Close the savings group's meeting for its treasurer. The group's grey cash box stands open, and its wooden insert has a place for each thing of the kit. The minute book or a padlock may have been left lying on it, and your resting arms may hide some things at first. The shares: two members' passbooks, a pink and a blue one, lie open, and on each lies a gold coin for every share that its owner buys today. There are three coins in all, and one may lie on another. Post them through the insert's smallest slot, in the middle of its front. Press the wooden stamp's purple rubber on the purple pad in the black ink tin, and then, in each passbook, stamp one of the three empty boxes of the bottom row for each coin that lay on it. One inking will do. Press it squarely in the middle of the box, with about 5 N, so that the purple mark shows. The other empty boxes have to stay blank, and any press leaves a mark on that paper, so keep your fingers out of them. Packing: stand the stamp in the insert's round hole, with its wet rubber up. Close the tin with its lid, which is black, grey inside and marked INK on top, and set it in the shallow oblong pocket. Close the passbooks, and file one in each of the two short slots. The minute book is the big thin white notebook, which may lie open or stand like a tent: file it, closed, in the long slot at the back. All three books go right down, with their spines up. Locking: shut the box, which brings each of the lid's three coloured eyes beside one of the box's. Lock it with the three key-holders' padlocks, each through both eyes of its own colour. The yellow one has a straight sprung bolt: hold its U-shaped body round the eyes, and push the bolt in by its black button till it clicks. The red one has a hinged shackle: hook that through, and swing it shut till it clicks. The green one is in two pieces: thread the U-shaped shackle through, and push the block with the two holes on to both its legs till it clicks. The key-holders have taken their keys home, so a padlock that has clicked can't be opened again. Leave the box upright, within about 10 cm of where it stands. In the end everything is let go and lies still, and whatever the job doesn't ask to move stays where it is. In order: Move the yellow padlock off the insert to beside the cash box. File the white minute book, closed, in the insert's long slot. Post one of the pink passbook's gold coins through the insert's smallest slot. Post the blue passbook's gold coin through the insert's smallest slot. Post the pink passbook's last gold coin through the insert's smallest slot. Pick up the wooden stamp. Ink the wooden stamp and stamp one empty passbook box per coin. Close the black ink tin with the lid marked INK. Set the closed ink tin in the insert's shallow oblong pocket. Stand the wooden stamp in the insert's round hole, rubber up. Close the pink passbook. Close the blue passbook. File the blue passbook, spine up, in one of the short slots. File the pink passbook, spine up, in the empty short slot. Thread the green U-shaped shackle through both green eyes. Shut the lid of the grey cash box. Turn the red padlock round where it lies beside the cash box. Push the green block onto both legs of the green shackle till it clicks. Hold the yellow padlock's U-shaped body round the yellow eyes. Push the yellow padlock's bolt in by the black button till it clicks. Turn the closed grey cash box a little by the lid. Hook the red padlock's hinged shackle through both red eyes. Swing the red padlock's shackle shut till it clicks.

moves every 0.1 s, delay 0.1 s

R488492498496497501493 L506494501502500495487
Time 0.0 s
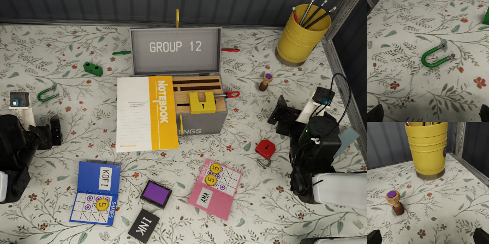C561 R584654354521525594597507477096 L413670344483548586598512513096

R477483497492495503493 L512488502504500490487
R467473496490493504487 L517482503505500485472
R463469496488493505491 L521477505507500481479
R467483492483494504495 L522478505506500480488
R467496488478494503495 L523479505506500479483
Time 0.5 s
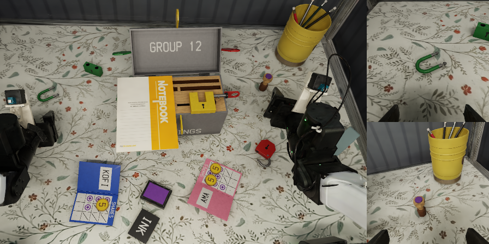C561 R571641353509531595599510487080 L417665344488545588599498515063

R467498486477494503495 L523478506506500478484
R469496487479495502500 L522478507506500480491
R468493486480495502500 L522477507506500479490
R466493486480495501500 L523477506506501478491
R469495487482496500500 L521478506505501479495
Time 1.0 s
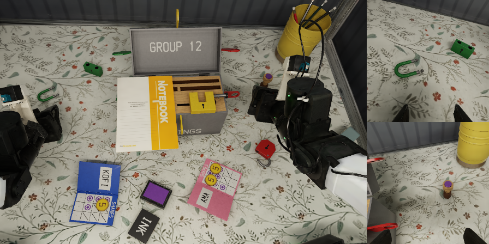C561 R557638351499551586599510495076 L424660345496542591596477515041

R468499487481496498500 L522479505505501478500
R467502486480496497500 L524479505505501478500
R470501487482496497500 L523481504505502479500
R468502487483497496500 L522480504505502479500
R468505486483497495500 L522479504505502478500
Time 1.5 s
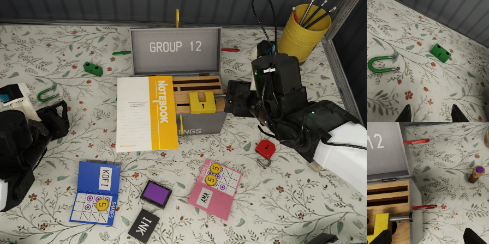C561 R542635347491568573600508504076 L431657345506538592588454513039

R466506487484497495500 L522478503505502479500
R467507487485498494500 L525476502506502476500
R467508487485498493500 L528476501505503474500
R473508489487499493500 L530478499505504471500
R480507491490500494500 L530480497503504470500
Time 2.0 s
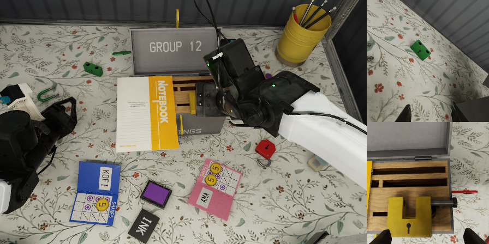C561 R525638344490581558599504511076 L439653346516533593573433511039

R494504492494502495500 L530483495502504469500
R501500495497502496500 L530487494500505469500
R504496497499502497500 L530491492499506469500
R503495500 L529494492498506469500
R502495501 L528496491498507471500
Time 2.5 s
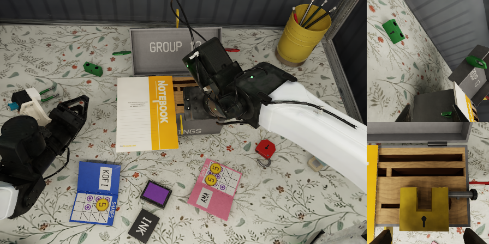C561 R521641341493586551599500512076 L449650344530524592546412508039

R502495501 L525494492499506474500
R501496501 L521492493500506477500
L515490495501504483500
L513490496502504486500
L513492495501504488500
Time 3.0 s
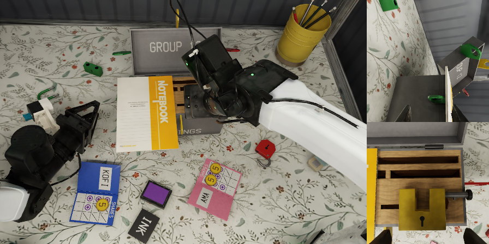C561 R522639342495585552599499511076 L456651342540518590522403510039

L513495495500504488500
L513497494500504489500
L512497495500504489500
L511497495500504490500
L509495496501503492500
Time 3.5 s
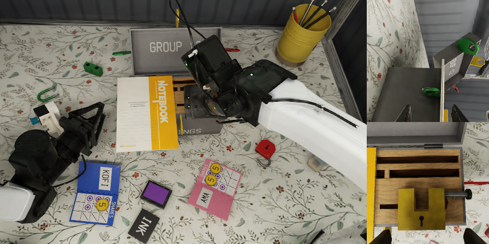C561 R522639342496585552599499510076 L460651340544514588510401511039

L507494497502502494500
L505495497502502496500
L503496498501502498500
L503497498
L503498498
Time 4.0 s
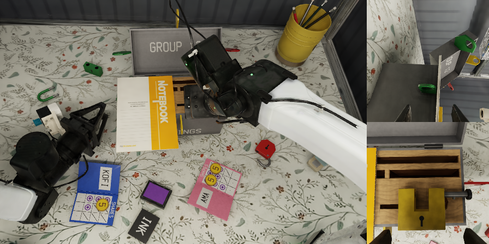C561 R522639342496585552599499510076 L461650340546511588506401510039

L502498498
L502498499
L501498499
L501498499
L501498500
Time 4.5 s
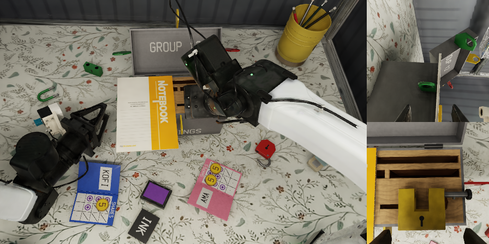C561 R522639342496585552599499510076 L462650340547511587505401510039

hold
R498507502 L504498501501499500500
R497514503 L507498502501498500500
R497514503 L506498503
R498518502 L505499505501497499500
R499518501 L505499507501496499500
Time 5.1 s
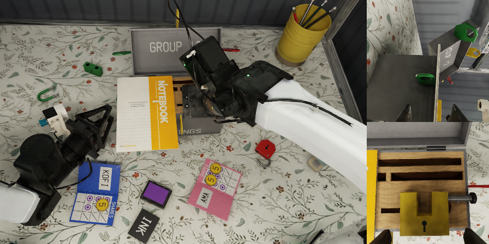C561 R521641343495585553599499510076 L465650338549511586505401509039

R499518501499500500500 L507499507501497499500
R499518501 L507498508501497500500
R499516501 L504497508501497500500
R499516500 L504498508501497500500
R500517500 L505500507500497500500
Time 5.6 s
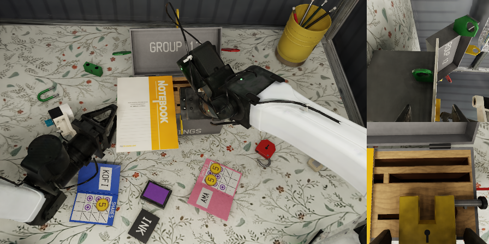C561 R520645344495585553599499510076 L468649339550509586504400508039

R500516499 L505501507500497500500
R501514499 L502500507500497500500
R501511498 L499500508500497500500
R501509498 L498500507500497500500
R502509497 L498500507500497500500
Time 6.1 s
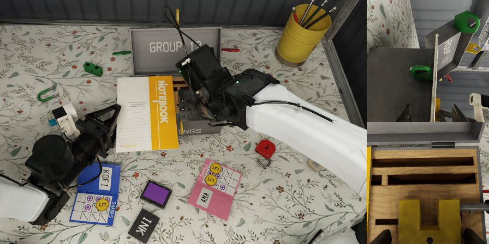C561 R519647345495585553599500510076 L470649339550509586504400508039

R502509497 L498501507500497500500
R502509497 L498501507500497500500
R502507497 L499501505
R501504498 L499500503
R500502499
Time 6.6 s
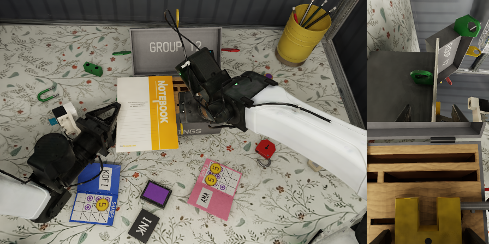C561 R520649344496585552599499510076 L469650340548509587504400508039

hold
hold
hold
hold
R501500500500501501494 L503500500500500500488
R501500500500501501494 L505501500499500501488
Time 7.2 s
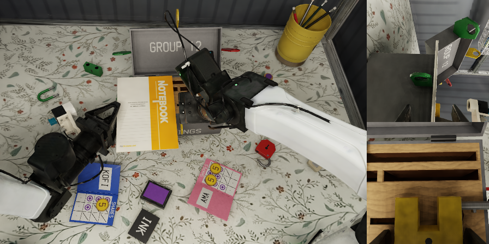C561 R520649344495585552599499511075 L469649340547509588504400508037

R501500500500501500478 L504501500499500501467
R501500500500501500481 L501501500499500501473
R501499500500500500489 L498503500499500501489
R501499500500500500492 L497509499497500502500
R501500500500500500492 L497509499497500502500
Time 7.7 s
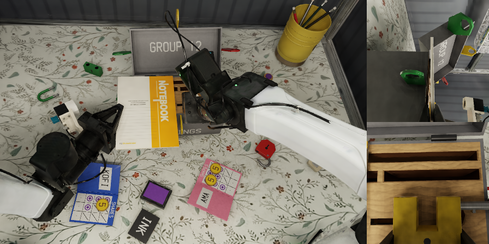C561 R519649344495585552599500510060 L471647341548506588503400506003

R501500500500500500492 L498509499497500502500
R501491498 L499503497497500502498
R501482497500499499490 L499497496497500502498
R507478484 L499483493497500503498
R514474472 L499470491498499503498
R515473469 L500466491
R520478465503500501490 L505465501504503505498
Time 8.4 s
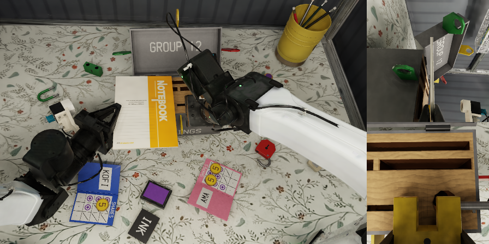C561 R522647339496587550599498511060 L471642338548509588504400508003

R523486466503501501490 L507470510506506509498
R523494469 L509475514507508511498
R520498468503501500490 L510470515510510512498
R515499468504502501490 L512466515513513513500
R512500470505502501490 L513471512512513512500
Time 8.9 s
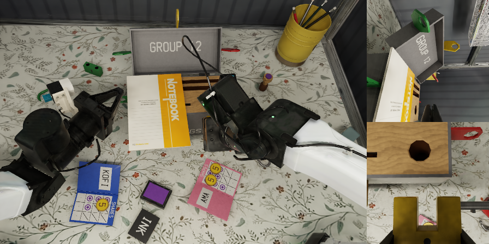C561 R531647325495587548599499511060 L473631343552508585513401502000

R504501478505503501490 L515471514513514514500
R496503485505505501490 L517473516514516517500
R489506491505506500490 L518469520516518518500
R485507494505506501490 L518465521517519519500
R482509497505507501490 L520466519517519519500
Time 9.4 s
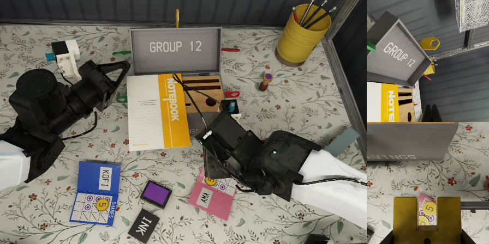C561 R529652313496588548599499511060 L478617353565505576530406481000

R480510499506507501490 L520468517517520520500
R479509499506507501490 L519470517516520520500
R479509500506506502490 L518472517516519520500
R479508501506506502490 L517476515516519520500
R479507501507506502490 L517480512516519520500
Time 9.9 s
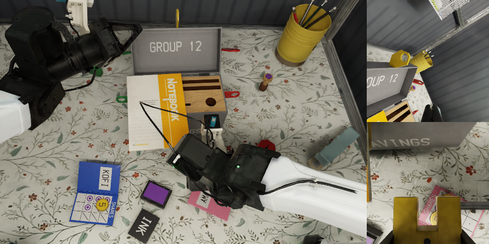C561 R522659309498588547600498507060 L484604362577507564542419459000

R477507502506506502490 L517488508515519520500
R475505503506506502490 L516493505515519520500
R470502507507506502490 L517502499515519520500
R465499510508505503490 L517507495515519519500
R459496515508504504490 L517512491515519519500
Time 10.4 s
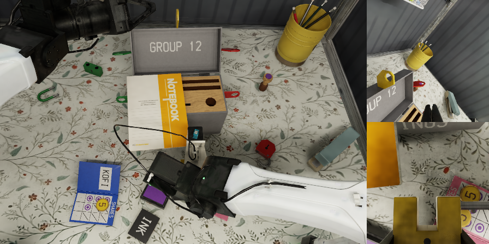C561 R514667306502588547600496503060 L491598368586516549548439437000

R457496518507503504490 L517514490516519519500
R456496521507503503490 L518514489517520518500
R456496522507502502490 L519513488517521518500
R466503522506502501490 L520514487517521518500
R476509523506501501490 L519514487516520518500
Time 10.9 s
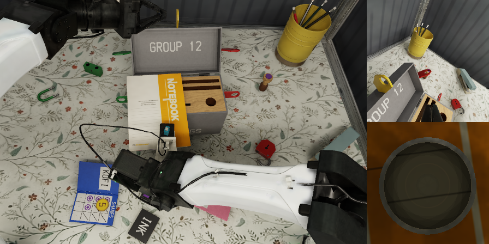C561 R498671310501588548600499501060 L496602368589529536545463419000

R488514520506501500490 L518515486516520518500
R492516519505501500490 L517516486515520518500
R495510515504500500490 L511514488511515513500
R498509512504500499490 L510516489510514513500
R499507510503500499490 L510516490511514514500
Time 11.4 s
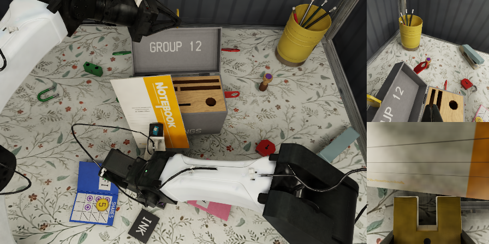C561 R493677314500587550600500500060 L503605365588542523532486406000

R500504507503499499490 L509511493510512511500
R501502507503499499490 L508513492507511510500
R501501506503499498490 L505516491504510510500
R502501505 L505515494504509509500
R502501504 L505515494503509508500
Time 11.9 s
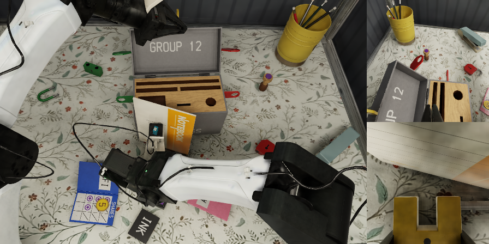C561 R493678315499586551600501500060 L507608365584551517520501402000

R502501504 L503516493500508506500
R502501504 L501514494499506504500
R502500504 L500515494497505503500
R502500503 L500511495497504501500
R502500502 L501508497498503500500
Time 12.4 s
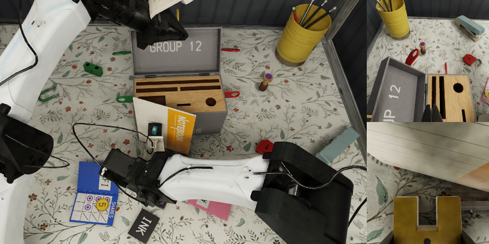C561 R493679316500585552600500501060 L507612364582556512514502401000

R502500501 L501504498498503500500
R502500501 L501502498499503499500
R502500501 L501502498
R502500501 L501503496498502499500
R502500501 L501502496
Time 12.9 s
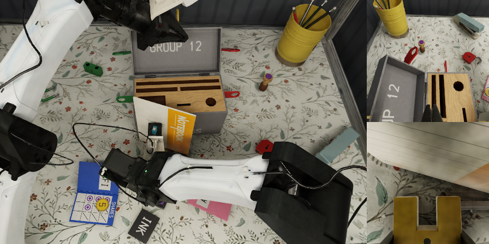C561 R493679316500585552600500501060 L507614364581557511513501401000

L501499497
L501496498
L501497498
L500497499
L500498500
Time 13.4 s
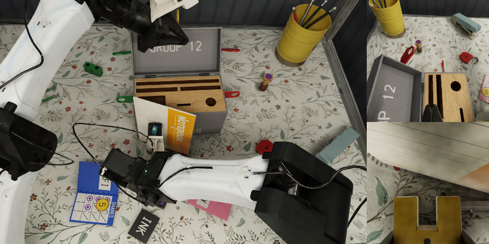C561 R493679316500585552600500501060 L508614363582556509511500401000

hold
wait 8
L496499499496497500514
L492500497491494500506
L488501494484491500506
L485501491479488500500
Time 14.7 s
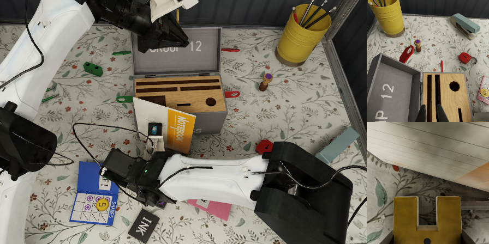C561 R493679316500585553600500501060 L507616362582557508514493401005

L481496490478486499505
L480493488476485499500
L481492488476484499505
L482493488476484498500
L482497486474484499506
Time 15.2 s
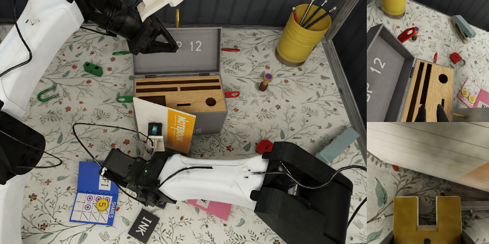C561 R493679316500585553600500501060 L501617360581559506530468410011

L482498487474484499505
L482496489474485499506
L482497487474485499500
L482498486474485499505
L482498485474484499500
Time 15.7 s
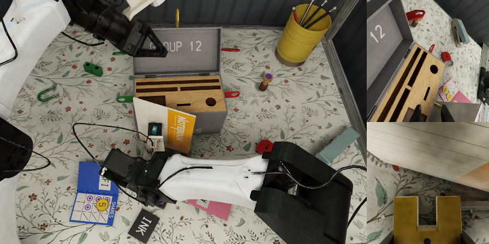C561 R493679316500585553600500501060 L495618357580560503544445429019

L484497485474484499500
L484497486474484500500
L485498487474485500500
L485501486473485501500
L485502485473484501500
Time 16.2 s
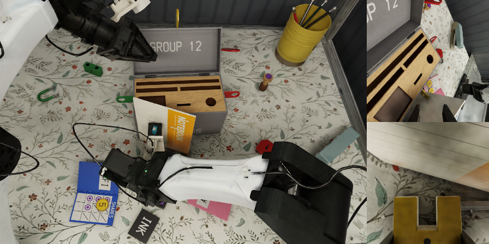C561 R493679316500585553600500501060 L490619354580560501554428457021

L485502484473484502500
L485500484473484501500
L485499486474484501500
L485501485473484501500
L485502485473484502500
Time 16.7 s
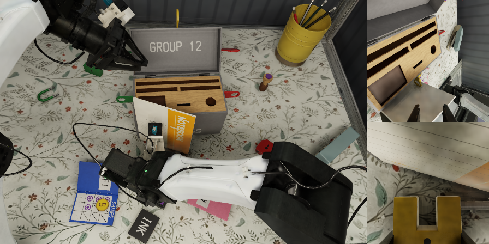C561 R493679316500585553600500501060 L485622351579561497560421490021

L486502484473485502500
L486501484473485502500
L486501484472484502500
L487502484472484502500
L489504484472484502500
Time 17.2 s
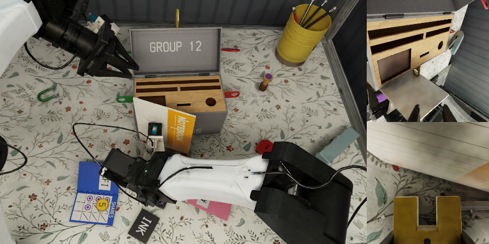C561 R493679316500585553600500501060 L480624349579561494561424524021

L491506484472485503500
L493507484472485503500
L494508485471486504500
L495510485471485504500
L495510485470485505500
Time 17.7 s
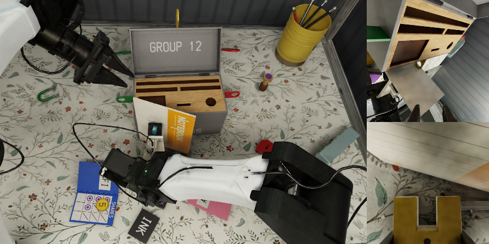C561 R493679316500585553600500501060 L478628345579561489556437555021

L495514485469485505500
L495513486469485505500
L494516486469485505500
L494517486468485505500
L495514488475489504500
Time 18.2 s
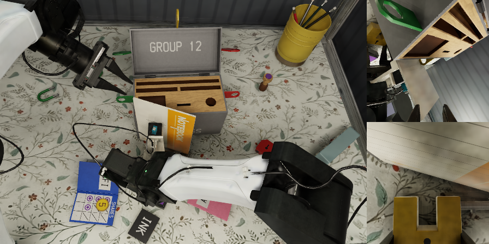C561 R493679316500585553600500501060 L477632342579560484547459578021

L496513489476490504500
L497513489476490504500
L496516488475490504500
L496518488474490504500
L496518488474490504500
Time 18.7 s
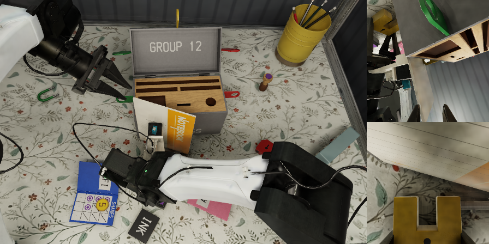C561 R493679316500585553600500501060 L476634340579558481538477590021

L496516490478492504500
L496514490480493503500
L496513490481494503500
L496512490484495503500
L497511491486496502500
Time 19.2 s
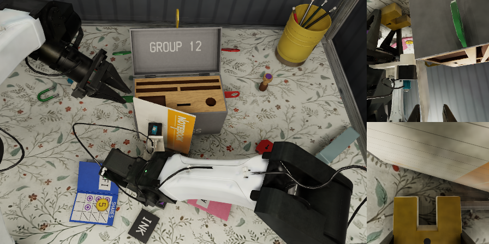C561 R493679316500585553600500501060 L476636340580557480532489594021

L497510491487497502500
L497509492489498502500
L497509492489498502500
L497508493491499502500
L498506494493499501500
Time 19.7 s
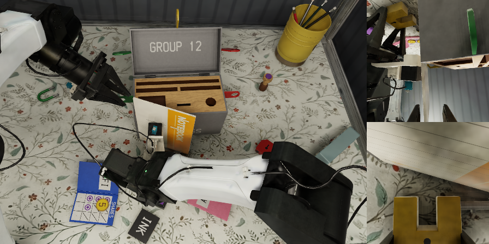C561 R493679316500585553600500501060 L476638339579556477530495595021

L499502496496499501500
L500500498
hold
hold
hold
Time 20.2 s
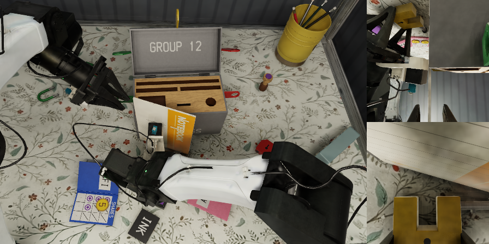C561 R493679316500585553600500501060 L475639337579556475529501596021

hold
L505502498501501499500
L511506496
L515510495502502499500
L517510495503501499500
L515503498505501498500
L514501499506501498500
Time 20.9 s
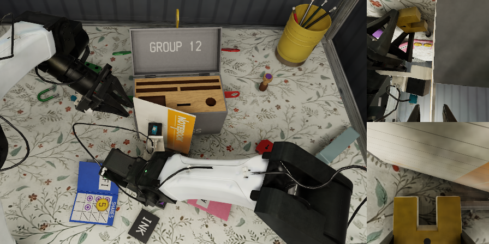C561 R493679316500585553600500501060 L478644335579555472530506595021

L512497501507500498500
L511495500507500498500
L511495500506501498500
L511495501506501498500
L511496500506501498500
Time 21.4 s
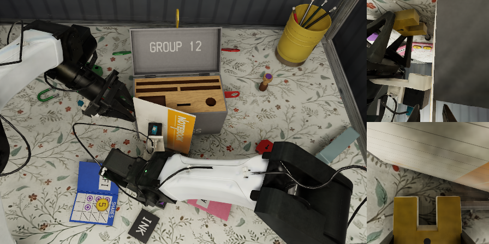C561 R493679316500585553600500501060 L481647335579555473529505595021

L509495499505501498500
L509495499505500498500
L510494500506500498500
L508494500506500498500
L507493500505501499500
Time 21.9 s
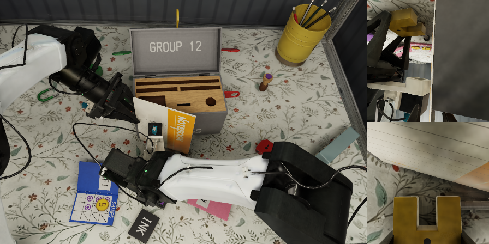C561 R493679316500585553600500501060 L483648334580555474529504596021

L505493501505501499500
L504493501505501499500
L504493501505501499500
L504493501505501499500
L503494500505501500500
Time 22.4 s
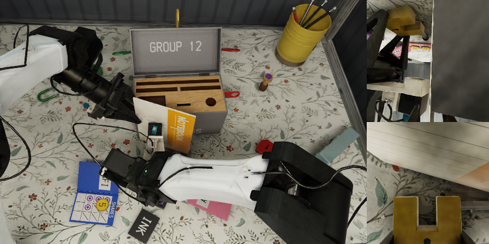C561 R493679316500585553600500501060 L484648334580554474529503596021

L502494500504501500500
L500497500
hold
L499503501
L499503500
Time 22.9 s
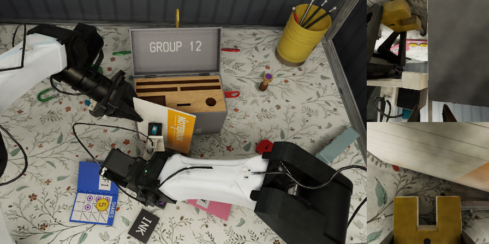C561 R493679316500585553600500501060 L485646334580555476530499595021

L499503501
L499503501
L500502500
hold
hold
R500500500500500500516 L500501500499500500479
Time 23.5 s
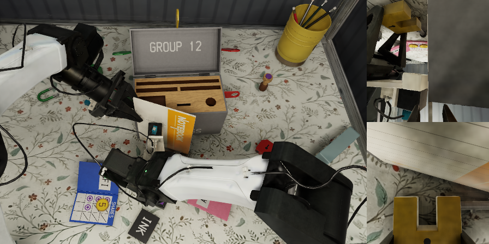C561 R493679316500585553600500501060 L485646334580555476530499595021

R500500500500500500516 L500501500500500500479
R500500500500500500513 L500501500500500500492
hold
hold
hold
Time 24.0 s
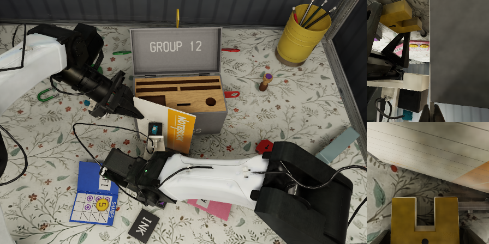C561 R493679316501585553600499501075 L485646334580555475529500596003

R498488490
R498476482
R497475482
R502464481496503504491
R506455480493505507491
R505454481492505509494
R511456481487507510488
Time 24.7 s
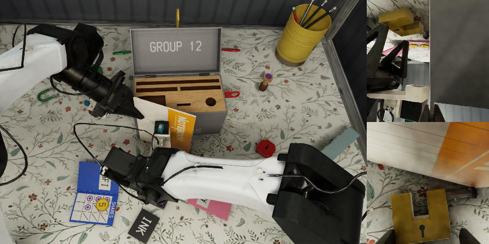C561 R499670313507587550600496494067 L485646334580555475529500596003

R518462482482510510488
R515472484484508508493
R523474489484511508491 L500499500
R532476494483515508491 L499496499
R540483497481519509491 L499493499
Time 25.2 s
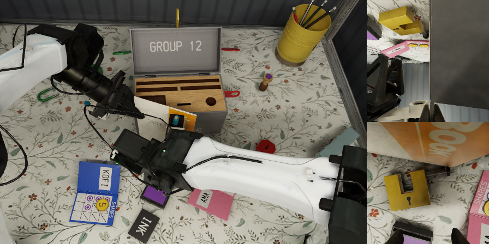C561 R503663308503594533599500490049 L485646334580555476528502596003

R546490500480522508495 L499490498503502499498
R548503501481523506500 L498489498505504499498
R546512501482522504500 L497488497506505499500
R540517502484521503500 L497487497507506499500
R521512498489513504500 L497488496504504499500
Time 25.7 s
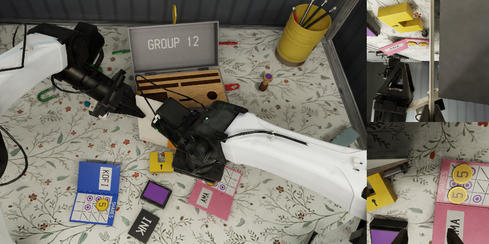C561 R520662310502599510594501466042 L485646334580555476527502596003

R498507485491503507500 L498489497
R492506483491500508500 L499489498
R495507486492501508500 L499489498
R495506488492501508500 L499489498
R494505489493500508500 L499490499
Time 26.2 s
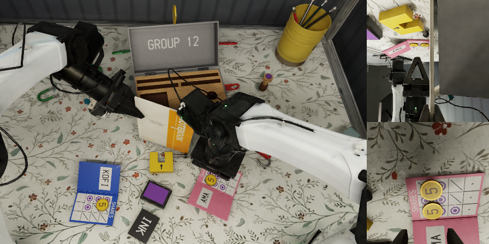C561 R528667311503600501589498455042 L485645334579556475531499595003

R491502488494499507500 L500491499
R493504487494498506500 L501491498
R494505486493498505500 L502492498
R497506486493498505500 L502493499
R497506485493498505500 L502493499
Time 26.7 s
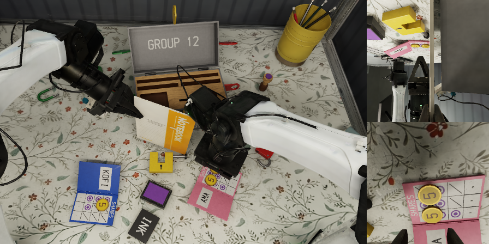C561 R529668311500600498587499451042 L484645334578557474531501595003

R493504485494497505500 L503493500
R490502486495496505500 L503493501
R488500487496495505500 L502495501
R488500487496495505500 L502497502
R488500486496495504500 L502499502
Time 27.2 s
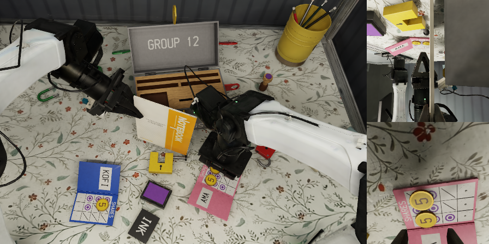C561 R531669311499600495586498449042 L484643333579556474531501595003

R489500488497495504500 L502499502
R492500489498496502500 L501499502
R494500491499496501500 L502499502
R496500493 L502499503
R497499495 L503498503
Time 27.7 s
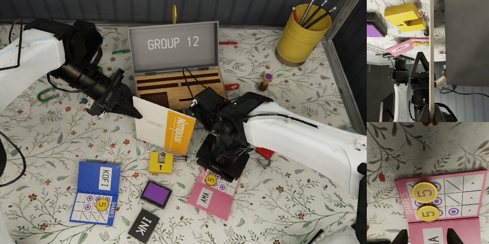C561 R529669309496600492587500451042 L484643333578557474532500595003

R498499497 L503498504
L503498505
L504498505
L504498505
L504498505
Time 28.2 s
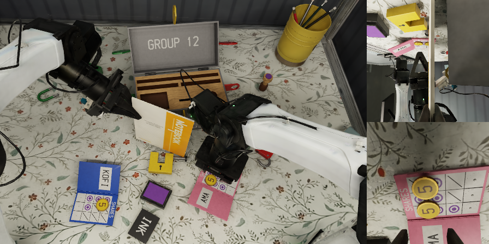C561 R528669308496600492588500452042 L484643332578557473532500595003

L504499505
L504499505
L504499505499497499498
R500506501 L499492503500498499498
R500513500 L494486501
R500521500 L487475497501498500498
R501526500499501499500 L484463493502498499498
R504524500498502498500 L482450493504494498498
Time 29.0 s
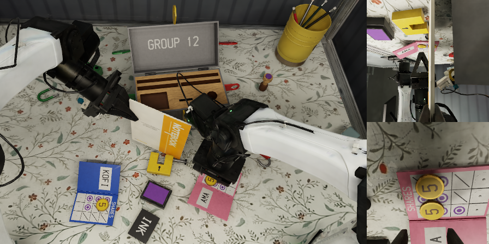C561 R527671307494600494589502455042 L481642331576559472534501594003

R506522500497502498500 L482443493505491498498
R503514506499503500500 L482451493505489501498
R502508511501504501500 L486473496502492503498
R502506512501504501500 L487480499504494505498
R504504513501505501500 L485483500507496508498
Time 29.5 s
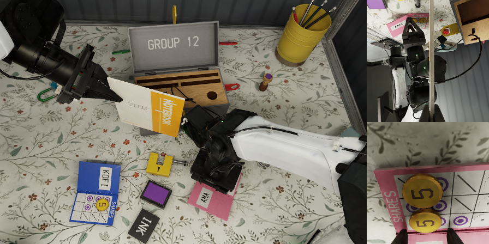C561 R527677304498599490590498457042 L476618328582556487523488597003

R505503513501506501500 L484484501509496510498
R505503513501506501500 L488486502515501511498
R505503513501506501500 L492493504519505512498
R504503511501505501500 L496501509522509513498
R504502509501504501500 L497505512524511514498
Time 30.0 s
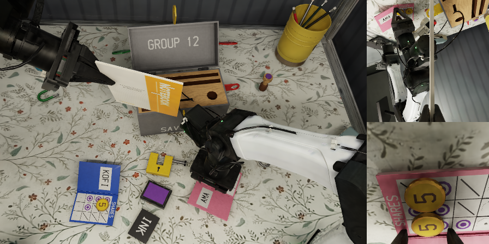C561 R527678305497600491590499456042 L475604328583556499522469593003

R501500505 L499505512526512515498
R501500502 L499506515527512515498
L499509517526512515498
L499510520527511515498
L499511522527511515498
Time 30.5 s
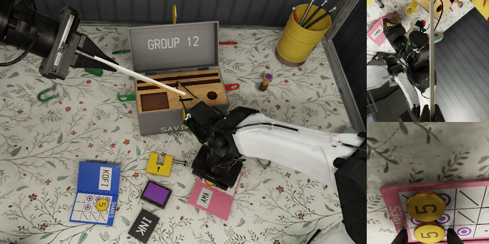C561 R527678307496600492589500454042 L477595328581559505535446576003

L500513524527511516498
L501514526528512517498
L501515527528512518498
L501518527527512519498
L501520528527511519498
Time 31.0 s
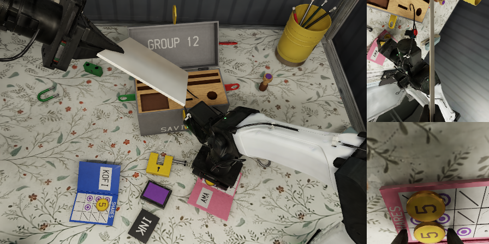C561 R527678307496600492589500454042 L481589331578561513550427547003

L501521529527511520498
L501522530527511520498
L501520531529511520498
L501521531529511521498
L501520532529512520498
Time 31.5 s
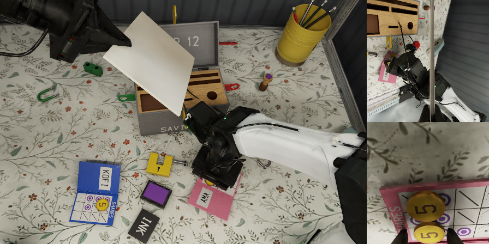C561 R527678307496600492589500454042 L483587333574564517561424520003

L502518535530512520498
L502520535530513519498
L502522534529513519498
L503522534529515517498
L504523536529516516498
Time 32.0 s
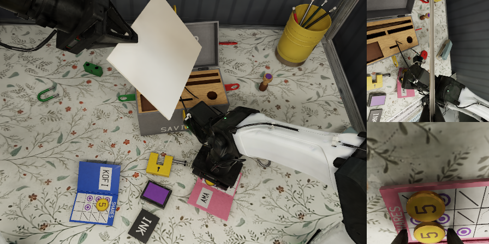C561 R527678307496600492589500454042 L486586335571566523570430483003

L505524537529517516498
L506526536529517516498
L507526535529518515498
L507526535529518515498
L507525535529518515498
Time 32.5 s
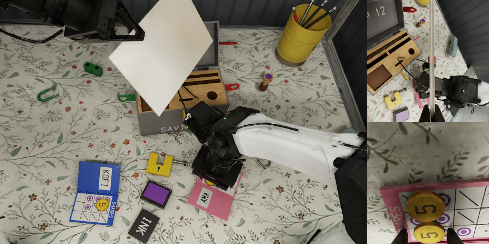C561 R527678307496600492589500454042 L488588338572565524567442453003

L508526535528519515498
L509529534528519515498
L509529533528519515498
L509530531528519517498
L509534532527519518498
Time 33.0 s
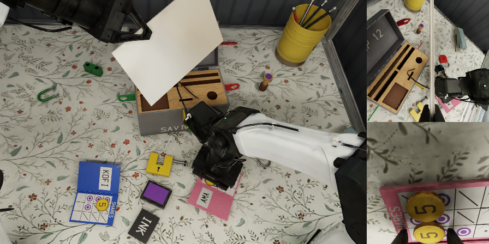C561 R527678307496600492589500454042 L490590342572565523556463426003

L510540534526519520498
L508543535525518522498
L506543534526517523498
L504543532526517524498
L503545530525516525498
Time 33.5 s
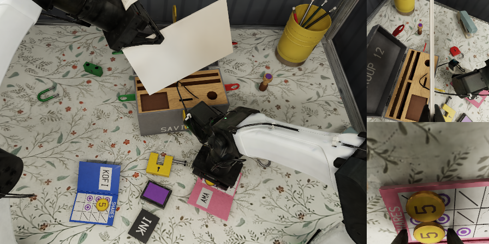C561 R527678307496600492589500454042 L495597346570569521538489408003

L503545531524516525498
L501540530520511521498
L499538529517509519498
L498536526514507517498
L499536526513506517498
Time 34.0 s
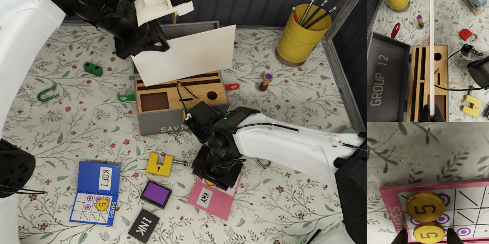C561 R527678307496600492589500454042 L497604349563575522520512403003

L500538526511505516498
L500538526509504515498
L498537525507502514498
L497537524505501513498
L496536522504500512498
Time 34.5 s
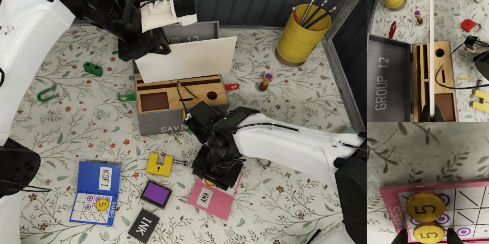C561 R527678307496600492589500454042 L498609350560577520512516402003

L496533521504500512498
L496531520504499511498
L496529520505499511498
L495527520505499511498
L495526520505499511498
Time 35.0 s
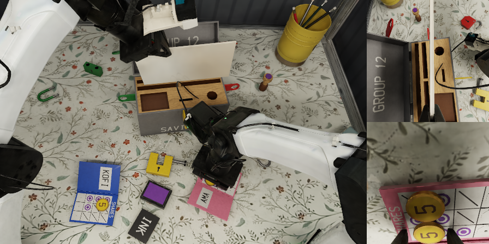C561 R527678307496600492589500454042 L498610350560578519511516402003

L496526520505499510498
L496523518505498510498
L495515514505498508498
L495508509504498506498
L496504506502498503498
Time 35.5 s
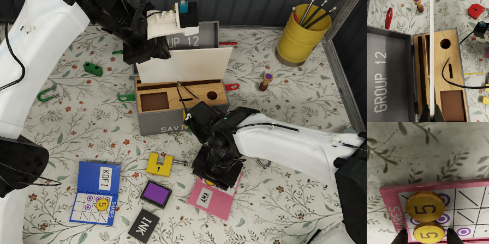C561 R527678307496600492589500454042 L498616354554581521510519402003

L497503503
L499503501
hold
hold
hold
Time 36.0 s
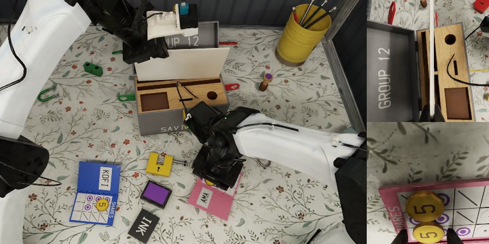C561 R528678307496600491589500454042 L497617355552582523510521403003

hold
R499500500500500500479 L501500502499498501498
R499500500500500500479 L502501505499495501498
R500486502502499500488 L502501507499493502498
R501471504503498500493 L501501506499492502498
R504465511511496499493 L500498503499494502498
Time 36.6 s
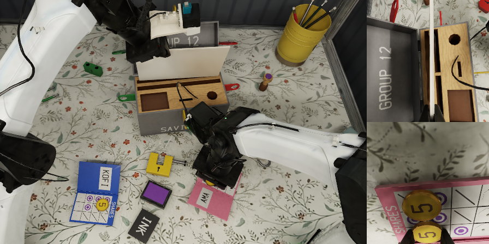C561 R529678306497599490589498454029 L498619358550583525513521403003

R503462523520493499493 L498497500499495501498
R504467530526490499490 L498497498499497501498
R506473533528488497490 L497497496
R506477533529487497490 L498496496
R505478534530487497490 L499496497
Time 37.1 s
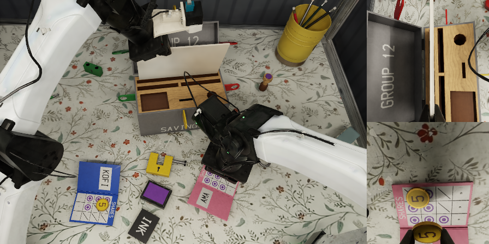C561 R533668310501600508591503459029 L498619359548584526516521404003

R502476537531487497504 L499496498
R500473539532486498500
R499472540533486498490
R500471540533486498490
R499468541534487498490
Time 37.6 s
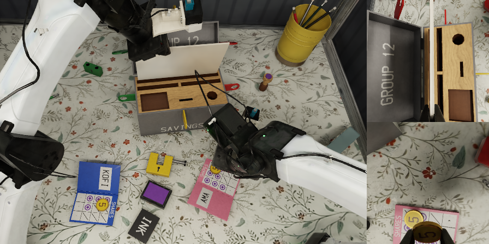C561 R539664318503592539597507475029 L498618358547584526517520404003

R499466543534487498504
R499464543535488499500
R500462544535488499490
R499460544536488499490
R498456544536488499490
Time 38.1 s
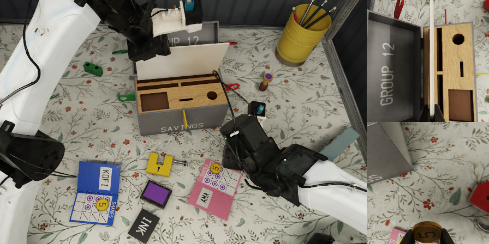C561 R544660326500577564599507492029 L498618358547584526517520404003

R497454544537488500504
R497451544537488500500
R494454536531491501490
R491452534530490502490
R490451531529490503490
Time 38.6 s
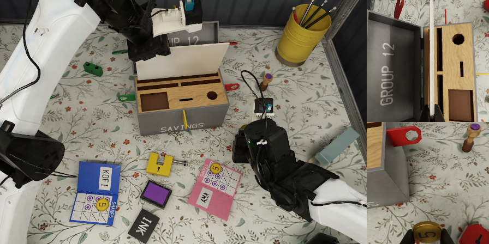C561 R547657334496560580600503503029 L498618358547584526517520404003

R492454529528490503504
R490456524524491504500
R489456522523491504490
R489457521522492504490
R491460520522493504490
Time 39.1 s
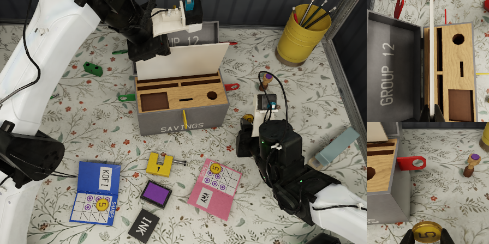C561 R548653339490547588599500511029 L498618358547584526517520404003

R491461519521493503504
R492463518520493503500
R493462518520493503490
R492463515518494503490
R490465513516495503490
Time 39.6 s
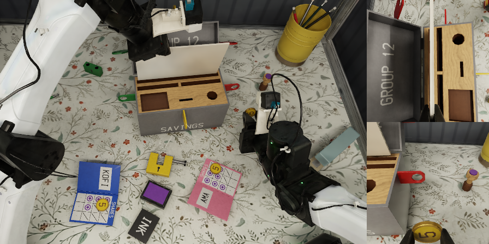C561 R550651342487538591599499515029 L498618358547584526517520404003

R489466511514495504504
R490469510513496504500
R491471509512497504490
R492472509512497503490
R493474508511498503490
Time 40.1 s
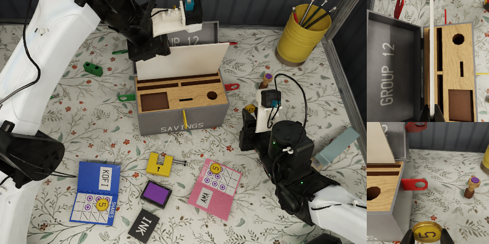C561 R548648343484533593598498517029 L498618358547584526517520404003

R494477507509498503504
R496481506507499503500
R498486504505500502490
R498490503503500502490
R499493503
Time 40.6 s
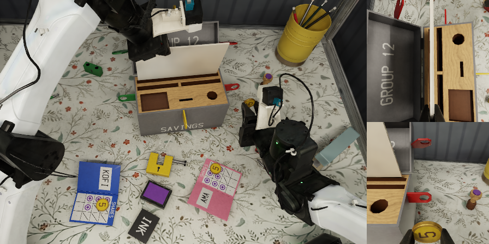C561 R547644344482527595598499519029 L498618358547584526517520404003

R500495502
hold
hold
R501502499
R501502499
R500502499
R500502499
hold
R501502500
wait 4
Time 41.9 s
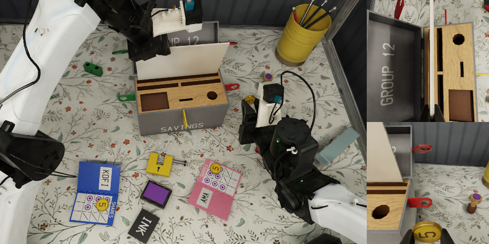C561 R547642345482526595598500519029 L498618358548584526517521404003

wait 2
L501503500
L500505500
L500508500
L498502498
L498489497503500498498
L497485495504500498498
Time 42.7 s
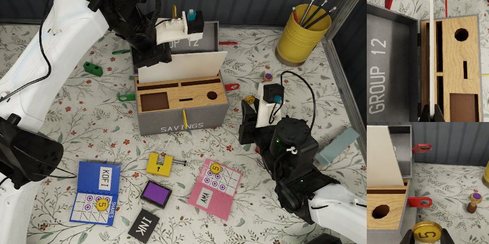C561 R547642345482526595598500519029 L499626360546586523517517403003

L497487495503500498498
L497490495503500498498
L497491496503500498498
L497492497503500498498
L497489496503500498498
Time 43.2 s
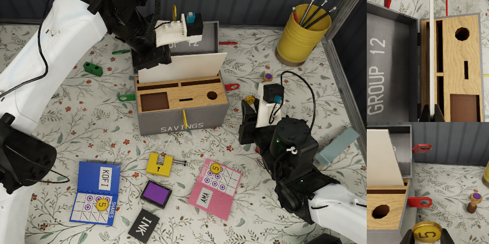C561 R547642345482526595598500519029 L499627360546585524517518403003

L498487496503500498498
L498485495502500498498
L497485495
L497484495503500498498
L498484495503500498498
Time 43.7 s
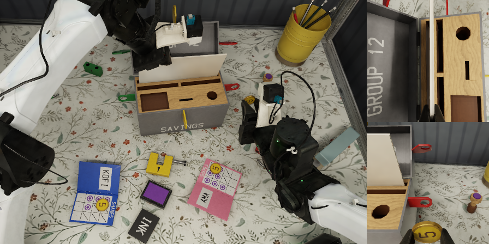C561 R547642345482526595598500519029 L499628360546585524517518403003

L498486495
L499490497
L499499498
L500505500
L500506500
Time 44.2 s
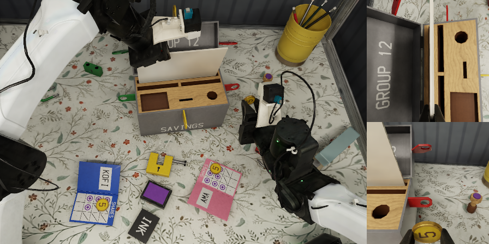C561 R547642345482526595598500519029 L498623358548584527518521404003

L501503500
L501502500
L500502501
L500502501
L500502501
L501502500
hold
L500506503497500500498
L499511506495500500498
L499518508492501499498
L498526509489501499498
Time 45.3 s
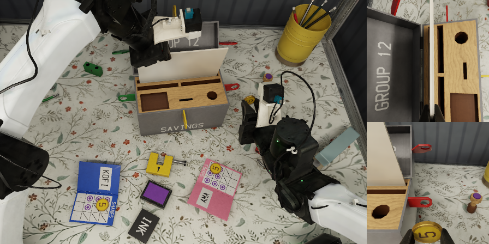C561 R547642345482526595598500519029 L498623359548583526518520404003

L496534509488501500498
L497536508489501500498
L497538506491501500498
L498535505492501500498
L499532504494501499498
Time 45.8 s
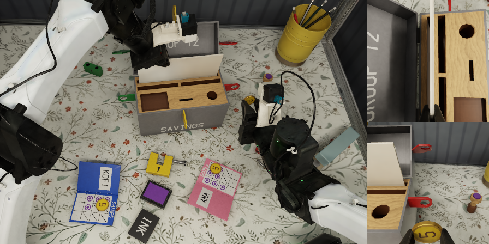C561 R547642345482526595598500519029 L497635363549586516519508402003

L501527504495501499498
L502526503495502499498
L502520503496502499498
L501520502496502499498
L500521501495501499498
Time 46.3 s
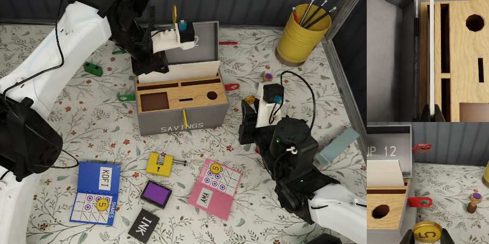C561 R547642345482526595598500519029 L497641364550586513518504402003

L499521501495501499498
L500521501495501500498
L500522500496501500498
L500521500496501500498
L500517499496501500498
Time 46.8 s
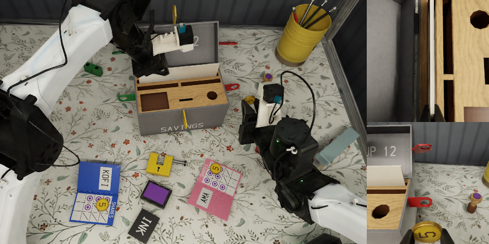C561 R547642345482526595598500519029 L497645364550586511518502402003

L500510500
L500509500
L500509500
L500509500
L500508500
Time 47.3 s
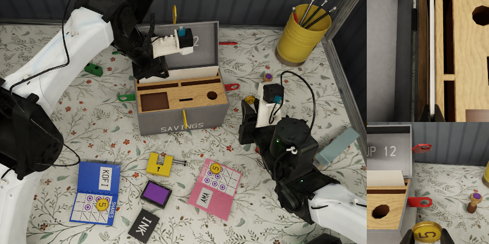C561 R547642345482526595598500519029 L497646364551586510518501402003

L500504499
hold
hold
hold
L500500499500501500514
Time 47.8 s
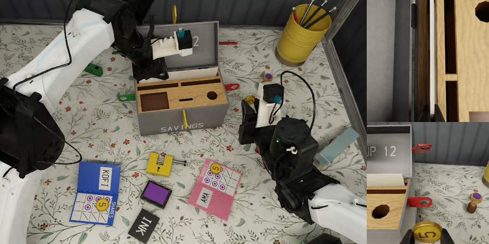C561 R547642345482526595598500519029 L497648365551586509518500402003

L500500499500500500511
L500500499500500500508
hold
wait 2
L500487497
L500472496
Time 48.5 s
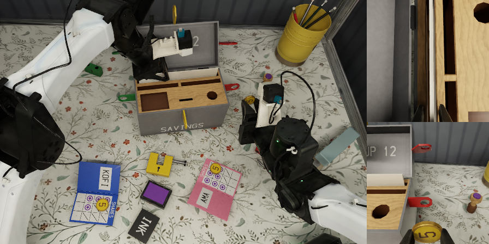C561 R547642345482526595598500519029 L497647364551585509517500402014

L494468484498496504506
L487473471496493507506
L481488461491491510500
R492497501 L479488457493489511509
R483494502 L479484459497487510509
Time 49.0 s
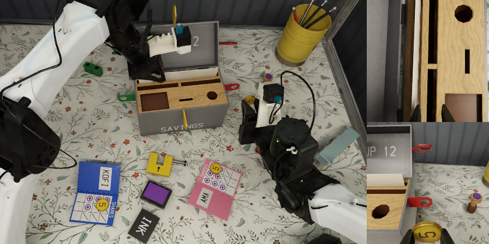C561 R547642345482526595598500519029 L494641356546589505522494403023

R477492504 L476486457498485511505
R484495502 L483486473501488508500
R482499503499504500490 L484490476501487508508
R476501504498504499490 L482495474500486509508
R465501505498503499490 L476500464498485511505
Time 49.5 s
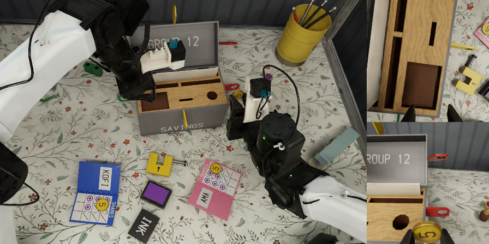C561 R537639346479524595598500521029 L489639343537593505534492406032

R477499504499504500490 L482495473500488508500
R480503504499505500490 L482495475501488508506
R478507504499506499490 L480500474501487509506
R468509505499504499490 L476508465499486511500
R476506504500504500490 L481503474500488509500
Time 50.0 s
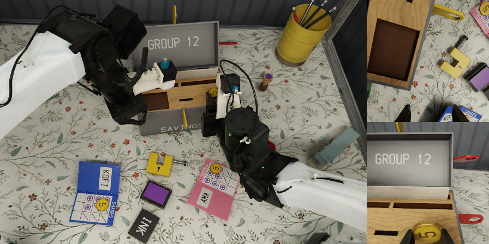C561 R523640348479526594598499522029 L483641329526596503546490412040

R483503504501504501490 L482504477501488508500
R486503504502505502490 L481509477501487508500
R480506505502504502490 L477517468499487510500
R484506503501503501490 L482511476500490508500
R490503502501503501490 L484511480501489507500
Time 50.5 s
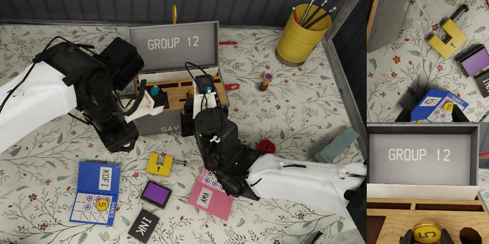C561 R513644349480527594598498521029 L477647316516599500556490418040

R494500502502503502490 L483515480502488508500
R492501502502503502490 L480521473500488509500
R493503501 L484514479501490508500
R497502500 L484514482502490507500
R500500499 L483516480502489508500
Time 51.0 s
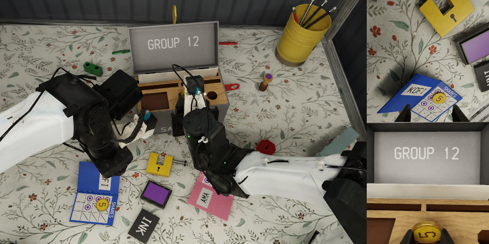C561 R509645350481526595598499520029 L472655306509600497565492424040

L480521475501489509500
L483515480501490508500
L486512485502491506500
L488509489503491505500
L487509488503492506500
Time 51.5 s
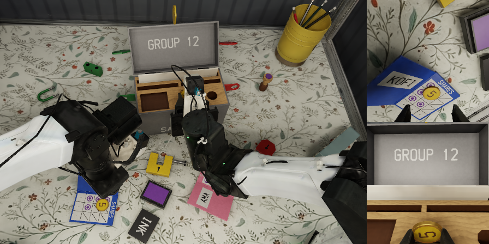C561 R509645350482525595598500519029 L468664297502600493573493432040

L488508489503493506500
L489506492503494505500
L490503495503496504500
L490502497503496504500
L491502496503497504500
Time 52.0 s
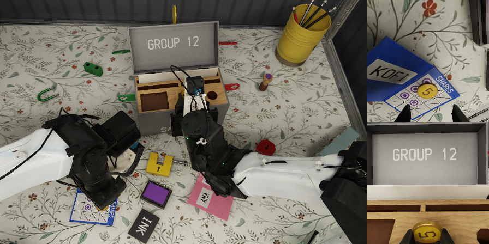C561 R510645350483525595598500518029 L466667293500600492576495436040

L490503494503497505500
L489503493502497505500
L490503495503497505500
L491501498503497504500
L492499499503498504500
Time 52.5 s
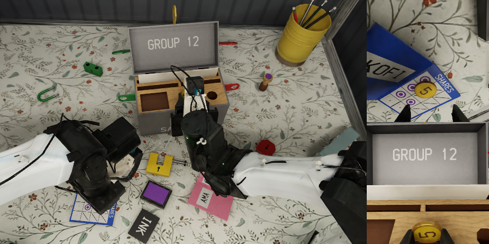C561 R510645350483525595598500518029 L465669291498600491578495437040

L492498500503498503500
L492498500503498503500
L492498500503499503500
L492498500503499504500
L493498500503499503500
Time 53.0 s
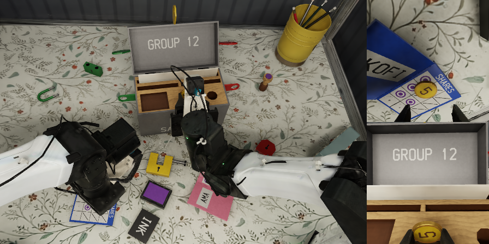C561 R510645350483525595598500518029 L465669291498600492578496438040

L494499499502499503500
L495500498
L497500499
hold
hold
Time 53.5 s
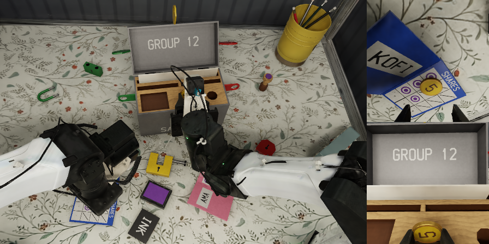C561 R510645350483525595598500518029 L463668291496600494579500439040

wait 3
R500503499 L501506499
R501506499 L500512499
R501506499501500499490 L500513499
R501507498 L502514501
R502507498 L504513503
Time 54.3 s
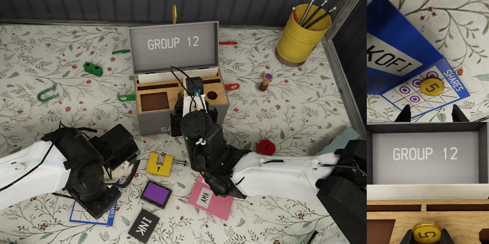C561 R509646350482524595598500518029 L462671290494600493579500439040

R503507497 L504514503
R504507498 L503514502
R504506498 L504512502500500499500
R504506498 L504512502
R504505498 L504512503
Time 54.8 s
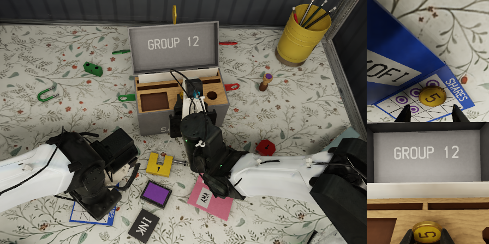C561 R509647350482524595598501518029 L462675290494600493579500439040

R505505498 L503511502
R505505498 L503508502
R504505497 L503505502
R504504498 L503504502
R503503499 L502504501
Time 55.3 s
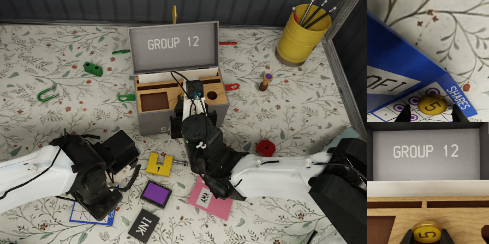C561 R509647350482524595598501519029 L462676290495600494579500439040

R503503499 L502504501
R502503499 L502503501
R502503499 L501502500
R502503500
R502503500
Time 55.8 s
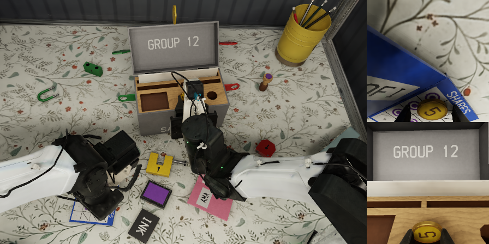C561 R509647349482523596598500519029 L462677290495600494579500439040

R502503499
R502503499
R502503500
R502503500
R502503500
R501503500 L500500500500500500482
R501503500 L500500500500500500482
R501503500 L500485502501500500490
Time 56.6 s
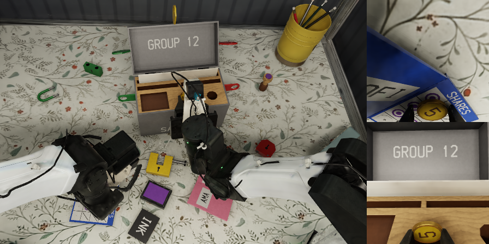C561 R509647349482523596598500519029 L462678290495600494579500439030

R501503500 L500470504503499499494
R501503500 L501470504503499499494
R501503500500501499514 L504469514511495496494
R501503500500501499511 L503475521516492495504
R502491490499501500508 L503477528521489495500
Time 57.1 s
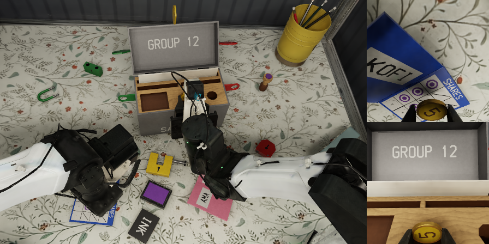C561 R511647350484523596599499516040 L463670292498600500581502441029

R501480480 L505477533524487494500
R508477469491502502500 L506479536526486493500
R513473465486505506500 L506480537527486493500
R517476468482508510500 L506480537528486493500
R518483471479511511500 L507478539528486492500
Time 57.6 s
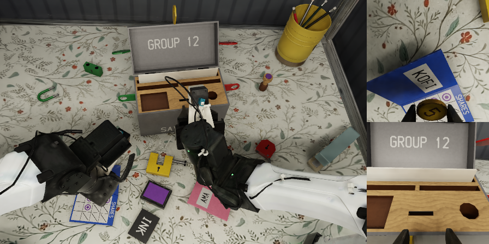C561 R515643339487536592599497515040 L463664302501597526588511454029

R519491471476512510500 L508476541529486492500
R520495469475512510500 L508474542530485491500
R521495467475512510500 L509473541531485491490
R519493466475511512500 L508472541531485490504
R516494466475511513500 L508470542531485490500
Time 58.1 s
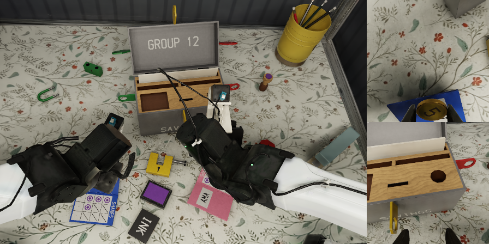C561 R525643329499562579600502500040 L464660313500585553594517472029

R514495468475511513500 L508468543532485489500
R511500472475512513500 L509465543532485489500
R509504476475513513500 L509465542533485488500
R504510482475513513500 L509466541532485489500
R499516486475513513500 L508467540532485489500
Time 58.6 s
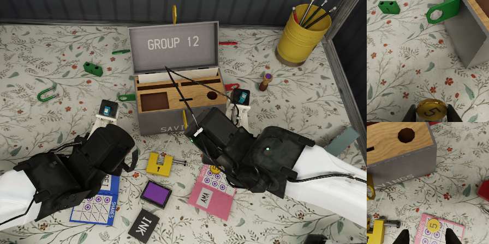C561 R531645319504581558599504487040 L465654324497567574598517489029

R494522490475512513500 L507465540532485489500
R490523493476512514500 L506462539533484488500
R487522496477512514500 L505462536531486488500
R484521498477512514500 L504463532529487489500
R483510500485509513500 L502468523522490491500
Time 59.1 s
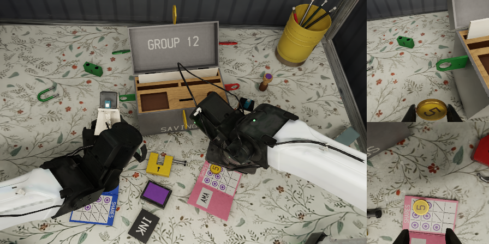C561 R535659315509597523595499469040 L468649337489540591599509508029

R483508501487508513500 L501471517518492493500
R484506501489508512500 L500475512514493494500
R485508503488508511500 L499479510512494495500
R486504504492507510500 L499484508509495496500
R485501504493506509500 L499485506508497497500
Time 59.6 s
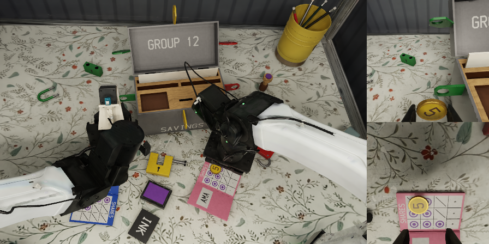C561 R535666314505600504592497461040 L468645340485529594599504514029

R485499505495506509500 L499487505506497497500
R486500506495506508500 L499488504505497498500
R488502506495506508500 L498490503505497498500
R488499506496505508500 L498490503505497498500
R488498507496505508500 L499491503504498498500
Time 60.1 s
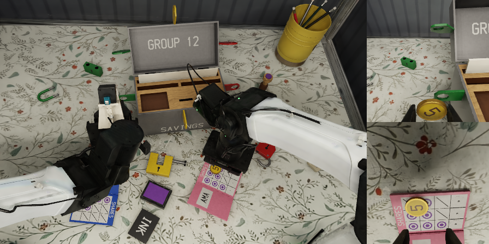C561 R534669313503600496591496459040 L468643341484527595599503516029

R487499507496505507500 L500494502503499499500
R488497507498504507500 L500496501
R488496507499504506500 L500498501
R489493507501503506500
R489493507501503506500
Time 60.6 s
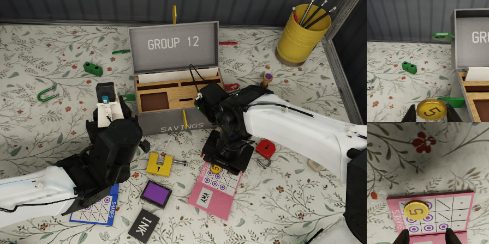C561 R534671313501600490590495456040 L468641341483524596599501517029

R489493508501503505500
R490493508501503505500
R491494507502503504500
R495497504501502503500
R497499502
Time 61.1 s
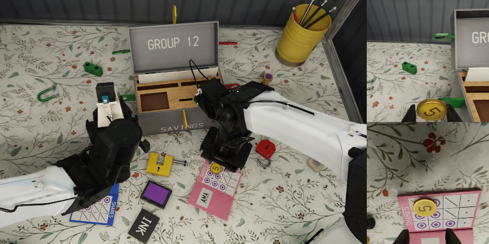C561 R532670314498600491589498455040 L468641341483523596599501517029

R498499502
R498499502
R499499502
R499499502
hold
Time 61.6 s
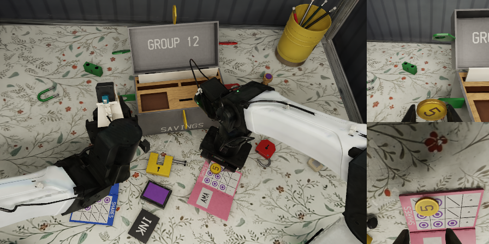C561 R531670314497600491589499454040 L468641342483523596598501517029

hold
hold
R500505501
R500511501
R500511500
R502516498
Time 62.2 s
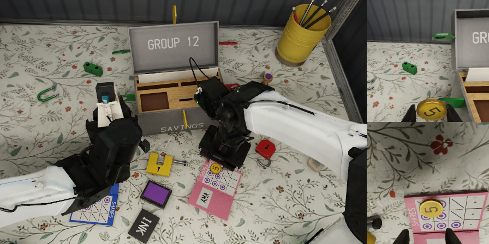C561 R530670316495600493589501454040 L468641342483524596598501517029

R504519495
R505520494497500498500
R504519495497500498500
R504516496
R504517495
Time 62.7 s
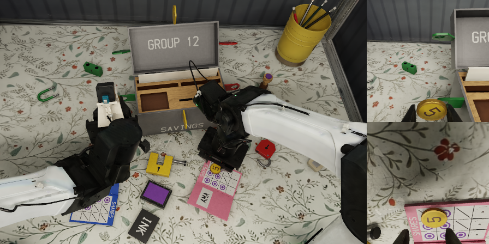C561 R530673316495600493589502454040 L468641341483524596599501517029

R505517494
R505516494
R505513494
R505511494
R505509493
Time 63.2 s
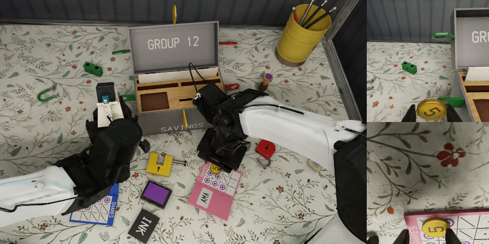C561 R530676317494600494588502453040 L468641341483524596599501517029

R505509493497500499500
R505509492497500498500
R505509492497500498500
R504507494498500498500
R502504496
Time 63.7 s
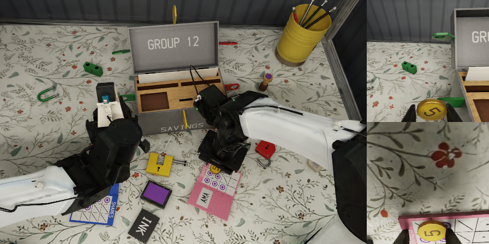C561 R531677316495600493588501453040 L468641341483524596599501517029

R501502498
hold
hold
hold
R500500500500500500482
R500500500500500500482
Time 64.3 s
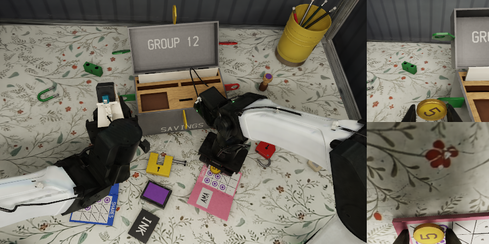C561 R531678315496600492588500453036 L468641341483524596599501517029

R500500500500500500490
R500500500500500500493
R500500500500500500493
R500500500500500500493
R499485501501499500490
R498470502503499499490
R495460509510496498490
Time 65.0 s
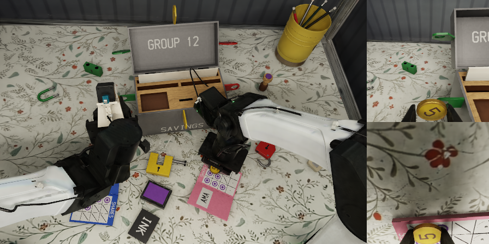C561 R531678315496600491588499453029 L468641341483524596599501517029

R491453518519493498490
R489454522525491497490
R490458524527490495504
R490461527528491495490
R490460531529491495493
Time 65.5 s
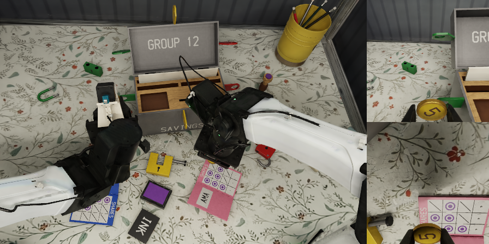C561 R528665318500599511593505462029 L468641341483524596599501517029

R489458534531490496493
R487455536532489496493
R486453536533489497490
R485452535533489497490
R485451535534490497490
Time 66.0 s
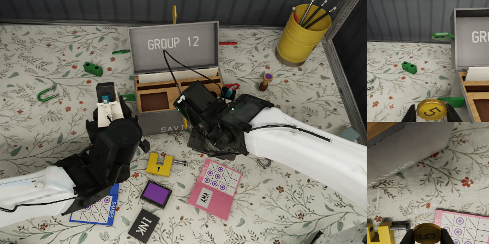C561 R524657325501593537596508475029 L468641341483524596599501517029

R485451534534490497490
R487452533534490496490
R488452532533490496504
R487451532533490496500
R485448532534490497490
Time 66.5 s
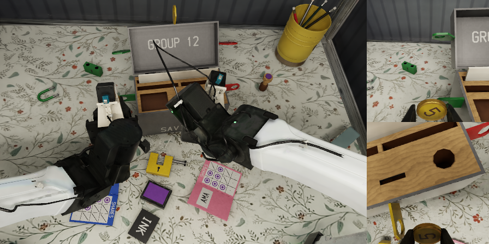C561 R519647334498577564599510492029 L468641341483524596599501517029

R485446531535490498490
R485444530535490498490
R484443529535491499490
R483442529535491500490
R484462527534491501504
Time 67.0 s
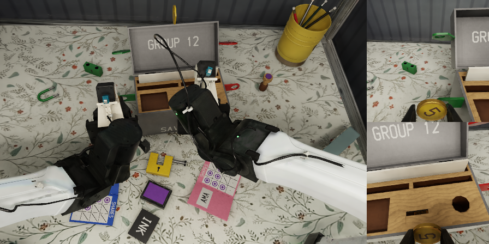C561 R514639343491555583600504509029 L468641341483524596599501517029

R485479524532492501500
R489485519526495502490
R490488516520498503490
R494482513517500506490
R496484511514501507490
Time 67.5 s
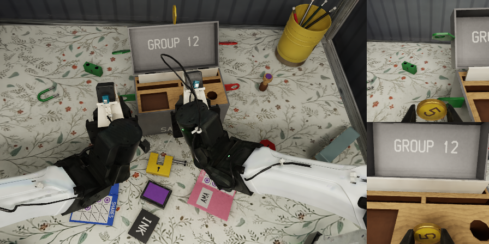C561 R510643347483536592598496520029 L468641341483524596599501517029

R499490509511501506490
R500491508509502505490
R500488507508502505504
R499486506508502505500
R500488506508501505490
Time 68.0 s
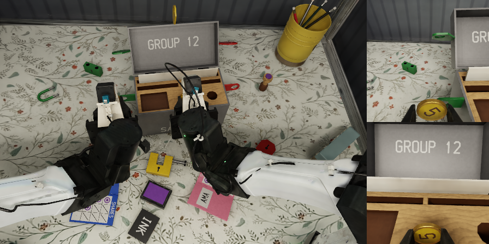C561 R509646348481531593598498520029 L468641341483524596599501517029

R500491505507502504490
R500493505506502503490
R500492505506502503490
R501492504505501502490
R501492503504501502504
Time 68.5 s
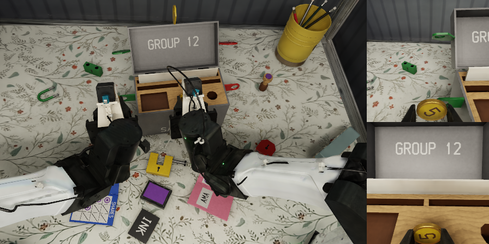C561 R509646349481528594598499520029 L468641341483524596599501517029

R501492503504501501490
R501492503504501501493
R501492503504501501493
R501492503504501501493
R501492503503501501490
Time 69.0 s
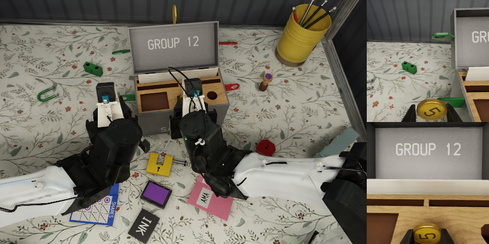C561 R509647349481527594598499520029 L468641341483524596599501517029

R501492503503501502490
R501493503502501502490
R501494502
R500496501
R500497500
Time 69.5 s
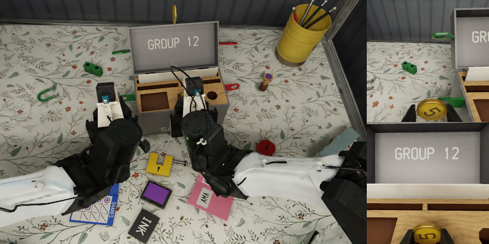C561 R509645349481525595598500519029 L468641341483524596599501517029

R499497500
R499497500
R499498500
R499498500
R499498500
R499498500
R499498500
R499498500
R499498500
R500501500
R501504500500501500490
R501506500
R502509500499502500490
R502510500
R502510500
R501510500
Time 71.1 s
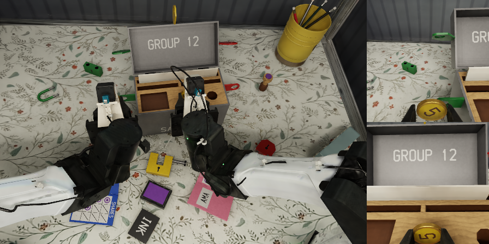C561 R510645350483525595598500518029 L468641341483524596599501517029

R501509500
R501509500
R501509500
R501508499
R501505499
R501503499
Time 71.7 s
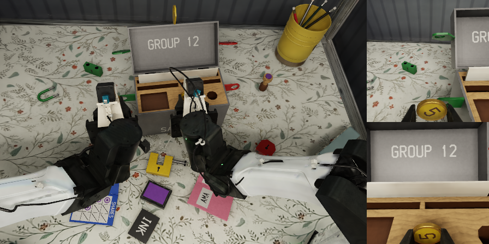C561 R510647350483526595598500518029 L468641341483524596599501517029

R501502499
R501502499
R501503499
R500502499
hold
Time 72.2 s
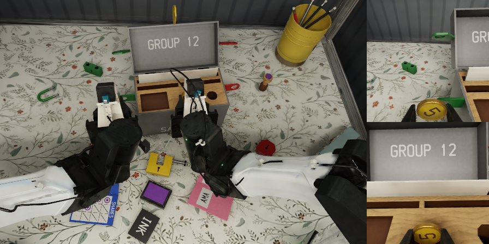C561 R510647350483526595599500517029 L468641341483524596599501517029

hold
hold
R501501500500500500514
R501501500500500500511
R500500500500500500508
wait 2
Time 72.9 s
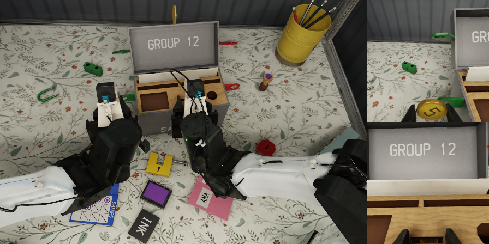C561 R510647350483526595599500517040 L468641341483524596599501517029

hold
R502489493 L512497502
R504477484499499500500 L525493503500500499500
R518475490496497499500 L537490506
R529474498494495498500 L544487506
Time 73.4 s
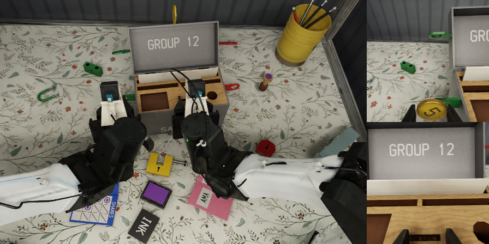C561 R511645348484526595599500517040 L471641343483524596599502517029

R534486506491493496500 L539489505
R536502511488491493500 L535495504
R531509511486487492500 L534499504
R527509511486486493500 L535500504
R526503512487485494506 L537502504
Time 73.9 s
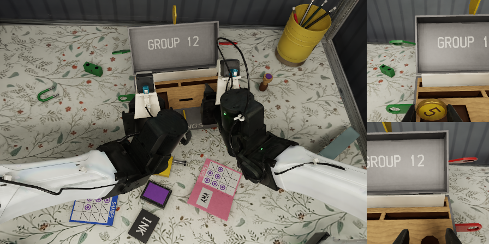C561 R528640354484535592598500517040 L488639346485524596599500515029

R523495514489484495506 L537503504
R522490515490483496500 L536505504
R522491514490483497500 L532507503
R522494514490483497500 L527508502
R521499513489483496500 L524507501
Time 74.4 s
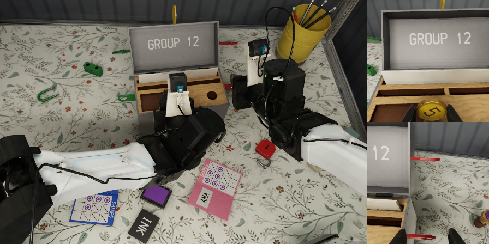C561 R544640363479548585597498525045 L502641349485525596599500515029

R522508513488483496500 L520505501
R522513512488483496500 L516503500
R521514511488483497500 L513502499
R519518510489484497505 L509501498
R517519509490485498505 L506500498
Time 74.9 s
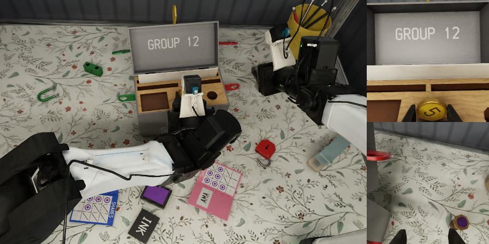C561 R560644373474562574594498535047 L509644350484525596599501516029

R515521507491486498500 L504499498
R508514504494487499500 L504498498
R504511503496488500500 L504498498
R501508502497489501500 L504498498
R501508503498491501500 L503499498
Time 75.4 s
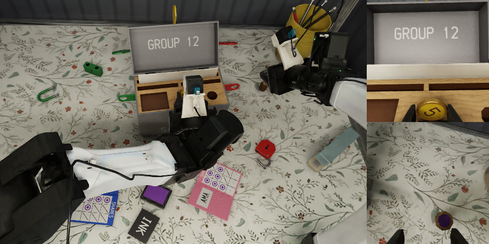C561 R567653376471569567591499542050 L509644350484524596599501517029

R501507503498492501500
R500505502499493501500
R498500502500493501500
R498499502500494501500
R498499502500494502500
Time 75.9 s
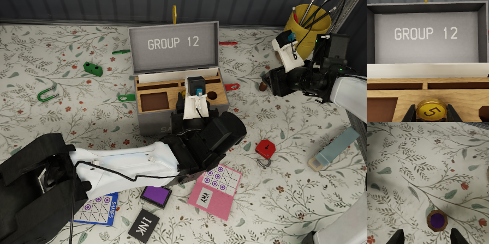C561 R569657377469571563589499545050 L510644350483524596598501518029

R499500503499494502500
R499502502499494502500
R498500502499495502500
R496498500500495502500
R495495500500495502500
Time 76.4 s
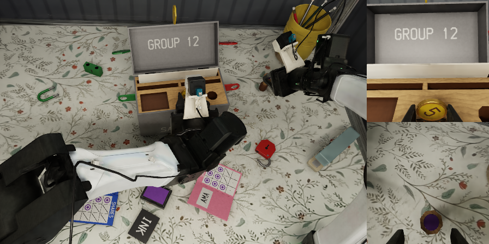C561 R571660379469572562589499546050 L510644350483524596598501518029

R495494500500495502500
R495494500500495502500
R495495499500495502500
R495497498500496502500
R496499498499497502500
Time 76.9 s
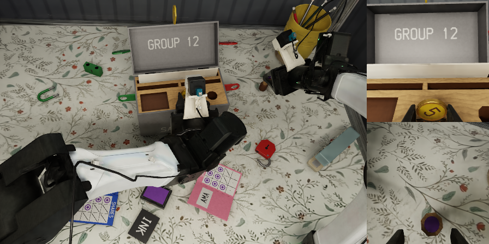C561 R570659379467571562588499548050 L510644350483524596598501518029

R497500499
R499499500
hold
hold
hold
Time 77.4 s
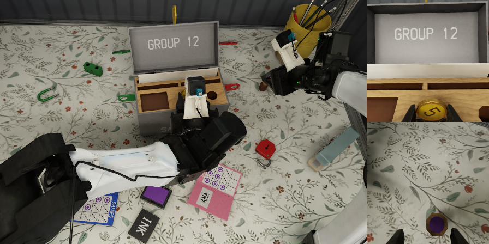C561 R569658378464571560587501550050 L510644350483524596598501518029

hold
R501506503 L500503500
R502511505 L500506499
R502511506501501499500 L500506499
R502510507 L500506499
R502507507503501499500 L499506499
R502508507503501499500 L499506498500499499500
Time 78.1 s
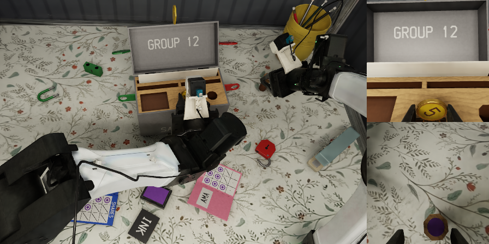C561 R570662379464572559587502550050 L510645350483524596598501518029

R502510506 L499507498
R502510504 L499507498
R502510504 L498505498
R502510504 L498503498
R502510503 L498502498
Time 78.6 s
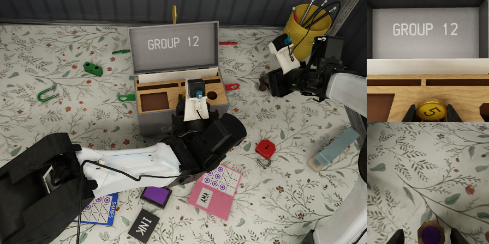C561 R570665381464571560587501550050 L510646350482524595598500518029

R502507502 L498502498
R502504501 L498502498
R502503500 L498502498
R501503500 L497502499
R501503500 L498502499
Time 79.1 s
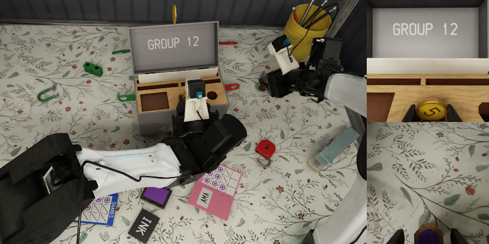C561 R570666382464571561587501550050 L510646350483524596598499518029

R501504499 L498502499
R501505498 L498502499
R501504498 L498501499
R501503499 L498501500
L499502500
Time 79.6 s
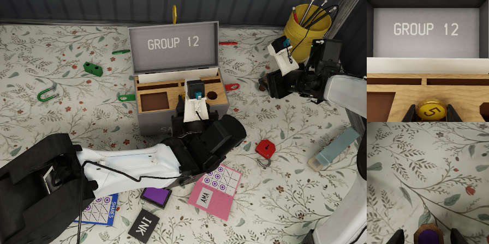C561 R570667382464571561587501550050 L510646350482524596598499519029

L499501499
hold
hold
hold
hold
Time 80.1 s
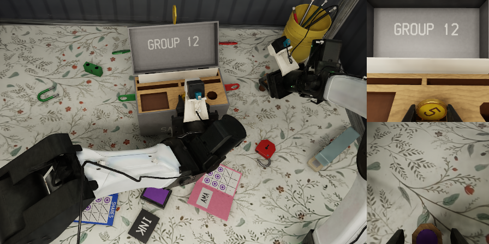C561 R571667382465571561587500549050 L510646350482523596598499519029

hold
R499500499500500500467 L499501500499500501514
R499500499500500500467 L499501500499500501512
R498485498499500501482 L500489490500501501508
R497470497499500502492 L501477482
R491459489496500506492 L500471479501505495500
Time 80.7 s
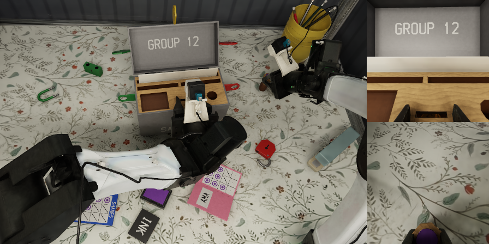C561 R571667382465572560587501549026 L510647347482524595598503518041

R484449482495499510492 L500464481503508489500
R480442478495499514490 L497461486504510483500
R475442475495498517490 L500461493505511479500
R473446471493498518490 L504463496506513477500
R472451469491498519490 L506465498506514477500
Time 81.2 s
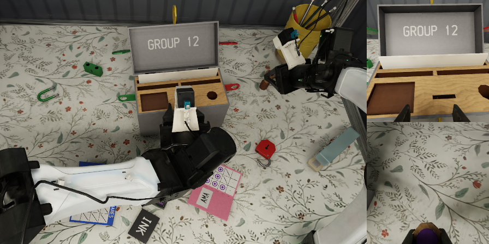C561 R567654374458572554587515548026 L505640339492525596599495509041

R471450468491497519490 L507465498506515477500
R470448468491497520490 L508462497507516476500
R470449468492497520490 L506460498507515476500
R469448467492497520490 L505459498508515476500
R468448465492497520490 L506458497508516475500
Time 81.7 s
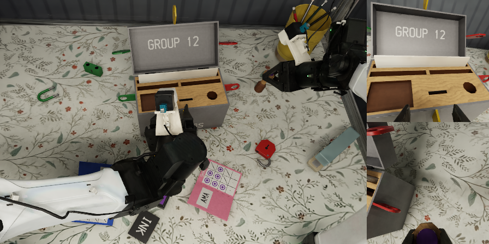C561 R560643364444569545582537544026 L503636336511524597597478494041

R468448466492497520490 L506458497508516476500
R467447466491496520490 L505456496508516475500
R466447466491496521490 L504454495509517475500
R468451469492497520490 L504456494509516476500
R465453468491497521490 L503454493509517474500
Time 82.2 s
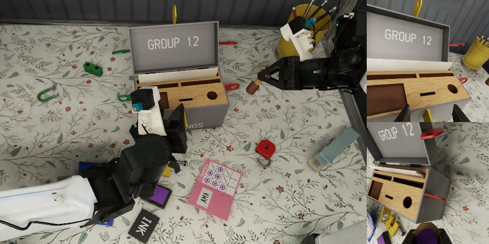C561 R552632355432563538573555539026 L501632333527518594591463481041

R463452469490497523490 L503451491509519472500
R469459475492497520490 L503455492509516475500
R466462477491497521490 L503451490509517474500
R463464478489497523490 L503449488510519472500
R456465479488496525490 L498447486510521470500
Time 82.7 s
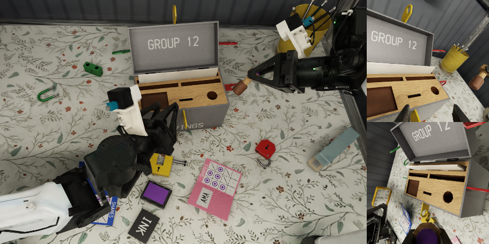C561 R542622348420552530560574531026 L499627330543509590578447467041

R454465481488496527490 L496444484511522469500
R455465484488496527490 L498443483512522470505
R456463486489497528490 L500444483512521472505
R469465490494497521490 L503451485511516478500
R472464491496497520490 L503455487511513481500
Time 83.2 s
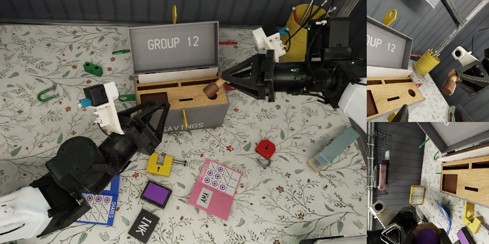C561 R526619343408534520537592514025 L495620328559494581556431454045

R474463492498498519490 L502458488510511484500
R473467489497497518490 L499461490510509486500
R479468490500497514490 L498464492510507488500
R484466493502497513490 L499465492510505489500
R486468492502497511490 L499466493509504490500
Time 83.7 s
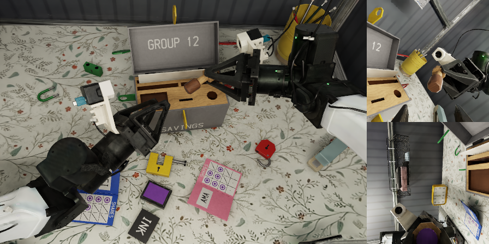C561 R518615342404520518521598503025 L496617326564488576547428449045

R486473490502497510490 L499467494509504491500
R486474490502497509490 L499469494509504492500
R489476490502497508490 L499469494509504492500
R490477491503498508490 L499471495508503492500
R490478492502498508490 L499476496507502493500
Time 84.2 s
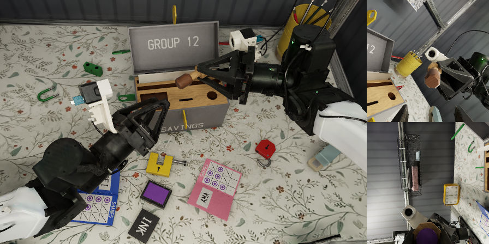C561 R513612341402512517512599499025 L496614325565483574543428446045

R490480492502498507490 L499483498505501495500
R493481494504498505490 L499488500503500497500
R495484495504499504490 L500493501
R497487496504499502490 L501496501
R497489496504499502490
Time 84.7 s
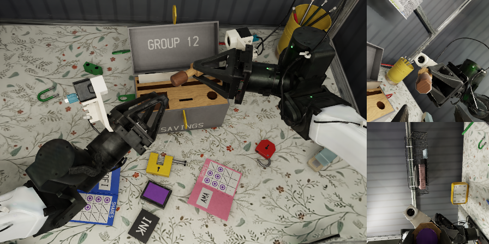C561 R511609340401507516506600497025 L496609324565476572539429441045

R498490496504499501490
R498490496504499501490 L500502501
R498491496503500501490
R499491497503500501490 L500502501
R500492498
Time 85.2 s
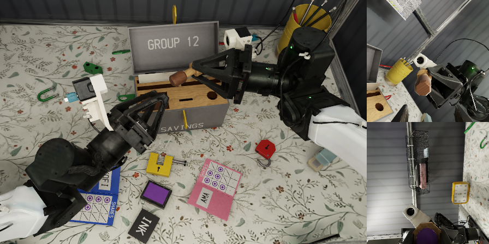C561 R510608339401506515506600498025 L496608324565476572538429441045

R501493498 L500502501
R501495499 L500502501
R500498500 L500502501
L500502500
L500502500
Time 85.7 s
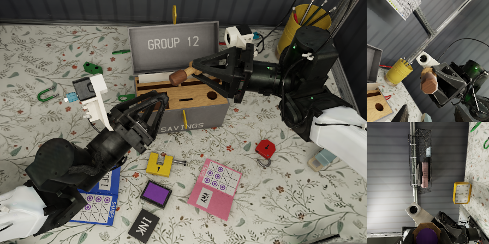C561 R510606339401505515505600501025 L496608324565476572538429441045

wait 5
L505499505
L509497510
L513496514
L513499515
L511502513
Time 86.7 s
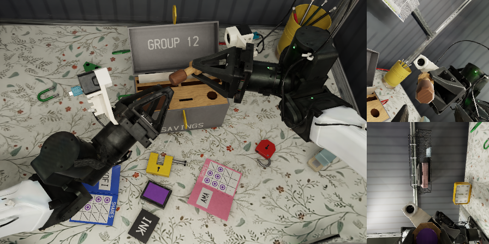C561 R510606339401505515505600501025 L499606327565475572538429441045

L508504512
L507504511
L507505510498499502500
L507505510
L507505510
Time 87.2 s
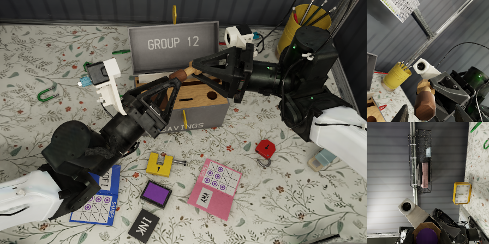C561 R510606339401505515505600501025 L501605330565475572538429441045

L506506508
L504507506
L502508504
L502507504
L501507504
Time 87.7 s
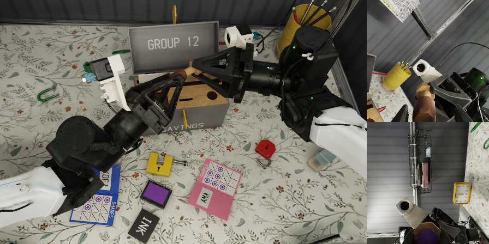C561 R510606339401505515505600501025 L502604331565475572538429441045

L502507504
L501506503
L500503502
hold
hold
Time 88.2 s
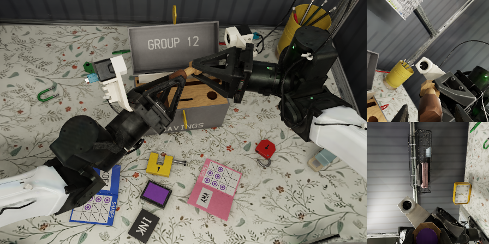C561 R510607339401505515505600500025 L503606332565477573540429442045

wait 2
L500499500500500499469
L500499500500500499469
L500499500500500499482
L500499500500500499493
L501499500500500499493
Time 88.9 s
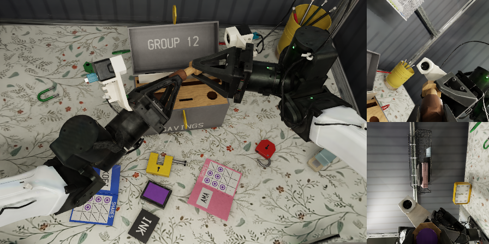C561 R510607339401505515505600500025 L502606333564477573540428443021

L501499499500500499493
L501498499
L501498499
hold
hold
R500499500500500500517
R500499500500500500517
R500499500500500500513
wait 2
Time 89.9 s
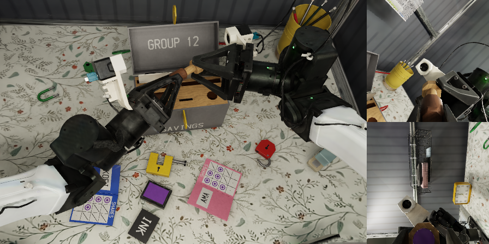C561 R510606339401505515505600501041 L503606333564477573539428443021

hold
R514500498
R527500496
R531500494
R529500490
R521507487503494496500 L499507495498500505490
R517515488505492492500 L499512491495500509490
R519522492509489487500 L497521486490500515490
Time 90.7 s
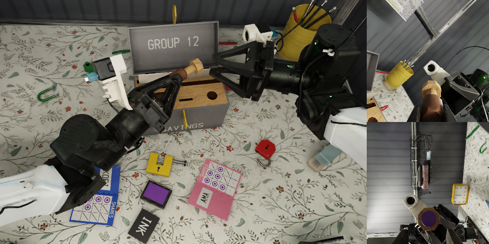C561 R520607340402507516507600503041 L502606333565479573540428444021

R523525496512487485500 L497528481487500520490
R525534495512485483500 L496537480484500524490
R526543488510484482500 L496547481481500528490
R528544483510483481506 L496551482480500530504
R530540482512482480506 L495548482481500529500
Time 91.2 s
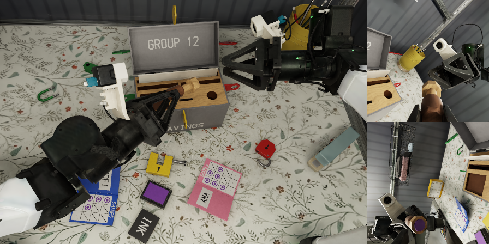C561 R527612344403522509524595521043 L502611326567501574553429453021

R532538482514482479505 L494543481482500528490
R533537481514481478500 L492542480482500528490
R531535480512481479500 L490541478482499528490
R529531480511482480500 L488540478482499528504
R528528484511483481500 L487540477482499527500
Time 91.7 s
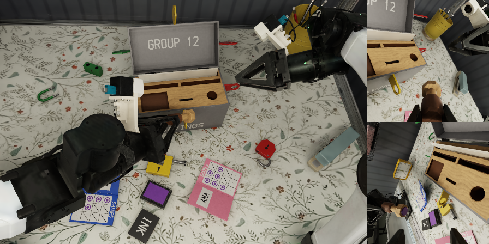C561 R538625345412548498541577549048 L502624318562539568573440467021

R528528488511485481500 L486540478482499527490
R529529491511485481505 L485543477481498528490
R529530493510486481505 L484544476481498528490
R529529494510486481505 L483542476481498528504
R530529495510486482500 L482540476482498528500
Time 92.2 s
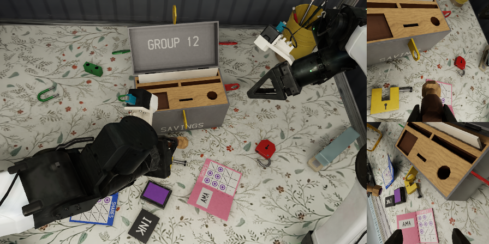C561 R548635345428569496547553570054 L501635311548567557587457477021

R530530496511487482500 L481539476482498528490
R531531497511487482500 L480538474482498528490
R530532496511487481500 L478536474482498528490
R530529495512487481500 L478535473483498528504
R522519493508490487500 L479525479487498521500
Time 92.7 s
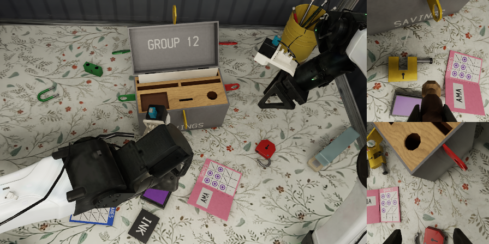C561 R557644347444583500545531584055 L500646305528586542596477483021

R521513493508491488505 L480521481489499518490
R520510494508492489505 L480516483490499516490
R519511492507492489500 L484514484491499514490
R514508491505494492500 L487512485492499512504
R513507491504495493500 L486510486493499511500
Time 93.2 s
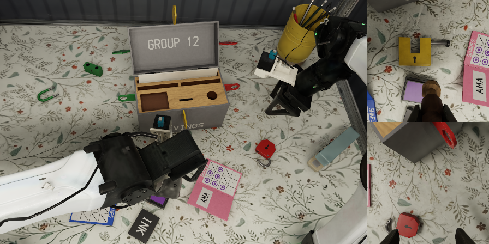C561 R564651349459591506538511592059 L497653300513594532599491485021

R511506490503496495500 L487508488494499509490
R511506489502496495500 L488507489495499509490
R511506489502496495500 L488508489495499509504
R509505489501497496500 L489507490495500508500
R508504489501497497500 L489506491496499507490
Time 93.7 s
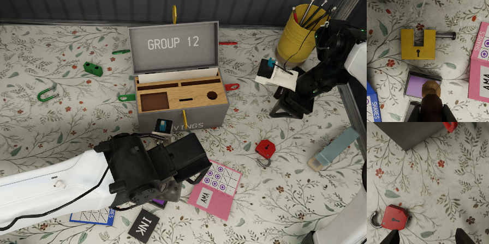C561 R567654349464593509533503594059 L497654299509595529599495486021

R508504489501498497500 L489504492496499506490
R507503488500498498500 L490504492497499506504
R505502487 L490504492497500506500
R504500487 L490504493497500506490
R503500486 L491503494497500505490
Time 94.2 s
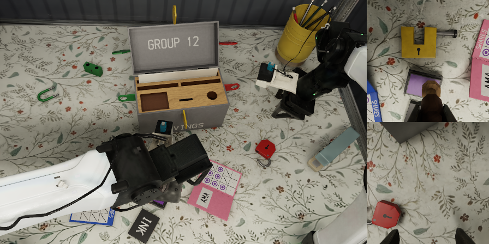C561 R568655350468594512530498595059 L496654298508596528599496486021

R502500485497501501500 L493502496498499504504
R502500485496501501500 L496501497
R501500488497501501500 L498501498499500501490
R500500492
R499501494 L500500500500500500504
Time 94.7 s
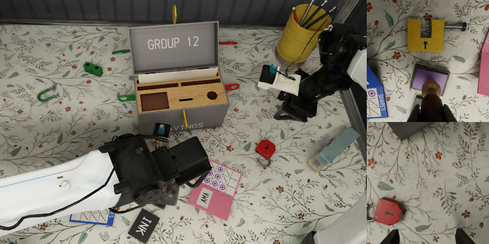C561 R569655348468594512531498595059 L494655297504597526599500486021

R499501496
R499500498 L500500501500500500490
hold
hold
L500500501500500500504
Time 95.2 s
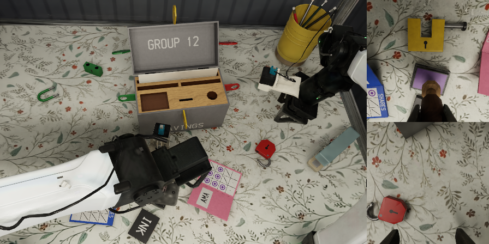C561 R569655347468594511531500595059 L494655297504597526599500486021

hold
L501504501500500499490
L501509501
L500512501
L498515501500499500490
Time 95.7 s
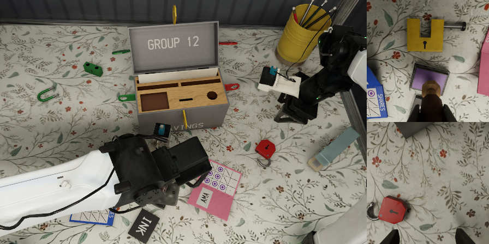C561 R569655347468594511531500595059 L495655297504597526599499486021

L497516500499499501504
L498516501
L498512500499499501490
L497512500
L497513500
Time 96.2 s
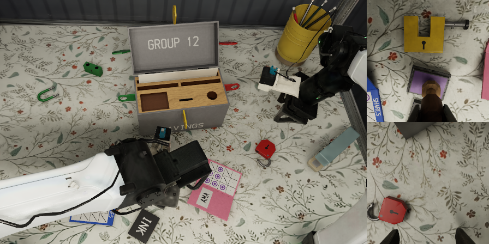C561 R569655347468594511531500595059 L495659297504597525599500486021

L496512500
L496510500499499501504
L496508500
L496508500500499500490
L496508500
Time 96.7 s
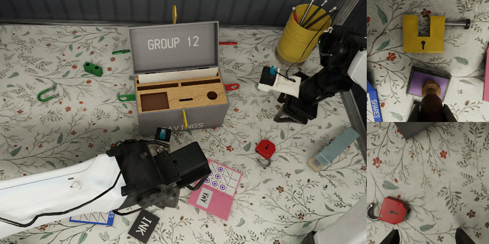C561 R569655347468594511531500595059 L495660297504597525599500486021

L496508500
L497508500499499501504
L497507500
L497507500499499501490
L497507500
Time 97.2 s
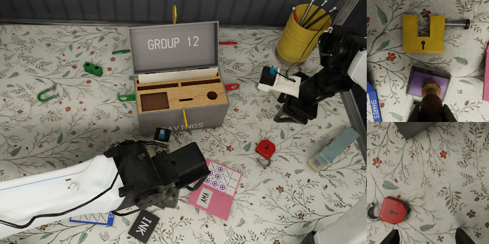C561 R569655347468594511531500595059 L495660297505597526599499486021

L497507500
L497507500499499502504
L497507500
L498494501499499501490
L499480502
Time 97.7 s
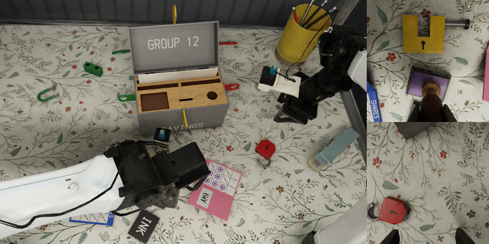C561 R569655347468594511531500595060 L495660297505597526599499486021

L513475504
L528471507500499500504
L535475506
L536483504499500501490
L536487500
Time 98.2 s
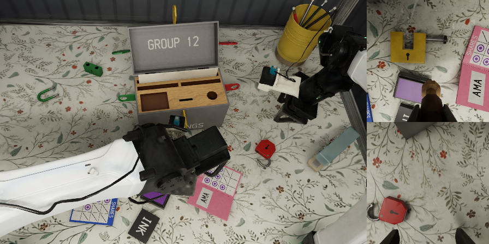C561 R569655347468594511531500595060 L504654301505597526599498489021

L535488500
L537490499500500502504
L537492498
L536494497500500502490
L535499495
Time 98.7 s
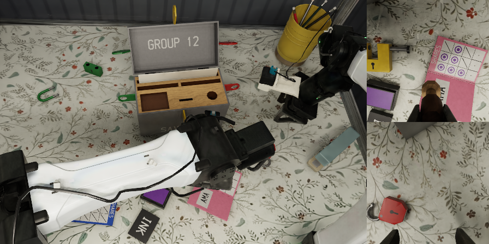C561 R569655347468594511531500595060 L522653304505597525599498488021

L532502494
L529502493500500502504
L519500494
L512502493501500502490
L508502493
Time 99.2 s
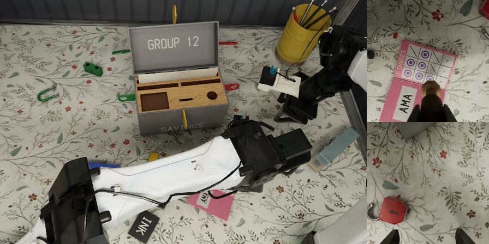C561 R569655347468594511531500595060 L535656304505597524599498488021

L510503493501500502504
L511504494
L509502495501501501490
L505501495
L503498495
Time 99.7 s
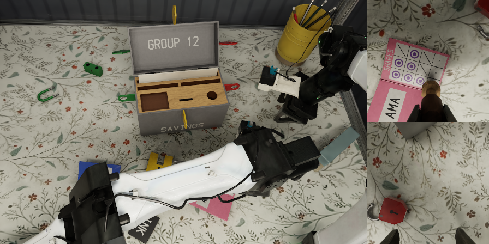C561 R569655347468594511531500595060 L540660303504597523599499488021

L503498496502500500504
L503500496
L503502496502501500490
L502502497
L501501497502501501504
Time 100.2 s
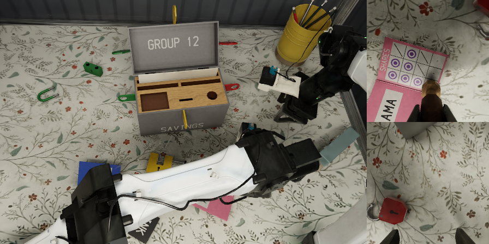C561 R569655347468594511531500595060 L540662302504597523599499489021

L501497497
L501497497502501501490
L501497497
L501497497
L500496498502501501504
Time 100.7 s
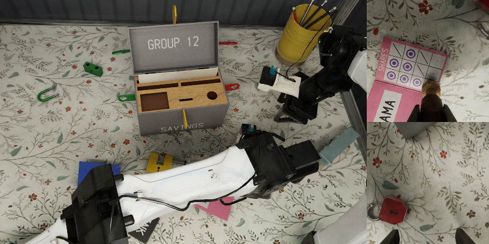C561 R569655347468594511531500595060 L541662302504597524599499488021

L500496500
L499496501501500500490
L499497502
L499500501500500500504
hold
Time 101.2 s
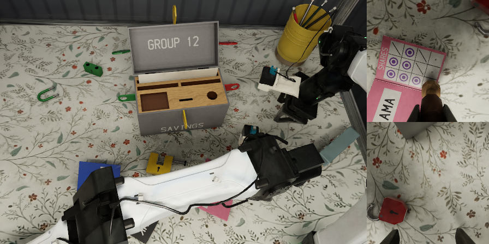C561 R569655347468594511531500595060 L541662301504597525599499488021

L499500501500500500490
hold
L498503501500499500504
L498505502
L498506502499499500490
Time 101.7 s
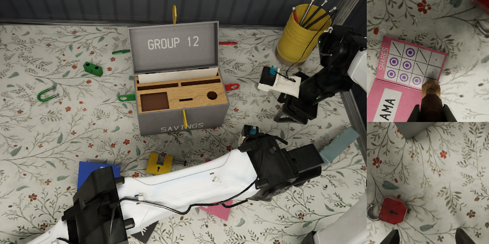C561 R569655347468594511531500595060 L540663301502597525599501488021

L500502502
L501498501500499499504
hold
L501499501500500499490
L501498501
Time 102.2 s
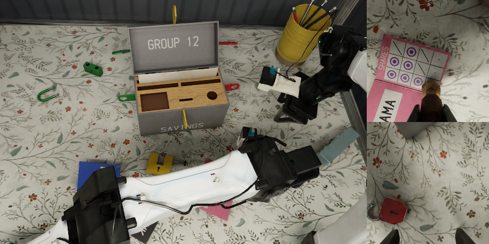C561 R569655347468594511531500595060 L540664301502597525599501488021

L501499501500500499504
hold
L501501500500500499490
L501503500
L500506500500500499504
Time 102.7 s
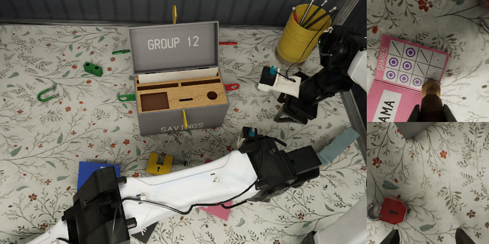C561 R569655347468594511531500595060 L541664301503597525599500488021

L500506500
L500505500500500500490
L501505500
L500505500499500500504
L500505500
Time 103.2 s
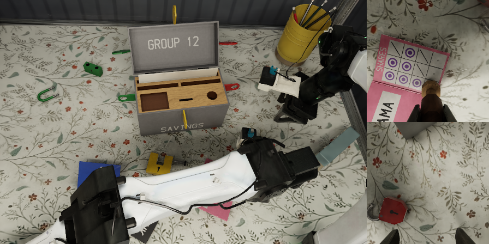C561 R569655347468594511531500595060 L540664301503597525599500488021

L500505500500500500490
L499505499
L499505500499500501504
L499505500
L499505500499500501490
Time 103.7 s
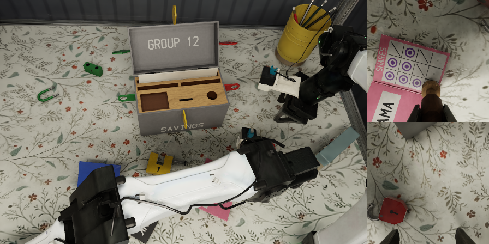C561 R569655347468594511531500595060 L540664301503597525599500488021

L499505499
L499505499499500501504
L499505500
L499505500499500501490
L499497500
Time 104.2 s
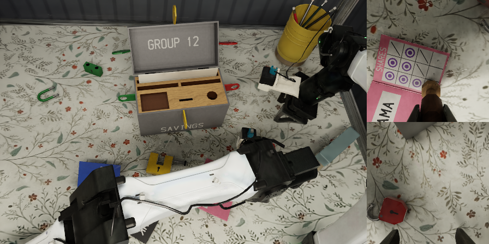C561 R569655347468594511531500595060 L540664301503597525599500488021

L498490501499499501504
L501489506
L503489509499500500490
L502490510
L500493508499501501504
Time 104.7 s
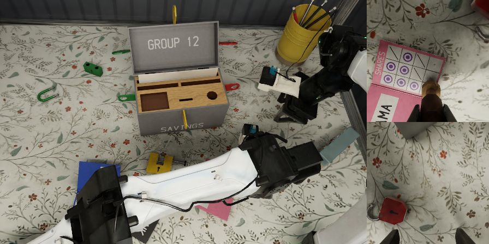C561 R569655347468594511531500595060 L542663304504597525599499489021

L500494506
L500497503499502501490
L500499502
L499500501499502501504
hold
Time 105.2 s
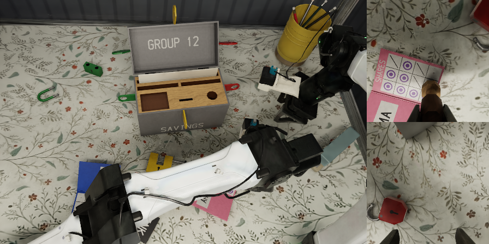C561 R569655347468594511531500595060 L543663306504597525599499490021

L500499500499502500490
L500497500
L500497500499501500504
L500496500
L501495499499501500490
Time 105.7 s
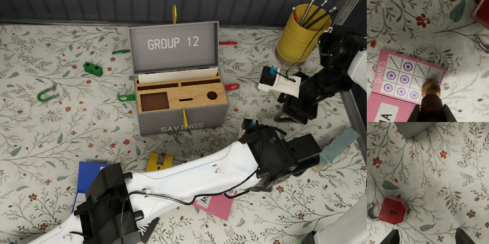C561 R569655347468594511531500595060 L542664307503597525599500490021

L501496499
L500497499499501500504
L498499499
L498500499499501501490
hold
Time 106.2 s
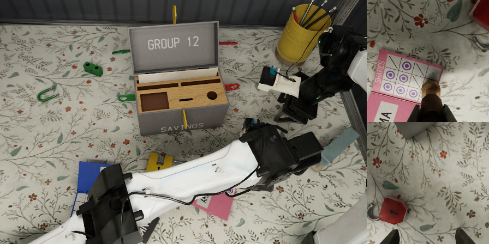C561 R569655347468594511531500595060 L543663306503597524599499489021

L500499500500500500504
hold
L502499501501500499490
hold
L501500501501500499504
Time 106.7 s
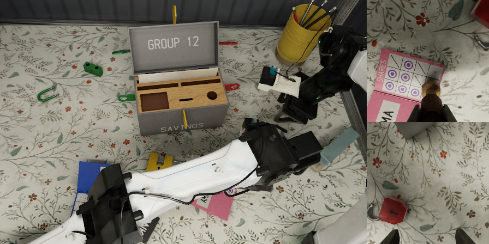C561 R569655347468594511531500595060 L542663306503597524599500488021

hold
L501500500500500499490
L501497500
L501496501501500499504
L500495500
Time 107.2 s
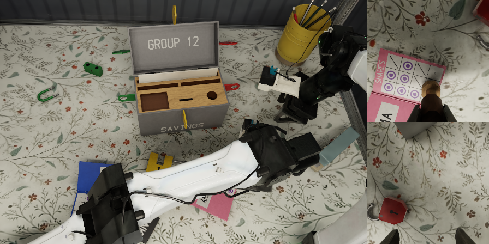C561 R569655347468594511531500595060 L542664306503597523599500488021

L500497500500500499490
L500499500
L500501500500500499504
L500504500
L500505500500500500490
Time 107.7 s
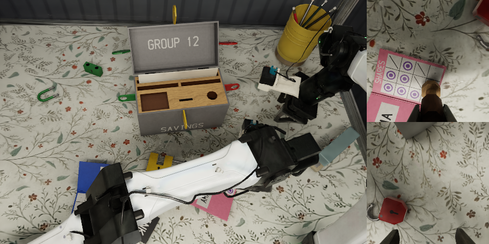C561 R569655347468594511531500595060 L542664306503597524599500488021

L501506501
L501506500500500500504
L500506500
L500506500500500501490
L500506500
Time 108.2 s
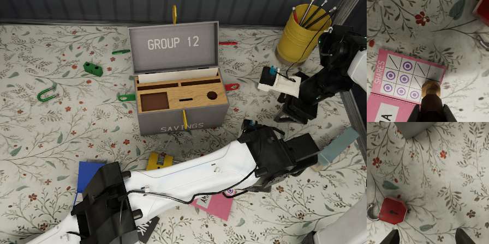C561 R569655347468594511531500595060 L542664306504597524599499488021

L500506500500500501504
L500506500
L500506500500500501490
L500505500
L500505500500500501504
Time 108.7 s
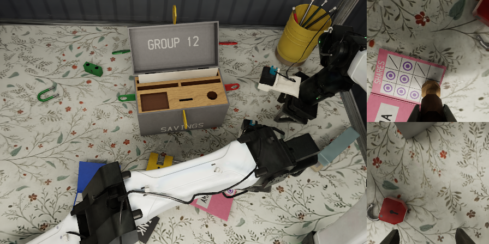C561 R569655347468594511531500595060 L542664306504597524599499488021

L500505500
L500505500500500501490
L500505500
L500505500500500501504
L500496500
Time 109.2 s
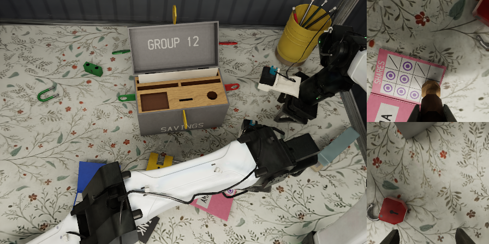C561 R569655347468594511531500595060 L542664306504597524599499488021

L499486500500500501490
L488476499499500502490
L474466497499500503504
L471466495498500503500
R493500494500496500500 L463460496498500502490
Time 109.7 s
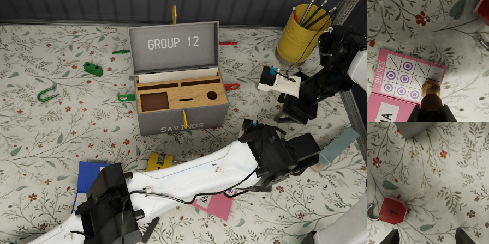C561 R569655347468594511531500595060 L539664305500597522599503488021

R486500489499493501500 L461458497499499500490
R479500484499490501500 L454459496499500500504
R481499485499491501500 L470462497500500496500
R476497480500489502500 L473465498500500495490
R473497476499487503500 L471470497500500495490
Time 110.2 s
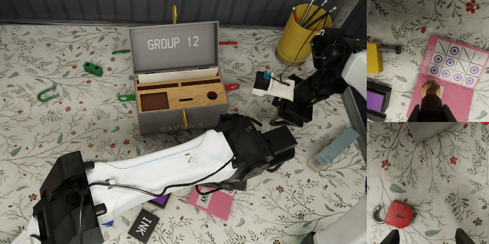C561 R565656344467594508525501597060 L525657304494598520599508489021

R467498471499484503500 L460473495499500497504
R473497478499486503500 L470473496499500496500
R473498476499486503500 L472471497500501493490
R473498475498486504500 L470474496501501493490
R467498469498484504500 L459478494500501494504
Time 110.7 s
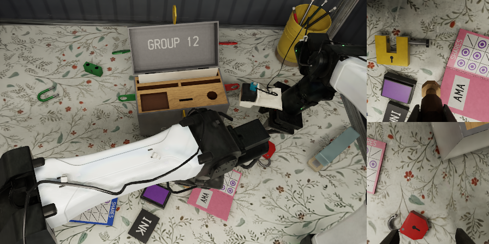C561 R556655337465594502510501600060 L511654303493598519599509489021

R473497475498487504500 L471477497501501494500
R474497475498487504500 L473478498501501493490
R473498474498486504500 L471482497501501493490
R467499469497483504500 L460486494500501494504
R474498473498487503500 L470483496501500494500
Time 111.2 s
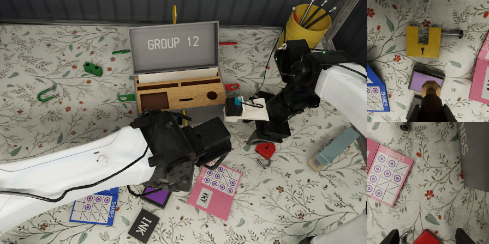C561 R546655329462593495493502600060 L496652301495598519599508489021

R475498474498487503500 L473483496502501493490
R475499472498487503500 L471487496502502493490
R469500469497484504500 L461491493501502495504
R475500474497487503500 L470488496501501495500
R476500475497488503500 L474489497502501494490
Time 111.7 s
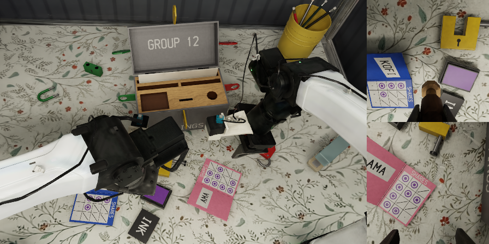C561 R534655320462591487473503596060 L479652299497598520599505490021

R475502474497487503500 L471494496501502495490
R470504469497484504500 L461498494501502495504
R477503475498487504500 L471494496501502495500
R477504476498488504500 L474494496502503495490
R475505476498487503500 L473498496502503495490
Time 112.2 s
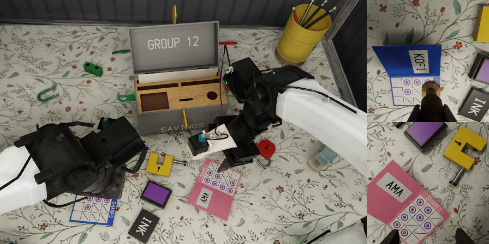C561 R526656312462590480459504591060 L467654297499598521599503490021

R468507472498484504500 L464504494502502496504
R475507477498488503500 L473499495502502496500
R476511477497488503500 L479500497503503495490
R473515474496486502500 L480504499503504495490
R469517471496484502500 L475508497502503496504
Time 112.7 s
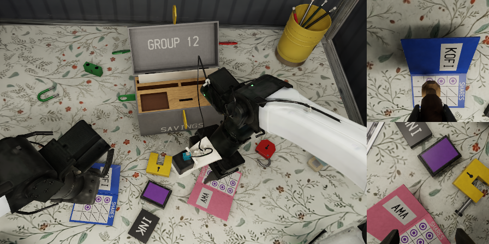C561 R517657305463589475446501584060 L454658295499597522600503491021

R467517468496483503500 L485505498502504496500
R467516470496483503500 L498501500503504496490
R468515472496484503500 L505500502503504495490
R466515471496483503500 L506497502503503495490
R465512474498483504500 L506494502502502495490
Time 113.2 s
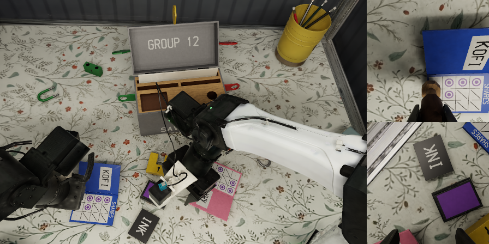C561 R505663293469588464429503570060 L448663294499598522599503489021

R465509476498484505500 L506491503502501496490
R475506482498488504500 L505491502502501496490
R479506485498490503500 L504491502502500496490
R482505486498491503500 L504491502502500496490
R482506485498491503500 L504492502502500497490
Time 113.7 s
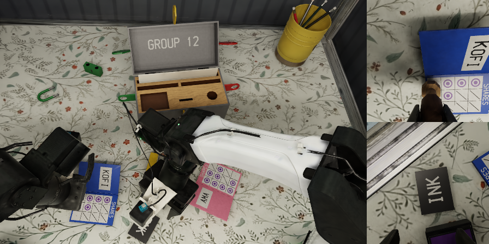C561 R495666286472587459418501558060 L448663294501597522599502488021

R484506485497492502500 L503493502502500497490
R487505487497493501500 L503494502
R490504490498495501500 L502495501
R491504490498495501500 L501497501
R492504490498495501500
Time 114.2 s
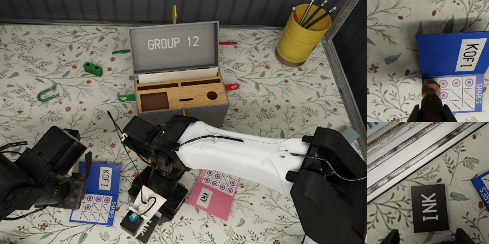C561 R491667282474586457414500551060 L449661295504597525599499488021

R491505490497494501500
R490505489497494501500
R492504491497495501500
R495503491497496500500
R496502493498497500500
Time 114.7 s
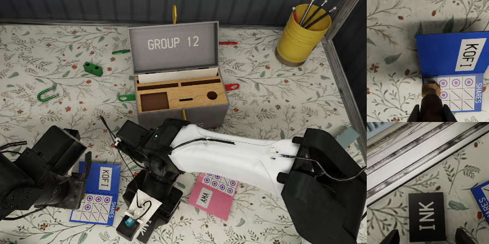C561 R489668280475586455412499548060 L449661295504597524599499488021

R497502494498498500500
R498503493497498500500
R498503494497498500500
R498503495
R499502496
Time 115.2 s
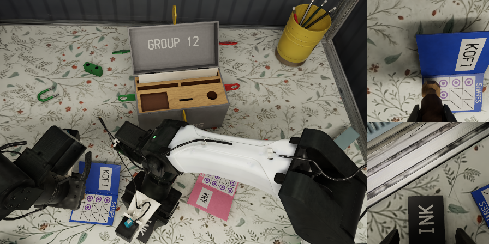C561 R488669280475585454412500547060 L449661295504597524599499488021

R500500498
hold
hold
hold
R501507500 L500504500
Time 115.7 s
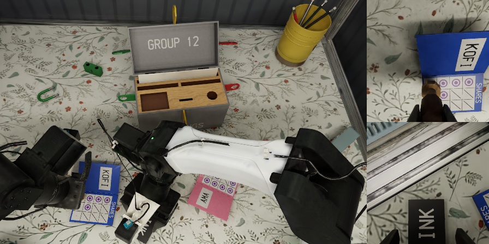C561 R488669279475585453411500546060 L449661295504597524599499488021

R501513500 L501507501500501501490
R501513500 L501507501
R502517499 L501507500
R503517499 L500507499
R503517499 L499507499
R503517499 L498507499
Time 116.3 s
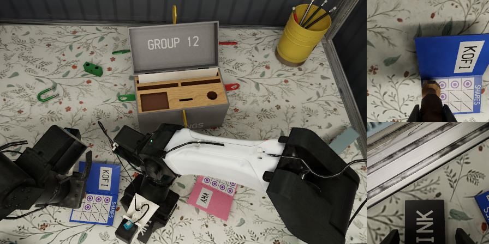C561 R487672279475585453411500546060 L449661295504597525599498488021

R503515499 L498507499
R503514499 L499505499
R503515499 L500503500
R503514499
R503511498
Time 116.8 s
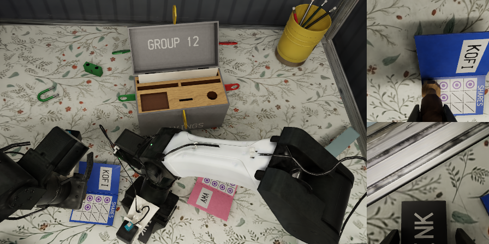C561 R487676279475585453411499546060 L449663295504597524599499488021

R503508499
R503506499
R504506498
R504506498
R504505498
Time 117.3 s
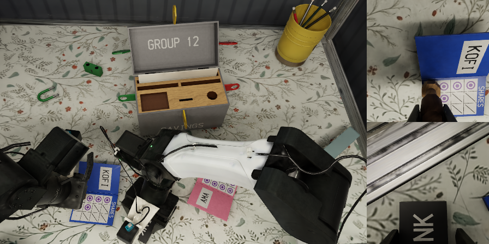C561 R488678279475585453411499546060 L449663295503597524599500488021

R502503499
R501502500
hold
hold
hold
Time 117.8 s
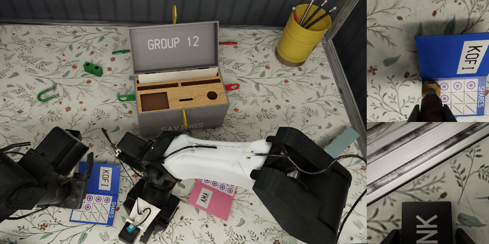C561 R488678279475585453411500546060 L449663295503597524599500488021

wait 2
R500500500500500499481 L500501499
R500500500500500499481 L500503499
R500485501500502499489 L500505499
R501470503500503500494 L500506500
R501462506500511500494 L501505501
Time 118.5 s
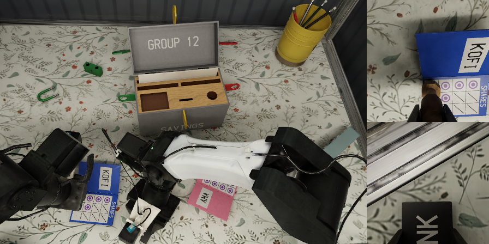C561 R488678278476585452411501546048 L449664295503597524599500488021

R500455511501518502494 L501506501
R499456514502524503504 L501506501500500499504
R502464515501527502500 L501505501500500500490
R502477515500529500500 L501505501500500500493
R501484516501530500500 L501505501500499500493
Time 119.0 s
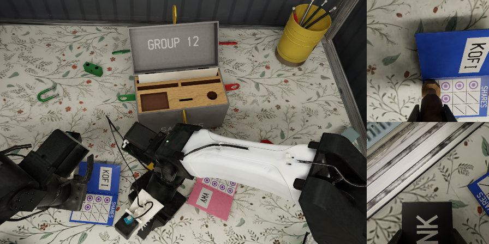C561 R490666280466584458424502565047 L449664295503597524599500488021

R499488518502530501500 L501505501500499500493
R498489521503530502500 L501505501
R496489524504531503500 L501505501
R495490525505531503500 L501505501
R495491525505531504500 L501505501
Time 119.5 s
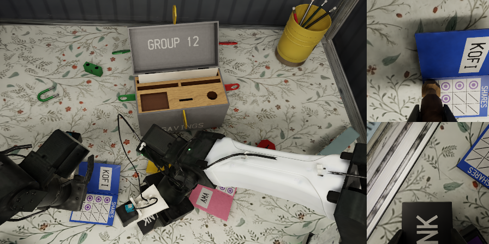C561 R492667282459585467446506584047 L449664295503597524599500488021

R494490525506531504500 L501505501
R494490525506531504500 L501505501
R493489526506531505500 L501505501
R493488526506532505500 L501505501
R493488525506531505500 L501505501
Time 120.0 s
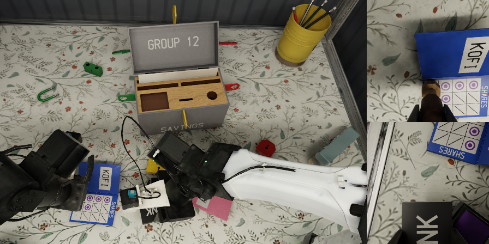C561 R494669287453587485481506598048 L449664295503597524599500488021

R493487525506531506500 L501504501
R493487525507531506500 L501505501
R493486522507524506500 L501505501
R492484522507523506500 L501505501
R493484523507524507500 L501504501
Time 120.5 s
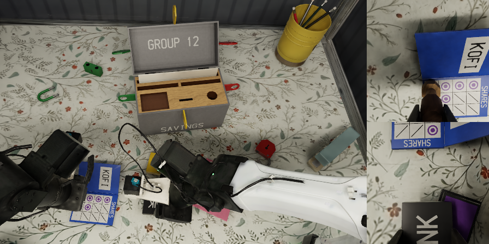C561 R495671290453588501510505599048 L449664295503597524599500488021

R493484520507521506500 L501504501
R494485519506521506500 L501504501
R493484520507521507500 L501505501
R494484520507519507500 L501505501
R494484518507516507500 L501504501
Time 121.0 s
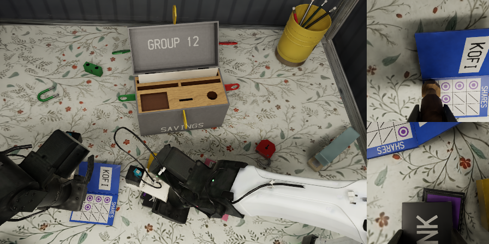C561 R496672293455589510529503596048 L449664295503597524599500488021

R492482517507512507500 L501504501
R492482515507508507500 L501504501
R492481513507506507500 L501504501
R491481512507505507500 L501504501
R491481512506504507500 L501504501
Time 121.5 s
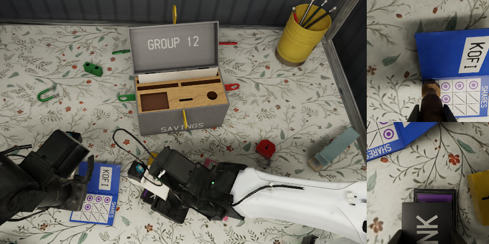C561 R496672294456589515537503593048 L449664295503597524599500488021

R492484510506503506500 L501504501
R494489507504502504500 L501504501
R496494504502501502500 L501504501
R498498502 L501504501
R498499500 L501504501
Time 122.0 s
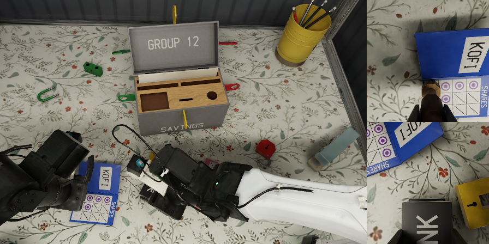C561 R494668297452585521540500592048 L449664295503597524599500488021

R499499500 L501504501
L501504501
L501504501
L501504501
L501504501
L501504501
L501504501
L501504501
L501504501
R499501500 L501497501
R500503500 L501492501
R500504500 L501491501
R500506500 L501488501
R501508500 L501484500
R501510499500500500500 L502482501
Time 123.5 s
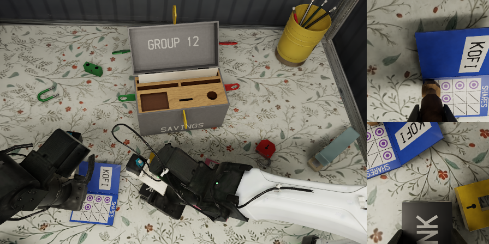C561 R493667297451585522540500592048 L449664295502597523599501488021

R502513498 L502481502
R504514498 L501484501
R506518497 L501484501
R506519496499500497500 L501483501500500498490
R507520496499501497500 L502483501
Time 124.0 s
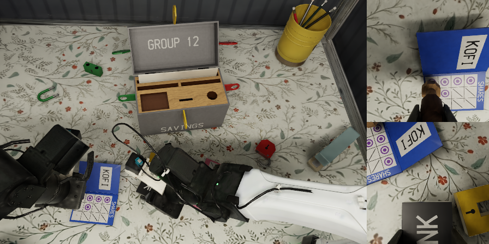C561 R492667298449583523540500591048 L449661294502597523599501487021

R507518496498501496500 L502486501
R506516496498500497500 L502489500
R506515496498500497500 L501491500
R506514496498500497500 L502490501
R507515496498500496500 L503490501
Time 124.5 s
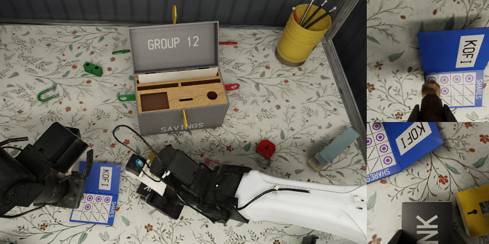C561 R492668298449583523540500592048 L449659294501597523599501487021

R506513496498500496500 L503491501
R504508498 L502494501
R502504499 L501498499
R501501499
hold
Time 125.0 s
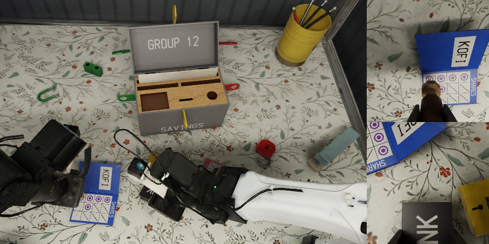C561 R494672297451585521540500592048 L450657294504597523599500487021

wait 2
R501502500
R500503500
R501505500
R500507500
R500506501
R499506501
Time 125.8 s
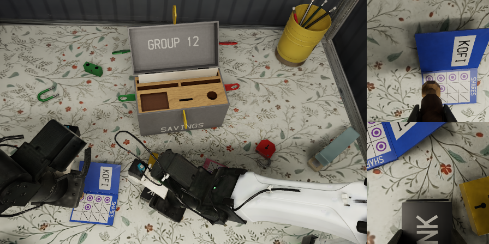C561 R494673297452585521540500592048 L450657294504597523599499487021

R500505501
R500503500
hold
hold
hold
R500501500500500500514
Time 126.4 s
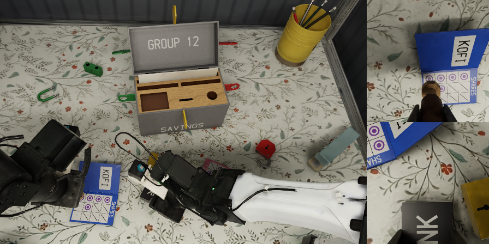C561 R494674297452585521540500592048 L450657294504597523599499487021

R500501500500500500507
hold
hold
hold
hold
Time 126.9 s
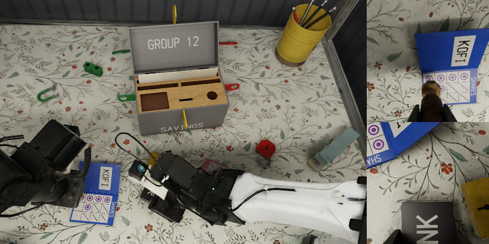C561 R494675297452585521540500592055 L450657294504597523599499487021

hold
R500503501
R500506500
R500506500
R500504501
hold
R498499501
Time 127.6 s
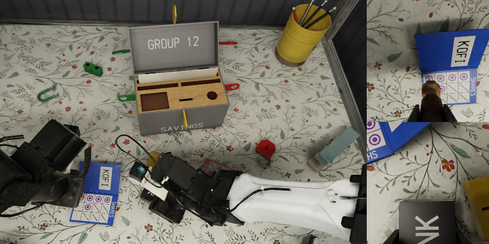C561 R494677297452585521540500592055 L450657295504597523599499487021

R499499501
hold
hold
R500499501500500500484
R500499501500500500484
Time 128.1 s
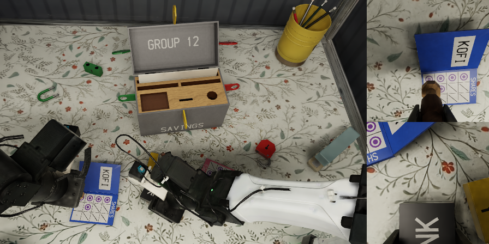C561 R494676297452585521540500592051 L450657295504597523599499487021

R500500500500500500491
R500500501500500500491
R500499501500500500491
R500485503
R500470505500498500490
R499451515500492500490
R496433525501486502490
R493423534502480505490
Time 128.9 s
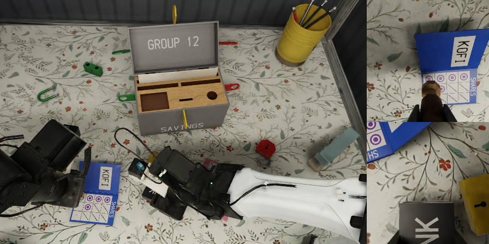C561 R495672299455587519538500592048 L450657295504597523599499487021

R494424533502474504490
R498432528501470502490
R499441526499469500490
R501461524497471498490
R502474523496473498490
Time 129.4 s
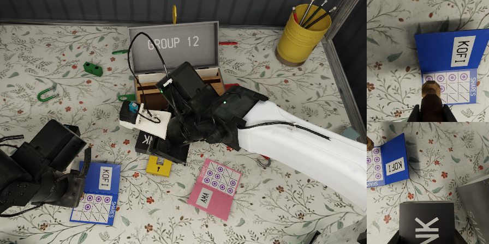C561 R491644319447584512517497598048 L450657295504597523599499487021

R503481520496476499490
R502489522497479500490
R501493524497482502490
R500497524497485503490
R500496515497488503490
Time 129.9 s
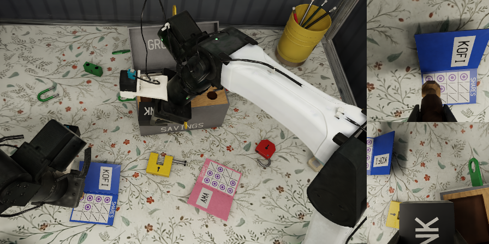C561 R491642335450586500496498600048 L450657295504597523599499487021

R499496511498490503490
R498493507498491504490
R497492509498492505490
R497494508498493505490
R499495506497495504490
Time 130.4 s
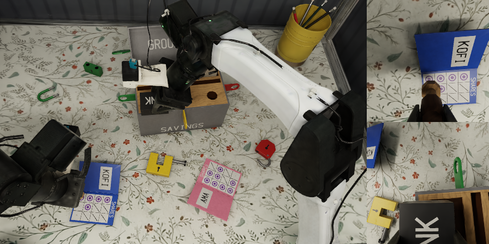C561 R491644343451587495488499599048 L450657295504597523599499487021

R499493502497496504490
R497491500498496504490
R497490500498496505490
R497491502498496505490
R497492503498496505490
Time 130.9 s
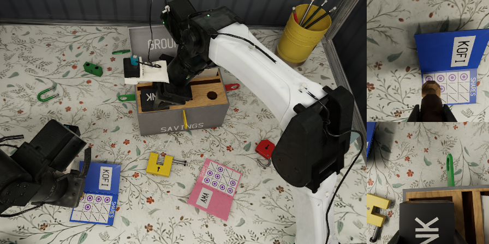C561 R491646346451587494486499599048 L450657295504597523599499487021

R498493502497496504490
R498492498497496504490
R498490496497497504490
R498490494497497504490
R498490494497498504490
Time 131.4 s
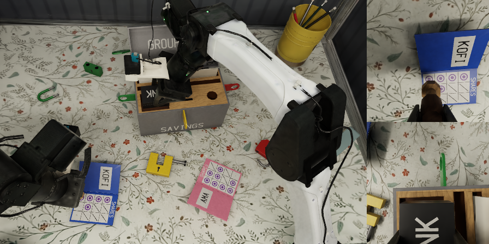C561 R491647348451587493485499599048 L450657295504597523599499487021

R498490495497498504490
R497490495497498504490
R498491496498498504490
R498495496499499503490
R500498497
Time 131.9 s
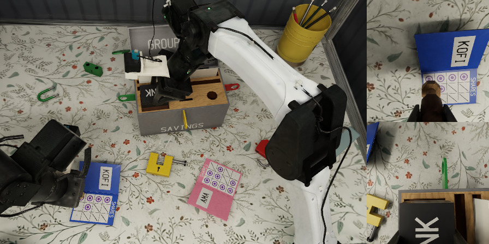C561 R491644348449585491483500599048 L450657295504597523599499487021

R500499498
R501499498
hold
hold
R500496501
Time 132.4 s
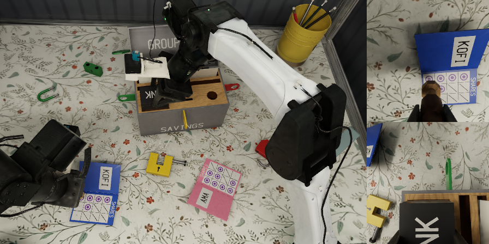C561 R491645347449585489483502598048 L450657295504597523599499487021

R500494502
R500494502
R500494501
R500495501
R500495500
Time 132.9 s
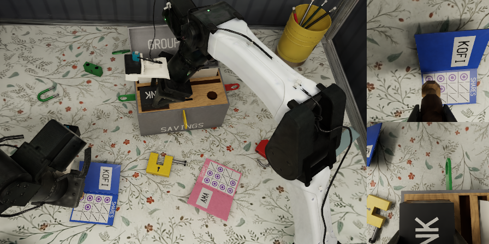C561 R490645347448585490483501598048 L450657295504597523599499487021

R500496500
hold
hold
hold
hold
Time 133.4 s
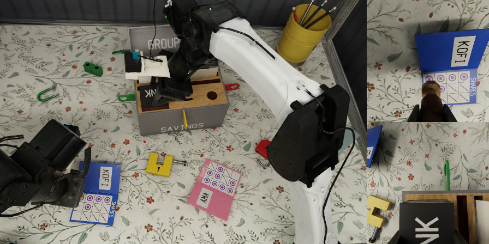C561 R490644347448585491483500598048 L450657295504597523599499487021

R500505500
R501508500500501498490
R501508500
R500504501
R500501502
R501500502
R501501502
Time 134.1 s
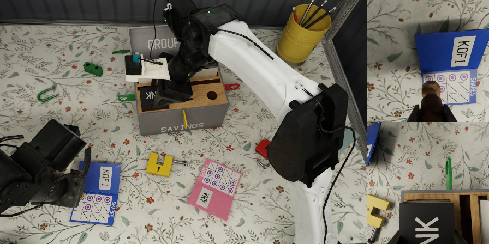C561 R491646347448585490483501599048 L450657295504597523599499487021

R501501501
hold
hold
hold
hold
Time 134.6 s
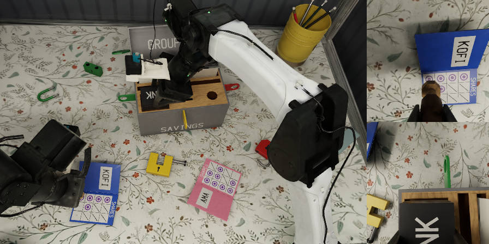C561 R491646347449586491484500599048 L450657295504597523599499487021

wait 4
R500501500
R500503500
R500505500
R499506500
R499506501
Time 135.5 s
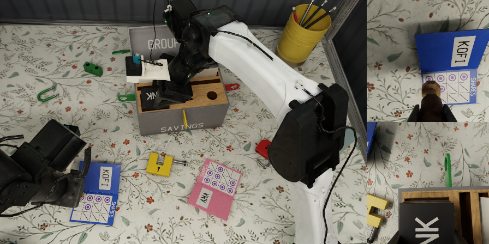C561 R491647347449586491484501599048 L450657295504597523599499487021

R499507501
R499507500
R499506500
R500506500
R500506500
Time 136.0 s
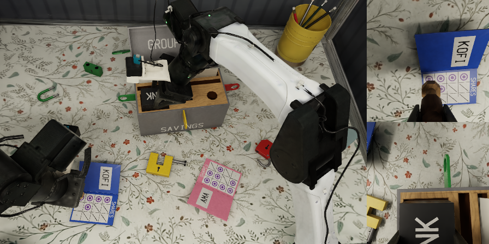C561 R491647347448585492484499599048 L450657295504597523599499487021

R500506500
R500506500
R500506500
R500506500
R500506500
R500505500
R500504500
R500503500
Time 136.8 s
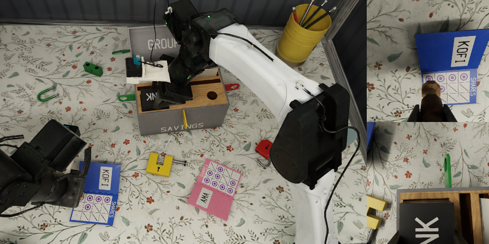C561 R491648347448585492484499599048 L450657295504597523599499487021

R500503500
R500503500
R500503500
R500503500
R500503500
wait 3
R500501500500500500514 L502494504502500495490
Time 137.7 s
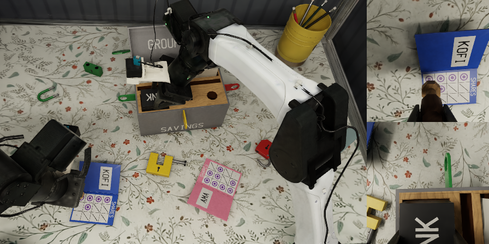C561 R491648347449585492484500599048 L450657295504597523599499487021

R500500500500500500513 L504488508504500490490
R504486501500500500509 L508480512506501483490
R507472501 L514475514507504478490
R507463497495503504500 L519471515508506475490
R507464490489505508500 L523468516509508473490
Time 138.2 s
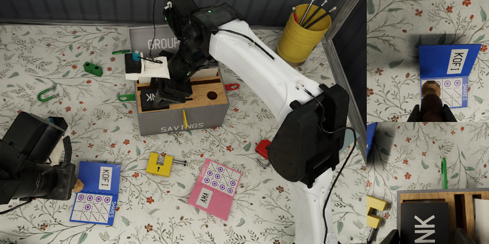C561 R490643348448585493484498599060 L448652298515594530599487492021

R506474484482508511500 L525465517510509471490
R503477481479509514500 L526463518512510471490
R499473480479510517500 L527461518513510470490
R497468478479510519500 L528459518514511470504
R496460480481511521494 L527458517514511470490
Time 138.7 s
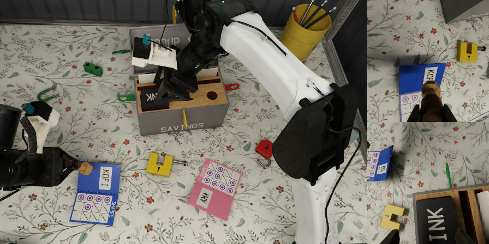C561 R492639344437575481495520598060 L452642305545580541589456488021

R494454482483511523494 L527458517514511470493
R494454483484511523495 L526458516514511470493
R494456485484511523500 L525459515514510469493
R494457486484511523500 L524460514513509469490
R494457487484510523500 L523459513513509469490
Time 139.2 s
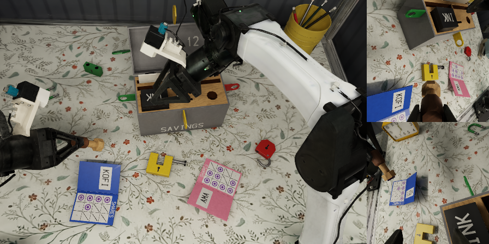C561 R491630338421556477504543590053 L457631312568556548571433478021

R494456488484510523500 L523455514514509469490
R495455489485510523500 L521453514515509469490
R495455488485510523495 L521452513516509470490
R496453489486510523495 L520451512516509470490
R495452490486510524500 L518450512516508470490
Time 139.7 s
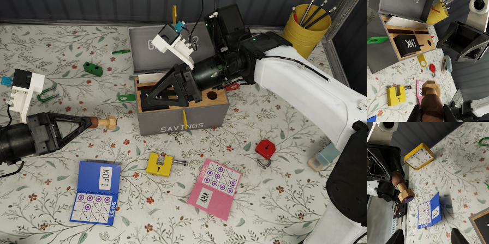C561 R490624333409536479507563577049 L462623318582527551547417469021

R495451490487509524500 L517449512517508471490
R495450491488509523500 L515449509517507473504
R496448491489510523500 L514449504518507476500
R496448489492509522500 L511454498517506481490
R497451489494509520500 L508460496515505485490
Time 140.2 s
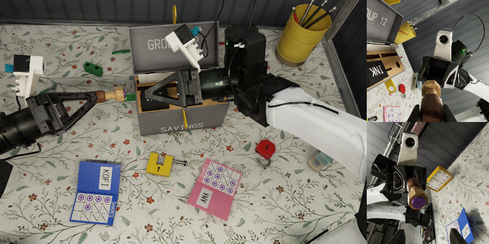C561 R489616329401510488502584555048 L466612326586493550516410459021

R499455493497508517495 L506470493513504490504
R501460495499507515495 L504480493509503494500
R502468496502506511500 L503488493507503497490
R503474496504504508500 L503493494505502499490
R503478496505503506500 L504496495504502500504
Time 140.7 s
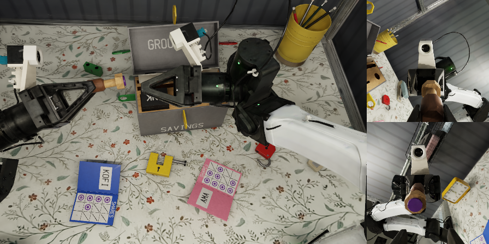C561 R488610328400499493495588547044 L467605325586482547509413452021

R503480495506503505500 L503498496503502500500
R503482496506503505500 L503498496503502500490
R503483495506503504500 L502499497
R502485496505502504500 L502501498501501500504
R501491498504501502500 L502501499
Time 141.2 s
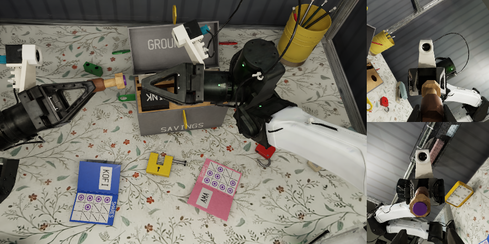C561 R488605327400495495493586550044 L468604324587480546508415449021

R500498500 L501502499500501500490
R500503501
R500503501
R500503500
R500503500
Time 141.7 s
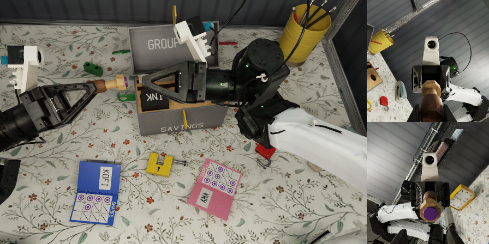C561 R488604327400493495492585552044 L468604324587480545507415448021

R500503500
R500502501
R500502501
R500502500
hold
hold
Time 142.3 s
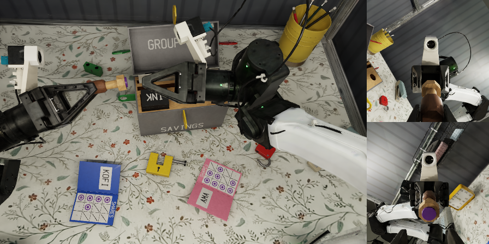C561 R488604327400494495492585552044 L468604324587480545507415448021

hold
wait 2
R493500500
R487500500
R483499500
R482498503
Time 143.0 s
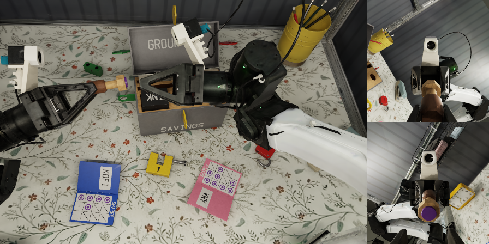C561 R486605325400494494492585552044 L468604324587480545507415448021

R484497506
R486497507
R488497507
R488497506
R488497506
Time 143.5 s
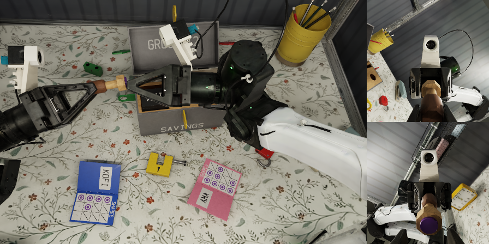C561 R482605325400495494493585551044 L468604324587480545507415448021

R488497505
R490497506
R493497506
R495497506
R496498505
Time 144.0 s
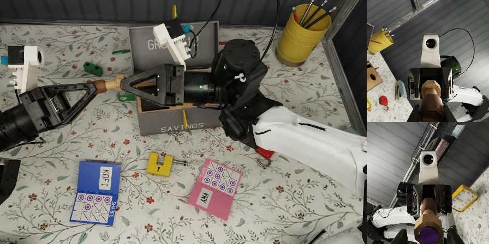C561 R480604325400495495493586551044 L468604324587480545507415448021

R496497505
R496497505
R497498504
R498499502
hold
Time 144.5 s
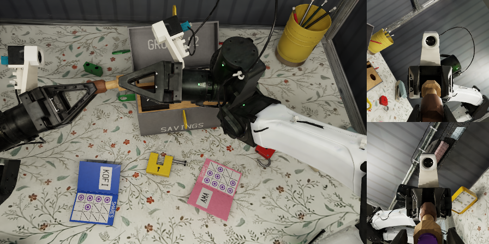C561 R479604327400495495493585552044 L468604324587480545507415448021

hold
hold
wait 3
R500499500500500501473
R500499500500500501473
R500499500500500501486
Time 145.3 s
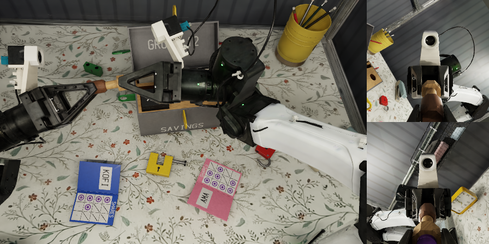C561 R479604327400494495493585552028 L468604324587480545507415449021

R500499500500500501493 L500499500500500500504
R500499500500500501493
R500499500500500501493 L500499500500500500490
hold
L500499500500500500504
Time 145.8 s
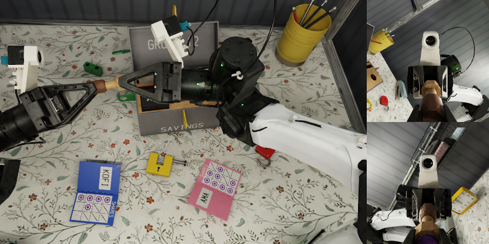C561 R479604327400494495493585552025 L468604324587480545507415449021

hold
hold
L500499500500500500522
L500499500500500500522
L500499500500500500515
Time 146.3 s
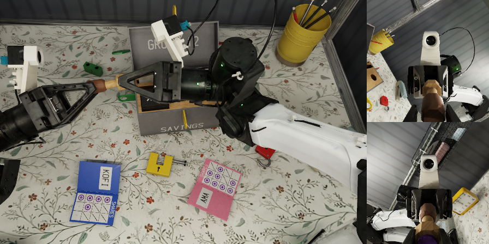C561 R479603327400493495492585552025 L468604324587480545507415449034

R501503499
R500504499
R500504499
R500504499 L488502495
R501504499 L476505490500500501500
R501504500 L473506487
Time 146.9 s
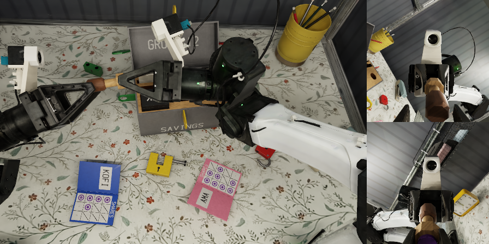C561 R479603327400492495491584553025 L467605324587481545507414449042

R501503499 L479506485
R507505504500501494490 L491503486501503501500
R513508508502501489490 L498501489501503501500
R521511512505501483490 L500500493
R527507514509500479490 L500501496
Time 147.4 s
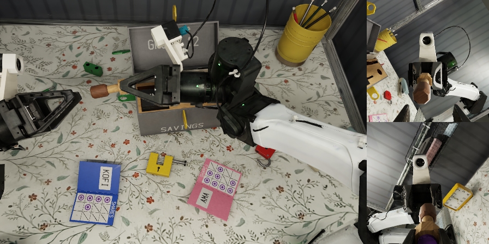C561 R480608328400501497499587549025 L460606320587481545508414450042

R530507513510499477490 L499503498
R531512509509497474490 L499503499
R532521505507496473490 L499502499
R533526505506496472490
R533533508504497471490
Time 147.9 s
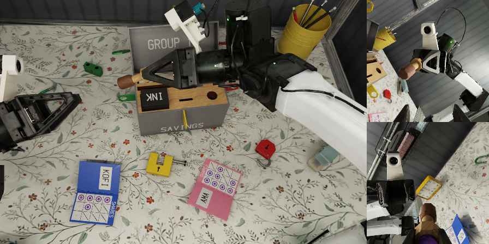C561 R490609336404528501523577560025 L460606319588481545508414449042

R533538510503498469490
R534537510503498469490
R535532509504498470490
R536529510504498471490
R537528511504499471490
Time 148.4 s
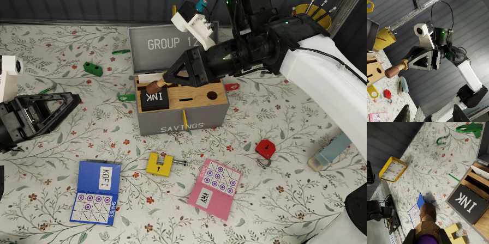C561 R500618341420559504547560565025 L460606319587481545508414449042

R537527512504499471490
R537527512504499471490
R536525513504499471490
R537524514504499471490
R528518510503499479490
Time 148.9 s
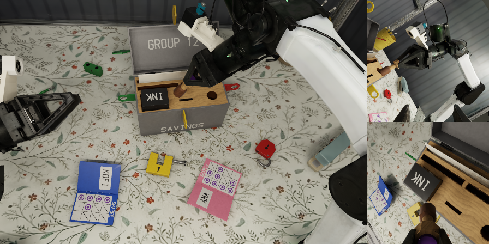C561 R511627347444582510564535569025 L460606319587481545508414449042

R526517508502499480490
R524515508502499482490
R522513510502499483490
R516510508501499488490
R514509506501499489490
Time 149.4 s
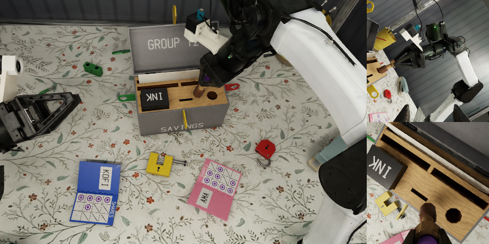C561 R520632350465593515570515570025 L460606319587481545508414449042

R513507505501499491490
R512507506501499491490
R510507506501499492490
R508506505500499493490
R507506504500499493490
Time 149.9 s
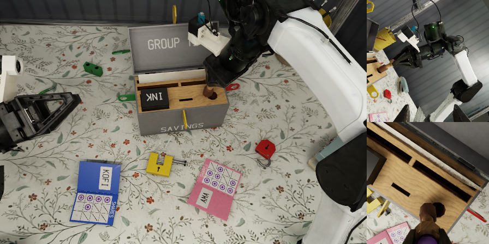C561 R524634352476595518572505570025 L460606319587481545508414449042

R507506504500499493490
R505505503500499495490
R503504502499499496490
R501503501
R499503500
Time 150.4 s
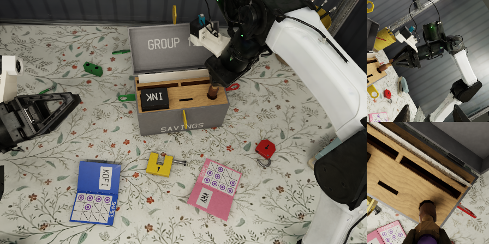C561 R527635354482596520572499569025 L460606319587481545508414449042

R498503500
R498502500
R498502500
hold
hold
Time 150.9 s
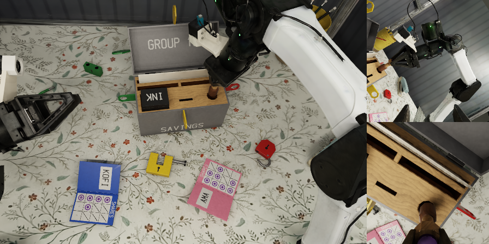C561 R527636354483597519572499570025 L460606319587481545508414449042

hold
hold
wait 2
R498501500497500498490
R498501501494500495490
R498501500495500496490
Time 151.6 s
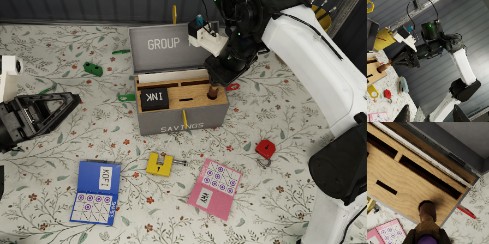C561 R525635355484597517571499570025 L460606319587481545508414449042

R502503496495501496490
R507503492496501496490
R506501496498501497490
R505501498
R504501500
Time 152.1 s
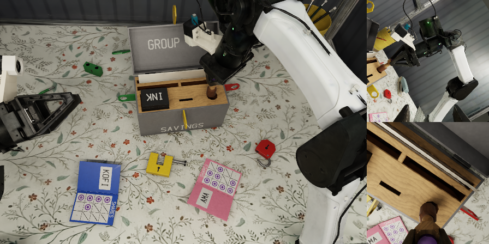C561 R525636354486598513571501571025 L460606320587482545508414449042

R503501500
R502501500
hold
hold
hold
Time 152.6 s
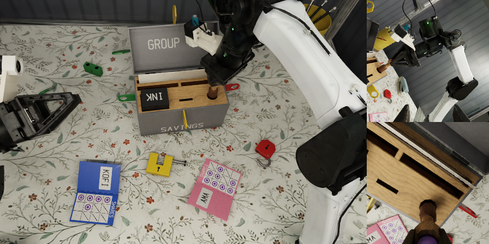C561 R526636354488598513571499571025 L460606320587482545508414449042

hold
R500505500
R500510500
R500516501
R500517501
R500511500
R500507500
R500502500503501502490
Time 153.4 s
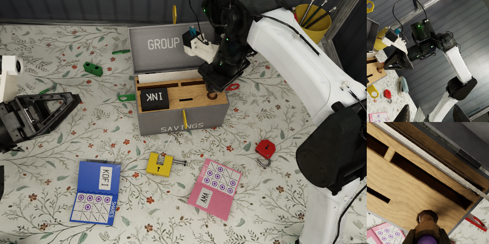C561 R526644354490599511571500571025 L460606320587482545508414449042

R501501500503501502490
R501499499503501502490
R501494499504501503490
R501497500503501502490
R500499500503501502490
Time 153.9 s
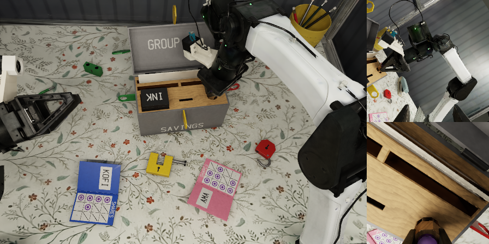C561 R526647354489599511571499571025 L460606320587482545508414449042

R501501500
hold
hold
hold
hold
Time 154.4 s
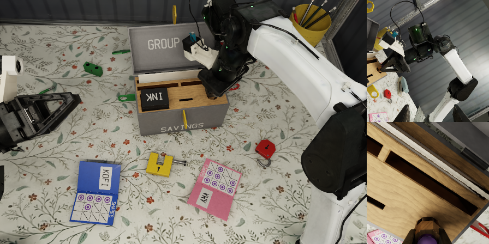C561 R526647354489599513571499571025 L460606320587482545508414449042

hold
hold
hold
hold
hold
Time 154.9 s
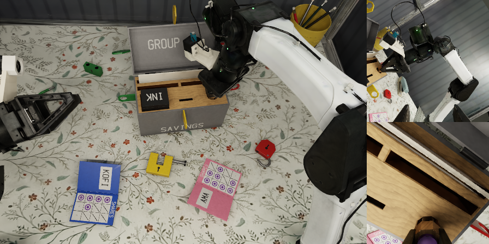C561 R526647354488598514571499570025 L460606320587482545508414449042

R499501500500500501517 L505505495504501503500
R499501500500500501517 L510510491508503507500
R500485499500500501512 L515517485514504512495
R501467498 L519522481517506516495
R504454491501494504478 L521525479519506518493
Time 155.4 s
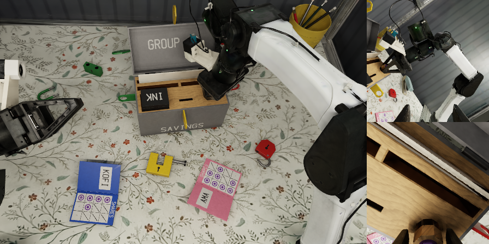C561 R526647354488598514571499570041 L462608317589484543513419443039

R507453482501489507478 L521527479520507519500
R509469477498488505487 L515524485515505515500
R510477473501484508487 L515526486514505515500
R508486470503480510488 L517529484515505517500
R508502467504477513488 L520530480518506519493
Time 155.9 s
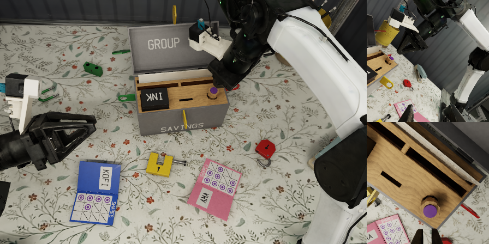C561 R528636350480597514565503576008 L468615311593493536524437426034

R505510473508475515495 L520531480519505520493
R501518478510475517500 L518531483519504519492
R498521483511475517500 L517529485518504519495
R494512491511479515500 L512522490515503515500
R494512492512479515500 L512520489515503515500
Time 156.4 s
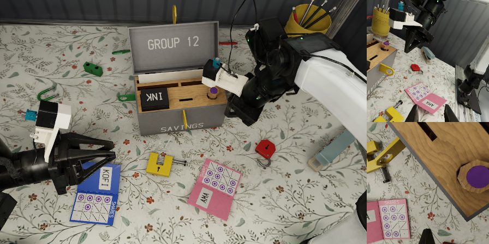C561 R534649336462592506543512590000 L476626302595509529530462413024

R495514490512478516500 L513517488517503515500
R497511489510481514500 L513512489516504513500
R498513488510481514500 L512512490517503513493
R497515487511479515500 L513514490517503514493
R498513487510482514500 L512510491515503512500
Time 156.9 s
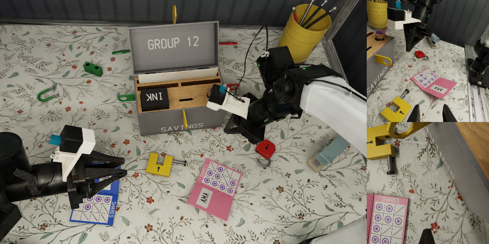C561 R536660330449586503523511597000 L481634297594522527531482407018

R499515485509481514500 L512511491516503513500
R498516485510480515500 L512513491517502513500
R498515486509482514500 L512510491516503511500
R498518485507482513500 L513511491518503513493
R498519485507482513500 L513516490519502515493
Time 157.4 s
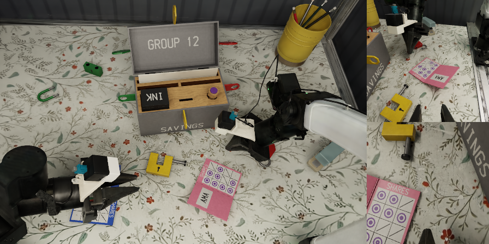C561 R538669325439579498506507600000 L486638292592531526527501404016

R498517486505484512500 L517520486520503517494
R498513487504486510500 L516522487521503518500
R496504492504490508500 L516524490522501518500
R496499494503493507500 L516525492522501519500
R496496495501496505500 L520527495523500519500
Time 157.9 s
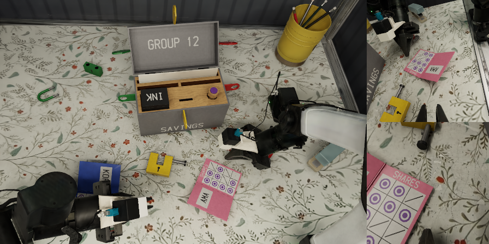C561 R538676321433574494491501600000 L493646284586544527515529405008

R497496496499497504500 L524525499524500517500
R497496495498498504500 L530521503524500514492
R497496495498498504500 L535515507523501510492
R498497495497499503500 L534501510519500504500
R499498496497499502500 L539495511518501501500
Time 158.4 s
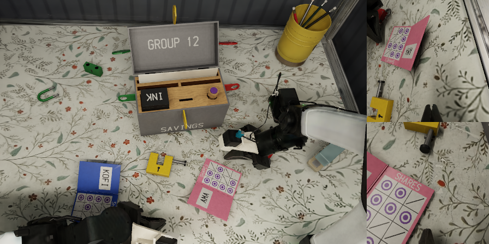C561 R538675321431572493489499599000 L500665279570563533495550413000

R499499497 L541497509517502501500
R500498500 L541503506516503502500
R500498502 L532501504512502501500
R500498503 L528498504510502499500
R500499503 L527496504509502499500
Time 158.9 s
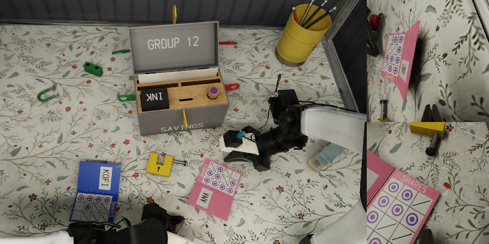C561 R538675320430571491488501599000 L510671282565564541486563423000

L527499502508502499500
L524500500507502500500
L521500500506502499500
L518497500504502498500
L517497499503502498500
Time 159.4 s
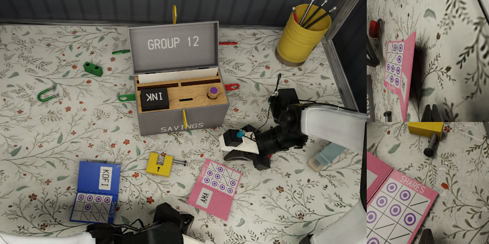C561 R537675320430571491488501599000 L516673283563563545482568429000

L517498498503502499500
L518499498503502499500
L518501498504502499500
L515500498503501499500
L513497497
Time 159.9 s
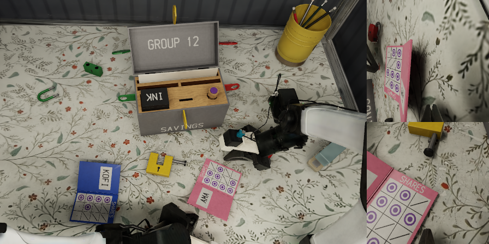C561 R537675320430571491488501599000 L518675284561563547480570432000

L511495497501501497500
L510495497500501497500
L509496497
L509496497
L509497497
L507498498
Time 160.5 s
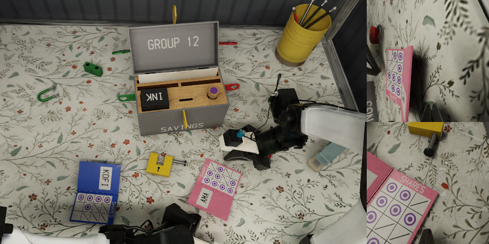C561 R537675320430571491488501599000 L520674283562562548480571433000

L503499499
hold
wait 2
R500505499 L501502504
R499509498 L503503508
R499512497 L505505513
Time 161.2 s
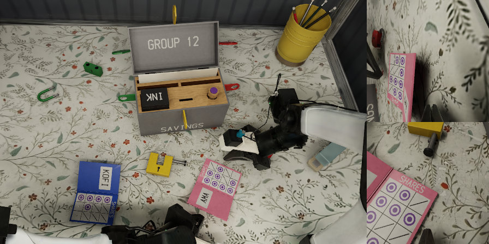C561 R537675321430571491488500599000 L522674283563561547481572433000

R499514494 L507506516
R499511493 L506504516
R500508494 L506503512
R500505495 L504501506
R500504494 L502501503
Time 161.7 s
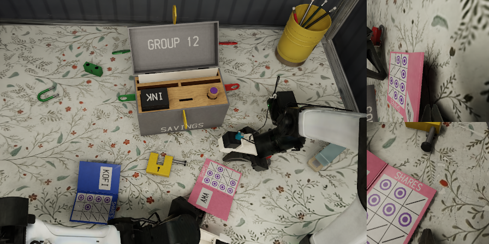C561 R537678321430571492488499599000 L523676288563561548481572433000

R500504494 L500496502
R500504493 L499491502
R500503494 L501483507
R500502496 L502475511
R500501498 L506470519
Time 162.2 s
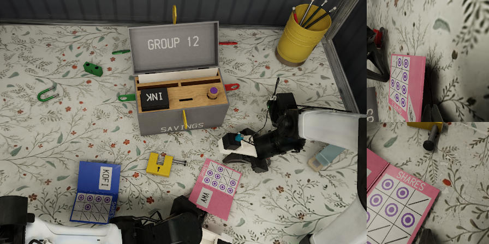C561 R537678320429570492489500599000 L524674289563562547481571433000

R500501498 L507472524
R500501498 L508481528
R500501498 L507489529500502503500
R500501498 L508499528500502503500
R500501498 L508510528499503504500
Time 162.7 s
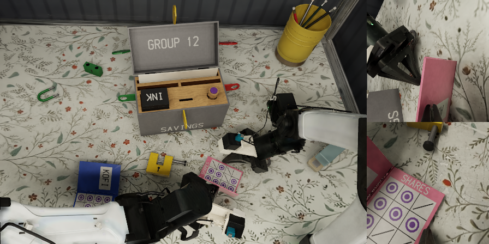C561 R537678320429570492489500599000 L530662301565558550485573434000

R505496507 L507521523499503505500
R508492514 L506522520499503504500
R511489519 L506518515499503502500
R508490517 L505509509
R507491513 L505506508
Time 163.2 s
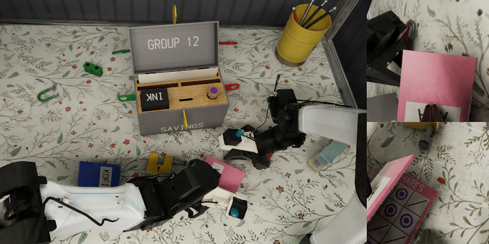C561 R538677323430571491489502599000 L532670308562562548481571432000

R505493509 L504507507
R505492511 L504509508
R505492513 L502511508
R505492512 L502509507
R504493510 L503507506
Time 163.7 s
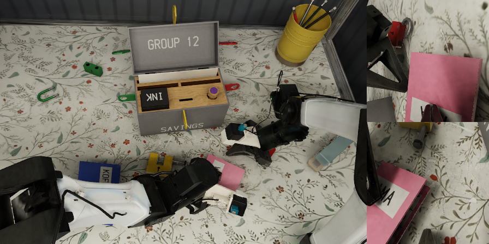C561 R540676325430571490489503599000 L533674310562562548481571432000

R504494509 L503507506
R503495508 L502507506
R503495508 L501506505
R503495508 L500503504
R503495509 L499503503
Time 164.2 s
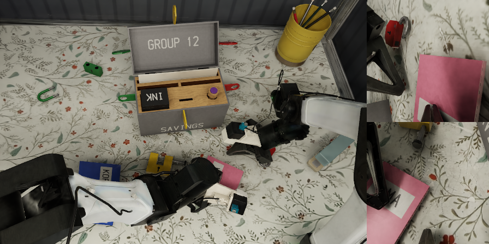C561 R540675325430571490488503599000 L534675311563561548482572433000

R502496507 L499503502
R501498504 L499503503
L499503503
L499503502
L498503501
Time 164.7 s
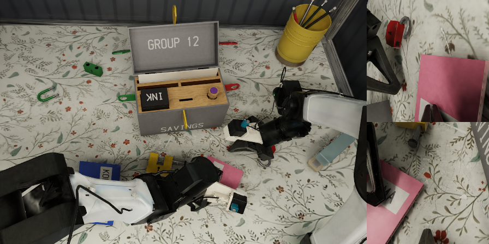C561 R541675327430571491488501599000 L534675312564561547482572433000

R499498501 L498503500
L498503499
L498503499
L498503499
L499502499
L499503499
L499502499
L499502499
L498502499
L494488497
L489474495499499501500
L489475495
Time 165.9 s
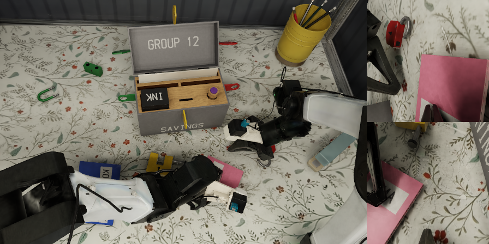C561 R541675327430571491488501599000 L533675312563562547480571432000

L480468498494498500500
L471466500489497499500
L466469501485496499500
L462469501482495499500
L461473497480496500500
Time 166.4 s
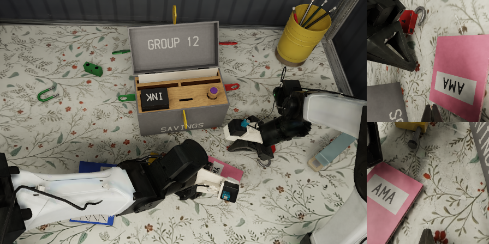C561 R541675327430571491488501599000 L525665314561566544483565426000

L465479494480497501500
L465476494480497500500
L466471495479497498500
L469470495481497498500
R492491496500502500500 L467469495480497498500
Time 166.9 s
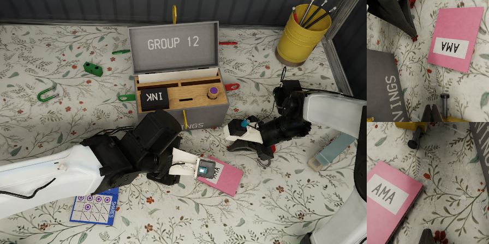C561 R541675327430571491488501599000 L510659315557576531487546412000

R484481492500503500500 L465470493479497498500
R482478491501504500500 L469475491481498498500
R475475487501505500500 L469479491482497498500
R472478484500507500500 L471482489482498498500
R467478482499509500500 L469483490482498498500
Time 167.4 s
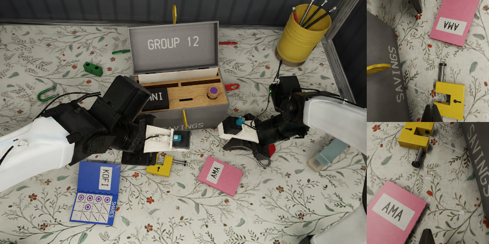C561 R535667324429571494491500600000 L497653318555581518495525403000

R476484488499508499500 L477483491487499497500
R475489491500510499500 L478487491487500497500
R473494491500512498500 L477491490486500498500
R466495486500513497500 L473493493485499498500
R473494493502511498500 L478494494488499498500
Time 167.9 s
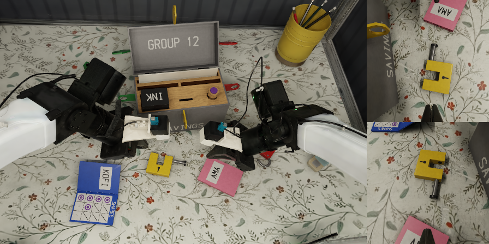C561 R523661315429570496497503600000 L486651318555583507502507400000

R474496498503514498500 L478500492486500498500
R472501498503515498500 L477503491485500498500
R465502492503515498500 L473504493484499498500
R472499498505513500500 L479501493487499498500
R472497503506516501500 L480500492487499498500
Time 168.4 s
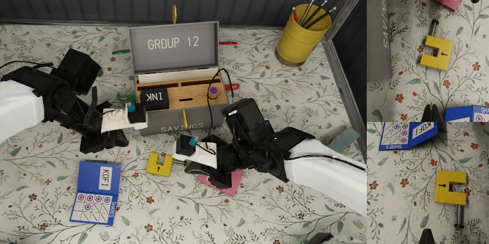C561 R509660304431572499505506600000 L473655320554584496510489401000

R469496502506517501500 L479500492486499497500
R461495497506517501500 L474502493484498497500
R469494501506514502500 L478501493487498498500
R470495504506516503500 L479500491486499498500
R467496504506517502500 L479499491486499497500
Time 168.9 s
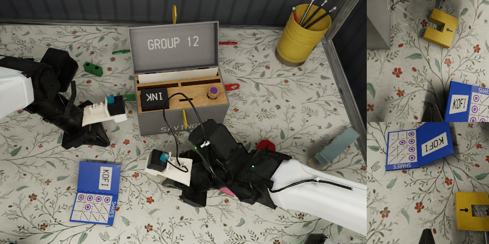C561 R498660299432573507516505599000 L463659321554583487515474405000

R459496498506517502500 L475501493483498497500
R466493502506515503500 L479500492486498497500
R464487507507517506500 L480499490485498497500
R461486506508518506500 L479498489485498497500
R453487500507518506500 L475499491482497497500
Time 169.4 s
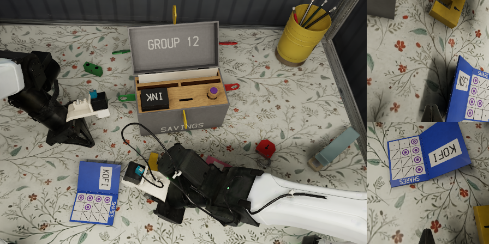C561 R488662292436576513525505597000 L454663322555580478520462410000

R461487501507515506500 L480498491485498497500
R463489504507516507500 L482499488484498497500
R462491503507517507500 L484501485483499498500
R454493497506517507500 L481504485481499498500
R462491499506514507500 L484502486483499498500
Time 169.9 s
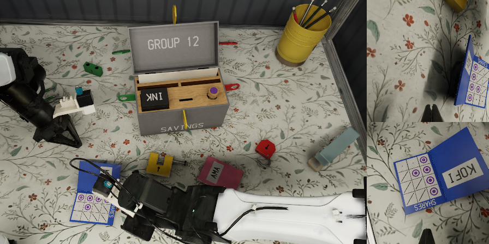C561 R475663285439576521535502594000 L445668323559575469524448418000

R465495501506515507500 L492502482485501498500
R465501502506515507500 L501501478486502497500
R461506497506515507500 L504503477485503496500
R467505498505513507500 L505502478486503496500
R472502501505512507500 L507500478488503496500
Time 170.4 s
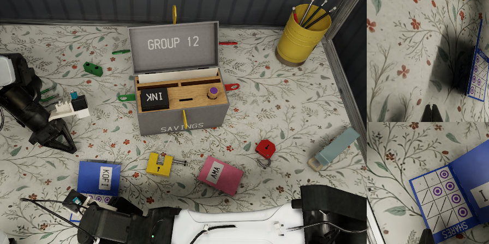C561 R463668279442577528544501590000 L441673321561569461524437426000

R475499506505512508500 L509496479490503496500
R476500505506510508500 L511494479491503496500
R479502503506509507500 L512495480491503496500
R481501503506508507500 L511495482492502496500
R483496505505507508500 L509494484492501496500
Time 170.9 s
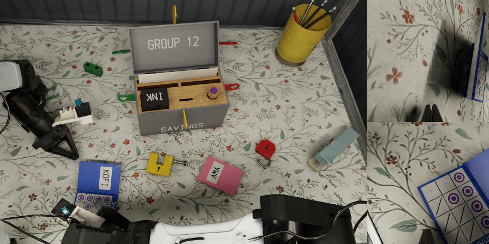C561 R457674277445577532550500586000 L443676319560566456521433428000

R484494506505506508500 L508492487493501497500
R484494506506506508500 L507491488494501497500
R483496505506506508500 L507491488494500497500
R483497504506506507500 L507491489494500497500
R484497504505506507500 L507491489494500497500
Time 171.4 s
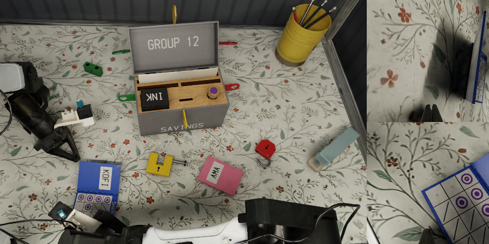C561 R455677276445576534552500585000 L443677318561565455520432429000

R486493506505505507500 L506491489495500497500
R488491507505505507500 L504492491495500498500
R489491507506505507500 L502493493497500498500
R489491507506504507500 L501495497
R489491507506504507500 L500497499
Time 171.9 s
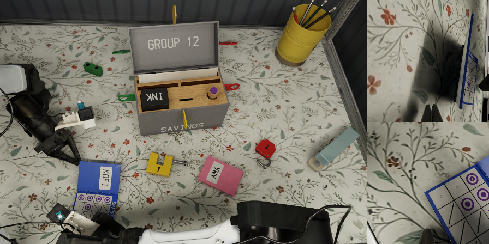C561 R454677276445576534553501585000 L445675315562561451518428433000

R489491506505504507500 L500498500
R491492505505504506500
R493493504503503505500
R495495504502502503500
R497497503
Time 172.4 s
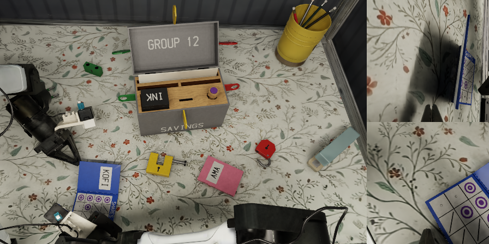C561 R452675277442572539556500583000 L445675315563561451518428433000

hold
hold
R502502500
R502502500
R502502500
R502502500
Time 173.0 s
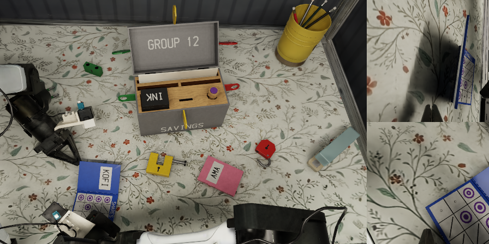C561 R451674277441571540556500583000 L445674315563561452518428433000

R502502500
R502502500
R502502500
R502502500
R502506501 L503502498
R502510502 L507503495
R502513503 L512505491
R501515503 L516506490
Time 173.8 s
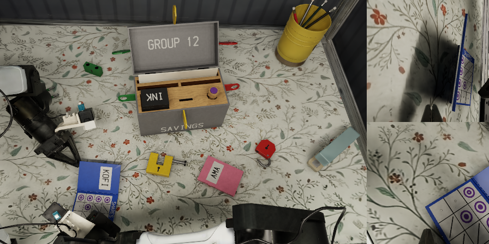C561 R451675277442571540557500583000 L446675313562561451517428433000

R501511502 L515506493
R501507501 L512506497
R501504500 L508504502501497501500
R501503500 L504503503500497501500
R501503500 L503496504
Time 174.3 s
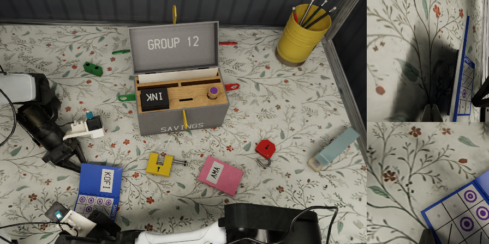C561 R451678278442571540557500582000 L451676310562561450517428432000

R501503500 L502490503
L502480497
L503473491
L504472479
L504476468496498500500
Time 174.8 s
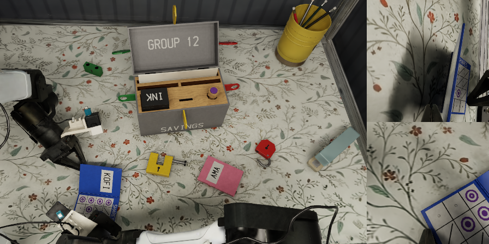C561 R451678278441571539556501583000 L451670309562564454517432429000

L504487461495498500500
L504495460495498500500
R500494491 L503505465496499500500
R500488484 L503512473
R500485482 L502515483
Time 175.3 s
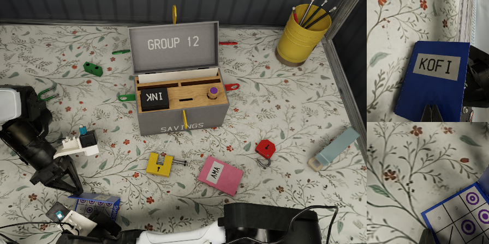C561 R451678278441571539556500583000 L452667292562561450517428433000

R500484481 L502517490
R499482484 L502517496
R499481489 L502516498
R499480492 L502514499
R498479493500502502500 L502513499
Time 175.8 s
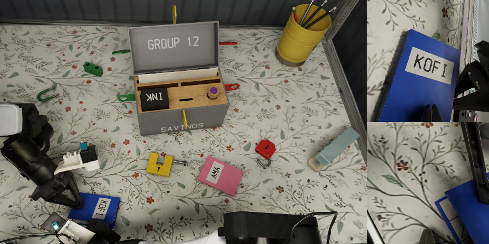C561 R451678273443572539555499584000 L452672287562561450517428433000

R498479493500502503500 L502510500
R498479494500502503500 L502510500
R497479495500502503500 L502511501
R497479496500502503500 L502512500
R497479496500502503500 L502510500
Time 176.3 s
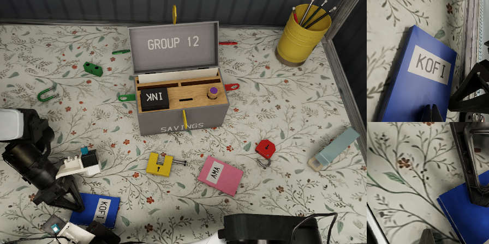C561 R452678272443573539555498583000 L452674286562562452517430431000

R497479496500502503500 L502508500498498501500
R496479498500502504500 L502506500497498501500
R495482500500502505500 L502506500497498501500
R496489502501501503500 L501505500497498500500
R498497502 L501505500497498500500
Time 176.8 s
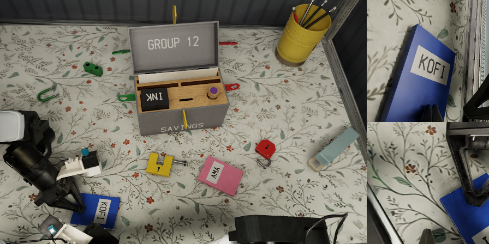C561 R451673271442572539556500583000 L453675286562563452517430431000

L501504500
R500502501 L500504500
R500503500 L499504501
R500503500 L499504501
R500502500 L498503501
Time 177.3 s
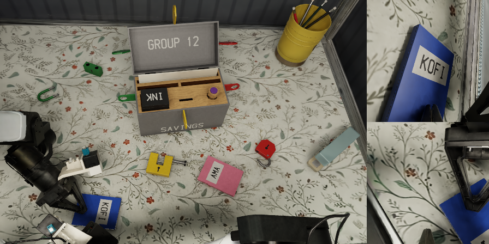C561 R451672271442571540557500582000 L453675286564560452518427434000

R500503500 L498503501
R500502500 L498503501
R500502500 L498503501
R500502500 L498503501
R500502500 L498503501
R500502500 L494489504
R500502500 L490476508502500502500
R500502500 L485468513505494505500
R500502500 L482460516508488507500
R500502500 L483459512508483508500
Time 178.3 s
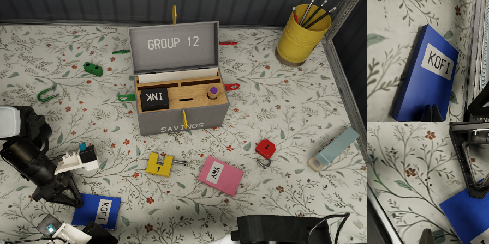C561 R451672271442571540556500583000 L450673290562566457523433430000

R500502500 L484462509506481508500
R504498504498497497522 L486466508504480508500
R508495507497494493522 L485469509504479508500
R514490510495489488540 L486469510505478509500
R518482512493486484533 L485469512507478509500
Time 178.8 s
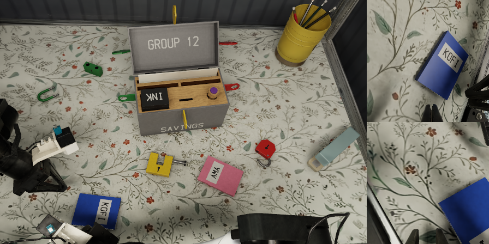C561 R452674273445575537553497585032 L442663296559579484549449429000

R520476511492483483540 L485469514508478509500
R522475508491481482528 L484471516509478508500
R526484506490479480528 L483471517510478508500
R530493505490479478516 L483472518511478508500
R532500505489479477511 L483471519512478509500
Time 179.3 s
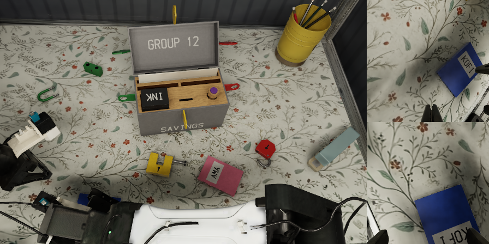C561 R456667280454585524539495592085 L436656301550587506570464438000

R533505505489479477500 L483470519512477509500
R531512503489480478500 L482469519513477509500
R532519501489482478500 L482469520513478509500
R528518496490485481500 L483470519513479509500
R523513493491489485500 L485472518512481508500
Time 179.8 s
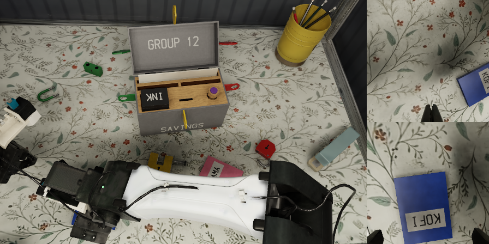C561 R463667287471595510517495598092 L428648308531590529589484457000

R518508492493492490500 L487474516512484507500
R514505492494495493500 L491478512509489504500
R511505493494497494500 L493479511509491503500
R510504494495498495500 L494479510509492503500
R508504495495499496500 L495478510509492503500
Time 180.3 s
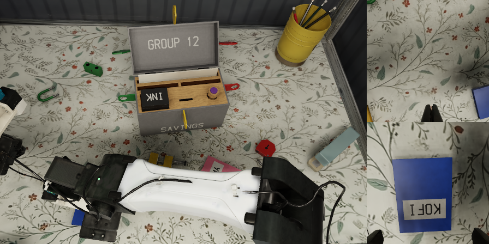C561 R466668286477597507511496599092 L424646311520591538595492469000

R508504495495499496500 L495477509510493503500
R507504496496500497500 L497478508509495502500
R505503497497500498500 L497478508509495502500
R502501498 L497478509509495502500
L498479508509496502500
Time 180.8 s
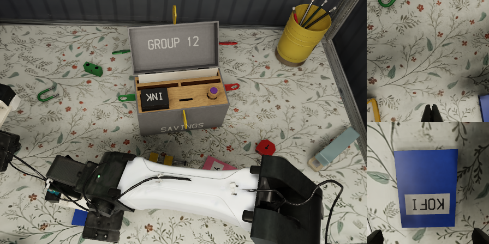C561 R468669285480598502510500600092 L421644312512590542597498476000

L500479507508497501500
L501480505508498500500
L502481505507499499500
L502482504507500499500
L502482504507500499500
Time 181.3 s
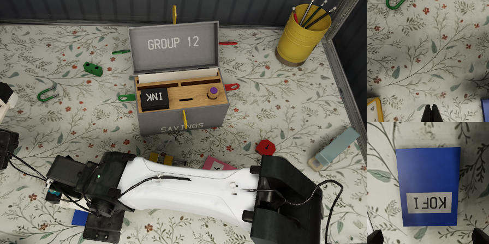C561 R468669285480598502510500600092 L421643313510589544598500478000

L502484504506500499500
L502490502504500499500
L502497501
L502501500
L502501500
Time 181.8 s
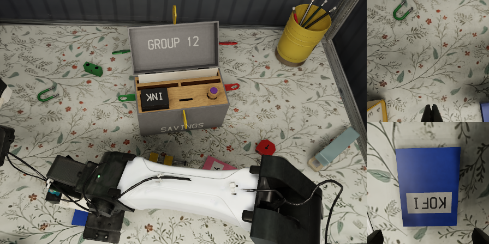C561 R468669285480598502510500600092 L421639314509587549598501479000

L502501500
hold
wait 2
R498507501
R497514501
R498514501
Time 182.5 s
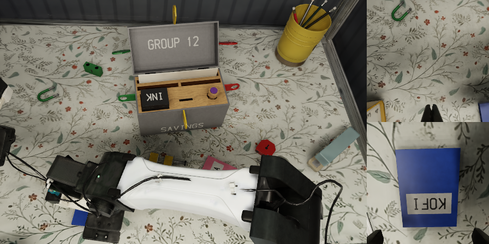C561 R467669285480598502510500600092 L421639314510586549598501479000

R500516500
R502516500
R503518499
R504518499
R504516499
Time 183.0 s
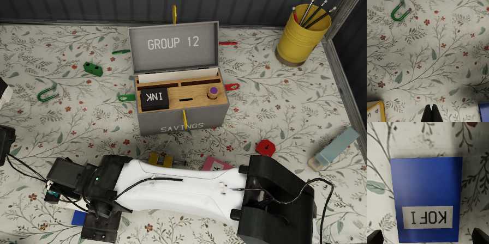C561 R465674286478598502510500600092 L421639314510586549598501479000

R504515499
R504515499
R505515499
R505512499
R506509499
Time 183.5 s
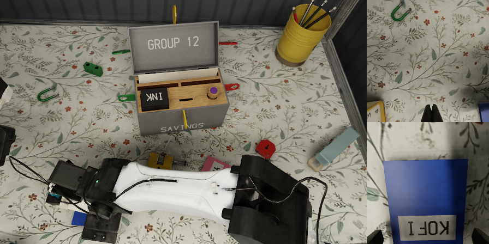C561 R465677286478598502510500599092 L421639314510586549598501479000

R506507499
R506507499
R506507498
R506506498
R504503499
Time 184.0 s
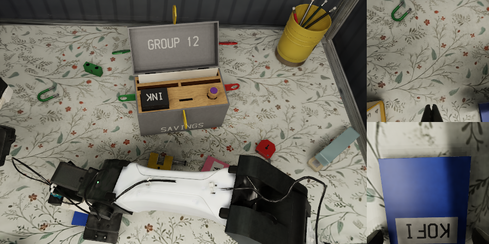C561 R466678286479598502510500599092 L421639314510586549598501479000

R502501499
hold
hold
hold
R500499500500499500472 L512496502499505498514
R500499500500499500472 L524492504499509495507
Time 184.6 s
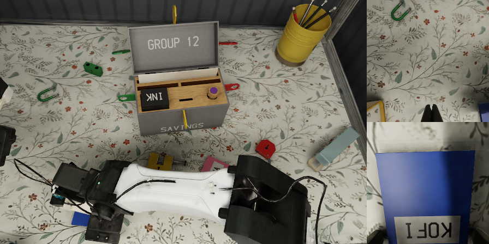C561 R466679286480598502510500599086 L422639314511587549598500478001

R502488502502499500485 L537487505498513493507
R504477504503499500494 L542480507499515491500
R505471504503500500494 L538478506500513491500
R514463511509498501494 L538479504499513490505
R522457519515497503504 L540480503498514490505
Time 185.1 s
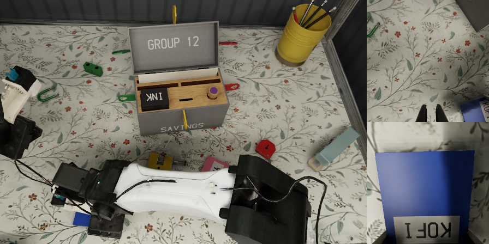C561 R468678286482598503509499600072 L435636317525586544592493462009

R522456522517497505500 L539481503498514491500
R524458525520496505500 L540480503498514490505
R521463528521496505500 L541480503498515490505
R520469526520496505500 L538480502498514490500
R520467528521496505500 L540480503498515490506
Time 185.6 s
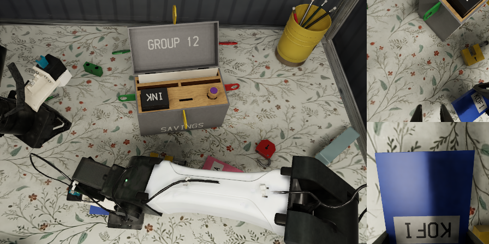C561 R479668292481596519505481598072 L450631320541584535582483445016

R520464529523495506500 L541479502498515490506
R517465527522496507500 L539480502498515491500
R518463529523496507500 L540479501498515490506
R518463530523496507500 L540479501498516490506
R517465528522496506500 L537480501499516490500
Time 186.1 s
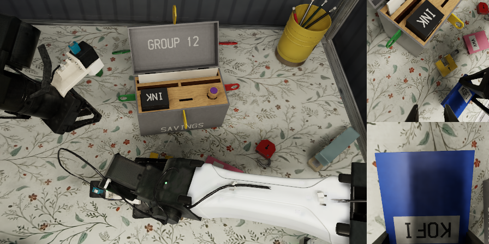C561 R489662300477589538499460592072 L465626323555580525569473433025

R519463529523496506500 L540481501499517490500
R519461530524495507500 L542483501499518490500
R517464528522496507500 L538484500499517490500
R518461529524496507500 L539487500499518490506
R518459530525495507500 L540489500498518489506
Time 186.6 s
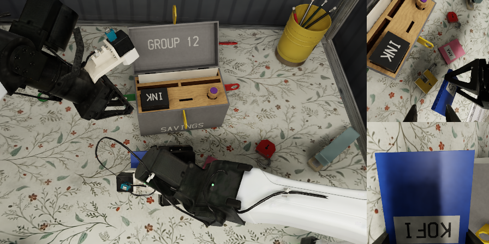C561 R501654309471577557495440579072 L482622326567573510550465421029

R516462526523496507500 L537490500499517490500
R517459527523496507500 L534493500499516490500
R514459526523496507500 L529494499499514491500
R515461525522496507500 L526494499500513492500
R508466519518497507500 L518493498500510493500
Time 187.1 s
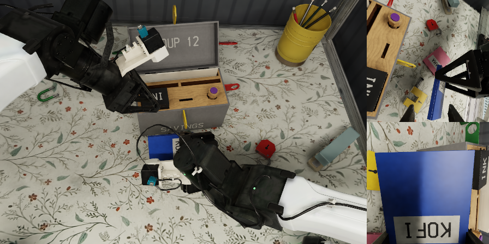C561 R511647318466563570492424564072 L495623328574567496533459415032

R504467517516497507500 L513493498500508494500
R503469515515497507500 L510493498501506495500
R505470514514497507500 L510493498501506495500
R503471511513497507500 L509494498500506496500
R500471509511497508500 L509494500501505496500
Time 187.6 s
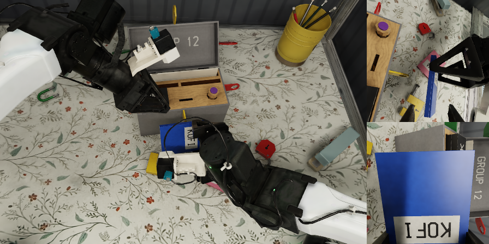C561 R515644322465554577491417555072 L498623328575565492528458414032

R497474507509497508500 L507494500501504496500
R498475507509497508500 L504494498500504496500
R499476507509497507500 L504493498501504497500
R500476507509498507500 L503494498501503497500
R499475506509498508500 L503494499500503497500
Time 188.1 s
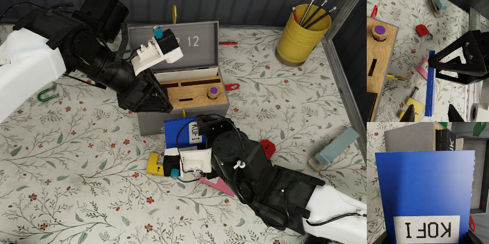C561 R517642324463549579490414549072 L500623328576564491525458413032

R497476505508498508500 L502494499500503497500
R496477504506498508500 L502494499500502498500
R495478503506499507500 L501497498
R495479502505499507500 L500499498
R495479502505499508500
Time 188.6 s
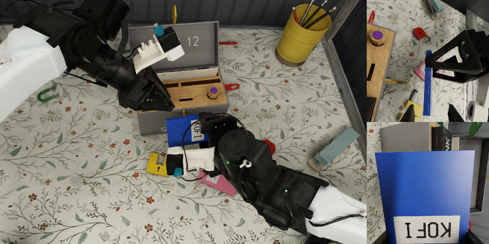C561 R518641325462547580490412547072 L500622328577563490523458412032

R495479502505499508500
R495481502505499507500
R497487502503500505500
R498494502
R499498501
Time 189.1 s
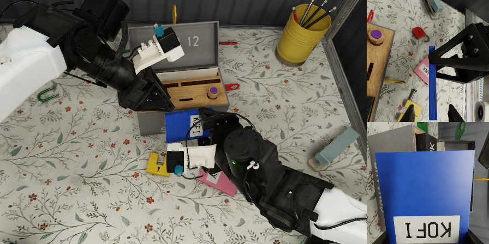C561 R517636326459541581495410543072 L500622328577563489522457413032

hold
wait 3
L505504499
L510509498
L509509499
L509512499
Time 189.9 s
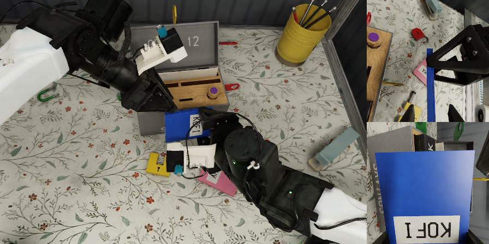C561 R517636326458541581496410543072 L502622327578562489521458412032

L508513501
L508514501
L507514501
L506513502500497501500
L505514502500497501500
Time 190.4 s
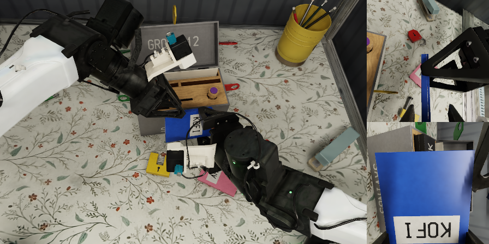C561 R517636326458541581496410543072 L506624326578561488520457412032

L505513502500497501500
L505511502501497502500
L503508503501497502500
L500507503501497502500
L498507504501497502500
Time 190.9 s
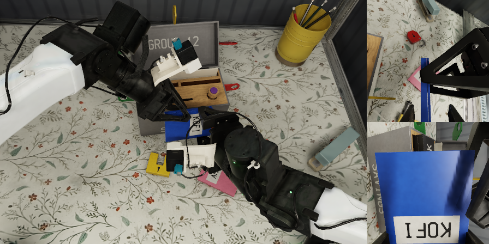C561 R517635326458540581496410543072 L509626325579561488520457412032

L497508503501497502500
L497507503501497502500
L497507503500497502500
L497503502
L498499502
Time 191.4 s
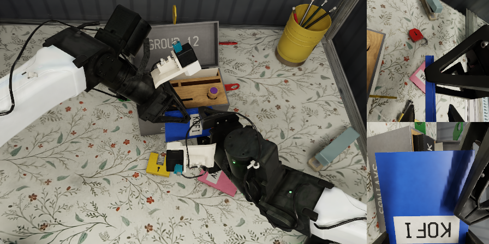C561 R517635326458541581496410543072 L509628326578562489522456413032

L498498501
L499497500
L499497500
L499497500
L499497500
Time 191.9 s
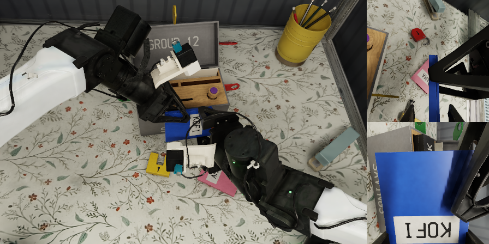C561 R517636326458541581496410543072 L508629326578562490523457413032

L499498499
hold
hold
hold
hold
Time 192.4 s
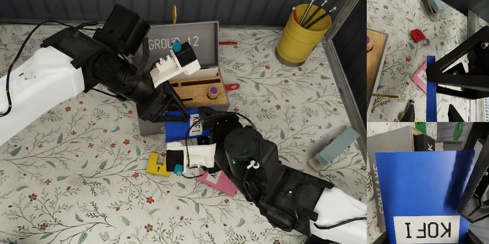C561 R517636326458541581496410543072 L508628326578562490523457412032

hold
L500501500500501500468
L500501500500500500468
L500501499500501500486
L500501499500501500492
L500501499500501500492
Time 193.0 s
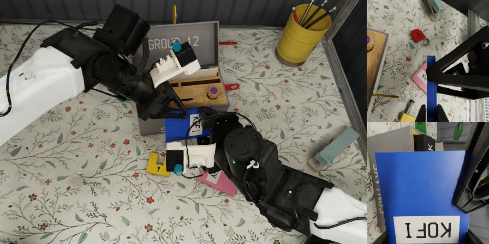C561 R517636326458541581496410543072 L508628326578562490523457413009

L500501499500501500492
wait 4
R500499500500500500518
R500499500500500500518
R500500500500500500513
hold
L502499501
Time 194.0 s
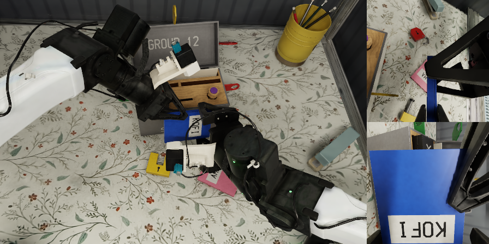C561 R517635326458540581496410543089 L508628326577562490522458412009

L502499501
R505497488 L501499502
R509492478 L501499502
R512490475 L501499502
R512493477 L502499501
R514509486494503497500 L505496516504499500492
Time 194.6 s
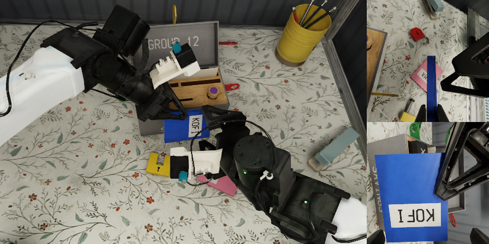C561 R518630321456538581499409541089 L508628326577562490522458412009

R514520491489506496500 L508492530509499500492
R511519495490505497500 L508492530510499500492
R510517496489506498500 L507493534512500501492
R510516496488507499500 L505495538514499503492
R510518495485508500500 L507492547518499503492
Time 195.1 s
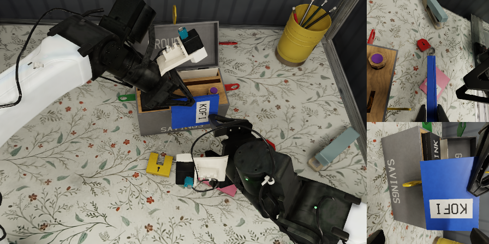C561 R521634318460547579499414550089 L512624334579561494521465409009

R509516495488506500500 L504497537514499504492
R510518495487506500500 L503498536514500504492
R510519494486506500500 L504499538515500505492
R510520493484507500500 L506497546518500504492
R507516494487505500500 L503500536514499504492
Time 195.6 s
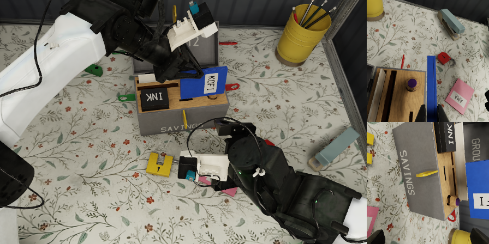C561 R525639317466557575504422562089 L516620348579561505520482404009

R509520492485506500500 L501513534513500506492
R511523491482507500500 L501525533513501507492
R509520492484506500500 L501524530511501507492
R510522490482507501500 L499529523508501506492
R511525488480507501500 L496528517506500504492
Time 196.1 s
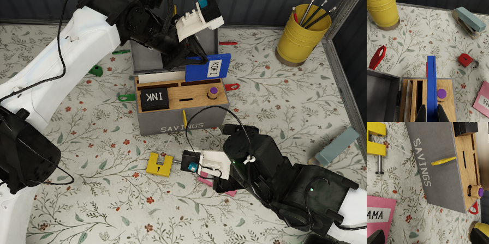C561 R528644316472569567510433574089 L519624359577562511518495402009

R514529487476509501500 L495523512505499503492
R514530486475509501500 L496520511505499502492
R514530484474509501500 L497506510506499501492
R513530483474509502500 L498496510507499500492
R513530482473509502500 L497495509506499500492
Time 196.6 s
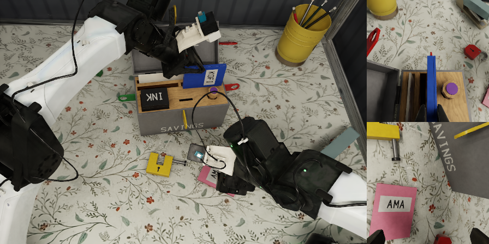C561 R533653314478584550522454586089 L518633361576564510517495402009

R512530481473509502500 L496496508505498501492
R508521483480506502500 L496496507505498501492
R507518483481505502500 L496496507505498501492
R506516484482504502500 L496496506504499501492
R507518486482505501500 L496496504503499501492
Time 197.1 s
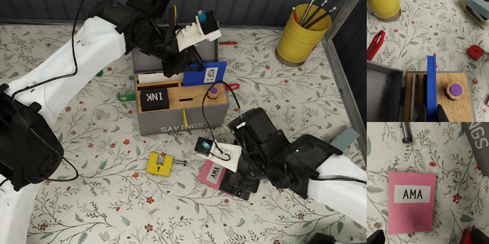C561 R538661312481594530534478591089 L518633362575564512518498402009

R505515486486503500500 L498495502
R504512486487502501500 L500495500
R504510487488502501500 L501494499
R506511487487503500500 L501494498
R505512486488502500500 L501494498
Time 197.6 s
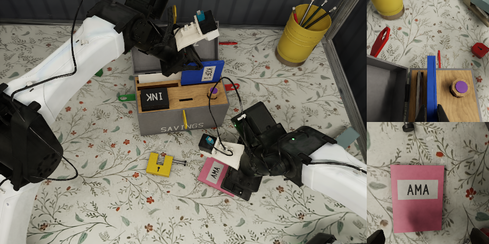C561 R539665310481596521539488591089 L517633363575565514518499402009

R505511486488502500500 L501494498
R505511487488502500500 L501496499
R505509487490501500500 L500498499
R503506488492500500500
R501503488494499500500
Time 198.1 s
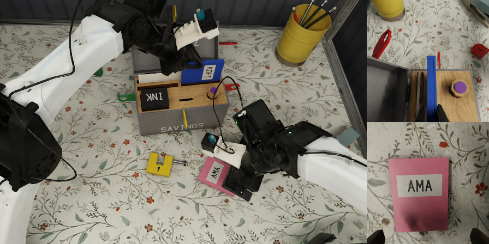C561 R541668310482597514543495590089 L517632363575565514518500402009

R502503489494499500500
R502503489494499499500
R502503489494499499500
R502503491495499499500
R501503493497499500500
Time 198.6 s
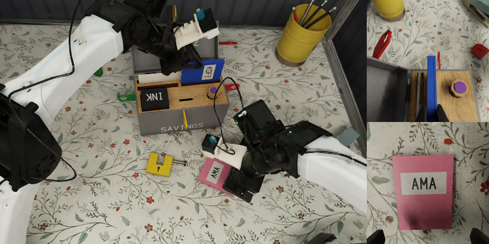C561 R541668308482598510543498590089 L517632363575565514518500402009

R500502496
R500501498
hold
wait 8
R500508500 L501501499
R500515502 L502502499
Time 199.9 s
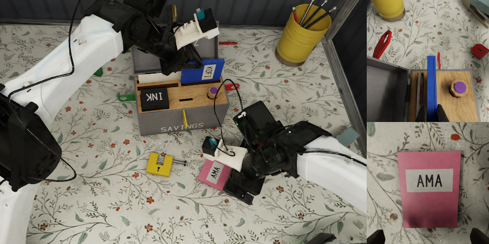C561 R541669307481598508542501591089 L517632363575565514518500402009

R499519503 L502503499501500499492
R498519505 L501504499
R497516506 L501503500
R497512507 L502500502
R497511507 L503502502
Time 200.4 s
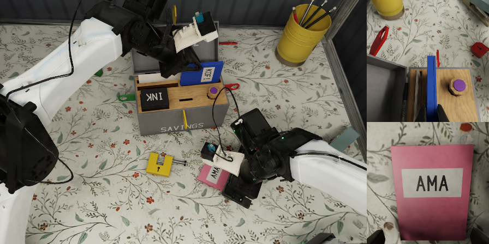C561 R541676306482598507542501591089 L517633363575564515518501402009

R497510506 L502505501
R498510505 L502507500
R499507504 L502507501
R499504503 L501510501
R499502503 L501509500
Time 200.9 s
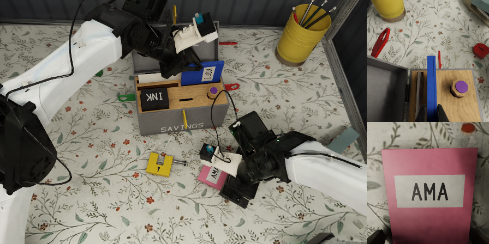C561 R541678307481598508542500591089 L517634363576563515518502402009

R499502502 L501509501
R500502502 L501509501
R500502502 L501509501
R500502501 L501509501
L501509501
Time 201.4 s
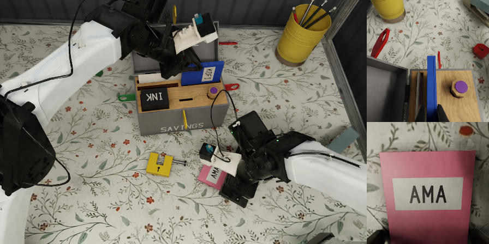C561 R541679307481598508542500591089 L517634363576563516518502402009

L501509501
L501509501
L501508501
L501508501
L501506501
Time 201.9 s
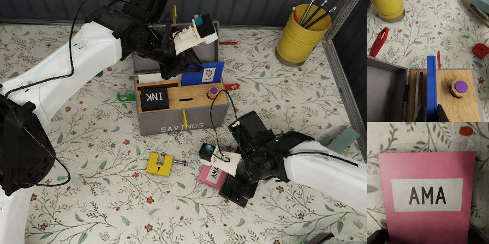C561 R540679308481598508542500591089 L517634363576563515518502402009

L500505501
L500505501
L500505501
L500505501
L500504501
L500503501
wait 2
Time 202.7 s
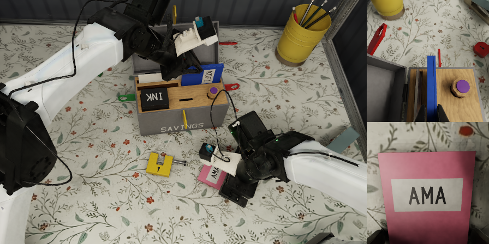C561 R540679308481598508542500591089 L517636363576564515518501402009

hold
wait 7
R500500500500500499476 L500505500
R500500500500500499476 L500512500
R500494500500500499486 L500518500
R500489500500500500494 L500519500
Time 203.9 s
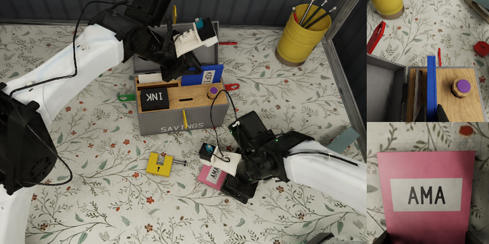C561 R541679308481598508542500591072 L517638363575564515518501402009

R500485501500500500494 L501515500
R500483502501500500494 L501511500
R498482503502500501504 L501509500
R498482503 L501509500
R498482503 L501509500
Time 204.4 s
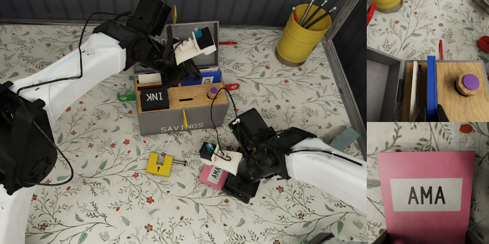C561 R541676307483598506542502591072 L517644363575564515519501402009

R498482503 L501510500
R498484503 L501508500
R498487503 L501505500
R498490503 L501503500
R498491504 L501503499
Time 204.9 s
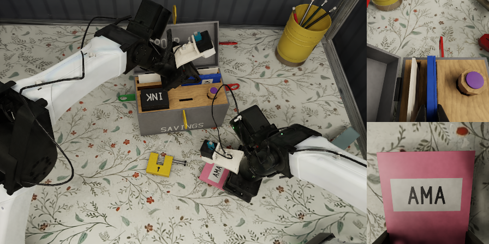C561 R541674307483598506542502591072 L517646363575564515519501402009

R497491504503500502500 L501503499
R497492504503500502500 L501503500
R498494503 L500502499
R499498501 L499502499
L499502499
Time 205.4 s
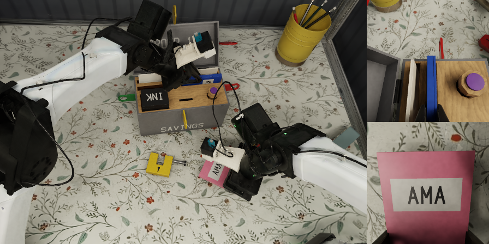C561 R541671308481598509542500591072 L518646363576563515518501402009

L499502499
L499502500
L499502500
L499502500
L499502500
L499502500499500501514
L499502499499500501508
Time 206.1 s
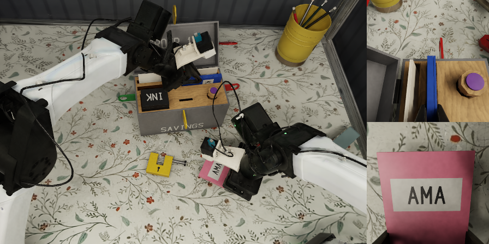C561 R541671308481598509542500591072 L518646363576563515518502402010

L499501500499500501506
L498501501
hold
hold
hold
L495487499
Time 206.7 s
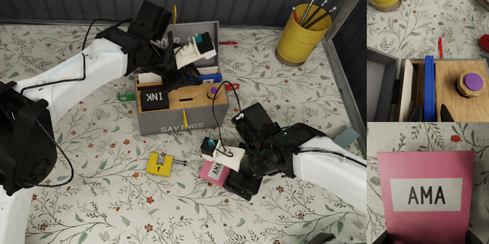C561 R541671308481598509542500591072 L518646362576564515518501402017

L490472500
L482464492505503500500
L474461484509506500500
L469463476511507501500
L468456471514509500508
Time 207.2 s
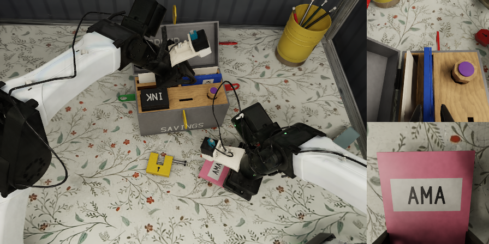C561 R540671308481598509542500591072 L511643360573567515517504401017

L470454467516511499508
L470457467516512499506
R493496498496499501500 L470462467517512500506
R486491497494499503500 L469466466516513500505
R480486496491499504500 L470469464516513500500
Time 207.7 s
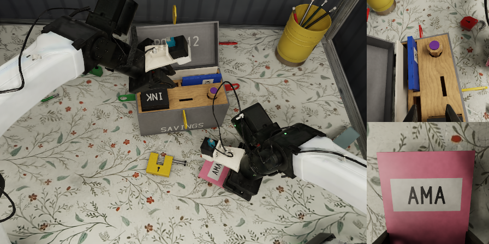C561 R540671307481598508542501591072 L501632350572567517506518402028

R473481495488499506500 L472473461516513500500
R469479492485499507500 L474477458516513499500
R468479489483499508500 L476481456516513499500
R467479487482499508500 L478487456515512499500
R467480485481499508500 L481491456515512499500
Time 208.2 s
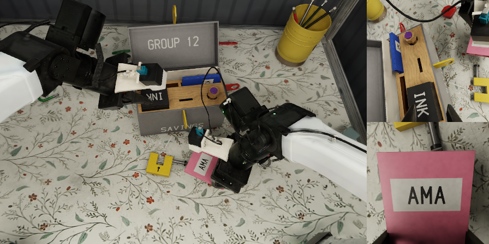C561 R530664308472596496539515591072 L489628335571568519493533406029

R467480485480499508500 L483495457515512499500
R468482485480499508500 L486497458515511499500
R468483485480499508500 L488499459515511498500
R467484484480499508500 L489501459515510498500
R466486484480498508500 L489503460515510498500
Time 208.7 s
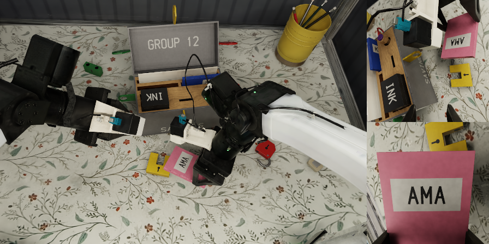C561 R518657305463590478535535587072 L481632318571568519481544412029

R466487485480498508500 L489503460515510499500
R466488485480498508500 L490504460515510499500
R464489485479499509500 L490504463514509499500
R464490485479499509500 L492503467513508499500
R467492486480499508500 L493502473511507499500
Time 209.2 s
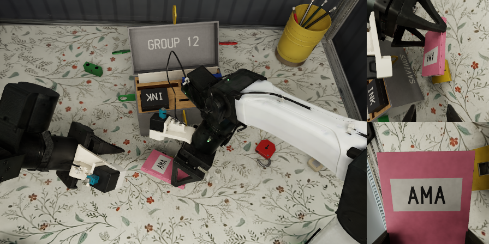C561 R505654302455580460528555579072 L476636302571567521471555422029

R476493489485499506500 L497500482508506499500
R480493490486499505500 L498500486506504499500
R482493490488499504500 L499500488504504499500
R482494491488499504500 L499501487503503498500
R484495491489499503500 L499499488503503498500
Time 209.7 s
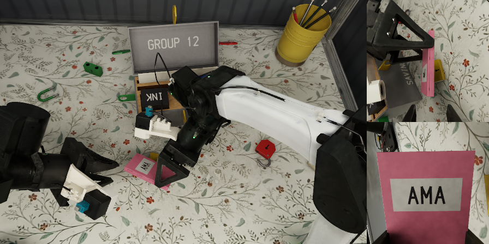C561 R497653300450571450523567571072 L474638297571566523467561428029

R486495492489500503500 L499499489503503498500
R489496493491500502500 L500498491503503498500
R489496493491499502500 L500498492502502498500
R488496493491499502500 L501498493
R487497494491499502500 L501498494
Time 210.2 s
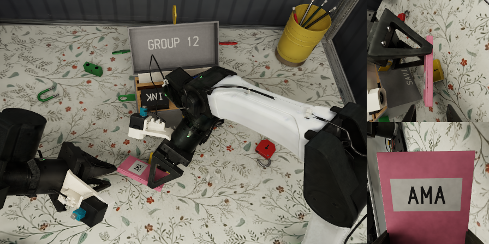C561 R493652299448565445521572566072 L474638295572566524466562430029

R490497493492499501500 L501498494
R493497494493499501500 L501498494
R495497494494500500500 L502498495
R496498495495500500500 L502498496
R496498495495500500500 L502499498
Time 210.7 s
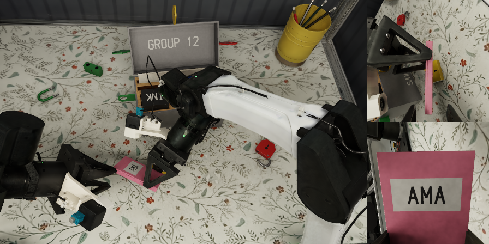C561 R491652299447563443519574564072 L474638294572565524466563431029

R496499495495499500500 L502499499
R497499496496499500500 L502498499
R498500497497499499500 L502498499
R500499498 L501498500
hold
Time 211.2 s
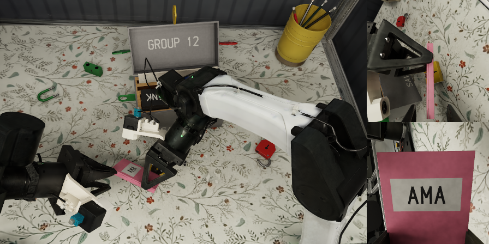C561 R490652298448561440519577561072 L474638293573565523465563431029

hold
hold
hold
hold
L505504502
L510508504499500500500
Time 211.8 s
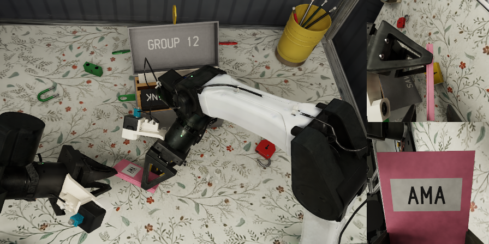C561 R491651297448560440519577561072 L474638293573564523466564431029

L512512505
L511512507499499500500
L509512508
L507509507500497500500
L506507507501497500500
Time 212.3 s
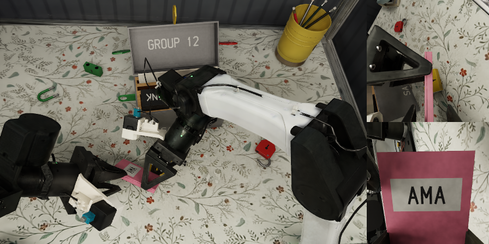C561 R491651297448560440519577561072 L479642294575564519465562430029

L506505507501497500500
L506507507501497501500
L505508507501497502500
L503507506501497502500
L500505506501497502500
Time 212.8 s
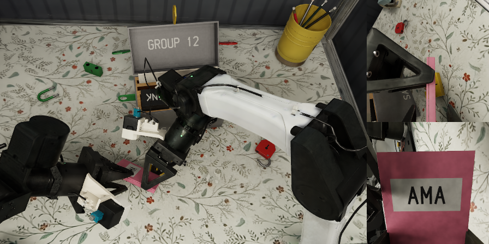C561 R491651297448560440519577561072 L481643295575563520466562430029

L499504505501497502500
L498504504501498502500
L498504504501498502500
L498505503500498502500
L498504503
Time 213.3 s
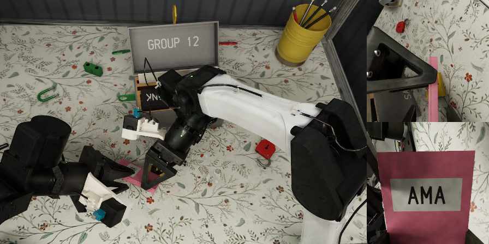C561 R491651297448560440519577561072 L482643295575563521467563430029

L499503502
hold
hold
hold
hold
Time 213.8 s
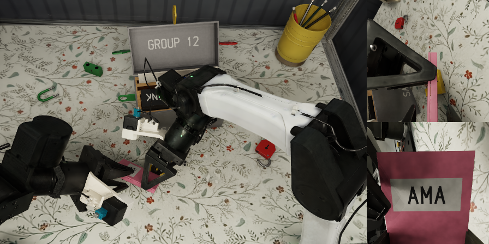C561 R491651297448560440519577561072 L481644296574564522467562429029

hold
L500500499500501500471
L500500499500501500471
L500500500500500500488
L500499500500500500492
L500499500500500500492
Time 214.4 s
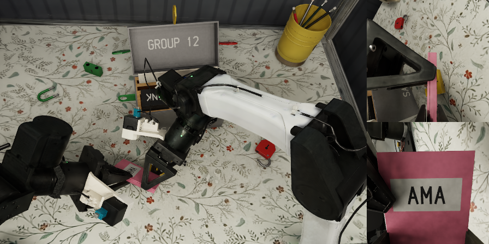C561 R491652297448560440519577561072 L481644296574564522467562429009

L500499500500500500492
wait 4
R500500500500500500518
R500500500500501500518
R500501500500500500513
hold
hold
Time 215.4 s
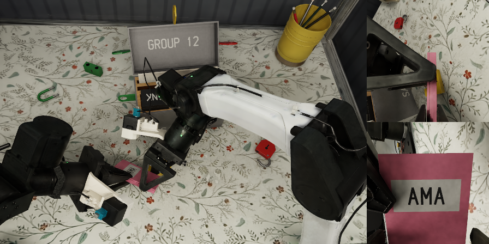C561 R490652298447560440519577561089 L481644296574564522467562429009

hold
R508493507
R516486515
R518483517
R519486515
R521492509502504497500
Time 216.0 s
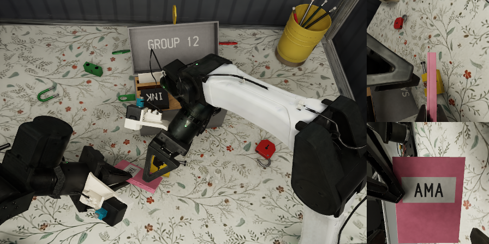C561 R492647302446560441517576562089 L481644296574564522467562429009

R523495508505508496500
R529493511510513495491
R534486517515518495491
R535482523518521496489 L502491513497497500492
R534485525519522495494 L503483526493493500492
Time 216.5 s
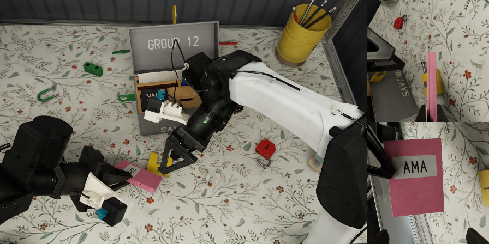C561 R503644307441568456530568567078 L481644296573564521467561428009

R523493519513517496500 L503484524493494499492
R520496517511515495493 L502483526491492499492
R519497517511515496493 L501484523488492499492
R523495518512516496500 L503479530485491499492
R518494515510513497500 L502485521489493499492
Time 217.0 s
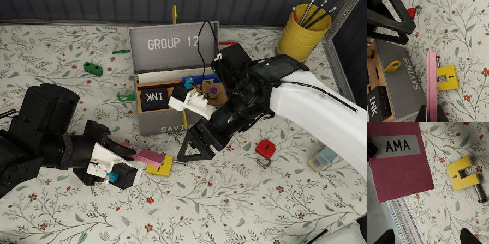C561 R511642311439576475544558569069 L483637308571567523474555421009

R518492516511513498494 L502486519488493499492
R519494516511513497494 L502487518486493499492
R525494517512515497500 L503481528484491499492
R526490519514516497494 L503478533483490499492
R526490520514517497494 L502479531482490499492
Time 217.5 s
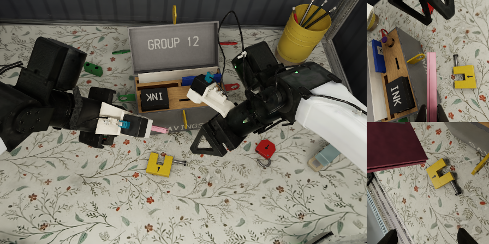C561 R519639316440580496556546568061 L485627323568569523485544411009

R525491520514517497500 L502481528481490499492
R526491521514518496494 L502485527480489500492
R527491521515518496494 L502487527479489500492
R526490521515518497500 L501489526480489500492
R528489522516519497494 L501497528479488500492
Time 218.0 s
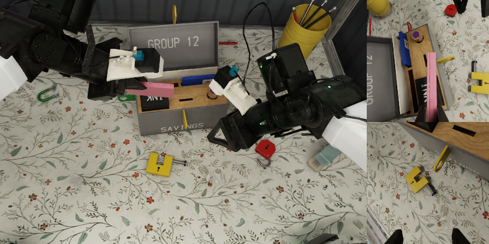C561 R526637321444581516568535564052 L487618338566572522498531405009

R529489524516519497494 L500505530477488500492
R527489523515518497500 L500510526479489500492
R527488523515518497493 L500522523480490499492
R527488523516518497494 L500532518481491499492
R527488522516518498500 L502533518483492499492
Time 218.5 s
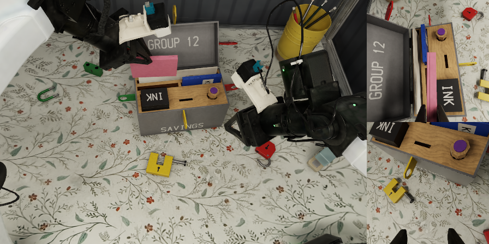C561 R535634326452580537580523555042 L489618352563576518512513402009

R531485524518520497494 L504532515488495499492
R535482527520522497494 L505530509492497498492
R528484523517518498500 L503519503495499498492
R528484523517518498494 L503515501497500498492
R526484522516517499494 L503510501498501498492
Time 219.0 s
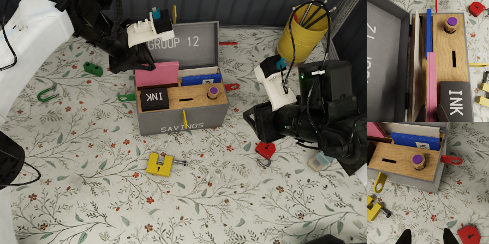C561 R545632332465574558590511541033 L490629357562578513518502402009

R527484521516517499500 L503513501498501498492
R521484518514514499500 L502512500497501498492
R519484516514513500495 L501512499497501498492
R517485515513512500495 L500509499497501498492
R517486514512511500500 L500509499497501498492
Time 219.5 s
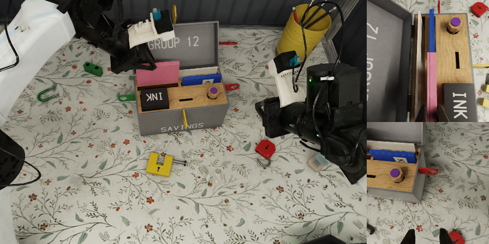C561 R551630336475568569595504531025 L490630358562577514519503402009

R517484514512511500500 L500508498497501498492
R516485513511510501500 L501508498497501498492
R516486511511510501500 L501507497
R516486511511510501500 L501503498
R514486510511509501500
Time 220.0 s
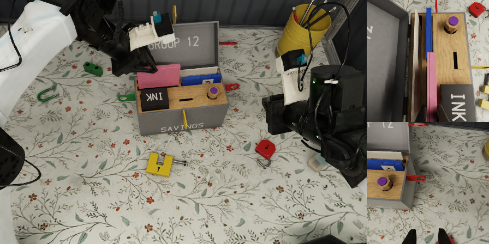C561 R554629338481564574597501525025 L491632357563577512518500402009

R511486509510508501500
R509487508508507502500
R508488507507506502500
R507489506507505502500 L499501501
R507489506507505502500 L499501501
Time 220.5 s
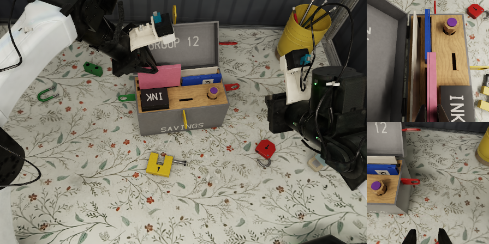C561 R556629339483562576598500522025 L491631357564576511517500402009

R506490505506504502500
R504492504504503501500
R502496503
hold
hold
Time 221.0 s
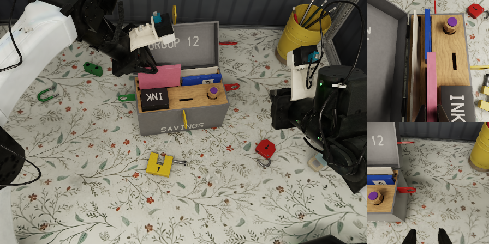C561 R557626341485558580598500518025 L491632357564576511517500402009

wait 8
L498499501501500501492
L496499502501499502492
L496499502
L496500502
L497501502
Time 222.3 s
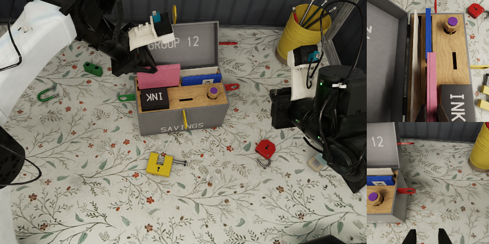C561 R557626341485557581598500518025 L491631357563576511518500402009

L498501502
L498501502
L498501502
L498501501
hold
hold
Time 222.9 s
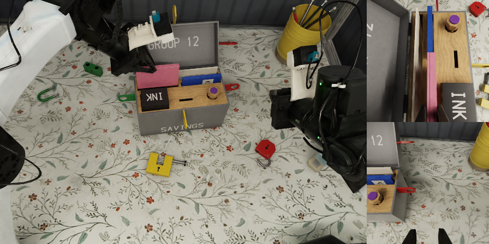C561 R557626341486558580598500518025 L490632358562577512519500402009

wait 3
L500502500
L500503500
L500507500
L500509500
L500509500
L500508500
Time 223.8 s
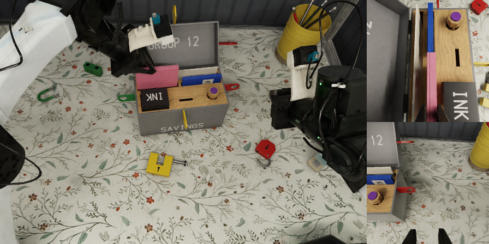C561 R557626341486558580598500518025 L490633358562578512518500402009

L500508500
L500507499
L500503500
hold
hold
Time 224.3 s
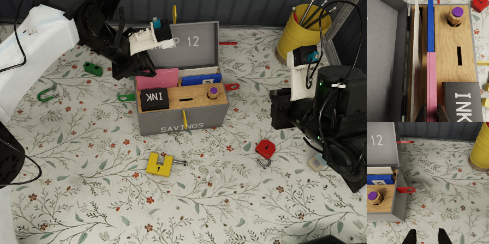C561 R557626341486558580598500518025 L490636358562578511518500402009

hold
L500506499
L500512499
L500515499
L500510500
L500505500
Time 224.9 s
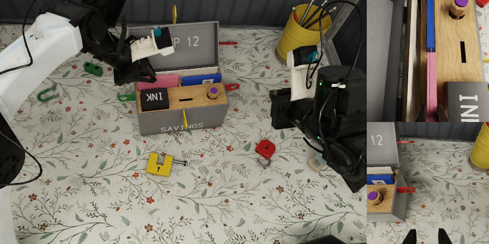C561 R557626341486558580598500518025 L490643358562578510518498402009

L500501500
L500499500
L500499499
L500501499
L500504499
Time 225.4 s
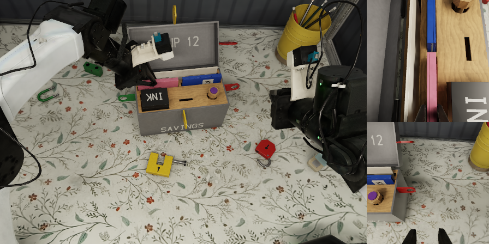C561 R557626341486558580598500518025 L490645358562578511518499402009

L500504499
L499503499
L499503499
L499503499
L500503499
L499503499
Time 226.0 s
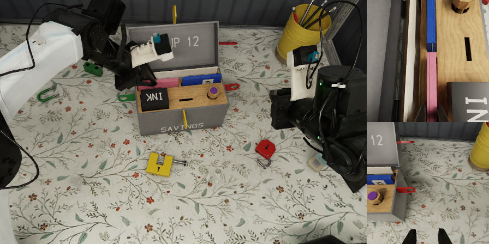C561 R557626341486558580598500518025 L490645358563577512518500402009

L499503499
L500503499
L500502500
L500503500
L499502500
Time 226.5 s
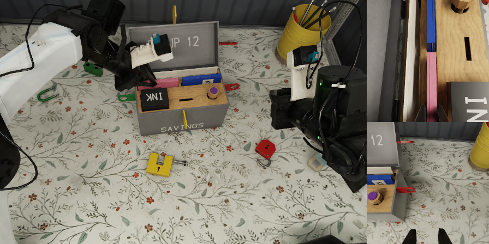C561 R557626341486558580598500518025 L490645358563577512518501402009

L499502500
L499502500
R488498508 L499502500499500501514
R477496517501500500500 L499502500499500501508
R468493526 L497492500499500501506
R466487531504502502500 L496481497
R470482532506503502500 L496471497
R470480533507504503500 L483473496499500500500
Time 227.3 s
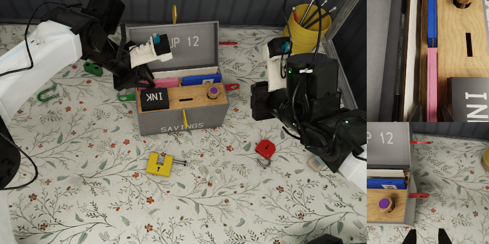C561 R546628348484561577598499521025 L489643358560579513519501402017

R469481533507504503500 L469480493498498502500
R469482532506504503500 L459487489496497504500
R469483531506504502500 L455487487497497505500
R469484531505504502500 L455485484498498505500
R468484531505504502500 L456486483499498506500
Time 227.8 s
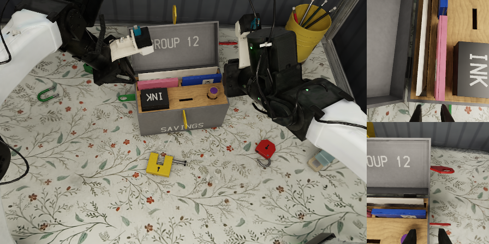C561 R534625358484559579598499521025 L476642358555583512525498403017

R468485531505503502500 L456490485498498506505
R468487530504503502500 L456494488498497507505
R468488529504503502500 L455497491497497507500
R468488529504503502500 L456501494497496508500
R468491528503503501500 L458503497497496508500
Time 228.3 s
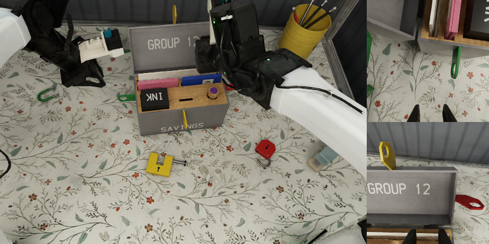C561 R518621371483555582598500520025 L455644356543589512533497406021

R468492527502503501500 L459506500497496509500
R472494523501503500500 L461511504496496509500
R476497519 L462516508495495510500
R479499517 L464520512494495510500
R484500513 L464520514495495510500
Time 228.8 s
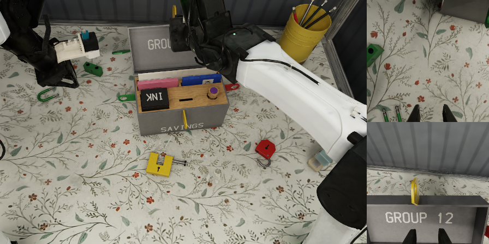C561 R506618381483553583598501519025 L439650358529595511541498409021

R487502510 L465519514495494510500
R490503506 L464518515495494510500
R493503503 L464518515495493510500
R495503501 L464519515495493510500
R497504499 L467519512494493509500
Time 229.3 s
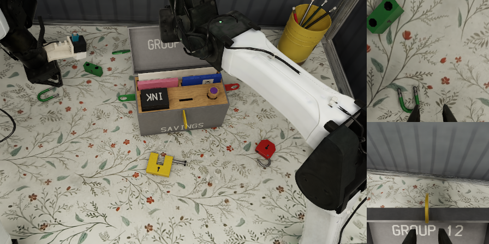C561 R502617384484553583598501519025 L426659364516598508548499412021

R498503500 L476512507495494506500
R498502500 L480510505496495505500
R497502500 L484507503496495504500
R497502500 L485506505496495504500
R498502500 L486506504496496503500
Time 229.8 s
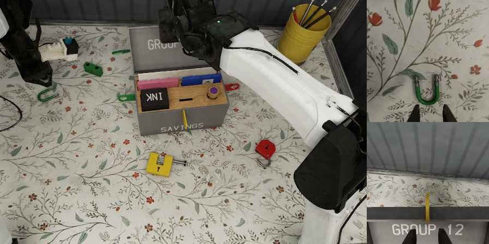C561 R502618384485554583598500518025 L415665369504600505554502416021

L488506501496496502500
L492503498496497501500
L494502498497497500500
L495502499497497500500
L494503499497497500500
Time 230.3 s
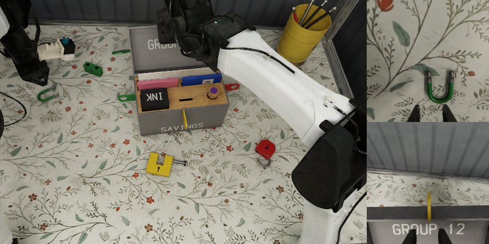C561 R502618384485554583598500517025 L412667371500600503555502417021

L493504500497496500500
L494503499497496500500
L497501498498497499500
L499500497498498499500
L501499496498498498500
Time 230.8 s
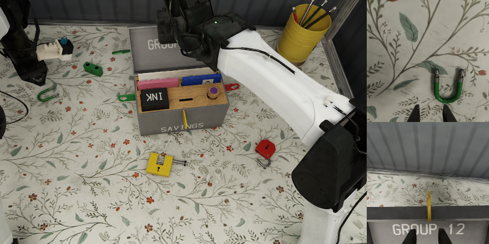C561 R502618384485554583598500517025 L409669372498600502557503418021

L501499496498498498500
L501499497498498498500
L501499497498498498500
L501499497499499498500
L501500498
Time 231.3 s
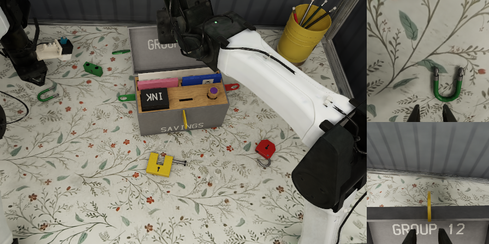C561 R502618384485554583598500517025 L409668371498600501558502418021

L502501498
L503501498
L503501499
L502501499
L502500499
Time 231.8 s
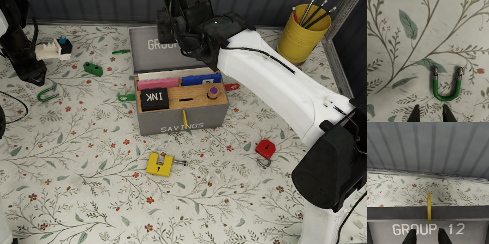C561 R502618384485554583598500517025 L409669371499600501558501419021

hold
hold
hold
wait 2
R500503506 L501506501
R500506512 L501513501
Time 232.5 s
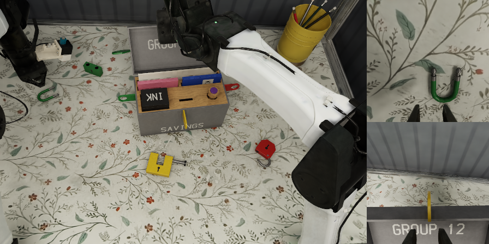C561 R502618384485554583598500517025 L409669370500600500558500419021

R499511518 L502519502
R498514520 L502517505
R499513519 L501512508504500500500
R498508516502499500500 L500506510505500500500
R497504513 L500502510505500500500
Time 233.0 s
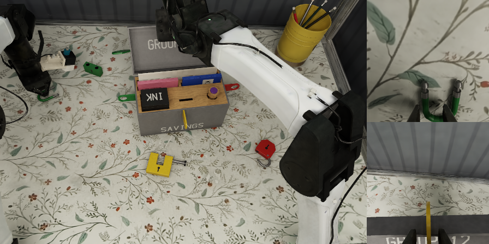C561 R501623390487555582599500516025 L410678369500600497558497419021

R497501512502498501500 L501502508504500500500
R497501512 L501502506503500500500
R498501510 L501501506503500500500
R499503509 L500499505503500500500
R498505509 L500499505503500500500
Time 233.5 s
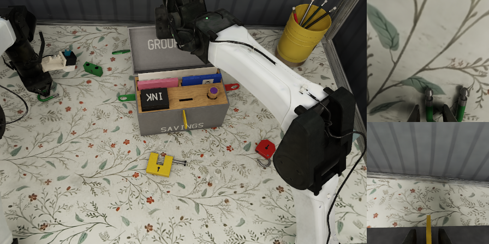C561 R500624393486554583599500517025 L410679369500600498558498419021

R498504509 L500499505503500500500
R499503507 L501499505
R499501505 L501499505
R499499503 L500499505
R499499503 L500499505
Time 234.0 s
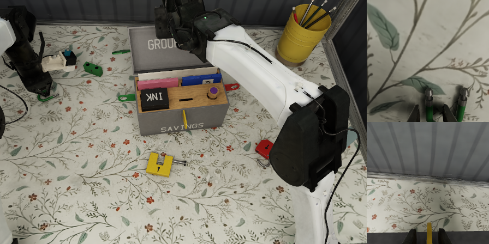C561 R500625395486554583599500517025 L410679369500600498558499419021

R499500503 L500499504
R500500503 L500499502
R500500503
R500501502
hold
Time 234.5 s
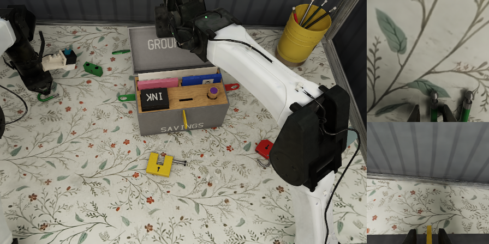C561 R500625396485554583598500518025 L410679371500600501558500419021

hold
hold
hold
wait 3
R500502499500501500495 L500499500500500501495
R500502499500501500495 L500499500500500501495
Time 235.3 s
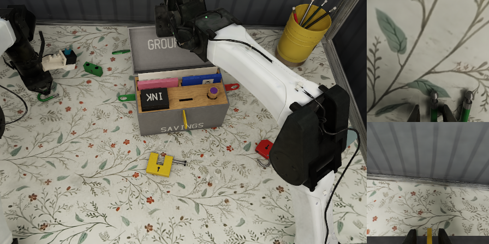C561 R500625396485553583598500518024 L410679371500600501558500419021

R500502499500501500495 L500499500500500501495
R501502499500501500495 L500499500500500501495
R501502499500501500495 L500499500500500501495
R502502499500501499495 L500499500500500500495
R501499500500501500495 L500499500500500500495
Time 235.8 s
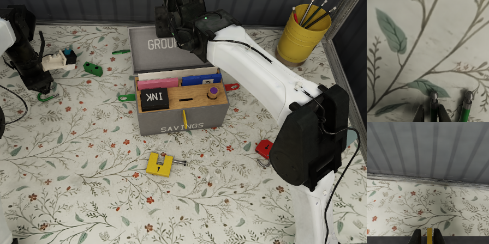C561 R500626396485553583598500518015 L410679371500600501559500419012

R502498500500501500495 L500499500500501500495
R501498500500501500495 L500499500500501500495
R501498500500500500495 L500499500500501500495
R501498500500500500495 L500499500500500500495
R500498500500500500495 L500500500500500500495
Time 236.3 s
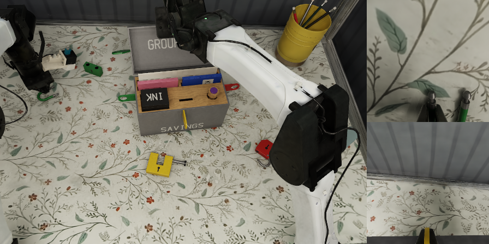C561 R500626396486553583599500517004 L410679371500600501559500419007

R499498499 L500500500500501500508
R499498500
R500498500
R500493492500500500508 L503486497499499499500
R499489484 L506473495499497497500
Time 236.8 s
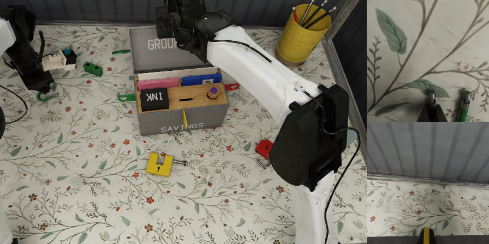C561 R500626396486553583599500517003 L410679370500600500559500419007

R502483474 L516471485497491493500
R505478463 L527473477496486488500
R506476453 L536479468494482484500
R507479448 L540484466493480482500
R507486446 L538488470493479482500
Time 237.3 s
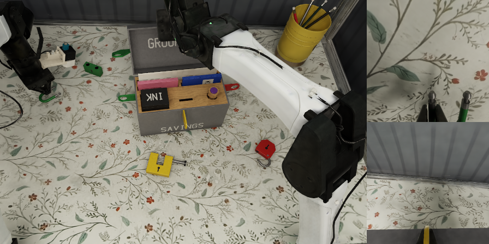C561 R501621389485552584599500517003 L416671364509600496567491426007

R508492444 L536490474494480483500
R507496450 L530491481496482485500
R506503450496500500500 L529491483497483486500
R506509450496500500500 L530490484498483486500
R506511451496500500500 L529490485498484487500
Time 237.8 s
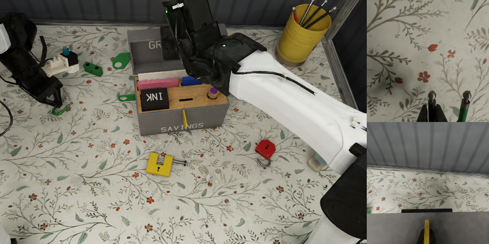C561 R504618372486551585599500517003 L427669353526596492578474443007

R506517451496500499500 L530489485498484486500
R506523453496500500500 L530489486498484486500
R505524456496500500500 L528490486498485486500
R505530458495499500500 L529490486497484486500
R504534461495500500500 L530490486497484485500
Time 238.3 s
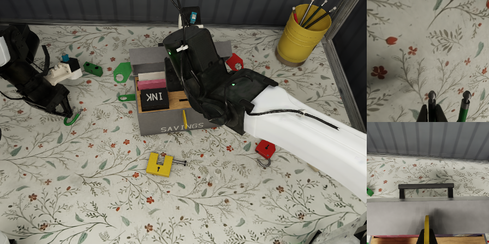C561 R507623357486553584599500517004 L436667344539592493582461459007

R504536463495499500500 L529490487497485486500
R504541467495500499500 L530489487497484485500
R503545470495499500500 L530489488497484485500
R502545473495499500500 L528489489497484486500
R502546477495499500500 L533488493497483484500
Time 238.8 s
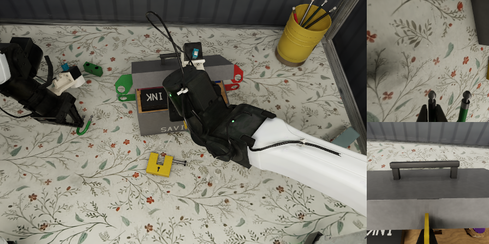C561 R509635345486554583599500516004 L446665335553585496582447477007

R501544481496499500500 L537487496496481482500
R500535486497499500500 L541487502496480481500
R500527490 L539486508496481482500
R500521492497500500500 L533486514497483484500
R499518492497499500500 L527487516498486486500
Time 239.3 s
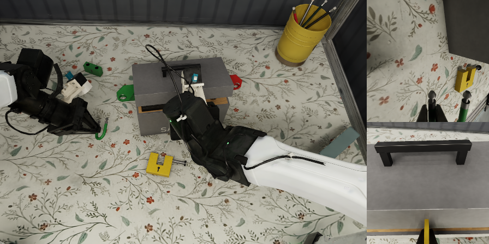C561 R510644342486555582599500517004 L457663333565576503576436496007

R499517492497499499500 L522489516498488488500
R499516493496499499500 L519490514499491489500
R500515493496499499500 L517490512500493490500
R499515493496499500500 L515491510500494491500
R499515493496499500500 L514492509500495492500
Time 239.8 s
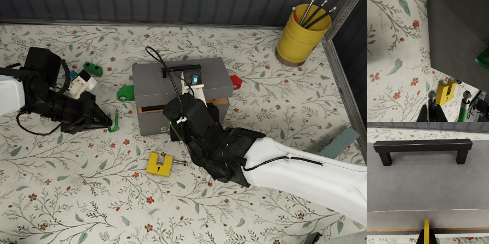C561 R510645342486555582599500517004 L464661337570570510570429508007

R499514493497499500500 L513492508500495492500
R499511494497499500500 L513492508500496493500
R500506495 L511492507501497494500
R500504495 L508492506502498495500
R500504495 L506493504502499495500
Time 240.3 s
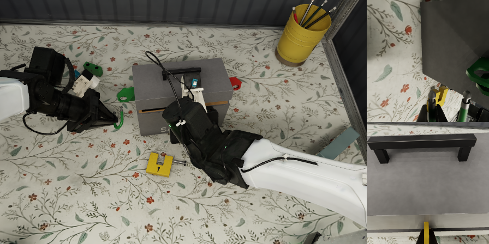C561 R510647341486556582599500516004 L467661339572568512567426513007

R500503495 L505494503502500495500
R500503495 L504494502502500496500
R500503496 L504494503502501496500
R500503496 L503495502502501497500
R500503496 L503496502
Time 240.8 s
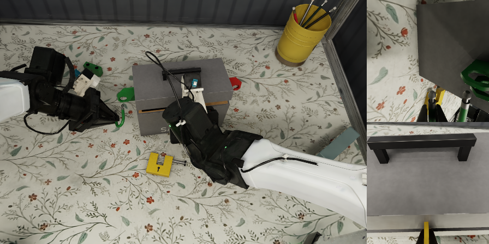C561 R510647341486556582599500516004 L468660339574566513564425513007

R500503496 L501497501
R500503496
R500503496
R500503496
R500503496
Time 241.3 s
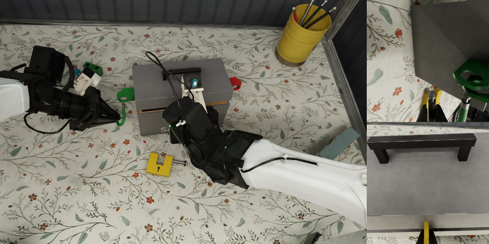C561 R510647341486556582599500516004 L468659340575564514563424512007

R500503496
R500503496498499499520 L500500500500500500490
R500503496498499499520
R503490488500500499513
R507474485504502500500
R519466484504498500525
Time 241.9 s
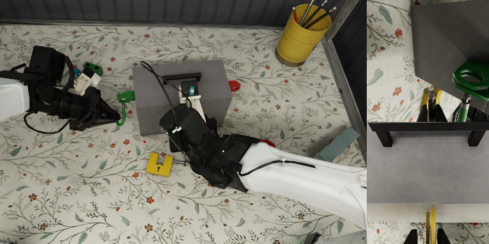C561 R509651335485563576598499520024 L468659340575564514563424512007

R533461488505494500525
R538466495504493499513
R540482501502489497511
R537496503501484495511
R535505504500483495506
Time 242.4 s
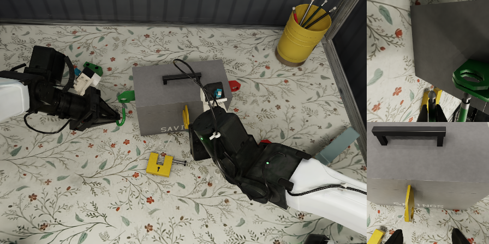C561 R521644330479563575597502526055 L468659340575564514563424512007

R531506504501480496500
R527504505503478497500
R527505506504478498500
R525504507505477498500 L500501502
R523503508507476499500 L500501503501500501495
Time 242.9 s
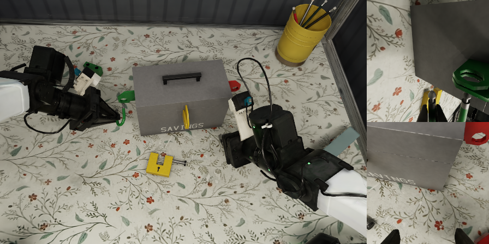C561 R539655328471572563592501540058 L468659340575564514563424512007

R524503509508475499500 L501501504
R525504508508474499500 L500501507
R525505509508474498500 L499501509
R523508507508474498500 L499501511501499502495
R515505505508478497500 L498502510
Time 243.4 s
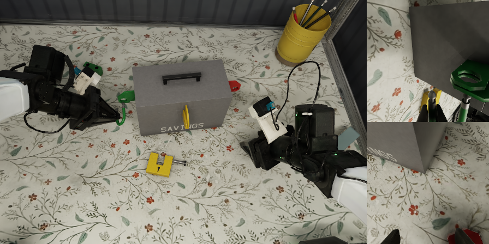C561 R554664329459575551581505558058 L468658341575564515563423510007

R512501505508480498500 L497505510
R511499506509482497500 L497507510
R514499508508484497500 L497508510
R515496511509487497500 L496509509
R513492513510488497500 L496509509
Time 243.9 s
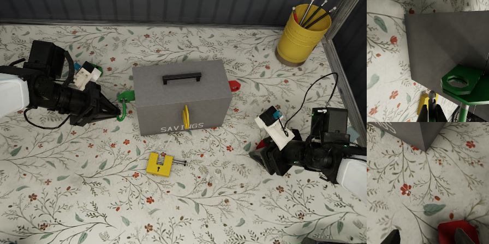C561 R559670327451577541571508570058 L468657342575564515563423510007

R510489513510490498500 L497509509
R509490513510491498500 L497508510
R510491513509492498500 L497508511
R511492513508493497500 L497508512
R512493513508493497500 L496508513
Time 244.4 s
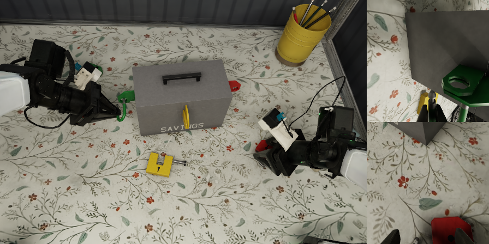C561 R561671327449577539567507574058 L468657342575564513563423511007

R511492513509493497500 L496508514
R509491512509495498500 L496508514
R507490512509496498500 L496507514502498502495
R506488513508496498500 L496507514502498502495
R506489513508497498500 L496507514502498502495
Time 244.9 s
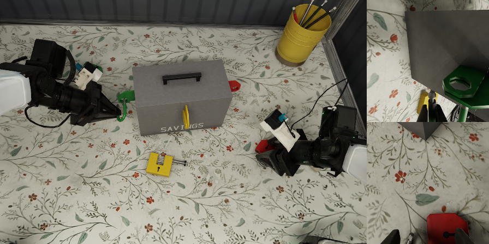C561 R562672327448577537564507576058 L469658342576564512563423511007

R506489513508497498500 L496506512502498502495
R506489513508497498500 L497503506
R505490512507498498500 L498503500
R503493508505498499500 L499503497
R501497504503499499500 L500503497
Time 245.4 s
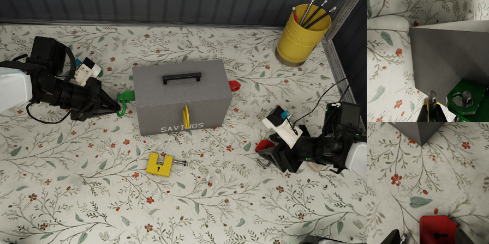C561 R564670329448575540563502578058 L467659346574565516564424510007

R501499502 L500502497
L500502497
L500501497
L500501497
L500501498
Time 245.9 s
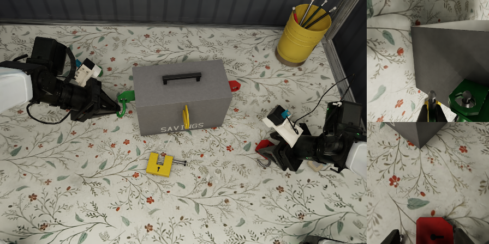C561 R564669330448575541562500579058 L467659346574565515565424510007

hold
hold
R501507501 L499500504
R501514502 L499500510
R501522503 L498500515498499499495
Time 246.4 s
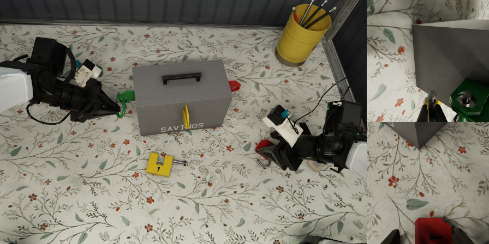C561 R564669331448575541562500579058 L467659346574566515565425512007

R501528502 L497499518497497499495
R501525500 L497499511491493498495
R501520500 L499499505486488496495
R501511500 L499499499481485496495
R500508498 L500499498480484495495
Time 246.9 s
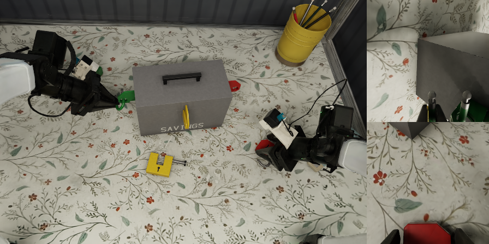C561 R564677333448575541562500578058 L466660351574566515562426526007

R500507496 L500500496479483495495
R499507494 L500500496478482495495
R499507493 L501500494478482495495
R499508492497500501500 L501500493477482495495
R499506494 L501500492477482495495
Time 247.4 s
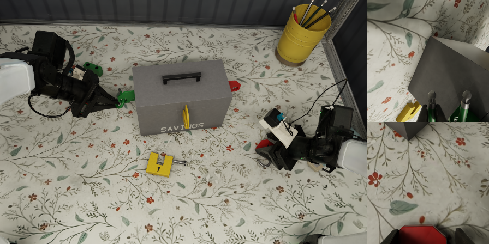C561 R564677333448574542562499578058 L466660350573566514550433556007

R499504496 L502500491477482494495
R499501498 L503499490477482494495
L503498490477482495495
L503497491479482496495
L503496492479482497495
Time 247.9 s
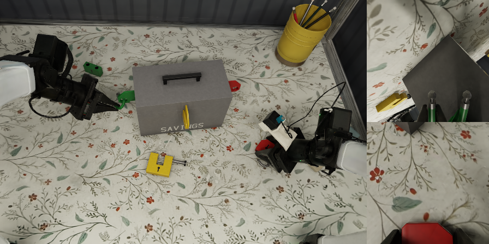C561 R564679332448575541562500578058 L466661348575565512533448579007

L502496493479481497495
L501496494479481497495
L501496493479481498495
L501496494479481498495
L501496494479481498495
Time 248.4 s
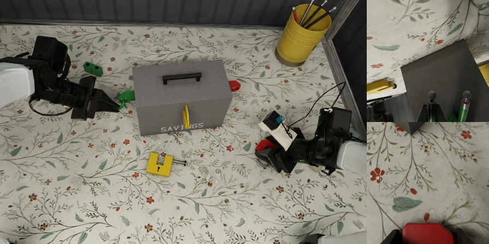C561 R564678332448575541562501578058 L467661347576564512511470595007

L502496493479481498495
L502496494481483498495
L501496495483484498495
L501496496487487499495
L501497496490490500495
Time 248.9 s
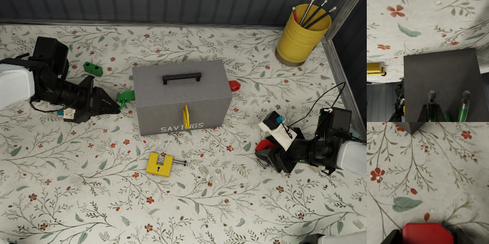C561 R564678332448575541562501578058 L468660346576564511490495599007

L500497497494493501495
L500498497497496501495
L499498497499497501495
L499498497
L499498497
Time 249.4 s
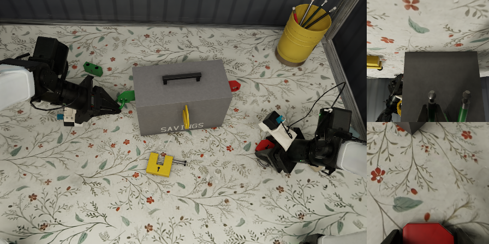C561 R564678332448575541562501578058 L468660346576564512485500599006

L499498496
L500499497
L501499497
L502499498
L502499498
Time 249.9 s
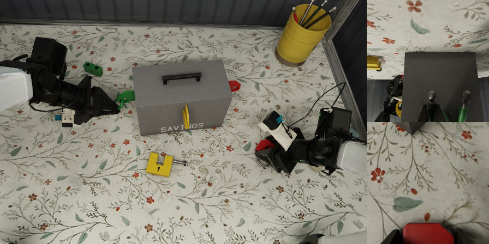C561 R564678332448575541562501578058 L467660345575565514483500598006

L502499498
L501499498
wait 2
R500500500500500500476 L500500500
R500500500500500500476 L500501501
R500492500500503500487 L500501501500501500515
R499484501500506501490 L500501501500501500515
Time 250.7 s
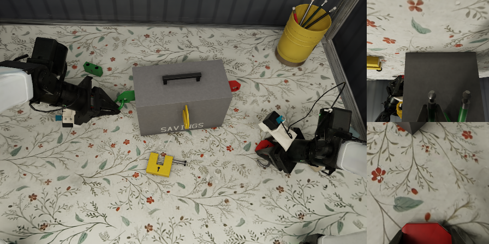C561 R564678332447575541562501578046 L467660345575565513483500599008

R499485502500512500490 L490490501500500500512
R501489505501519500490 L480479500
R501497505500517499490 L480477501
R504499509501520499490 L477473504507503503500
R507496515503524498490 L478475503511506507500
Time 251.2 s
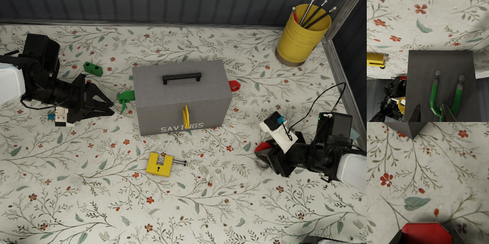C561 R563676329453576545573504568046 L463655345574566514483499598020

R507494517504527498490 L483484503515510511507
R507492518505529498490 L486493505518512514507
R509490521506531498490 L488500507520512516508
R510490520506532499490 L488503509521512518500
R511489521507533499490 L488503512523512518506
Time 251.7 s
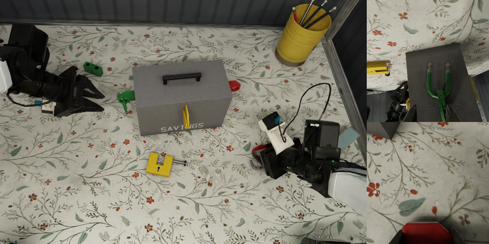C561 R562678329469578554589504546046 L458652345566573517496480598030

R512488521507533499490 L490504511523513518500
R512491520508531499490 L489506512523512518506
R512494520508528499490 L489507513523512519500
R511497518509521499490 L489505514524512519506
R510501516508515499490 L489503516524512519500
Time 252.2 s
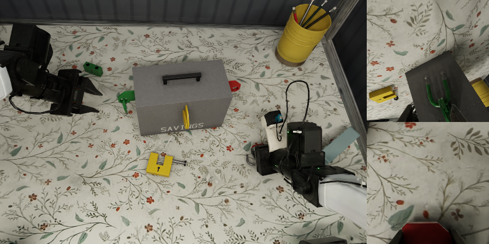C561 R563678331484578560597503522046 L456653346555579525514461591037

R509500512506511499490 L488502517525512519506
R508500509504508498490 L488502518525512519500
R507500506503506498490 L488502518525512519506
R506500505503505498490 L489501519526512519500
R506500505502505498490 L489499521526513519506
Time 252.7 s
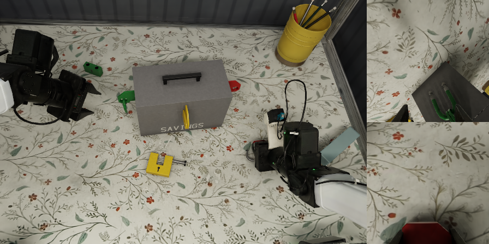C561 R564678333488575565599502516046 L453655348543582538538446575046

R506500505502505498490 L489498521527513519500
R505500504502504498490 L489496522527512519506
R504500502501503499490 L490496522527512519500
R502500501 L490494523527512519506
L490493524528512519500
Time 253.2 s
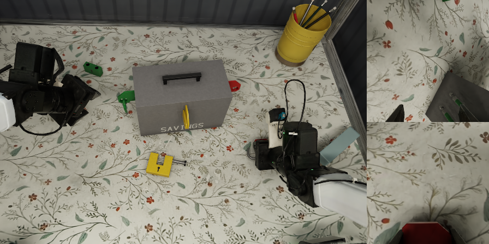C561 R565678334492574566599501512046 L451657349535580550558440555054

L490492523528512519506
L491491523529512519500
L491489524529512519506
L490488525529512519500
L490486526530512519506
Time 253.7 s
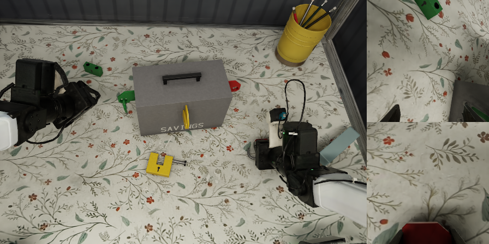C561 R565678334492574566599501511046 L448660352528572564578444528063

L489485526530511519500
L489486528530511518505
L490487531530512518500
L490490537530512518500
L489497540529511519500
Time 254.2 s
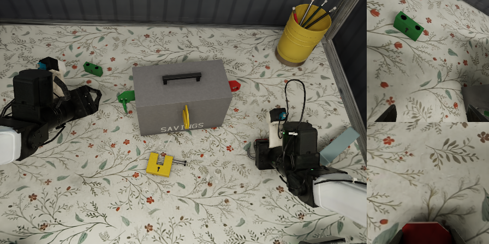C561 R565678334492574566599501511046 L446660357527558577590457501069

L489501545528511519500
L490501548529512518500
L491498550529512517500
L493491550528511515500
L496483546528510513500
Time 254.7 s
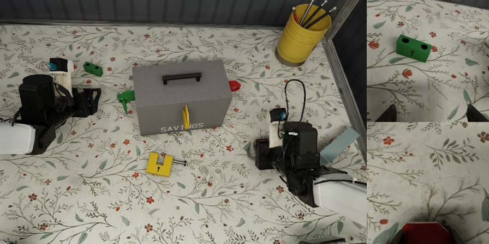C561 R565678334492574566599501511046 L443670368528549582595475483069

L497479535523508509500
L496483529520506508500
L495488526517505507500
L495492525515504507500
L495494522513503506500
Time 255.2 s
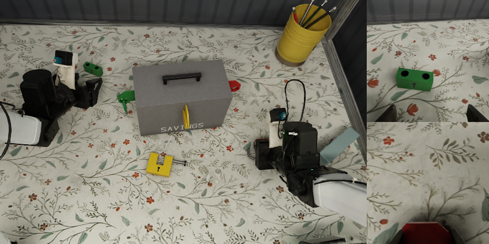C561 R565678334492574566599501511046 L442668377531537587595488471069

L495494520512503506500
L494493520512503505500
L494494520512503505500
L494496519511502505500
L495495515510502504500
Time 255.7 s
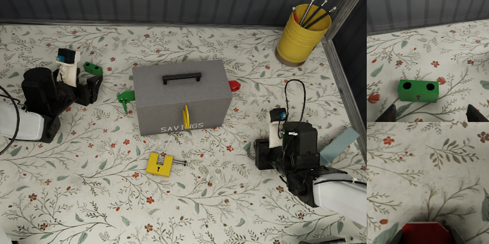C561 R565678334492574566599501511046 L442669381533533588594495467069

L495494512509501503500
L495493511508500503500
L494494510507500502500
L494495510506500502500
L494495510506499502500
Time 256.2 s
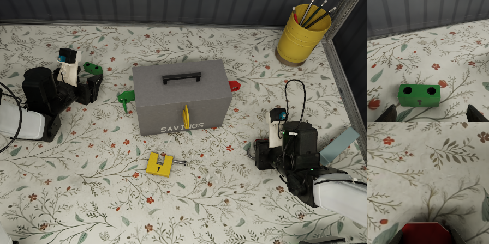C561 R565678334492574566599501511046 L442669382534531589594497465069

L495496508505499501500
L497496505504500501500
L499497503
L499498502
hold
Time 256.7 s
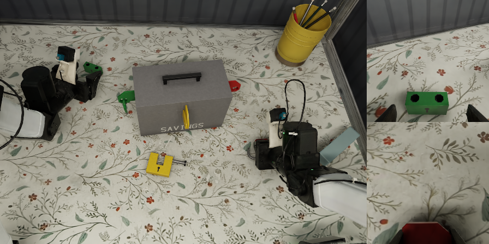C561 R565678334492574566599501511046 L440667385533527590594500465069

hold
L500502499
L500502499
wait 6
R500500500500500500514 L501506503
R500500500500500500513 L501510507
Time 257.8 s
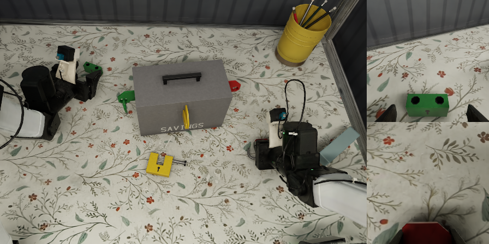C561 R565678334492574566599501511047 L440667385533527590594500465069

R501492497500500500510 L501512509
R501487495 L501510509
R502482494 L501505508
R501481496 L502502507
R501483497 L501500506
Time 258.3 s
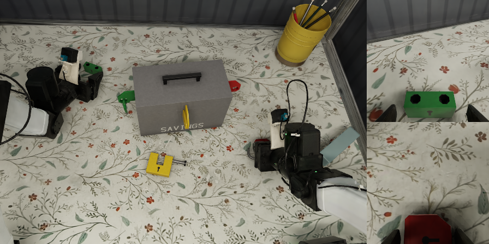C561 R565676332492575566599501511057 L441673387533529590594500465069

R500486500 L501499504
R500484503 L501499504
R500482505 L502499504
R500479506504501500500 L502500505
R500477506504501500500 L502500505
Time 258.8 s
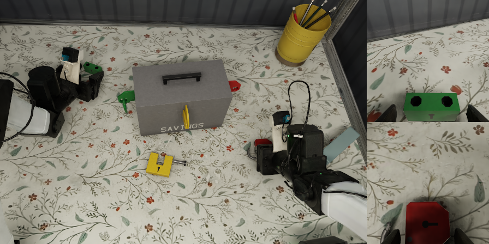C561 R566675329492577564599500512057 L441674388533529590594500465069

R499480506504501500500 L502498504
R500483507503501501500 L502497503
R501486507503501500500 L502496503
R501486508503501500500 L501496503
R501485510504502501500 L501496503
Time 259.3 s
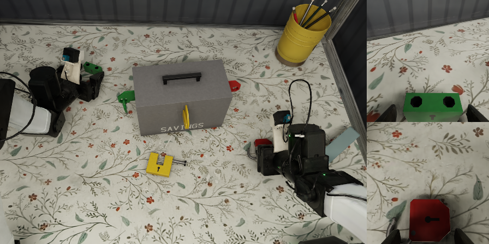C561 R565673328492577563599500512057 L441675389533529590594500465069

R501484511505502501500 L501496502
R501486509505501501500 L501497501
R502491505503501500500
R502496503
R501499501
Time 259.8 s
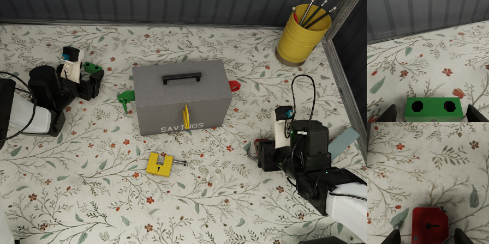C561 R565669330491574566599500512057 L441674390533527590594500465069

hold
R501502499
hold
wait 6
L500500500500500500473
L500500500500500500473
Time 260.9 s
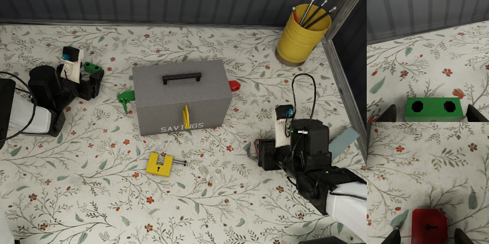C561 R565669331492574567599500512057 L441674390533527590594500465058

L500500500500500500484
L500500500500500500491
L500501500500500500491
L500500500500500500491
L501488495500502500490
L502475491500503500490
L505474476500509500490
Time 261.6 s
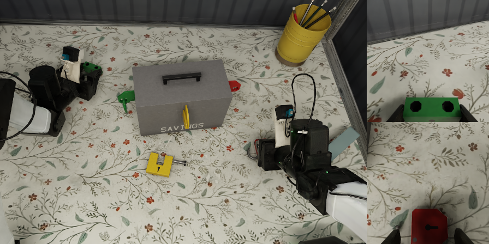C561 R565669331492574566599500512057 L441674389534528590594500465052

L509474462500516500490
L510478462502517500490
L511485459502520501490
L513488456502522501490
L514488459503521501490
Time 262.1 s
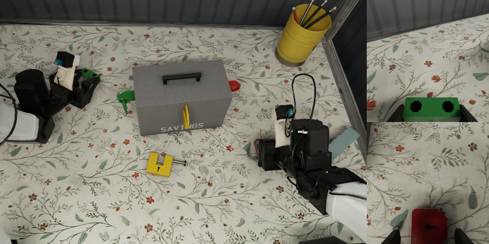C561 R565669331492574566599500512057 L443670376547530583587498451052

L515485457504523500490
L517485455504525500490
L515487461504521500490
L518489462503523500490
L520491461503526500490
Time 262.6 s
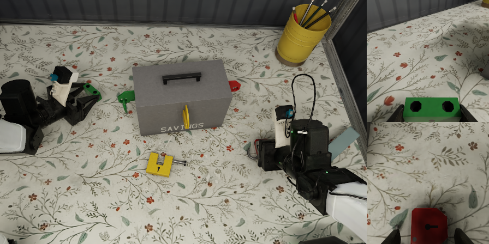C561 R565669331492574566599500512057 L446668364563530572575498434052

L524495461502529500490
L526497462502531499490
L529500467502531499490
L530500474502532498490
L530503476501532498490
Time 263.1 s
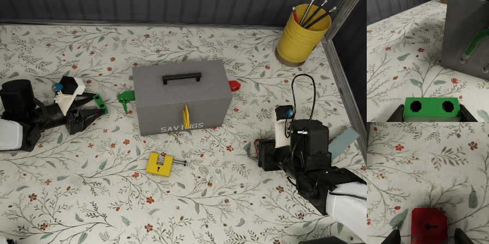C561 R565669331492574566599500512057 L453668356581529551553501415052

L531509474498532498490
L531511471496528497490
L529509472495522496490
L524506473495517496490
L520502479496512496490
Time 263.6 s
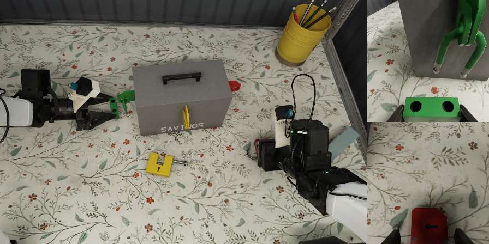C561 R565669331492574566599500512057 L463671353591531526526504404052

L517498485497508495490
L515496489497506495490
L514496490497505495490
L514497490496504495490
L514497491496503495490
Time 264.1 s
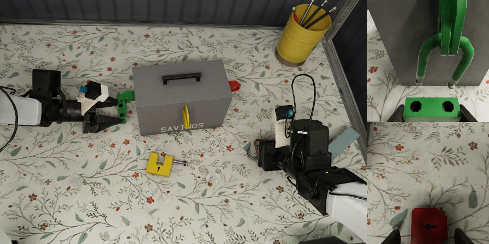C561 R565669331492574566599500512057 L468672352593531521521504402052

L512497491496503496490
L509499490495503496490
L505501489495503497490
L504502489495503497490
L504502489495503497490
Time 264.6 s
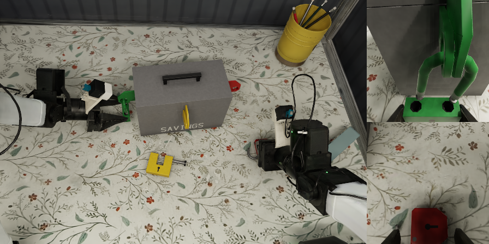C561 R565669331492574566599500512057 L470671352593529521520504402052

L503502489495503497490
L503501489496503497490
L503500491496503498490
L503500493497502498490
L502499496
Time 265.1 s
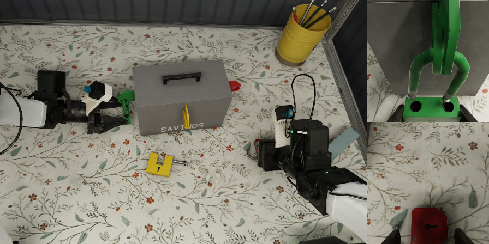C561 R565669331492574566599500512057 L471671350594528518518500402052

hold
hold
hold
hold
L499499504501498501490
L499498507501496501490
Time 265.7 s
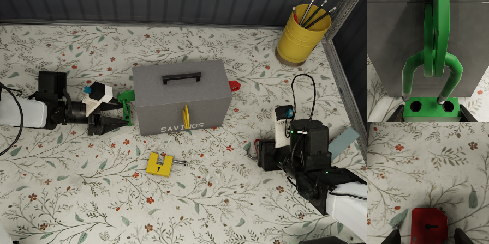C561 R565669331492574566599500512057 L471671350595528517518499402052

L499498507501496501490
L499498507502497502490
L499498507502497502490
L499499506502497502490
L499499506502498502490
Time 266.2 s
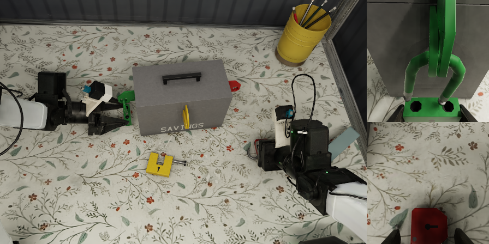C561 R565669331492574566599500512057 L471671350595527518519497402052

L499499506503498503490
L499499505502498502490
L499499504502498502490
L499498503
L500497502
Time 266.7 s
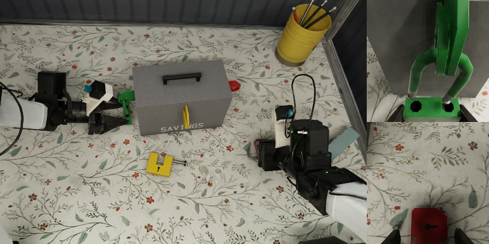C561 R565669331492574566599500512057 L471672351594528520521498402052

L500497501
L500496501
L500496500
L500496500
L500496500
L500497500
hold
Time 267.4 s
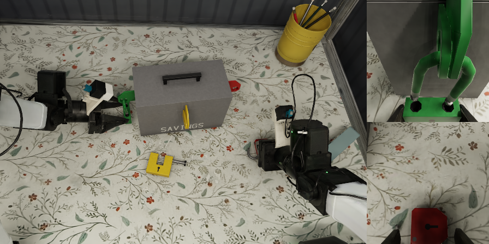C561 R565669331492574566599500512057 L471671351594529521522500402052

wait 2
L499499500500501499490
hold
L499497500500502499490
L499495500
L499493501
L499490502501502498490
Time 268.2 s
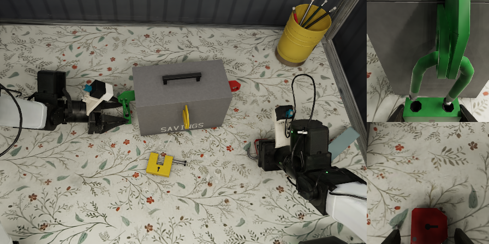C561 R565669331492574566599500512057 L471671351593529520521498402052

L499488502502502498490
L499487502502502498490
L500484500502503498490
L501482499502503498490
L501479497502503498490
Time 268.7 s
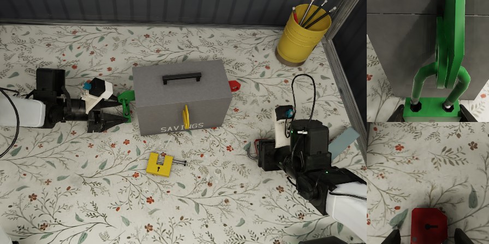C561 R565669331492574566599500512057 L471668351594529520521499402052

L501477495502503498490
L501479496501503498490
L501481497501502498490
L501487498500502498490
L502489499501502498490
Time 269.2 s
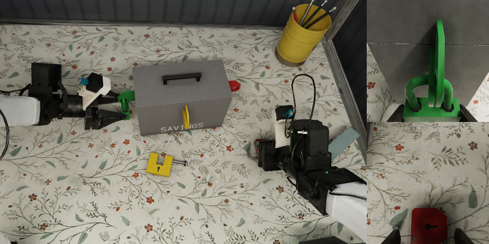C561 R565669331492574566599500512057 L471663350593530520521499402052

L502490500502503498490
L502490500502503498490
L502490501502503498490
L502489501503503498490
L502490501503502498490
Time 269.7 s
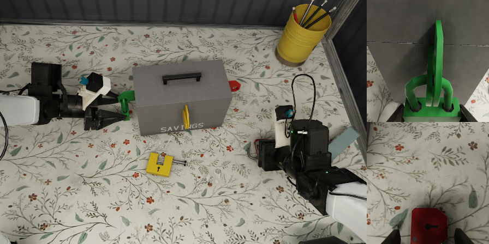C561 R565669331492574566599500512057 L471663349593530519521497402052

L502490501504502497490
L502491501504502497490
L502491501503502497490
L501492501503502498490
L501494500502501498490
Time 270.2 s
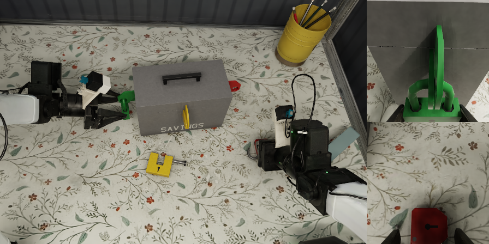C561 R565669331492574566599500512057 L471663350594530519520498402052

L501494500502501498490
L501494500
L501494500
L501494500
L501495500
L501495500
L501495499
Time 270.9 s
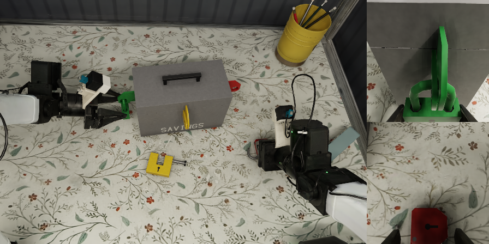C561 R565669331492574566599500512057 L471662350594530519520498402052

L501495499
L501496499
L501496499
L501496499
L501496499
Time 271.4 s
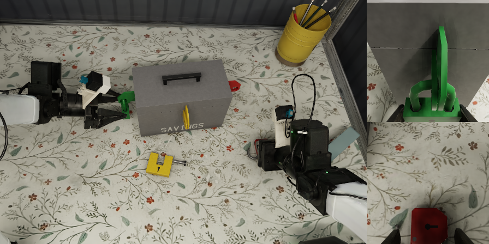C561 R565669331492574566599500512057 L471662350594529519520499402052

L501496499
L501496499
L501496499
L501496499
L501501499
L501506499
L501511499
L501514499
L501517499
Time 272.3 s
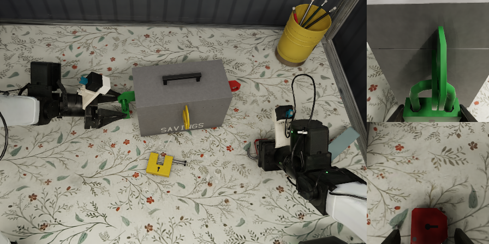C561 R565669331492574566599500512057 L471662350594529520521502402052

L501520499497501499490
L500521498496501500490
L500523498496501500490
L500526498495500501490
L500528498494500501490
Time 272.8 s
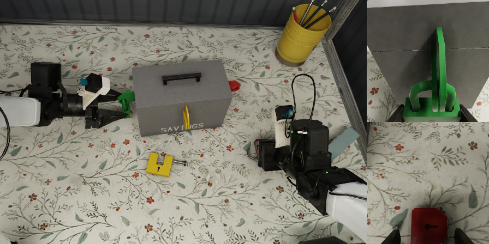C561 R565669331492574566599500512057 L471662351594526520519505402052

L499527497494500501490
L499527497493499502490
L498527497492499503490
L498528497491499503490
L498527497491499503490
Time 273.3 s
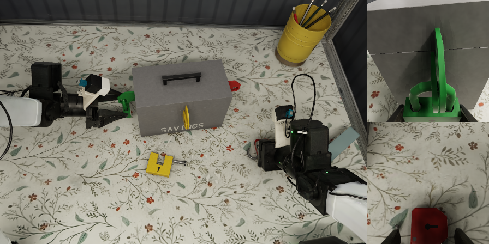C561 R565669331492574566599500512057 L471662351595524518517506402052

L498527498492498503490
L497526500492496505490
L496526502493494507490
L495524503493493508490
L495521503494493508490
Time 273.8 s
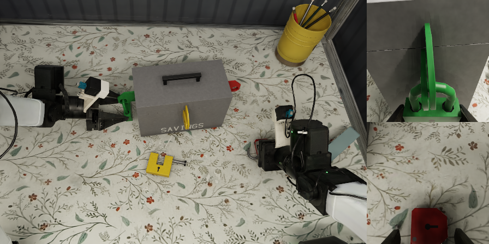C561 R565669331492574566599500512057 L472664349597521514513504401052

L496518504495494507490
L496515503496495506490
L496513503497495505490
L497513503497495505490
L497513502497496505490
L497512501497496505490
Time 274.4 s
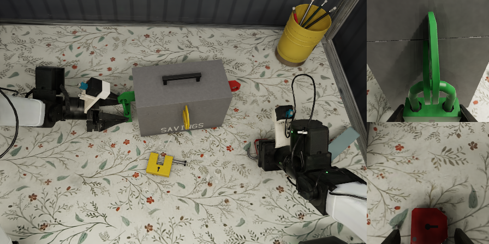C561 R565669331492574566599500512057 L472665349596523515515503401052

L497511501497496504490
L497511501497497504490
L497510501497497504490
L497511501496497504490
L497510501496497504490
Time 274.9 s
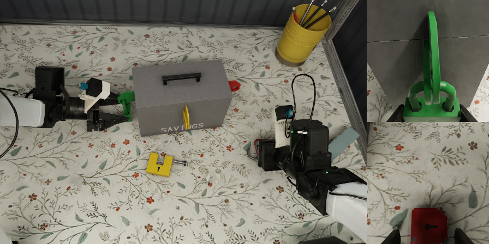C561 R565669331492574566599500512057 L472665350596523516515504401052

L497510501496497504490
L498511501496497504490
L497510501496497504490
L497510501496497504490
L497510501496497504490
L497507501496497504490
L497503501496497504490
L497501501496497504490
L497499501497497504490
L498499501498497503514
L498499501498498502513
L499498501499499501509
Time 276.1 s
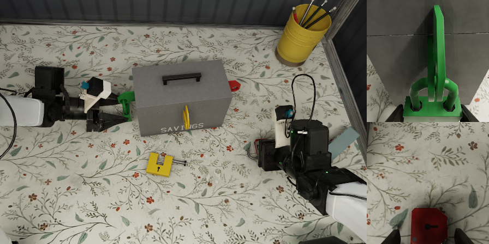C561 R565669331492574566599500512057 L471668350594530519520499402063

L501489501502502498500
L502485501504503496500
L503483501504503495500
L490476499505503495500
L476470498505503495500
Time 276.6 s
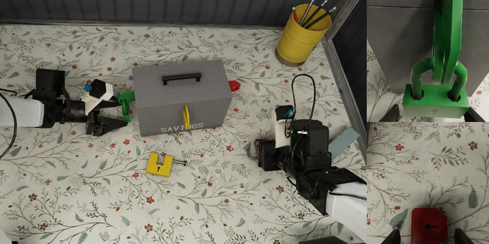C561 R565669331492574566599500512057 L470670349593532519521497402063

L478471497505503496500
L477470489503497498500
L482472476499494501500
L494480464495489503505
L503488465493485506505
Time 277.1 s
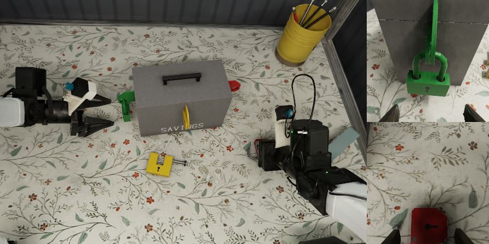C561 R565669331492574566599500512058 L462664345592532523525497403064

L507496468491481508507
L509498475492478509500
L508497479493476510506
L506497481493475510500
L505498483493474510505
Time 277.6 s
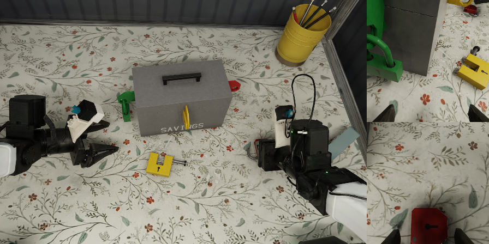C561 R565669331492574566599500512058 L466664328581547535545489411073

L505499484492473509500
L506501486491471509500
L507504488490470510500
L508506492489469510500
L508508495489468510500
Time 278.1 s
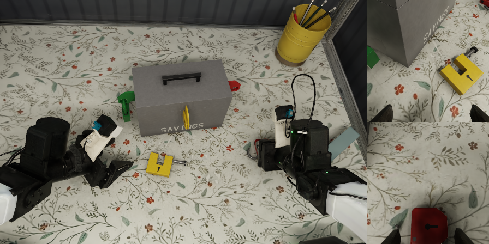C561 R565669331492574566599500512058 L474663317564560547566488425077

L509506500489468510500
L513499506491467510500
L516497509492467509500
L516498506493468509500
L505499506496475507500
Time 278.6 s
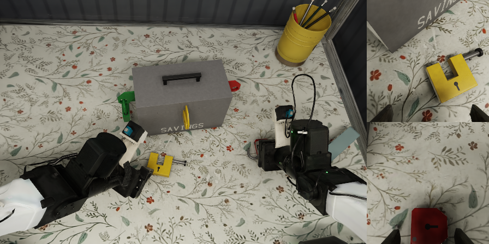C561 R565669331492574566599500512058 L485667313538577551586490451077

L503499505496476506500
L503499503496478506500
L508498503496480506500
L507497502498485504500
L502497502499486504500
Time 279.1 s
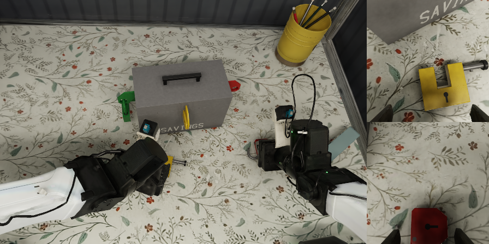C561 R565669331492574566599500512058 L490668313521584551595494470077

L500498502499488504500
L504497501499489504500
L505496502499490503500
L503496502500491502500
L502496502501491503500
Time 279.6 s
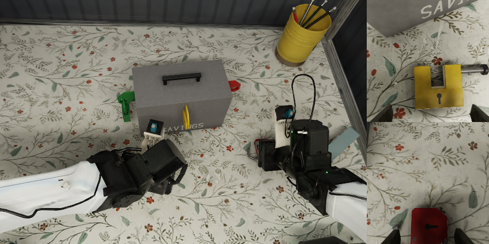C561 R565669331492574566599500512058 L492669312513586549598497479077

L503497501500491503500
L503496502501493503500
L501496503502495502500
L498495504503496501500
L498495504503497501500
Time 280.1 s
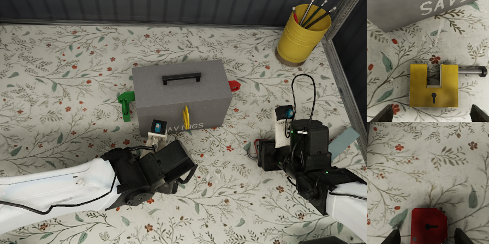C561 R565669331492574566599500512058 L493669312508588547599499485077

L499495504503497501500
L499495504503498501500
L500496504503498500500
L501497503
L501498502
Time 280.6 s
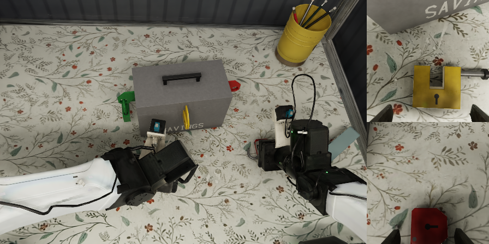C561 R565669331492574566599500512058 L493669312506587549599500487077

L501499501
hold
hold
hold
L504506500499503500500
L506512500499505500500
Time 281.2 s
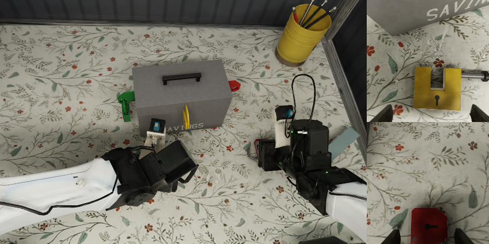C561 R565669331492574566599500512058 L493668313506586550599500487077

L506513499499505500500
L504515499499505500500
L501516498499504500500
L499518497498504501500
L499519497498504501500
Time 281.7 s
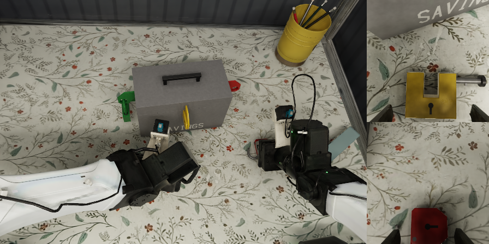C561 R565669331492574566599500512058 L495672314508586551599500485077

L499516497498503501500
L498516497498503501500
L498516498497502501500
L497515498497502501500
L496513497497502501500
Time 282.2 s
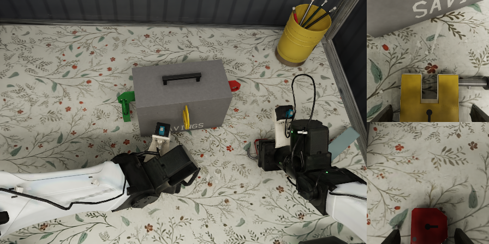C561 R565669331492574566599500512058 L495675314508585551599500484077

L496510496497503501500
L496508496497503501500
L496508496497503501500
L496508495497502501500
L496508495497502501500
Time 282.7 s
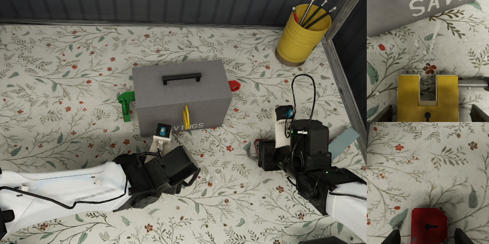C561 R565669331492574566599500512058 L496676314509586551599500483077

L496507496498502501500
L498504498
hold
hold
hold
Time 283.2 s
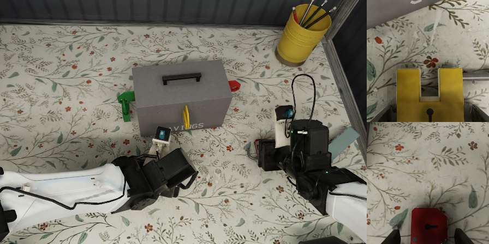C561 R565669331492574566599500512058 L495678313509587549598500481077

hold
hold
hold
R495497502500497504481 L499500500500499500473
R490495504501493508481 L499500500500499500473
R483491507501488514464 L502486499501499500485
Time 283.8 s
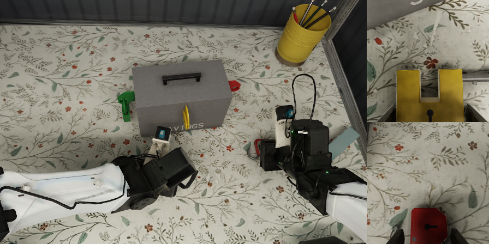C561 R565669331491574566599501512045 L495678313509587549598500481063

R475487509502483517475 L504473498503499501491
R468482511504479520477 L510471502509495502491
R464478512505477521490 L516469508516490502491
R463477512506476522492 L522471513522487500490
R462476511506475523500 L521477516524485501490
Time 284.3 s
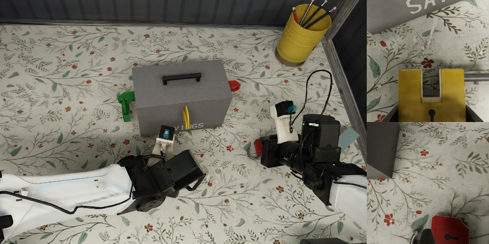C561 R559668333467571562594521526000 L498673312505584554599504484060

R462475510507475523500 L516482517525484501490
R463474510507475523500 L515480518527483500490
R463473509508475523500 L516477519528484498490
R465472509509475523500 L518474519530485496490
R466473507509476521500 L516474517529487495490
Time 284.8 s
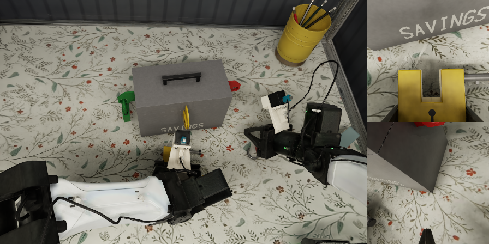C561 R548664336436557551576543548000 L505672316493569572600510500060

R470474505509479519500 L515474515527489495490
R474476504509481517500 L514475513524490495490
R480480501507486513500 L511476511519492495490
R483482501506488511500 L510477509518494495490
R485483501505489510500 L508478507516495496490
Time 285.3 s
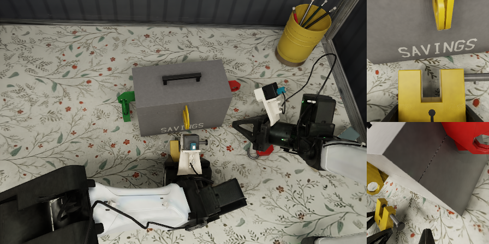C561 R540659338418541541557553562000 L509670320487553584599507511060

R484485502504489510500 L510480506516495496490
R484487501503489510500 L511481505515495497490
R484487499503489509500 L511481505515496496490
R485487499503490509500 L510481505515496496490
R488488499503492507500 L507481504513496497490
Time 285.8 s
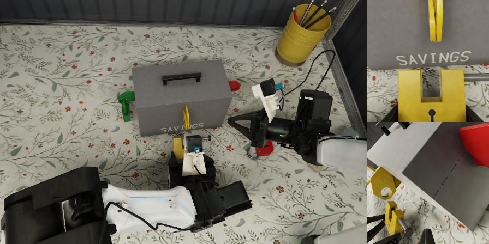C561 R537657340412532535547555569000 L511668322485544588599504515060

R490490499502493506500 L506483502511497498490
R492492498501495504500 L505483501509498498490
R493493498500495504500 L504484500508498498490
R493494498500496503500 L504485500508498498490
R494495498499496503500 L504485500507498498490
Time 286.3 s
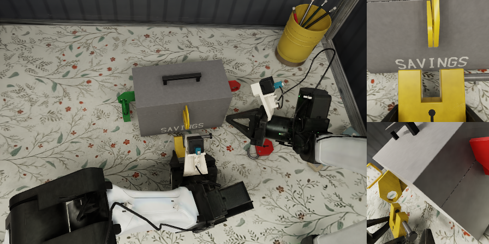C561 R536655340410528533543555572000 L512668323484540590599502516060

R495496498499497502500 L504487500506499499490
R497498499 L502490501504499500490
R498500498 L499495501
L499498501
hold
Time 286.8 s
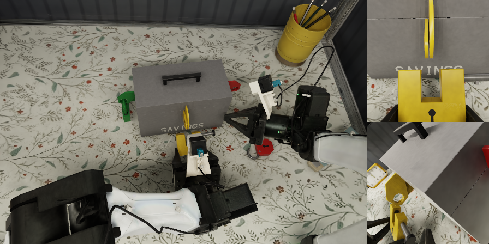C561 R534654340408526530539556573000 L513664323484535592598500518060

hold
hold
hold
hold
hold
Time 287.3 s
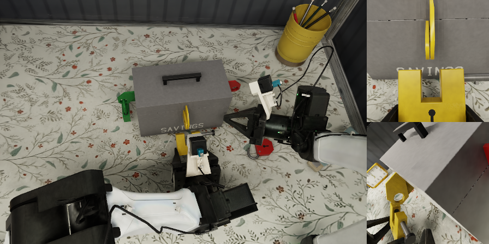C561 R534654339408526529539556573000 L513664323483535592598501518060

hold
R498500500 L499498505
R495500500 L497495510
R493500499 L497492512499499500490
R494500500 L498490512
R496500501 L498489512
R497501501502502499500 L500488510
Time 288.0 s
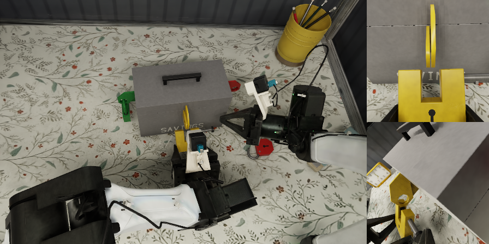C561 R531653338407526527537558573000 L512663325482534592598502519060

R498502501502502499500 L500489507
R498502501502502499500 L501487507499501499490
R498502501502503499500 L502485508
R498503501501503498500 L502484508499501497490
R500503501501503498500 L502486507499501497490
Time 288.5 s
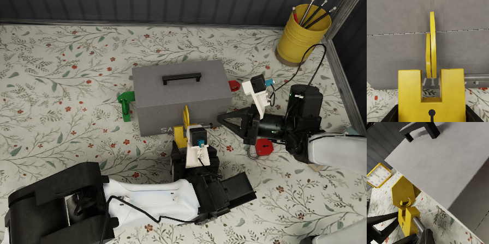C561 R529653338407525527537558573000 L512662327480534592598505519060

R501502502502503498500 L502487505499501496490
R502502502502502499500 L503487503499501496490
R502502501502502499500 L504487503499501495490
R502502501 L504487503499501495490
R502502501 L503488502499501496490
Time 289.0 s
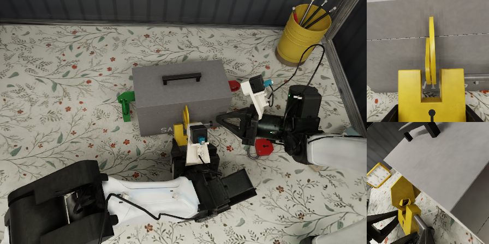C561 R529653338407526528538557573000 L512661328480534592598506519060

R502501501 L502489502499501496490
L502491502500501497490
L501495501
hold
L500503499
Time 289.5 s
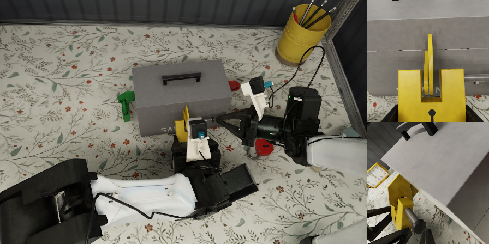C561 R530654338408526529539556573000 L512658329482535592598502518060

L499504499
L499503499
L499503499
L499504499
L499504499
L499503499
L499503499
L498503499
R495498500 L499503499
R491497500 L499502500
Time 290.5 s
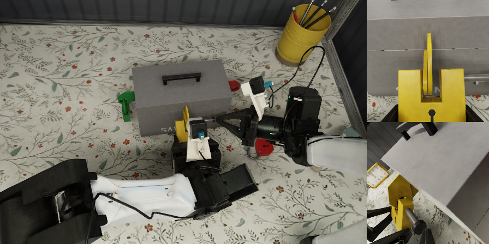C561 R530654338408526529539556573000 L512658329483535592598502518060

R487497499
R484497498
R488497499
R489496500
R489496500
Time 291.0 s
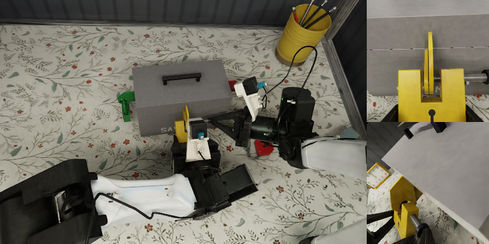C561 R525654338408527529539557572000 L512658329482535592598502518060

R488496500
R489496500
R490496500
R489496499
R489496498
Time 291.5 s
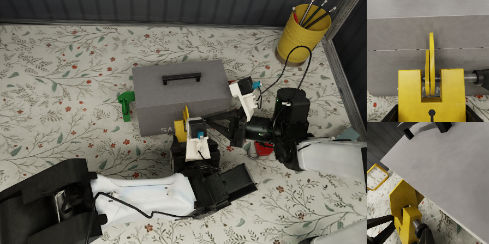C561 R523654338409528530541557571000 L512658329482535592598502519060

R490496497
R492496497
R492496496501498501500 L502501499
R492496496501497501500 L502501499
R493496496501497501500 L502501499
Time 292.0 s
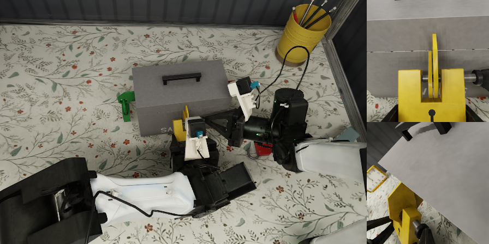C561 R522654338409528531542556571000 L511658330481535592598503519060

R494496497501497501500 L502501499
R495496497501497501500 L502501499
R496496497 L502501499
R499497499 L502501499
R500497500 L501501499
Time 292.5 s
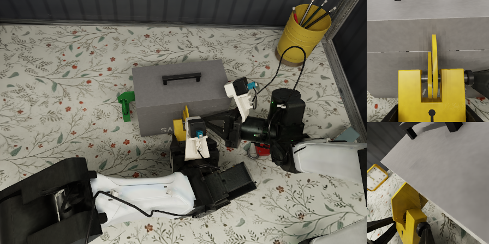C561 R520654337409528530541556572000 L511658330481535592598502519060

R500497500
R500497500
R500497500
R500497500
R500497500
R500498500
L501502499
L501502499
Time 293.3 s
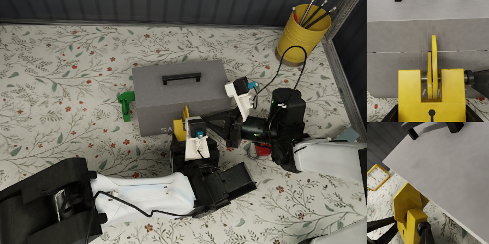C561 R521654337408527529540557572000 L511658330481535592598502519060

R512497498
R525495496
R533479493503498498514
R537468492505497495508 L498501501
R530457491507493491513 L495499503
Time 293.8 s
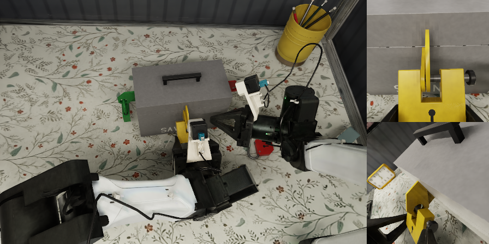C561 R526647336407524527536555576006 L513659329483536592598501517060

R523457488506489488507 L495499503
R508475491503486486511 L495499503
R497494493500484484505 L496499502
R487515500499484483505 L496499501
R479528506500484482500 L497499501
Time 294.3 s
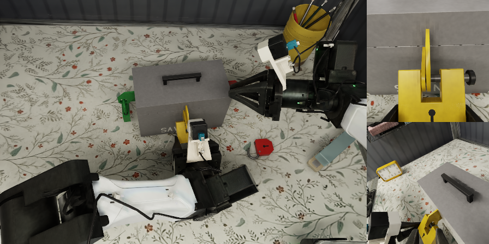C561 R529622339405528515524531592021 L513659328483536592598502517060

R476532511503484481500 L498498501
R478530517506485480500 L498498501
R479528521509486479500 L499498501
R480528521509486479500 L499498501
R491530512504491482500 L499498501
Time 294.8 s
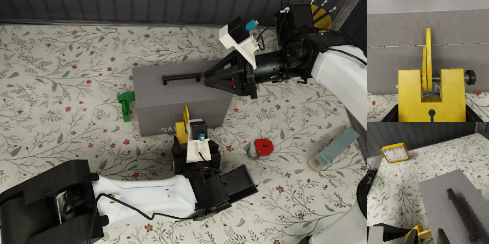C561 R517622345407538499505516598023 L512659328483536592598503517060

R493531511503492482505 L499498501
R496532509501493482505 L499498501
R493530513502492482500 L500498501
R497531507500494484500 L500498501
R501532504498496485500 L500498500
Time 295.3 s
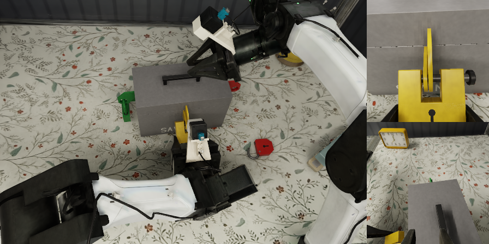C561 R509622351412547492493503600027 L512659329483536592598503518060

R503531504497497485500
R502529506498497486500
R502530506498497486500
R503531503497497486500
R504531504497498487500
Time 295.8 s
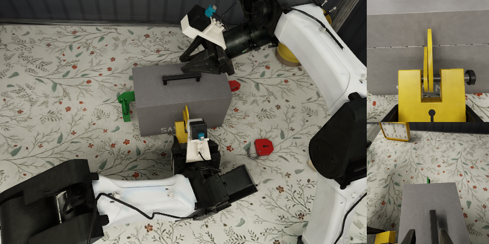C561 R506622353415552489486497599027 L512659329483536592598503518060

R503530504497498487500
R504530504496498487500
R506530503496499488500
R508531501494500488500
R510531499493501488500
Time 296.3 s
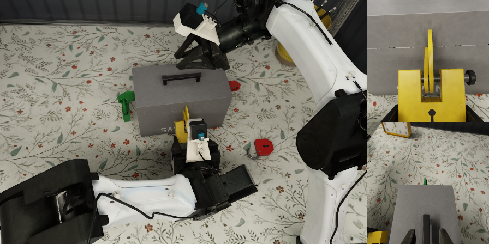C561 R503622355417555488482494598027 L512659329482535592598503518060

R510530500494502489500
R509530500494502489500
R509530500494502490500
R508527500494501491500
R507523500495501493500
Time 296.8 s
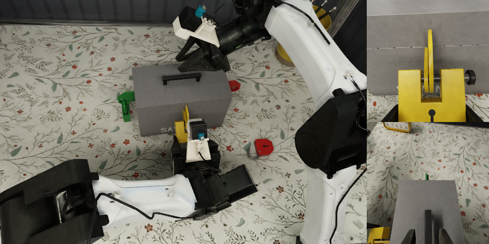C561 R504625355420558487482497598027 L512659329482535592598503518060

R505514500497501495500
R503503500
R502497500
R501496501
R500496500
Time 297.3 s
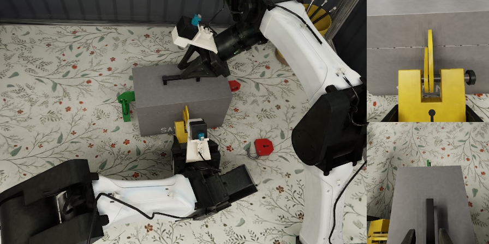C561 R506631355423562485482501598027 L512659329482535592598503518060

R500495500
R500496500
R500496500
R500496500
R500496499
R500496499
R499502500 L500501500
R499508500 L500503500
R499513501 L500503500500500500517
R499514504503499502500 L500503500500500500517
R498508505504499502500 L502499492499501500513
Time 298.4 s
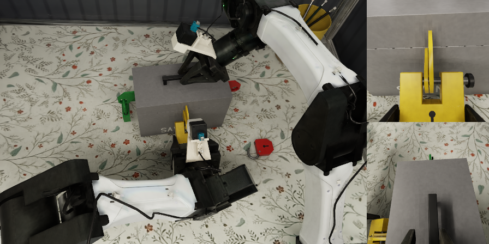C561 R506636354424563483482505598027 L512658329482535592598502518069

R498503505505499502500 L504496484
R498499505505499502500 L504495483
R499498503504500502500 L504494481
R499497503503500502500 L502494482
R499495502503500502500 L499495484
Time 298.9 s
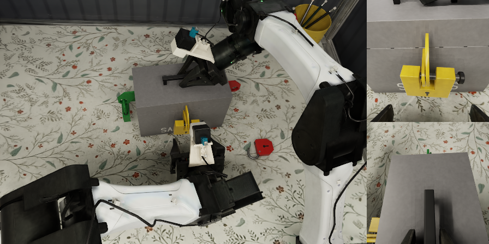C561 R506639355424563484482503598027 L514656325482534593598502518075

R499493502503499502500 L499495486
R499493501503499501500 L498495487
R499493501 L499495488
R499493501 L499495488
R499494501 L499495488
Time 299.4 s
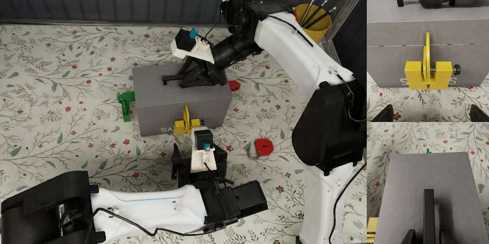C561 R506640355424563484482503598027 L514654321482534592598502518075

R499494501 L499496491
R499494501 L498498493
R499496501 L498499495
L498499495
L499499496
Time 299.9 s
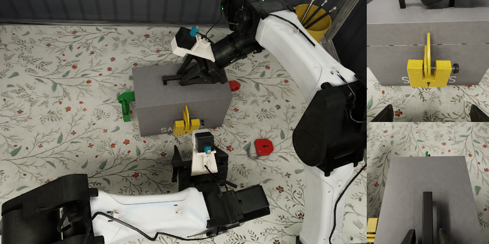C561 R505638356423562485481500598027 L514653320482534592598502519075

L499499496
L500500496
L500501497
L500502498
L500503499
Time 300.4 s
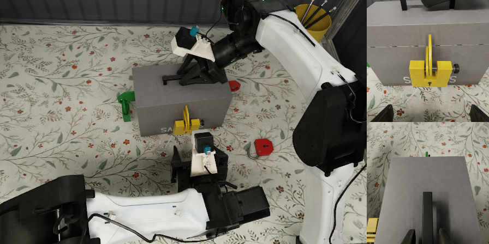C561 R505638356423562485481500598027 L514652319482534592598502518075

L500504499
L500503499
L500503499
L500502500
hold
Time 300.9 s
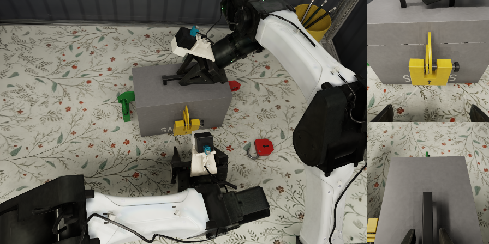C561 R505638356423562485481500598027 L514653319483535592598502518075

hold
hold
R500501500499501500478
R500501500499501500478
R500501500499500500489
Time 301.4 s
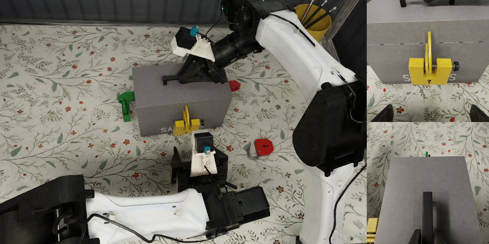C561 R505638356423562485481500598010 L514653319483536592598502518075

hold
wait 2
R499500500500504501490
R499501500499508501490
R499501500499513500490
R500501502499518500490
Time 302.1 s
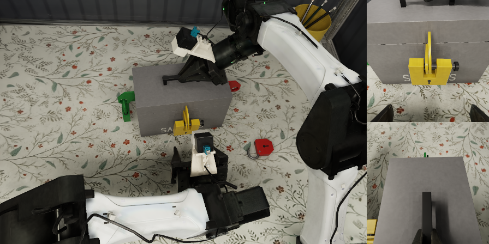C561 R506638355422561489486499599010 L514653319483536592598502518075

R499500504498521499490
R498500506497523498490
R497500508497524498490
R498501509497526498490
R498500512497528498490
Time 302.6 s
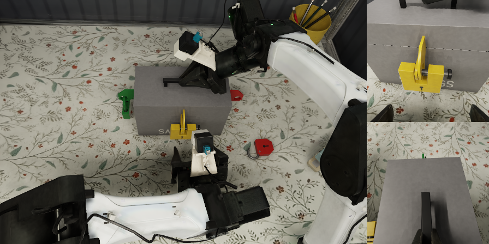C561 R506638353420560502501499600010 L514653319483536592598502518075

R499500515497530498490
R500500517498529498490
R501500520499529499490
R503499522499526499490
R504499524500524499490
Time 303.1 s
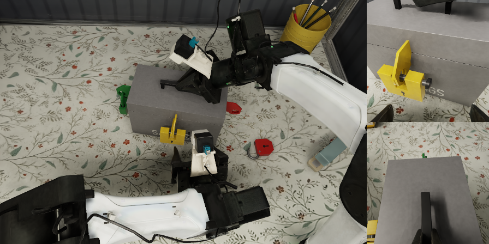C561 R504638350422561514519501598010 L514653319483536592598502518075

R506500525500521499490
R507500525501519498490
R507500525501517498490
R507500525502516498490
R507500525502516498490
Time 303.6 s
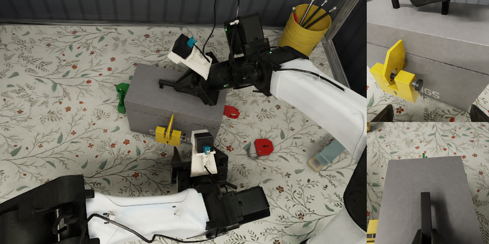C561 R503638350423561517525504597010 L514653319483536592598502518075

R506501524503515498490
R507501524503514498490
R507501523504513498490
R507501523504512498490
R508501523504512497490
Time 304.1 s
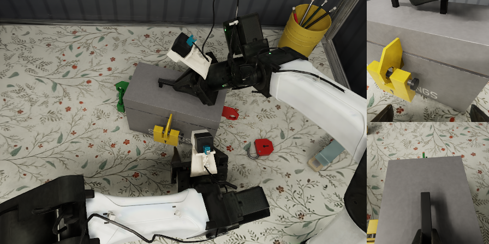C561 R503637350423561519528505596010 L514653319483536592598502518075

R508501522504511497490
R508502522504510497490
R508502521505509497490
R508502519505508497490
R508502517505506496490
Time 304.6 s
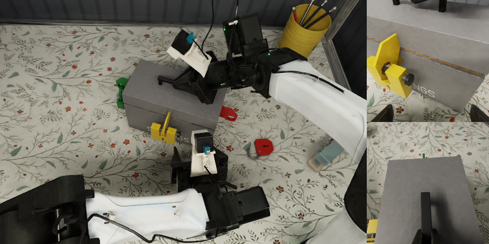C561 R503637351423561522532507594010 L514653319483536592598502518075

R508503515506505496490
R508503514506504496490
R508503513506503496490
R508503512505503496490
R508503512505503496490
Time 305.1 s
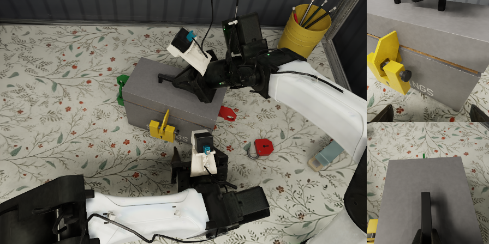C561 R502637352424560524535507594010 L514653319483536592598502518075

R508503512506503496490
R508503512505503496490
R508503512505503496490
R508503512505503496490
R508503512505503496490
R508503512506503496490
R508503512505502496490
R505503507506501496490 L502500500501502505500
R502503502506500497490 L504500500502504510500
R500503499506499497490 L506500499504506517494
R498503496506498497490 L508501499505507522494
R499503496505498497518 L510503498506508526492
R499502497504498497518 L511505497506509528500
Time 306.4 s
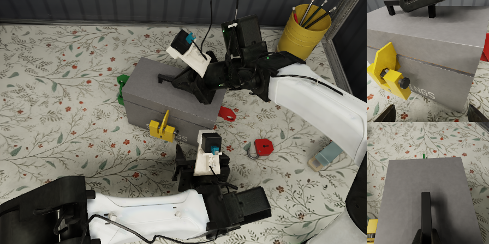C561 R502637352424560526535504593011 L515652319483531593598515513070

R504488495503497497516 L512504497507510528493
R507473487502492498500 L512502498507510528495
R521472481502489493515 L512502498507509526493
R533473475501485490515 L513499499506507522500
R542478469501482488508 L513498499506507519500
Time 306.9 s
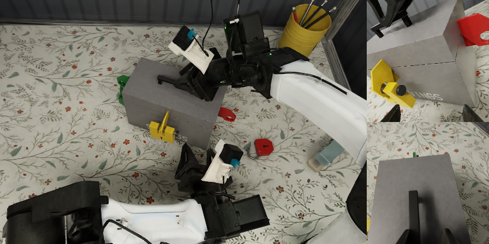C561 R507635355429564529540502592043 L518653319485520597587549503059

R545487463499480486513 L513498498506506518500
R543497455496477485512 L512500498506506518500
R532505442491472486507 L514496498506506516500
R527510437489470487507 L514496498505507515492
R526511437489470489507 L514496498505507514492
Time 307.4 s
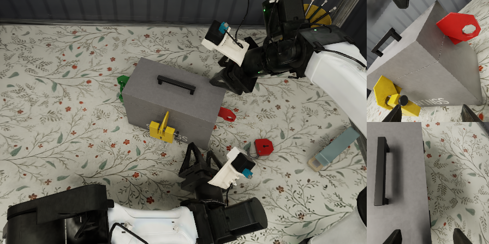C561 R528633356443576531537490592056 L519654319489514598573568499057

R527513439488471490500 L515496498505507514495
R513507444489474495500 L514496498504505509500
R510508445489474496500 L514498498504505509495
R510512446489474497500 L513499497504506510495
R515517444488475496500 L513501497504507512500
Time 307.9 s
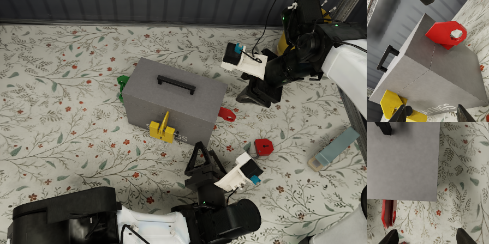C561 R544640351457588522523487597061 L522653319493507599558581498047

R509514447487477499500 L512501497503506509500
R507514446487477499500 L513499497503507509500
R507513448488476500500 L514498496503508510500
R513519445487476498500 L515500496503509512500
R505512449487478501500 L514502496503509509500
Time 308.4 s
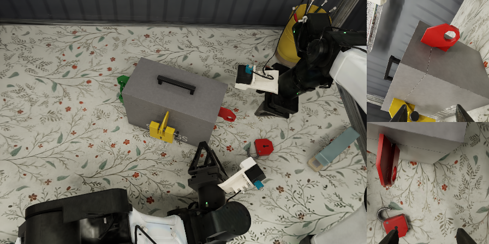C561 R556648346468594516514488598061 L523653319495504600544590499047

R502513451488478502500 L515502496503509509492
R500516452488478503500 L515502496503510510492
R503522451487479502500 L516501496504510512495
R498515456489481504500 L515502496503510509500
R490513462490481507500 L515501496503510509495
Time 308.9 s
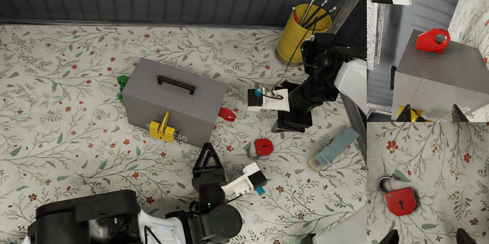C561 R567658341480598509505492600061 L525653319499501600528596499039

R484513465491482509500 L515501496503510509495
R482514464490483510500 L515501497503510509500
R481513465489484510500 L514502497503509508500
R479509466489484511500 L512503497503508506500
R477508467489485512500 L512503497503509507495
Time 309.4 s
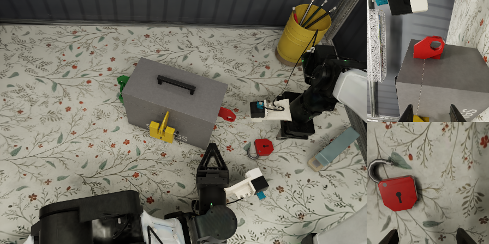C561 R572665340485598510501490600061 L526653318505500600513599499035

R475509465488485512500 L512503497503509508495
R474510464487486513500 L513503497503509508500
R474510464486486513500 L513502498503509508500
R473508464486486513500 L512503498503508506500
R473505465486486513500 L513503498503509508500
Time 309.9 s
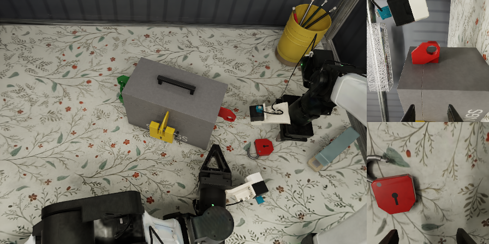C561 R572668340486598511500489599061 L528653318509499600500600501031

R473503464486486513500 L513503499504510511500
R473502463486486513500 L513503499503510510500
R473502463486486513500 L512502498503509508500
R473501462486486513500 L512501497502508504500
R474500465487487513500 L510500498502507501500
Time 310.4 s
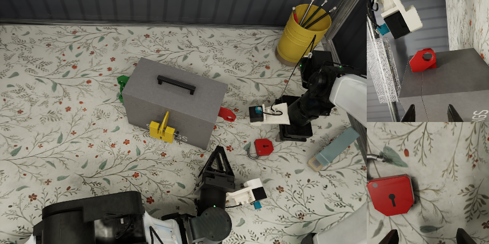C561 R572669340486598511499489599061 L529654318515499599487599503031

R476499467487489513500 L509500498501506499500
R478498471489492512500 L508500498501505498500
R482498476490494510500 L508499499501505497500
R486498480492497508500 L507499499501504497500
R491498486494498506500 L505500499501503497500
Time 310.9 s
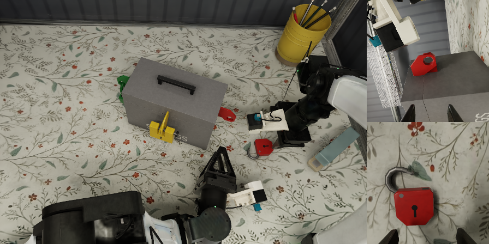C561 R568669334477597501489496599061 L531654317519499598485599504031

R495498490495500503500 L503501500
R498499494497501501500
R500499498
hold
R501500502
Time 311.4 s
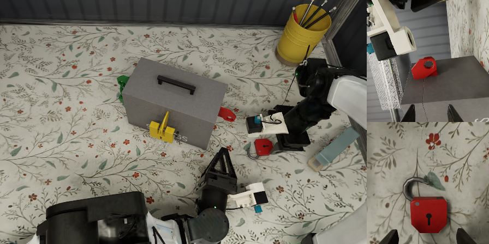C561 R566669331474597497488500599061 L532654317521498598487599505031

R501500502
R501500502
R501500503
R501500502
R501500502
R501500502
R502500502
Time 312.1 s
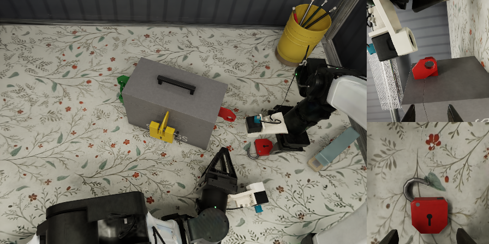C561 R566669331474597496489501599061 L532654317521498598487599505031

R501500502
R501500502
hold
hold
hold
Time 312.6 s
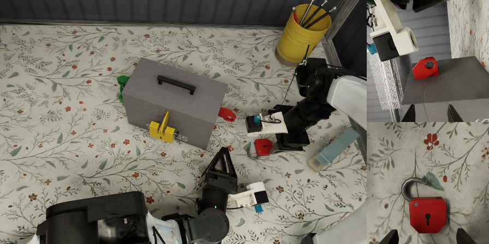C561 R566669331475597497489500599061 L532654317521498598487599505031

R501507500
R500513500500499500500
R500513499
R499516498
R499515498
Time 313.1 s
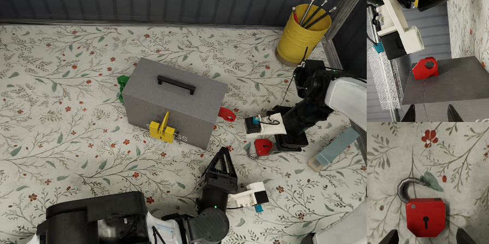C561 R566672332475597497489500599061 L532654317521498598487599505031

R499515498
R499514498500498500500
R499512498
R499511498
R499511498
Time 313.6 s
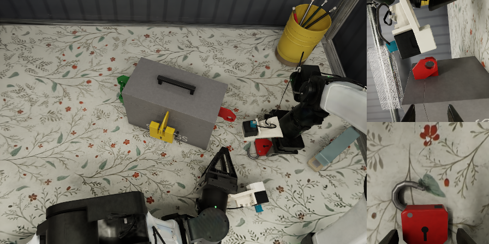C561 R566676332475597498489499599061 L532654317521498598487599505031

R500511497
R500509497
R500506497
R500504497
R500503496
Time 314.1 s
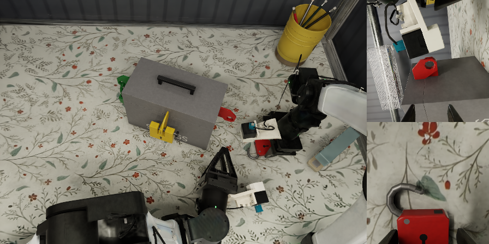C561 R566678332475597498489499599061 L532654317521498598487599505031

R500503496
R500503496
R500503496
R500502497
R500501498
hold
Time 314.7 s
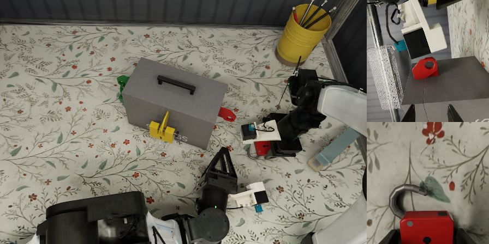C561 R566679331475597497488500599061 L532654317521498598487599505031

hold
R500500500499499501473 L505500501
R500500500499500501473 L510500503500499500500
R500485498500502501485 L509499503
R500471496500504501490 L505500502
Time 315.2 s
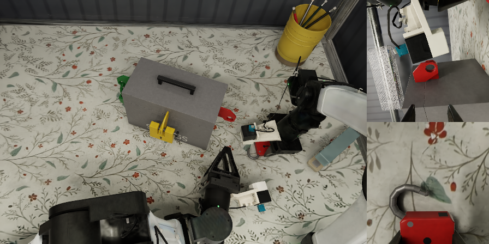C561 R566679331475597497487500599046 L534654318521498598488599505031

R498458489500511503490
R496447486502518504490
R495454489503518504490
R486463491501521507490
R479473493499523509490
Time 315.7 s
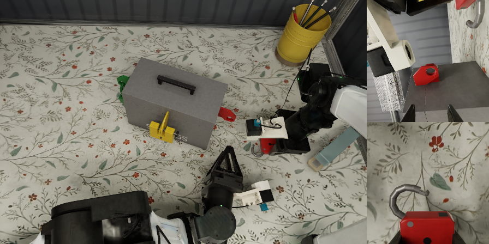C561 R565667328474597502498498600046 L535654318520498598487599505031

R472476498499527510490
R466475503500529511490
R465475509501527511490
R469478512502525510490
R474480513503521509490
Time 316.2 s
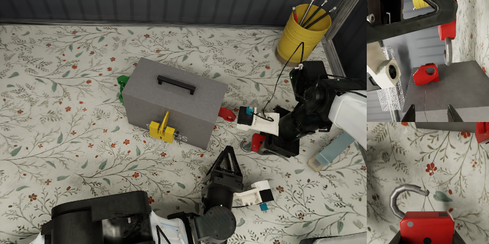C561 R556661326470595506524502597046 L535654318520498598487599505031

R481482513504516507490
R484482514505511506490
R485483514505508506490
R485483515506505505490
R486483517506504505490
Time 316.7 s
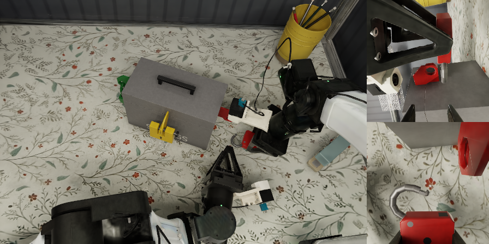C561 R551660326468594508538505593046 L535654318520498598487599505031

R488483517506503504490
R488484518506503504490
R487486517505503504490
R488487516505503504490
R490487515506502504490
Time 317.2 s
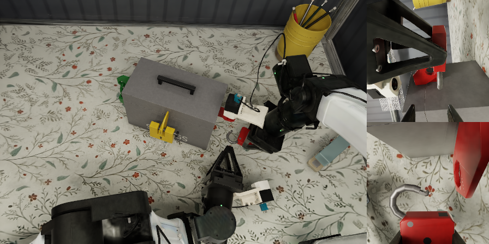C561 R548659328468594509539505592046 L535654318520498598487599505031

R493487514506502504490
R493487513506502503490
R494487513506502503490
R494487513506502503490
R495488512505502503490
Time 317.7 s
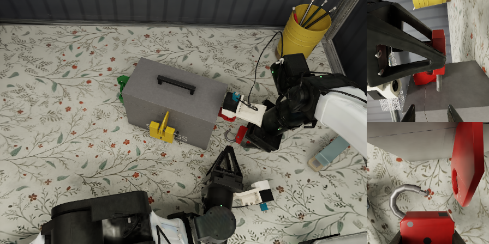C561 R547658329467594510539504592046 L535654318520498598487599505031

R496491508504501503490
R497494503502500502490
R498497500
R498497500
R499497500
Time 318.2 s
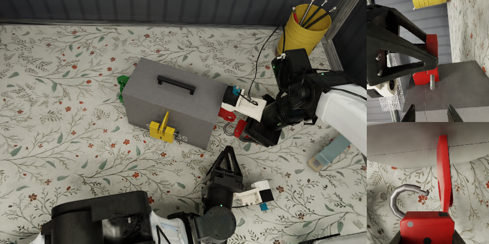C561 R546657332465593513541502591046 L535654318520498598487599505031

R499498500
hold
hold
hold
hold
hold
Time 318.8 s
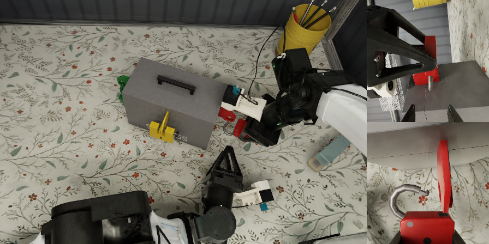C561 R546656332465593514540502591046 L535654318520498598487599505031

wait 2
R501500502501500501490
R502500505502500502490
R503500509502500503490 L502500503
R505501511 L503500507
R508502513 L504499512
R508503514501498500490 L505498515
R509506514500493500490 L507497516
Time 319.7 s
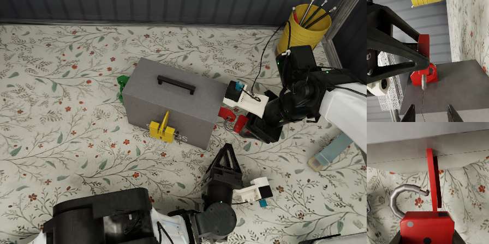C561 R546654334462591516540501592046 L534654321518498598486599504031

R511508515500490499490 L508497515500503499500
R513508516501489498490 L509498514500504500500
R514507517503490497490 L510498514500504499500
R513507516504494497490 L511498515500503499500
R513507514504497497490 L511498514500503499500
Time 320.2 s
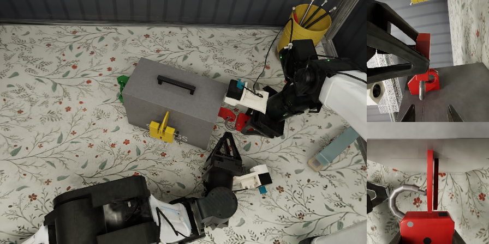C561 R547655336458590509528503596046 L535654328517498598486599505031

R512507514503500496490 L509498509500503499500
R512507513502501496490 L508498507499503499500
R511507513502502496490 L508498507500503499500
R512507513502503497490 L508498508500503498500
R511507512502503497490 L507498507500503498500
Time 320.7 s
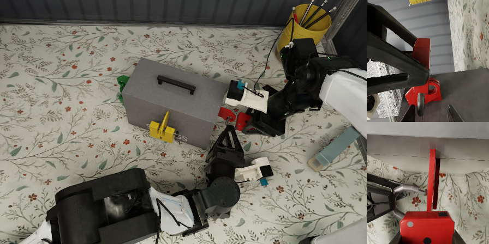C561 R547655336457590508524503597046 L536654332518498598485599505031

R510506512503503496490 L507498507500503498500
R504502507502501498490 L508497507500503498500
R496501494 L508497505500503497500
R496501493 L506497503500502498500
R497501493 L505498500500502498500
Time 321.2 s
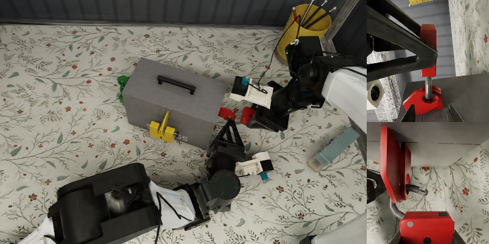C561 R551656341461591514528497596046 L537654335518498598485599505031

R497501493 L506498499500502498500
R497500493 L506497499500502497500
R497500493 L505497499500502497500
R497500494 L504498499500502498500
R498500495 L503499499
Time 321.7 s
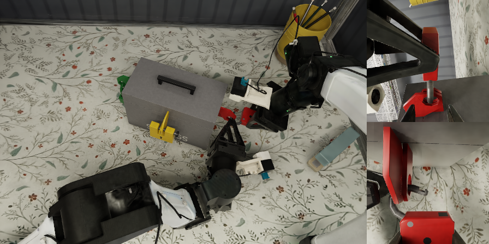C561 R551656341462591513527498596046 L538654335519498598486599505031

R498500496 L502499499
R499500497 L501499499
R499500498
hold
hold
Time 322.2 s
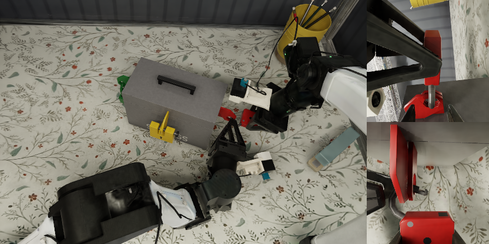C561 R551657340462592512527499596046 L538653335520498598487599505031

hold
hold
hold
hold
hold
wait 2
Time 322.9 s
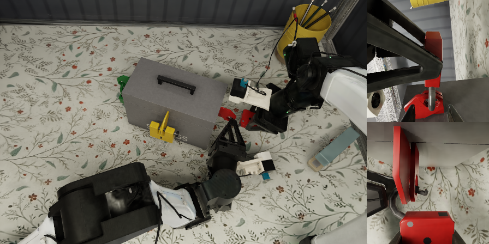C561 R550657339461591511527500596046 L538653335520498598487599505031

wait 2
L500500501
L501500502
L502501503500499500500
L503501503500498499500
L502502503499498500470
L500504502499498501470
L499505501499499501488
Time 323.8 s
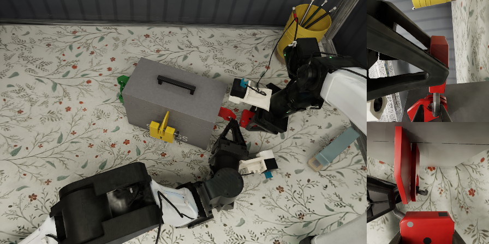C561 R550656339460591512527500596046 L539653336519498598487599505006

L499502501
L499502501
L499502501
R500500501501496499490 L499502501
R500500502501492499490
R499500503502485498490
R499500504503479498490
R498500505503475498490 L500502501
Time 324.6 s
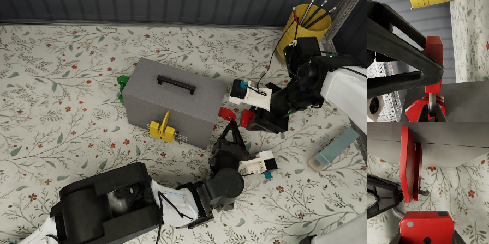C561 R550656340461591510519498598046 L539653336520498598488599505006

R497501505503474498490 L499502501
R496501504504473499490 L499502501
R495501503503473499490 L499502500
R495501503504473499490 L499502500
R495501503504472499490
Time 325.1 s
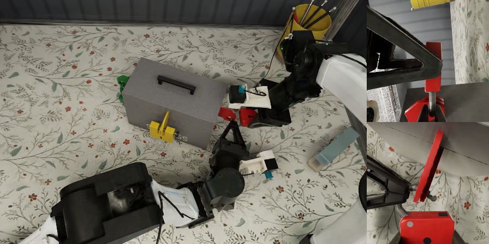C561 R550656341461592502490494599046 L539653336520498598488599504006

R494501503504472499490
R494500503504472499490
R494500503504474499490
R495500502503476499490
R495500502503480499490
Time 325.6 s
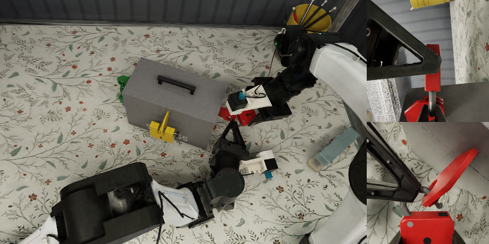C561 R548656342462592495463490592046 L539653336520498598488599504006

R496500501502484499490
R497501501501489499490
R497501500500492499490
R498501500500494499490
R498501500500494499490
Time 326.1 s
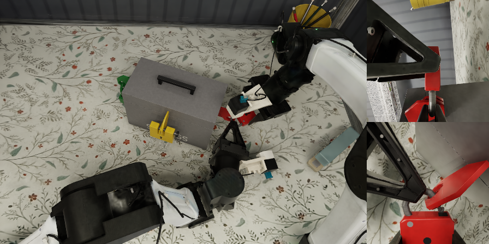C561 R548656343463593494454488588046 L539653336520498598487599505006

R498501500500495499490 L499501500500499500520
R498501500499496500490 L499501500500499500520
L500501500500500500515
R501504498 L501498499
R502505497497501499490 L502496499
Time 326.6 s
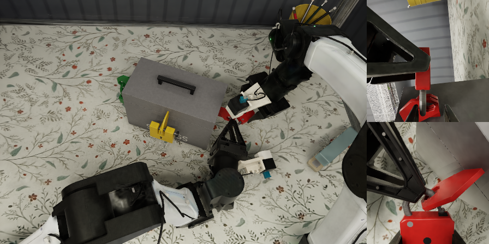C561 R547655343463593493449486585046 L539655336518499598486599504024

R502503497 L502496499
R502501497498507500490 L502495499
R502501497497512500490 L502495499
R503501495497519500490 L501495499
R503499495497524501490 L501495499
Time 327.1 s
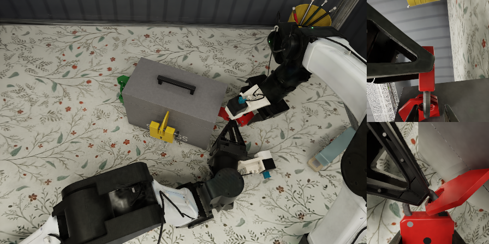C561 R547657342463593491453490587046 L538655336518499598486599504024

R504496496498527501490 L501495499
R504496496497529501490 L501496499
R504496496497530501490 L501496499
R504496496497531501490 L501496500
R505496496497531500490 L501496500
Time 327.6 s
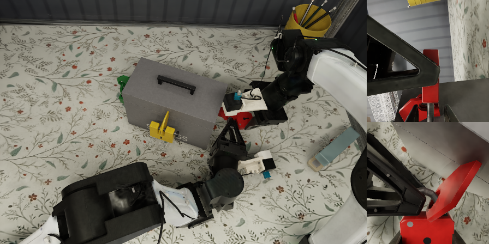C561 R547657340461592497479494598046 L538655336518499598486599504024

R505496497497531500490 L501497500
R505496498498528500490 L501497500
R505496498499526500490 L501497500
R506496499500521499490 L501497500
R506496500500517499490 L500497500
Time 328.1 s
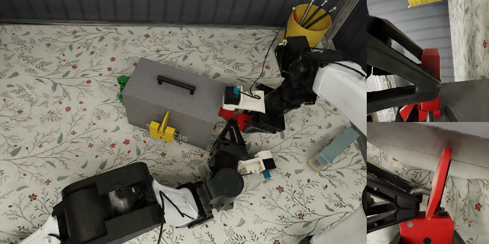C561 R547657337461592505512500599046 L539655336518498598487599504024

R506496501501512499490 L500498500
R505496502502508499490 L500497500
R505496502503506498490 L500497500
R505496503503504498490 L500498500
R505496503503504498490 L500498500
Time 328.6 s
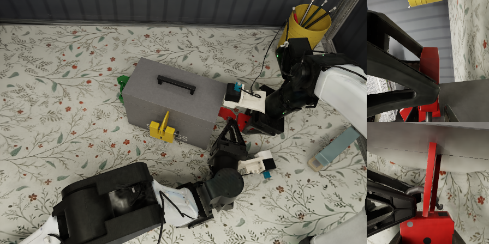C561 R548657337461592506520502598046 L539655336519498598487599504024

R504496502503503499490 L500498500
R502498501502502499490 L500498500
L500498500
hold
hold
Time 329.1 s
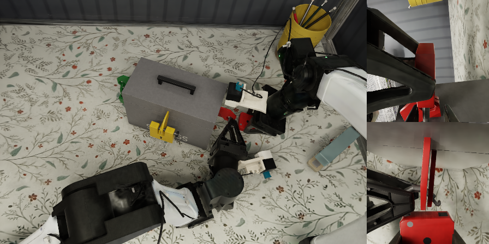C561 R549656337463592509523500597046 L539654336519498598487599504024

hold
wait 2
R501500500500504501490 L500499499500501500500
R501500499500509501490 L499497497500502500500
R501500500500509501490 L499498497
R501500500500506500490 L499499498
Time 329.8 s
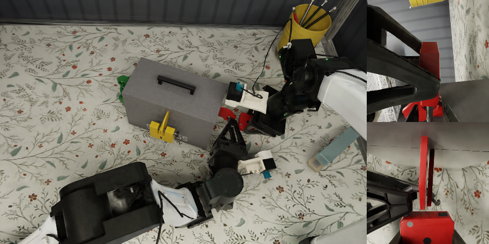C561 R549656337463592511528499596046 L538653336519498598487599504024

R500499501500503500490 L500500500500501500476
L500502500500501501476
L500502500500500501491
hold
hold
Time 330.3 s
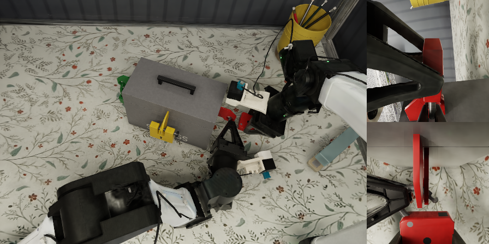C561 R549656337463592512530500595046 L538653336520498598487599505006

hold
R500500501500496500490
R500500502501491500490
R499500503502483499490
R498500505503476499490
R497500506503472499490
R496501505503471499490 L500502501
R496502503503471499490 L500502502
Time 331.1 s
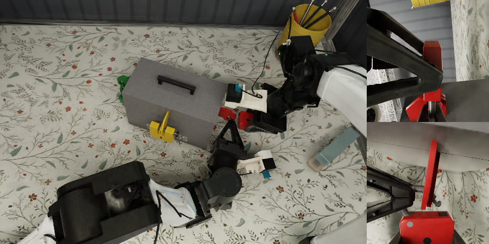C561 R548655338463593508512496599046 L538653336520498598487599505006

R495502503502470500490 L500502503
R494502503503470500490 L500501503
R494502503503469500490 L501501504
R494502502502470500490 L501502504
R495502502502469499490 L501501504
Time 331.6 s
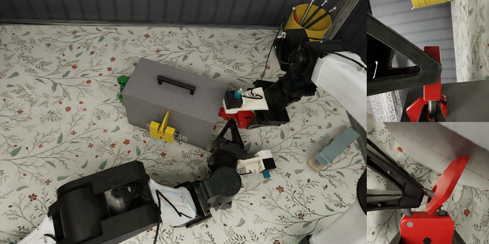C561 R547655340463593500478491597046 L538652336521497598487599505006

R495503501502472499490 L501501505
R495504500501474499490 L501502505
R495504499501479500490 L501502504
R495504498500481500490 L500502504
R495504498500486500490 L500502503
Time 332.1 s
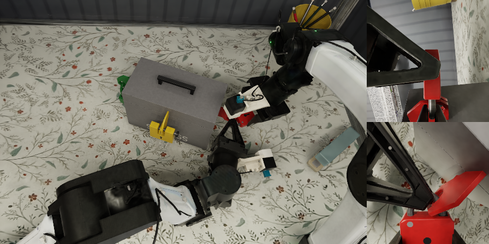C561 R547655341465593495456488589046 L539652337522497597487599506006

R495504497499489500490 L500502503
R495504497498491500490 L499502502
R495504497498493500490 L499502502
R495504496497493500490 L499502502
R496504496497495500490 L499502502
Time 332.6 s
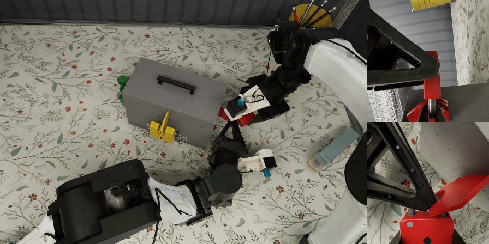C561 R547654342466594494451487586046 L539652337522498598486599505006

R496504495497496501490 L499502501
R496505495497497501490
R497504495498497501490 L500502500
R497504495498497501490
R497504495498498501490
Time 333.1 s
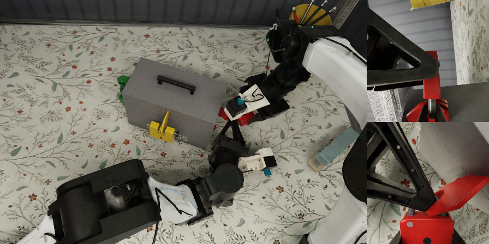C561 R547655342466594493449488585046 L539653337521498598486599505006

R497503495498498501490
R497502495
R497502494
R499502495497505501490 L499501495500500499508
R501502495497510501490 L499501489
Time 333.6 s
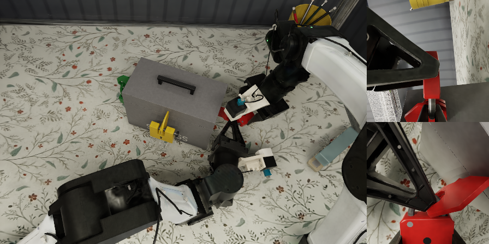C561 R547655342466594493448488585046 L539653337521499598486599504006

R502502494496518502490 L499501489
R503499494495526502490 L498498491
R505495495494532502490 L498494495
R505495495493535503490 L498494495
R506495495492535503490 L499494495
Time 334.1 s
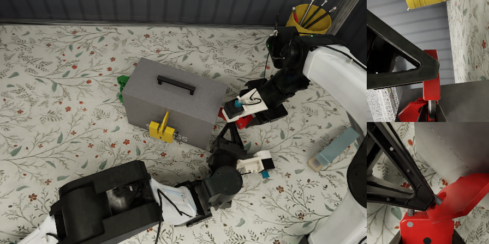C561 R547657341465594496460488591046 L538655337520499598485599504006

R506495496493534503490 L500494495
R506495498494530503490 L500495495
R506495499495526503490 L501495495
R506495501496521503490 L501495495
R506495502497517502490 L502495495
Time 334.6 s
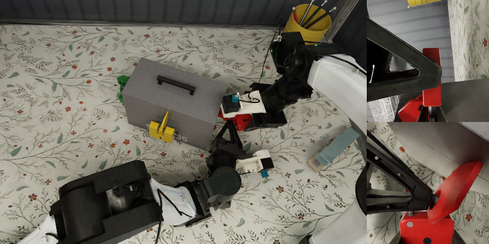C561 R547657339463593500482492598046 L538655337519499598486599504006

R506495503498514502490 L502496496500501500517
R507495503498513502490 L502496496500501500517
R506495503499512502490 L502497497500501500511
R506495504500510501490 L498501503
R506495505501508500490 L497503506
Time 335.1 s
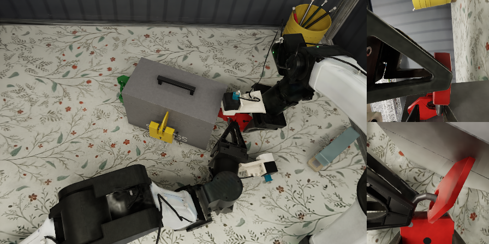C561 R547657338461592500489495599046 L539653334521497598489599505022

R506495505501506499490 L497503506
R504495504502506499490 L497503497
R503495504502507499490 L496503490
R502495504502507499490 L495503487
R501496504502506499490 L496502487
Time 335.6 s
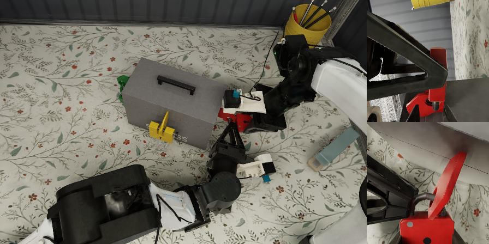C561 R547656337461592501498498600046 L537653333520498598487599504022

R501498505502505499490 L499501488
R500498505502506499490 L500500489
R500498504502509499490 L499500490
R500498504502511499490 L498500490
R500498504502510499490 L499500490
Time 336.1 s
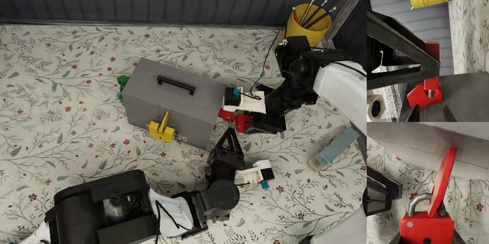C561 R547656337461592503507499600046 L537653330520498598487599504022

R500499504502511499490 L500500493
R499499504502512499490 L501501495
R498499504502511499490 L500501497
R499499505502509499490 L500501498
R499499506502506498490 L501501498
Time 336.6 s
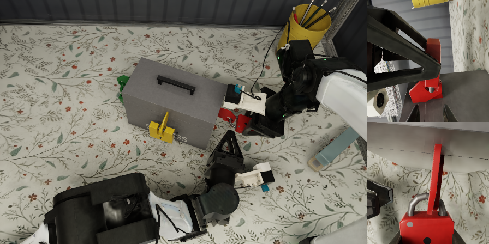C561 R547656335461592508522501598046 L536653328520498598488599505022

R500499506503503498490 L501501498
R500499507503501498490 L501501498
R499499507504499498490 L501501498
R499499507504499498490 L501501498
R499498506504499499490
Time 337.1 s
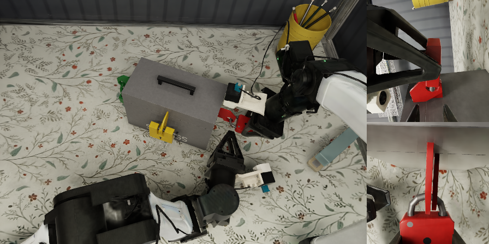C561 R547656335462592509527502596046 L537653328520498598487599505022

R500498505
R499498504
R499498504
R498498503
R499498502
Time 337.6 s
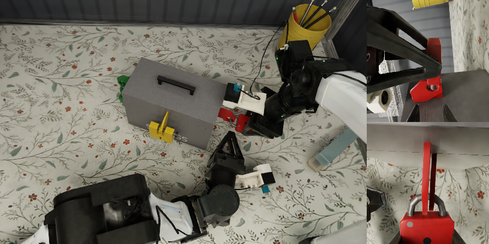C561 R547656336463592510527500596046 L537653328520498598487599505022

R499499501
hold
hold
hold
hold
R499501500501500504490 L492499491499500501514
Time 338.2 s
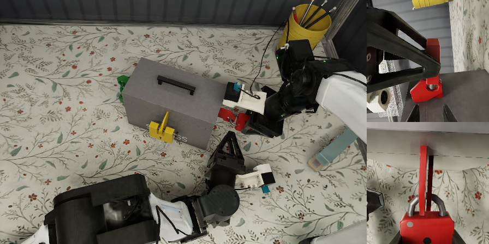C561 R547656337463592511527499596046 L537653328520498598487599505022

R499502501503502508490 L484496482499500501514
R497504501505502515490 L477491473500500501521
R496505504508501520490 L476483470500500498514
R495505505509500524490 L480482476501499496514
R494506505509499525490 L483485483501498496507
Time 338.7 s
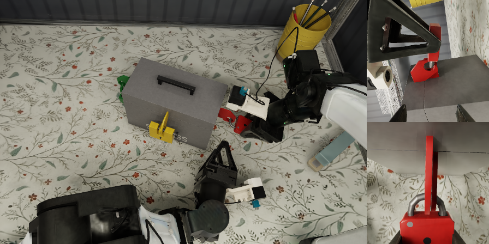C561 R547659336449584517529498596046 L530652318522500598484599504051

R493505505509498525490 L489491493501498497500
R493505505510498525490 L493496498
R493505505510498525490 L496496500
R493505505510499525490 L498496500
R493504504508498522490 L498496500
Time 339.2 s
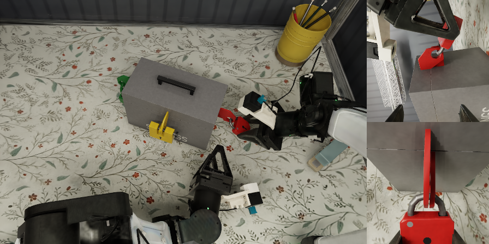C561 R546661336429566525530496595046 L528650316521498598486599505054

R494503504506498519490 L498497500
R495502503502499513515 L499497500
R496501502501499509515 L499498500
R498500502499500507511
R499502501497500505500
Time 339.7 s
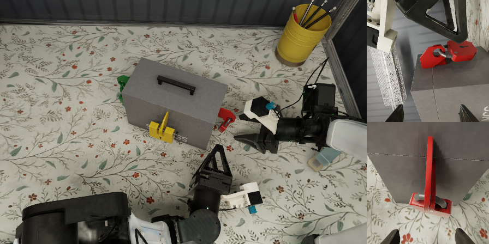C561 R544661337419551528529492596059 L527650316520498598486599505054

R500504500496501504500
R501506499495501503500
R510497496496501502500
R518487493497501502500
R526477490
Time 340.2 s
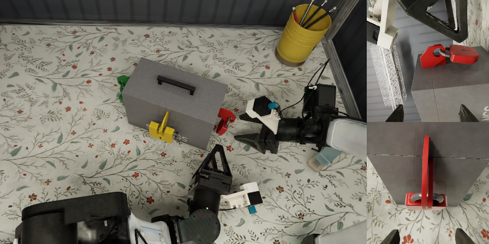C561 R546662337418549528531498595059 L527649316520498598486599505054

R527469489
R523468487502497500500
R512476486502496500500
R508481484500495500500
R508483485500496500500
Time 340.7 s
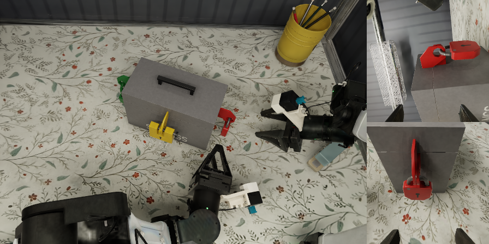C561 R556654335418549529532497595059 L527649316520498598486599505054

R510481489501497499500
R509483491501497499500
R506485491501497500500
R503487492501497500500
R503489493
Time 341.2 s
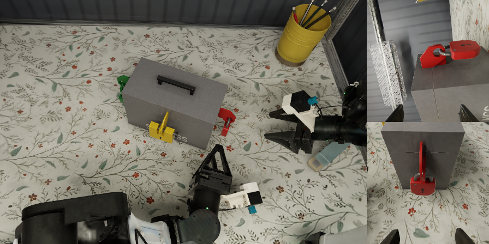C561 R560651334418549529531497595059 L527649316520498598486599505054

R503488494
R505488494
R505488495
R503491495
R500493495
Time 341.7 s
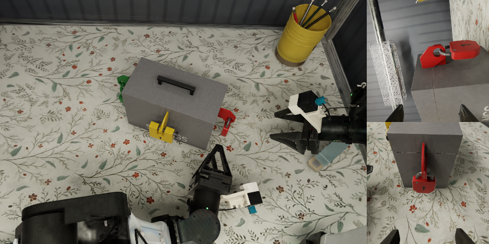C561 R562648333418549529531496595059 L527649316520498598486599505054

R499494496
R499495497
R499495497
R499495498
R499496498
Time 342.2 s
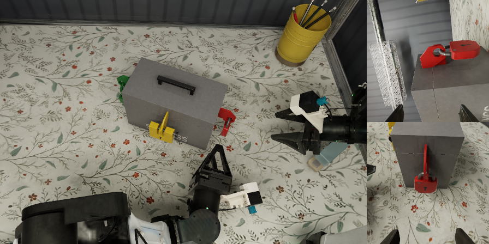C561 R562647332417549528530496595059 L527649316520498598486599505054

R500497499
hold
hold
hold
hold
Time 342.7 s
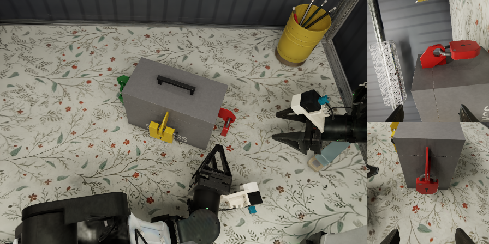C561 R562647331417549527529496596059 L527649316520498598486599505054

hold
hold
hold
hold
hold
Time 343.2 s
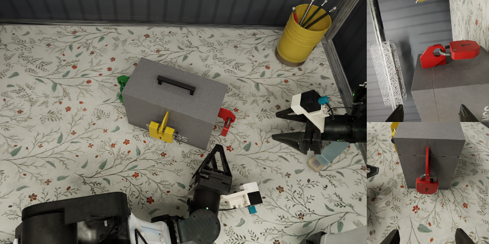C561 R562647331417549527529496596059 L527649316520498598486599505054

hold
hold
hold
hold
hold
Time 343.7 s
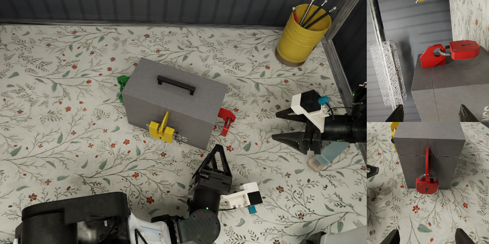C561 R562647331417549527529496596059 L527649316520498598486599505054

hold
hold
hold
hold
hold
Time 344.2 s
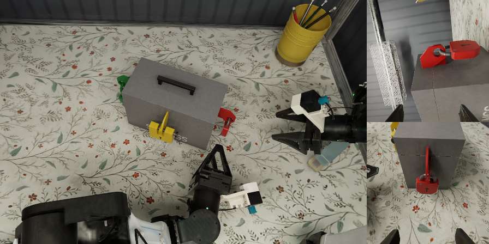C561 R562647331417549527529496596059 L527649316520498598486599505054

done
